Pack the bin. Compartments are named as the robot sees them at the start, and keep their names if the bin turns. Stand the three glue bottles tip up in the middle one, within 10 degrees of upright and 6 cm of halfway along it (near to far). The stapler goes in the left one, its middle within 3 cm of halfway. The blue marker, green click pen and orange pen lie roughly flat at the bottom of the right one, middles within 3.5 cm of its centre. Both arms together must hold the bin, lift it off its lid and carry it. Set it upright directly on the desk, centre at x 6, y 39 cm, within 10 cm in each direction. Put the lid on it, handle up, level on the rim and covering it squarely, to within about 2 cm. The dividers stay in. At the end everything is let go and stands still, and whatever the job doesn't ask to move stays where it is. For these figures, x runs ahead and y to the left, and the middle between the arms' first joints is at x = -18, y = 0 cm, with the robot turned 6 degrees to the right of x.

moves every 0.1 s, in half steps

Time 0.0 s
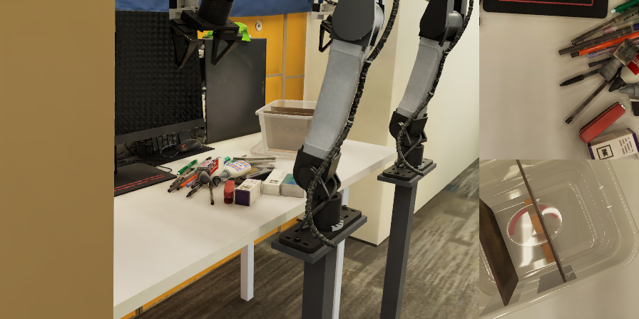C517 R567513568462587533567501574093 L478517463465590528567503574094

R493506488496502507495 L508518515495514503500
R484512475493502512495 L516536531491530504500
R479516463489504520492 L524548544488544507493
R472506457489504526495 L520544549490548514493
R468502456488504530493 L516538550491550518493
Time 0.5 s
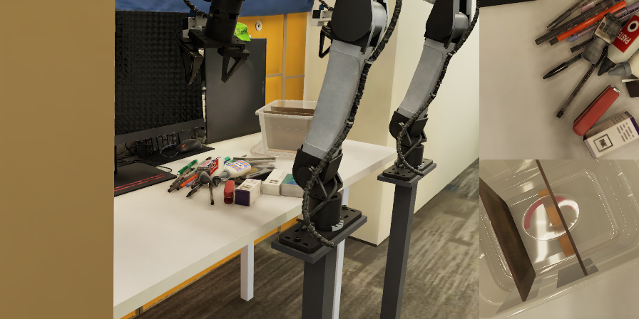C517 R565518563459587528569509572084 L484528469473593527581506559087

R466500458487504532495 L513534551493552519500
R463504459487504532492 L513534553493552519494
R463504459487504532494 L513538553493552519500
R461502459487504532492 L515540554491552516494
R463500461487504532495 L513540553491552516500
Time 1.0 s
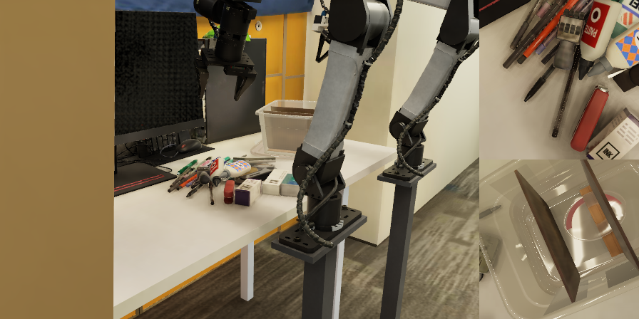C517 R561522555448582522569525568072 L489537478477593528595514529078

R470492473491504525500 L512542555491552516494
R477486486497502518500 L512548555490552514500
R483482495501500513500 L514552556490552514495
R488486497501500511500 L514552556490552514500
R491488495500498508500 L514552556490552514494
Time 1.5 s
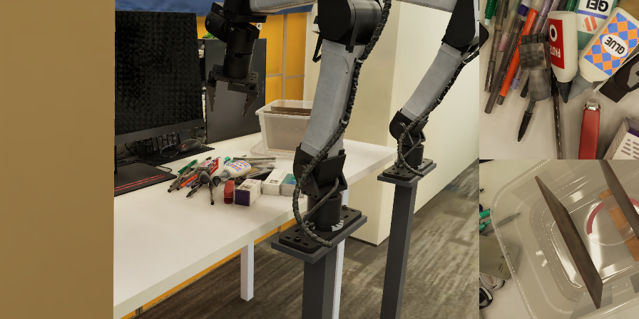C517 R559522553443579521568532566071 L494548487481594527598521496070

R493490496500498506500 L514550557491552512500
R495490497500498506500 L514552557491552512494
R497492497 L516552556491554512500
R499494498 L512536540493538511500
L511532536494536509500
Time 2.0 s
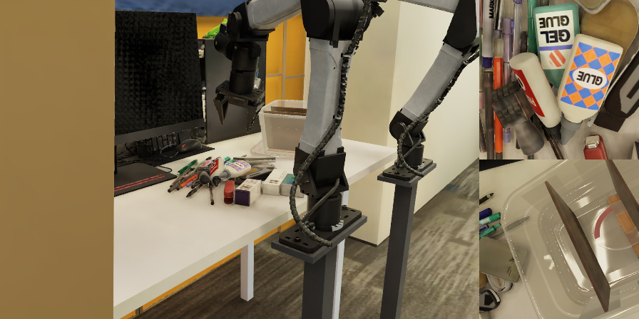C517 R558520552440577520566534567071 L498557496485596525591523466064

L510530534495532509500
L512534534494534507500
L508528525495526505500
L507524520497522505493
L506520518497520503493
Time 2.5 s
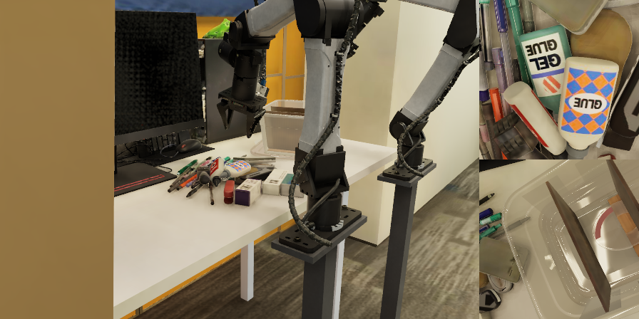C517 R558520552440577520566534567071 L500562501486596524583525451059

L509520519497518503500
L507522519495518503500
L507520519495516503500
L508518517497516503500
L507516519498516501500
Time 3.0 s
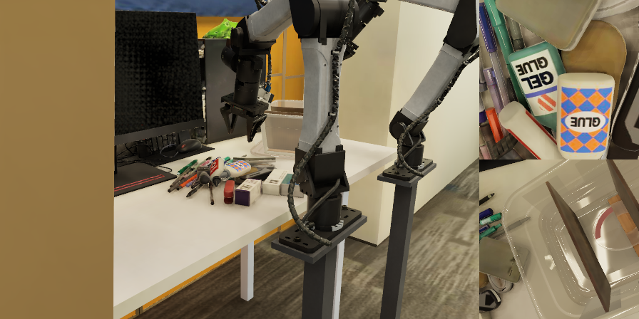C517 R558520552440577520566534567071 L501565503486596523579524443058

L506512516499512502500
L503510511498508501500
L502506509500506500500
L502504507
L502502507
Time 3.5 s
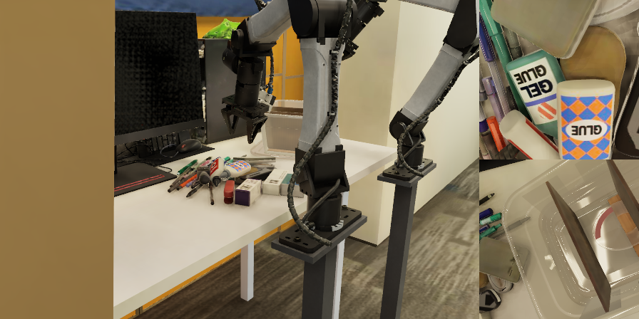C517 R558520552440577520566534567071 L502566504487596523576525440058

L502502507
L503502505
L503502505
L503500505
hold
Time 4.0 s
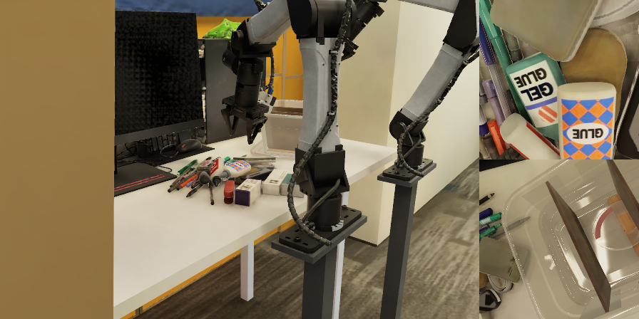C517 R558520552440577520566534567071 L502566504487597523575525439058

hold
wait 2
L500514500501498502493
L498530499502494507493
L497550497499492510500
L493560494499488512500
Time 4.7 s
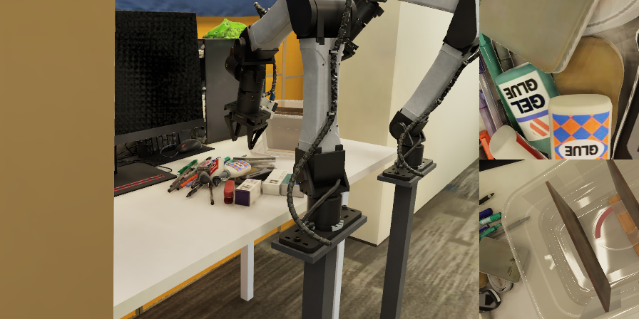C517 R558521552440577520566534567071 L503571504485596523575526439051

L488558497497486512500
L484554498495486509500
L484540500494488507500
L486534496493490504500
L489530493493492502500
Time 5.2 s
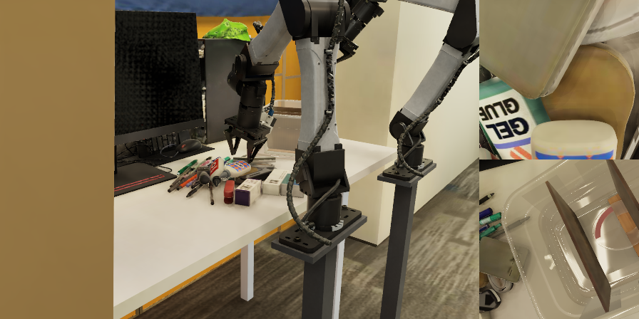C517 R558521552440577520566534567071 L502580505482596520577526441051

L492528492491494502500
L492522492491494502500
L492520490491494502500
L492518492493494502500
L491516494494494500500
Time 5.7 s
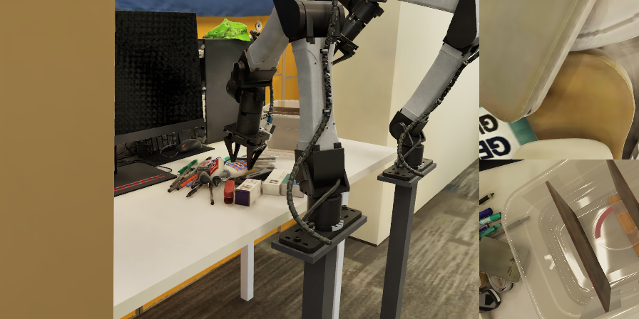C517 R558521552440577520566534567071 L502584504484597515577522440051

L493512494495494503500
L491510494495494503500
L491508495495494503500
L491506495495496503500
L493504496497496503500
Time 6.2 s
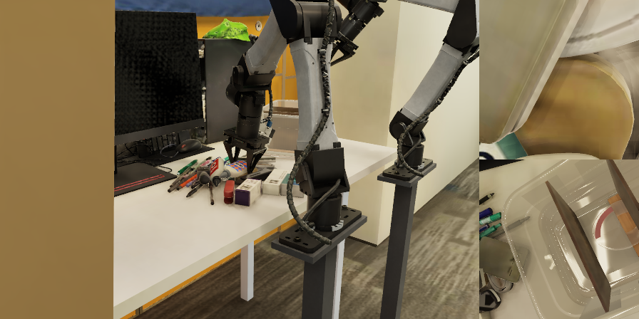C517 R558521552440577520566534567071 L502587504484598513578520440051

L493498496
L490496497
L491496495
L493496496
L493496496
L495496497
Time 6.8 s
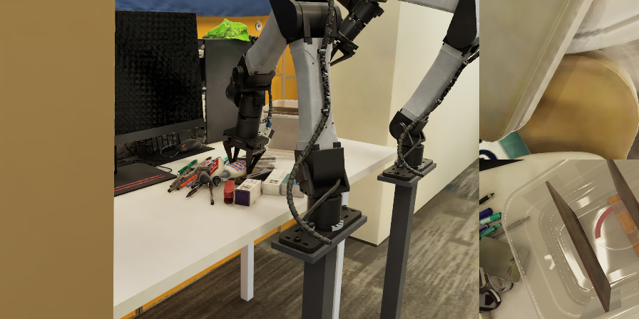C517 R558521552440577520566534567071 L501587504483598512578521441051

L496496499
L498496499
hold
hold
L500498500501500498495
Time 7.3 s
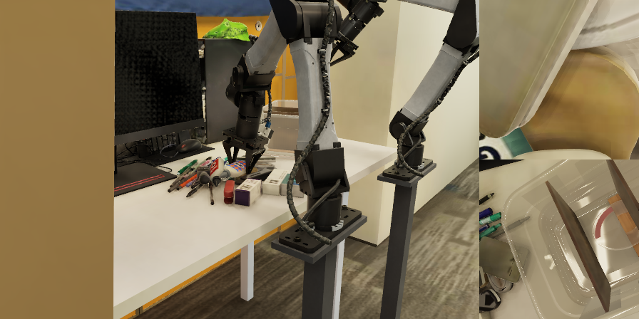C517 R558521552440577520566534567071 L501587504482598512578521441050

L500498500501500498495
L501498498501500498490
L502500501501500498490
L502500501500500500490
L501500502500500500490
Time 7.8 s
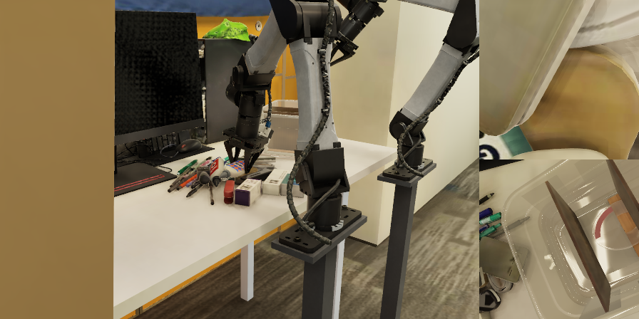C517 R558521552440577520566534567071 L501587503483598511578521441042

L502500501500500500495
L500500500500500500495
R492506490497500505500 L502490501504500501495
R487510480493502511500 L502482501506500502505
R481512470491502516500 L506468500512502503500
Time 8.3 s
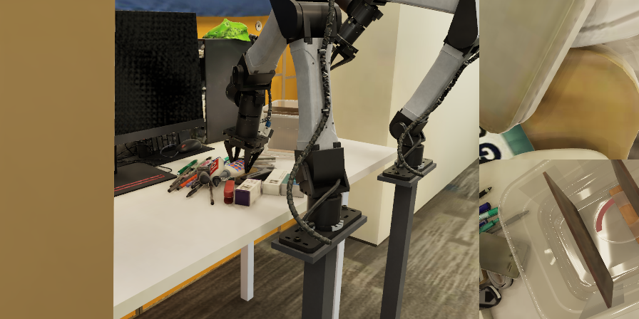C517 R558524551441579518567536565071 L501586504482598512578522442042

R476500467492502523500 L509454498515502506500
R471492468493504527495 L512446495515498504500
R467490468492504529495 L515450492514496504500
R465492468492504529495 L517462490507484496500
R465492468490504530500 L517470490505476491500
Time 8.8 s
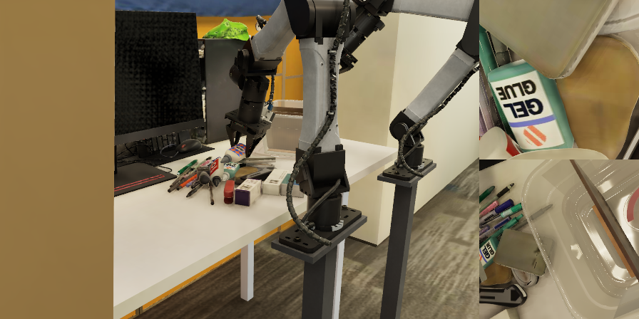C517 R555528545435574515566545560066 L501576504479595521579530446042

R465490468490504530500 L514476493500464485500
R467488470490504530500 L510472503499456481500
R465486470492504531500 L508470508499450479500
R467486470492504531500 L511480505496448476500
R467486470492504531495 L514492495491446473500
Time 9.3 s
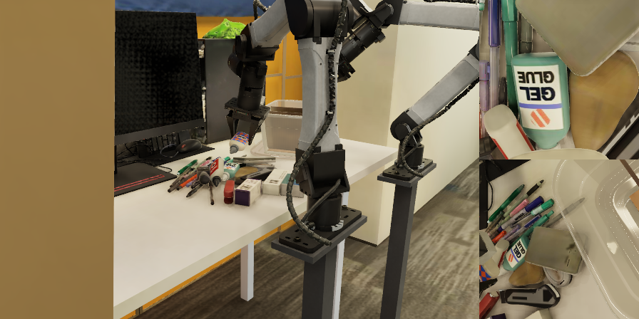C517 R551531537426567510560559554064 L502568506483597518593521471042

R467486475492506531495 L515496492489446472500
R467486475492506531495 L512492493489446472500
R467486475492506531500 L514490495490446475500
R467484477492508531500 L510490494490444475500
R466482479492508531500 L508492492489444472500
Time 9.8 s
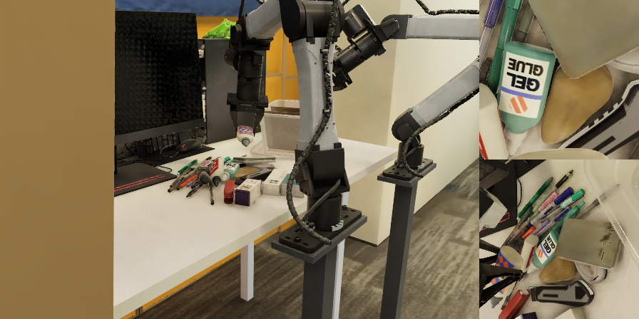C517 R547535529419558506553569548059 L504564508493599511600507501042

R466482479492510531500 L506494491489442472500
R468480481492510531500 L508496492489444472500
R468480481491510533495 L510498492489444472500
R470478482491510533495 L512498495489444472500
R468478479491510533495 L509498496489444472500
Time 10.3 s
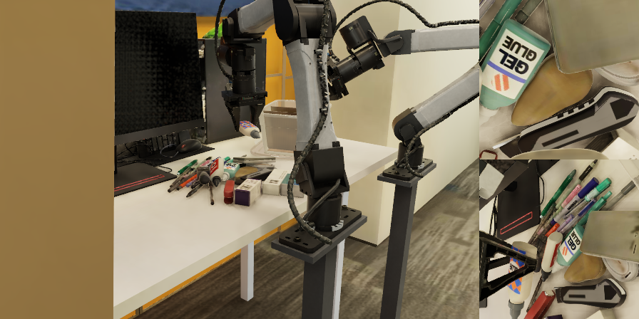C517 R544539524414551504547577542054 L505561508503600508595495531042

R468476479491510533500 L509498496489444472500
R468474481491512535500 L509496496491444473500
R469474483491512535500 L509496496491444473500
R470474482489512534500 L511496499491444473500
R470470482488512536500 L510496501489444472500
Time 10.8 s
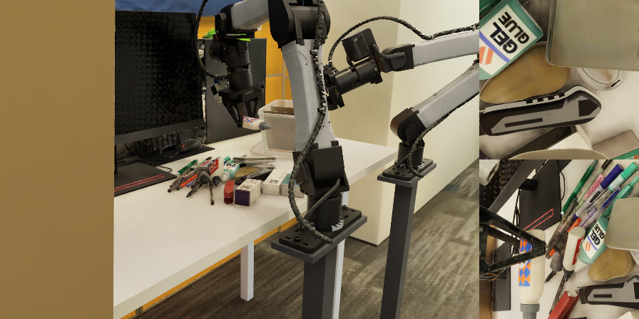C517 R539543516409541503539585535052 L506558510515598509576482563042

R470470482488512536495 L508498502489444470500
R470468482488512536495 L508498500489444470500
R470468482488514536495 L508498500489444470500
R470470480486512536500 L510496501489446472500
R474470483486512536500 L510496503491448473500
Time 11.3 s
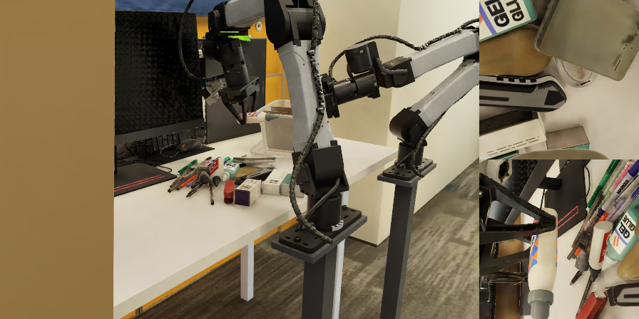C517 R536545510405531503530591528046 L506556511525596513551476582042

R476466487487512534500 L508498502490454475500
R478460490489512532500 L506500502492460477500
R482458497490510528500 L504502501492472483500
R486460498493508525500 L506504502494476484500
R488466497492508523500 L504504501493476486500
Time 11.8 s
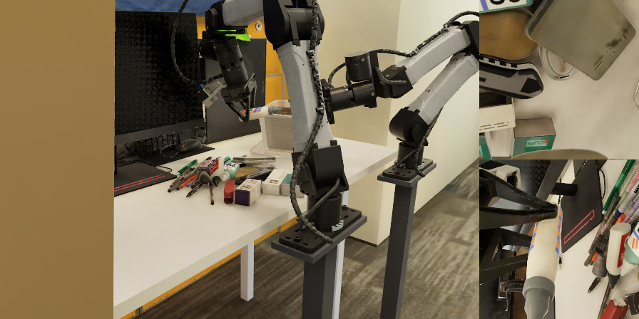C517 R533546508403522505523595522046 L507554512531594518528473592042

R488470491492506523500 L504504501494476484500
R489476489492504523500 L502502501494474484500
R489476493492506521500 L502502499495478486500
R493472496495504517500 L502504499494484490500
R496464501495504517500 L503506497496492493500
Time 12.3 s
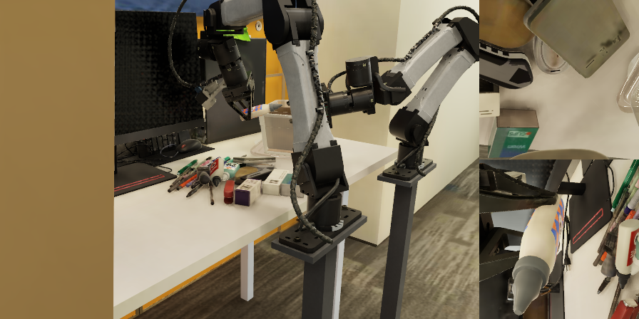C517 R531547505402518506519596519046 L508553512534592520515474595042

R497464503496504515500 L501506496495496495500
R498470501496502514500 L501506496497498495500
R498474501499502512500 L501506496497498495500
R500478500500502508500 L501506498
R500486500 L501506498
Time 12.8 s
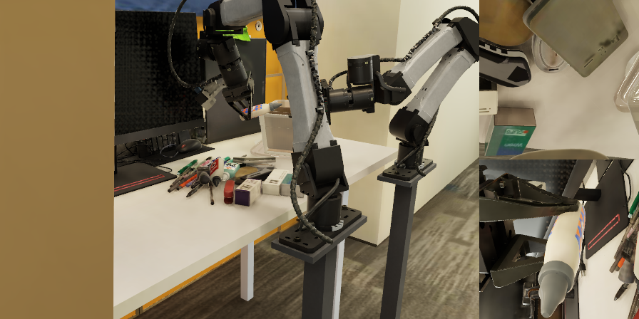C517 R531544506401513507514597518046 L507553512534592520513474596042

R500492500 L501506498
L501506498
L501504498
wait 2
R476504504498506491500
R454510508494512482500
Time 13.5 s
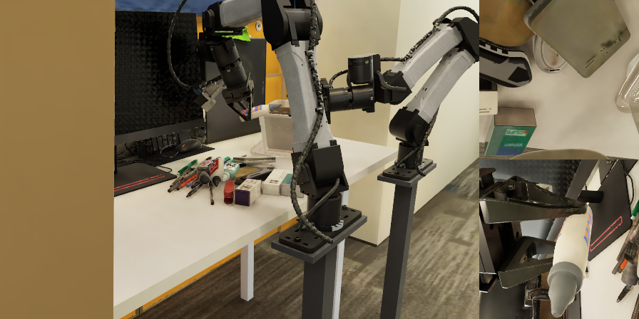C517 R530543506401513509514597518046 L507554512535592520513474596042

R439512513494516478500
R442520516492516475500
R456524519494516478500
R473518518494512484500
R477518515497510487500
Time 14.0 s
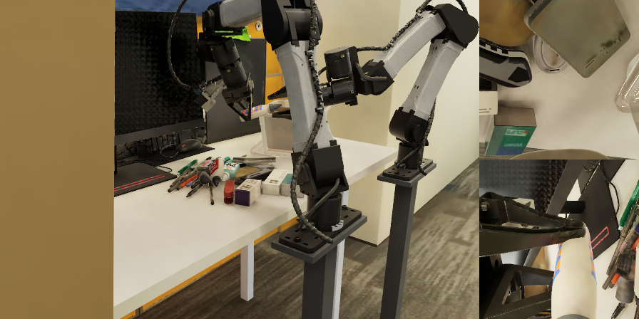C517 R519544507404524515526596514046 L507554512535592520513474596042

R480518513499508489500
R478516513498508491500
R478514513498508493500
R480510513498508493500
R480508511497506495500
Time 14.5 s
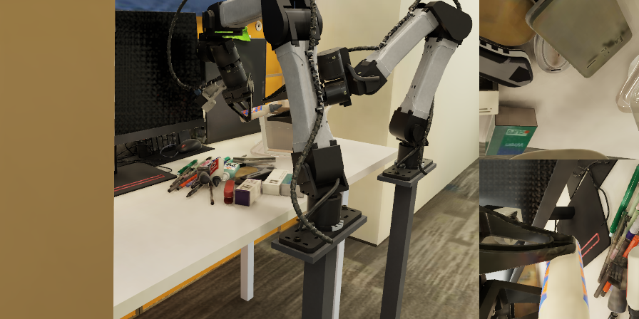C517 R516547507405527517530594514046 L508554512535592520513475596042

R478506511497506495500
R483508510497506495500
R487508509497504495500
R494506509
R495506509
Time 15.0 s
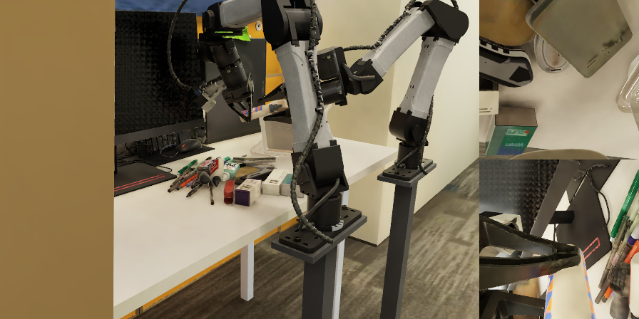C517 R514547508406528518531594514046 L508554512535592520513475596042

R497506505
R497506505499504498495
R497506505499502498495
R499508504499502498490
R499504502499502498490
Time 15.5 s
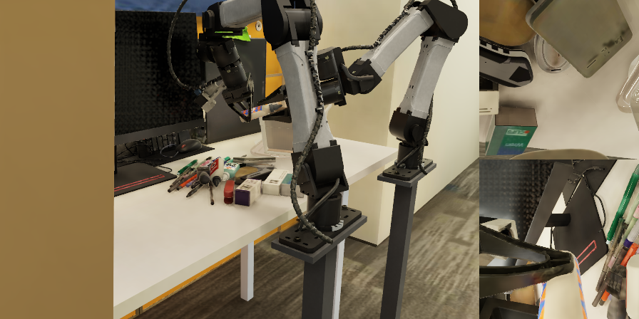C517 R514547509406529519532594513036 L508554512535592520513475596042

R498500499500500500490
R498500499500500500490
R500500500500500500490
R500500500500500500490
R501496498499500502490
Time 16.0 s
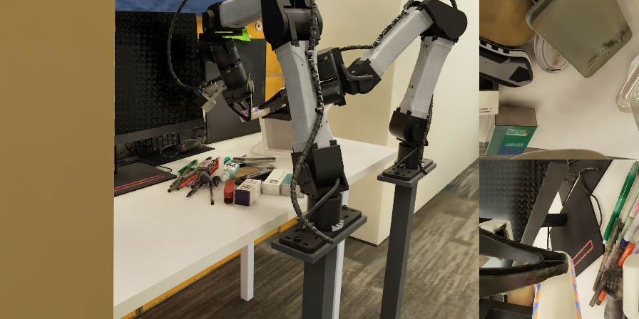C517 R514548509407530519533594512022 L508554512535591520513475596042

R500494500501500502490
R501496498501498502490
R501496498502498501505
R501496498
R501496498
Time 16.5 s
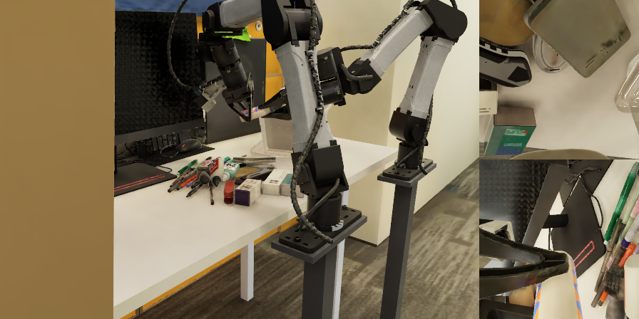C517 R514548509407530520533594511021 L508554512535591520513474596042

hold
hold
R501496498
hold
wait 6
L499500498499500502518
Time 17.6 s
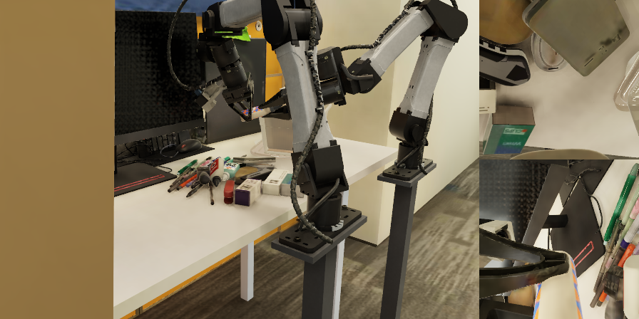C517 R514548509407530519533593513021 L508554512536591520512474596044

L499500498499500502518
L500500500500500500512
R499500502495504503500
R499500502495504503500 L499498504
R499500502495504503500 L499498504
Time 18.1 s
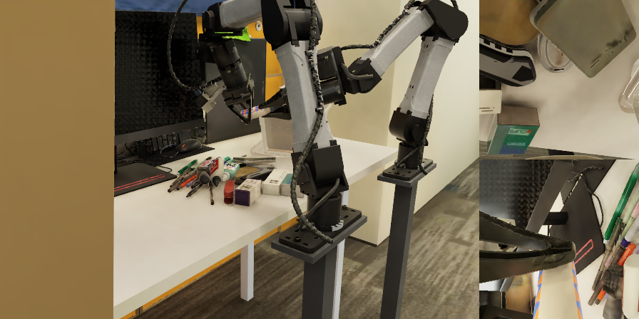C517 R514547509406530519533593515021 L508554512535592519513476596059

R499500504495504503500 L485474500509496505500
R499502504 L472452497516492509500
R511498499497502503500 L458430493521488514500
R522496494499498504500 L453410491528486518500
R548488505499502498500 L460420494529502524500
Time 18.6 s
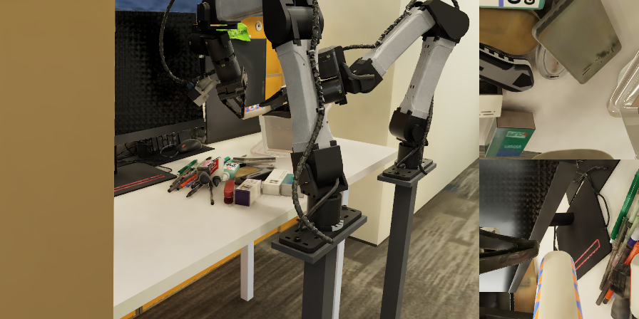C517 R515546509406528519530595512021 L502548510531592526509470595059

R569478512499504489500 L471444494524518527500
R566482518500506485500 L480468497517524523500
R555502542498508470500 L478480498516530525495
R539520562495512455500 L474482497518534527495
R528524557495510457500 L476482498516530525500
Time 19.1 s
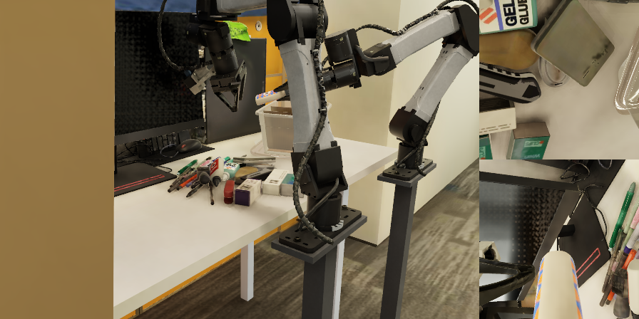C517 R524538516409533524535593506021 L499546509525593528526465590054

R528516557491506456500 L476482498518532527495
R530520558488504453500 L476484496517534529495
R528518551487502457500 L478484496516530527500
R527516553485502457500 L474486495517532529500
R530526551484500452500 L474490497518534532500
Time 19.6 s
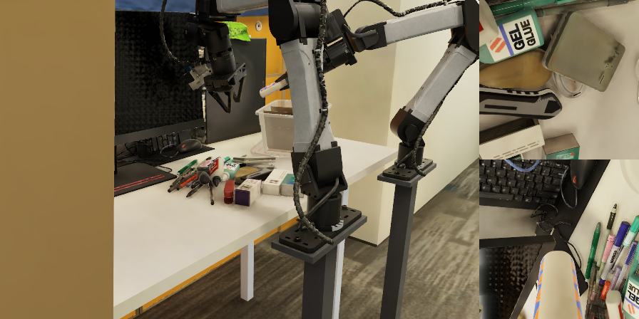C517 R527534531418550529551586496021 L497547507520594529547465581050

R528528543485498455500 L476490498517530529500
R530526549485500455500 L473494501519532530500
R532528550484500452500 L468500502520536532500
R528526543485498457500 L470500502517532529500
R531528548485500457500 L468504504518534532500
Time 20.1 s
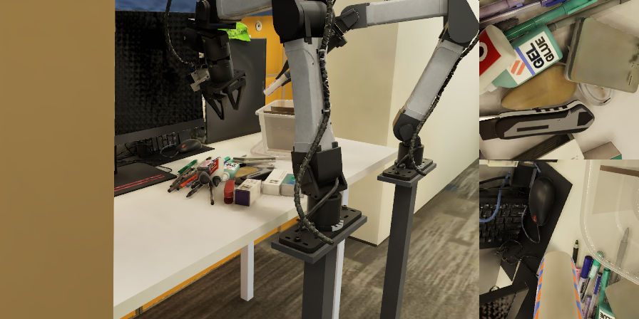C517 R529533546433567531566573485021 L494551505515594529566468568050

R537532549481500454500 L467506506522536533500
R532532542482500458500 L470504504519530530500
R533534548482502458500 L467506506520532532500
R537536547479502455500 L464506511524536535500
R533532540481500462500 L469504508521532530500
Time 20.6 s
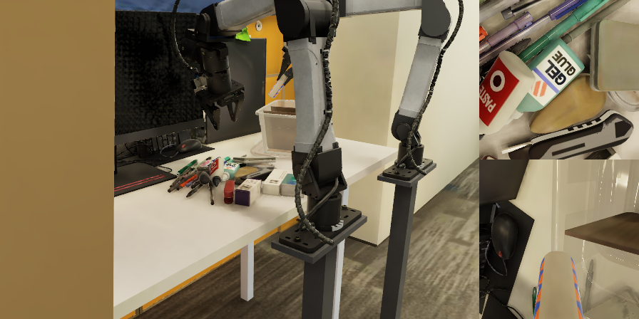C517 R531535560450581529578557474021 L492558503511594532582473551050

R536532545480502459500 L466504510521532530500
R538534537480502459500 L465500514522532533500
R533530538479502461500 L468502510521532530500
R534530519484500469500 L472492513520522526500
R533528494486496476500 L469492515521524528500
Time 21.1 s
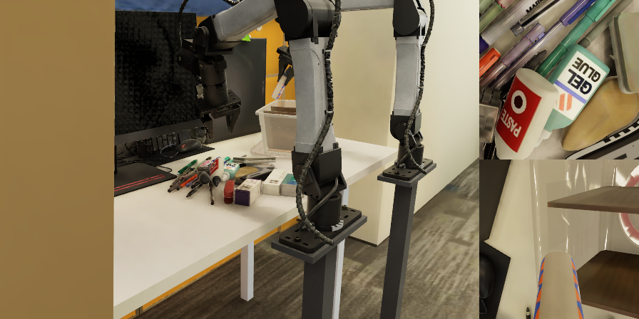C517 R534538571464590526584543467021 L489563502507593535592480535050

R528520481488494482500 L470496513521528528500
R521516483490496485500 L470500511521528528500
R518514486491496487500 L474490514519522524500
R516512488492496490500 L475486516519520522500
R513514489492496490500 L476482519519518522500
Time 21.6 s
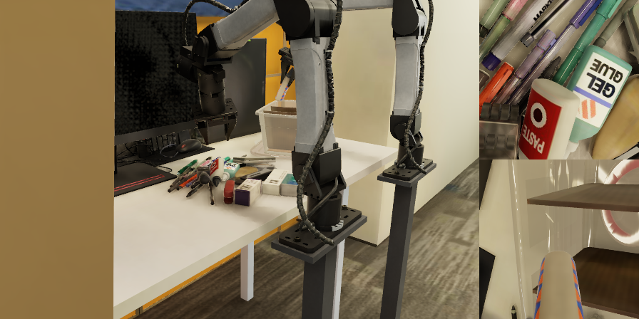C517 R536539570468592523586539467021 L487567501503593538597488521050

R511512490494498492500 L477488515520518520500
R505508495495498495500 L480490513518518519500
R503502497 L479488515520518520500
L481484516520518518500
L485480517519512513500
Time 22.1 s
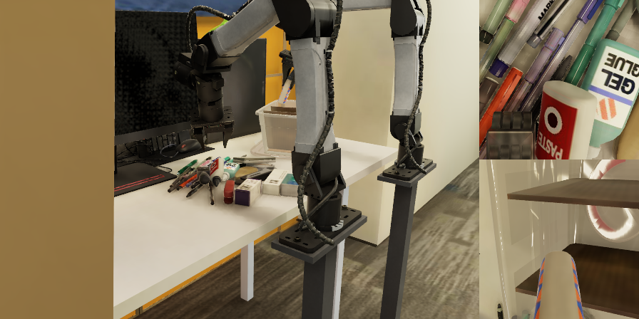C517 R537540568471593520588535467021 L485571500501592539599494512050

L487474519518508511500
L489470520516506509500
L491470518514504508500
L491472518515502506500
L491472518515502506500
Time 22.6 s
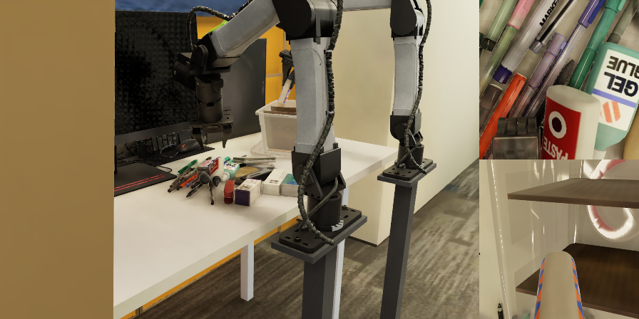C517 R537540568471593520588535467021 L484571501501591541600495509050

L491474516513500506500
L493482511509500505500
L496490507
L497498503
hold
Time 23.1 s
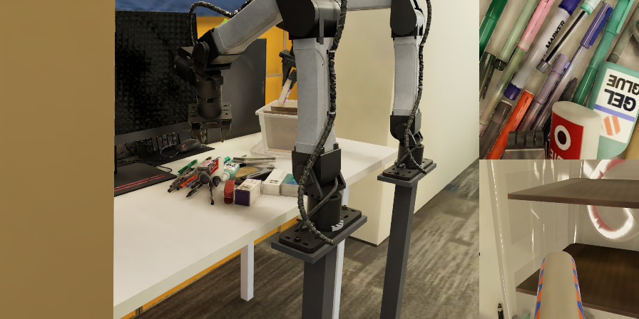C517 R537540568471593520588535467021 L483567503498588547600498508050

hold
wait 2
R495526505495500495500 L503518503495502497495
R492554508492500485500 L506534510492504492495
R489582511487500478500 L508550515489506489495
R487598511484500473500 L511564520485506486500
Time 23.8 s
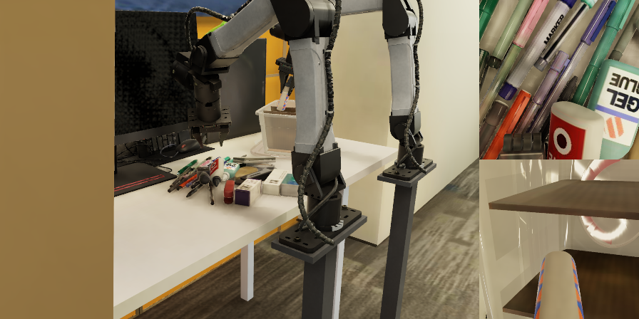C517 R536548570477596516590527465021 L483571503501590544600495508044

R492574508489500478500 L510550517489506489500
R494568507491500481500 L511544522490508491500
R494564507491500481500 L510540523490508491500
R496556507492500483500 L511538522492508492500
R498560506492500483500 L514540518490508491500
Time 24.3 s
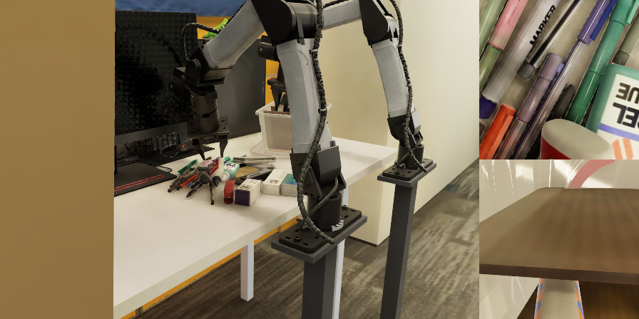C517 R533561571488599508592514464021 L484579505507592539599490506043

R504554501492500483500 L515536514492506492500
R503548503493500486500 L512534516491506494500
R504538501495500486500 L511528511493506494500
R506534500495500488500 L511526511493506494500
R508530500497500489500 L510524511493504494500
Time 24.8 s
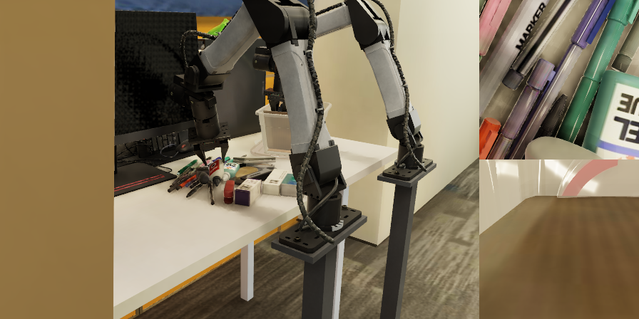C517 R532568572493600504593508463021 L485583507510593536599487505043

R508530500497500489500 L510526509493504494500
R508532500495500488500 L510526509493504494500
R508528500495500488500 L511524507493504494500
R509528498497500489500 L510524509493504496500
R511526499497500489500 L512524507493506496500
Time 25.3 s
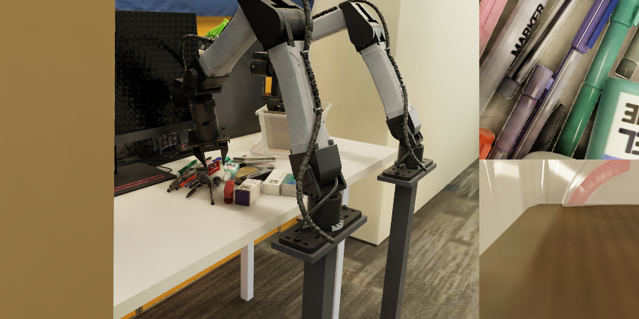C517 R531572573494600503593506463021 L485585508512593535599486504043

R511522497497500489500 L511520507495504497500
R513520497497500489500 L509518505495504497500
R514516495498500491500 L509516505495504497500
R514512495498500491500 L509516505495504497500
R516512496498500491500 L509516505495504497500
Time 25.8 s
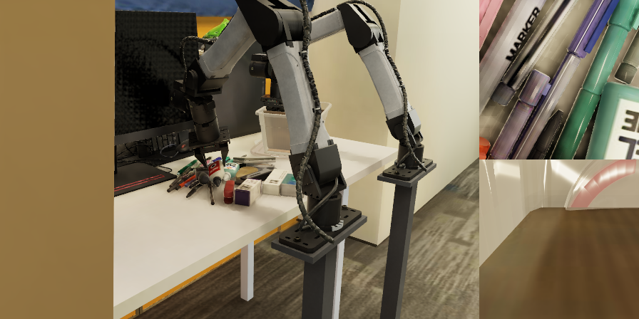C517 R530573573495600503593506463021 L486586508513593534599485503043

R516512494498500491500 L510514503495504497500
R516512494498500491500 L507508498
R514512493496500491500 L507508496
R514512493496500491500 L506508493
R510508492498500493500 L506506493
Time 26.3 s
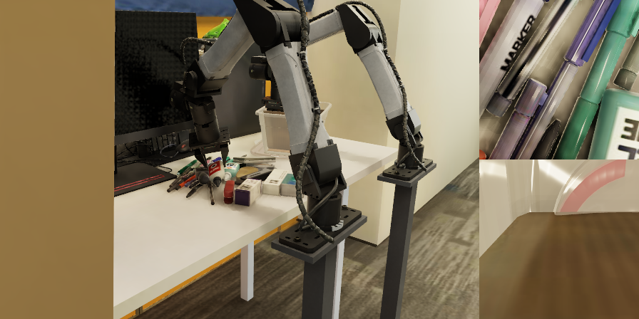C517 R532575573498600502593502463021 L486586509513593534599485502043

R505502495 L506506493
R503498497 L506506493
L506506493
L506506493
L505506495
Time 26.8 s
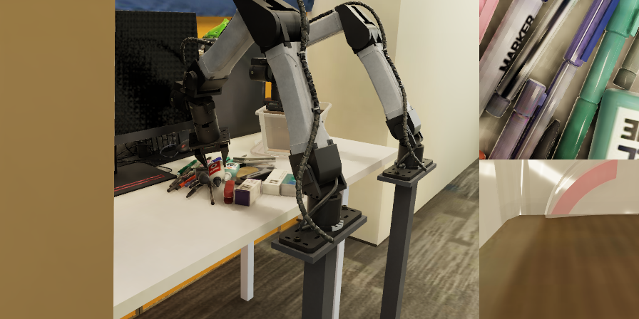C517 R533575573500600502593501463021 L486586509514593534599485502043

R500496500 L505506495
R500494500 L503506497
R498494501 L503506497
R498494499 L503504497
R498494501 L503504497
R499494502 L503504497
R499494502 L503504497
R498494501 L503504497
R498494499 L503504497
R498494499 L503504497
R498496501 L503504497
R499494502499500502514 L503504497498500499495
R498496501499500502513 L503504497498500499495
R498496499499500502508 L501504496500498500490
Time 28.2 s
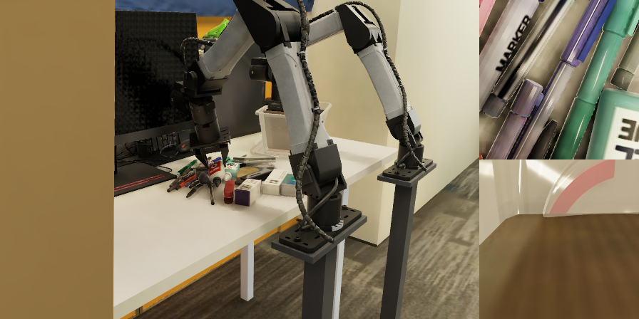C517 R533575573500600502593501463033 L486586509514593533599484502041

R496498499 L501504496500498500495
L501504496500498500495
L501504496498498499495
R498490499501500502500 L498496493499498502505
R498478499503500505500 L496488491501496502500
R498460499506500510500 L493474486505494505500
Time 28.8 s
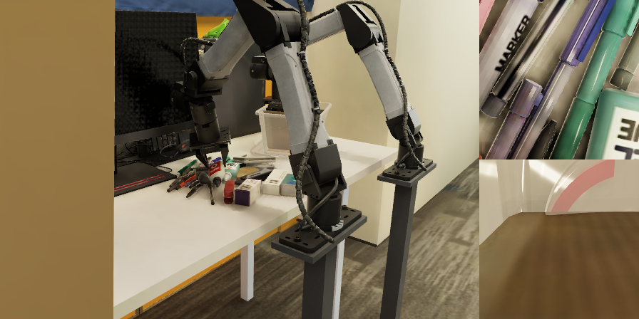C517 R533574573499600502593502463033 L486586509514593533599484502041

R498446499509500513500 L491460481508494508500
R498434499512500518500 L484442473511490511500
R501430498512500518500 L476424475516488517500
R503432490511498520500 L471424486516490517500
R502436484513498522500 L464428503520492518500
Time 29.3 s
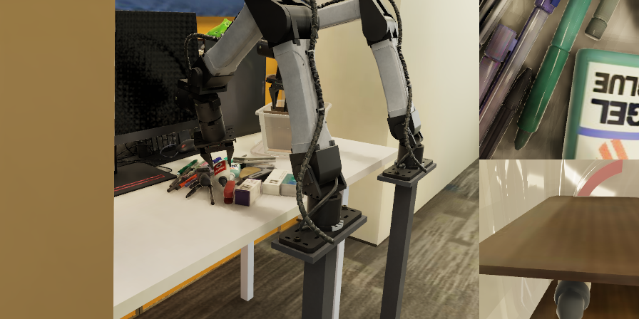C517 R532559573487598511592517464033 L490584503514594532599484504041

R501448465512494526500 L463436515519490515500
R496456451512490532500 L469442516515486512500
R484462436512484539505 L474434520514476508500
R473466429515482545505 L477424523511468505500
R467466429516482550506 L482412528510456501500
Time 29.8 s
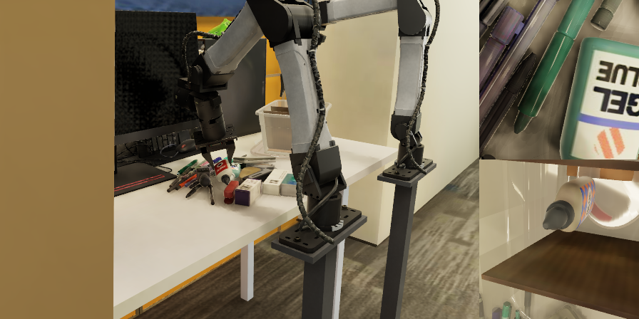C517 R537547560466592518589537473038 L490583502514595529597481513041

R465466429515482552500 L487402534511450499500
R462470432515482552500 L490396537509446496500
R460474431517482552500 L493396535509442496500
R458482431517482554500 L491400533508440494500
R458486431517482554500 L494404529506438493500
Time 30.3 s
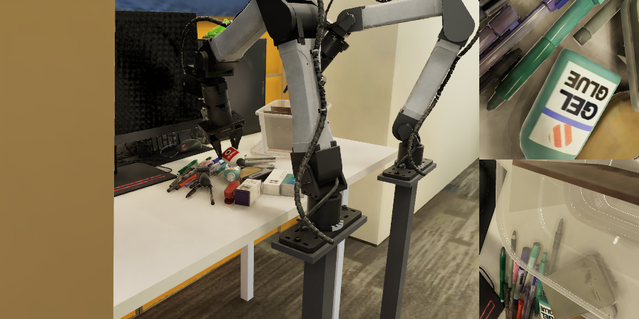C517 R536544543440578520578562489040 L494576504515595526588475541041

R459486435516484556500 L494406529506438493500
R459482435518486557500 L496408530506438493500
R461480438517488558500 L497412528506440493500
R461476438519488559500 L497414528506440493500
R463474438517490560500 L497416528506438491500
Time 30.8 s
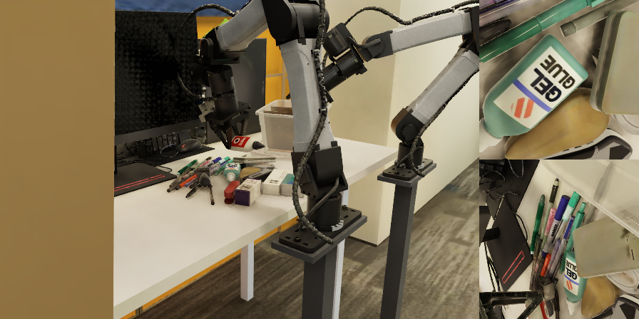C517 R535547526419557515558581505040 L498570507518596522568472568041

R465470437517490560500 L499418527506438491500
R469466438516490562500 L499422527506438491500
R471460445515492560500 L499424527506442491500
R473456462511498553500 L493430525509454496500
R475452470510500548500 L489434524511460499500
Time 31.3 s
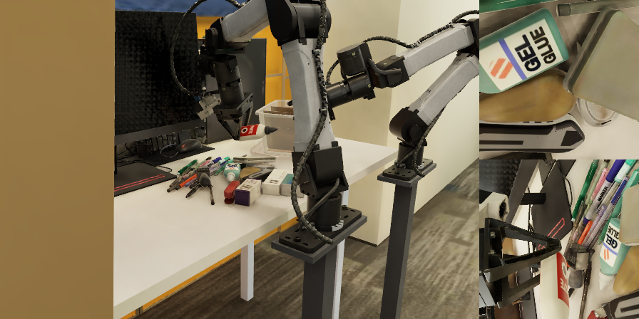C517 R533548513407536509537591517040 L502565508520596520544473585041

R480456474509500544500 L490440522511464499500
R484468473509498537500 L489440524513468499500
R488474476508498531500 L489442524514472502500
R488472482507500529500 L487446526514474502500
R491472487505500526500 L487448524516480502500
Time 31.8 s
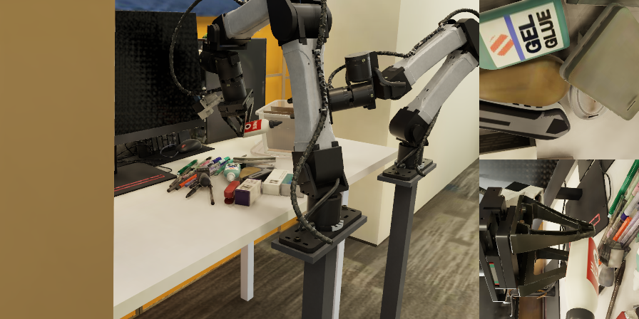C517 R532546507402520508522595522040 L503563508521596519530475592041

R493476494503500519500 L487444526516476502500
R494480498502502515500 L490444528515472500500
R494484498503500511500 L494440529513468497500
R496488499502500509500 L494442529513470497500
R497492497502500507500 L491448527515476500500
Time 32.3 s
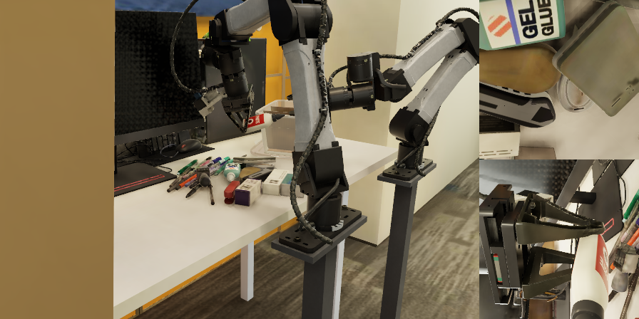C517 R531544507401515508516596523040 L505560509522596519516477596041

R499494498502500507500 L488456522516484502500
R499494498500500506500 L486458521515488504500
R498494499 L486458523517492505500
R498494499 L486458523517492505500
L486462521517494505500
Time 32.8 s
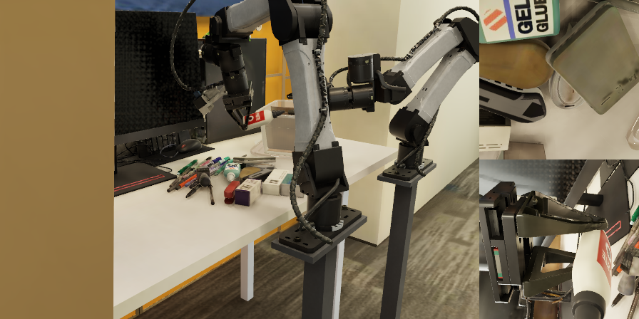C517 R531543506401511508513596523040 L504558511521595521511476596041

L488470515515496504500
L492476508511498505500
R500504500 L495478505509500505500
R500504500 L495484503505500503500
R500504500 L496492501
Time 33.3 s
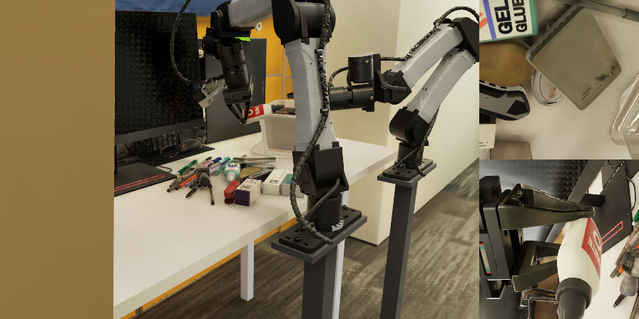C517 R531542506401511508513597523040 L504555513520594527511471595041

hold
L499504498
L499504498
L499504498
L499504498
L499504498
L501504498
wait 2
L501504498
R491504502514500493500
R482506504528502487500
R474506505542502482500
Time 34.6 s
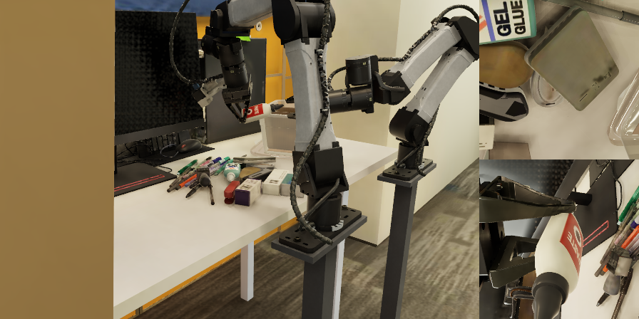C517 R530545506402515508517595527040 L504555513519594527511470595041

R465492507548504484500
R462484511549504486500
R461488512552504485500
R463490513541504486500
R463490513530506489500
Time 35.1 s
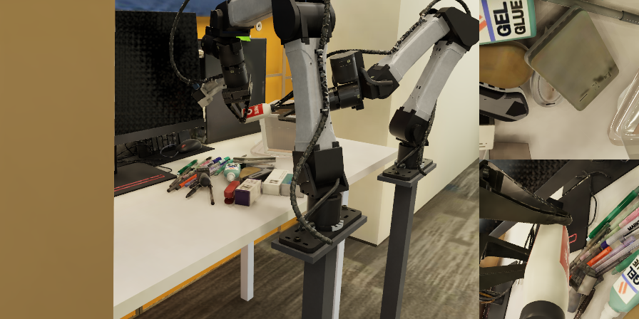C517 R523548506404526514529579553040 L504555513519594527511470595041

R465488514518506494500
R470486513511506497500
R476482512506506500500
R478480511506506502500
R477480510503506503500
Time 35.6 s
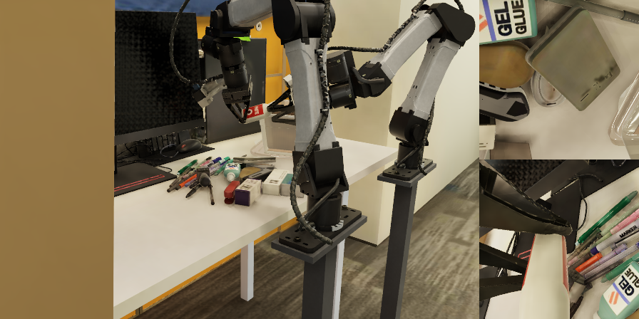C517 R519549507406530517534574558040 L504555513519594527511471595041

R478480511503506503500
R478480511501506504500
R478476511501506504500
R481478509501506504500
R483478510501504504500
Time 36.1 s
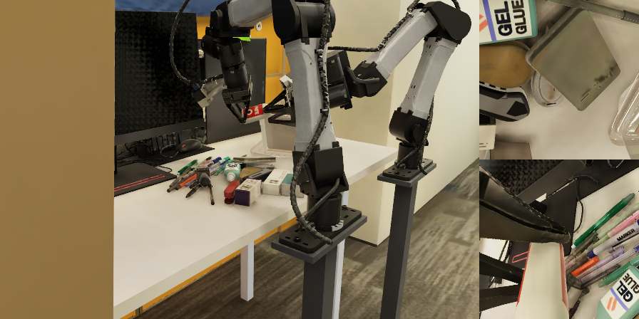C517 R517550507407531518535573558040 L504555512519594527511471595041

R485478508501504504500
R487478509501504504500
R488478505500504506500
R488478505500504506500
R488478505500504506495
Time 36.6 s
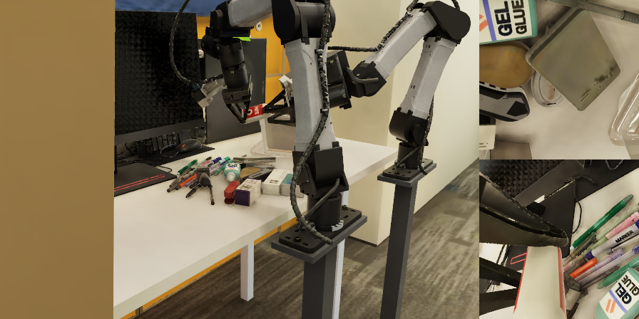C517 R517550508407531518536573558039 L504555512519594527511471595040

R490476506500504506495
R491478504500502506490
R495484505501502504490
R497490503501502502490
R499494502501500502490
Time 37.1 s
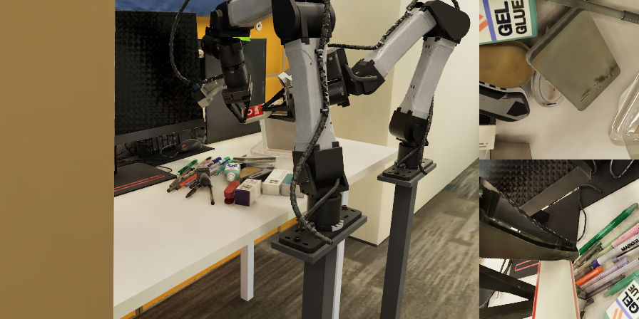C517 R516548508407529520535574558024 L504555512519594527511471595040

R500496500499500502490
R500496500499500502490
R500496500499500502495
R500496500499500502495
R500498500499500502495
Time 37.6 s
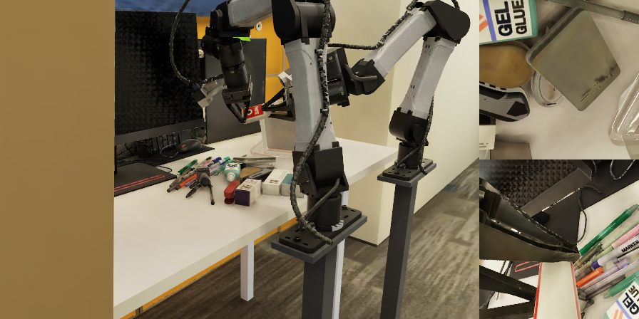C517 R516548509407529520535574558022 L504555512519594527511471595040

R500498500499500502505
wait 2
L500500500500500500518
L500500500500500500518
L500500500500500500512
hold
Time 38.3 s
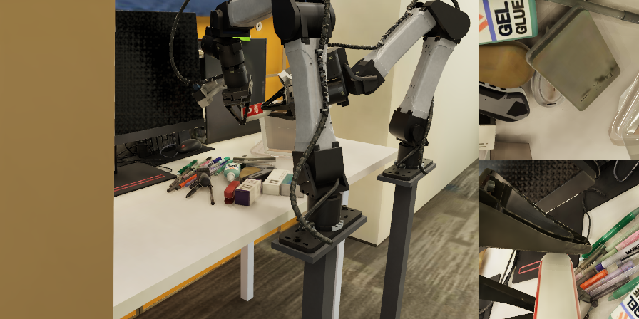C517 R515547508406528520534574557022 L504555512519594527511471595057

R502504501
R502506501
R502506501 L491478494507496504500
R502504501 L482454489514492508500
R514502495500498500500 L474430483519490513500
R523498490499494502500 L469408483526488517500
R551484497499500498500 L478426488522504520500
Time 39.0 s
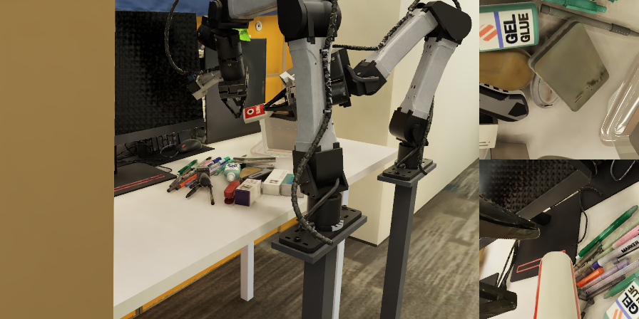C517 R517547509406528520534574558022 L500548510514593534508465593057

R566468507495504495500 L486452496517520521500
R564470509494506492500 L493474502511526520500
R557490534487514478500 L493480504508534523500
R546512554481522464500 L491482504509540527500
R541510571473526460500 L489482503509546529495
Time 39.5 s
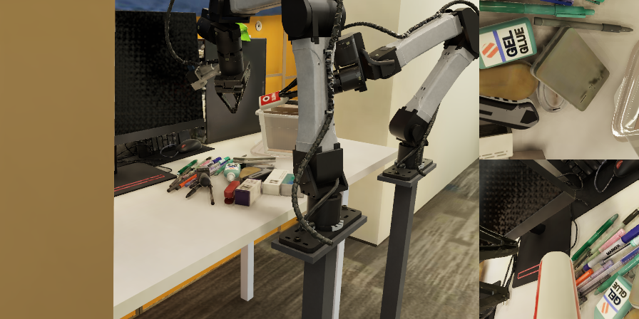C517 R527539515409533526542576550022 L499546509511593535527464589057

R541498579469528461500 L488484505510550532495
R533506546475516470500 L490482506510538525500
R535510538473514468500 L490486506510540525500
R538512543469514467500 L490488506509542527500
R528502534474512474500 L492488506510534523500
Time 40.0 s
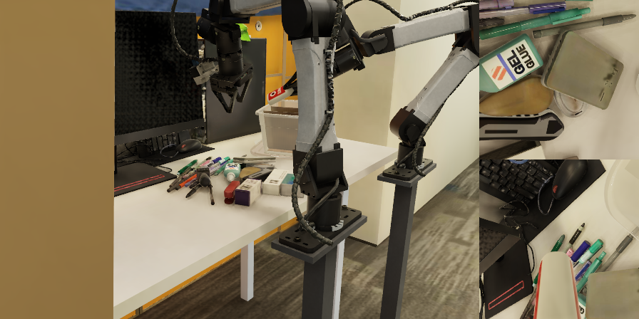C517 R532537531421550536560574530022 L498547508508594534552467579053

R528500541472516474500 L490494506510536523500
R531508539467514468500 L490500506512540526500
R536510557464522465500 L488508505513546530500
R541508565462524465500 L486512507514550533500
R543518557460522464500 L483514508514552535500
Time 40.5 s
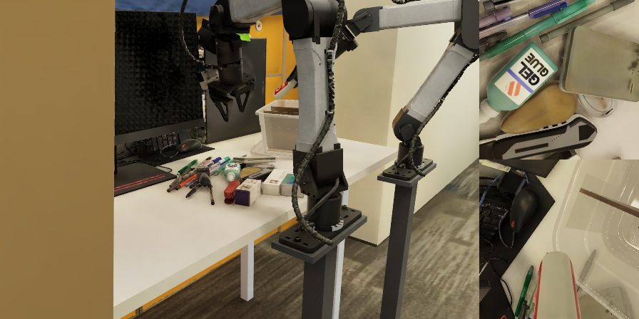C517 R536535544434565539573568509022 L498552507507594532571472565053

R543526555458522464500 L480514511515552535500
R544530553458522464500 L480516513517552536500
R544528551457522466500 L479516515517552536500
R542524544459522468500 L479512517517550536500
R538520535462518471500 L480506520518546534500
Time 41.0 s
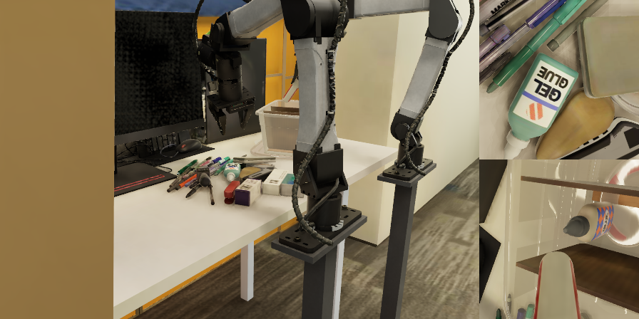C517 R543538563458584534584550478022 L497562506504595532592484537053

R534518521467514475500 L481498518517540529500
R526514503474508481500 L483488518517528523500
R520510487481502487500 L483490518516528525500
R514506477486500492500 L483496516516530525500
R510502478489498495500 L486500513514530524500
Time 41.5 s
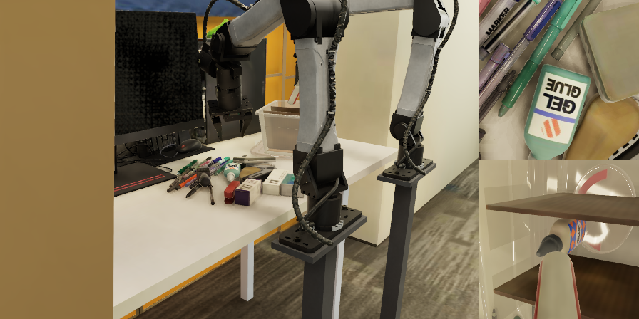C517 R546540567466590528586542470022 L496567506501594534598492518053

R507500481491500495500 L486492515513524520500
R507500483491500495500 L485486517514520518500
R506500487493500496500 L485486517514520518500
R505502491494500498500 L488492515514520518500
R502504494 L488496513512522518500
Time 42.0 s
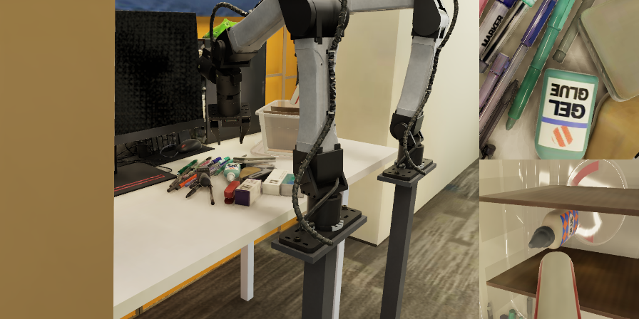C517 R547540565467591525586539469022 L495570506499593536600499505053

R501504496 L488494513512522518500
L488488515513516514500
L488484515511510511500
L490480516512506509500
L492480514511504507500
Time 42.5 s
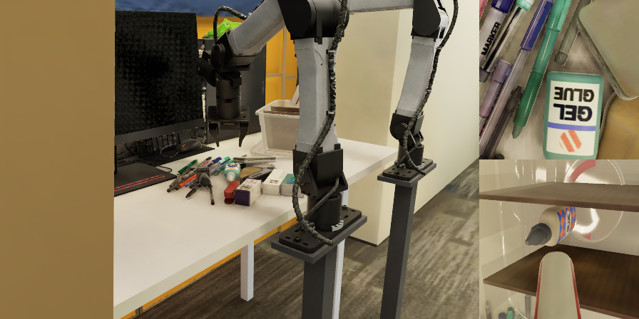C517 R547540565468592524586539468022 L494571507498593537600503498053

L493480512511502505500
L493482512511502505500
L495482511509500505500
L497484510508500502500
L500490506
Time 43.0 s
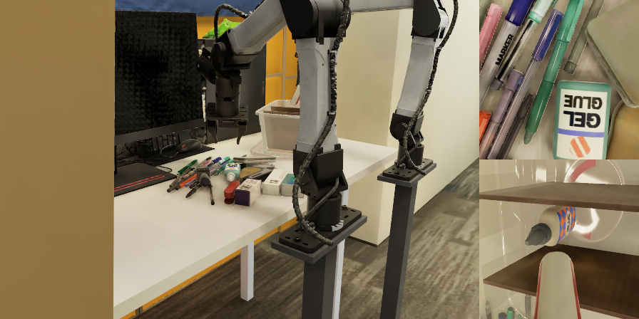C517 R547540565468592524586539468022 L493569508496591540600506497053

L503496505
L503498503
hold
hold
hold
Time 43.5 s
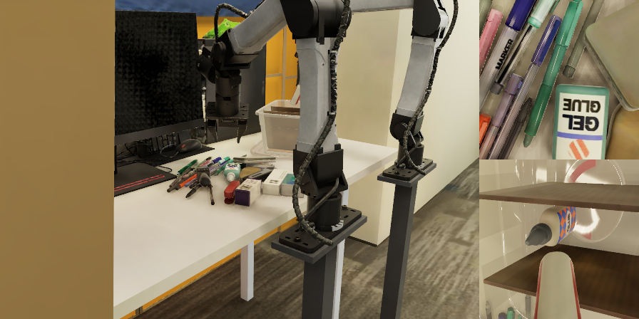C517 R547540565468591524586539468022 L493569508496591541600505497053

hold
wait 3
R497528503490500491500 L503516503495502497495
R494554509482500483500 L507534506491502495495
R489580510471498476500 L510550511488504493495
R489584511467498475500 L509566513482504489500
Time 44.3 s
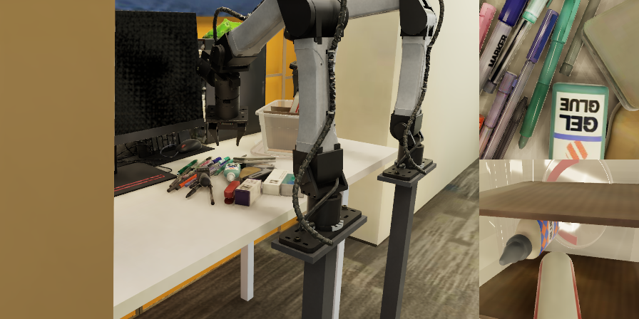C517 R545551566477596515589527465022 L494572508499592539600503497047

R492552506476498483500 L507556512486504492500
R493546504479498484500 L506550516488504493500
R493546502479498484500 L506544518489504495500
R495540503483498487500 L503538519491504495500
R500544500483498485500 L506540516491504495500
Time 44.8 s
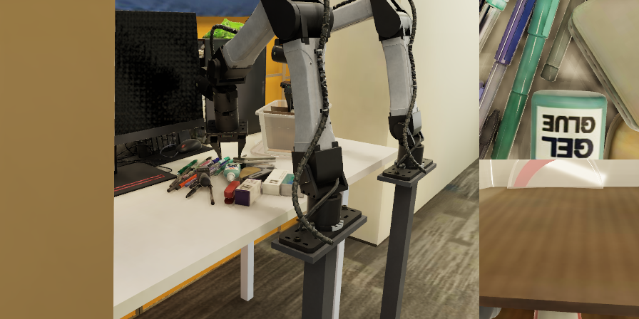C517 R543562569487599503591514462022 L495580509504595532600498495047

R501536498487498488500 L505536514491504495500
R498532499489498489500 L504534516493504496500
R498522501490498491500 L503530513493504496500
R498516501491498494500 L506528510493504496500
R496510501493498494500 L506524510494504498500
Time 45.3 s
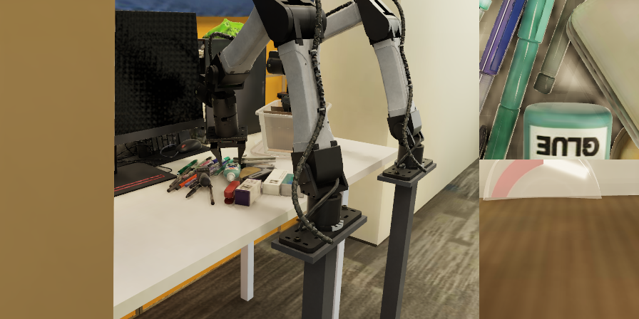C517 R542570569493600498592506462022 L495585510506596529600495494047

R498510499493498494500 L506524510494504498500
R500512500491498494500 L506524510495504497500
R501512498491498494500 L504524509495502497500
R501512498493498494500 L504524507494502498500
R503512497493498494500 L506524508494502498500
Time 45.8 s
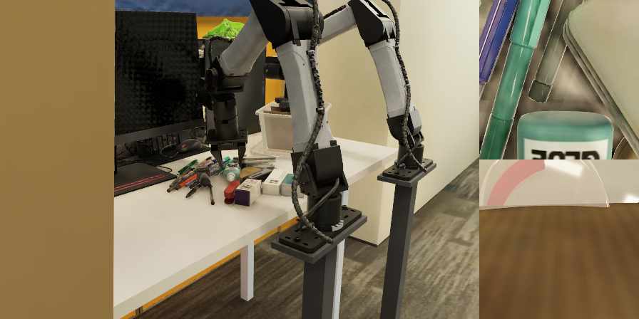C517 R541574569495600495592503462022 L496587511507596527600494494047

R503506497493498494500 L504520507494502498500
R503502497495498497500 L504520507494502498500
R503498497495498497500 L503518505494502498500
R503498495495498497500 L503514505
R503498497495500497500 L503516505
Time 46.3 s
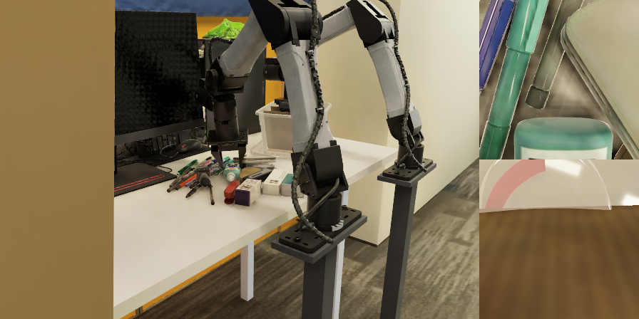C517 R541575570496600495592502462022 L496587511508596527600494493047

R503498495495500497500 L503516503
R505498495495500497500 L504514501
R508500494 L503508497
R507500496
R505500495
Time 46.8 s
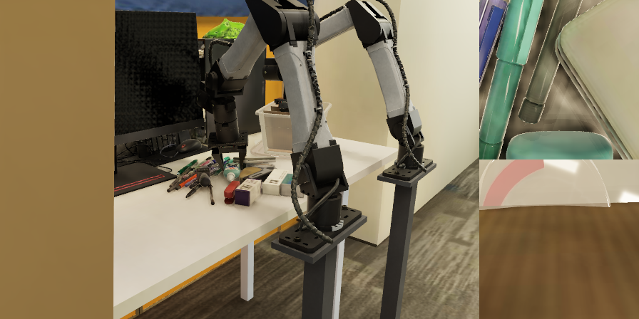C517 R541574569497600493593501462022 L496589512509596526599493492047

R505500497
hold
hold
hold
hold
hold
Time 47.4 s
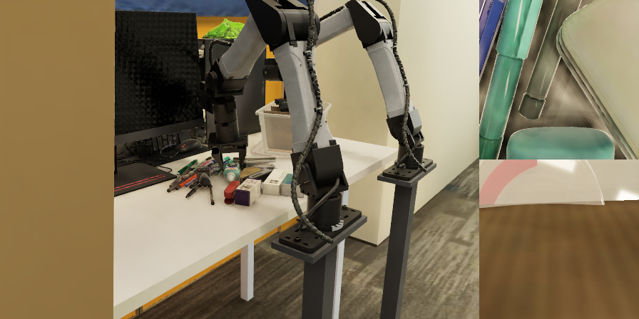C517 R542574569497600492593499462022 L496589512509597525599493493047

R499500502500500500514 L500500500500500500495
R499500502500500500512 L499500502500500500495
R499500502502500501507 L499500502500500500490
L499500502500500500490
L499500502500500500490
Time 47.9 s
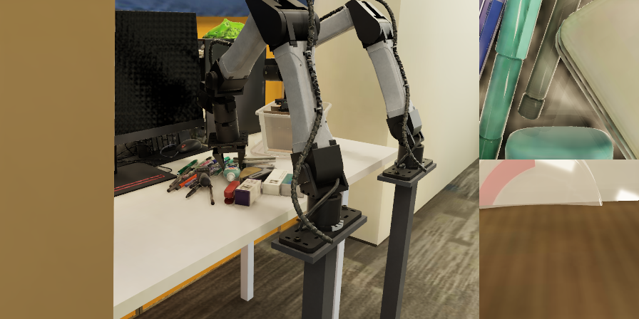C517 R542574569498600492592499462034 L496589512509597524599493493041

L499500502502500501495
L500500500502500501495
R498490501503498503500 L499492498504500501495
R498480501505500505500 L497484497506498502505
R498460501510500511500 L494470492509498505500
R498440501513500514500 L493454488512496507500
R498418499517500521500 L493438486514492508500
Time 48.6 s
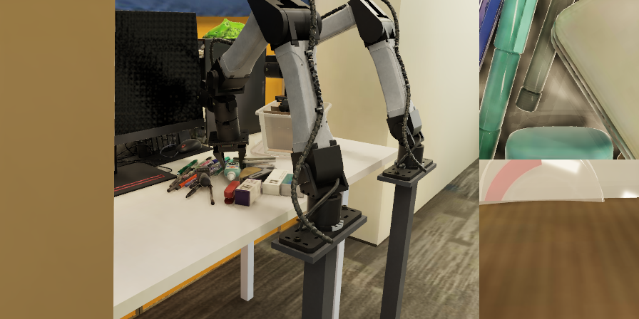C517 R542571569494600495592503462034 L497587511508596526600494493041

R500406500520500524500 L491428487516488509500
R501406490522498527500 L493434488512476503500
R503412482521498528500 L500444484505468497500
R498424462520494534500 L507456483501458490500
R491432448521492539500 L510458486497452487500
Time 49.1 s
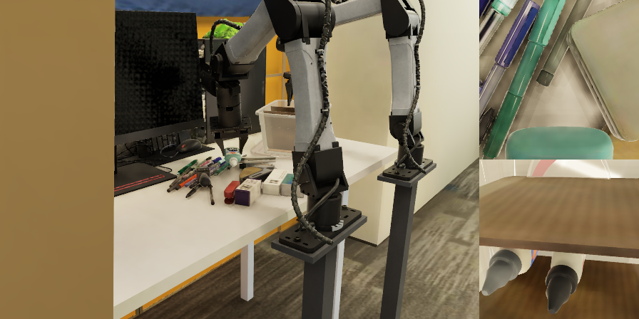C517 R543554566478597507591523465034 L496578510503595531600494508041

R479440430519486546505 L510454492498448485500
R470442426520486551505 L511448499498448485500
R470456451514490541500 L508450502503460490500
R466458449515490545500 L508450500503460490500
R463462445516490550500 L509450498501456490500
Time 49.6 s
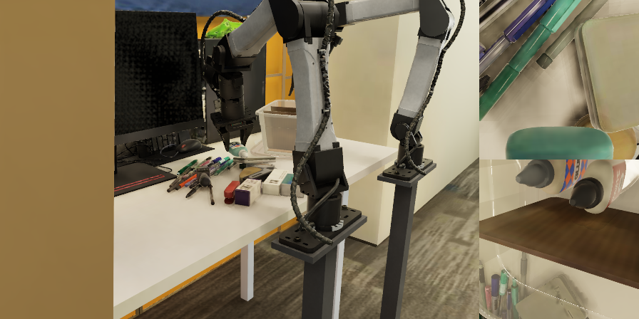C517 R542547553457589513586545476038 L498573510505596528593486534041

R467468423517486554500 L510446501499450487500
R462456419519486561500 L512444501499448487500
R456458426520488563500 L513444499499446487500
R455466428520488565500 L514446495497446487500
R456470432522490566500 L514446495497446487500
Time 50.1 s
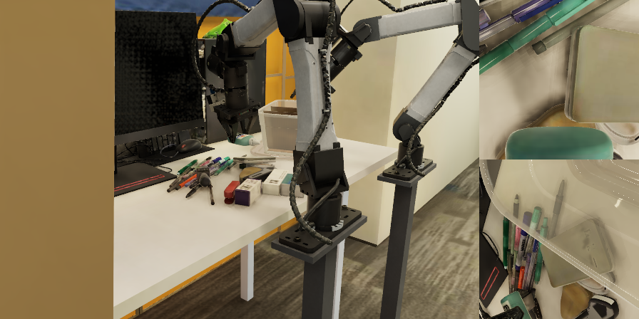C517 R540547534432572512572569492038 L501567511505597525577480561041

R457468435521492568500 L514446495498444485500
R455460436521494570500 L514448495498444485500
R456452439520496572500 L514450493498444485500
R458448439520496574500 L514450493497446487500
R461444446516498571500 L514454493497448487500
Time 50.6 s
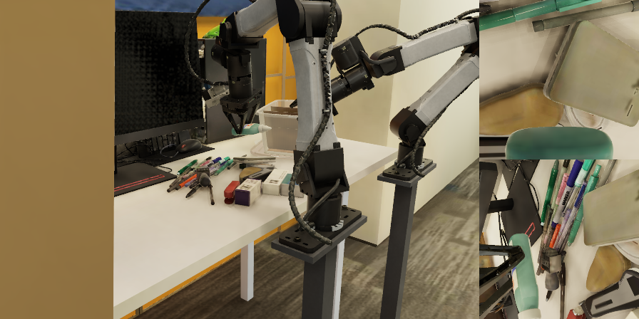C517 R536551516413548508549587510038 L504561512507597524552476582041

R468440465511502561500 L510458492498458491500
R472432474507504558500 L508464492500464492500
R475436477506504553500 L506468491500470494500
R482450474507502545500 L506468493502474494500
R485452479506502541500 L505466495501478496500
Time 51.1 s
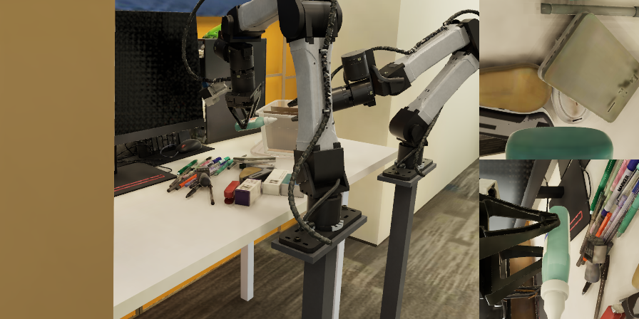C517 R532548508404527507528595517038 L505558512509597523533476591041

R488452484505502536500 L505470495503482497500
R492456490503502534500 L503472495502484499500
R495456495501502529500 L506472493501480496500
R498462499500502523500 L507468496501476496500
R500464500499502518500 L509464496502472494500
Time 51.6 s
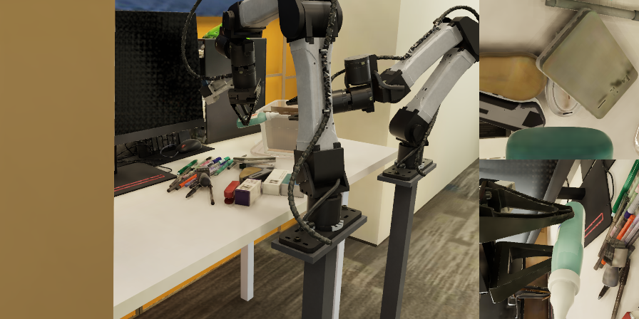C517 R531546506402518508520596519038 L506556512509597523521476595041

R500470500498502516500 L507468496502476494500
R502474501498502514500 L504474493501484496500
R502476501498500514500 L502478492501490498500
R502480499499500512500 L502482492
R502484499500500508500 L502484494
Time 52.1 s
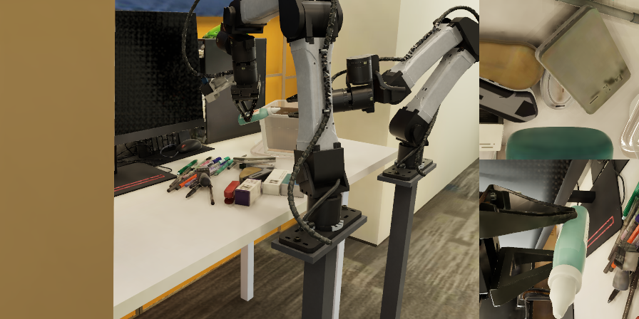C517 R531545506401515508516597519038 L507554512510597522513476596041

R500486500498500506500 L502486494
R500492500 L501486496
L501486498
L500486500
L500490500
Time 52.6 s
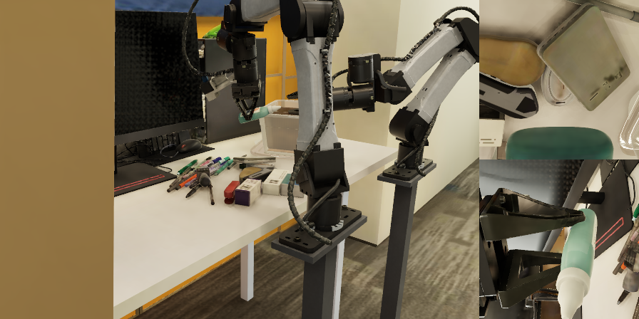C517 R531543506401512508513597518038 L507553511509597523512476596041

L500496500
hold
hold
hold
hold
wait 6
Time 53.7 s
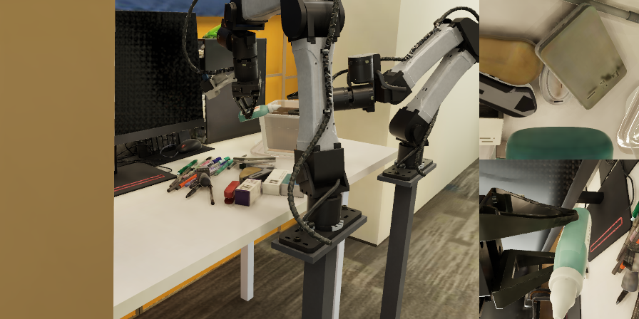C517 R531543506401512508513597518038 L507552511509597524512475596041

hold
hold
hold
R476504504496506493500
R454510508492514483500
R437508510491518481500
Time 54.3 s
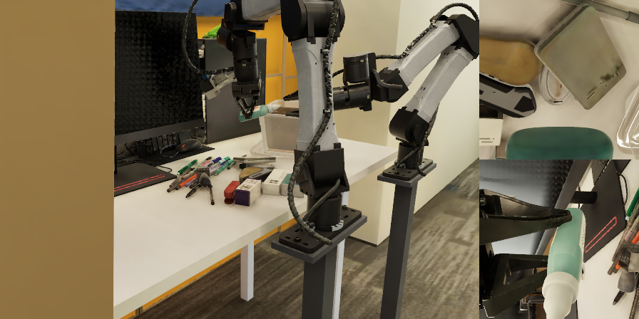C517 R527545506402518510519597516038 L507552511509597524512475596041

R439508513492518483500
R454508517495518488500
R471502517495514495500
R474502514499510496500
R476500514499508498500
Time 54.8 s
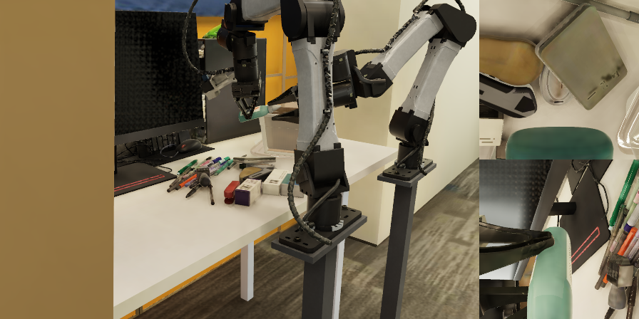C517 R519547507405526516528595512038 L507552511509597524512475596041

R472498511501508498500
R475496510501508498500
R477494508502506499500
R477494508502506499500
R477498510502506499500
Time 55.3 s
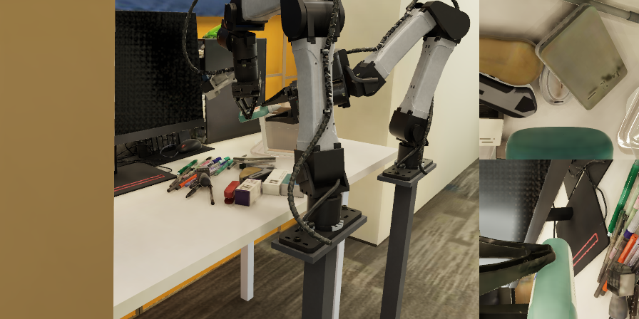C517 R515548507406528518530595511038 L507552511509597524512476596041

R481498509
R487498509
R492492508
R492492508
R492492506
R492492506501504502495
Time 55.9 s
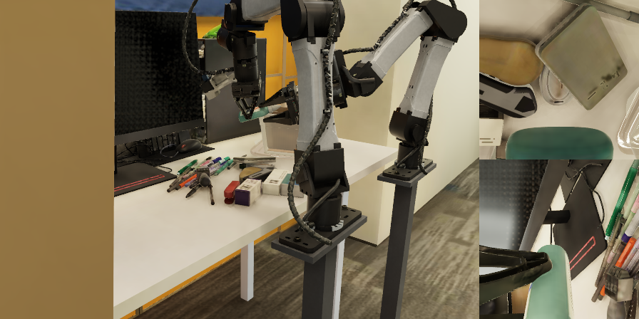C517 R514549508406529519531594511037 L507552511509597524512476596041

R493492504501504502495
R495494505499502502490
R497496503499502502490
R499496502500500500490
R499498498500500500490
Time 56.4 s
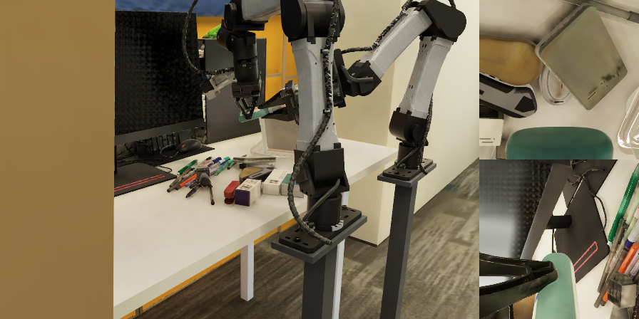C517 R513548509406528520531594511023 L507552511509597524512476596041

R499498498500500500490
R499498498500500500495
R499498498500500500495
R501498498500500500495
R500498500500500500505
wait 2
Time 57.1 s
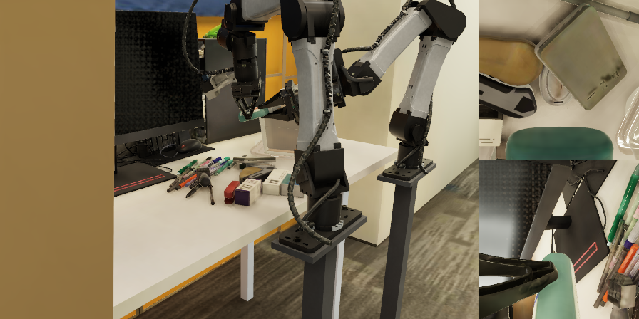C517 R513548509406529521531594511022 L507552511509597524512475596041

L500500500500500500518
L500500500500500500518
L500500500500500500512
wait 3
L493476494507498504500
L487452488514494508500
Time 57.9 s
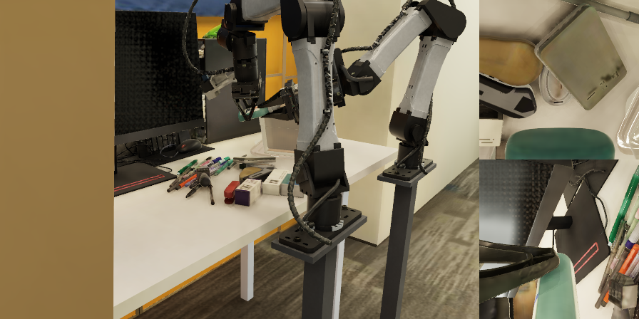C517 R513548509406528521531594511022 L507552511509597524512475596058

R512498495499498502500 L479428484522492512500
R523494490498494506500 L476410481527490514500
R549484501498498499500 L477432479519504515495
R572476509498502493500 L480460480508518515495
R577474514497504489500 L488482482500526515500
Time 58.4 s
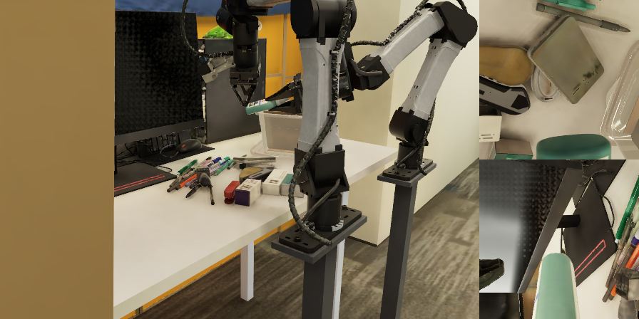C517 R520541510405526520528596510022 L505542508503594533515467593054

R573492536496510476500 L489486480498532516493
R566516557494512461500 L489486480496536515495
R554522562493512457500 L487486480496536515500
R553514566491512456500 L487486478495536517493
R557512559489508456500 L485486479497538520495
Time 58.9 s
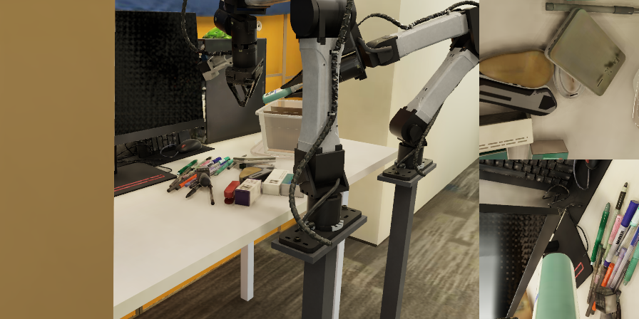C517 R530537522413540529543590503022 L504543505504596529536472589044

R554514552487506457500 L485486479497536520500
R558514553484506459500 L485486477495538519493
R559516551485504457500 L486486476495538519495
R556516548486502459500 L485486477495536517495
R554518547484502459500 L485490477497536518493
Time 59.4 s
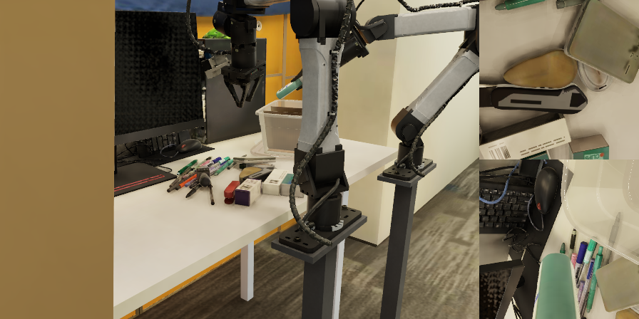C517 R539535537427559535560579490022 L503544502502597524557479579035

R556526548483500456500 L486494476497538520495
R553526543484500459500 L486496476497536518500
R553528543484500460500 L488504474495538517500
R553528543484500460500 L486510474495538519500
R549526542483500462500 L488512476495536517500
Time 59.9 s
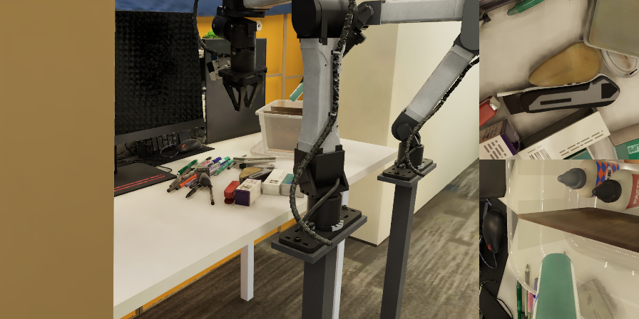C517 R548537551446577535575563478022 L503547498500598519575487565032

R550526544483502462500 L485514477497536520500
R552524545483502464500 L482514483499538520500
R550524544484502467500 L482514483501536521500
R534518519488498476500 L480518482499540520500
R519514497490494485500 L478524482498546522500
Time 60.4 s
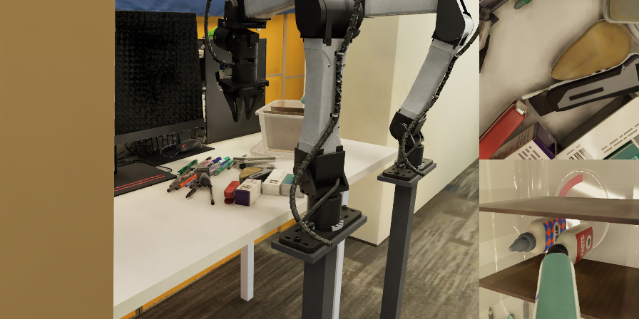C517 R556539563463587533583547469022 L502553493496599514588496547032

R510510484492492492500 L477530479498550524500
R506506487493494496500 L477532479497552526500
R503506488495494497500 L476530481499554529500
R501504488494496498500 L474528483499556529500
R501504490494496498500 L473526485499552527500
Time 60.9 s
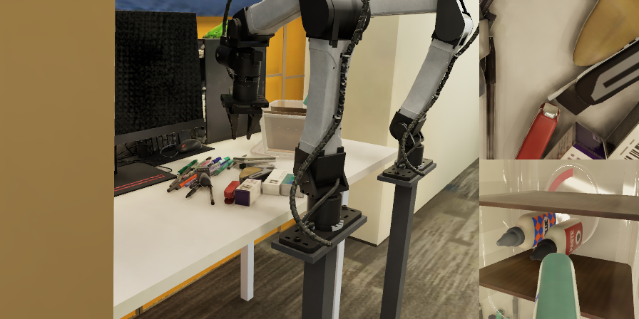C517 R557540562465588530584544470022 L501563487490599511598508516032

R500502494 L474522489500546525500
L475516493501540521500
L479502501504528518500
L479498501504522516500
L481498501505520514500
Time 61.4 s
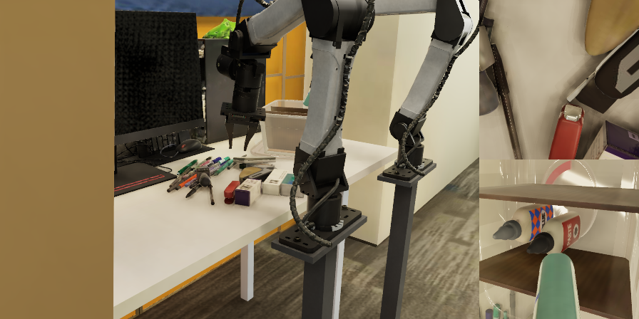C517 R557540561464589528585543470022 L499568485484598510598517495032

L484502498503520513500
L485504496501518511500
L485504496501518511500
L486502496503516511500
L488498499504512509500
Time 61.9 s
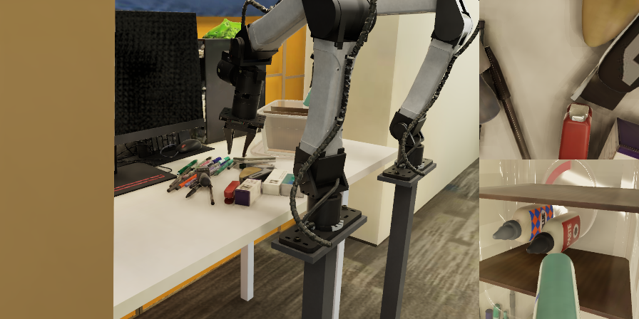C517 R557540561465589528585543470022 L499571483482598510597520485032

L487492501506508508500
L486488505506504508500
L489488503505502505500
L491488502505500505500
L491490502505500503500
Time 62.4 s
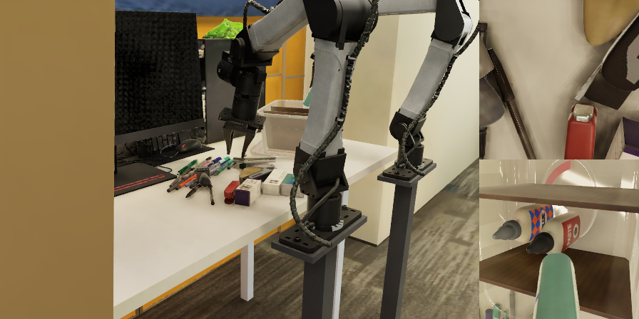C517 R557540561465589528585543470022 L498571483480597511596522482032

L491490502505498503500
L493494502
hold
hold
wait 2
R497526505494500492500 L501518496493502496500
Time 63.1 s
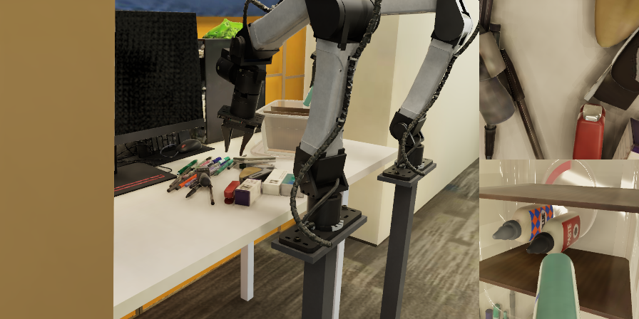C517 R557541561465589528585543470022 L497570483479597513596523483032

R492552508488502484500 L502534492488502493500
R489578511480502476500 L501552488480502489500
R486588513476502473500 L502564486475502485500
R491564510482502481500 L504554486480502489500
R490560508484502481500 L504550486480502489500
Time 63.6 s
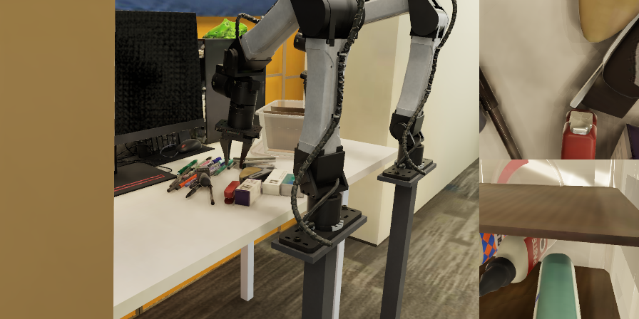C517 R554556563480597515591525465022 L497578482485599503597516480032

R490558508486502482500 L501548488482500489500
R492550508488502484500 L501544488482500489500
R497554505486502484500 L501540488484500490500
R499544504489502487500 L503532490486500492500
R497540503489502487500 L502530492488500493500
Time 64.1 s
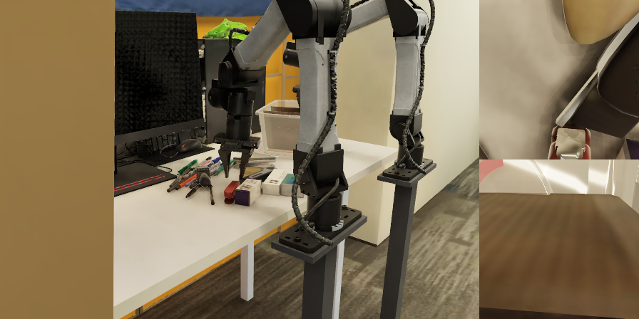C517 R552566565489599507592513464022 L497585480490599495597509479032

R500532500490502489500 L502524492488500493500
R502528499492502490500 L502520494489500493500
R503524497492502492500 L499516496491500494500
R503524497492502492500 L499516496491498494500
R505524497492502492500 L499514498493498494500
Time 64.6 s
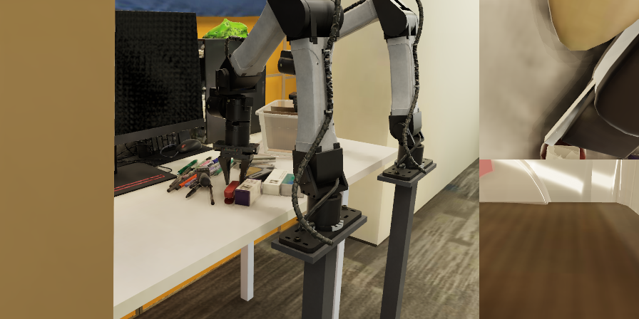C517 R551571566493600504593507463022 L498588479493599490598505479032

R505522495492502492500 L500512500493500496500
R505520495494502492500 L500512500493500496500
R505520495492502492500 L500512500493500494500
R506516493494502492500 L501510498493500496500
R508512494496502493500 L501508498495500497500
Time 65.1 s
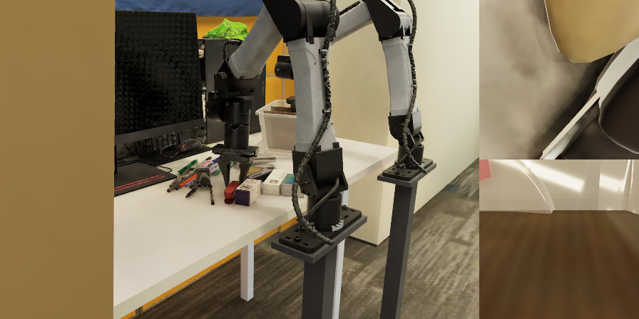C517 R550574567495600502593505463022 L498590478494599488598503479032

R509508490495502495500 L501504498
R510506492495502495500 L501504498
R512506493495502495500 L501504498495500497500
R510506492495502495500 L501504498495500497500
R511506490495502495500
R511506490495502495500
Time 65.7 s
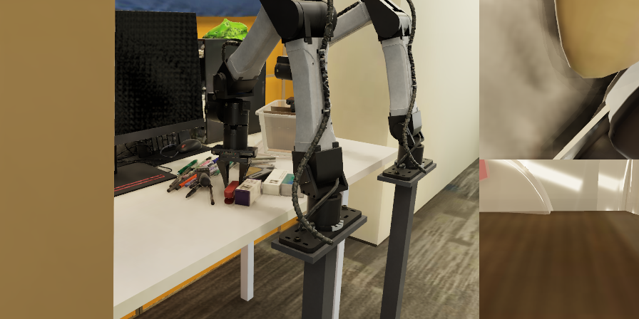C517 R550574567496600502593504463022 L497591479494599488598503479032

R510504492 L503500497
R508502494 L503500497
R505502495
R503502497
hold
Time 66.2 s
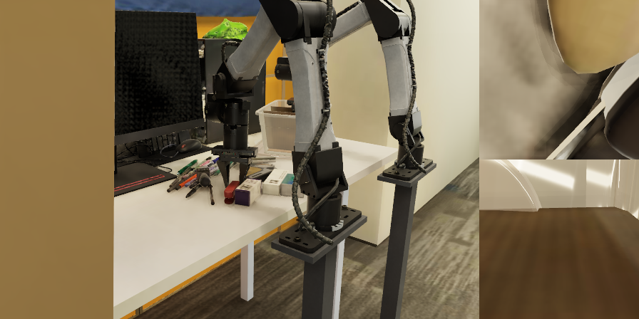C517 R551574566498600500593502462022 L497591479495599487598502479032

hold
hold
R500502500500498500514 L500500500500500500495
R500502500500498500511 L500500500500500500495
R500502500500500500507 L500500500500500500490
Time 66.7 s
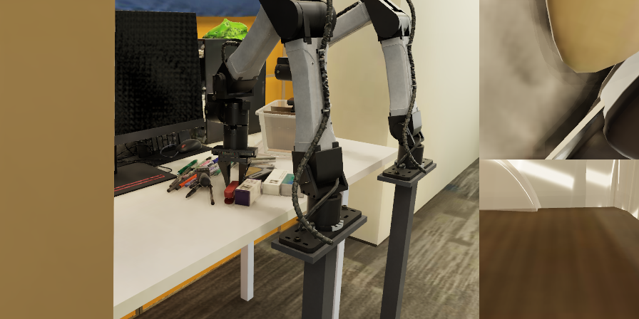C517 R551574566498600500593502462034 L498591479495599487598502479026

L500500500500500500490
L500500500500500500490
L500500500500500500490
L500500500500500500495
L500500500500500500495
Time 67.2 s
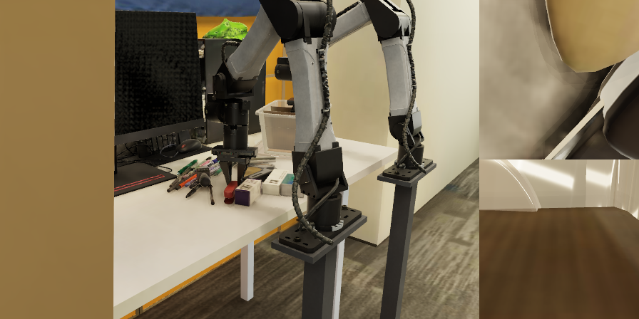C517 R551574566498600500593502462034 L498591479495599487598502479021

R500490500503500503500 L499492502503500503495
R500480500505500505500 L501482504507500504505
R500460500510500511500 L500468506512502507500
R502442501514500516500 L501452511518502511500
R500420500520500524500 L503440513521500514500
R499408502524500527500 L509438513522496512500
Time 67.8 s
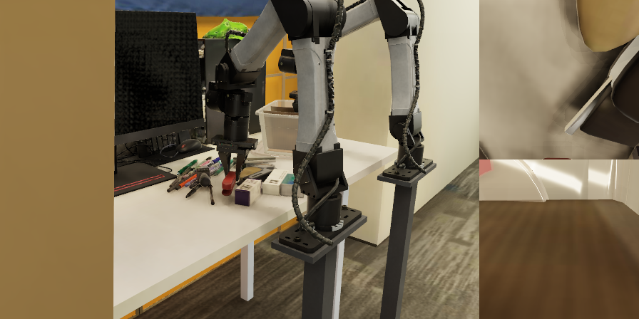C517 R551567566491599506592510463034 L496584481490599495598509480021

R497406495523498531500 L513448512514484504500
R495408488523496531500 L516454517509474496500
R493418465521492537504 L518458526505462489500
R487426449520490543500 L518460532504454485500
R477436432516484548508 L523468531501450480500
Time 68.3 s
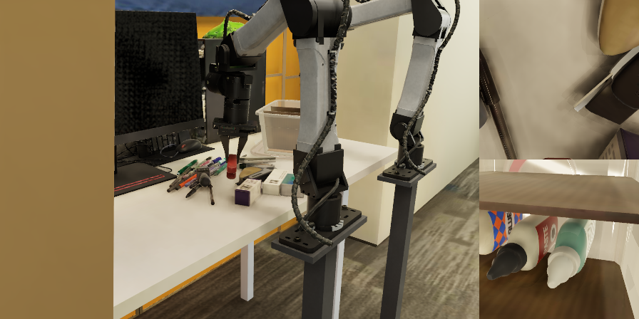C517 R552553559473595517589532468038 L496575485492600497600508498021

R468438427517484552506 L529474524498448477500
R466452449513488543500 L529482516499460481500
R464454447513488545506 L529478516499460481500
R461452444514486549505 L528476520497456479500
R467460454511488542500 L524480519498466483500
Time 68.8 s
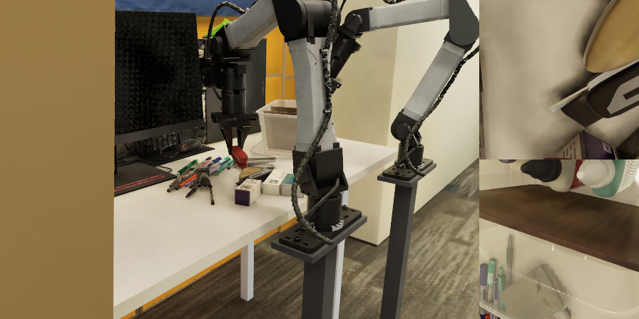C517 R550548546451585519583552480047 L498571489502600495597499523021

R466454449512488549500 L523480521499462481500
R459456445513488553500 L528478520499458479500
R458466425516484558500 L526474526498450477500
R459462423516484562500 L525474530498446477500
R456460430517488567500 L528474528497444474500
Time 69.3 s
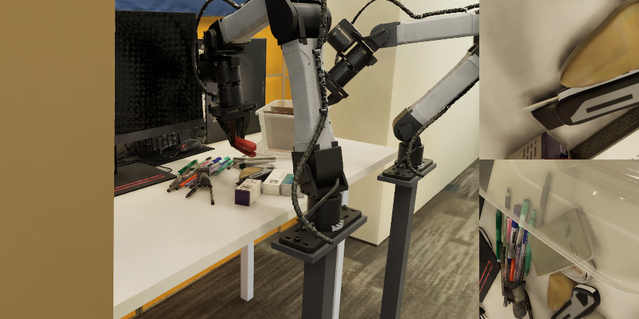C517 R547548530430569515569572494047 L500567494513599497587490547021

R455456436517490569500 L530476527497444474500
R455454436516492571500 L530476527497444472500
R453446436516494573500 L530474527497444472500
R455440436513494576500 L530474529497442472500
R456432441510496577500 L526474528495442472500
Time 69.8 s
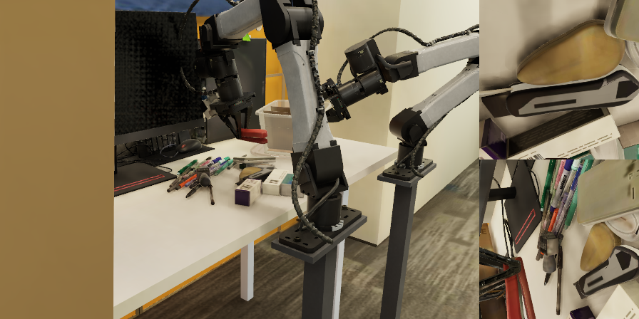C517 R542552512411545507545589511047 L503563500526597502567481572021

R465430468506502564500 L522480518496456478500
R468422471502504561500 L519482515497460481500
R470422471503502559500 L519484513497464481500
R476436465504498555500 L516484517499466481500
R482442473502498546500 L514484516498470483500
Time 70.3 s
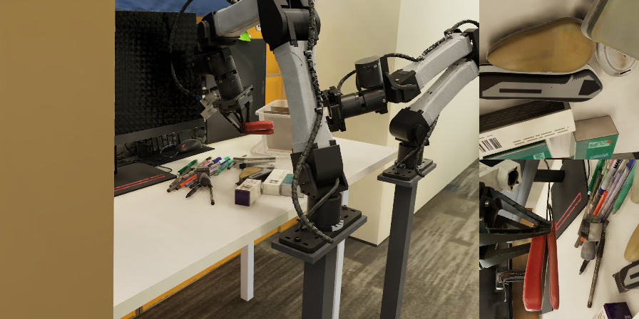C517 R538551503403525504525595517047 L505561503533594507548477585021

R487432488497502541500 L514484518498468483500
R492428498495504536500 L516482519498464483500
R495440503497504528500 L515482521499464481500
R499452504496502522500 L513486514500472485500
R499460502497502518500 L512484516500474485500
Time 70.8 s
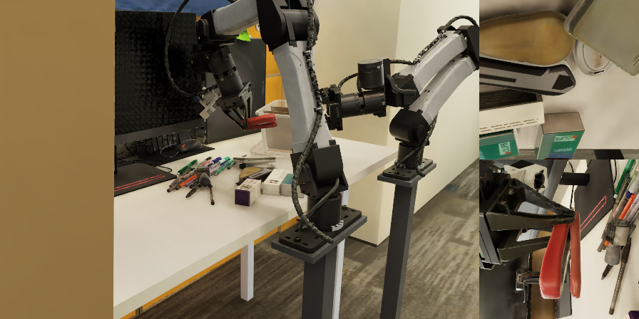C517 R537547502401516505516597517047 L506559506537592511531476592021

R500464500498502516500 L512484516500474485500
R500470500498502514500 L511482520500470484500
R500478500499500510500 L511484520500470484500
R500488500 L510488515500478485500
R500494500 L508490510501484490500
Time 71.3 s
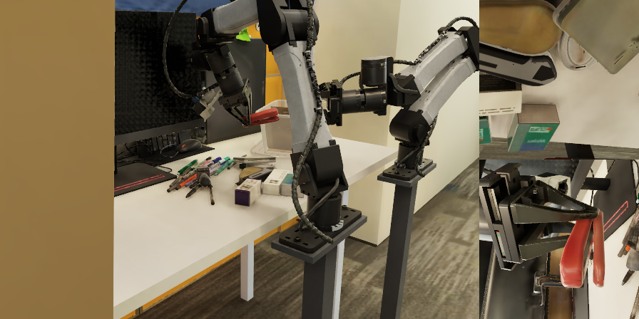C517 R537543502401508505509598516047 L507557508541590515517476596021

L506492508502490492500
R500504500 L507494506502494494500
R500504500 L505494505503496495500
R500504500 L505494505503496495500
R500504500 L505494505503496495500
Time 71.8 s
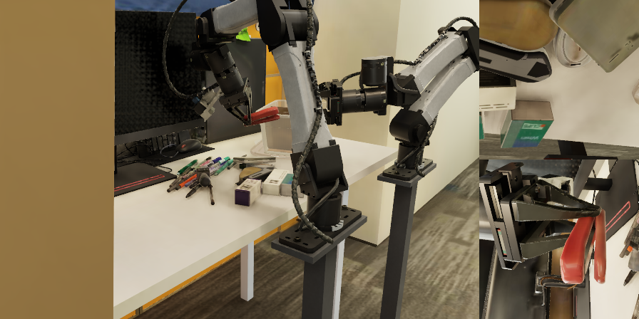C517 R537543502400508505509598516047 L508556508542589517514476596021

R500504500 L503496505
R501504498 L501498502
R501504498
hold
hold
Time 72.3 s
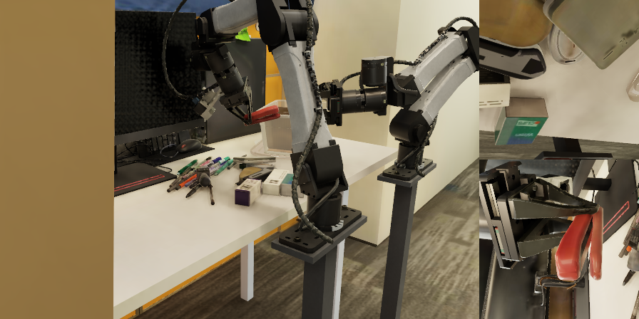C517 R537543502400508505509598516047 L508556509543588518513474596021

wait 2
R478508504507502489500
R456514511514506479500
R438512515516508477500
R437504510513508481500
R448498507512506487500
R465488505508504494500
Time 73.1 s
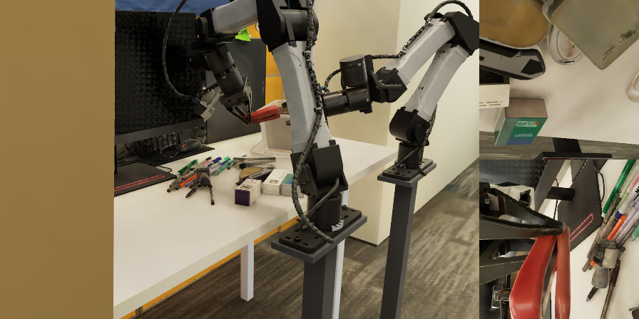C517 R528548504403523511525594524047 L508556509543588518513474596021

R467486506505504497500
R471488507503504497500
R469490506
R470488504501504498500
R472488505
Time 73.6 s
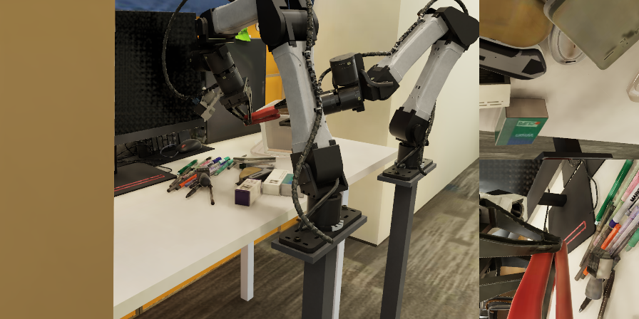C517 R524549505405527513529592525047 L508556509543588518512475596021

R472488503500504500500
R474488505
R476486504
R482484506
R485482502
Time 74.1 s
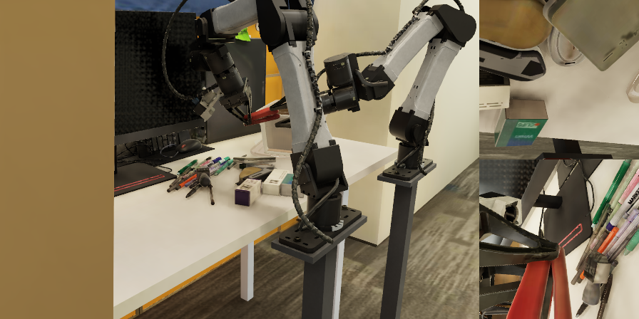C517 R521550505405529514531592525047 L508556509543589518513474596021

R487482503
R487482503
R487480503501502504495
R489482501501502504495
R494486500501502502490
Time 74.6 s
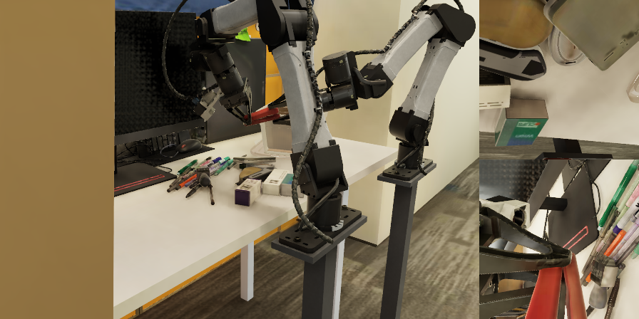C517 R520549505405527514530592525043 L508556509543589518513474596021

R498494501500502500490
R499498502500502500490
R499500502500502500490
R499498502500502500490
R499496502499502502490
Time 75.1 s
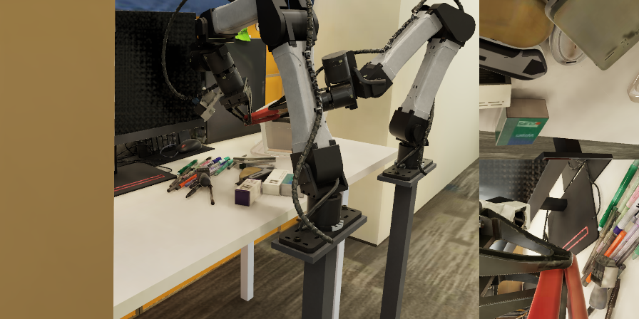C517 R520549505405528515531592525030 L508556509543588518512475596021

R499496502499502502495
R499496502499502502495
R499496502499502502495
R499496502499502502505
hold
R499496502
R499498504
R499498504
R499496502
hold
L500498500500500500518
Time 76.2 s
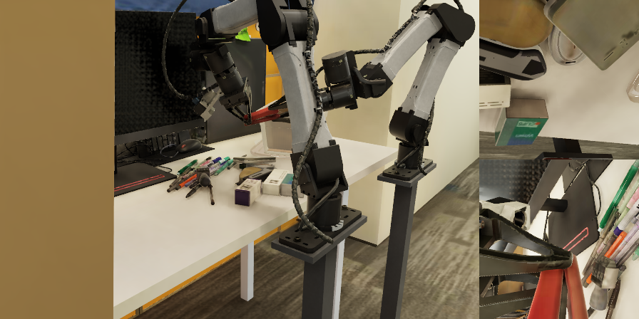C517 R520548506405527515531592525030 L508556509543589518512474596024

L500500500500500500518
L500500500500500500512
R500500494
R498500493
R498502493
R500502494 L484480498507496506500
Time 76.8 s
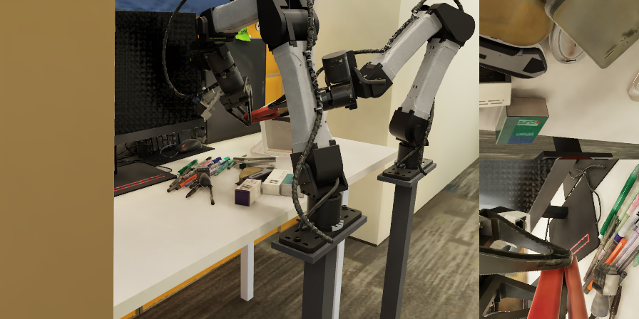C517 R520548507405527517530592525030 L508556509543589518512474596038

R500502492 L468458496514490510500
R511498489499494502500 L455438492519486515500
R522494487499492504500 L446426492522484518500
R548482498499498498500 L451446489522500520495
R573476507497502489500 L459472485519514522495
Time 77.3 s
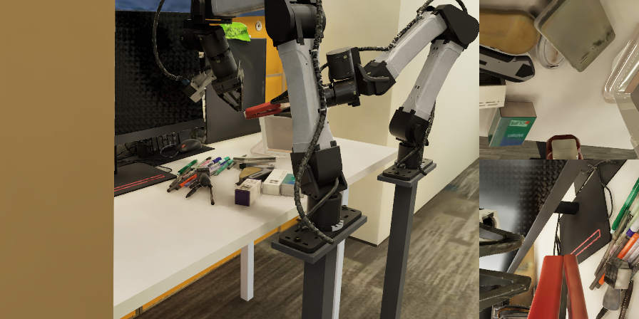C517 R522543505404523514526594523030 L501545506534589530509465593035

R577488512499504481500 L467494483513522520500
R565504534495512464500 L464504478512530524492
R551514551493518448500 L460508473513536528495
R545512564487522439500 L454508469516540533490
R550512569484522436500 L451508468519544536491
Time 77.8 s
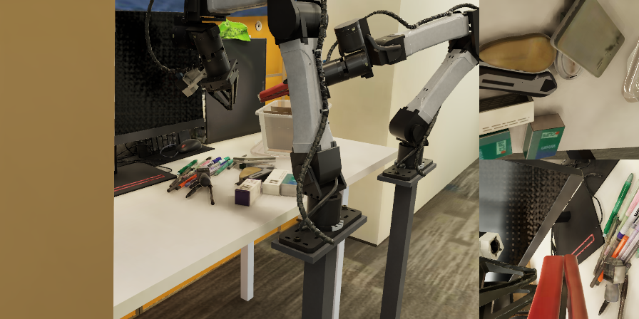C517 R530532512409536520539591513030 L496545501529590532529459587023

R557518565481518433500 L450506470519546538490
R559528557479516430500 L450506472520548541492
R562534554478514428500 L449508474520548541492
R564534548475512429500 L449510474520548541494
R566536547475514431500 L447514473520548541495
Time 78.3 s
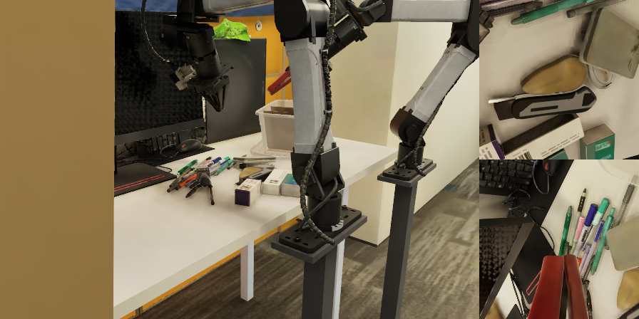C517 R534527527428564525565575495030 L489546494521591536556458571006

R569538543472514433500 L445520475520550541495
R570544541472514433500 L445530475520550541500
R572548542472514433500 L446536477520550541500
R572548540472512433500 L448542478522550541500
R573546538472512435500 L447542482524550542500
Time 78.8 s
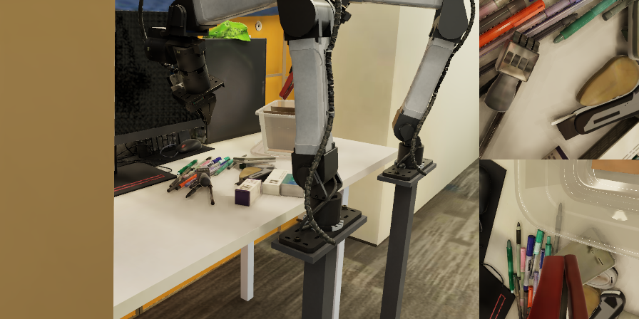C517 R539529540455587522583549475030 L482553486515591540579465550000

R573542536471512436500 L444542483527550540500
R574540534469512436500 L444540485526552542500
R567532514476506450500 L444540485526552542500
R558524493483500462500 L446544486527552540500
R552518477488496474500 L446546486527552540500
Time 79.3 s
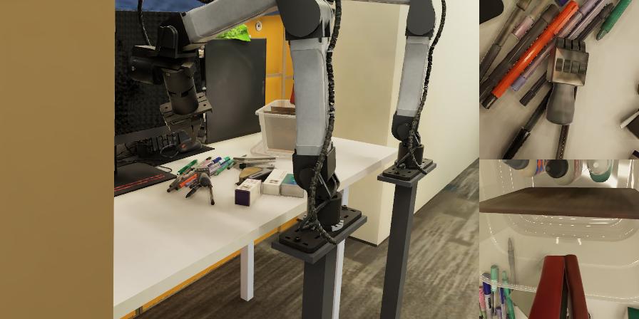C517 R544533549478596514589526463030 L474561479509588547595478523000

R543510478491496481500 L446552486525552538500
R536508481492496483500 L448558484524552535500
R534508482493496486500 L448560484524552535500
R529506485493498486500 L454556486524548533500
R522504489496498491500 L460550487523544531500
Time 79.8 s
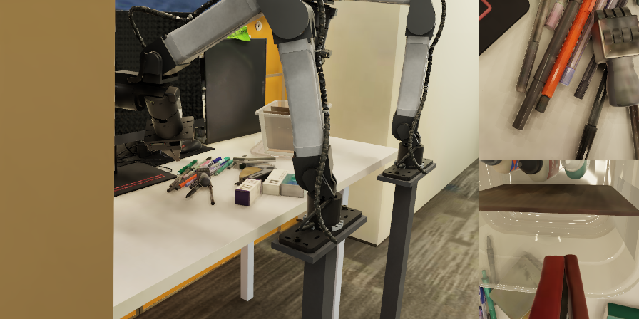C517 R547534547482598511591521463030 L466570474506584554600493498000

R514504493498500493500 L467542491519540528500
R507502496 L477530500515530521500
L481526501514524516500
L485526502513520512500
L484528498512518509500
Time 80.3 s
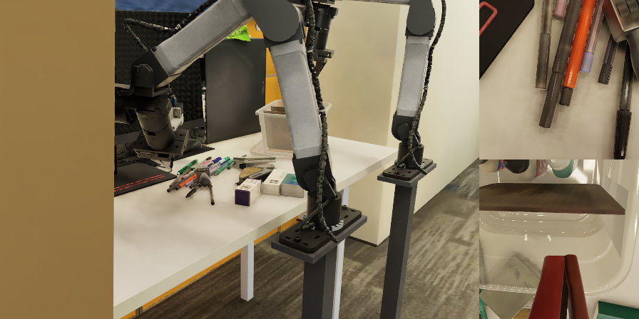C517 R549535546485598510591518463030 L462574472505581558598508480000

L485530496511516507500
L486528496511514507500
L484524498511514507500
L484522498511514507500
L487520501509510505500
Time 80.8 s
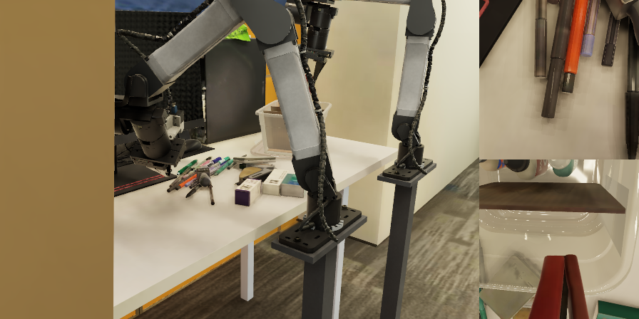C517 R549535546485598510591518464030 L461577470507580560596512474000

L486514505510506503500
L488508507508504502500
L490508508508502500500
L488508505506502500500
L488508505506502500500
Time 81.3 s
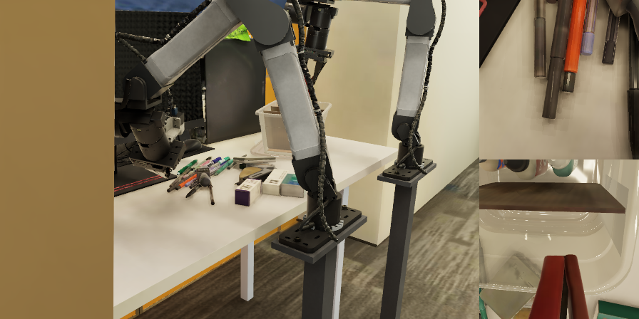C517 R549535546485598510591518463030 L460578470507579561595513471000

L490506506
L493502504
L495498503
hold
hold
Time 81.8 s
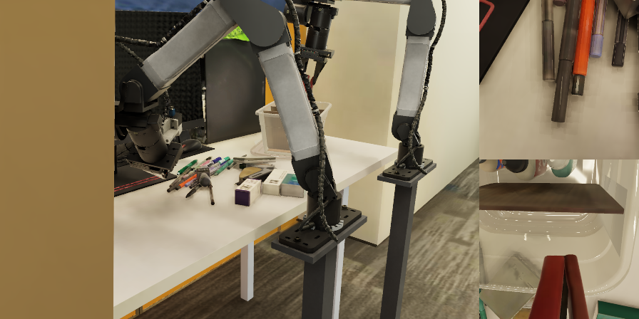C517 R549535546485598510591518463030 L459579470507578563595515471000

hold
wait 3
R493522504496498491500 L505512505499502496500
R488542507491498479500 L508520515500506494500
R481568509486498467500 L513530522498508491500
R474586512484498459500 L517534529498512491500
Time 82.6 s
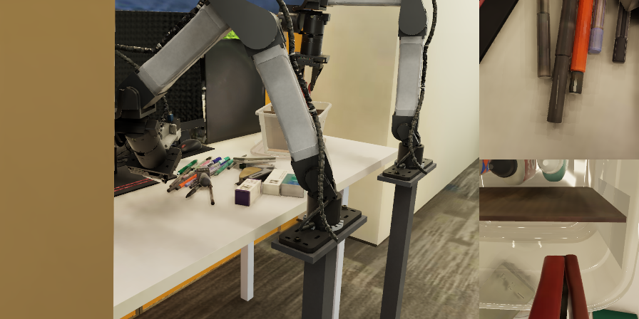C517 R547541547495600506593507463030 L459582471511578562595511470000

R472586511486498461500 L518532534498514491500
R478580511485500463500 L517532536498514491500
R485574510486500465500 L516528531498512491500
R487572509488500468500 L518526527498510493500
R492566506489500472500 L517520523498510493500
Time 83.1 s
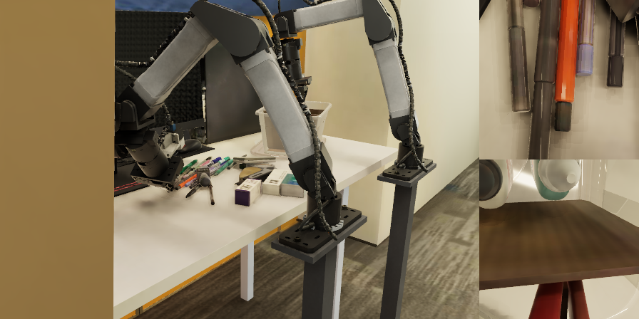C517 R542558549516599498592484464030 L462589476519578560593505464000

R495560505488502474500 L515516521497508495500
R497548503489502478500 L512512518499506496500
R497542503491502481500 L513510514499506496500
R501532502492502483500 L511506511
R502524501493502486500 L512506509
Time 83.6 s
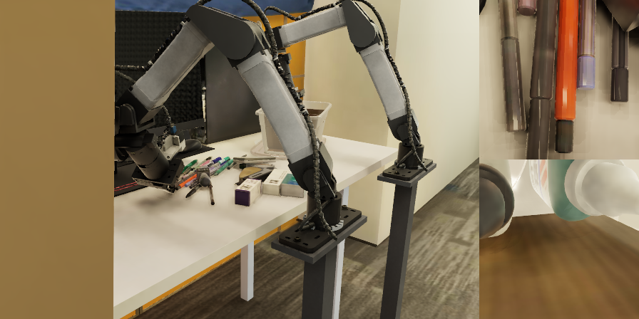C517 R541567550526596493590474465030 L462590478521577560592504462000

R504514501495502488500 L512506507
R506508500496502491500 L513506506
R506506500496502491514 L513506506497504497518
R507506498496502491510 L511506505497504497518
R507506498496502491506 L510506503497502497513
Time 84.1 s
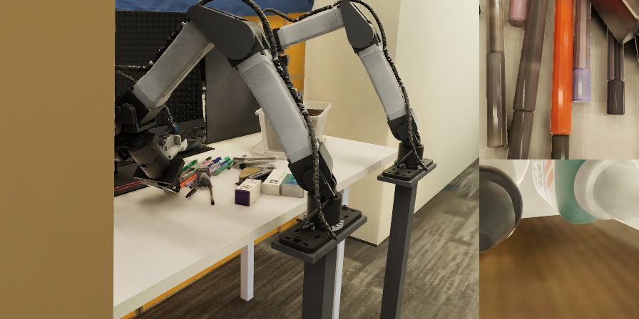C517 R540568550526596493590473465041 L463590479523577560592504460018

R509506498496500491500 L505506497
R509506498496500491500 L503506495
R509504498496500493500 L503506495
R495500503499500498500 L508506502496498499500
R484496506501500502500 L510506511497494497500
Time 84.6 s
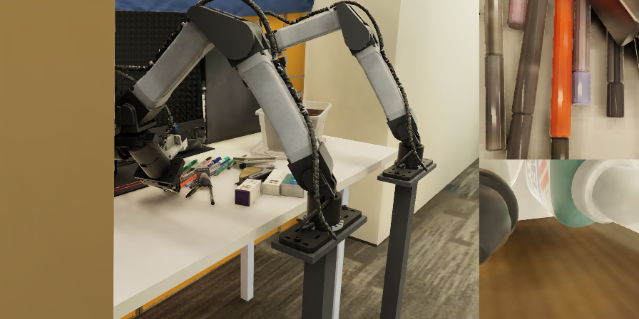C517 R540569550529595492589470465041 L463590480523577560592503461018

R473494509502500507500 L514506518496494499500
R470494511504498509500 L516506525
R471490509504498509500 L514506524496500501500
R473488507504498509500 L513506520
R500500500500500500500 L500500500500500500500
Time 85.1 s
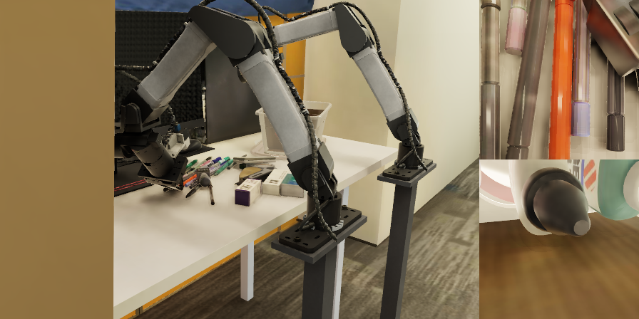C517 R535567553524597494590475465041 L465590483524576560592503461018

R500500500500500500500 L500500500
R504502499 L499500496
hold
L499500496
L499500496
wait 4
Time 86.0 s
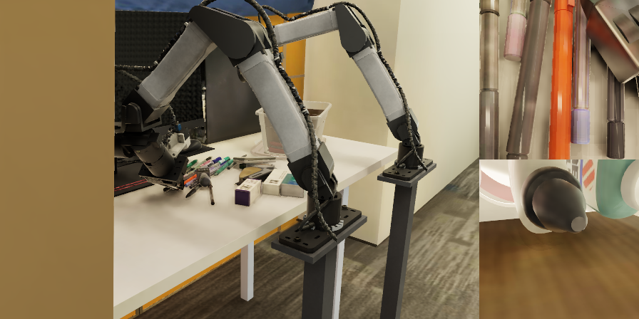C517 R535566553525597494590475465041 L465590484524576561592503461018

hold
hold
hold
hold
hold
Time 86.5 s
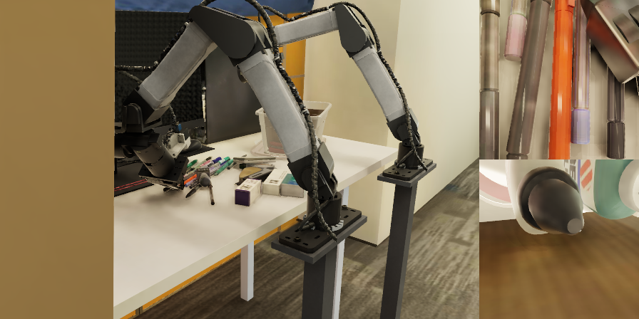C517 R536567553525597494590474465041 L465590484523576561592503461018

hold
hold
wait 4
R500484500503500505500 L501500502498502499500
R500470500504500509500 L503500505
R500442500507500519500 L504498507498504499500
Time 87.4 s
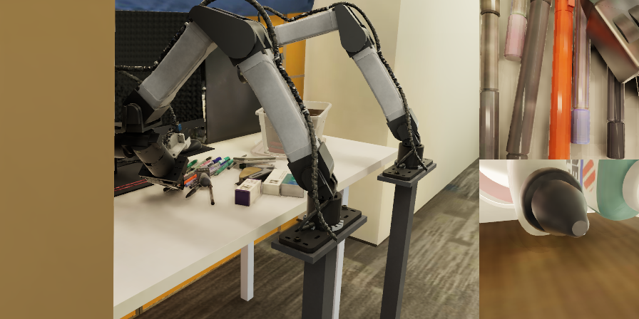C517 R535567553525597494590475465041 L465590484523576561592503461018

R498412499513500528500 L504498509
R498388499517500536500 L504498509498506499500
R498382499517500538500 L503498511
R500404500515500531500 L505498512
R498438501509500521500 L503498511
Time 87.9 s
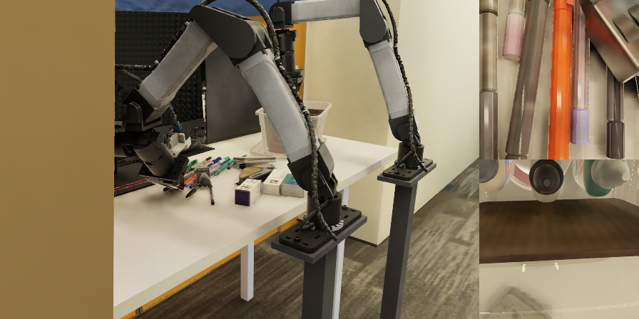C517 R536550552507600503593494463041 L465590483523577560592503460019

R496464501505500512500 L503498511
R496476501504500509500 L505498512502504501495
R496476501504500509500 L503498511502504501495
R495476503504500509500 L504498509502504499492
R495476503504500509500 L502498507502502499493
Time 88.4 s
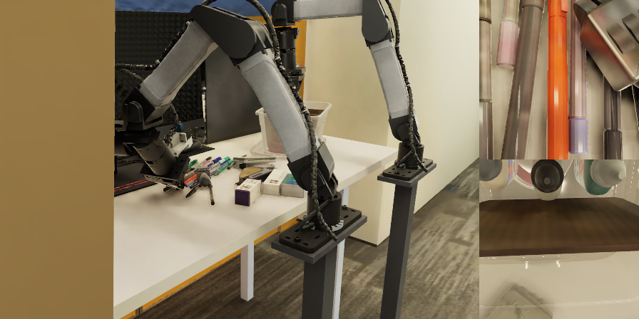C517 R536549552506600503593496463041 L466590484524577559591502459011

R496476501504500509500 L499498504502500499495
R496480501502500507500 L495498503504500501495
R496486501 L495498503504500501495
R498496499 L495498503504500501495
R501504498497452495500 L491486502505498505505
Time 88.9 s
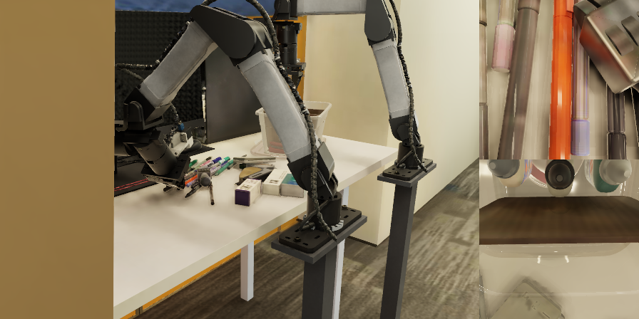C517 R535546553502600505594500465041 L466590484525577559591502459009

R502506499496404493500 L489474503506498508500
R502506499494364490500 L485462502507498512500
R502506499494344490500 L483450502508498517500
R502506499494334490500 L482424504512498524500
R502506499492328490500 L482404506513498530500
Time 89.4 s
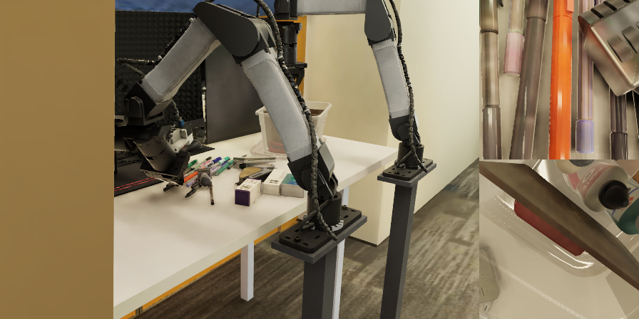C517 R534546553502600504595497531041 L466588485523577559591504459009

R502506499493326488500 L484392504514498533500
R503506497492324490500 L487396503515498531500
R501506498492324490500 L498406501512502526500
R501506498492322490500 L510414503509504521500
R482508483497362503495 L529422508505512512500
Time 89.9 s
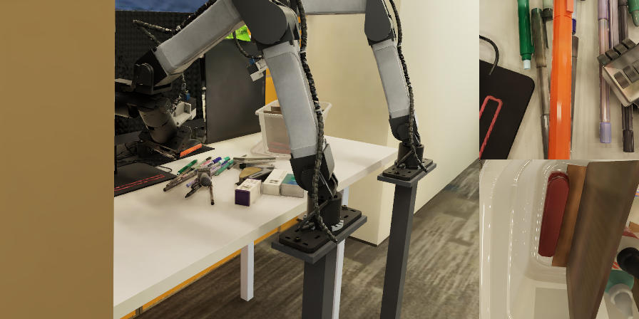C517 R535546552503600504513496599040 L464571485511576564588522459009

R463512467499400518495 L540424513501518504500
R448514455498432531495 L556428521497526497500
R436510446496448538500 L570432525492532492500
R426508443494456544500 L579440521489534487500
R425508441494462546500 L585448514486534482500
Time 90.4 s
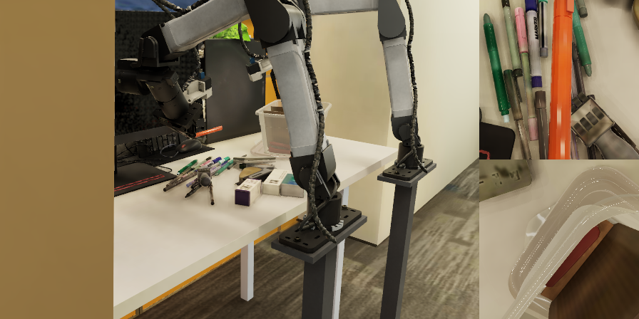C517 R530547544487599504474493596035 L475559491525577558580517442009

R426506437492462545500 L587458509483534479500
R426500435491462547500 L589464507481534476500
R429496433493462548500 L564474501486522482500
R432492430493460550500 L539482494490512489500
R435488427493460550500 L518490488495504495500
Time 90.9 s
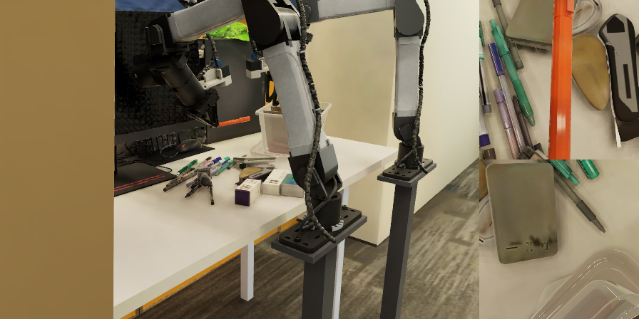C517 R522547533464593498457486589035 L488555494543578546570503428009

R437484427493458550500 L505492489
R444482429493460548500 L500492494
R452482433494464544500 L497492495
R458482441495468540500 L497494497
R464484457494476529500 L497496497
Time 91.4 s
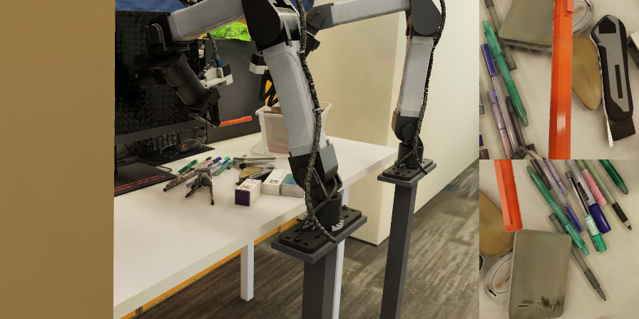C517 R517545523446584489445476580035 L488554493544578545569502428009

R469486463495478526500 L497496497
R472490464496480524500 L497496497
R479494461494480521500 L499496498
R481492462494480521500
R479490463494482521500
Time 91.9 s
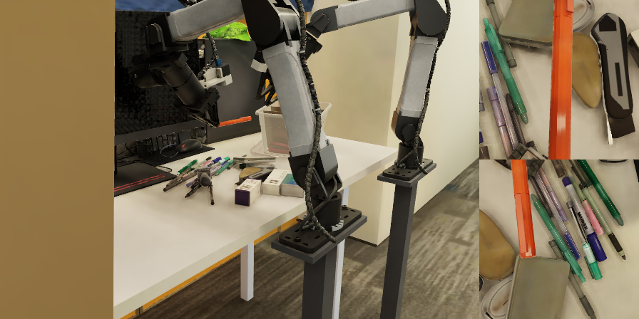C517 R515544519440578485442470576035 L488554493544578545570502428009

R481490464495482519500
R481492464495482519500
R483492471496484515500
R486496476494488513500
R487496480495490509500
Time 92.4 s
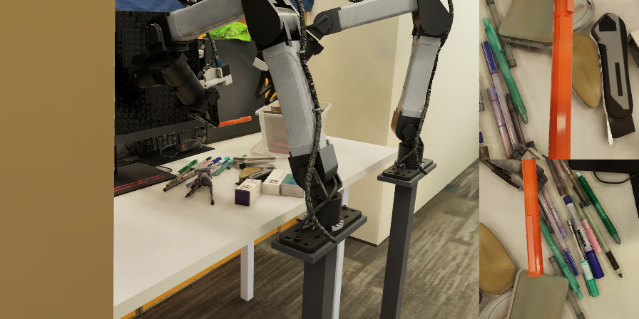C517 R514543517437575482440467573035 L488554493544578545570502428009

R488498482494490509500
R489500480494490507500
R488500482494490507500
R492500485496492507500
R494502490497496503500
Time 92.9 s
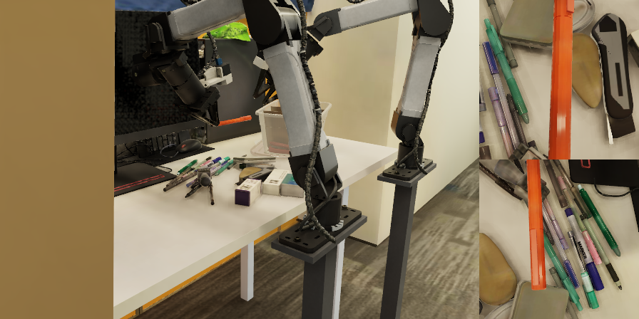C517 R513542515435573479439466572035 L488554493544578545570503428009

R496502493
R497500497
hold
hold
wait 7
R489518495500500494500
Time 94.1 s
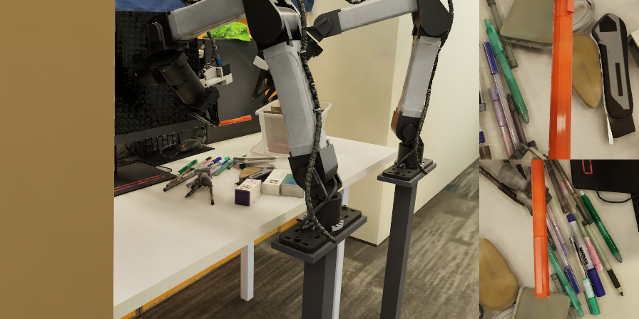C517 R513543514435572478438466571035 L488554493544578545570503428009

R478534488497500487500
R470542482498498485500
R469536483499498487500
R474522489500500492500
R483508495
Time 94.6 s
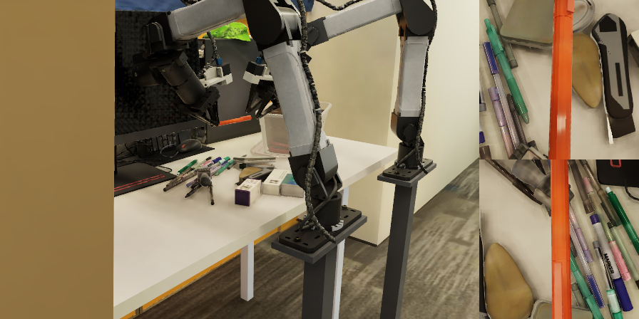C517 R508551510442578474434474570035 L488554493544578545570503428009

R484506498501500496500
R484506498
R483508495
R487510494501500496500
R486506496
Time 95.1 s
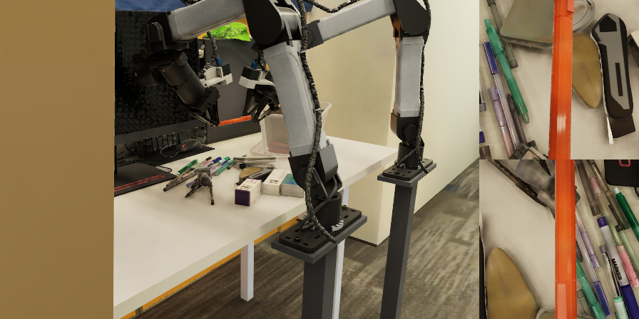C517 R506554509445579474432476570035 L488554493544578545570503428009

R484504498502500499500
R484506498502500499500
R486502498
R490500499
R491494502
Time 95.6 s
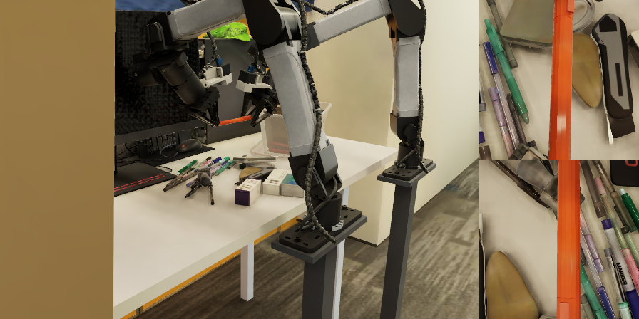C517 R505556508446580473432477569035 L488554493544578545570503428009

R493492502
R493492502502500501495
R493494502502500501495
R495496503502500501492
R499502502501500498492
R502504501501500498492
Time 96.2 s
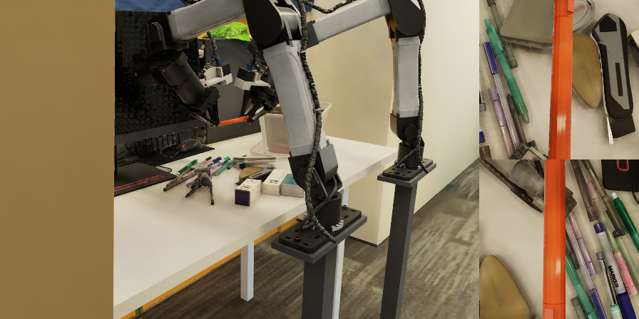C517 R504554509445579474432476569023 L488554493544578545570503428009

R502504501501500498492
R502502501501500498492
R502500501501500498492
R502500499500500500493
R500500500500500500495
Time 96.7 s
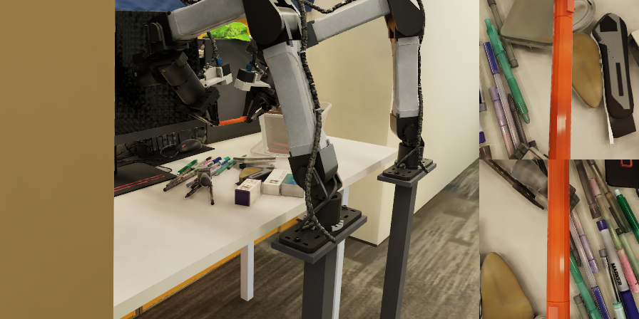C517 R504555509446580474432476569010 L488554493544578545569503428009

R500500500500500500495
R500500500499500502495
R500500500500500500495
R500500500500500500506
hold
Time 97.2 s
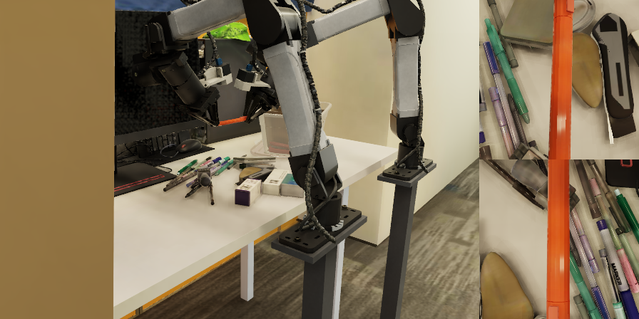C517 R504555509446580474432476569009 L488554493544578545569503428009

hold
hold
L500500500500500500518
L500500500500500500518
L500500500500500500512
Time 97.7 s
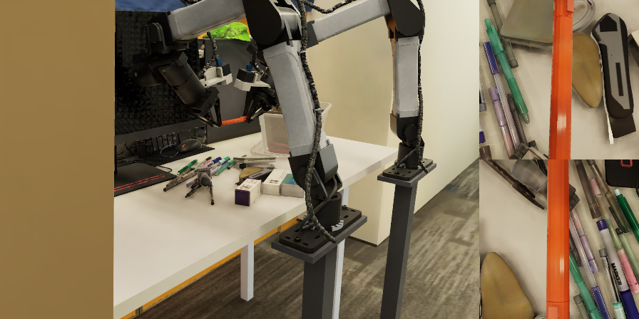C517 R504555509446580474432476569009 L488554493544578545569503428026

hold
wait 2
L485484488503492505500
L470468473505486512500
R507490506499502504500 L456452463510480517500
R511480511500502506500 L453440460511478522500
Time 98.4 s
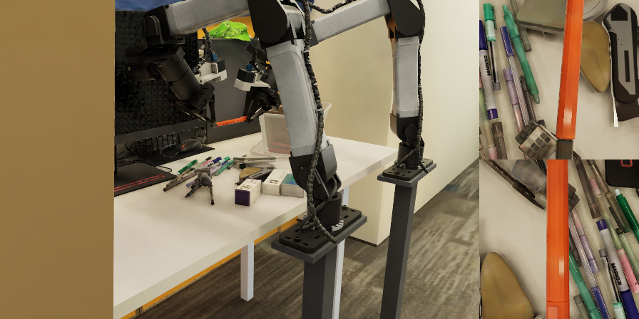C517 R504555509446580474432476569009 L483550488536578550575508434026

R531462525499506504500 L467456475508486517500
R549442534498508499500 L482472491505494512500
R558434540497508497500 L491486504502500507500
R563446550494516492500 L492490506
R564460556492524492500 L492490506
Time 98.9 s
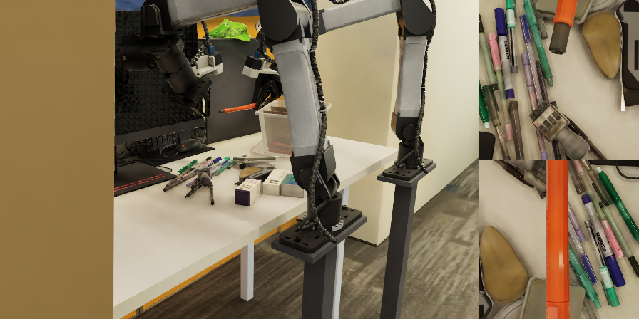C517 R510548515445580478436477573009 L481547486531579553577512437026

R558474547492524492500 L492490506
R559480549490530491500 L495492505
R564488554487534488500 L497496503
R559496551489532487500
R564498556488536484500
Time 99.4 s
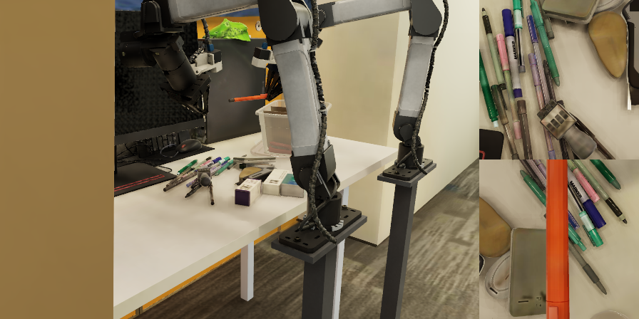C517 R520543528445582485452484586009 L480545486529579554577514438026

R566500557488536484500
R559498549489534487500
R562494556491536487500
R564492556491538487500
R557492550490534489500
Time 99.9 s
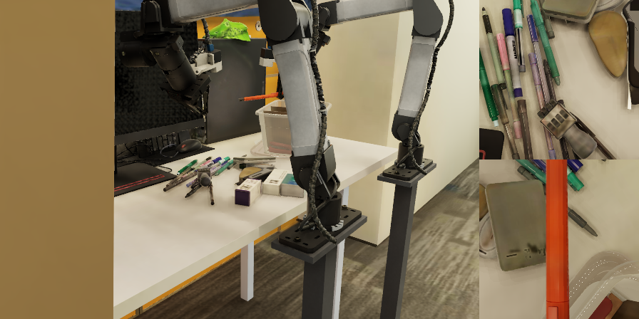C517 R529544540450586492471493596009 L480545486529579554577514438026

R559490557492536490500
R561486558492538490500
R553484551494534492500
R555484556494536492500
R557488557492538490500
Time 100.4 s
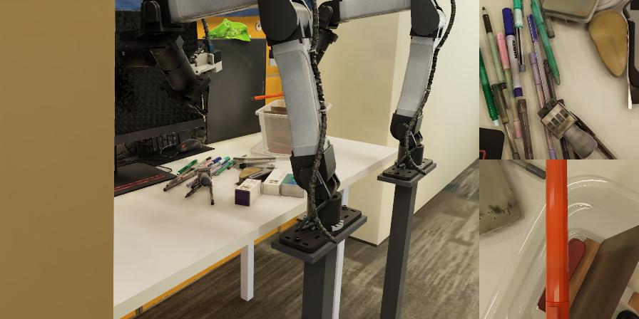C517 R538544552455589498493499600009 L479545486529579554577514438026

R553490551494534492500
R553494556492536490500
R555502556491536487500
R550502553491532487500
R552508553491534487500
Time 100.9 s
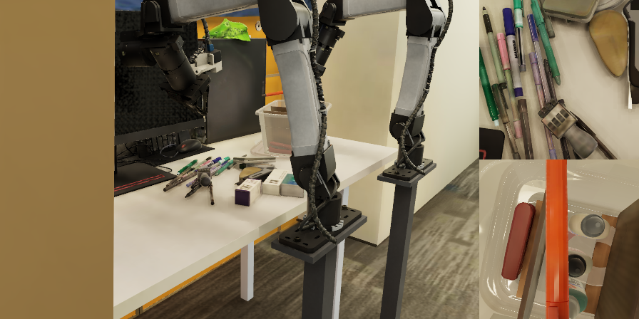C517 R547544564460591504516502599009 L479545486529579554577515438026

R551508549489534487500
R551508549491534487500
R536504535492524490500
R531504525494520492500
R529502522494518492500
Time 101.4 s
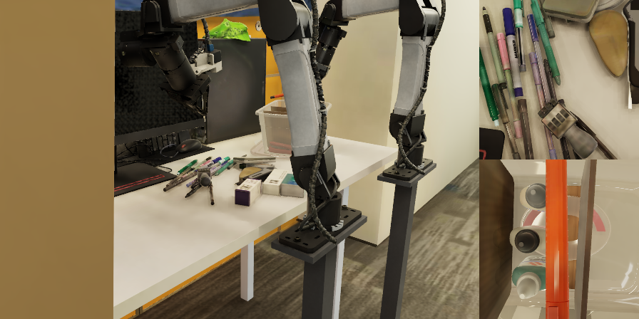C517 R553545572466594507532505595009 L479545486529579554577515438026

R531502525494518492500
R529502524493516494500
R524504517495514495500
R523502514495514495500
R522502512495512495500
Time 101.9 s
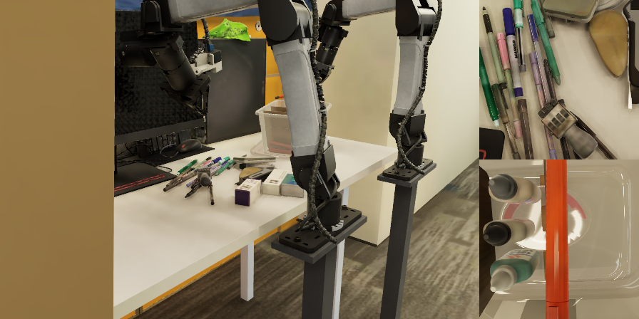C517 R556545576468595508539506592009 L479545486529579554577515438026

R521502514495512495500
R521502514495512495500
R516502509495510495500
R514500504497506497500
R510500501497504497500
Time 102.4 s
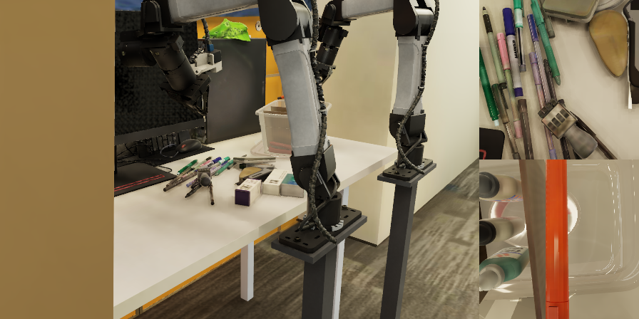C517 R558546578470595508543506590009 L479545486529579554577515438026

R510500501
R510500501
R510500501
R508500500
R506500500
hold
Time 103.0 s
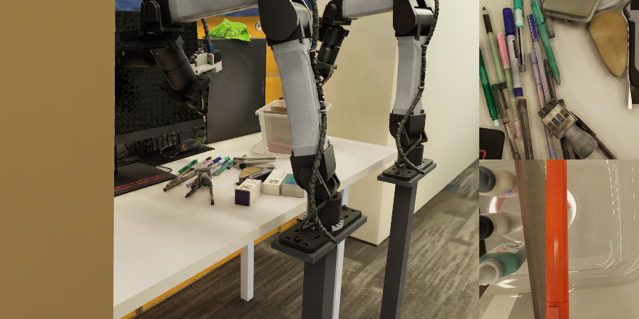C517 R559546578471595507544507589009 L479545486529579554577514438026

hold
hold
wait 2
R498522501495500497500
R497542503488500493500
R497566505481500487500
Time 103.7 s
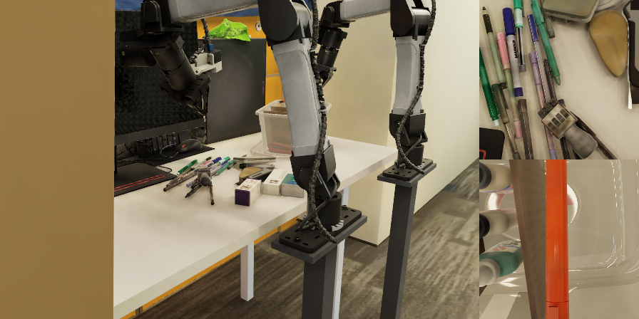C517 R559549579474596503545509589009 L479545486529579554577514438026

R496578507477500486500
R496578507479500486500
R496572507481500487500
R494564507482500489500
R494558509484500490500
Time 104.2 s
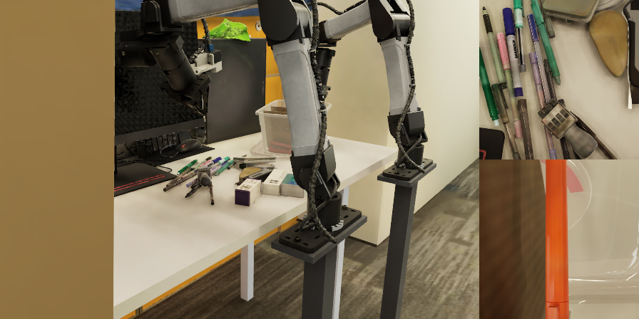C517 R558565580484598488547518587009 L479545486529579554577514438026

R494550509488500493500
R494542507489500493500
R497530503493500496500
R497520503
R500510500
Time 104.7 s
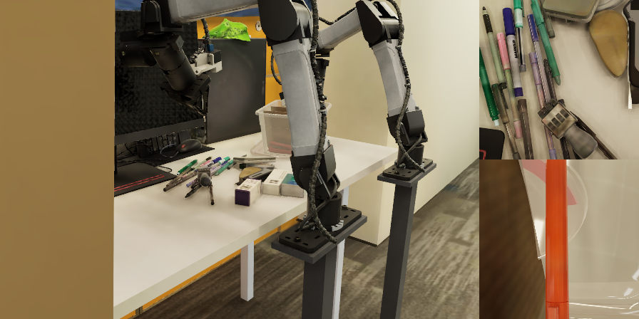C517 R557572582487598483548521585009 L479545486529579554577514438026

R500506500
R501506498498500499514
R501506496499500498511
R501506496497500497506
R501506496
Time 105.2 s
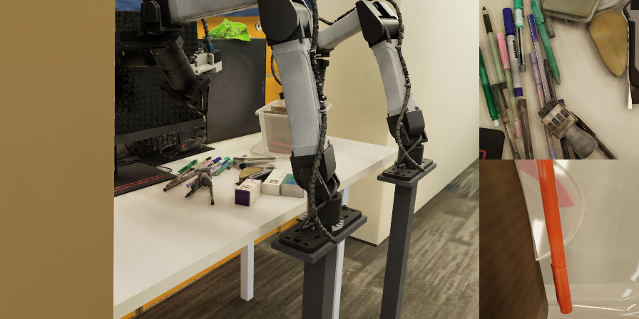C517 R557572582487598483548521585020 L479545486529579554577514438026

R501504496
R502502494
R501482496503498503500
R501464496509498506500
R501432496517498513500
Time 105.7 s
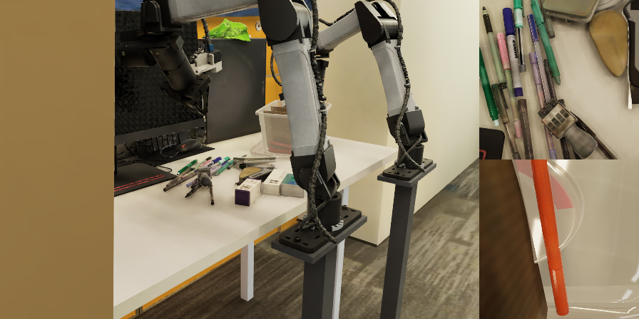C517 R557573582488598483548521585020 L479545486529579554577514438026

R501400496526498517500
R495380488533496523500
R490380483535492526500
R473410470526482526500
R454440457520472524500
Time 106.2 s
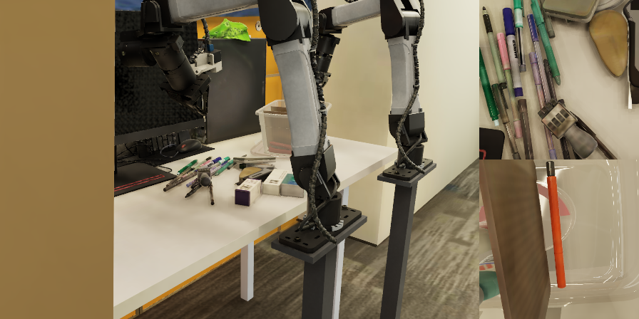C517 R556552581474597502543510590020 L479545486529579554577514438026

R433470443512462524500
R420482441510456525500
R437484458510466523500
R432480459512466526500
R427478456513462528500
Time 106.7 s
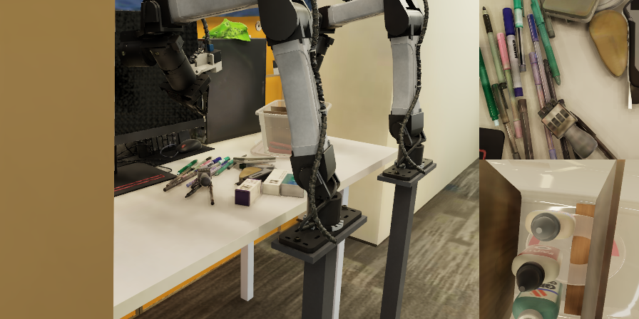C517 R544551572466594499523509597020 L479545486529579554577514438026

R436476462512466526500
R430476459511464528500
R427474456511462530500
R438478461510468525500
R431478455509462527500
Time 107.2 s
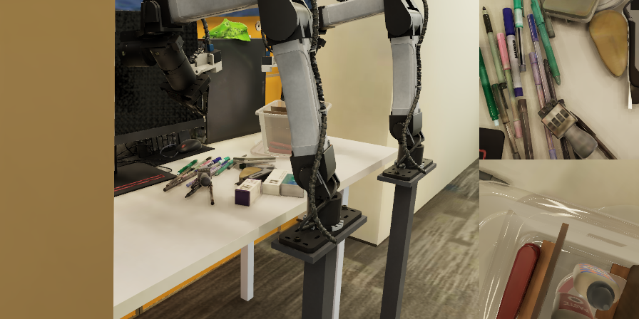C517 R533549565457590495502506600020 L479545486529579554577514438026

R427480454509460529500
R436484460508466525500
R429490454507462527500
R424498453507460527500
R434502462506466522500
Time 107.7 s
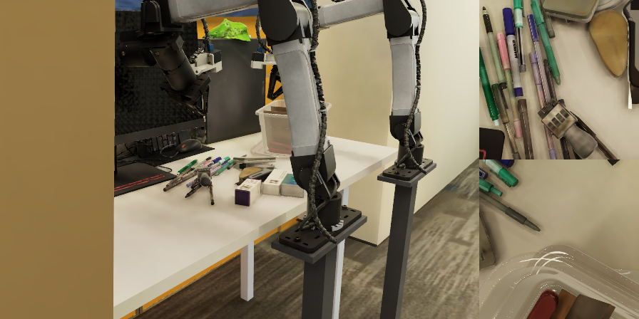C517 R522548557449585490481501598020 L479545486529579554577514438026

R429508456506464524500
R425510455507462527500
R434508460506466524500
R429516454506462524500
R426520453508460525500
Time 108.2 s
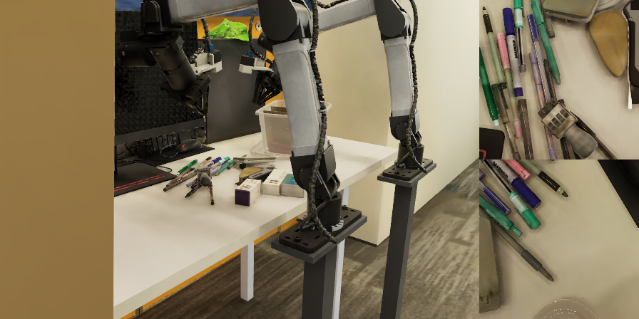C517 R511551550444581482463495593020 L479545486529579554577514438026

R435516458506464524500
R430516452507462527500
R426512451507460529500
R433508455507464527500
R428512452507460527500
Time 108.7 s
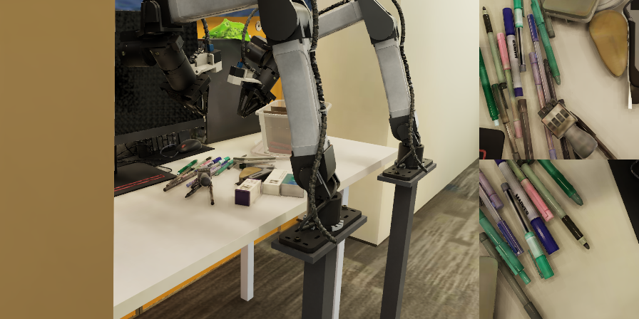C517 R501558542443577473446489583020 L479545486529579554577514438026

R421506454508458531500
R429494464506464531500
R429502464508460533500
R431510465508456533500
R426522468509450536500
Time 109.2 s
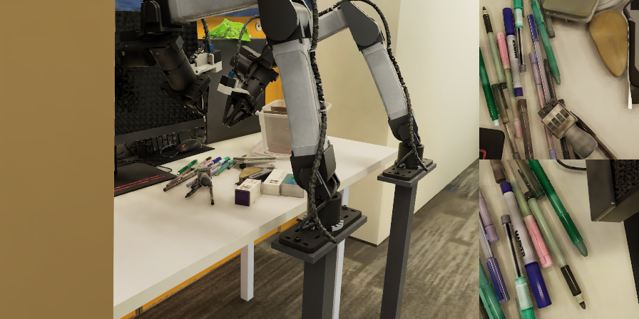C517 R491563538441573465433480571020 L479545486529579554577514438026

R430536469509446536500
R441536474509448536500
R450528478507452535500
R457516482506456533500
R467500483503468528500
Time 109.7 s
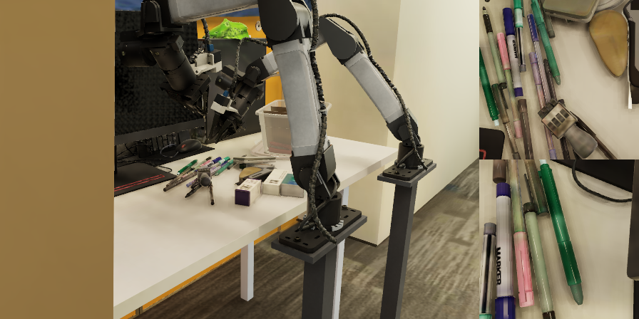C517 R482574535444568453420468551020 L479545486529579554577514438026

R475498485502472523500
R481500485501476521500
R478502488501476519500
R483508487500478515500
R487508488499480512500
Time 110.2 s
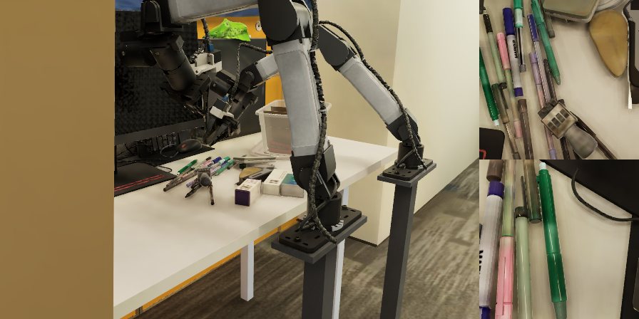C517 R477576535444565449418459539020 L479545486529579554577514438026

R489508487497482512500
R492508485497482512500
R492506485497484510500
R495500486496488507500
R497496487494490507500
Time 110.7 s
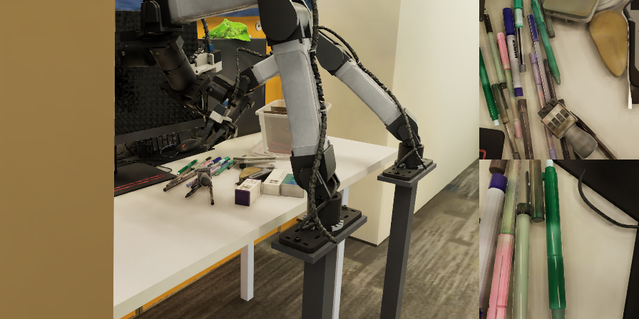C517 R476579535445564446416456532020 L479545486529579554577514438026

R499492487494492507500
R499494489495494505500
R499494489495494505500
R498496491495496503500
R500498494
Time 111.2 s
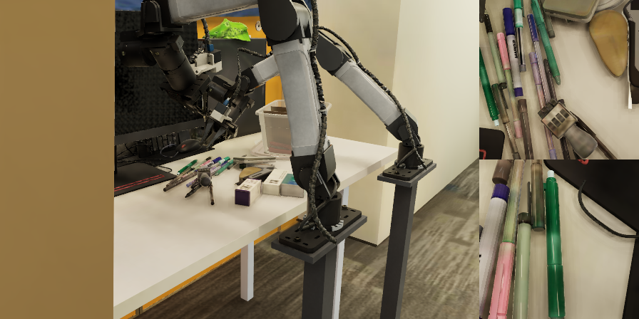C517 R476578534445562443416455531020 L479545486529579554577514438026

hold
hold
hold
hold
R489516493
R479528484500498500500
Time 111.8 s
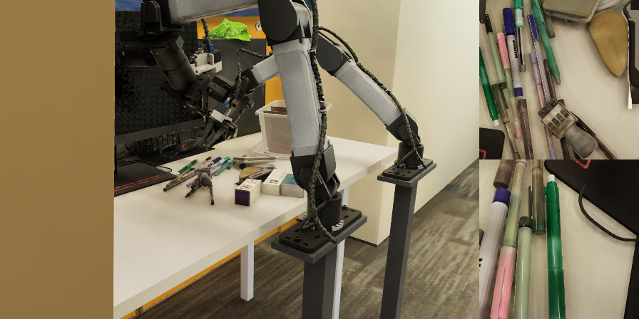C517 R475579533446561442416455531020 L479545486529579554577514438026

R472538480
R471536478500496500500
R472526480
R478510490
R483508493
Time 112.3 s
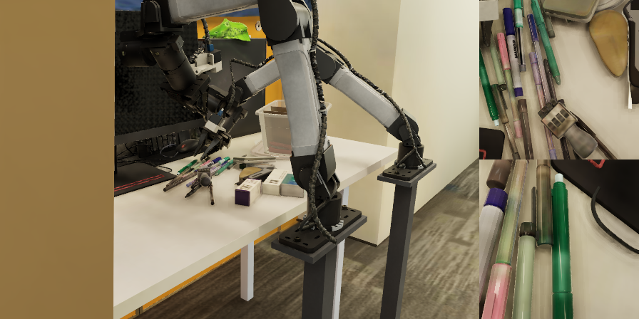C517 R472585530448561440415455529020 L479545486529579554577514438026

R485512494502500499500
R483514493
R484514491
R492514492
R494514492501500498500
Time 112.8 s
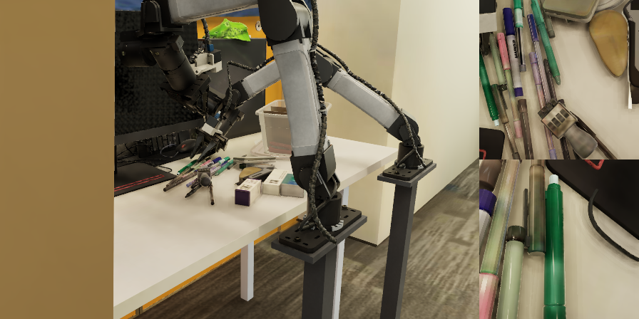C517 R469586529448560440416454528020 L479545486529579554577514438026

R493518494
R493518494
R495516495
R500516494
R502514494
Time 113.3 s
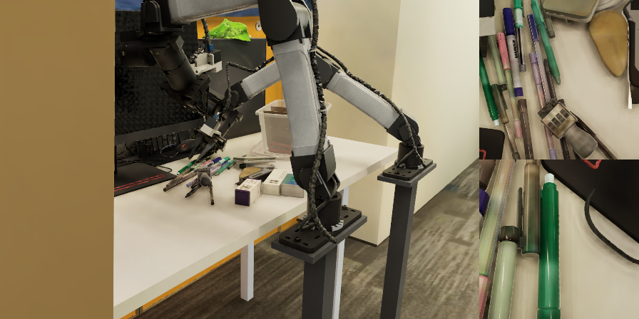C517 R468587529447560440416453527020 L479545486529579554577514438026

R502514494
R502514494
R502514494
R503514497
R502514499
R504514499
R504514499
R504512499
R504512501
R504512501
R504512499
R504512501
R504512501
R504512501
R504512501501502496495
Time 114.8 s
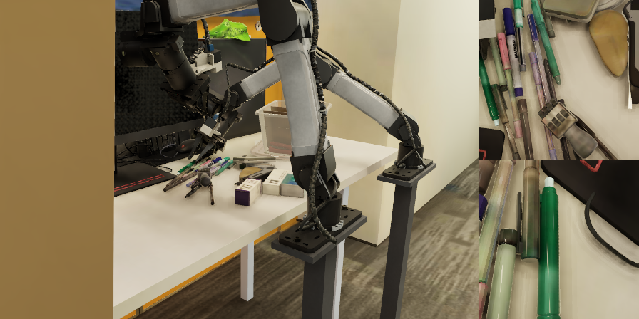C517 R468587528447560439416454528018 L479545486529579554577514438026

R502512499501500496495
R502510501501500496492
R502508501502500499494
R501508502502500499495
R501506502502500499495
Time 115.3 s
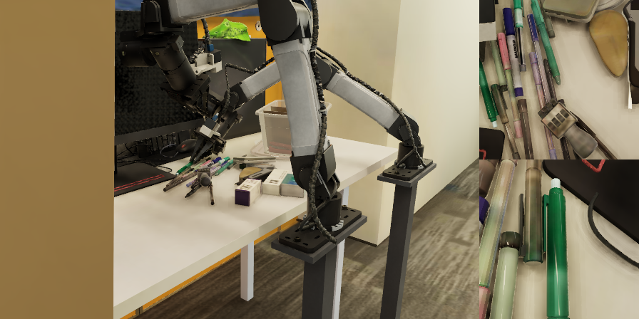C517 R468588527448560439415455528008 L479545486529579554577514438026

R503504503502500499495
R503504503502500499495
R501504502502500499506
R501504502
R508494510
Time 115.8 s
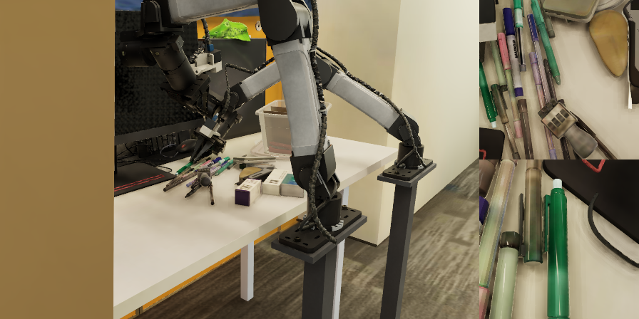C517 R468588527448560439416454528008 L479545486529579554577514438026

R514486516502502499500
R519476522502504499500
R526468528501506498500
R525468521501506498500
R522468520501506498500
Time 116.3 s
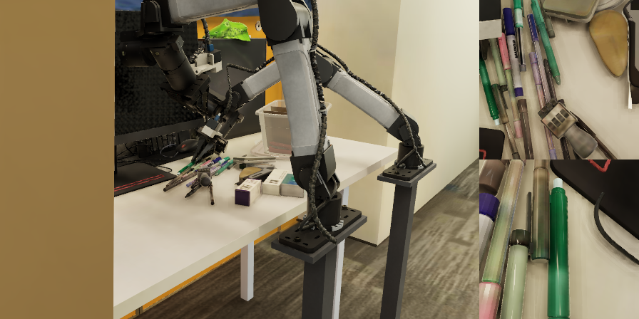C517 R469588527448560440416454527008 L479545486529579554577514438026

R516468519
R512468518
R512468518
R512468518
R508470517
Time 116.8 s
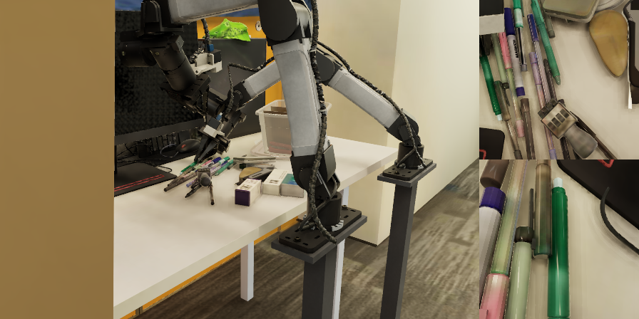C517 R471588528448561440415456529008 L479545486529579554577514438026

R503470513
R494470507
R489470501500498508500
R488472499500498508500
R486474498499498510500
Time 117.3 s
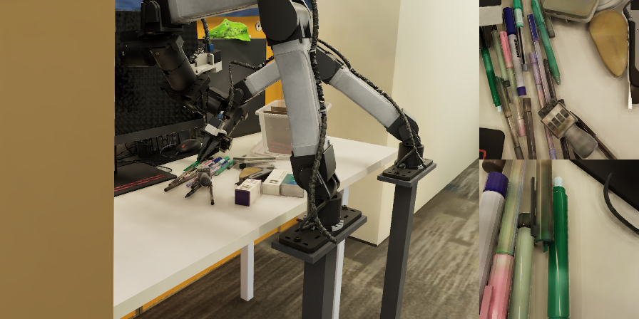C517 R473587530449563442414458530008 L479545486529579554577514438026

R486474498499498510500
R488476499499498510500
R488476497500498508500
R488476497500498508500
R488480497500498508500
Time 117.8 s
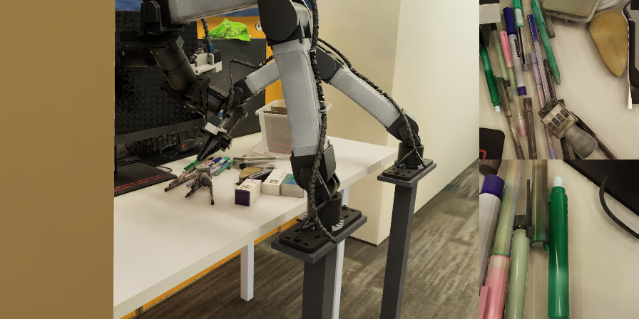C517 R472586530448563442415457530008 L479545486529579554577514438026

R490484497498498506500
R493492496
R497496495
R500502494
R502504494
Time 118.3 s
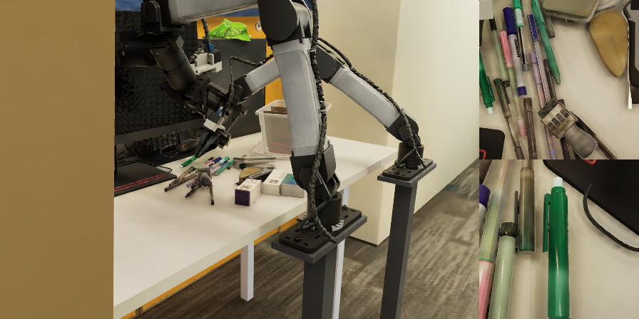C517 R471584530447562442416455530008 L479545486529579554577514438026

R503506497
R502506499
R502506501
R502506499
R502506499
R502506499
R502506501
R509498505
R514490508
R528468510500506500500
R543448516501512498500
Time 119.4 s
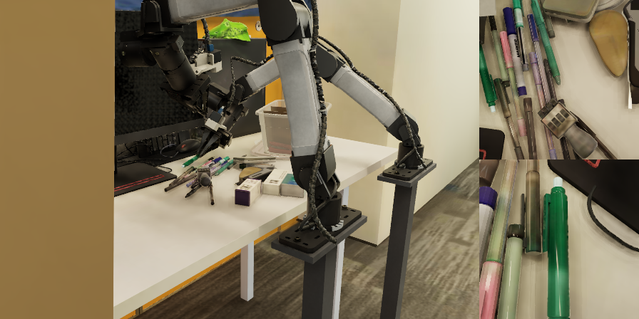C517 R474583530447561441415457531008 L479545486529579554577514438026

R556416517499522498500
R553392520500532500500
R558382524501540496500
R561384529500548492500
R562390539499550487500
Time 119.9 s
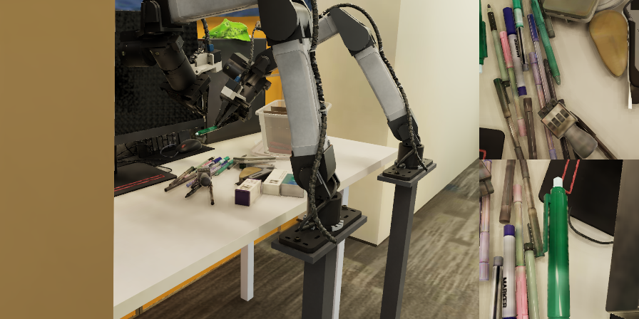C517 R485563531439560448421458545008 L479545486529579554577514438026

R566398547498552485500
R569410558497554481500
R575422559494554478500
R580444563492554475500
R584460564492552475500
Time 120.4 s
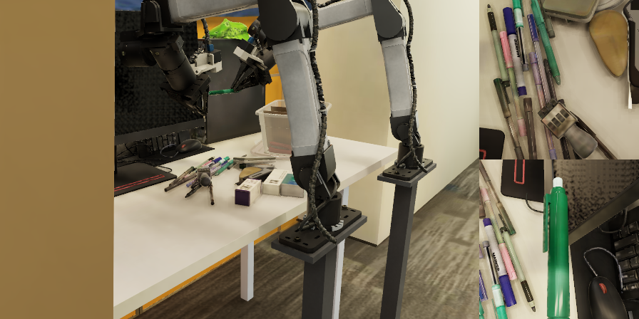C517 R496538540428561467436462567008 L479545486529579554577514438026

R586486564493554473500
R589508563493554473500
R564522546494540478500
R564530548495540480500
R564532554494542482500
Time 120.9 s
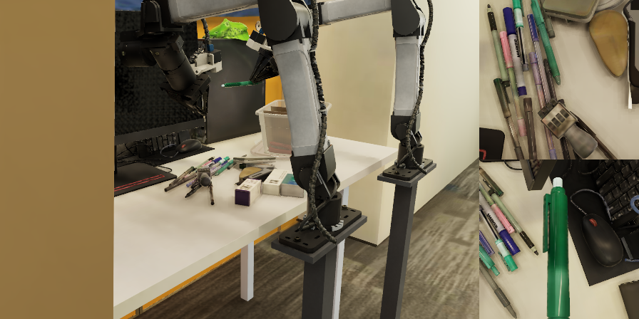C517 R511535550428567484455472585008 L479545486529579554577514438026

R557530548498538483500
R560520553500540485500
R564518554500542485500
R556522546499536487500
R564522554500540485500
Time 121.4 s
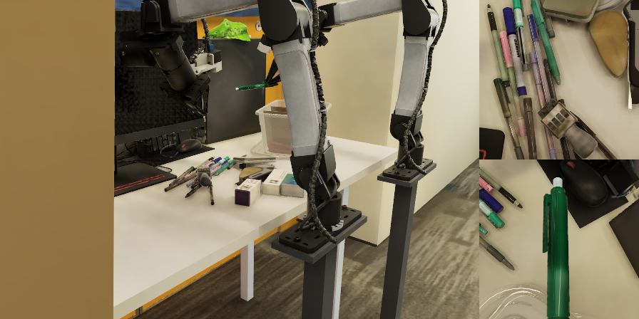C517 R521536557430571496472477593008 L479545486529579554577514438026

R568524555498542485500
R560524547498536485500
R565524551498540485500
R569524552498542483500
R561524543498536485500
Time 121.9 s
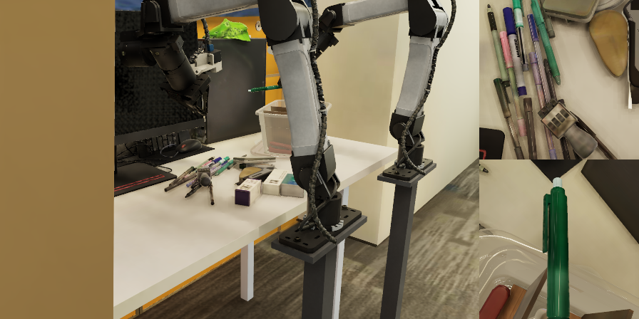C517 R532538566435575510493482598008 L479545486529579554577514438026

R568524549498540483500
R571526552498542483500
R563524544498536485500
R567524545498538485500
R563522542500536485500
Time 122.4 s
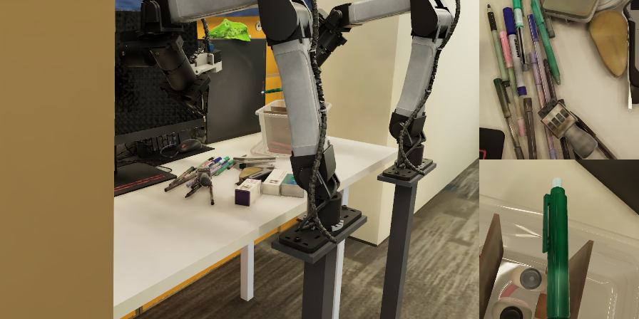C517 R542540574442579520513484598008 L479545486529579554577514438026

R565522542500536485500
R549518532500526485500
R542518528499522487500
R539516525499520487500
R538514527501522488500
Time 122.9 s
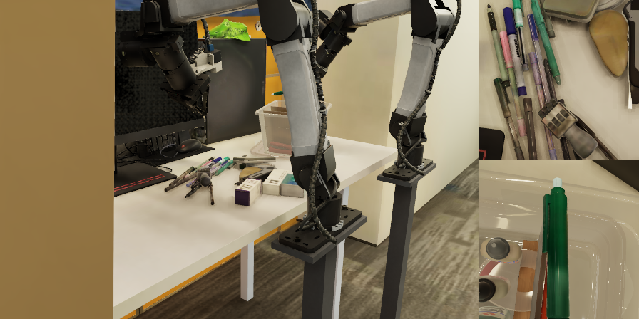C517 R549542579449582526526486595008 L479545486529579554577514438026

R535514526501520490500
R531512523501518490500
R531512523503516490500
R530512520503516490500
R530512520503514490500
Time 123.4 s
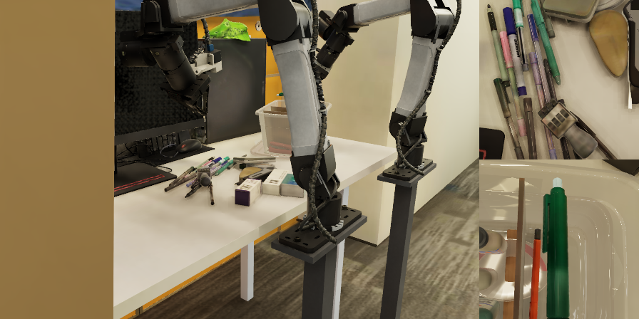C517 R553543582453583530533486593008 L479545486529579554577514438026

R528512520501512490500
R523512514503510490500
R518512511503508490500
R514510510502506492500
R512510509502506492500
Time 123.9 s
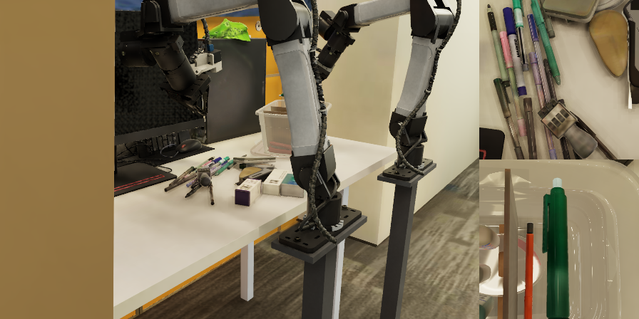C517 R554543583454584531536486592008 L479545486529579554577514438026

R512510509502506492500
R510510509502504494500
R507508506
R505508503
R503508503
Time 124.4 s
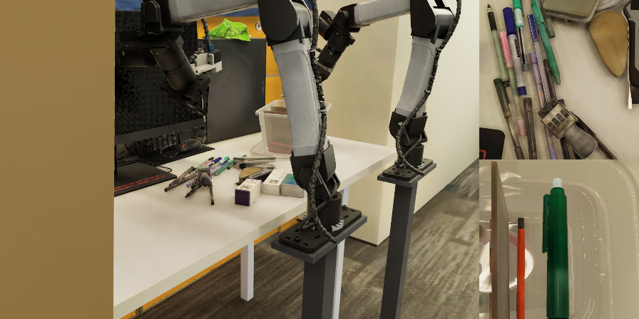C517 R556543584457584533537484591008 L479545486529579554577514438026

R502508501
R500506500
R498506499
hold
hold
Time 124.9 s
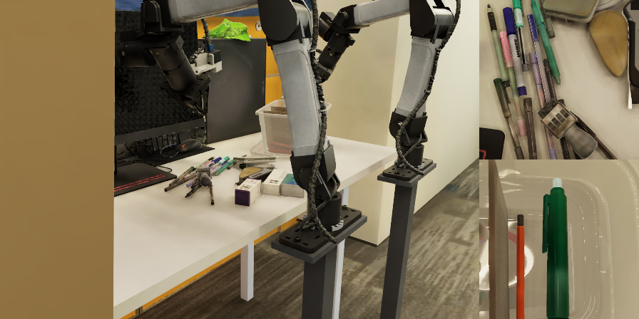C517 R556544584458585532538484591008 L479545486529579554577514438026

hold
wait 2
R505492497490498491500
R512484495478494480500
R518476494468492471500
R526470488465492468500
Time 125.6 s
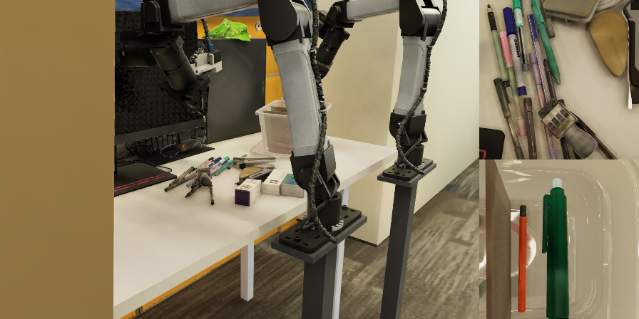C517 R556543585463589525535488593008 L479545486529579554577514438026

R537482471467494470500
R545494456468496473500
R546502450474498481500
R542502458483500487500
R534500466490500491500
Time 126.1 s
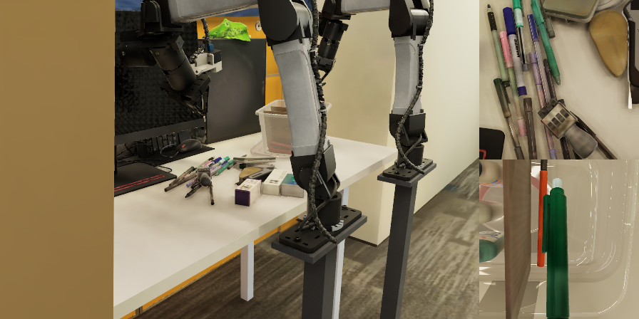C517 R561542582475596509533500594008 L479545486529579554577514438026

R529498468493500494500
R524492471
R521486477
R513502483495498495500
R508522486488498491500
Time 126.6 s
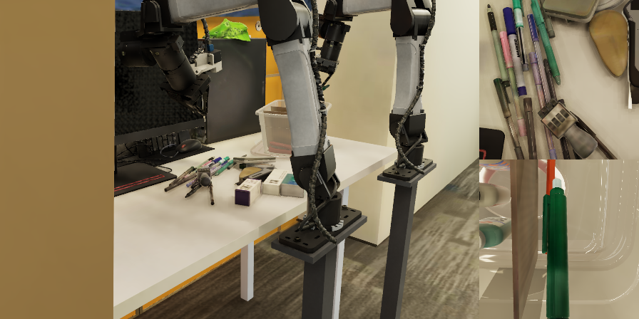C517 R563544580477597507533501594008 L479545486529579554577514438026

R503544488483498487500
R498562491476496483500
R496570491474496483500
R498562491477496484500
R498538491484496490500
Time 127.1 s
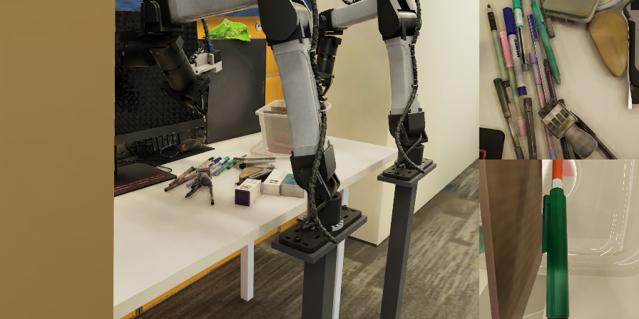C517 R563556581485599494534511594008 L479545486529579554577514438026

R496526491488496491500
R496524491489496493500
R494524492489496493500
R496516493491496494500
R494512492493496494500
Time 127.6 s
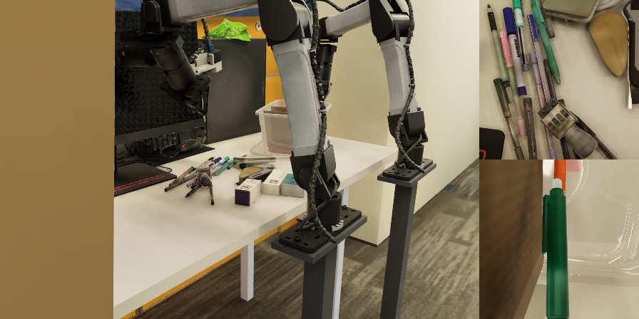C517 R562562581488599488534515593008 L479545486529579554577514438026

R494510492493496496500
R493510494493496496500
R495508497495496497500
R493506496495496497500
R493504496497496497500
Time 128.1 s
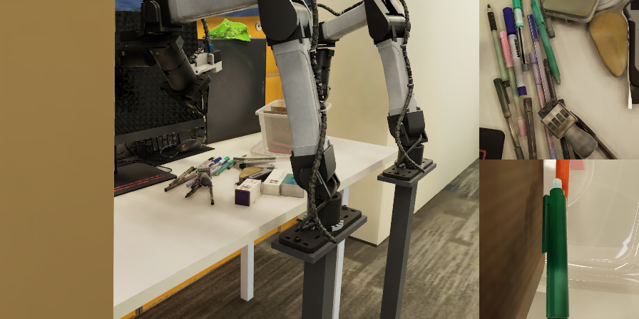C517 R562565581491598485534518593008 L479545486529579554577514438026

R493500496
R495496497
R495492497
R495492495
R495492495
R495492495
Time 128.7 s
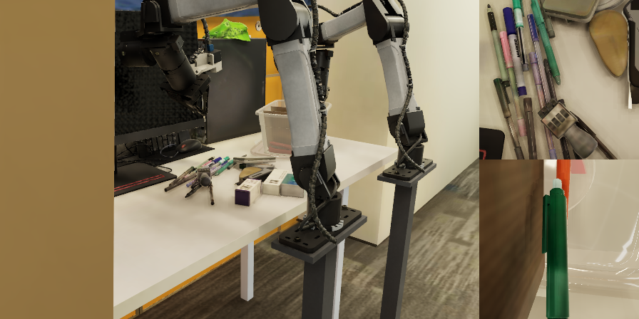C517 R561565581491598485533518593008 L479545486529579554577514438026

R497494495
R502496494
R506498493
R505500495
hold
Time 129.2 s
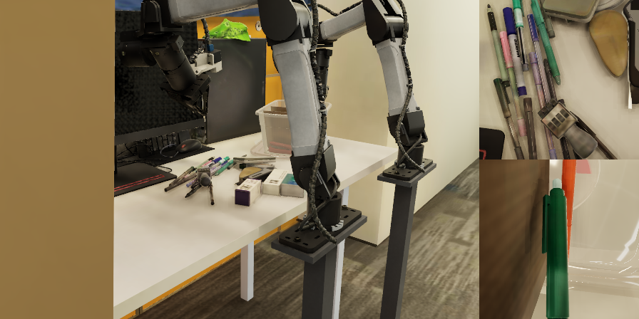C517 R561565580492598484532518593008 L479545486529579554577514438026

hold
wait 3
R500508500498500499500
R500514500495500497500
R500520500493500496500
R498522499493500496500
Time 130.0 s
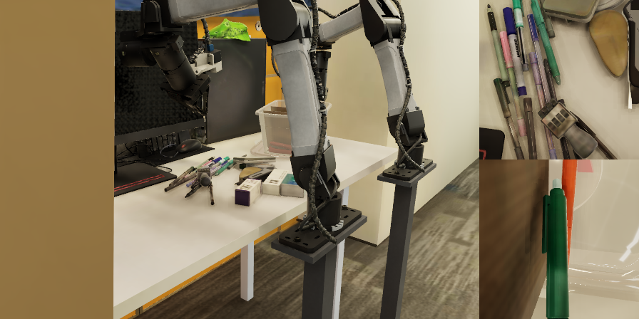C517 R561567580493598481532520593008 L479545486529579554577514438026

R501516498
R501512498
R503512503497502497500
R504512507499504498500
R507512512
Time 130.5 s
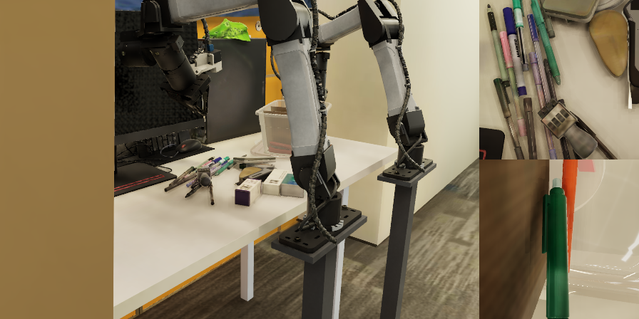C517 R561567580494598480532521592008 L479545486529579554577514438026

R510512515498506499500
R510512517500508500500
R511514522500508500500
R509504519506508502500
R506494516509506505500
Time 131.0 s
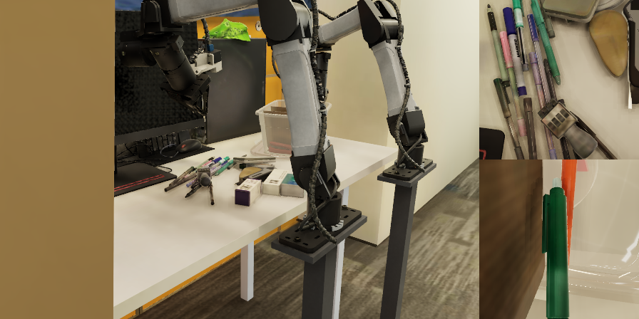C517 R561567581493597479534522592008 L479545486529579554577514438026

R500494516514506508500
R495492519520506511500
R488496522526506513500
R481498524527506515500
R477498525528506518500
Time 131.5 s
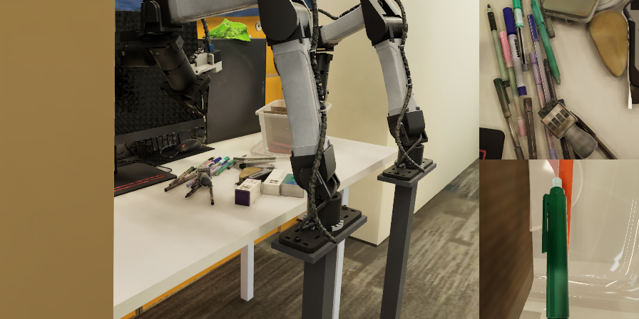C517 R561568583489598486533517593008 L479545486529579554577514438026

R474498528530506520500
R472498528528506520500
R468498529528506520500
R470496527524506517500
R473494524524506517500
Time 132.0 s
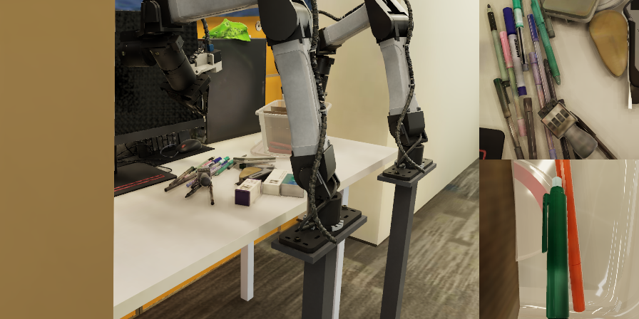C517 R558570585481598497533509594008 L479545486529579554577514438026

R473494522523504516500
R476492520523504516500
R481490518519504513500
R485488517516506510500
R490488514512506509500
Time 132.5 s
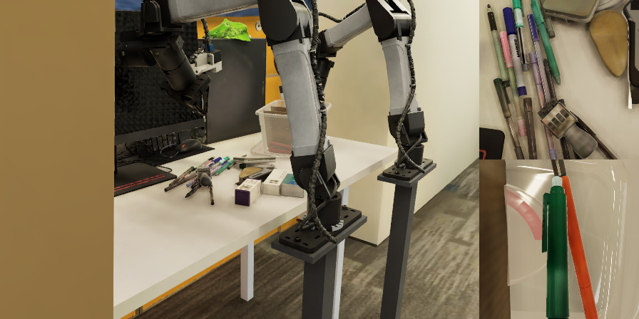C517 R555571587477597503533505594008 L479545486529579554577514438026

R493488512511506507500
R494488507509504506500
R497488505509504506500
R497488503507502506500
R495488503505502505500
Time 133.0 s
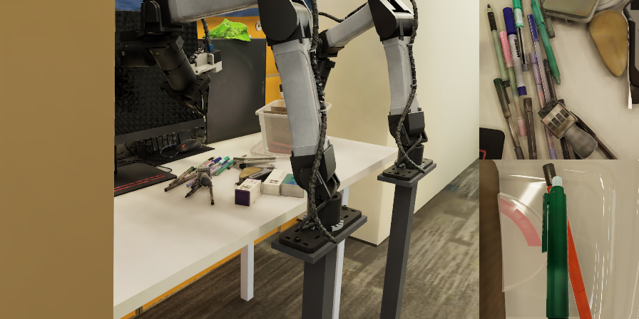C517 R555570588475597506535503594008 L479545486529579554577514438026

R497492505
hold
hold
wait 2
R501504502502484501500
R504504507504470501500
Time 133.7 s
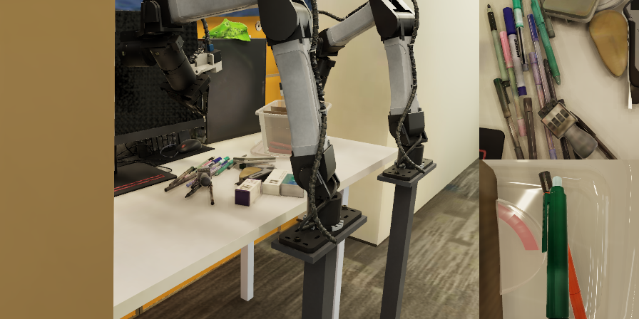C517 R554569588474596508533501595008 L479545486529579554577514438026

R502506507505462503500
R500508506505462503500
R498508501501470502500
R495510497499478502500
R494512492498486501500
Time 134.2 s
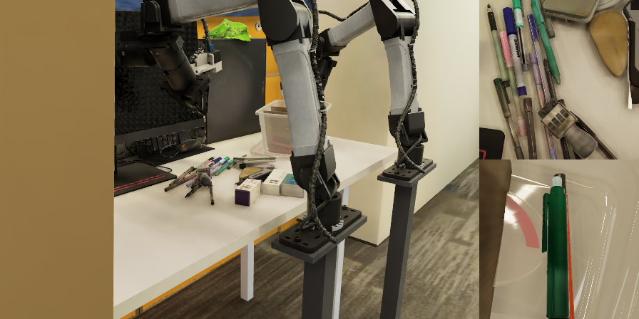C517 R554569589471596507517498599008 L479545486529579554577514438026

R494512490496490499500
R494518490494492498500
R494526492492494498500
R494528492490494497500
R494532492490494497500
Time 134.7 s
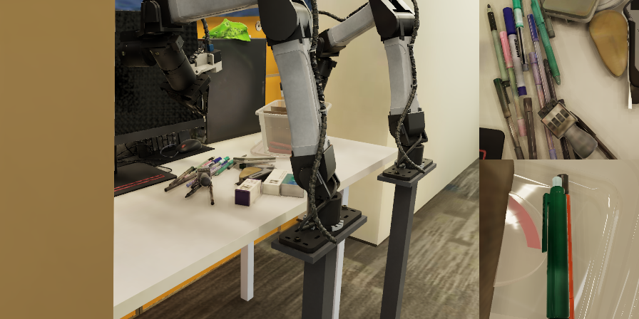C517 R554569589471596507515498599008 L479545486529579554577514438026

R494530492490494497500
R493526494492496498500
R493522494492496498500
R493520494492496498500
R493520494494496498514
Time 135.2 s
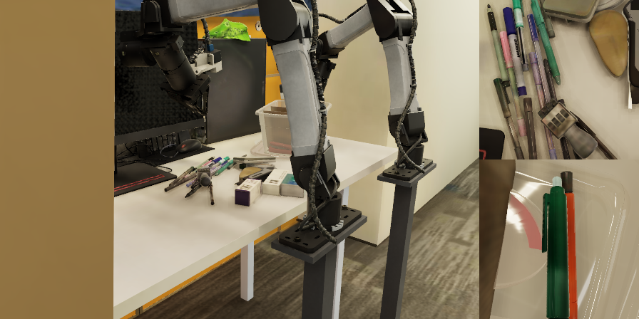C517 R554571588472596505515499599010 L479545486529579554577514438026

R493518494494496498513
R495514497494496498509
R497508497
hold
R498494501
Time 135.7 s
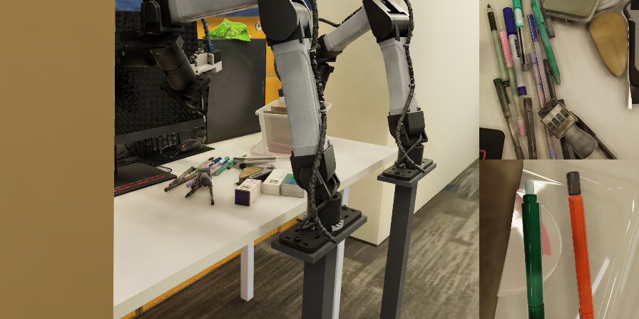C517 R554574587473596502513502599020 L479545486529579554577514438026

R499476502505500503500
R500460500511500507500
R502430499518500511500
R502400499524500517500
R494384490530496518500
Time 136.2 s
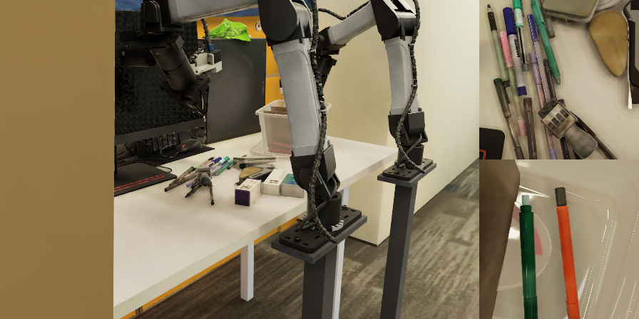C517 R553564588468594509513494599020 L479545486529579554577514438026

R489386480528492518500
R468414465521484514495
R450438454514476508495
R455458461509478505500
R451470460506476502494
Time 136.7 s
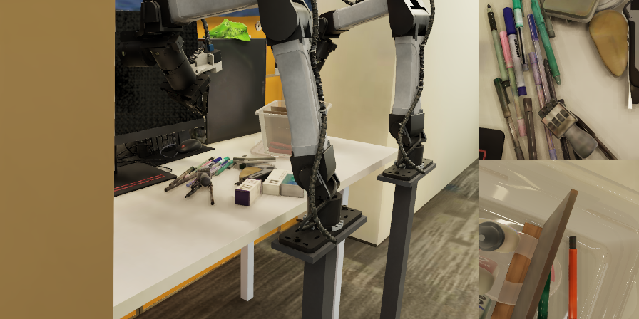C517 R545551581460590514500484599015 L479545486529579554577514438026

R449476459504474501495
R440482453504472499500
R433490449501468498500
R435498448499470496500
R438500452499470496500
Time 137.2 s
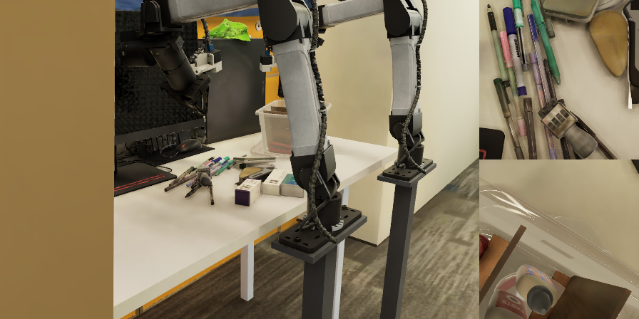C517 R531548571457590507479483596011 L479545486529579554577514438026

R439502450501470496495
R437504450501468496495
R439506450501470496495
R437510450499470498500
R437514450499470498500
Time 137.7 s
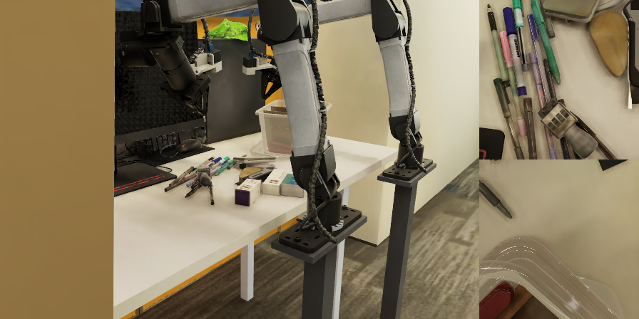C517 R517549560458591498458483589000 L479545486529579554577514438026

R438516452499468496500
R437522450501468496500
R437524450501466496500
R441526451499468496500
R442534453499466496500
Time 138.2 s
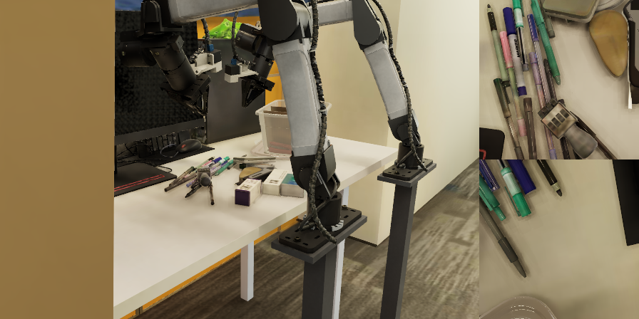C517 R503553550461592489439484577000 L479545486529579554577514438026

R445544456499464496500
R458542462499468496500
R463552467499466496500
R470554473499466496500
R471556478501468496500
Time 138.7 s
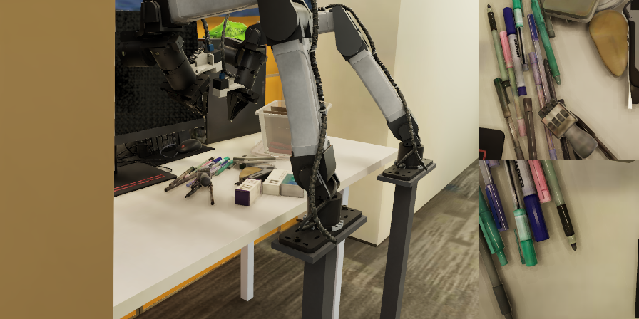C517 R493562543467592481423485562000 L479545486529579554577514438026

R483540485501476496500
R491536487499480498500
R492528492499482498500
R491530494498484499500
R493532494499486498500
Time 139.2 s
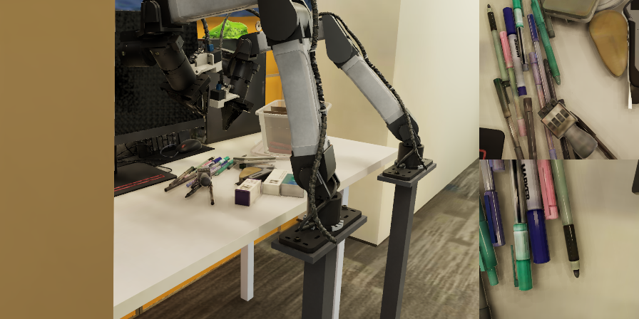C517 R490569542470593477416485552000 L479545486529579554577514438026

R498532491499488496500
R496528493499488498500
R494524492499490498500
R496524493499490498500
R496524493499490498500
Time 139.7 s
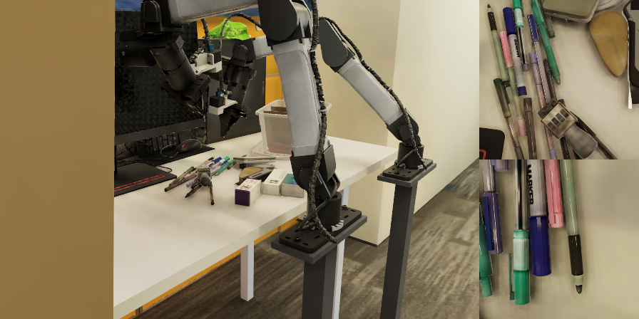C517 R489573541472593475412485546000 L479545486529579554577514438026

R500518494499494498500
R502514494
R503510497
R503508497
R505508497
R505508497
R505508497
R503508497
R503508497
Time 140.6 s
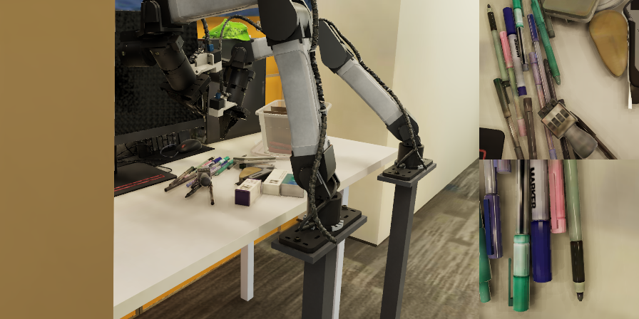C517 R488574540472593474411486544000 L479545486529579554577514438026

R502508499
R502506499
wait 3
R502512499499500498500
R501524498499500496500
R499536496498500493500
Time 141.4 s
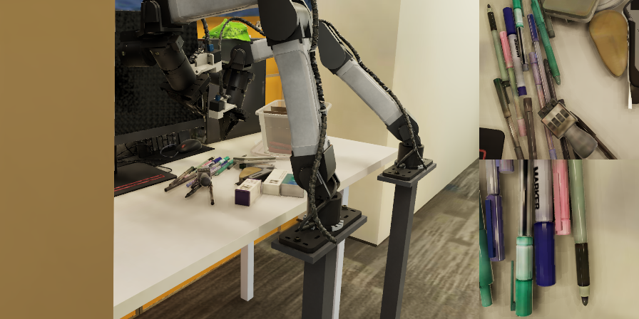C517 R488575540473593474411487544000 L479545486529579554577514438026

R499544496498500491500
R497544495498500493500
R495534497499500496500
R492518500
R492514500500500500500
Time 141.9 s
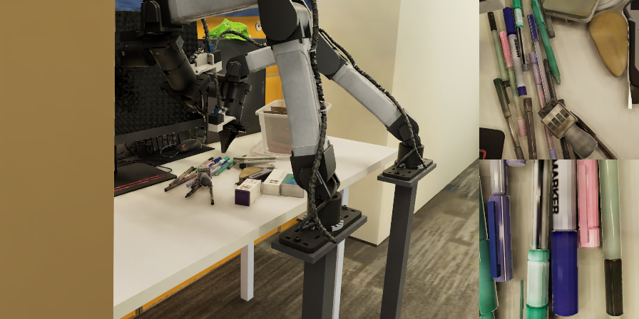C517 R489584539480594472410494543000 L479545486529579554577514438026

R489512501
R489514501500500500500
R489506501
R487504501
R487502501501500502500
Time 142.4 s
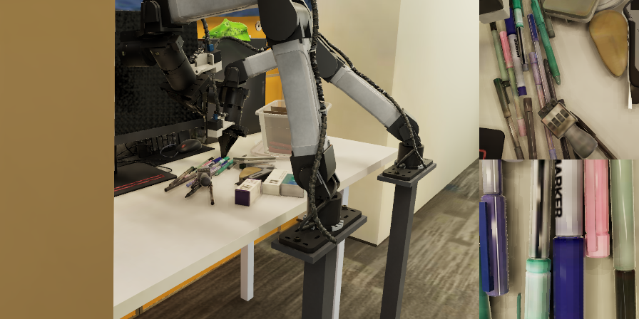C517 R489588538481594471410495543000 L479545486529579554577514438026

R487500503
R487500503
R489498503
R489494503
R489494503
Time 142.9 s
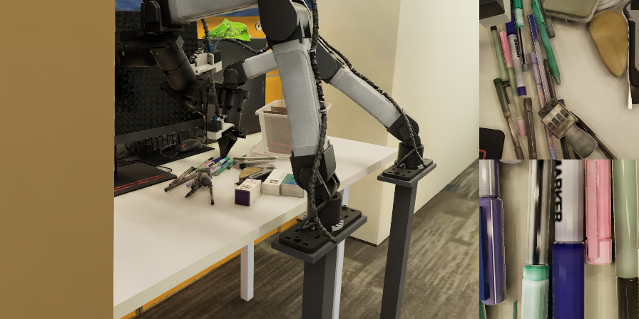C517 R489589538482594471410496543000 L479545486529579554577514438026

R489494503501502502522
R491494504501502502522
R491494504501502502515
R495496503
R495496503
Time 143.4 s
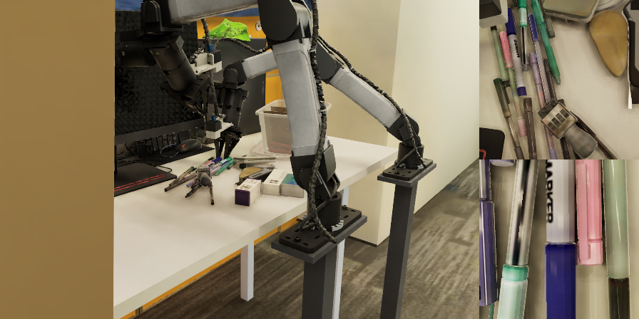C517 R488589538481594471410495543021 L479545486529579554577514438026

R495496503
R498498501
hold
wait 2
R495502488
R490502477501502498500
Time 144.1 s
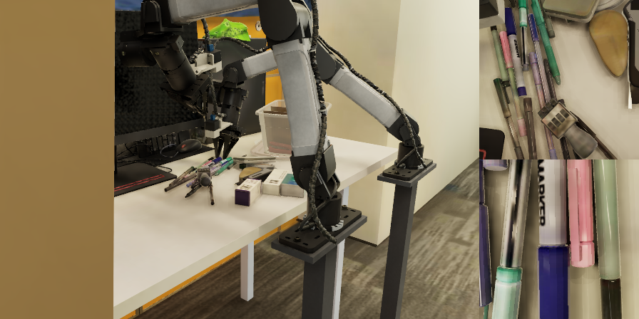C517 R487588537480594471410494544021 L479545486529579554577514438026

R487502470
R486500474502500501500
R492500490
R495500503
R498500508502502501495
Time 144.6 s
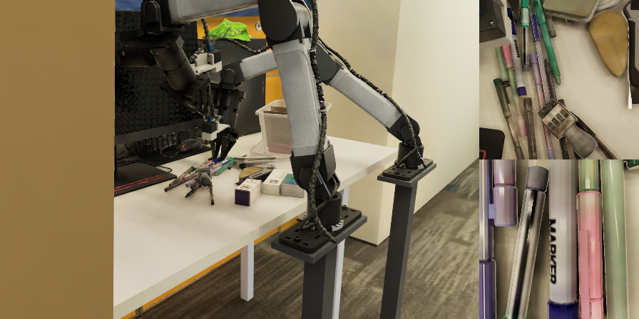C517 R485588532481594471410495543021 L479545486529579554577514438026

R500500508502502499495
R500500508502502499492
R500500508502502501492
R500500508502500501493
R500502506502500501494
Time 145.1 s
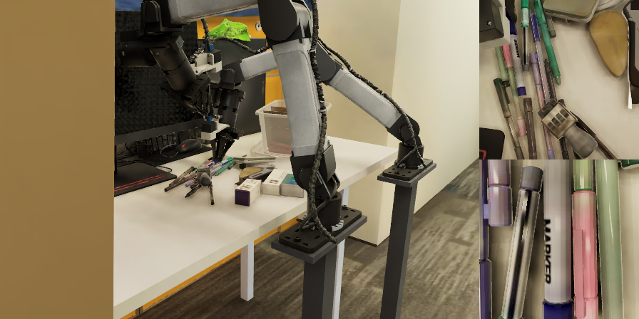C517 R485588533480594471410495543013 L479545486529579554577514438026

R503502505502500499495
R501500504502500501495
R502484509501500502506
R503466511503502505500
R505450514504502507500
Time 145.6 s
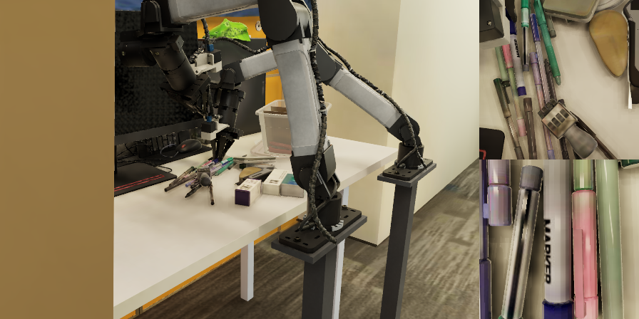C517 R485588533480594471410495543013 L479545486529579554577514438026

R506434518505504512500
R510410517505508514500
R511390513504510516500
R519374507505520514500
R532372502504528509500
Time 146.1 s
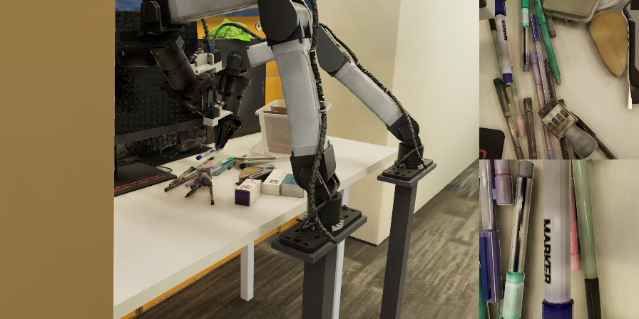C517 R487577535475594475413489548013 L479545486529579554577514438026

R555376502501540502500
R565380505501548498500
R578388517499554496500
R585394529498558493500
R590412543498554493500
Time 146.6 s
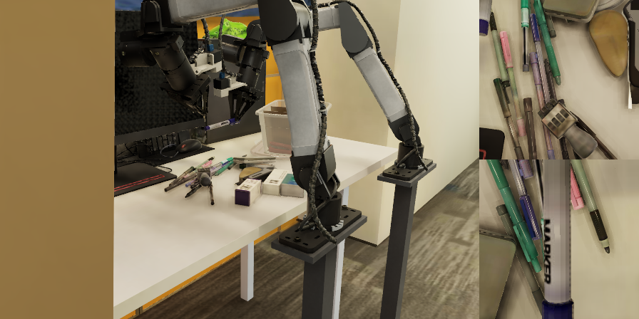C517 R499558538471594484430491571013 L479545486529579554577514438026

R588428548498550493500
R584442543498544493500
R582448541500540494500
R580446540500538494500
R582444541499536496500
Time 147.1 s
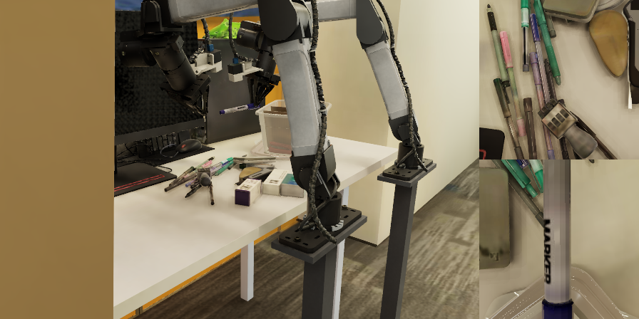C517 R512550548473596491451494587013 L479545486529579554577514438026

R584448543501538496500
R588454544501538496500
R585460539499536496500
R584468541499536496500
R586478542499536496500
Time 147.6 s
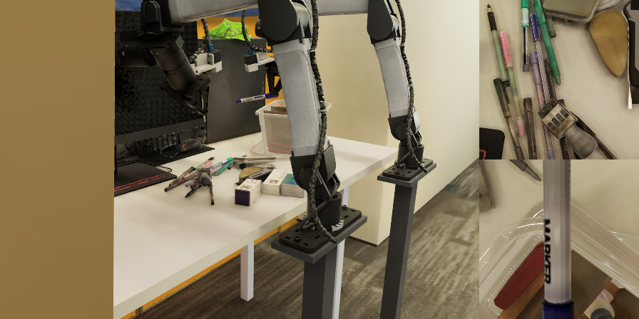C517 R525545558476597497471495596013 L479545486529579554577514438026

R581484536501534496500
R581486538501534498500
R578488540502534499500
R577490539502534499500
R576492541504534499500
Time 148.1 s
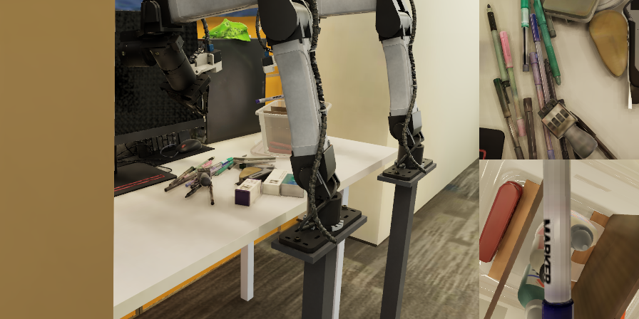C517 R542546569481598501496498600013 L479545486529579554577514438026

R572492540504534499500
R568492539504532499500
R547488527506524502500
R538488521505520503500
R533488517505516503500
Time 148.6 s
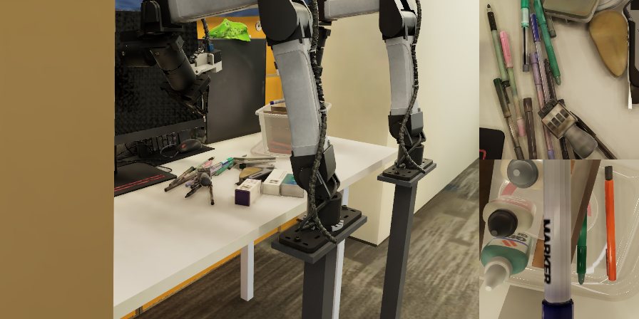C517 R552548576486599504513498599013 L479545486529579554577514438026

R533486517507516504500
R533486517507514504500
R528484512507512504500
R522482510507510504500
R518484509507510504500
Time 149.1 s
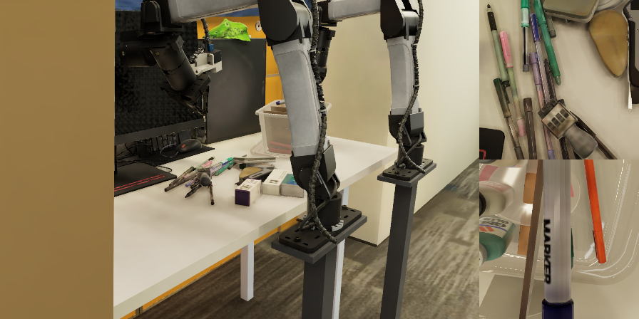C517 R557549579487599505521497598013 L479545486529579554577514438026

R519484507505510503500
R519484507505510503500
R519486505505508503500
R514484502505506503500
R509484498505502503500
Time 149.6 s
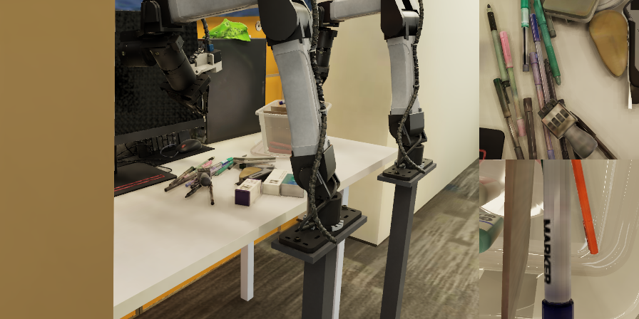C517 R560549581488599506525497597013 L479545486529579554577514438026

R505484497505502505500
R505484497505502505500
R505484497505502505500
R505484497505502505500
R503484497505502505500
R501488496
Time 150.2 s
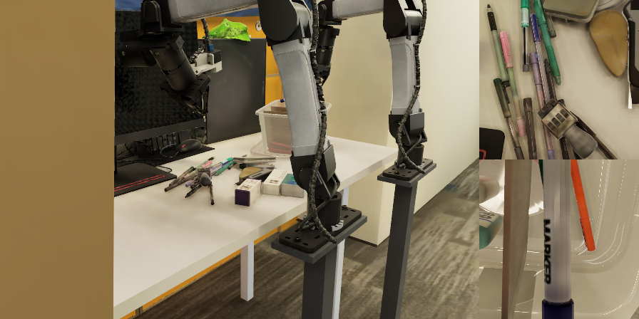C517 R560547581487599509526495596013 L479545486529579554577514438026

R499496498
hold
R498504499
hold
hold
R498522508498490493500 L516500510501488496500
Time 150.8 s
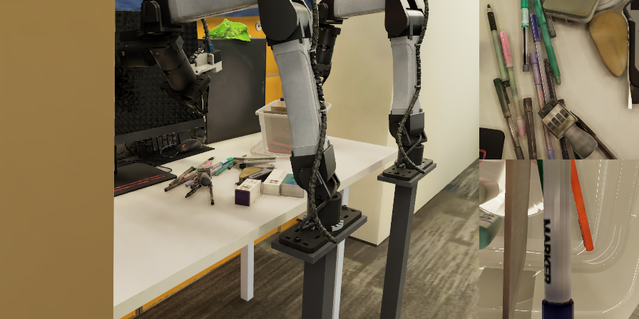C517 R560547581486599509526494596013 L479546486529579554577514438026

R498544516495482486500 L534498521500476494500
R498568524491476479500 L548494531500466492500
R496586530489472472500 L551482543503460495500
R496590530489474472500 L542478544505454495506
R495582528490476475500 L538484545506452493506
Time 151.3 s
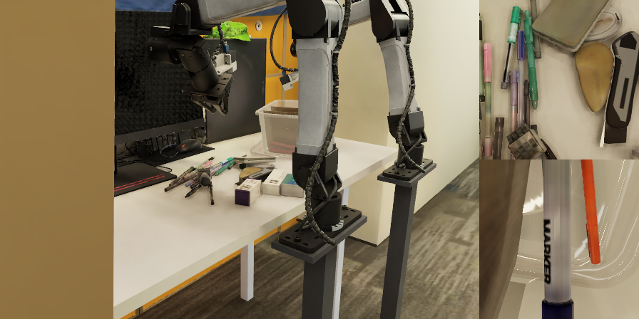C517 R560561584497600500515501599013 L491546491524579557588507452030

R493568525491482481500 L533488546504450493506
R494562523490486483500 L529488545504450493500
R493552517491490487500 L527488545503450495500
R496548514491492487500 L524488544503448495500
R497536510494494490500 L523488545503448495500
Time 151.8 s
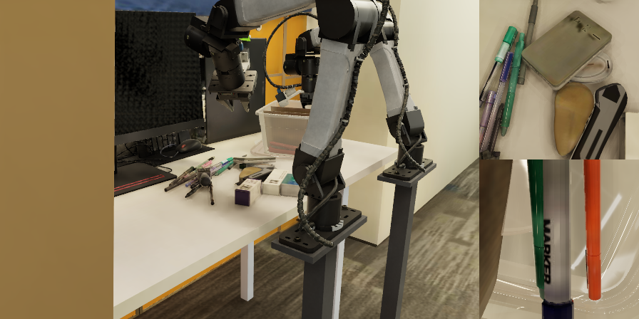C517 R559572587504600493511506599013 L503546498516578561597500475034

R497526510496494491500 L521488545503446497500
R498516508498494493500 L519486544505446497506
R498510506498494493500 L519484544505444497506
R501508504498494493514 L517484546507442498505
R501508504498494493510 L514482547509442498500
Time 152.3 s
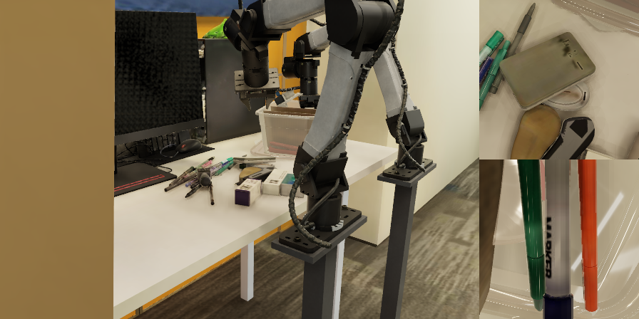C517 R558573587505600493511507599021 L514546505506579560600494499041

R501490502503494497506 L512484547509442498500
R502474501506494500500 L508484548509440498500
R502444499513496506500 L505484551511442499500
R502416499520496511500 L503488552511442499500
R502416499520496511500 L490488545510452501500
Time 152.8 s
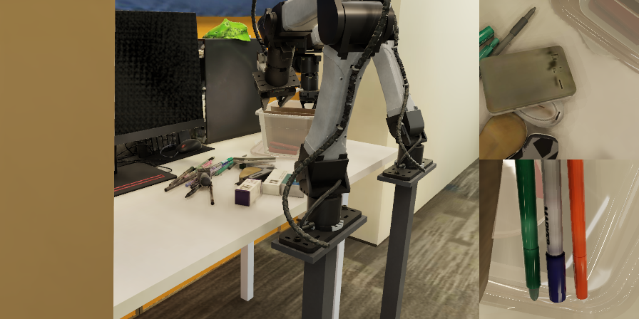C517 R558570588503600496511503599024 L521547511495581559597490522041

R505410497521498514500 L490488547510454501500
R507414498520500518500 L494480554514452502500
R509436498515500514500 L492472552515460504500
R508446502513504522500 L500470556518460503500
R508460508507508527500 L499470558516454500500
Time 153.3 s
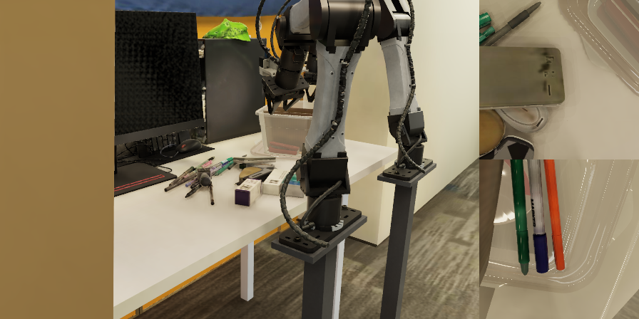C517 R559554589490599510512491599024 L525550516485583554589488543041

R508476517501514535506 L508474564516450500500
R502482525501516542506 L515478568515448498500
R497486528500516548507 L511482561513446497500
R492486529501516550500 L508484556513444499500
R488482530503516552505 L509484552511444499500
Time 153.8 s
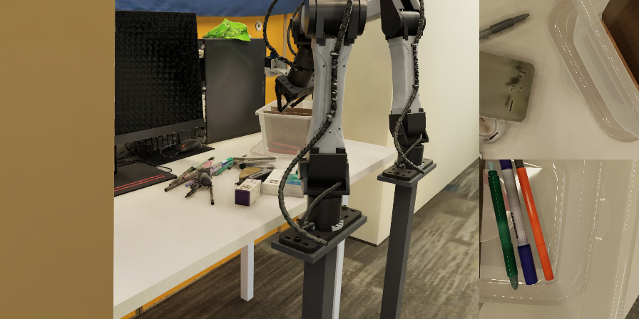C517 R563553593473596511525496597032 L531550526477583550577484561041

R485478531503518552500 L511486551511444499500
R483474531503516551506 L510488546511448499500
R484474529504514547500 L506490539508452500500
R484474523506512541500 L502490530508458502500
R484476514504506530500 L494488521507468504500
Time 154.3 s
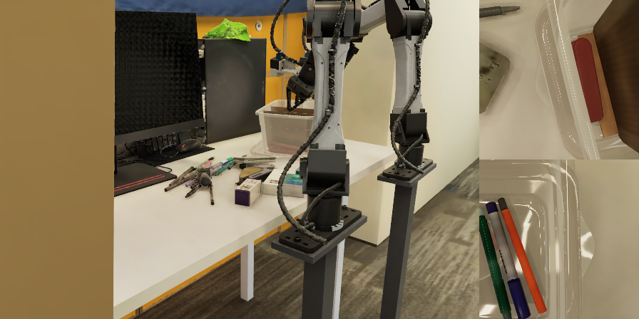C517 R564553599451586515537506593039 L538551535469585543558481579041

R484474514505506526500 L491490516507472504500
R486474513506504524500 L491490516507476506500
R491480512504506524500 L496490522507478506500
R493480511504506524500 L500490523507480506500
R493478511504506522500 L500492523507480506500
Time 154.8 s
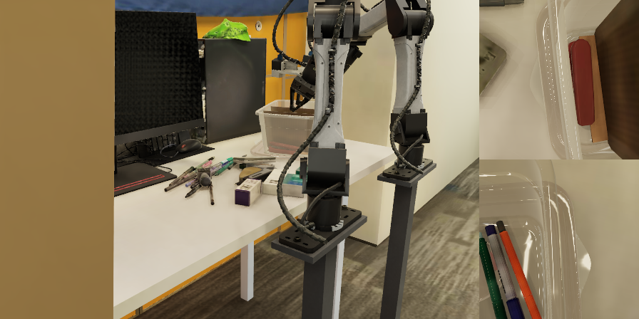C517 R564553601443580517541510591039 L539552537466585540548479585041

R493476511504506522500 L498490522507480506500
R492476508506504518500 L493490517506484508500
R492478506507502514500 L491490512506488510500
R491480502506500510500 L488490507506490510500
R492480500506498510500 L489488510506492510500
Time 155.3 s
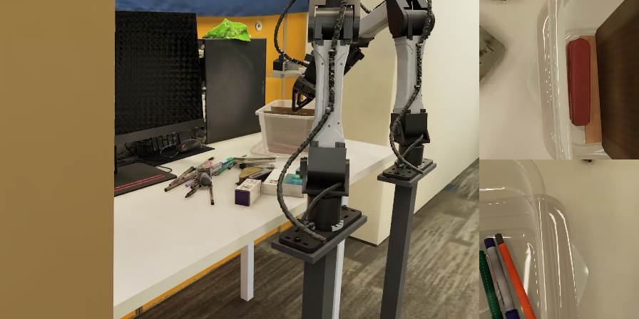C517 R564552603439577519542512590039 L540552537465586537543479588041

R494480500504498507500 L489488511506494510500
R494482500504498507500 L490488514508496510500
R496484501505500505500 L491492512506496508500
R498488501 L494494509505498505500
R498494499 L496496507
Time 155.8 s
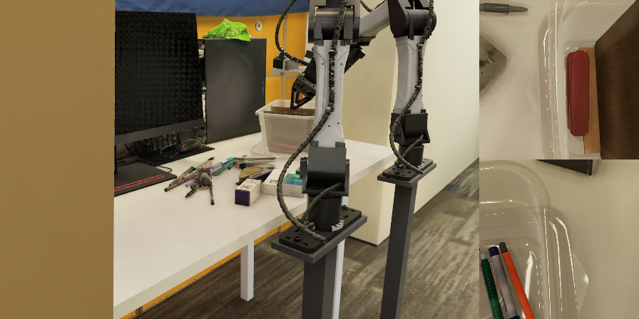C517 R563549603436574520542511590039 L539551538461584538542479588041

L498496506
R500506500 L501496504
R501506498
R500504500
hold
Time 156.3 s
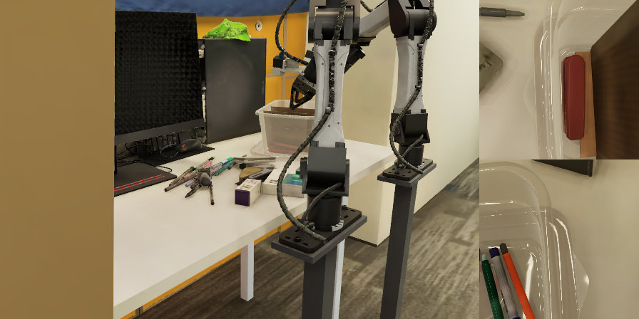C517 R563550602436574520542511590039 L538550539460583539542478588041

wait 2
R489516501494496498500 L492516506496498501500
R477530502490494497500 L483532510491494502500
R468542504488492497500 L476546512489492501500
R465546505488490497500 L473550509487492503500
R465536507490490497500 L469540506489492501500
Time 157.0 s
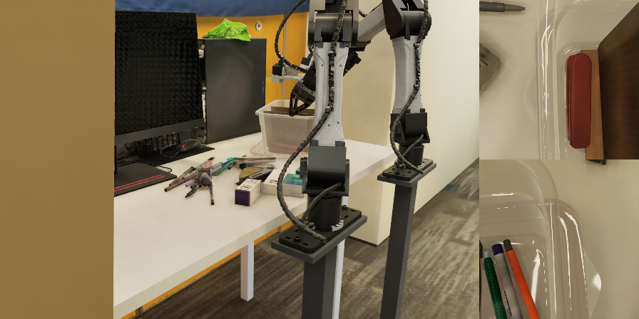C517 R560556602437576514540516590039 L538557541459585534541483590041

R475518510496494499500 L472522505494494500500
R477512510498494499500 L477516502496494501500
R480512507498494499500 L481514501496494501500
R477516508496494499500 L481518503496494501500
R477520508496494499500 L479522503494494500500
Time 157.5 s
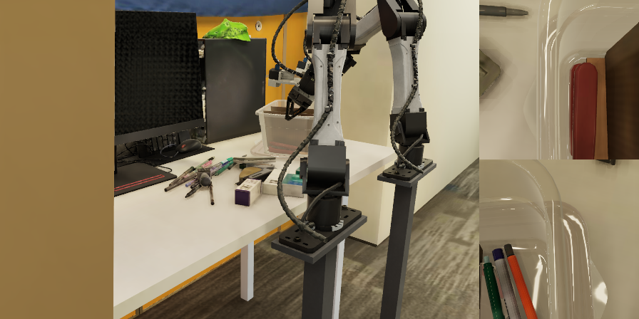C517 R558558603437577511538517591039 L536559543458585532539485591041

R480516507496494499500 L478520498494494500500
R482514506496494499500 L478518498496494501500
R481514507496494499500 L480516499496496501500
R484512504 L482514497
R485512502 L484512498
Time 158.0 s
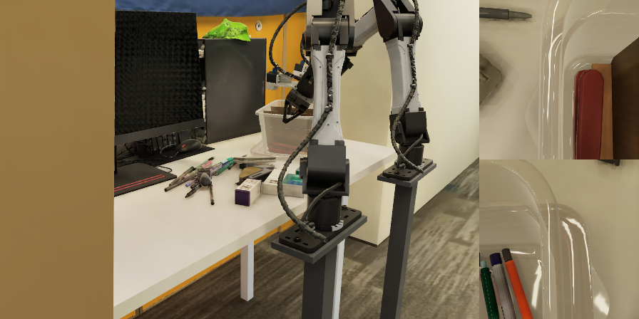C517 R556560604437577509537519591039 L534562543458585530538486591041

R490508499 L486510496
R489506501 L486508496
R490506499 L486508496
R489506501 L486508496
R492506498 L488508497
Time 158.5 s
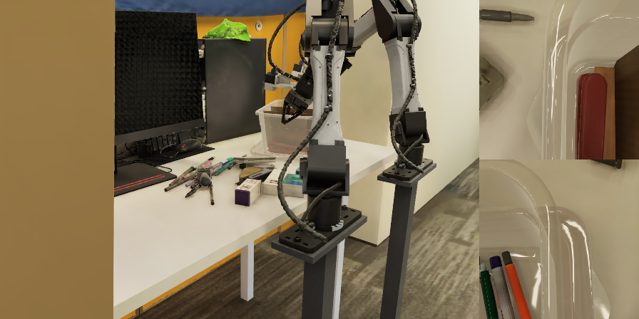C517 R554561604437577508536519591039 L533562543457585530537487592041

R497506497 L493506496
R499502496 L497504497
hold
hold
hold
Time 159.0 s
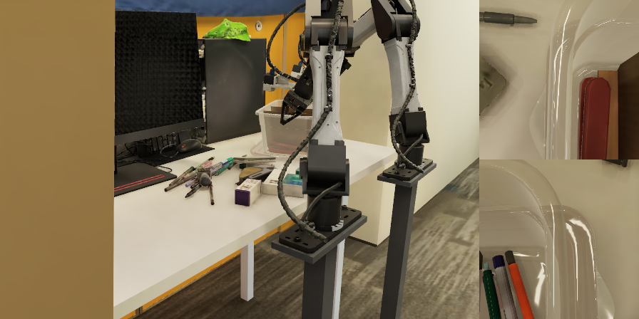C517 R554561604437578507535520592039 L532563543457585529537487592041

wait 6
R500500500500500500492 L501502496498500499492
R499500502502502501492 L501502496498500499492
R500500500500500500484 L501502498498498499484
R499500502500502500484 L501502498498500499484
R501500502500502500484 L501500498500500500484
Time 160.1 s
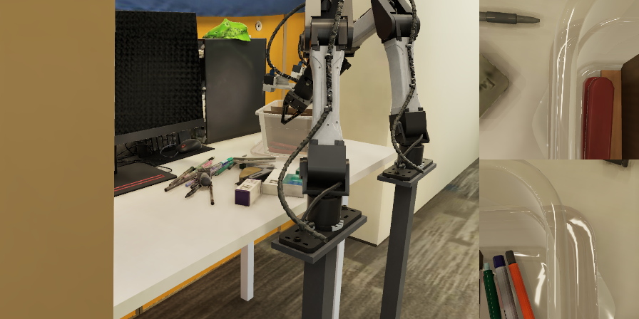C517 R554561603437578507535520592016 L532563543457586528537488592019

R501500502502502501488 L500498500500498500487
R502502501500500500490 L502498501500500500489
R501502502502502499493 L501500496500498500492
R503502505502502499494 L499500496498500501494
R503502503502502499495 L499500496498502501495
R503502505 L499500496498502501495
R503500505 L502498499
R505498505 L504496501
R505494505 L504490501
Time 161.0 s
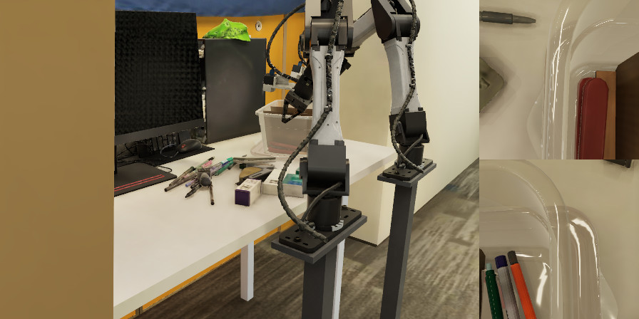C517 R554561603437577506534520592007 L532563544457585529536486592008

R505488505 L504486501
R503482505 L504480501
R503476505 L504474501
R503466505 L504466501
R505458505 L504462501
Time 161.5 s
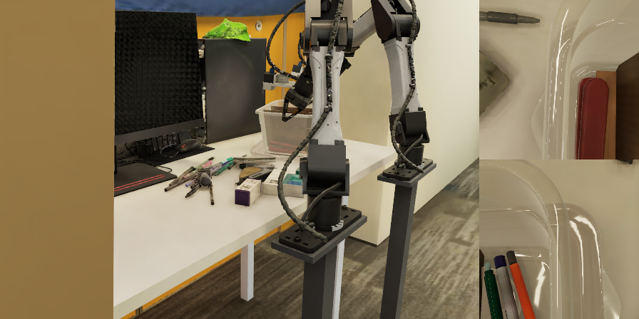C517 R554561602438578505535522591007 L532561543457586527536489593008

R502450507 L503456503
R499444510508500500494 L501454502
R497440505508500502494 L498450499
R494436500508500502494 L493450494
R484434490510500503494 L486448484
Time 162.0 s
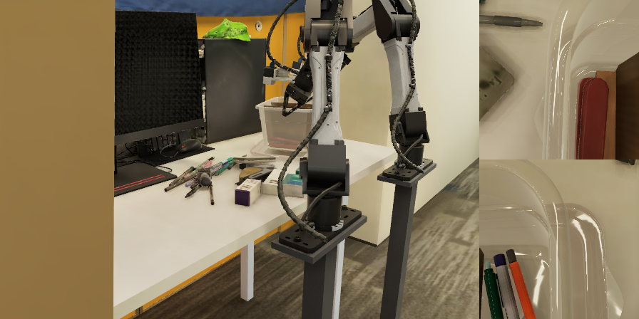C517 R554558602439579504535523591007 L532558543457587526536489593008

R475430479510500503494 L476444473506502502494
R461424459509500505494 L462440455506502502494
R454420446511500505494 L456438441508502502494
R449428435509502506494 L448442430508504502494
R450440431509502506494 L445452427506504502494
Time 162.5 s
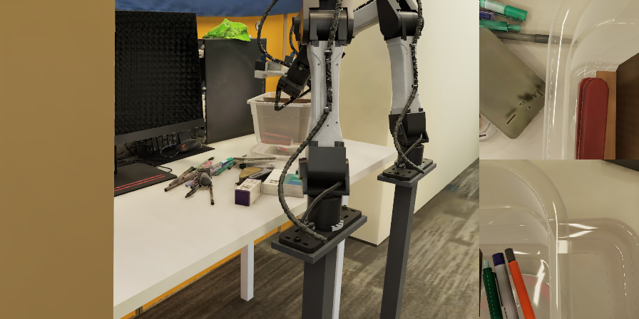C517 R546552592440580504535522591007 L525552533457587526535489593008

R462450450509504506494 L456464447506506502494
R461456452509504506494 L456470449505506503494
R455456451511502507494 L452472448507506504494
R457456451512502507494 L452474446507504504494
R451454443512502509494 L448470440509504505494
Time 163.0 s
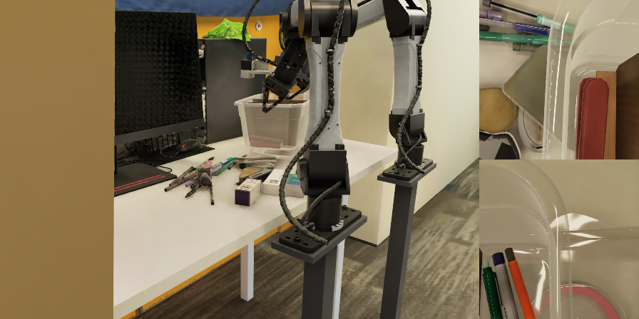C517 R537552580441581502535523591007 L516551520459588524535491593008

R451454443512504509494 L446472440509506506494
R456456449512504509494 L450476445509506505494
R452456448512502509494 L449474443509504506494
R452458446513502512494 L447476442511504507494
R455458451513502512494 L450478445511504507494
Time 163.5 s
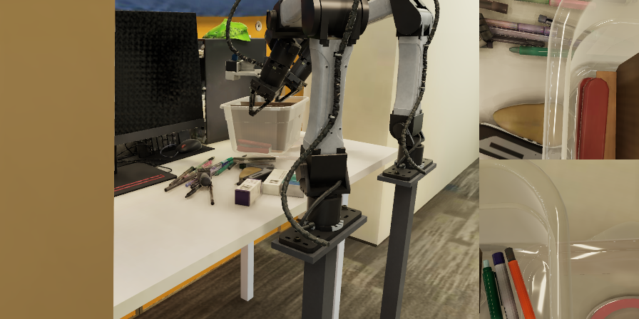C517 R529552567442581502536523591007 L508551508459588524535491593008

R454458446513504512494 L449476443511506507494
R452454448513502512494 L449474443511504507494
R455456453515502512494 L452474448512504507494
R456456449515502512494 L451474443512504507494
R456456447515504512494 L451476443512506509494
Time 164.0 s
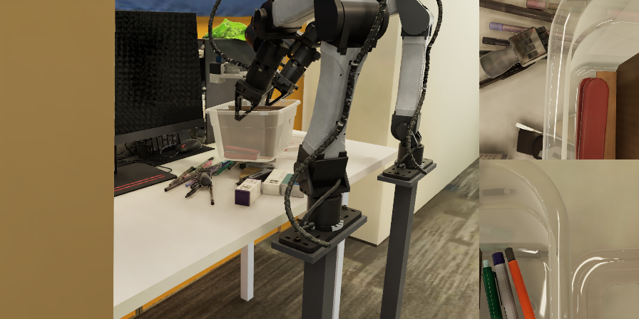C517 R520552551442582502536523590007 L498551491460589523535491593008

R459456454515504512494 L454476448512506509494
R457456451515502514494 L452474448512504509494
R456456449515502514494 L452474448512506509494
R457458451513502514494 L453476450514506510494
R456458447513502514494 L453476444513504512494
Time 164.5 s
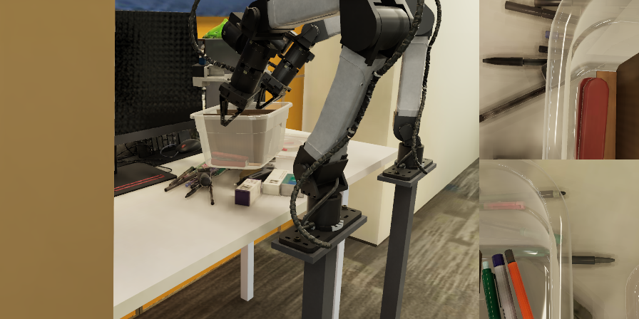C517 R513552537442581503535522591007 L491551477462589524535490593008

R455460444511502513494 L453476442513504514494
R454462448511504513494 L454474446511504513494
R452462446509502513494 L451474443511504513494
R448460445510504511494 L449472443510504515494
R449458449511502511494 L450472447512504516494
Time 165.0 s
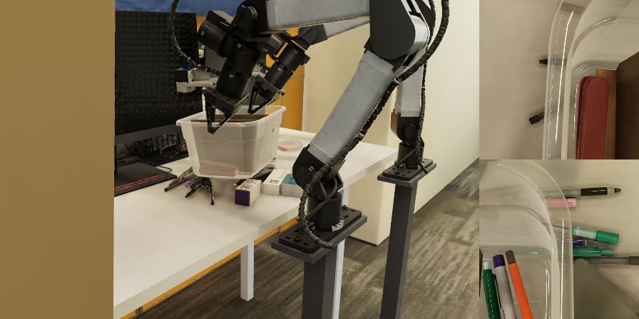C517 R506552521442581503535521591007 L484552462463590524535489593008

R452460446510504511494 L451470443512504518494
R455462443510504511494 L449472443511506520494
R459462445508506510494 L452472448511506520494
R459464444508506510494 L450470445511506520494
R460464442508506510494 L449470443511508522494
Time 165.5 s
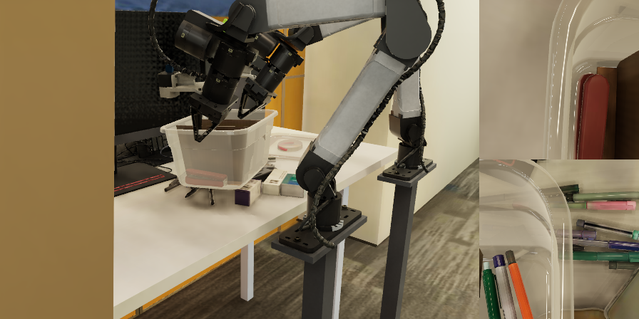C517 R500552506441581503533520592007 L479552446464590524533488594008

R461464444506508510494 L446468446511508522494
R460464440506508510494 L445466444509510521494
R460460440505510512494 L441460441508510523494
R460456442505510512494 L439456442508510525494
R458460439505510514494 L439456440507510527494
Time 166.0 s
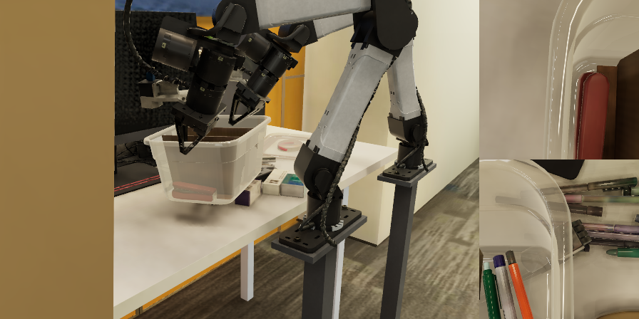C517 R494552490442581504533519593007 L474554430466591525532486594008

R461462436505508512494 L440460438507508527494
R463466438503508511494 L443460441505508526494
R463470436503508511494 L444464439505508526494
R464472434503510511494 L442466437505510526494
R469472446503510511494 L446466448505510526494
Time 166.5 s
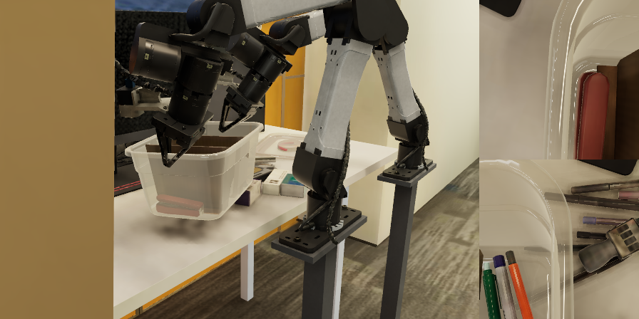C517 R489553475441581504533519593007 L469555415465590525532486594008

R469478446503510511494 L446470448505510526494
R469480446503508511494 L447472449505508526494
R468484450503508511494 L447478451505508526494
R471490455503508511494 L450482456505508526494
R477494471504508509494 L453484473505508526494
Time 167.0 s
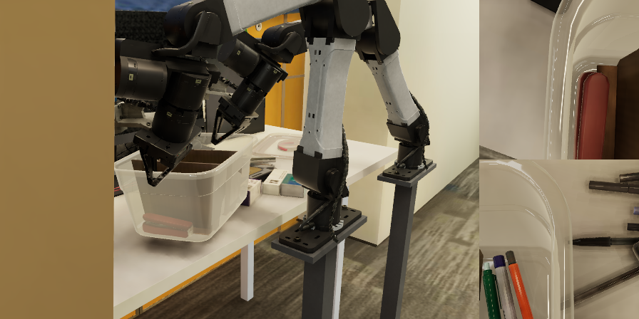C517 R486557462442581505533518593007 L465559402466590525532486594008

R477492484503508511494 L457484484505508526494
R479492494503508511494 L457484497505508526494
R479494501503508511494 L460486502505506526494
R478498504503506511494 L461488506505506526494
R480502507503506511494 L463492507505506526494
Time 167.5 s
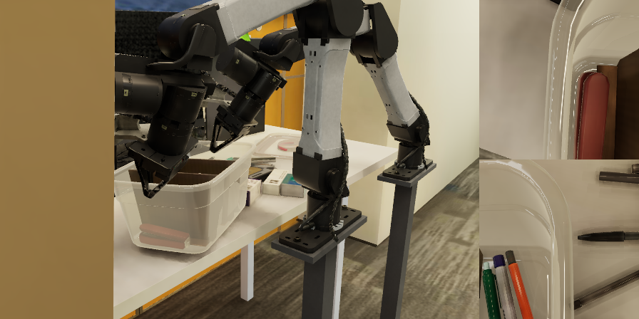C517 R485560460442581505534518592007 L464562400466590526533486593008

R481500507503506511494 L465490507505506526494
R482498506503506511494 L465490507505506526494
R481498507503506511494 L465488507505506526494
R482498506503506511494 L467490506506504524494
R484502506502504509494 L469492506504504522494
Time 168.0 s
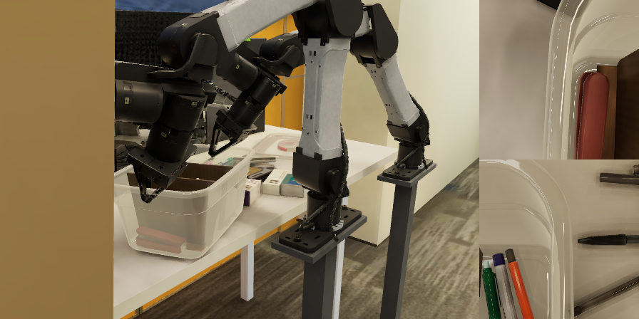C517 R485562460440580506534518592007 L463564400463589527534486593008

R486504507502504509494 L474496505503504519494
R488506505502504507494 L476498506504504518494
R490506506501504504494 L478498504504504516494
R493504504 L481496503503504513494
R495504505 L482496504503504513494
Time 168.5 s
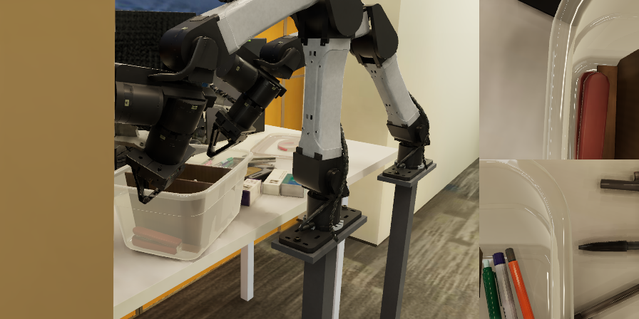C517 R484562460439579507534518592007 L462564401461588528535486593008

R495504505 L482496504503502513494
R495504505 L482496504503502513494
R495504505 L482496504503504513494
R495504503 L484496504501502511494
R495504503 L485496502501502511494
R498504501 L487496501500502508494
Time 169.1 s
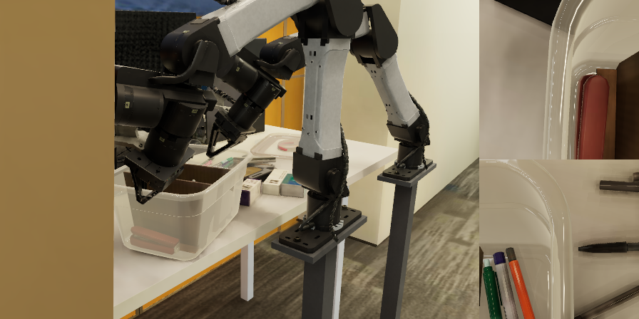C517 R484563460438578507535519592007 L461565401459586529536486592008

R498504501 L492496500
L494496498
L494496498
L496496499
L497496497
L497496497
L497496497
L499496498
L499496498
L499496496
L499496498
L499496498
L499496498
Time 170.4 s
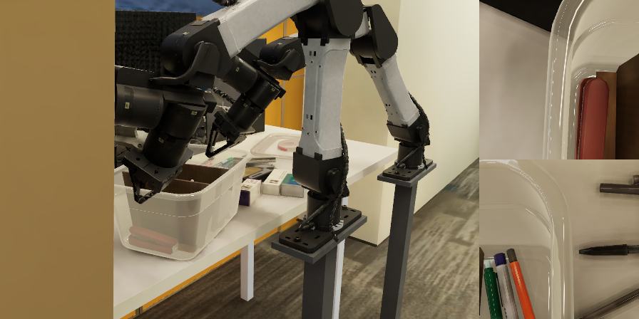C517 R483563460438578508535519592007 L460565401457585530537486592008

R502502501502500501530 L499496498499498502530
R502502501502500499530 L499496498499498502530
R504502501502500499522 L502498501500500500522
R505496505 L509500506
R505488503 L512500507503500495500
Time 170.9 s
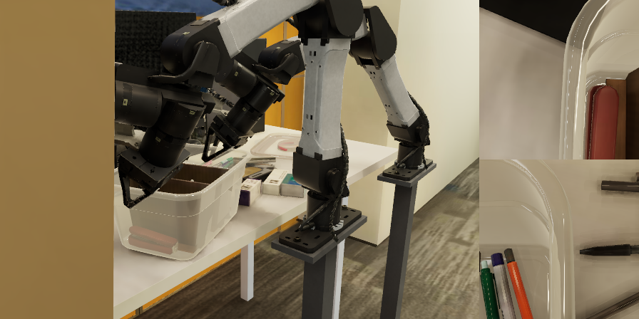C517 R483565460438578508535519592035 L458564400455585528537489592036

R505488505 L511500507503500495500
R508476502499500502500 L514488504501498498500
R512462503499500504500 L513476499497498503500
R518440501496498507500 L514452493491496512500
R525416500494498513500 L515438490487492519500
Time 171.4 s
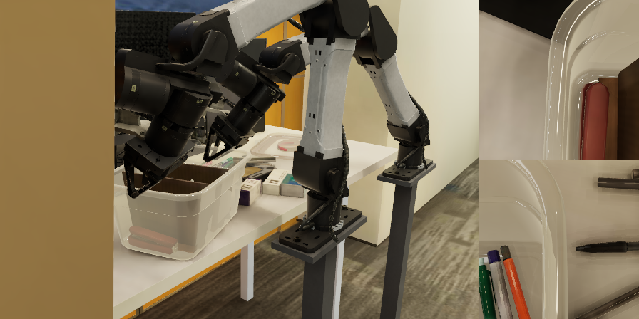C517 R484564461438578508535519592035 L460559401451584525537493593036

R527394509490498516500 L520430495484492521500
R523382516487500519500 L523430506485492519500
R514398541486504515511 L524446533491494510500
R506420562483506508511 L525462554498494501500
R501446566484508504506 L522482558502494494500
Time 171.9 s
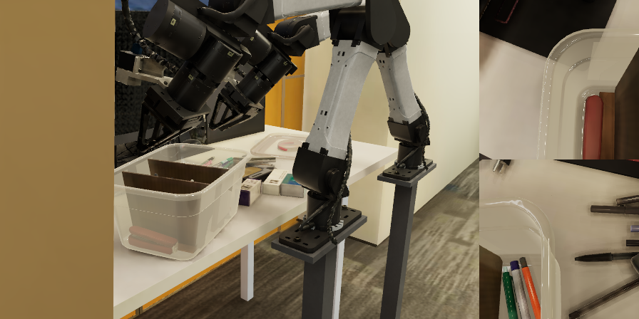C517 R487549465432573504535527590046 L463544403439578515535509593036

R500462577485510500500 L520492563505494489500
R505466574484508500500 L522498566506492487500
R507462574482508499500 L522498574506494485500
R506460553485504502500 L518502550505492489500
R510458555484506504500 L521506547503490488500
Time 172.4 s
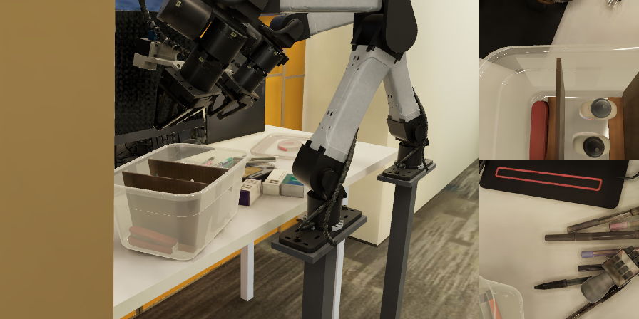C517 R485546483434575506544532584046 L467539419442579518538507592036

R514462557482506504500 L523510552504490486500
R517460569481508503500 L529510570502492486500
R511460551484506504500 L523510547503492488500
R515460554484506506500 L526516542501488488500
R519462553484506506500 L530524543501486488500
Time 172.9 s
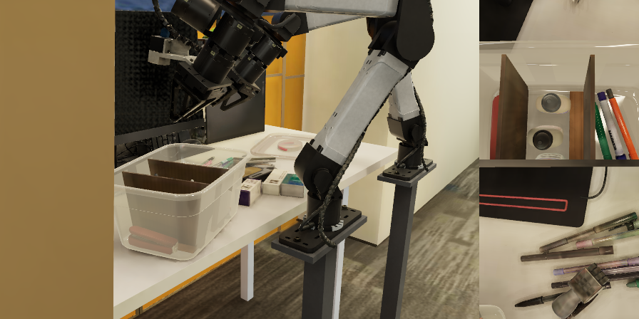C517 R487543497435576506551538578046 L472538432446582519539505592036

R524462564482506506500 L537526564501490488500
R514460549486506507500 L527520540501490490500
R518458548485506508500 L522518535501486490496
R523462545485504508500 L525524540499484489500
R528462557481506507500 L533528561499488489500
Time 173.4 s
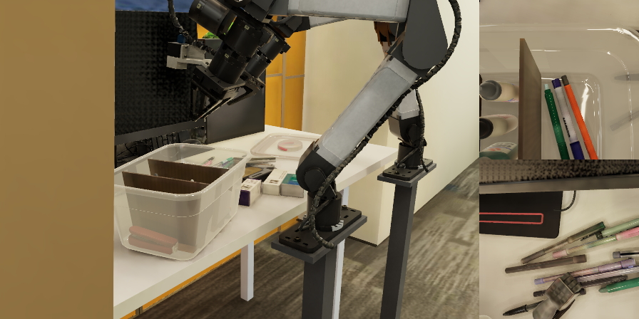C517 R490541509435576505556543571046 L480541446451584521542502591033

R521460545485506508500 L526522542500488492500
R523460545487506509500 L522520535500482494500
R528464543485504508500 L521520539498482493500
R534464551483506508500 L532524560498488491500
R526464542487504509500 L520522541498486493500
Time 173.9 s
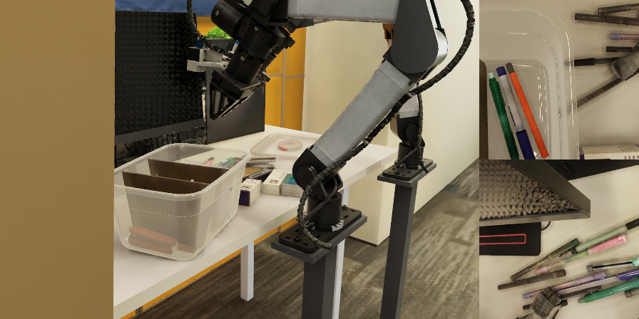C517 R494537523434574506560549563046 L488543459455586524545499589033

R529464539487504509500 L517524538496482493495
R534466536487504509500 L519524544496482493495
R540466546485506510500 L529524562496486493500
R532468535487504509500 L515516543499486496500
R532464534489504511500 L511510542501484498500
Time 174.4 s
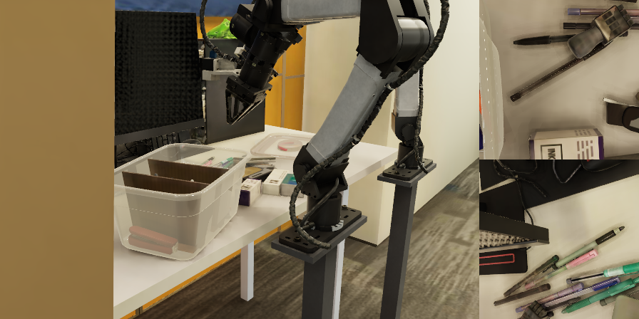C517 R499535534432573507564554555046 L496548469461590522545498589029

R535466530487504511500 L513506551501484498500
R544466539487506511500 L525508571501488498500
R532466529489504511500 L515506554500488500500
R535464526489504511500 L511506551502486501500
R537468524489504511500 L513502559504486501500
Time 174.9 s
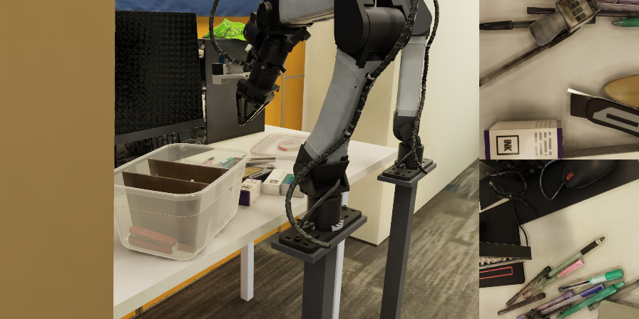C517 R505532543430571508565558548046 L502550479464591520543497590029

R546468531486506513500 L521506578502490501500
R537470524489504511500 L515506562502490501500
R536468520490504514500 L513506561504488501494
R539470519490502514500 L516504564504488501494
R547468525488504513500 L524506581504492501500
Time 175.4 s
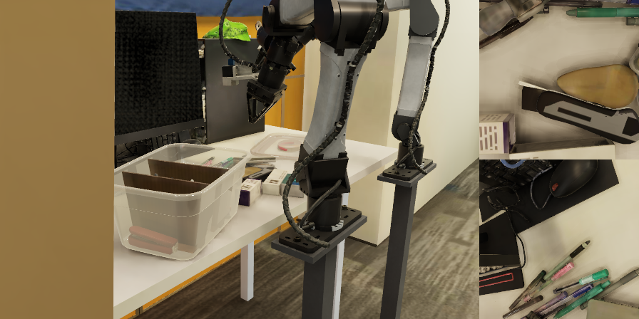C517 R514531551428569508566564539046 L509552492468593520542495590023

R534466519492504514500 L518508565502494501500
R534466513492502514500 L516512562502492501500
R539470510492502514500 L519510567502492501500
R547468519490504516500 L530514582502494499500
R538470514492504514500 L521514561502494501500
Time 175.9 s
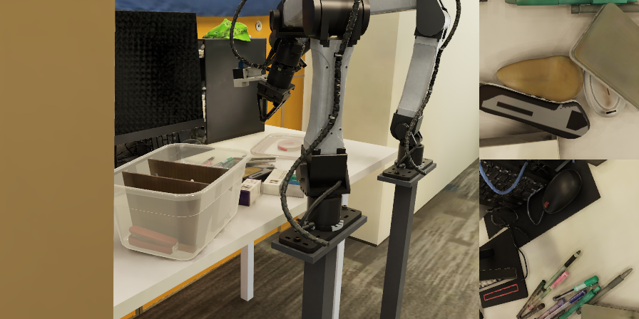C517 R523528559426566511566569531046 L516554505471594520543494590023

R535470507494502515500 L522518558502492501500
R538472506492502514500 L527520561502492499500
R546470512491504516500 L539526579501496496500
R553466518493508519500 L545538578
R551468510493506519500 L548542575501496496500
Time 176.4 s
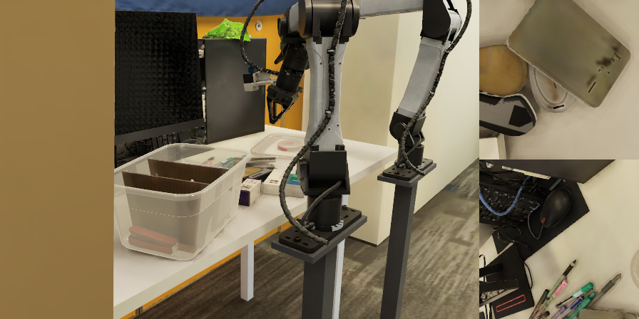C517 R532526565423562515564573522046 L524558517474594520543493590023

R548468505493504519500 L551544572502496494500
R530472498496500515500 L534532552501494496500
R530472498496500515500 L534534552501494496500
R534474497496500515500 L539540554501494496500
R545474502493504517500 L551548563501496496500
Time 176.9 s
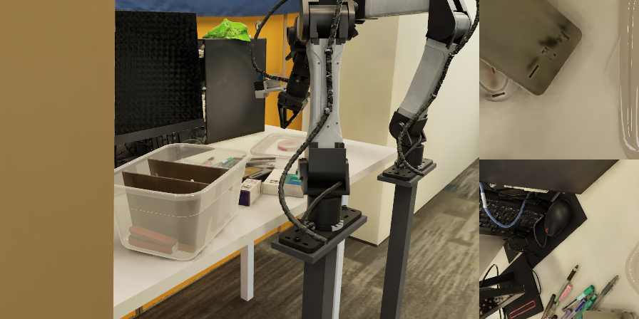C517 R540524569421558518561578516046 L532564527477595521542490590023

R534474497496502515500 L541544548
R532474490496500515500 L541544548499496496500
R532476490498500516500 L542544553
R543476495497504518500 L551550563499496496500
R531478492498500514500 L542548544
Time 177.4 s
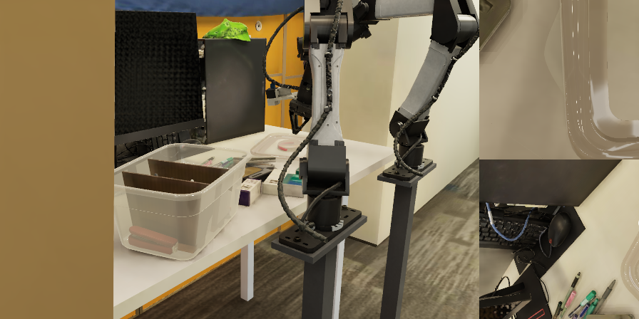C517 R549522571419554523557582510046 L542570537480595522543488590023

R536472489497502518500 L523538523
R546472490499504520500 L502522507
R562472492498508522500 L498514506
R563470488500508525500 L497514505
R555470481502506525500 L497514505
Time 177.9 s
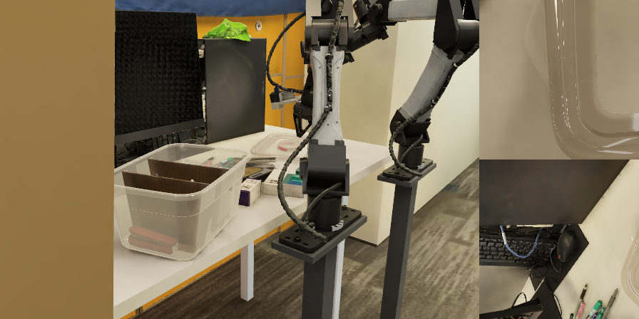C517 R562519574418547532550587502046 L544572539481596522542488590023

R550474476500506525500 L497516505
R529476477501500519500 L498516501
R525474478504498518500 L496510499
R523480477504498518500 L496502499
R525484478502500517500 L496496501
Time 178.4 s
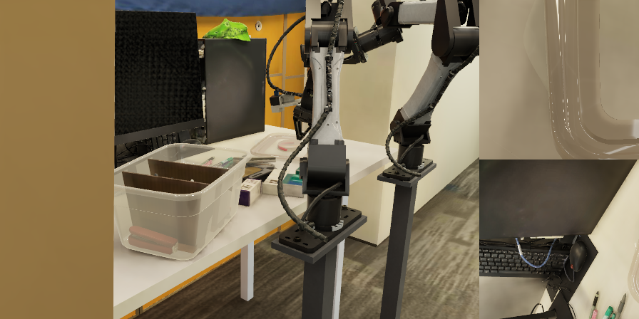C517 R571518573417540539542591498046 L544574539481596520541489590023

R516482477503498513500 L498496499
R508480477505496514500
R508484479503496511500
R510486480505496512500
R509482482505496512500
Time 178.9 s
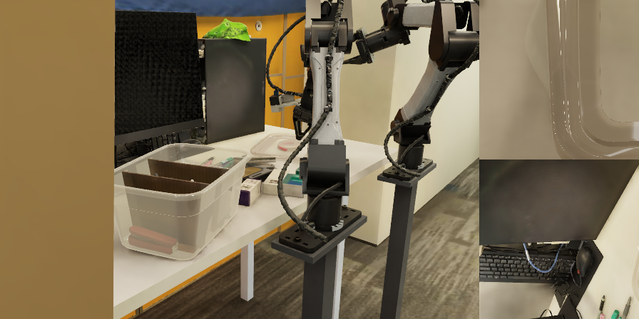C517 R575517572417536543538592497046 L544574539480596520541490591023

R510484480505496512500
R508484479505496512500
R503486480506494510500
R496486482504492507500
R492486483505492505500
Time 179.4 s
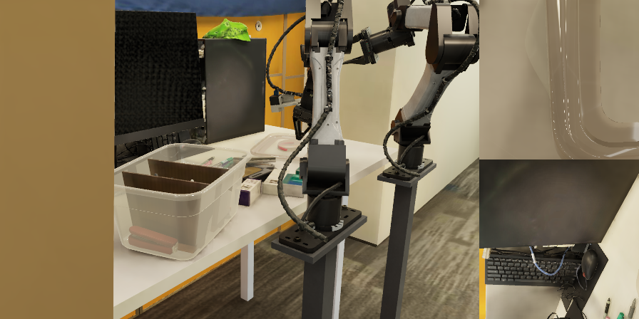C517 R577516571417533545535594497046 L544574539480596520541490591023

R493488486505492505500
R493488486505492505500
R493488486505492505500
R495490488503494503500
R496494491
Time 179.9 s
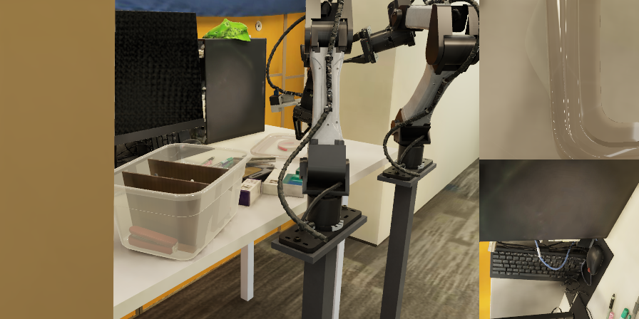C517 R576515570415531543533594499046 L544574539480596520541490591023

R497498495
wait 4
L496516501498500499500
L489532503494498500500
L484552504489498501500
L484568504485496500500
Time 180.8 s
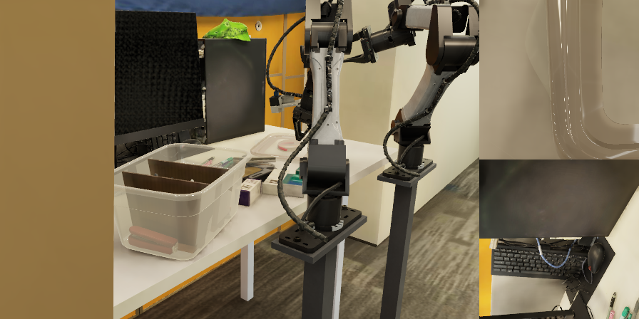C517 R576515569415530542533594500046 L543576539480596519541491591023

L484566504487496501500
L482560504487496501500
L486548507492498500500
L488546507492498500500
L489544503492498500500
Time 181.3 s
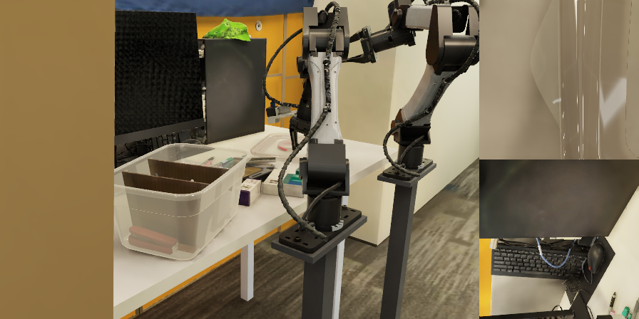C517 R576515569415530542533594500046 L541583539479597513539497592023

L489542503492498500500
L491540504492498500500
L489540503494498500500
L489540501492498500500
L490540499492498500500
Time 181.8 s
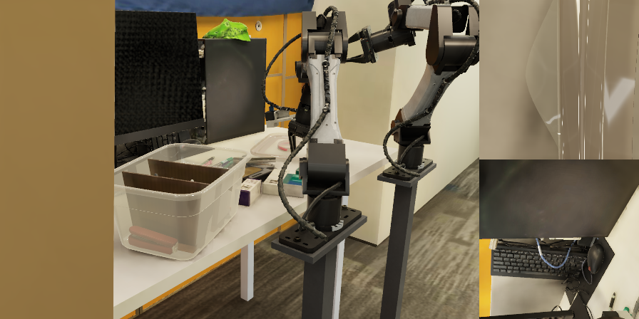C517 R576515569415530543533594500046 L540586540478597511539498592023

L490540499492498500500
L490536497492498500500
L492530498494500500500
L492526498
L492526498
L494526498
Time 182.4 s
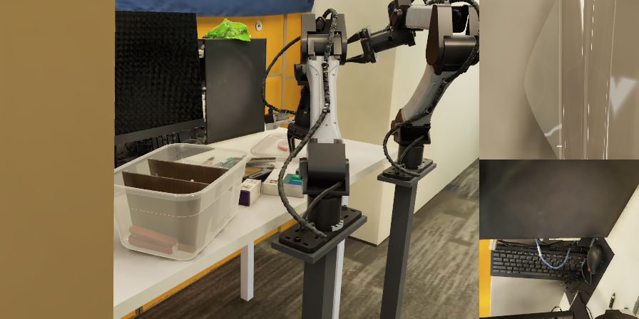C517 R576515569415531543534594500046 L540588540478597510538499592023

L494524498
L495522497
L496514499
L498508499
L498506499
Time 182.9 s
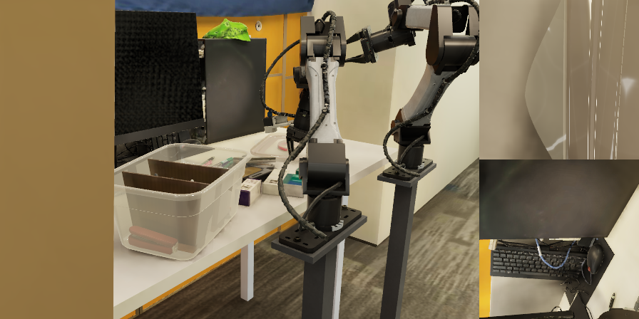C517 R576515569415531543534594500046 L539590540478597508538501592023

L498506499
L498506499
L499506498
L501506498
L501506498
L501506498
L501506498
L501506498
L501506498498498499492
L501506498498498499492
L499506496498498499488
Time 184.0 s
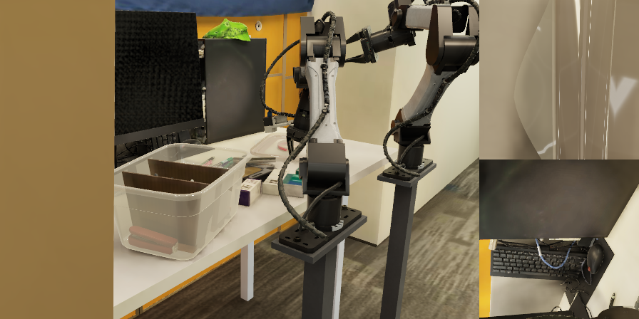C517 R576515569415531543534594500046 L539590541478597510538500592013

L498506491496500499490
L499506489496500501492
L499506487
L501506490
L501506488
L501506490
L501492490500500500500
L500476492502500499500
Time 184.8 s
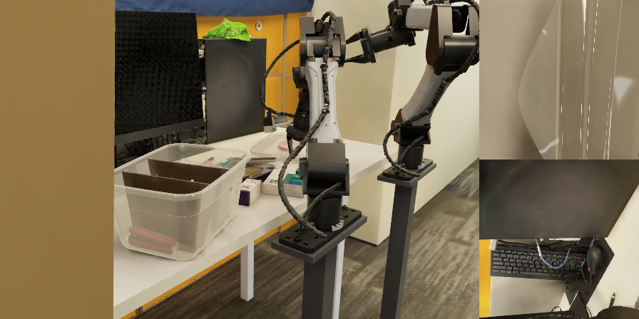C517 R576515569415531543534594500046 L539590541478597510538499593002

L500450492509500498500
L502424494515500498500
L497398487519502497500
L493370488526504497500
L494370498528504495500
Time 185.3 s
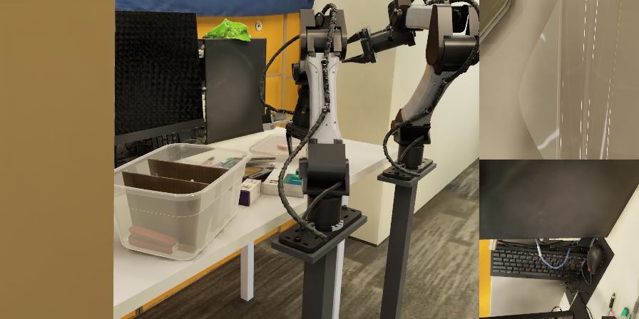C517 R576515569415531543534594500046 L538585536479597510538499593001

L486366496533508494500
L481372487533512492500
L480380480531514492500
L476376483534516490500
L476376483536520491500
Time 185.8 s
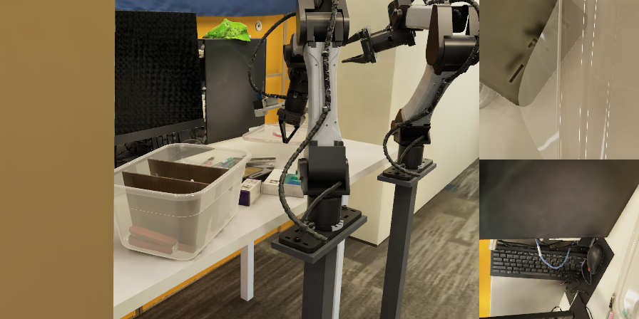C517 R576515569415531543534594500046 L532574527483597515541494591002

L474380474534522490500
L484396490533518492500
L484396490533520492500
L484398481531522492500
L475394469531524492500
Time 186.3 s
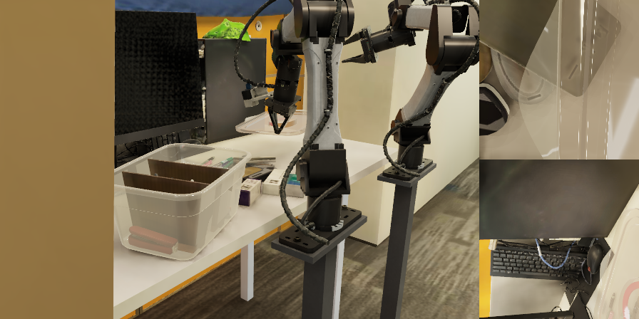C517 R576515569415531543534594500046 L525565518490597520548487587001

L482400483531518494500
L483402479532520496500
L483410471531524494500
L475412456531526494500
R481500485502490501500 L466410449533526494500
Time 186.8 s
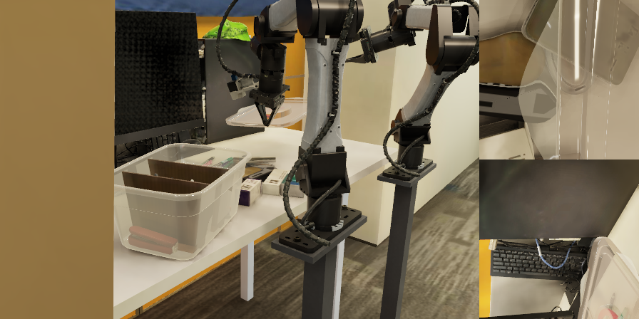C517 R576515569415531543534594500046 L517558507496597525552481583001

R462500471500480500500 L468416450535530495500
R447500459500472500500 L472424449533532494500
R446498453502470501500 L474434450533534494500
R449498451502470501500 L474440450535536495500
R451498450502470501500 L475444448534538497500
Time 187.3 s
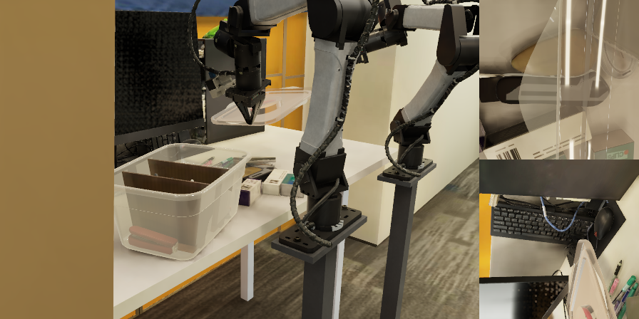C517 R566515561408531525533594506046 L506554492506595530557472577001

R466498464502478501500 L491444473533534501500
R469500463502478501500 L492444475532534502500
R468498456502476501500 L487444470535536501500
R459498444502470501500 L477446455535534499500
R470498459502478501500 L483446471532528504500
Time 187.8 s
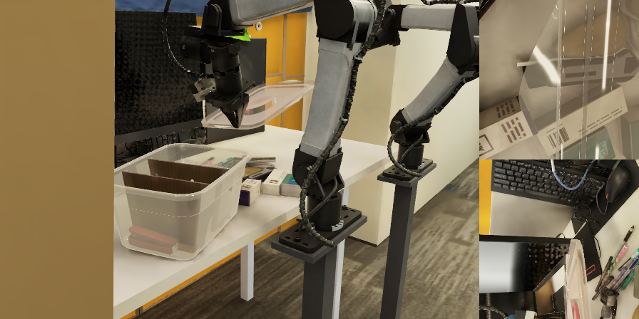C517 R559515552405531510532594511046 L498553479516592535562464570001

R473498455502478501500 L486448476532532504500
R474498452502476501500 L480448474532534504500
R468498440502470501500 L465446462534534503500
R476498456502478501500 L473446476531526506500
R479498449501476502500 L495448503528524510500
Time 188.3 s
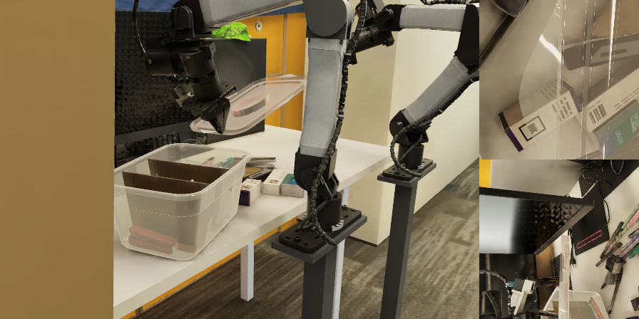C517 R553515543405531494529594516046 L491553468524589538567457561001

R478498444501474502500 L513446522526520511500
R475498438501470502500 L513446528526514511500
R485498455501480502500 L507448529524510513500
R489498464501484502500 L505450528522506512500
R492498467501484502500 L503454526520504511500
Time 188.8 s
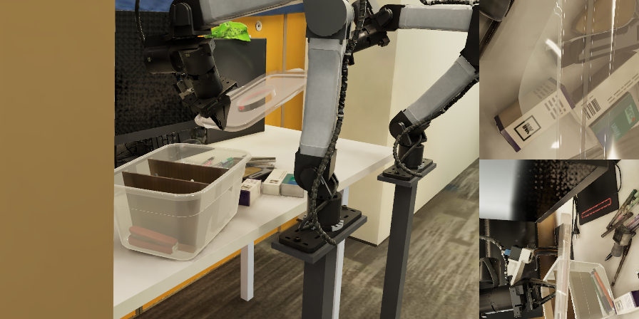C517 R549515534407531481527594520046 L492550470525588541571455553001

R491496464501484502500 L506464518514502508500
R492496467501484502500 L506478510509502505500
R493496471501486502500 L503494505
R497496474501488502500
R496496476501488502500 L498504499
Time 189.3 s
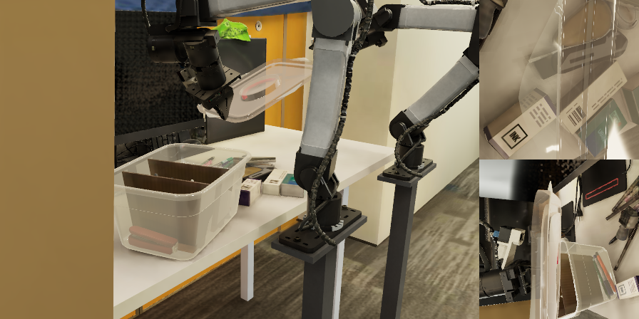C517 R548515529409531473525594522046 L493546472523586546573454550001

R496496476501488502500 L498504499
R496496476501488502500 L496504499
R496496482501492502500 L498504499
R499496487501494502500 L499504498
R500496494 L499504498
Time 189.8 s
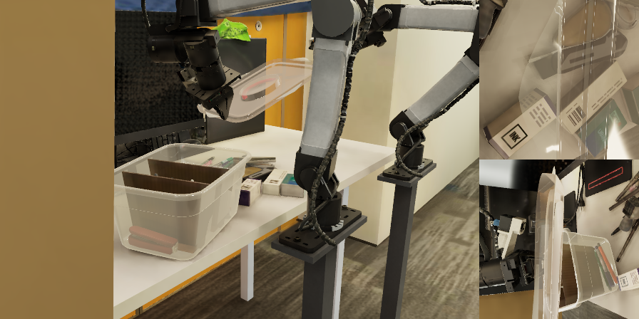C517 R547515526410531470525594523046 L493546472523586546573454550001

R500496494 L501504498
R500496494 L501504498
R500496494 L501504498
R499496496 L501504498
R499496496 L501504498
R501496498 L501504498
R501496498 L501504498
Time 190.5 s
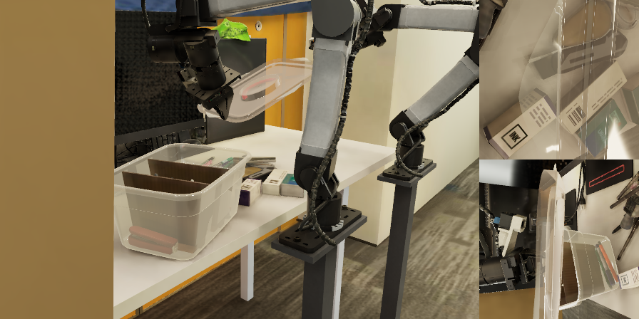C517 R547515525410531469524594523046 L493546472523586546573454550001

L501504498
L501504498
L501504498
hold
hold
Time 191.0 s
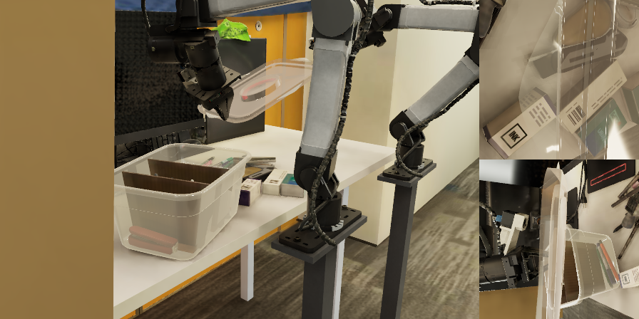C517 R547515525410530468524594523046 L493546472523586546573454550001

hold
R485504488495492495500
R470510471491484487500
R455514459488478482500
R448514461487480478500
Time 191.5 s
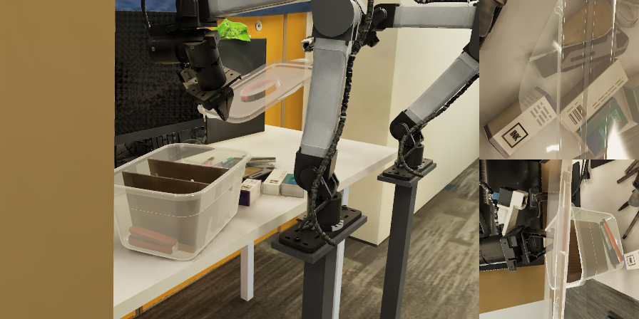C517 R543517519416533456525594522046 L493546472523586546573454550001

R454512469491484481500
R459508475494488484500
R471502484497492489500
R475502491498496491500
R485502500500500494500
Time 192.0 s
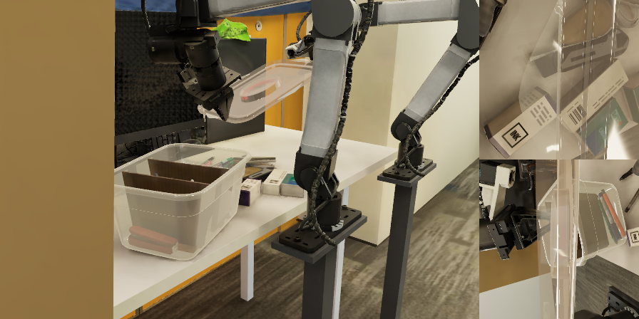C517 R536519514424537446530593521046 L493547472523586546573454550001

R491500502
R493496504
R495496505
R495496505501504496492
R494496507501504496492
R495498505499504496484
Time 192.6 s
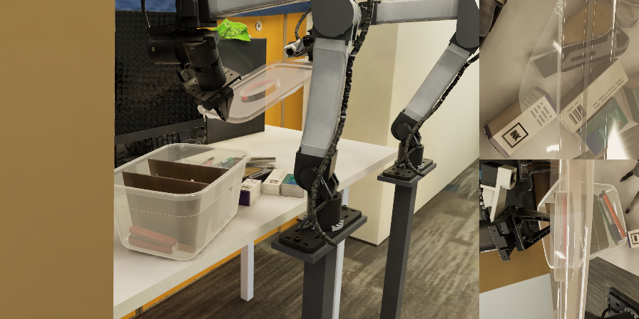C517 R536518514424537447530593522036 L493547472523586546573454550001

R497504503499502496484
R500506500497502495484
R502504501499502498484
R502502499499500498487
R502500499500500500490
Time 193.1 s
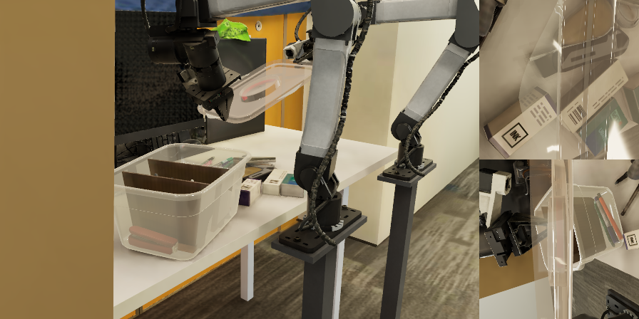C517 R535519514424539448533592521011 L493547472523586546573454550001

R501498496499498502492
R501498496499498502495
R501498496499498502495
R501498496 L500498500500500500518
L500498500500500500518
L500500500500500500512
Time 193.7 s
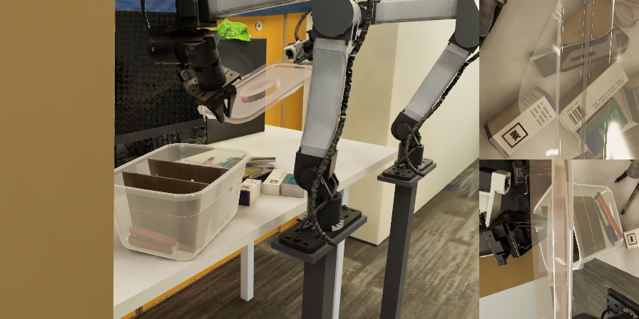C517 R535519514424539448533592521010 L493547472523586546573454550018

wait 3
L496486493503496505500
L492472485505492512500
L481450470508484523500
L473430455512476534500
L463422445510472540500
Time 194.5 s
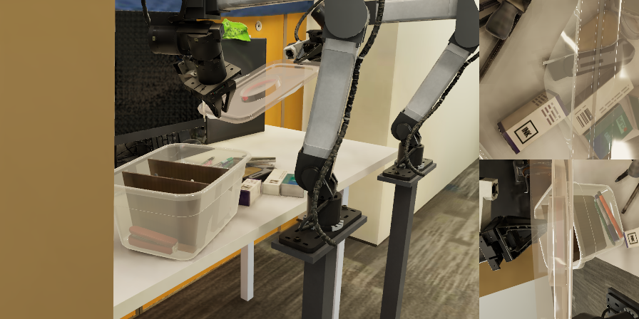C517 R535519514424539447533592521010 L490541467511586550572458555018

L456424441508472539500
L464446455505480528500
R499498502531484523491 L464456449501480527500
R499500502563468544491 L464456443499478529500
R499500502568466547491 L465456445497480528500
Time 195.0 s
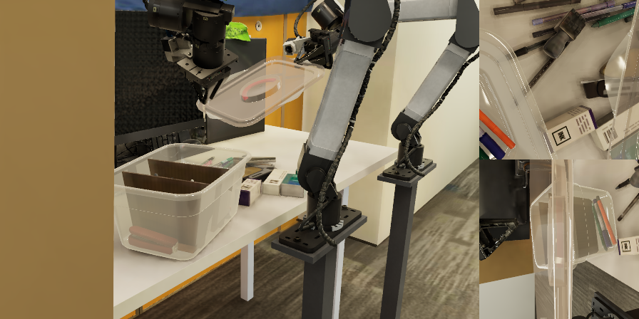C517 R535519514425538447521591536010 L483533457490585552566467567018

R499500502580460557491 L467448439495478534500
R499500502591454564491 L469448432491478535500
R499500502582458557491 L471454436492480531500
R499500502589454563491 L473450431489478534500
R499500502596452567491 L476448425487476534500
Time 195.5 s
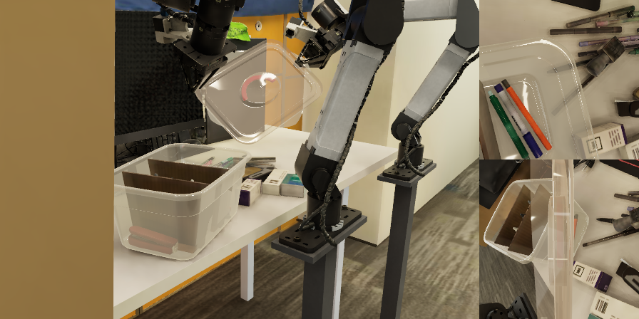C517 R536519513425538446478562575010 L478527445471583548558476577018

R499500502583458560491 L479452432485478531500
R499500502589454563491 L482446429483476533500
R499500502596452567491 L485444426481476532500
R502500501584458558491 L488450430482478530500
R501500502589454561491 L492446428479476532500
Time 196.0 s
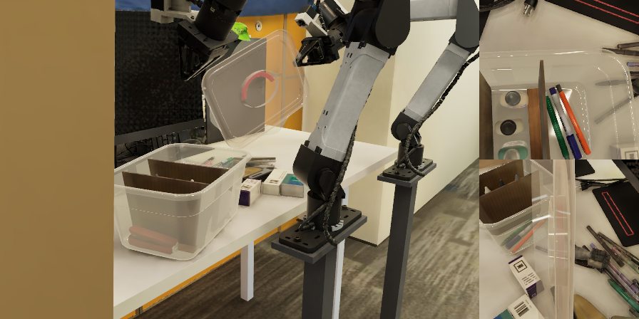C517 R536519513425539446443504582010 L476520432453580537546487588018

R501502502596450567491 L500444423477474531500
R501502502582458557491 L498448431478476529500
R502502501591454564491 L495458455482486522500
R500502500601448571491 L494472478485496517500
R481508478581450567491 L492478483486498513500
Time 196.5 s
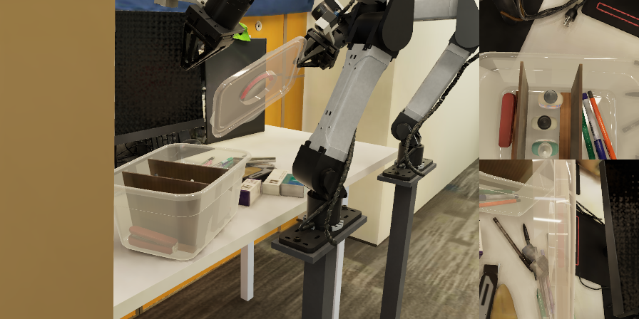C517 R536519513425539447434446553010 L477515425443577528538494592018

R462516457555456556491 L492480483487498511500
R459518454529466539491 L492480483489498511500
R448516453516470533491 L492480483489498511500
R437512456510474534491 L493482486491498512500
R445510458507478529491 L494486490492498508500
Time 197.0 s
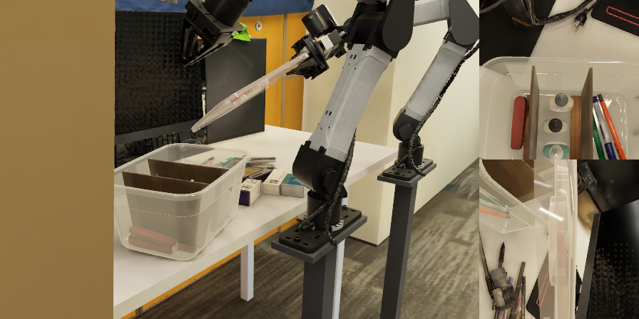C517 R529523503430532437444420521010 L476514423441577525537499593018

R442512455505476528491 L497490495495500505500
R438506452506476533491 L499496498
R445506456505478528491
R444514454503478526491
R442514453505478528491
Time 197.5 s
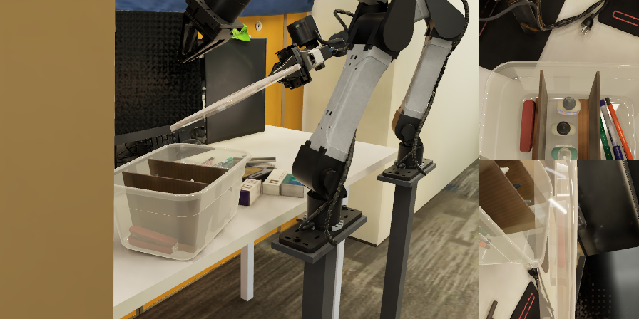C517 R519527492438522425457410509010 L476512423439576523537502593018

R445514456505480526491
R442516453505482526491
R438510452504482530491
R433510449504482530491
R429512448504484530491
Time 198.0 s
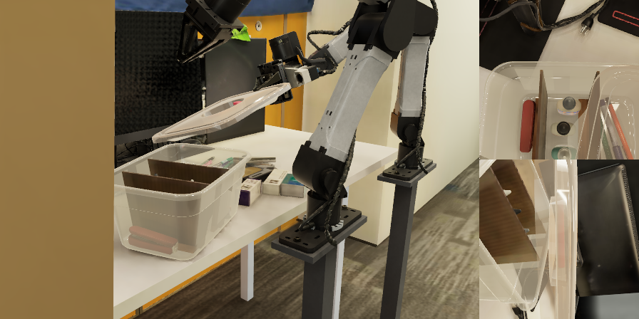C517 R509534481448517416467406502010 L476512423439576523537502593018

R429514448505486528491
R428516445505486528491
R442510462503492521491
R444516462503494521491
R441520459503492519491
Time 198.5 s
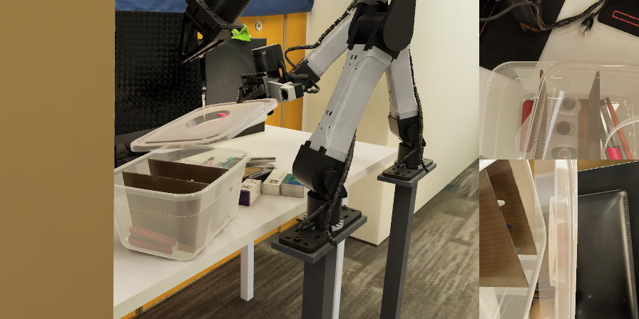C517 R501538472455512411478402498010 L476512423439576523537502593018

R430528450503490521491
R439528459504494516491
R449528466503496513491
R454520471503498513491
R453518473503498513491
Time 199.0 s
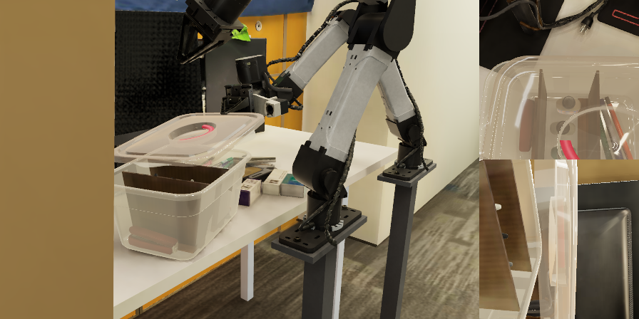C517 R492543462462509408489401495010 L476512423439576523537502593018

R457522476502498509491
R461522481502500507491
R466520487
R468518489501502502491
R470518488501502502491
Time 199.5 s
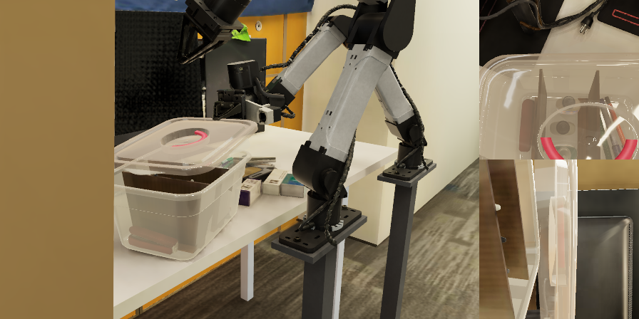C517 R489545459465508407493400494010 L476512423439576523537502593018

R468520487
R470522488501502502491
R473520491
R476516496
R480514499
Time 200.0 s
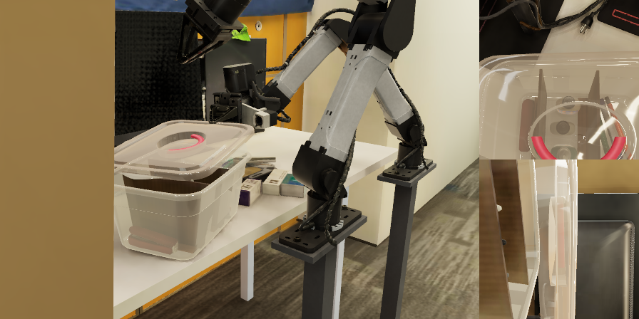C517 R486547457467507406496400494010 L476512423439576523537502593018

R479512501
R481512501
R487512501502506499491
R491506502
R493504502
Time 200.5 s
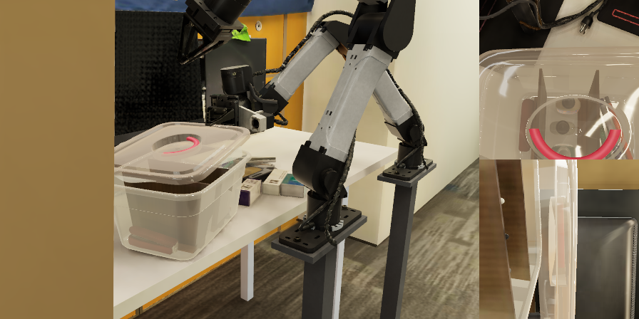C517 R485548457466507406496400494010 L476513423439576523537502593018

R496504501
hold
hold
hold
hold
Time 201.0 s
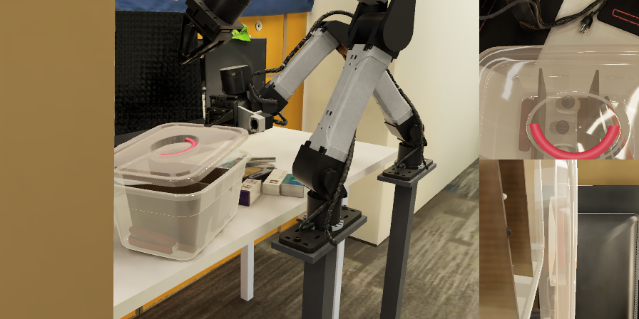C517 R484548457464508407495400493010 L476513423439576523537502593018

hold
hold
hold
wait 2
R501506502497500503491
R503516503496500507491
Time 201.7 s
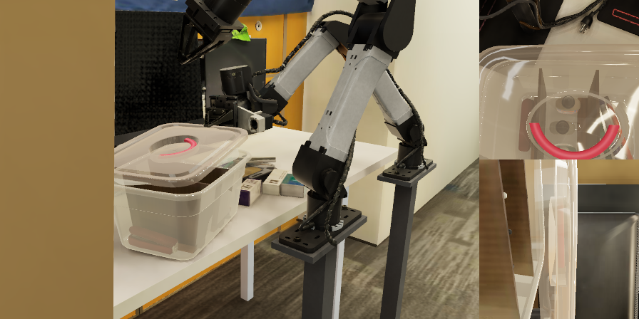C517 R484549457464508407496400493010 L476513423439576523537502593018

R507524504496500507491
R511532505
R511526505
R511524507
R511522507499500498491
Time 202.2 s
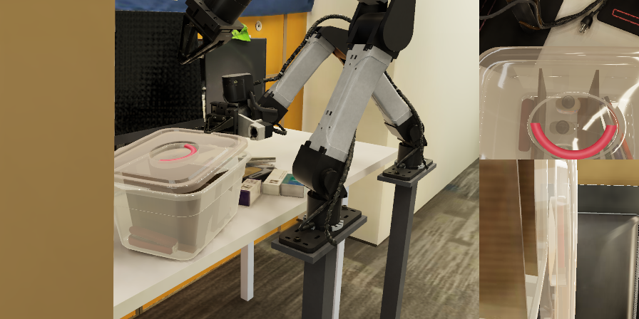C517 R484552457464506407499400494010 L476513423439576523537502593018

R511520507
R511522507498500493491
R511522507498500493491
R511520507500500494491
R511518507
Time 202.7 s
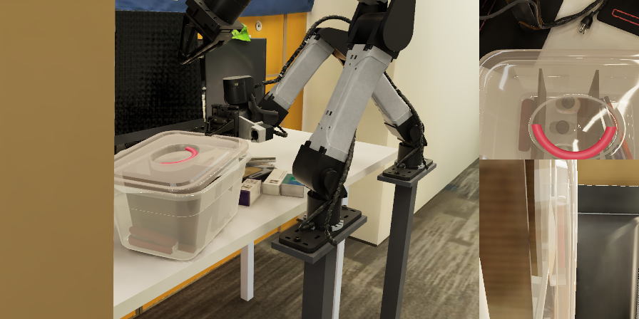C517 R484553457464506407499400494010 L476513423439576523537502593018

R510514511
R512514516499498496491
R513514520
R516514519499500496491
R514512518
R512510516
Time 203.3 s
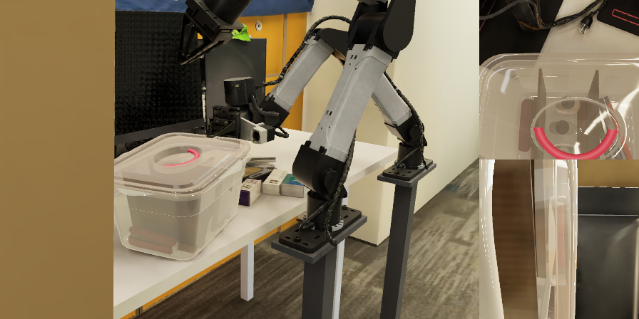C517 R485554457464506407498400494010 L476513423439576523537502593018

R510508515
R511508513
R509506513
R509506513
R509506513
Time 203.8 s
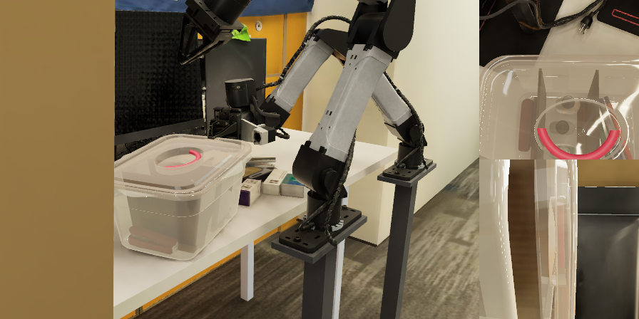C517 R486555458464506407497400495010 L476513423439576523537502593018

R506500508
R503496503
R501494502
R501496502
R501496502
R501494502
R501496502
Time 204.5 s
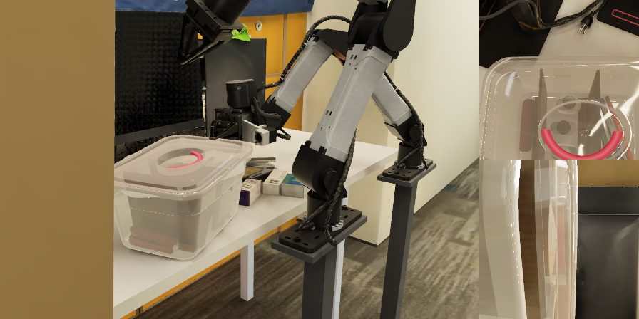C517 R486556459464506407497400495010 L476513423439576523537502593018

R500496500
R500496500
hold
hold
hold
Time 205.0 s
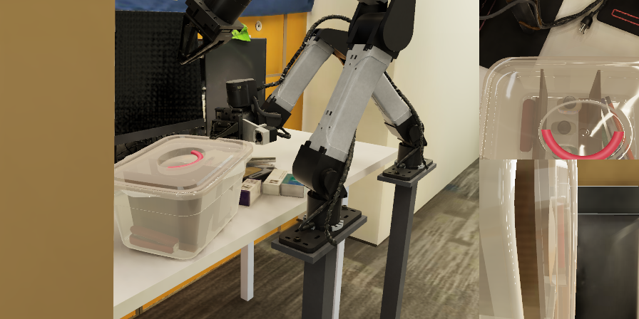C517 R487555459464506407497400495010 L476513423439576523537502593018

hold
R498498499500500500514
R498498499500500500510
R499498498500500500508
R499506498
R499506498
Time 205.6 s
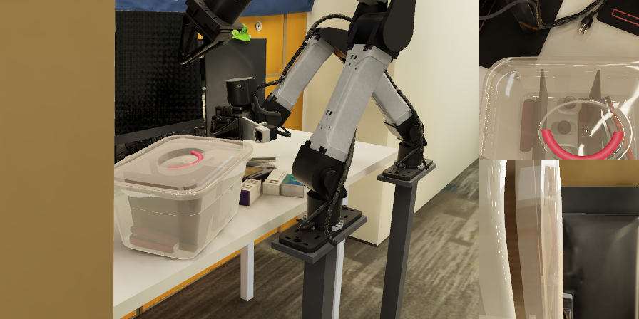C517 R487555459464506407496400495020 L476513423439576523537502593018

R499504498
R502504507
R506502518501504498500
R509504527501506496500
R514502533499506496500
R515496535501508496500
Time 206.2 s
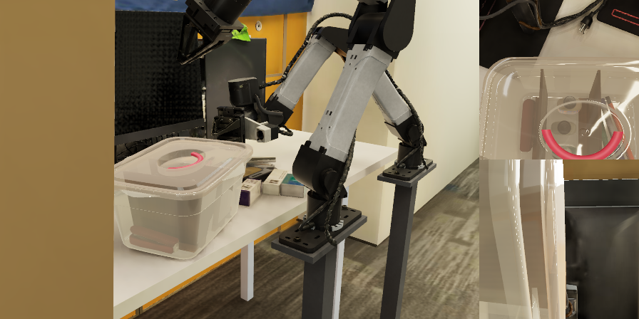C517 R488556463462507408494400495020 L476513423439576523537502593018

R516488533501508498500
R518468534499508504500
R517460536500508506500
R517454538500508508500
R518448540499510510500
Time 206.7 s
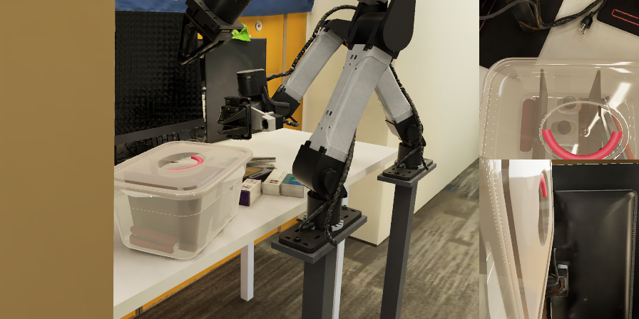C517 R490550471456507410495400495020 L476513423439576523537502593018

R514464526500506508500
R510480511
R504496501
R505502497
R505502497
R505502497
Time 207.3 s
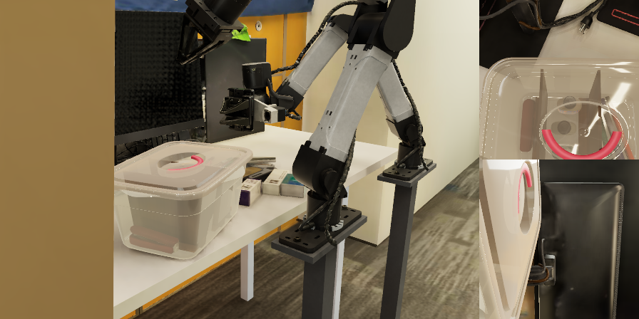C517 R491546474454505411497400495020 L476513423439576523537502593018

R505502497
R503500497
hold
hold
hold
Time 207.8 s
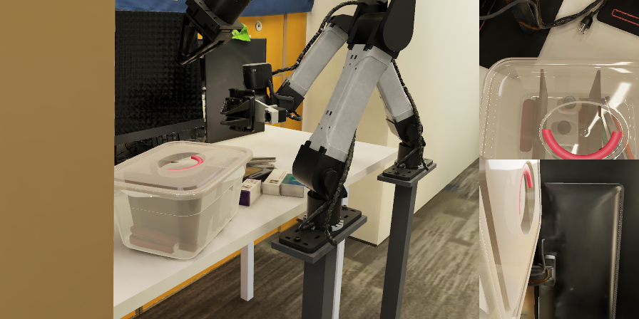C517 R492546474454505411498400495020 L476513423439576523537502593018

hold
hold
hold
hold
hold
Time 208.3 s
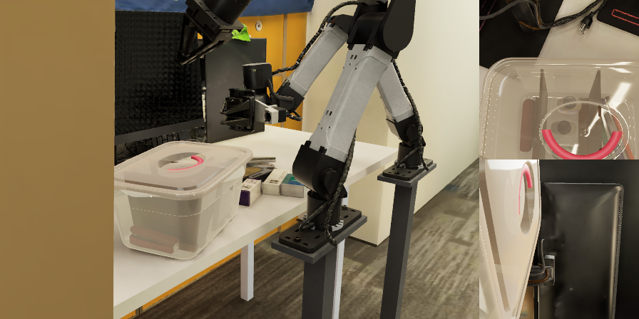C517 R492546474454505411498400495020 L476513423439576523537502593018

hold
hold
hold
hold
hold
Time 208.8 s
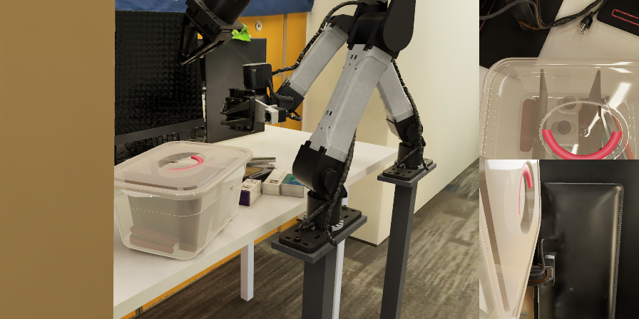C517 R492546474454505411498400495020 L476513423439576523537502593018

hold
hold
hold
hold
hold
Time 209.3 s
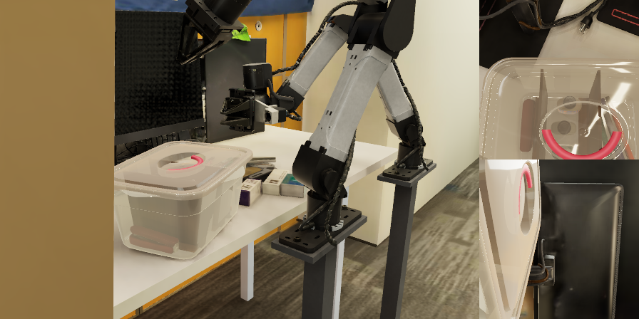C517 R492546474454505411498400495020 L476513423439576523537502593018

done
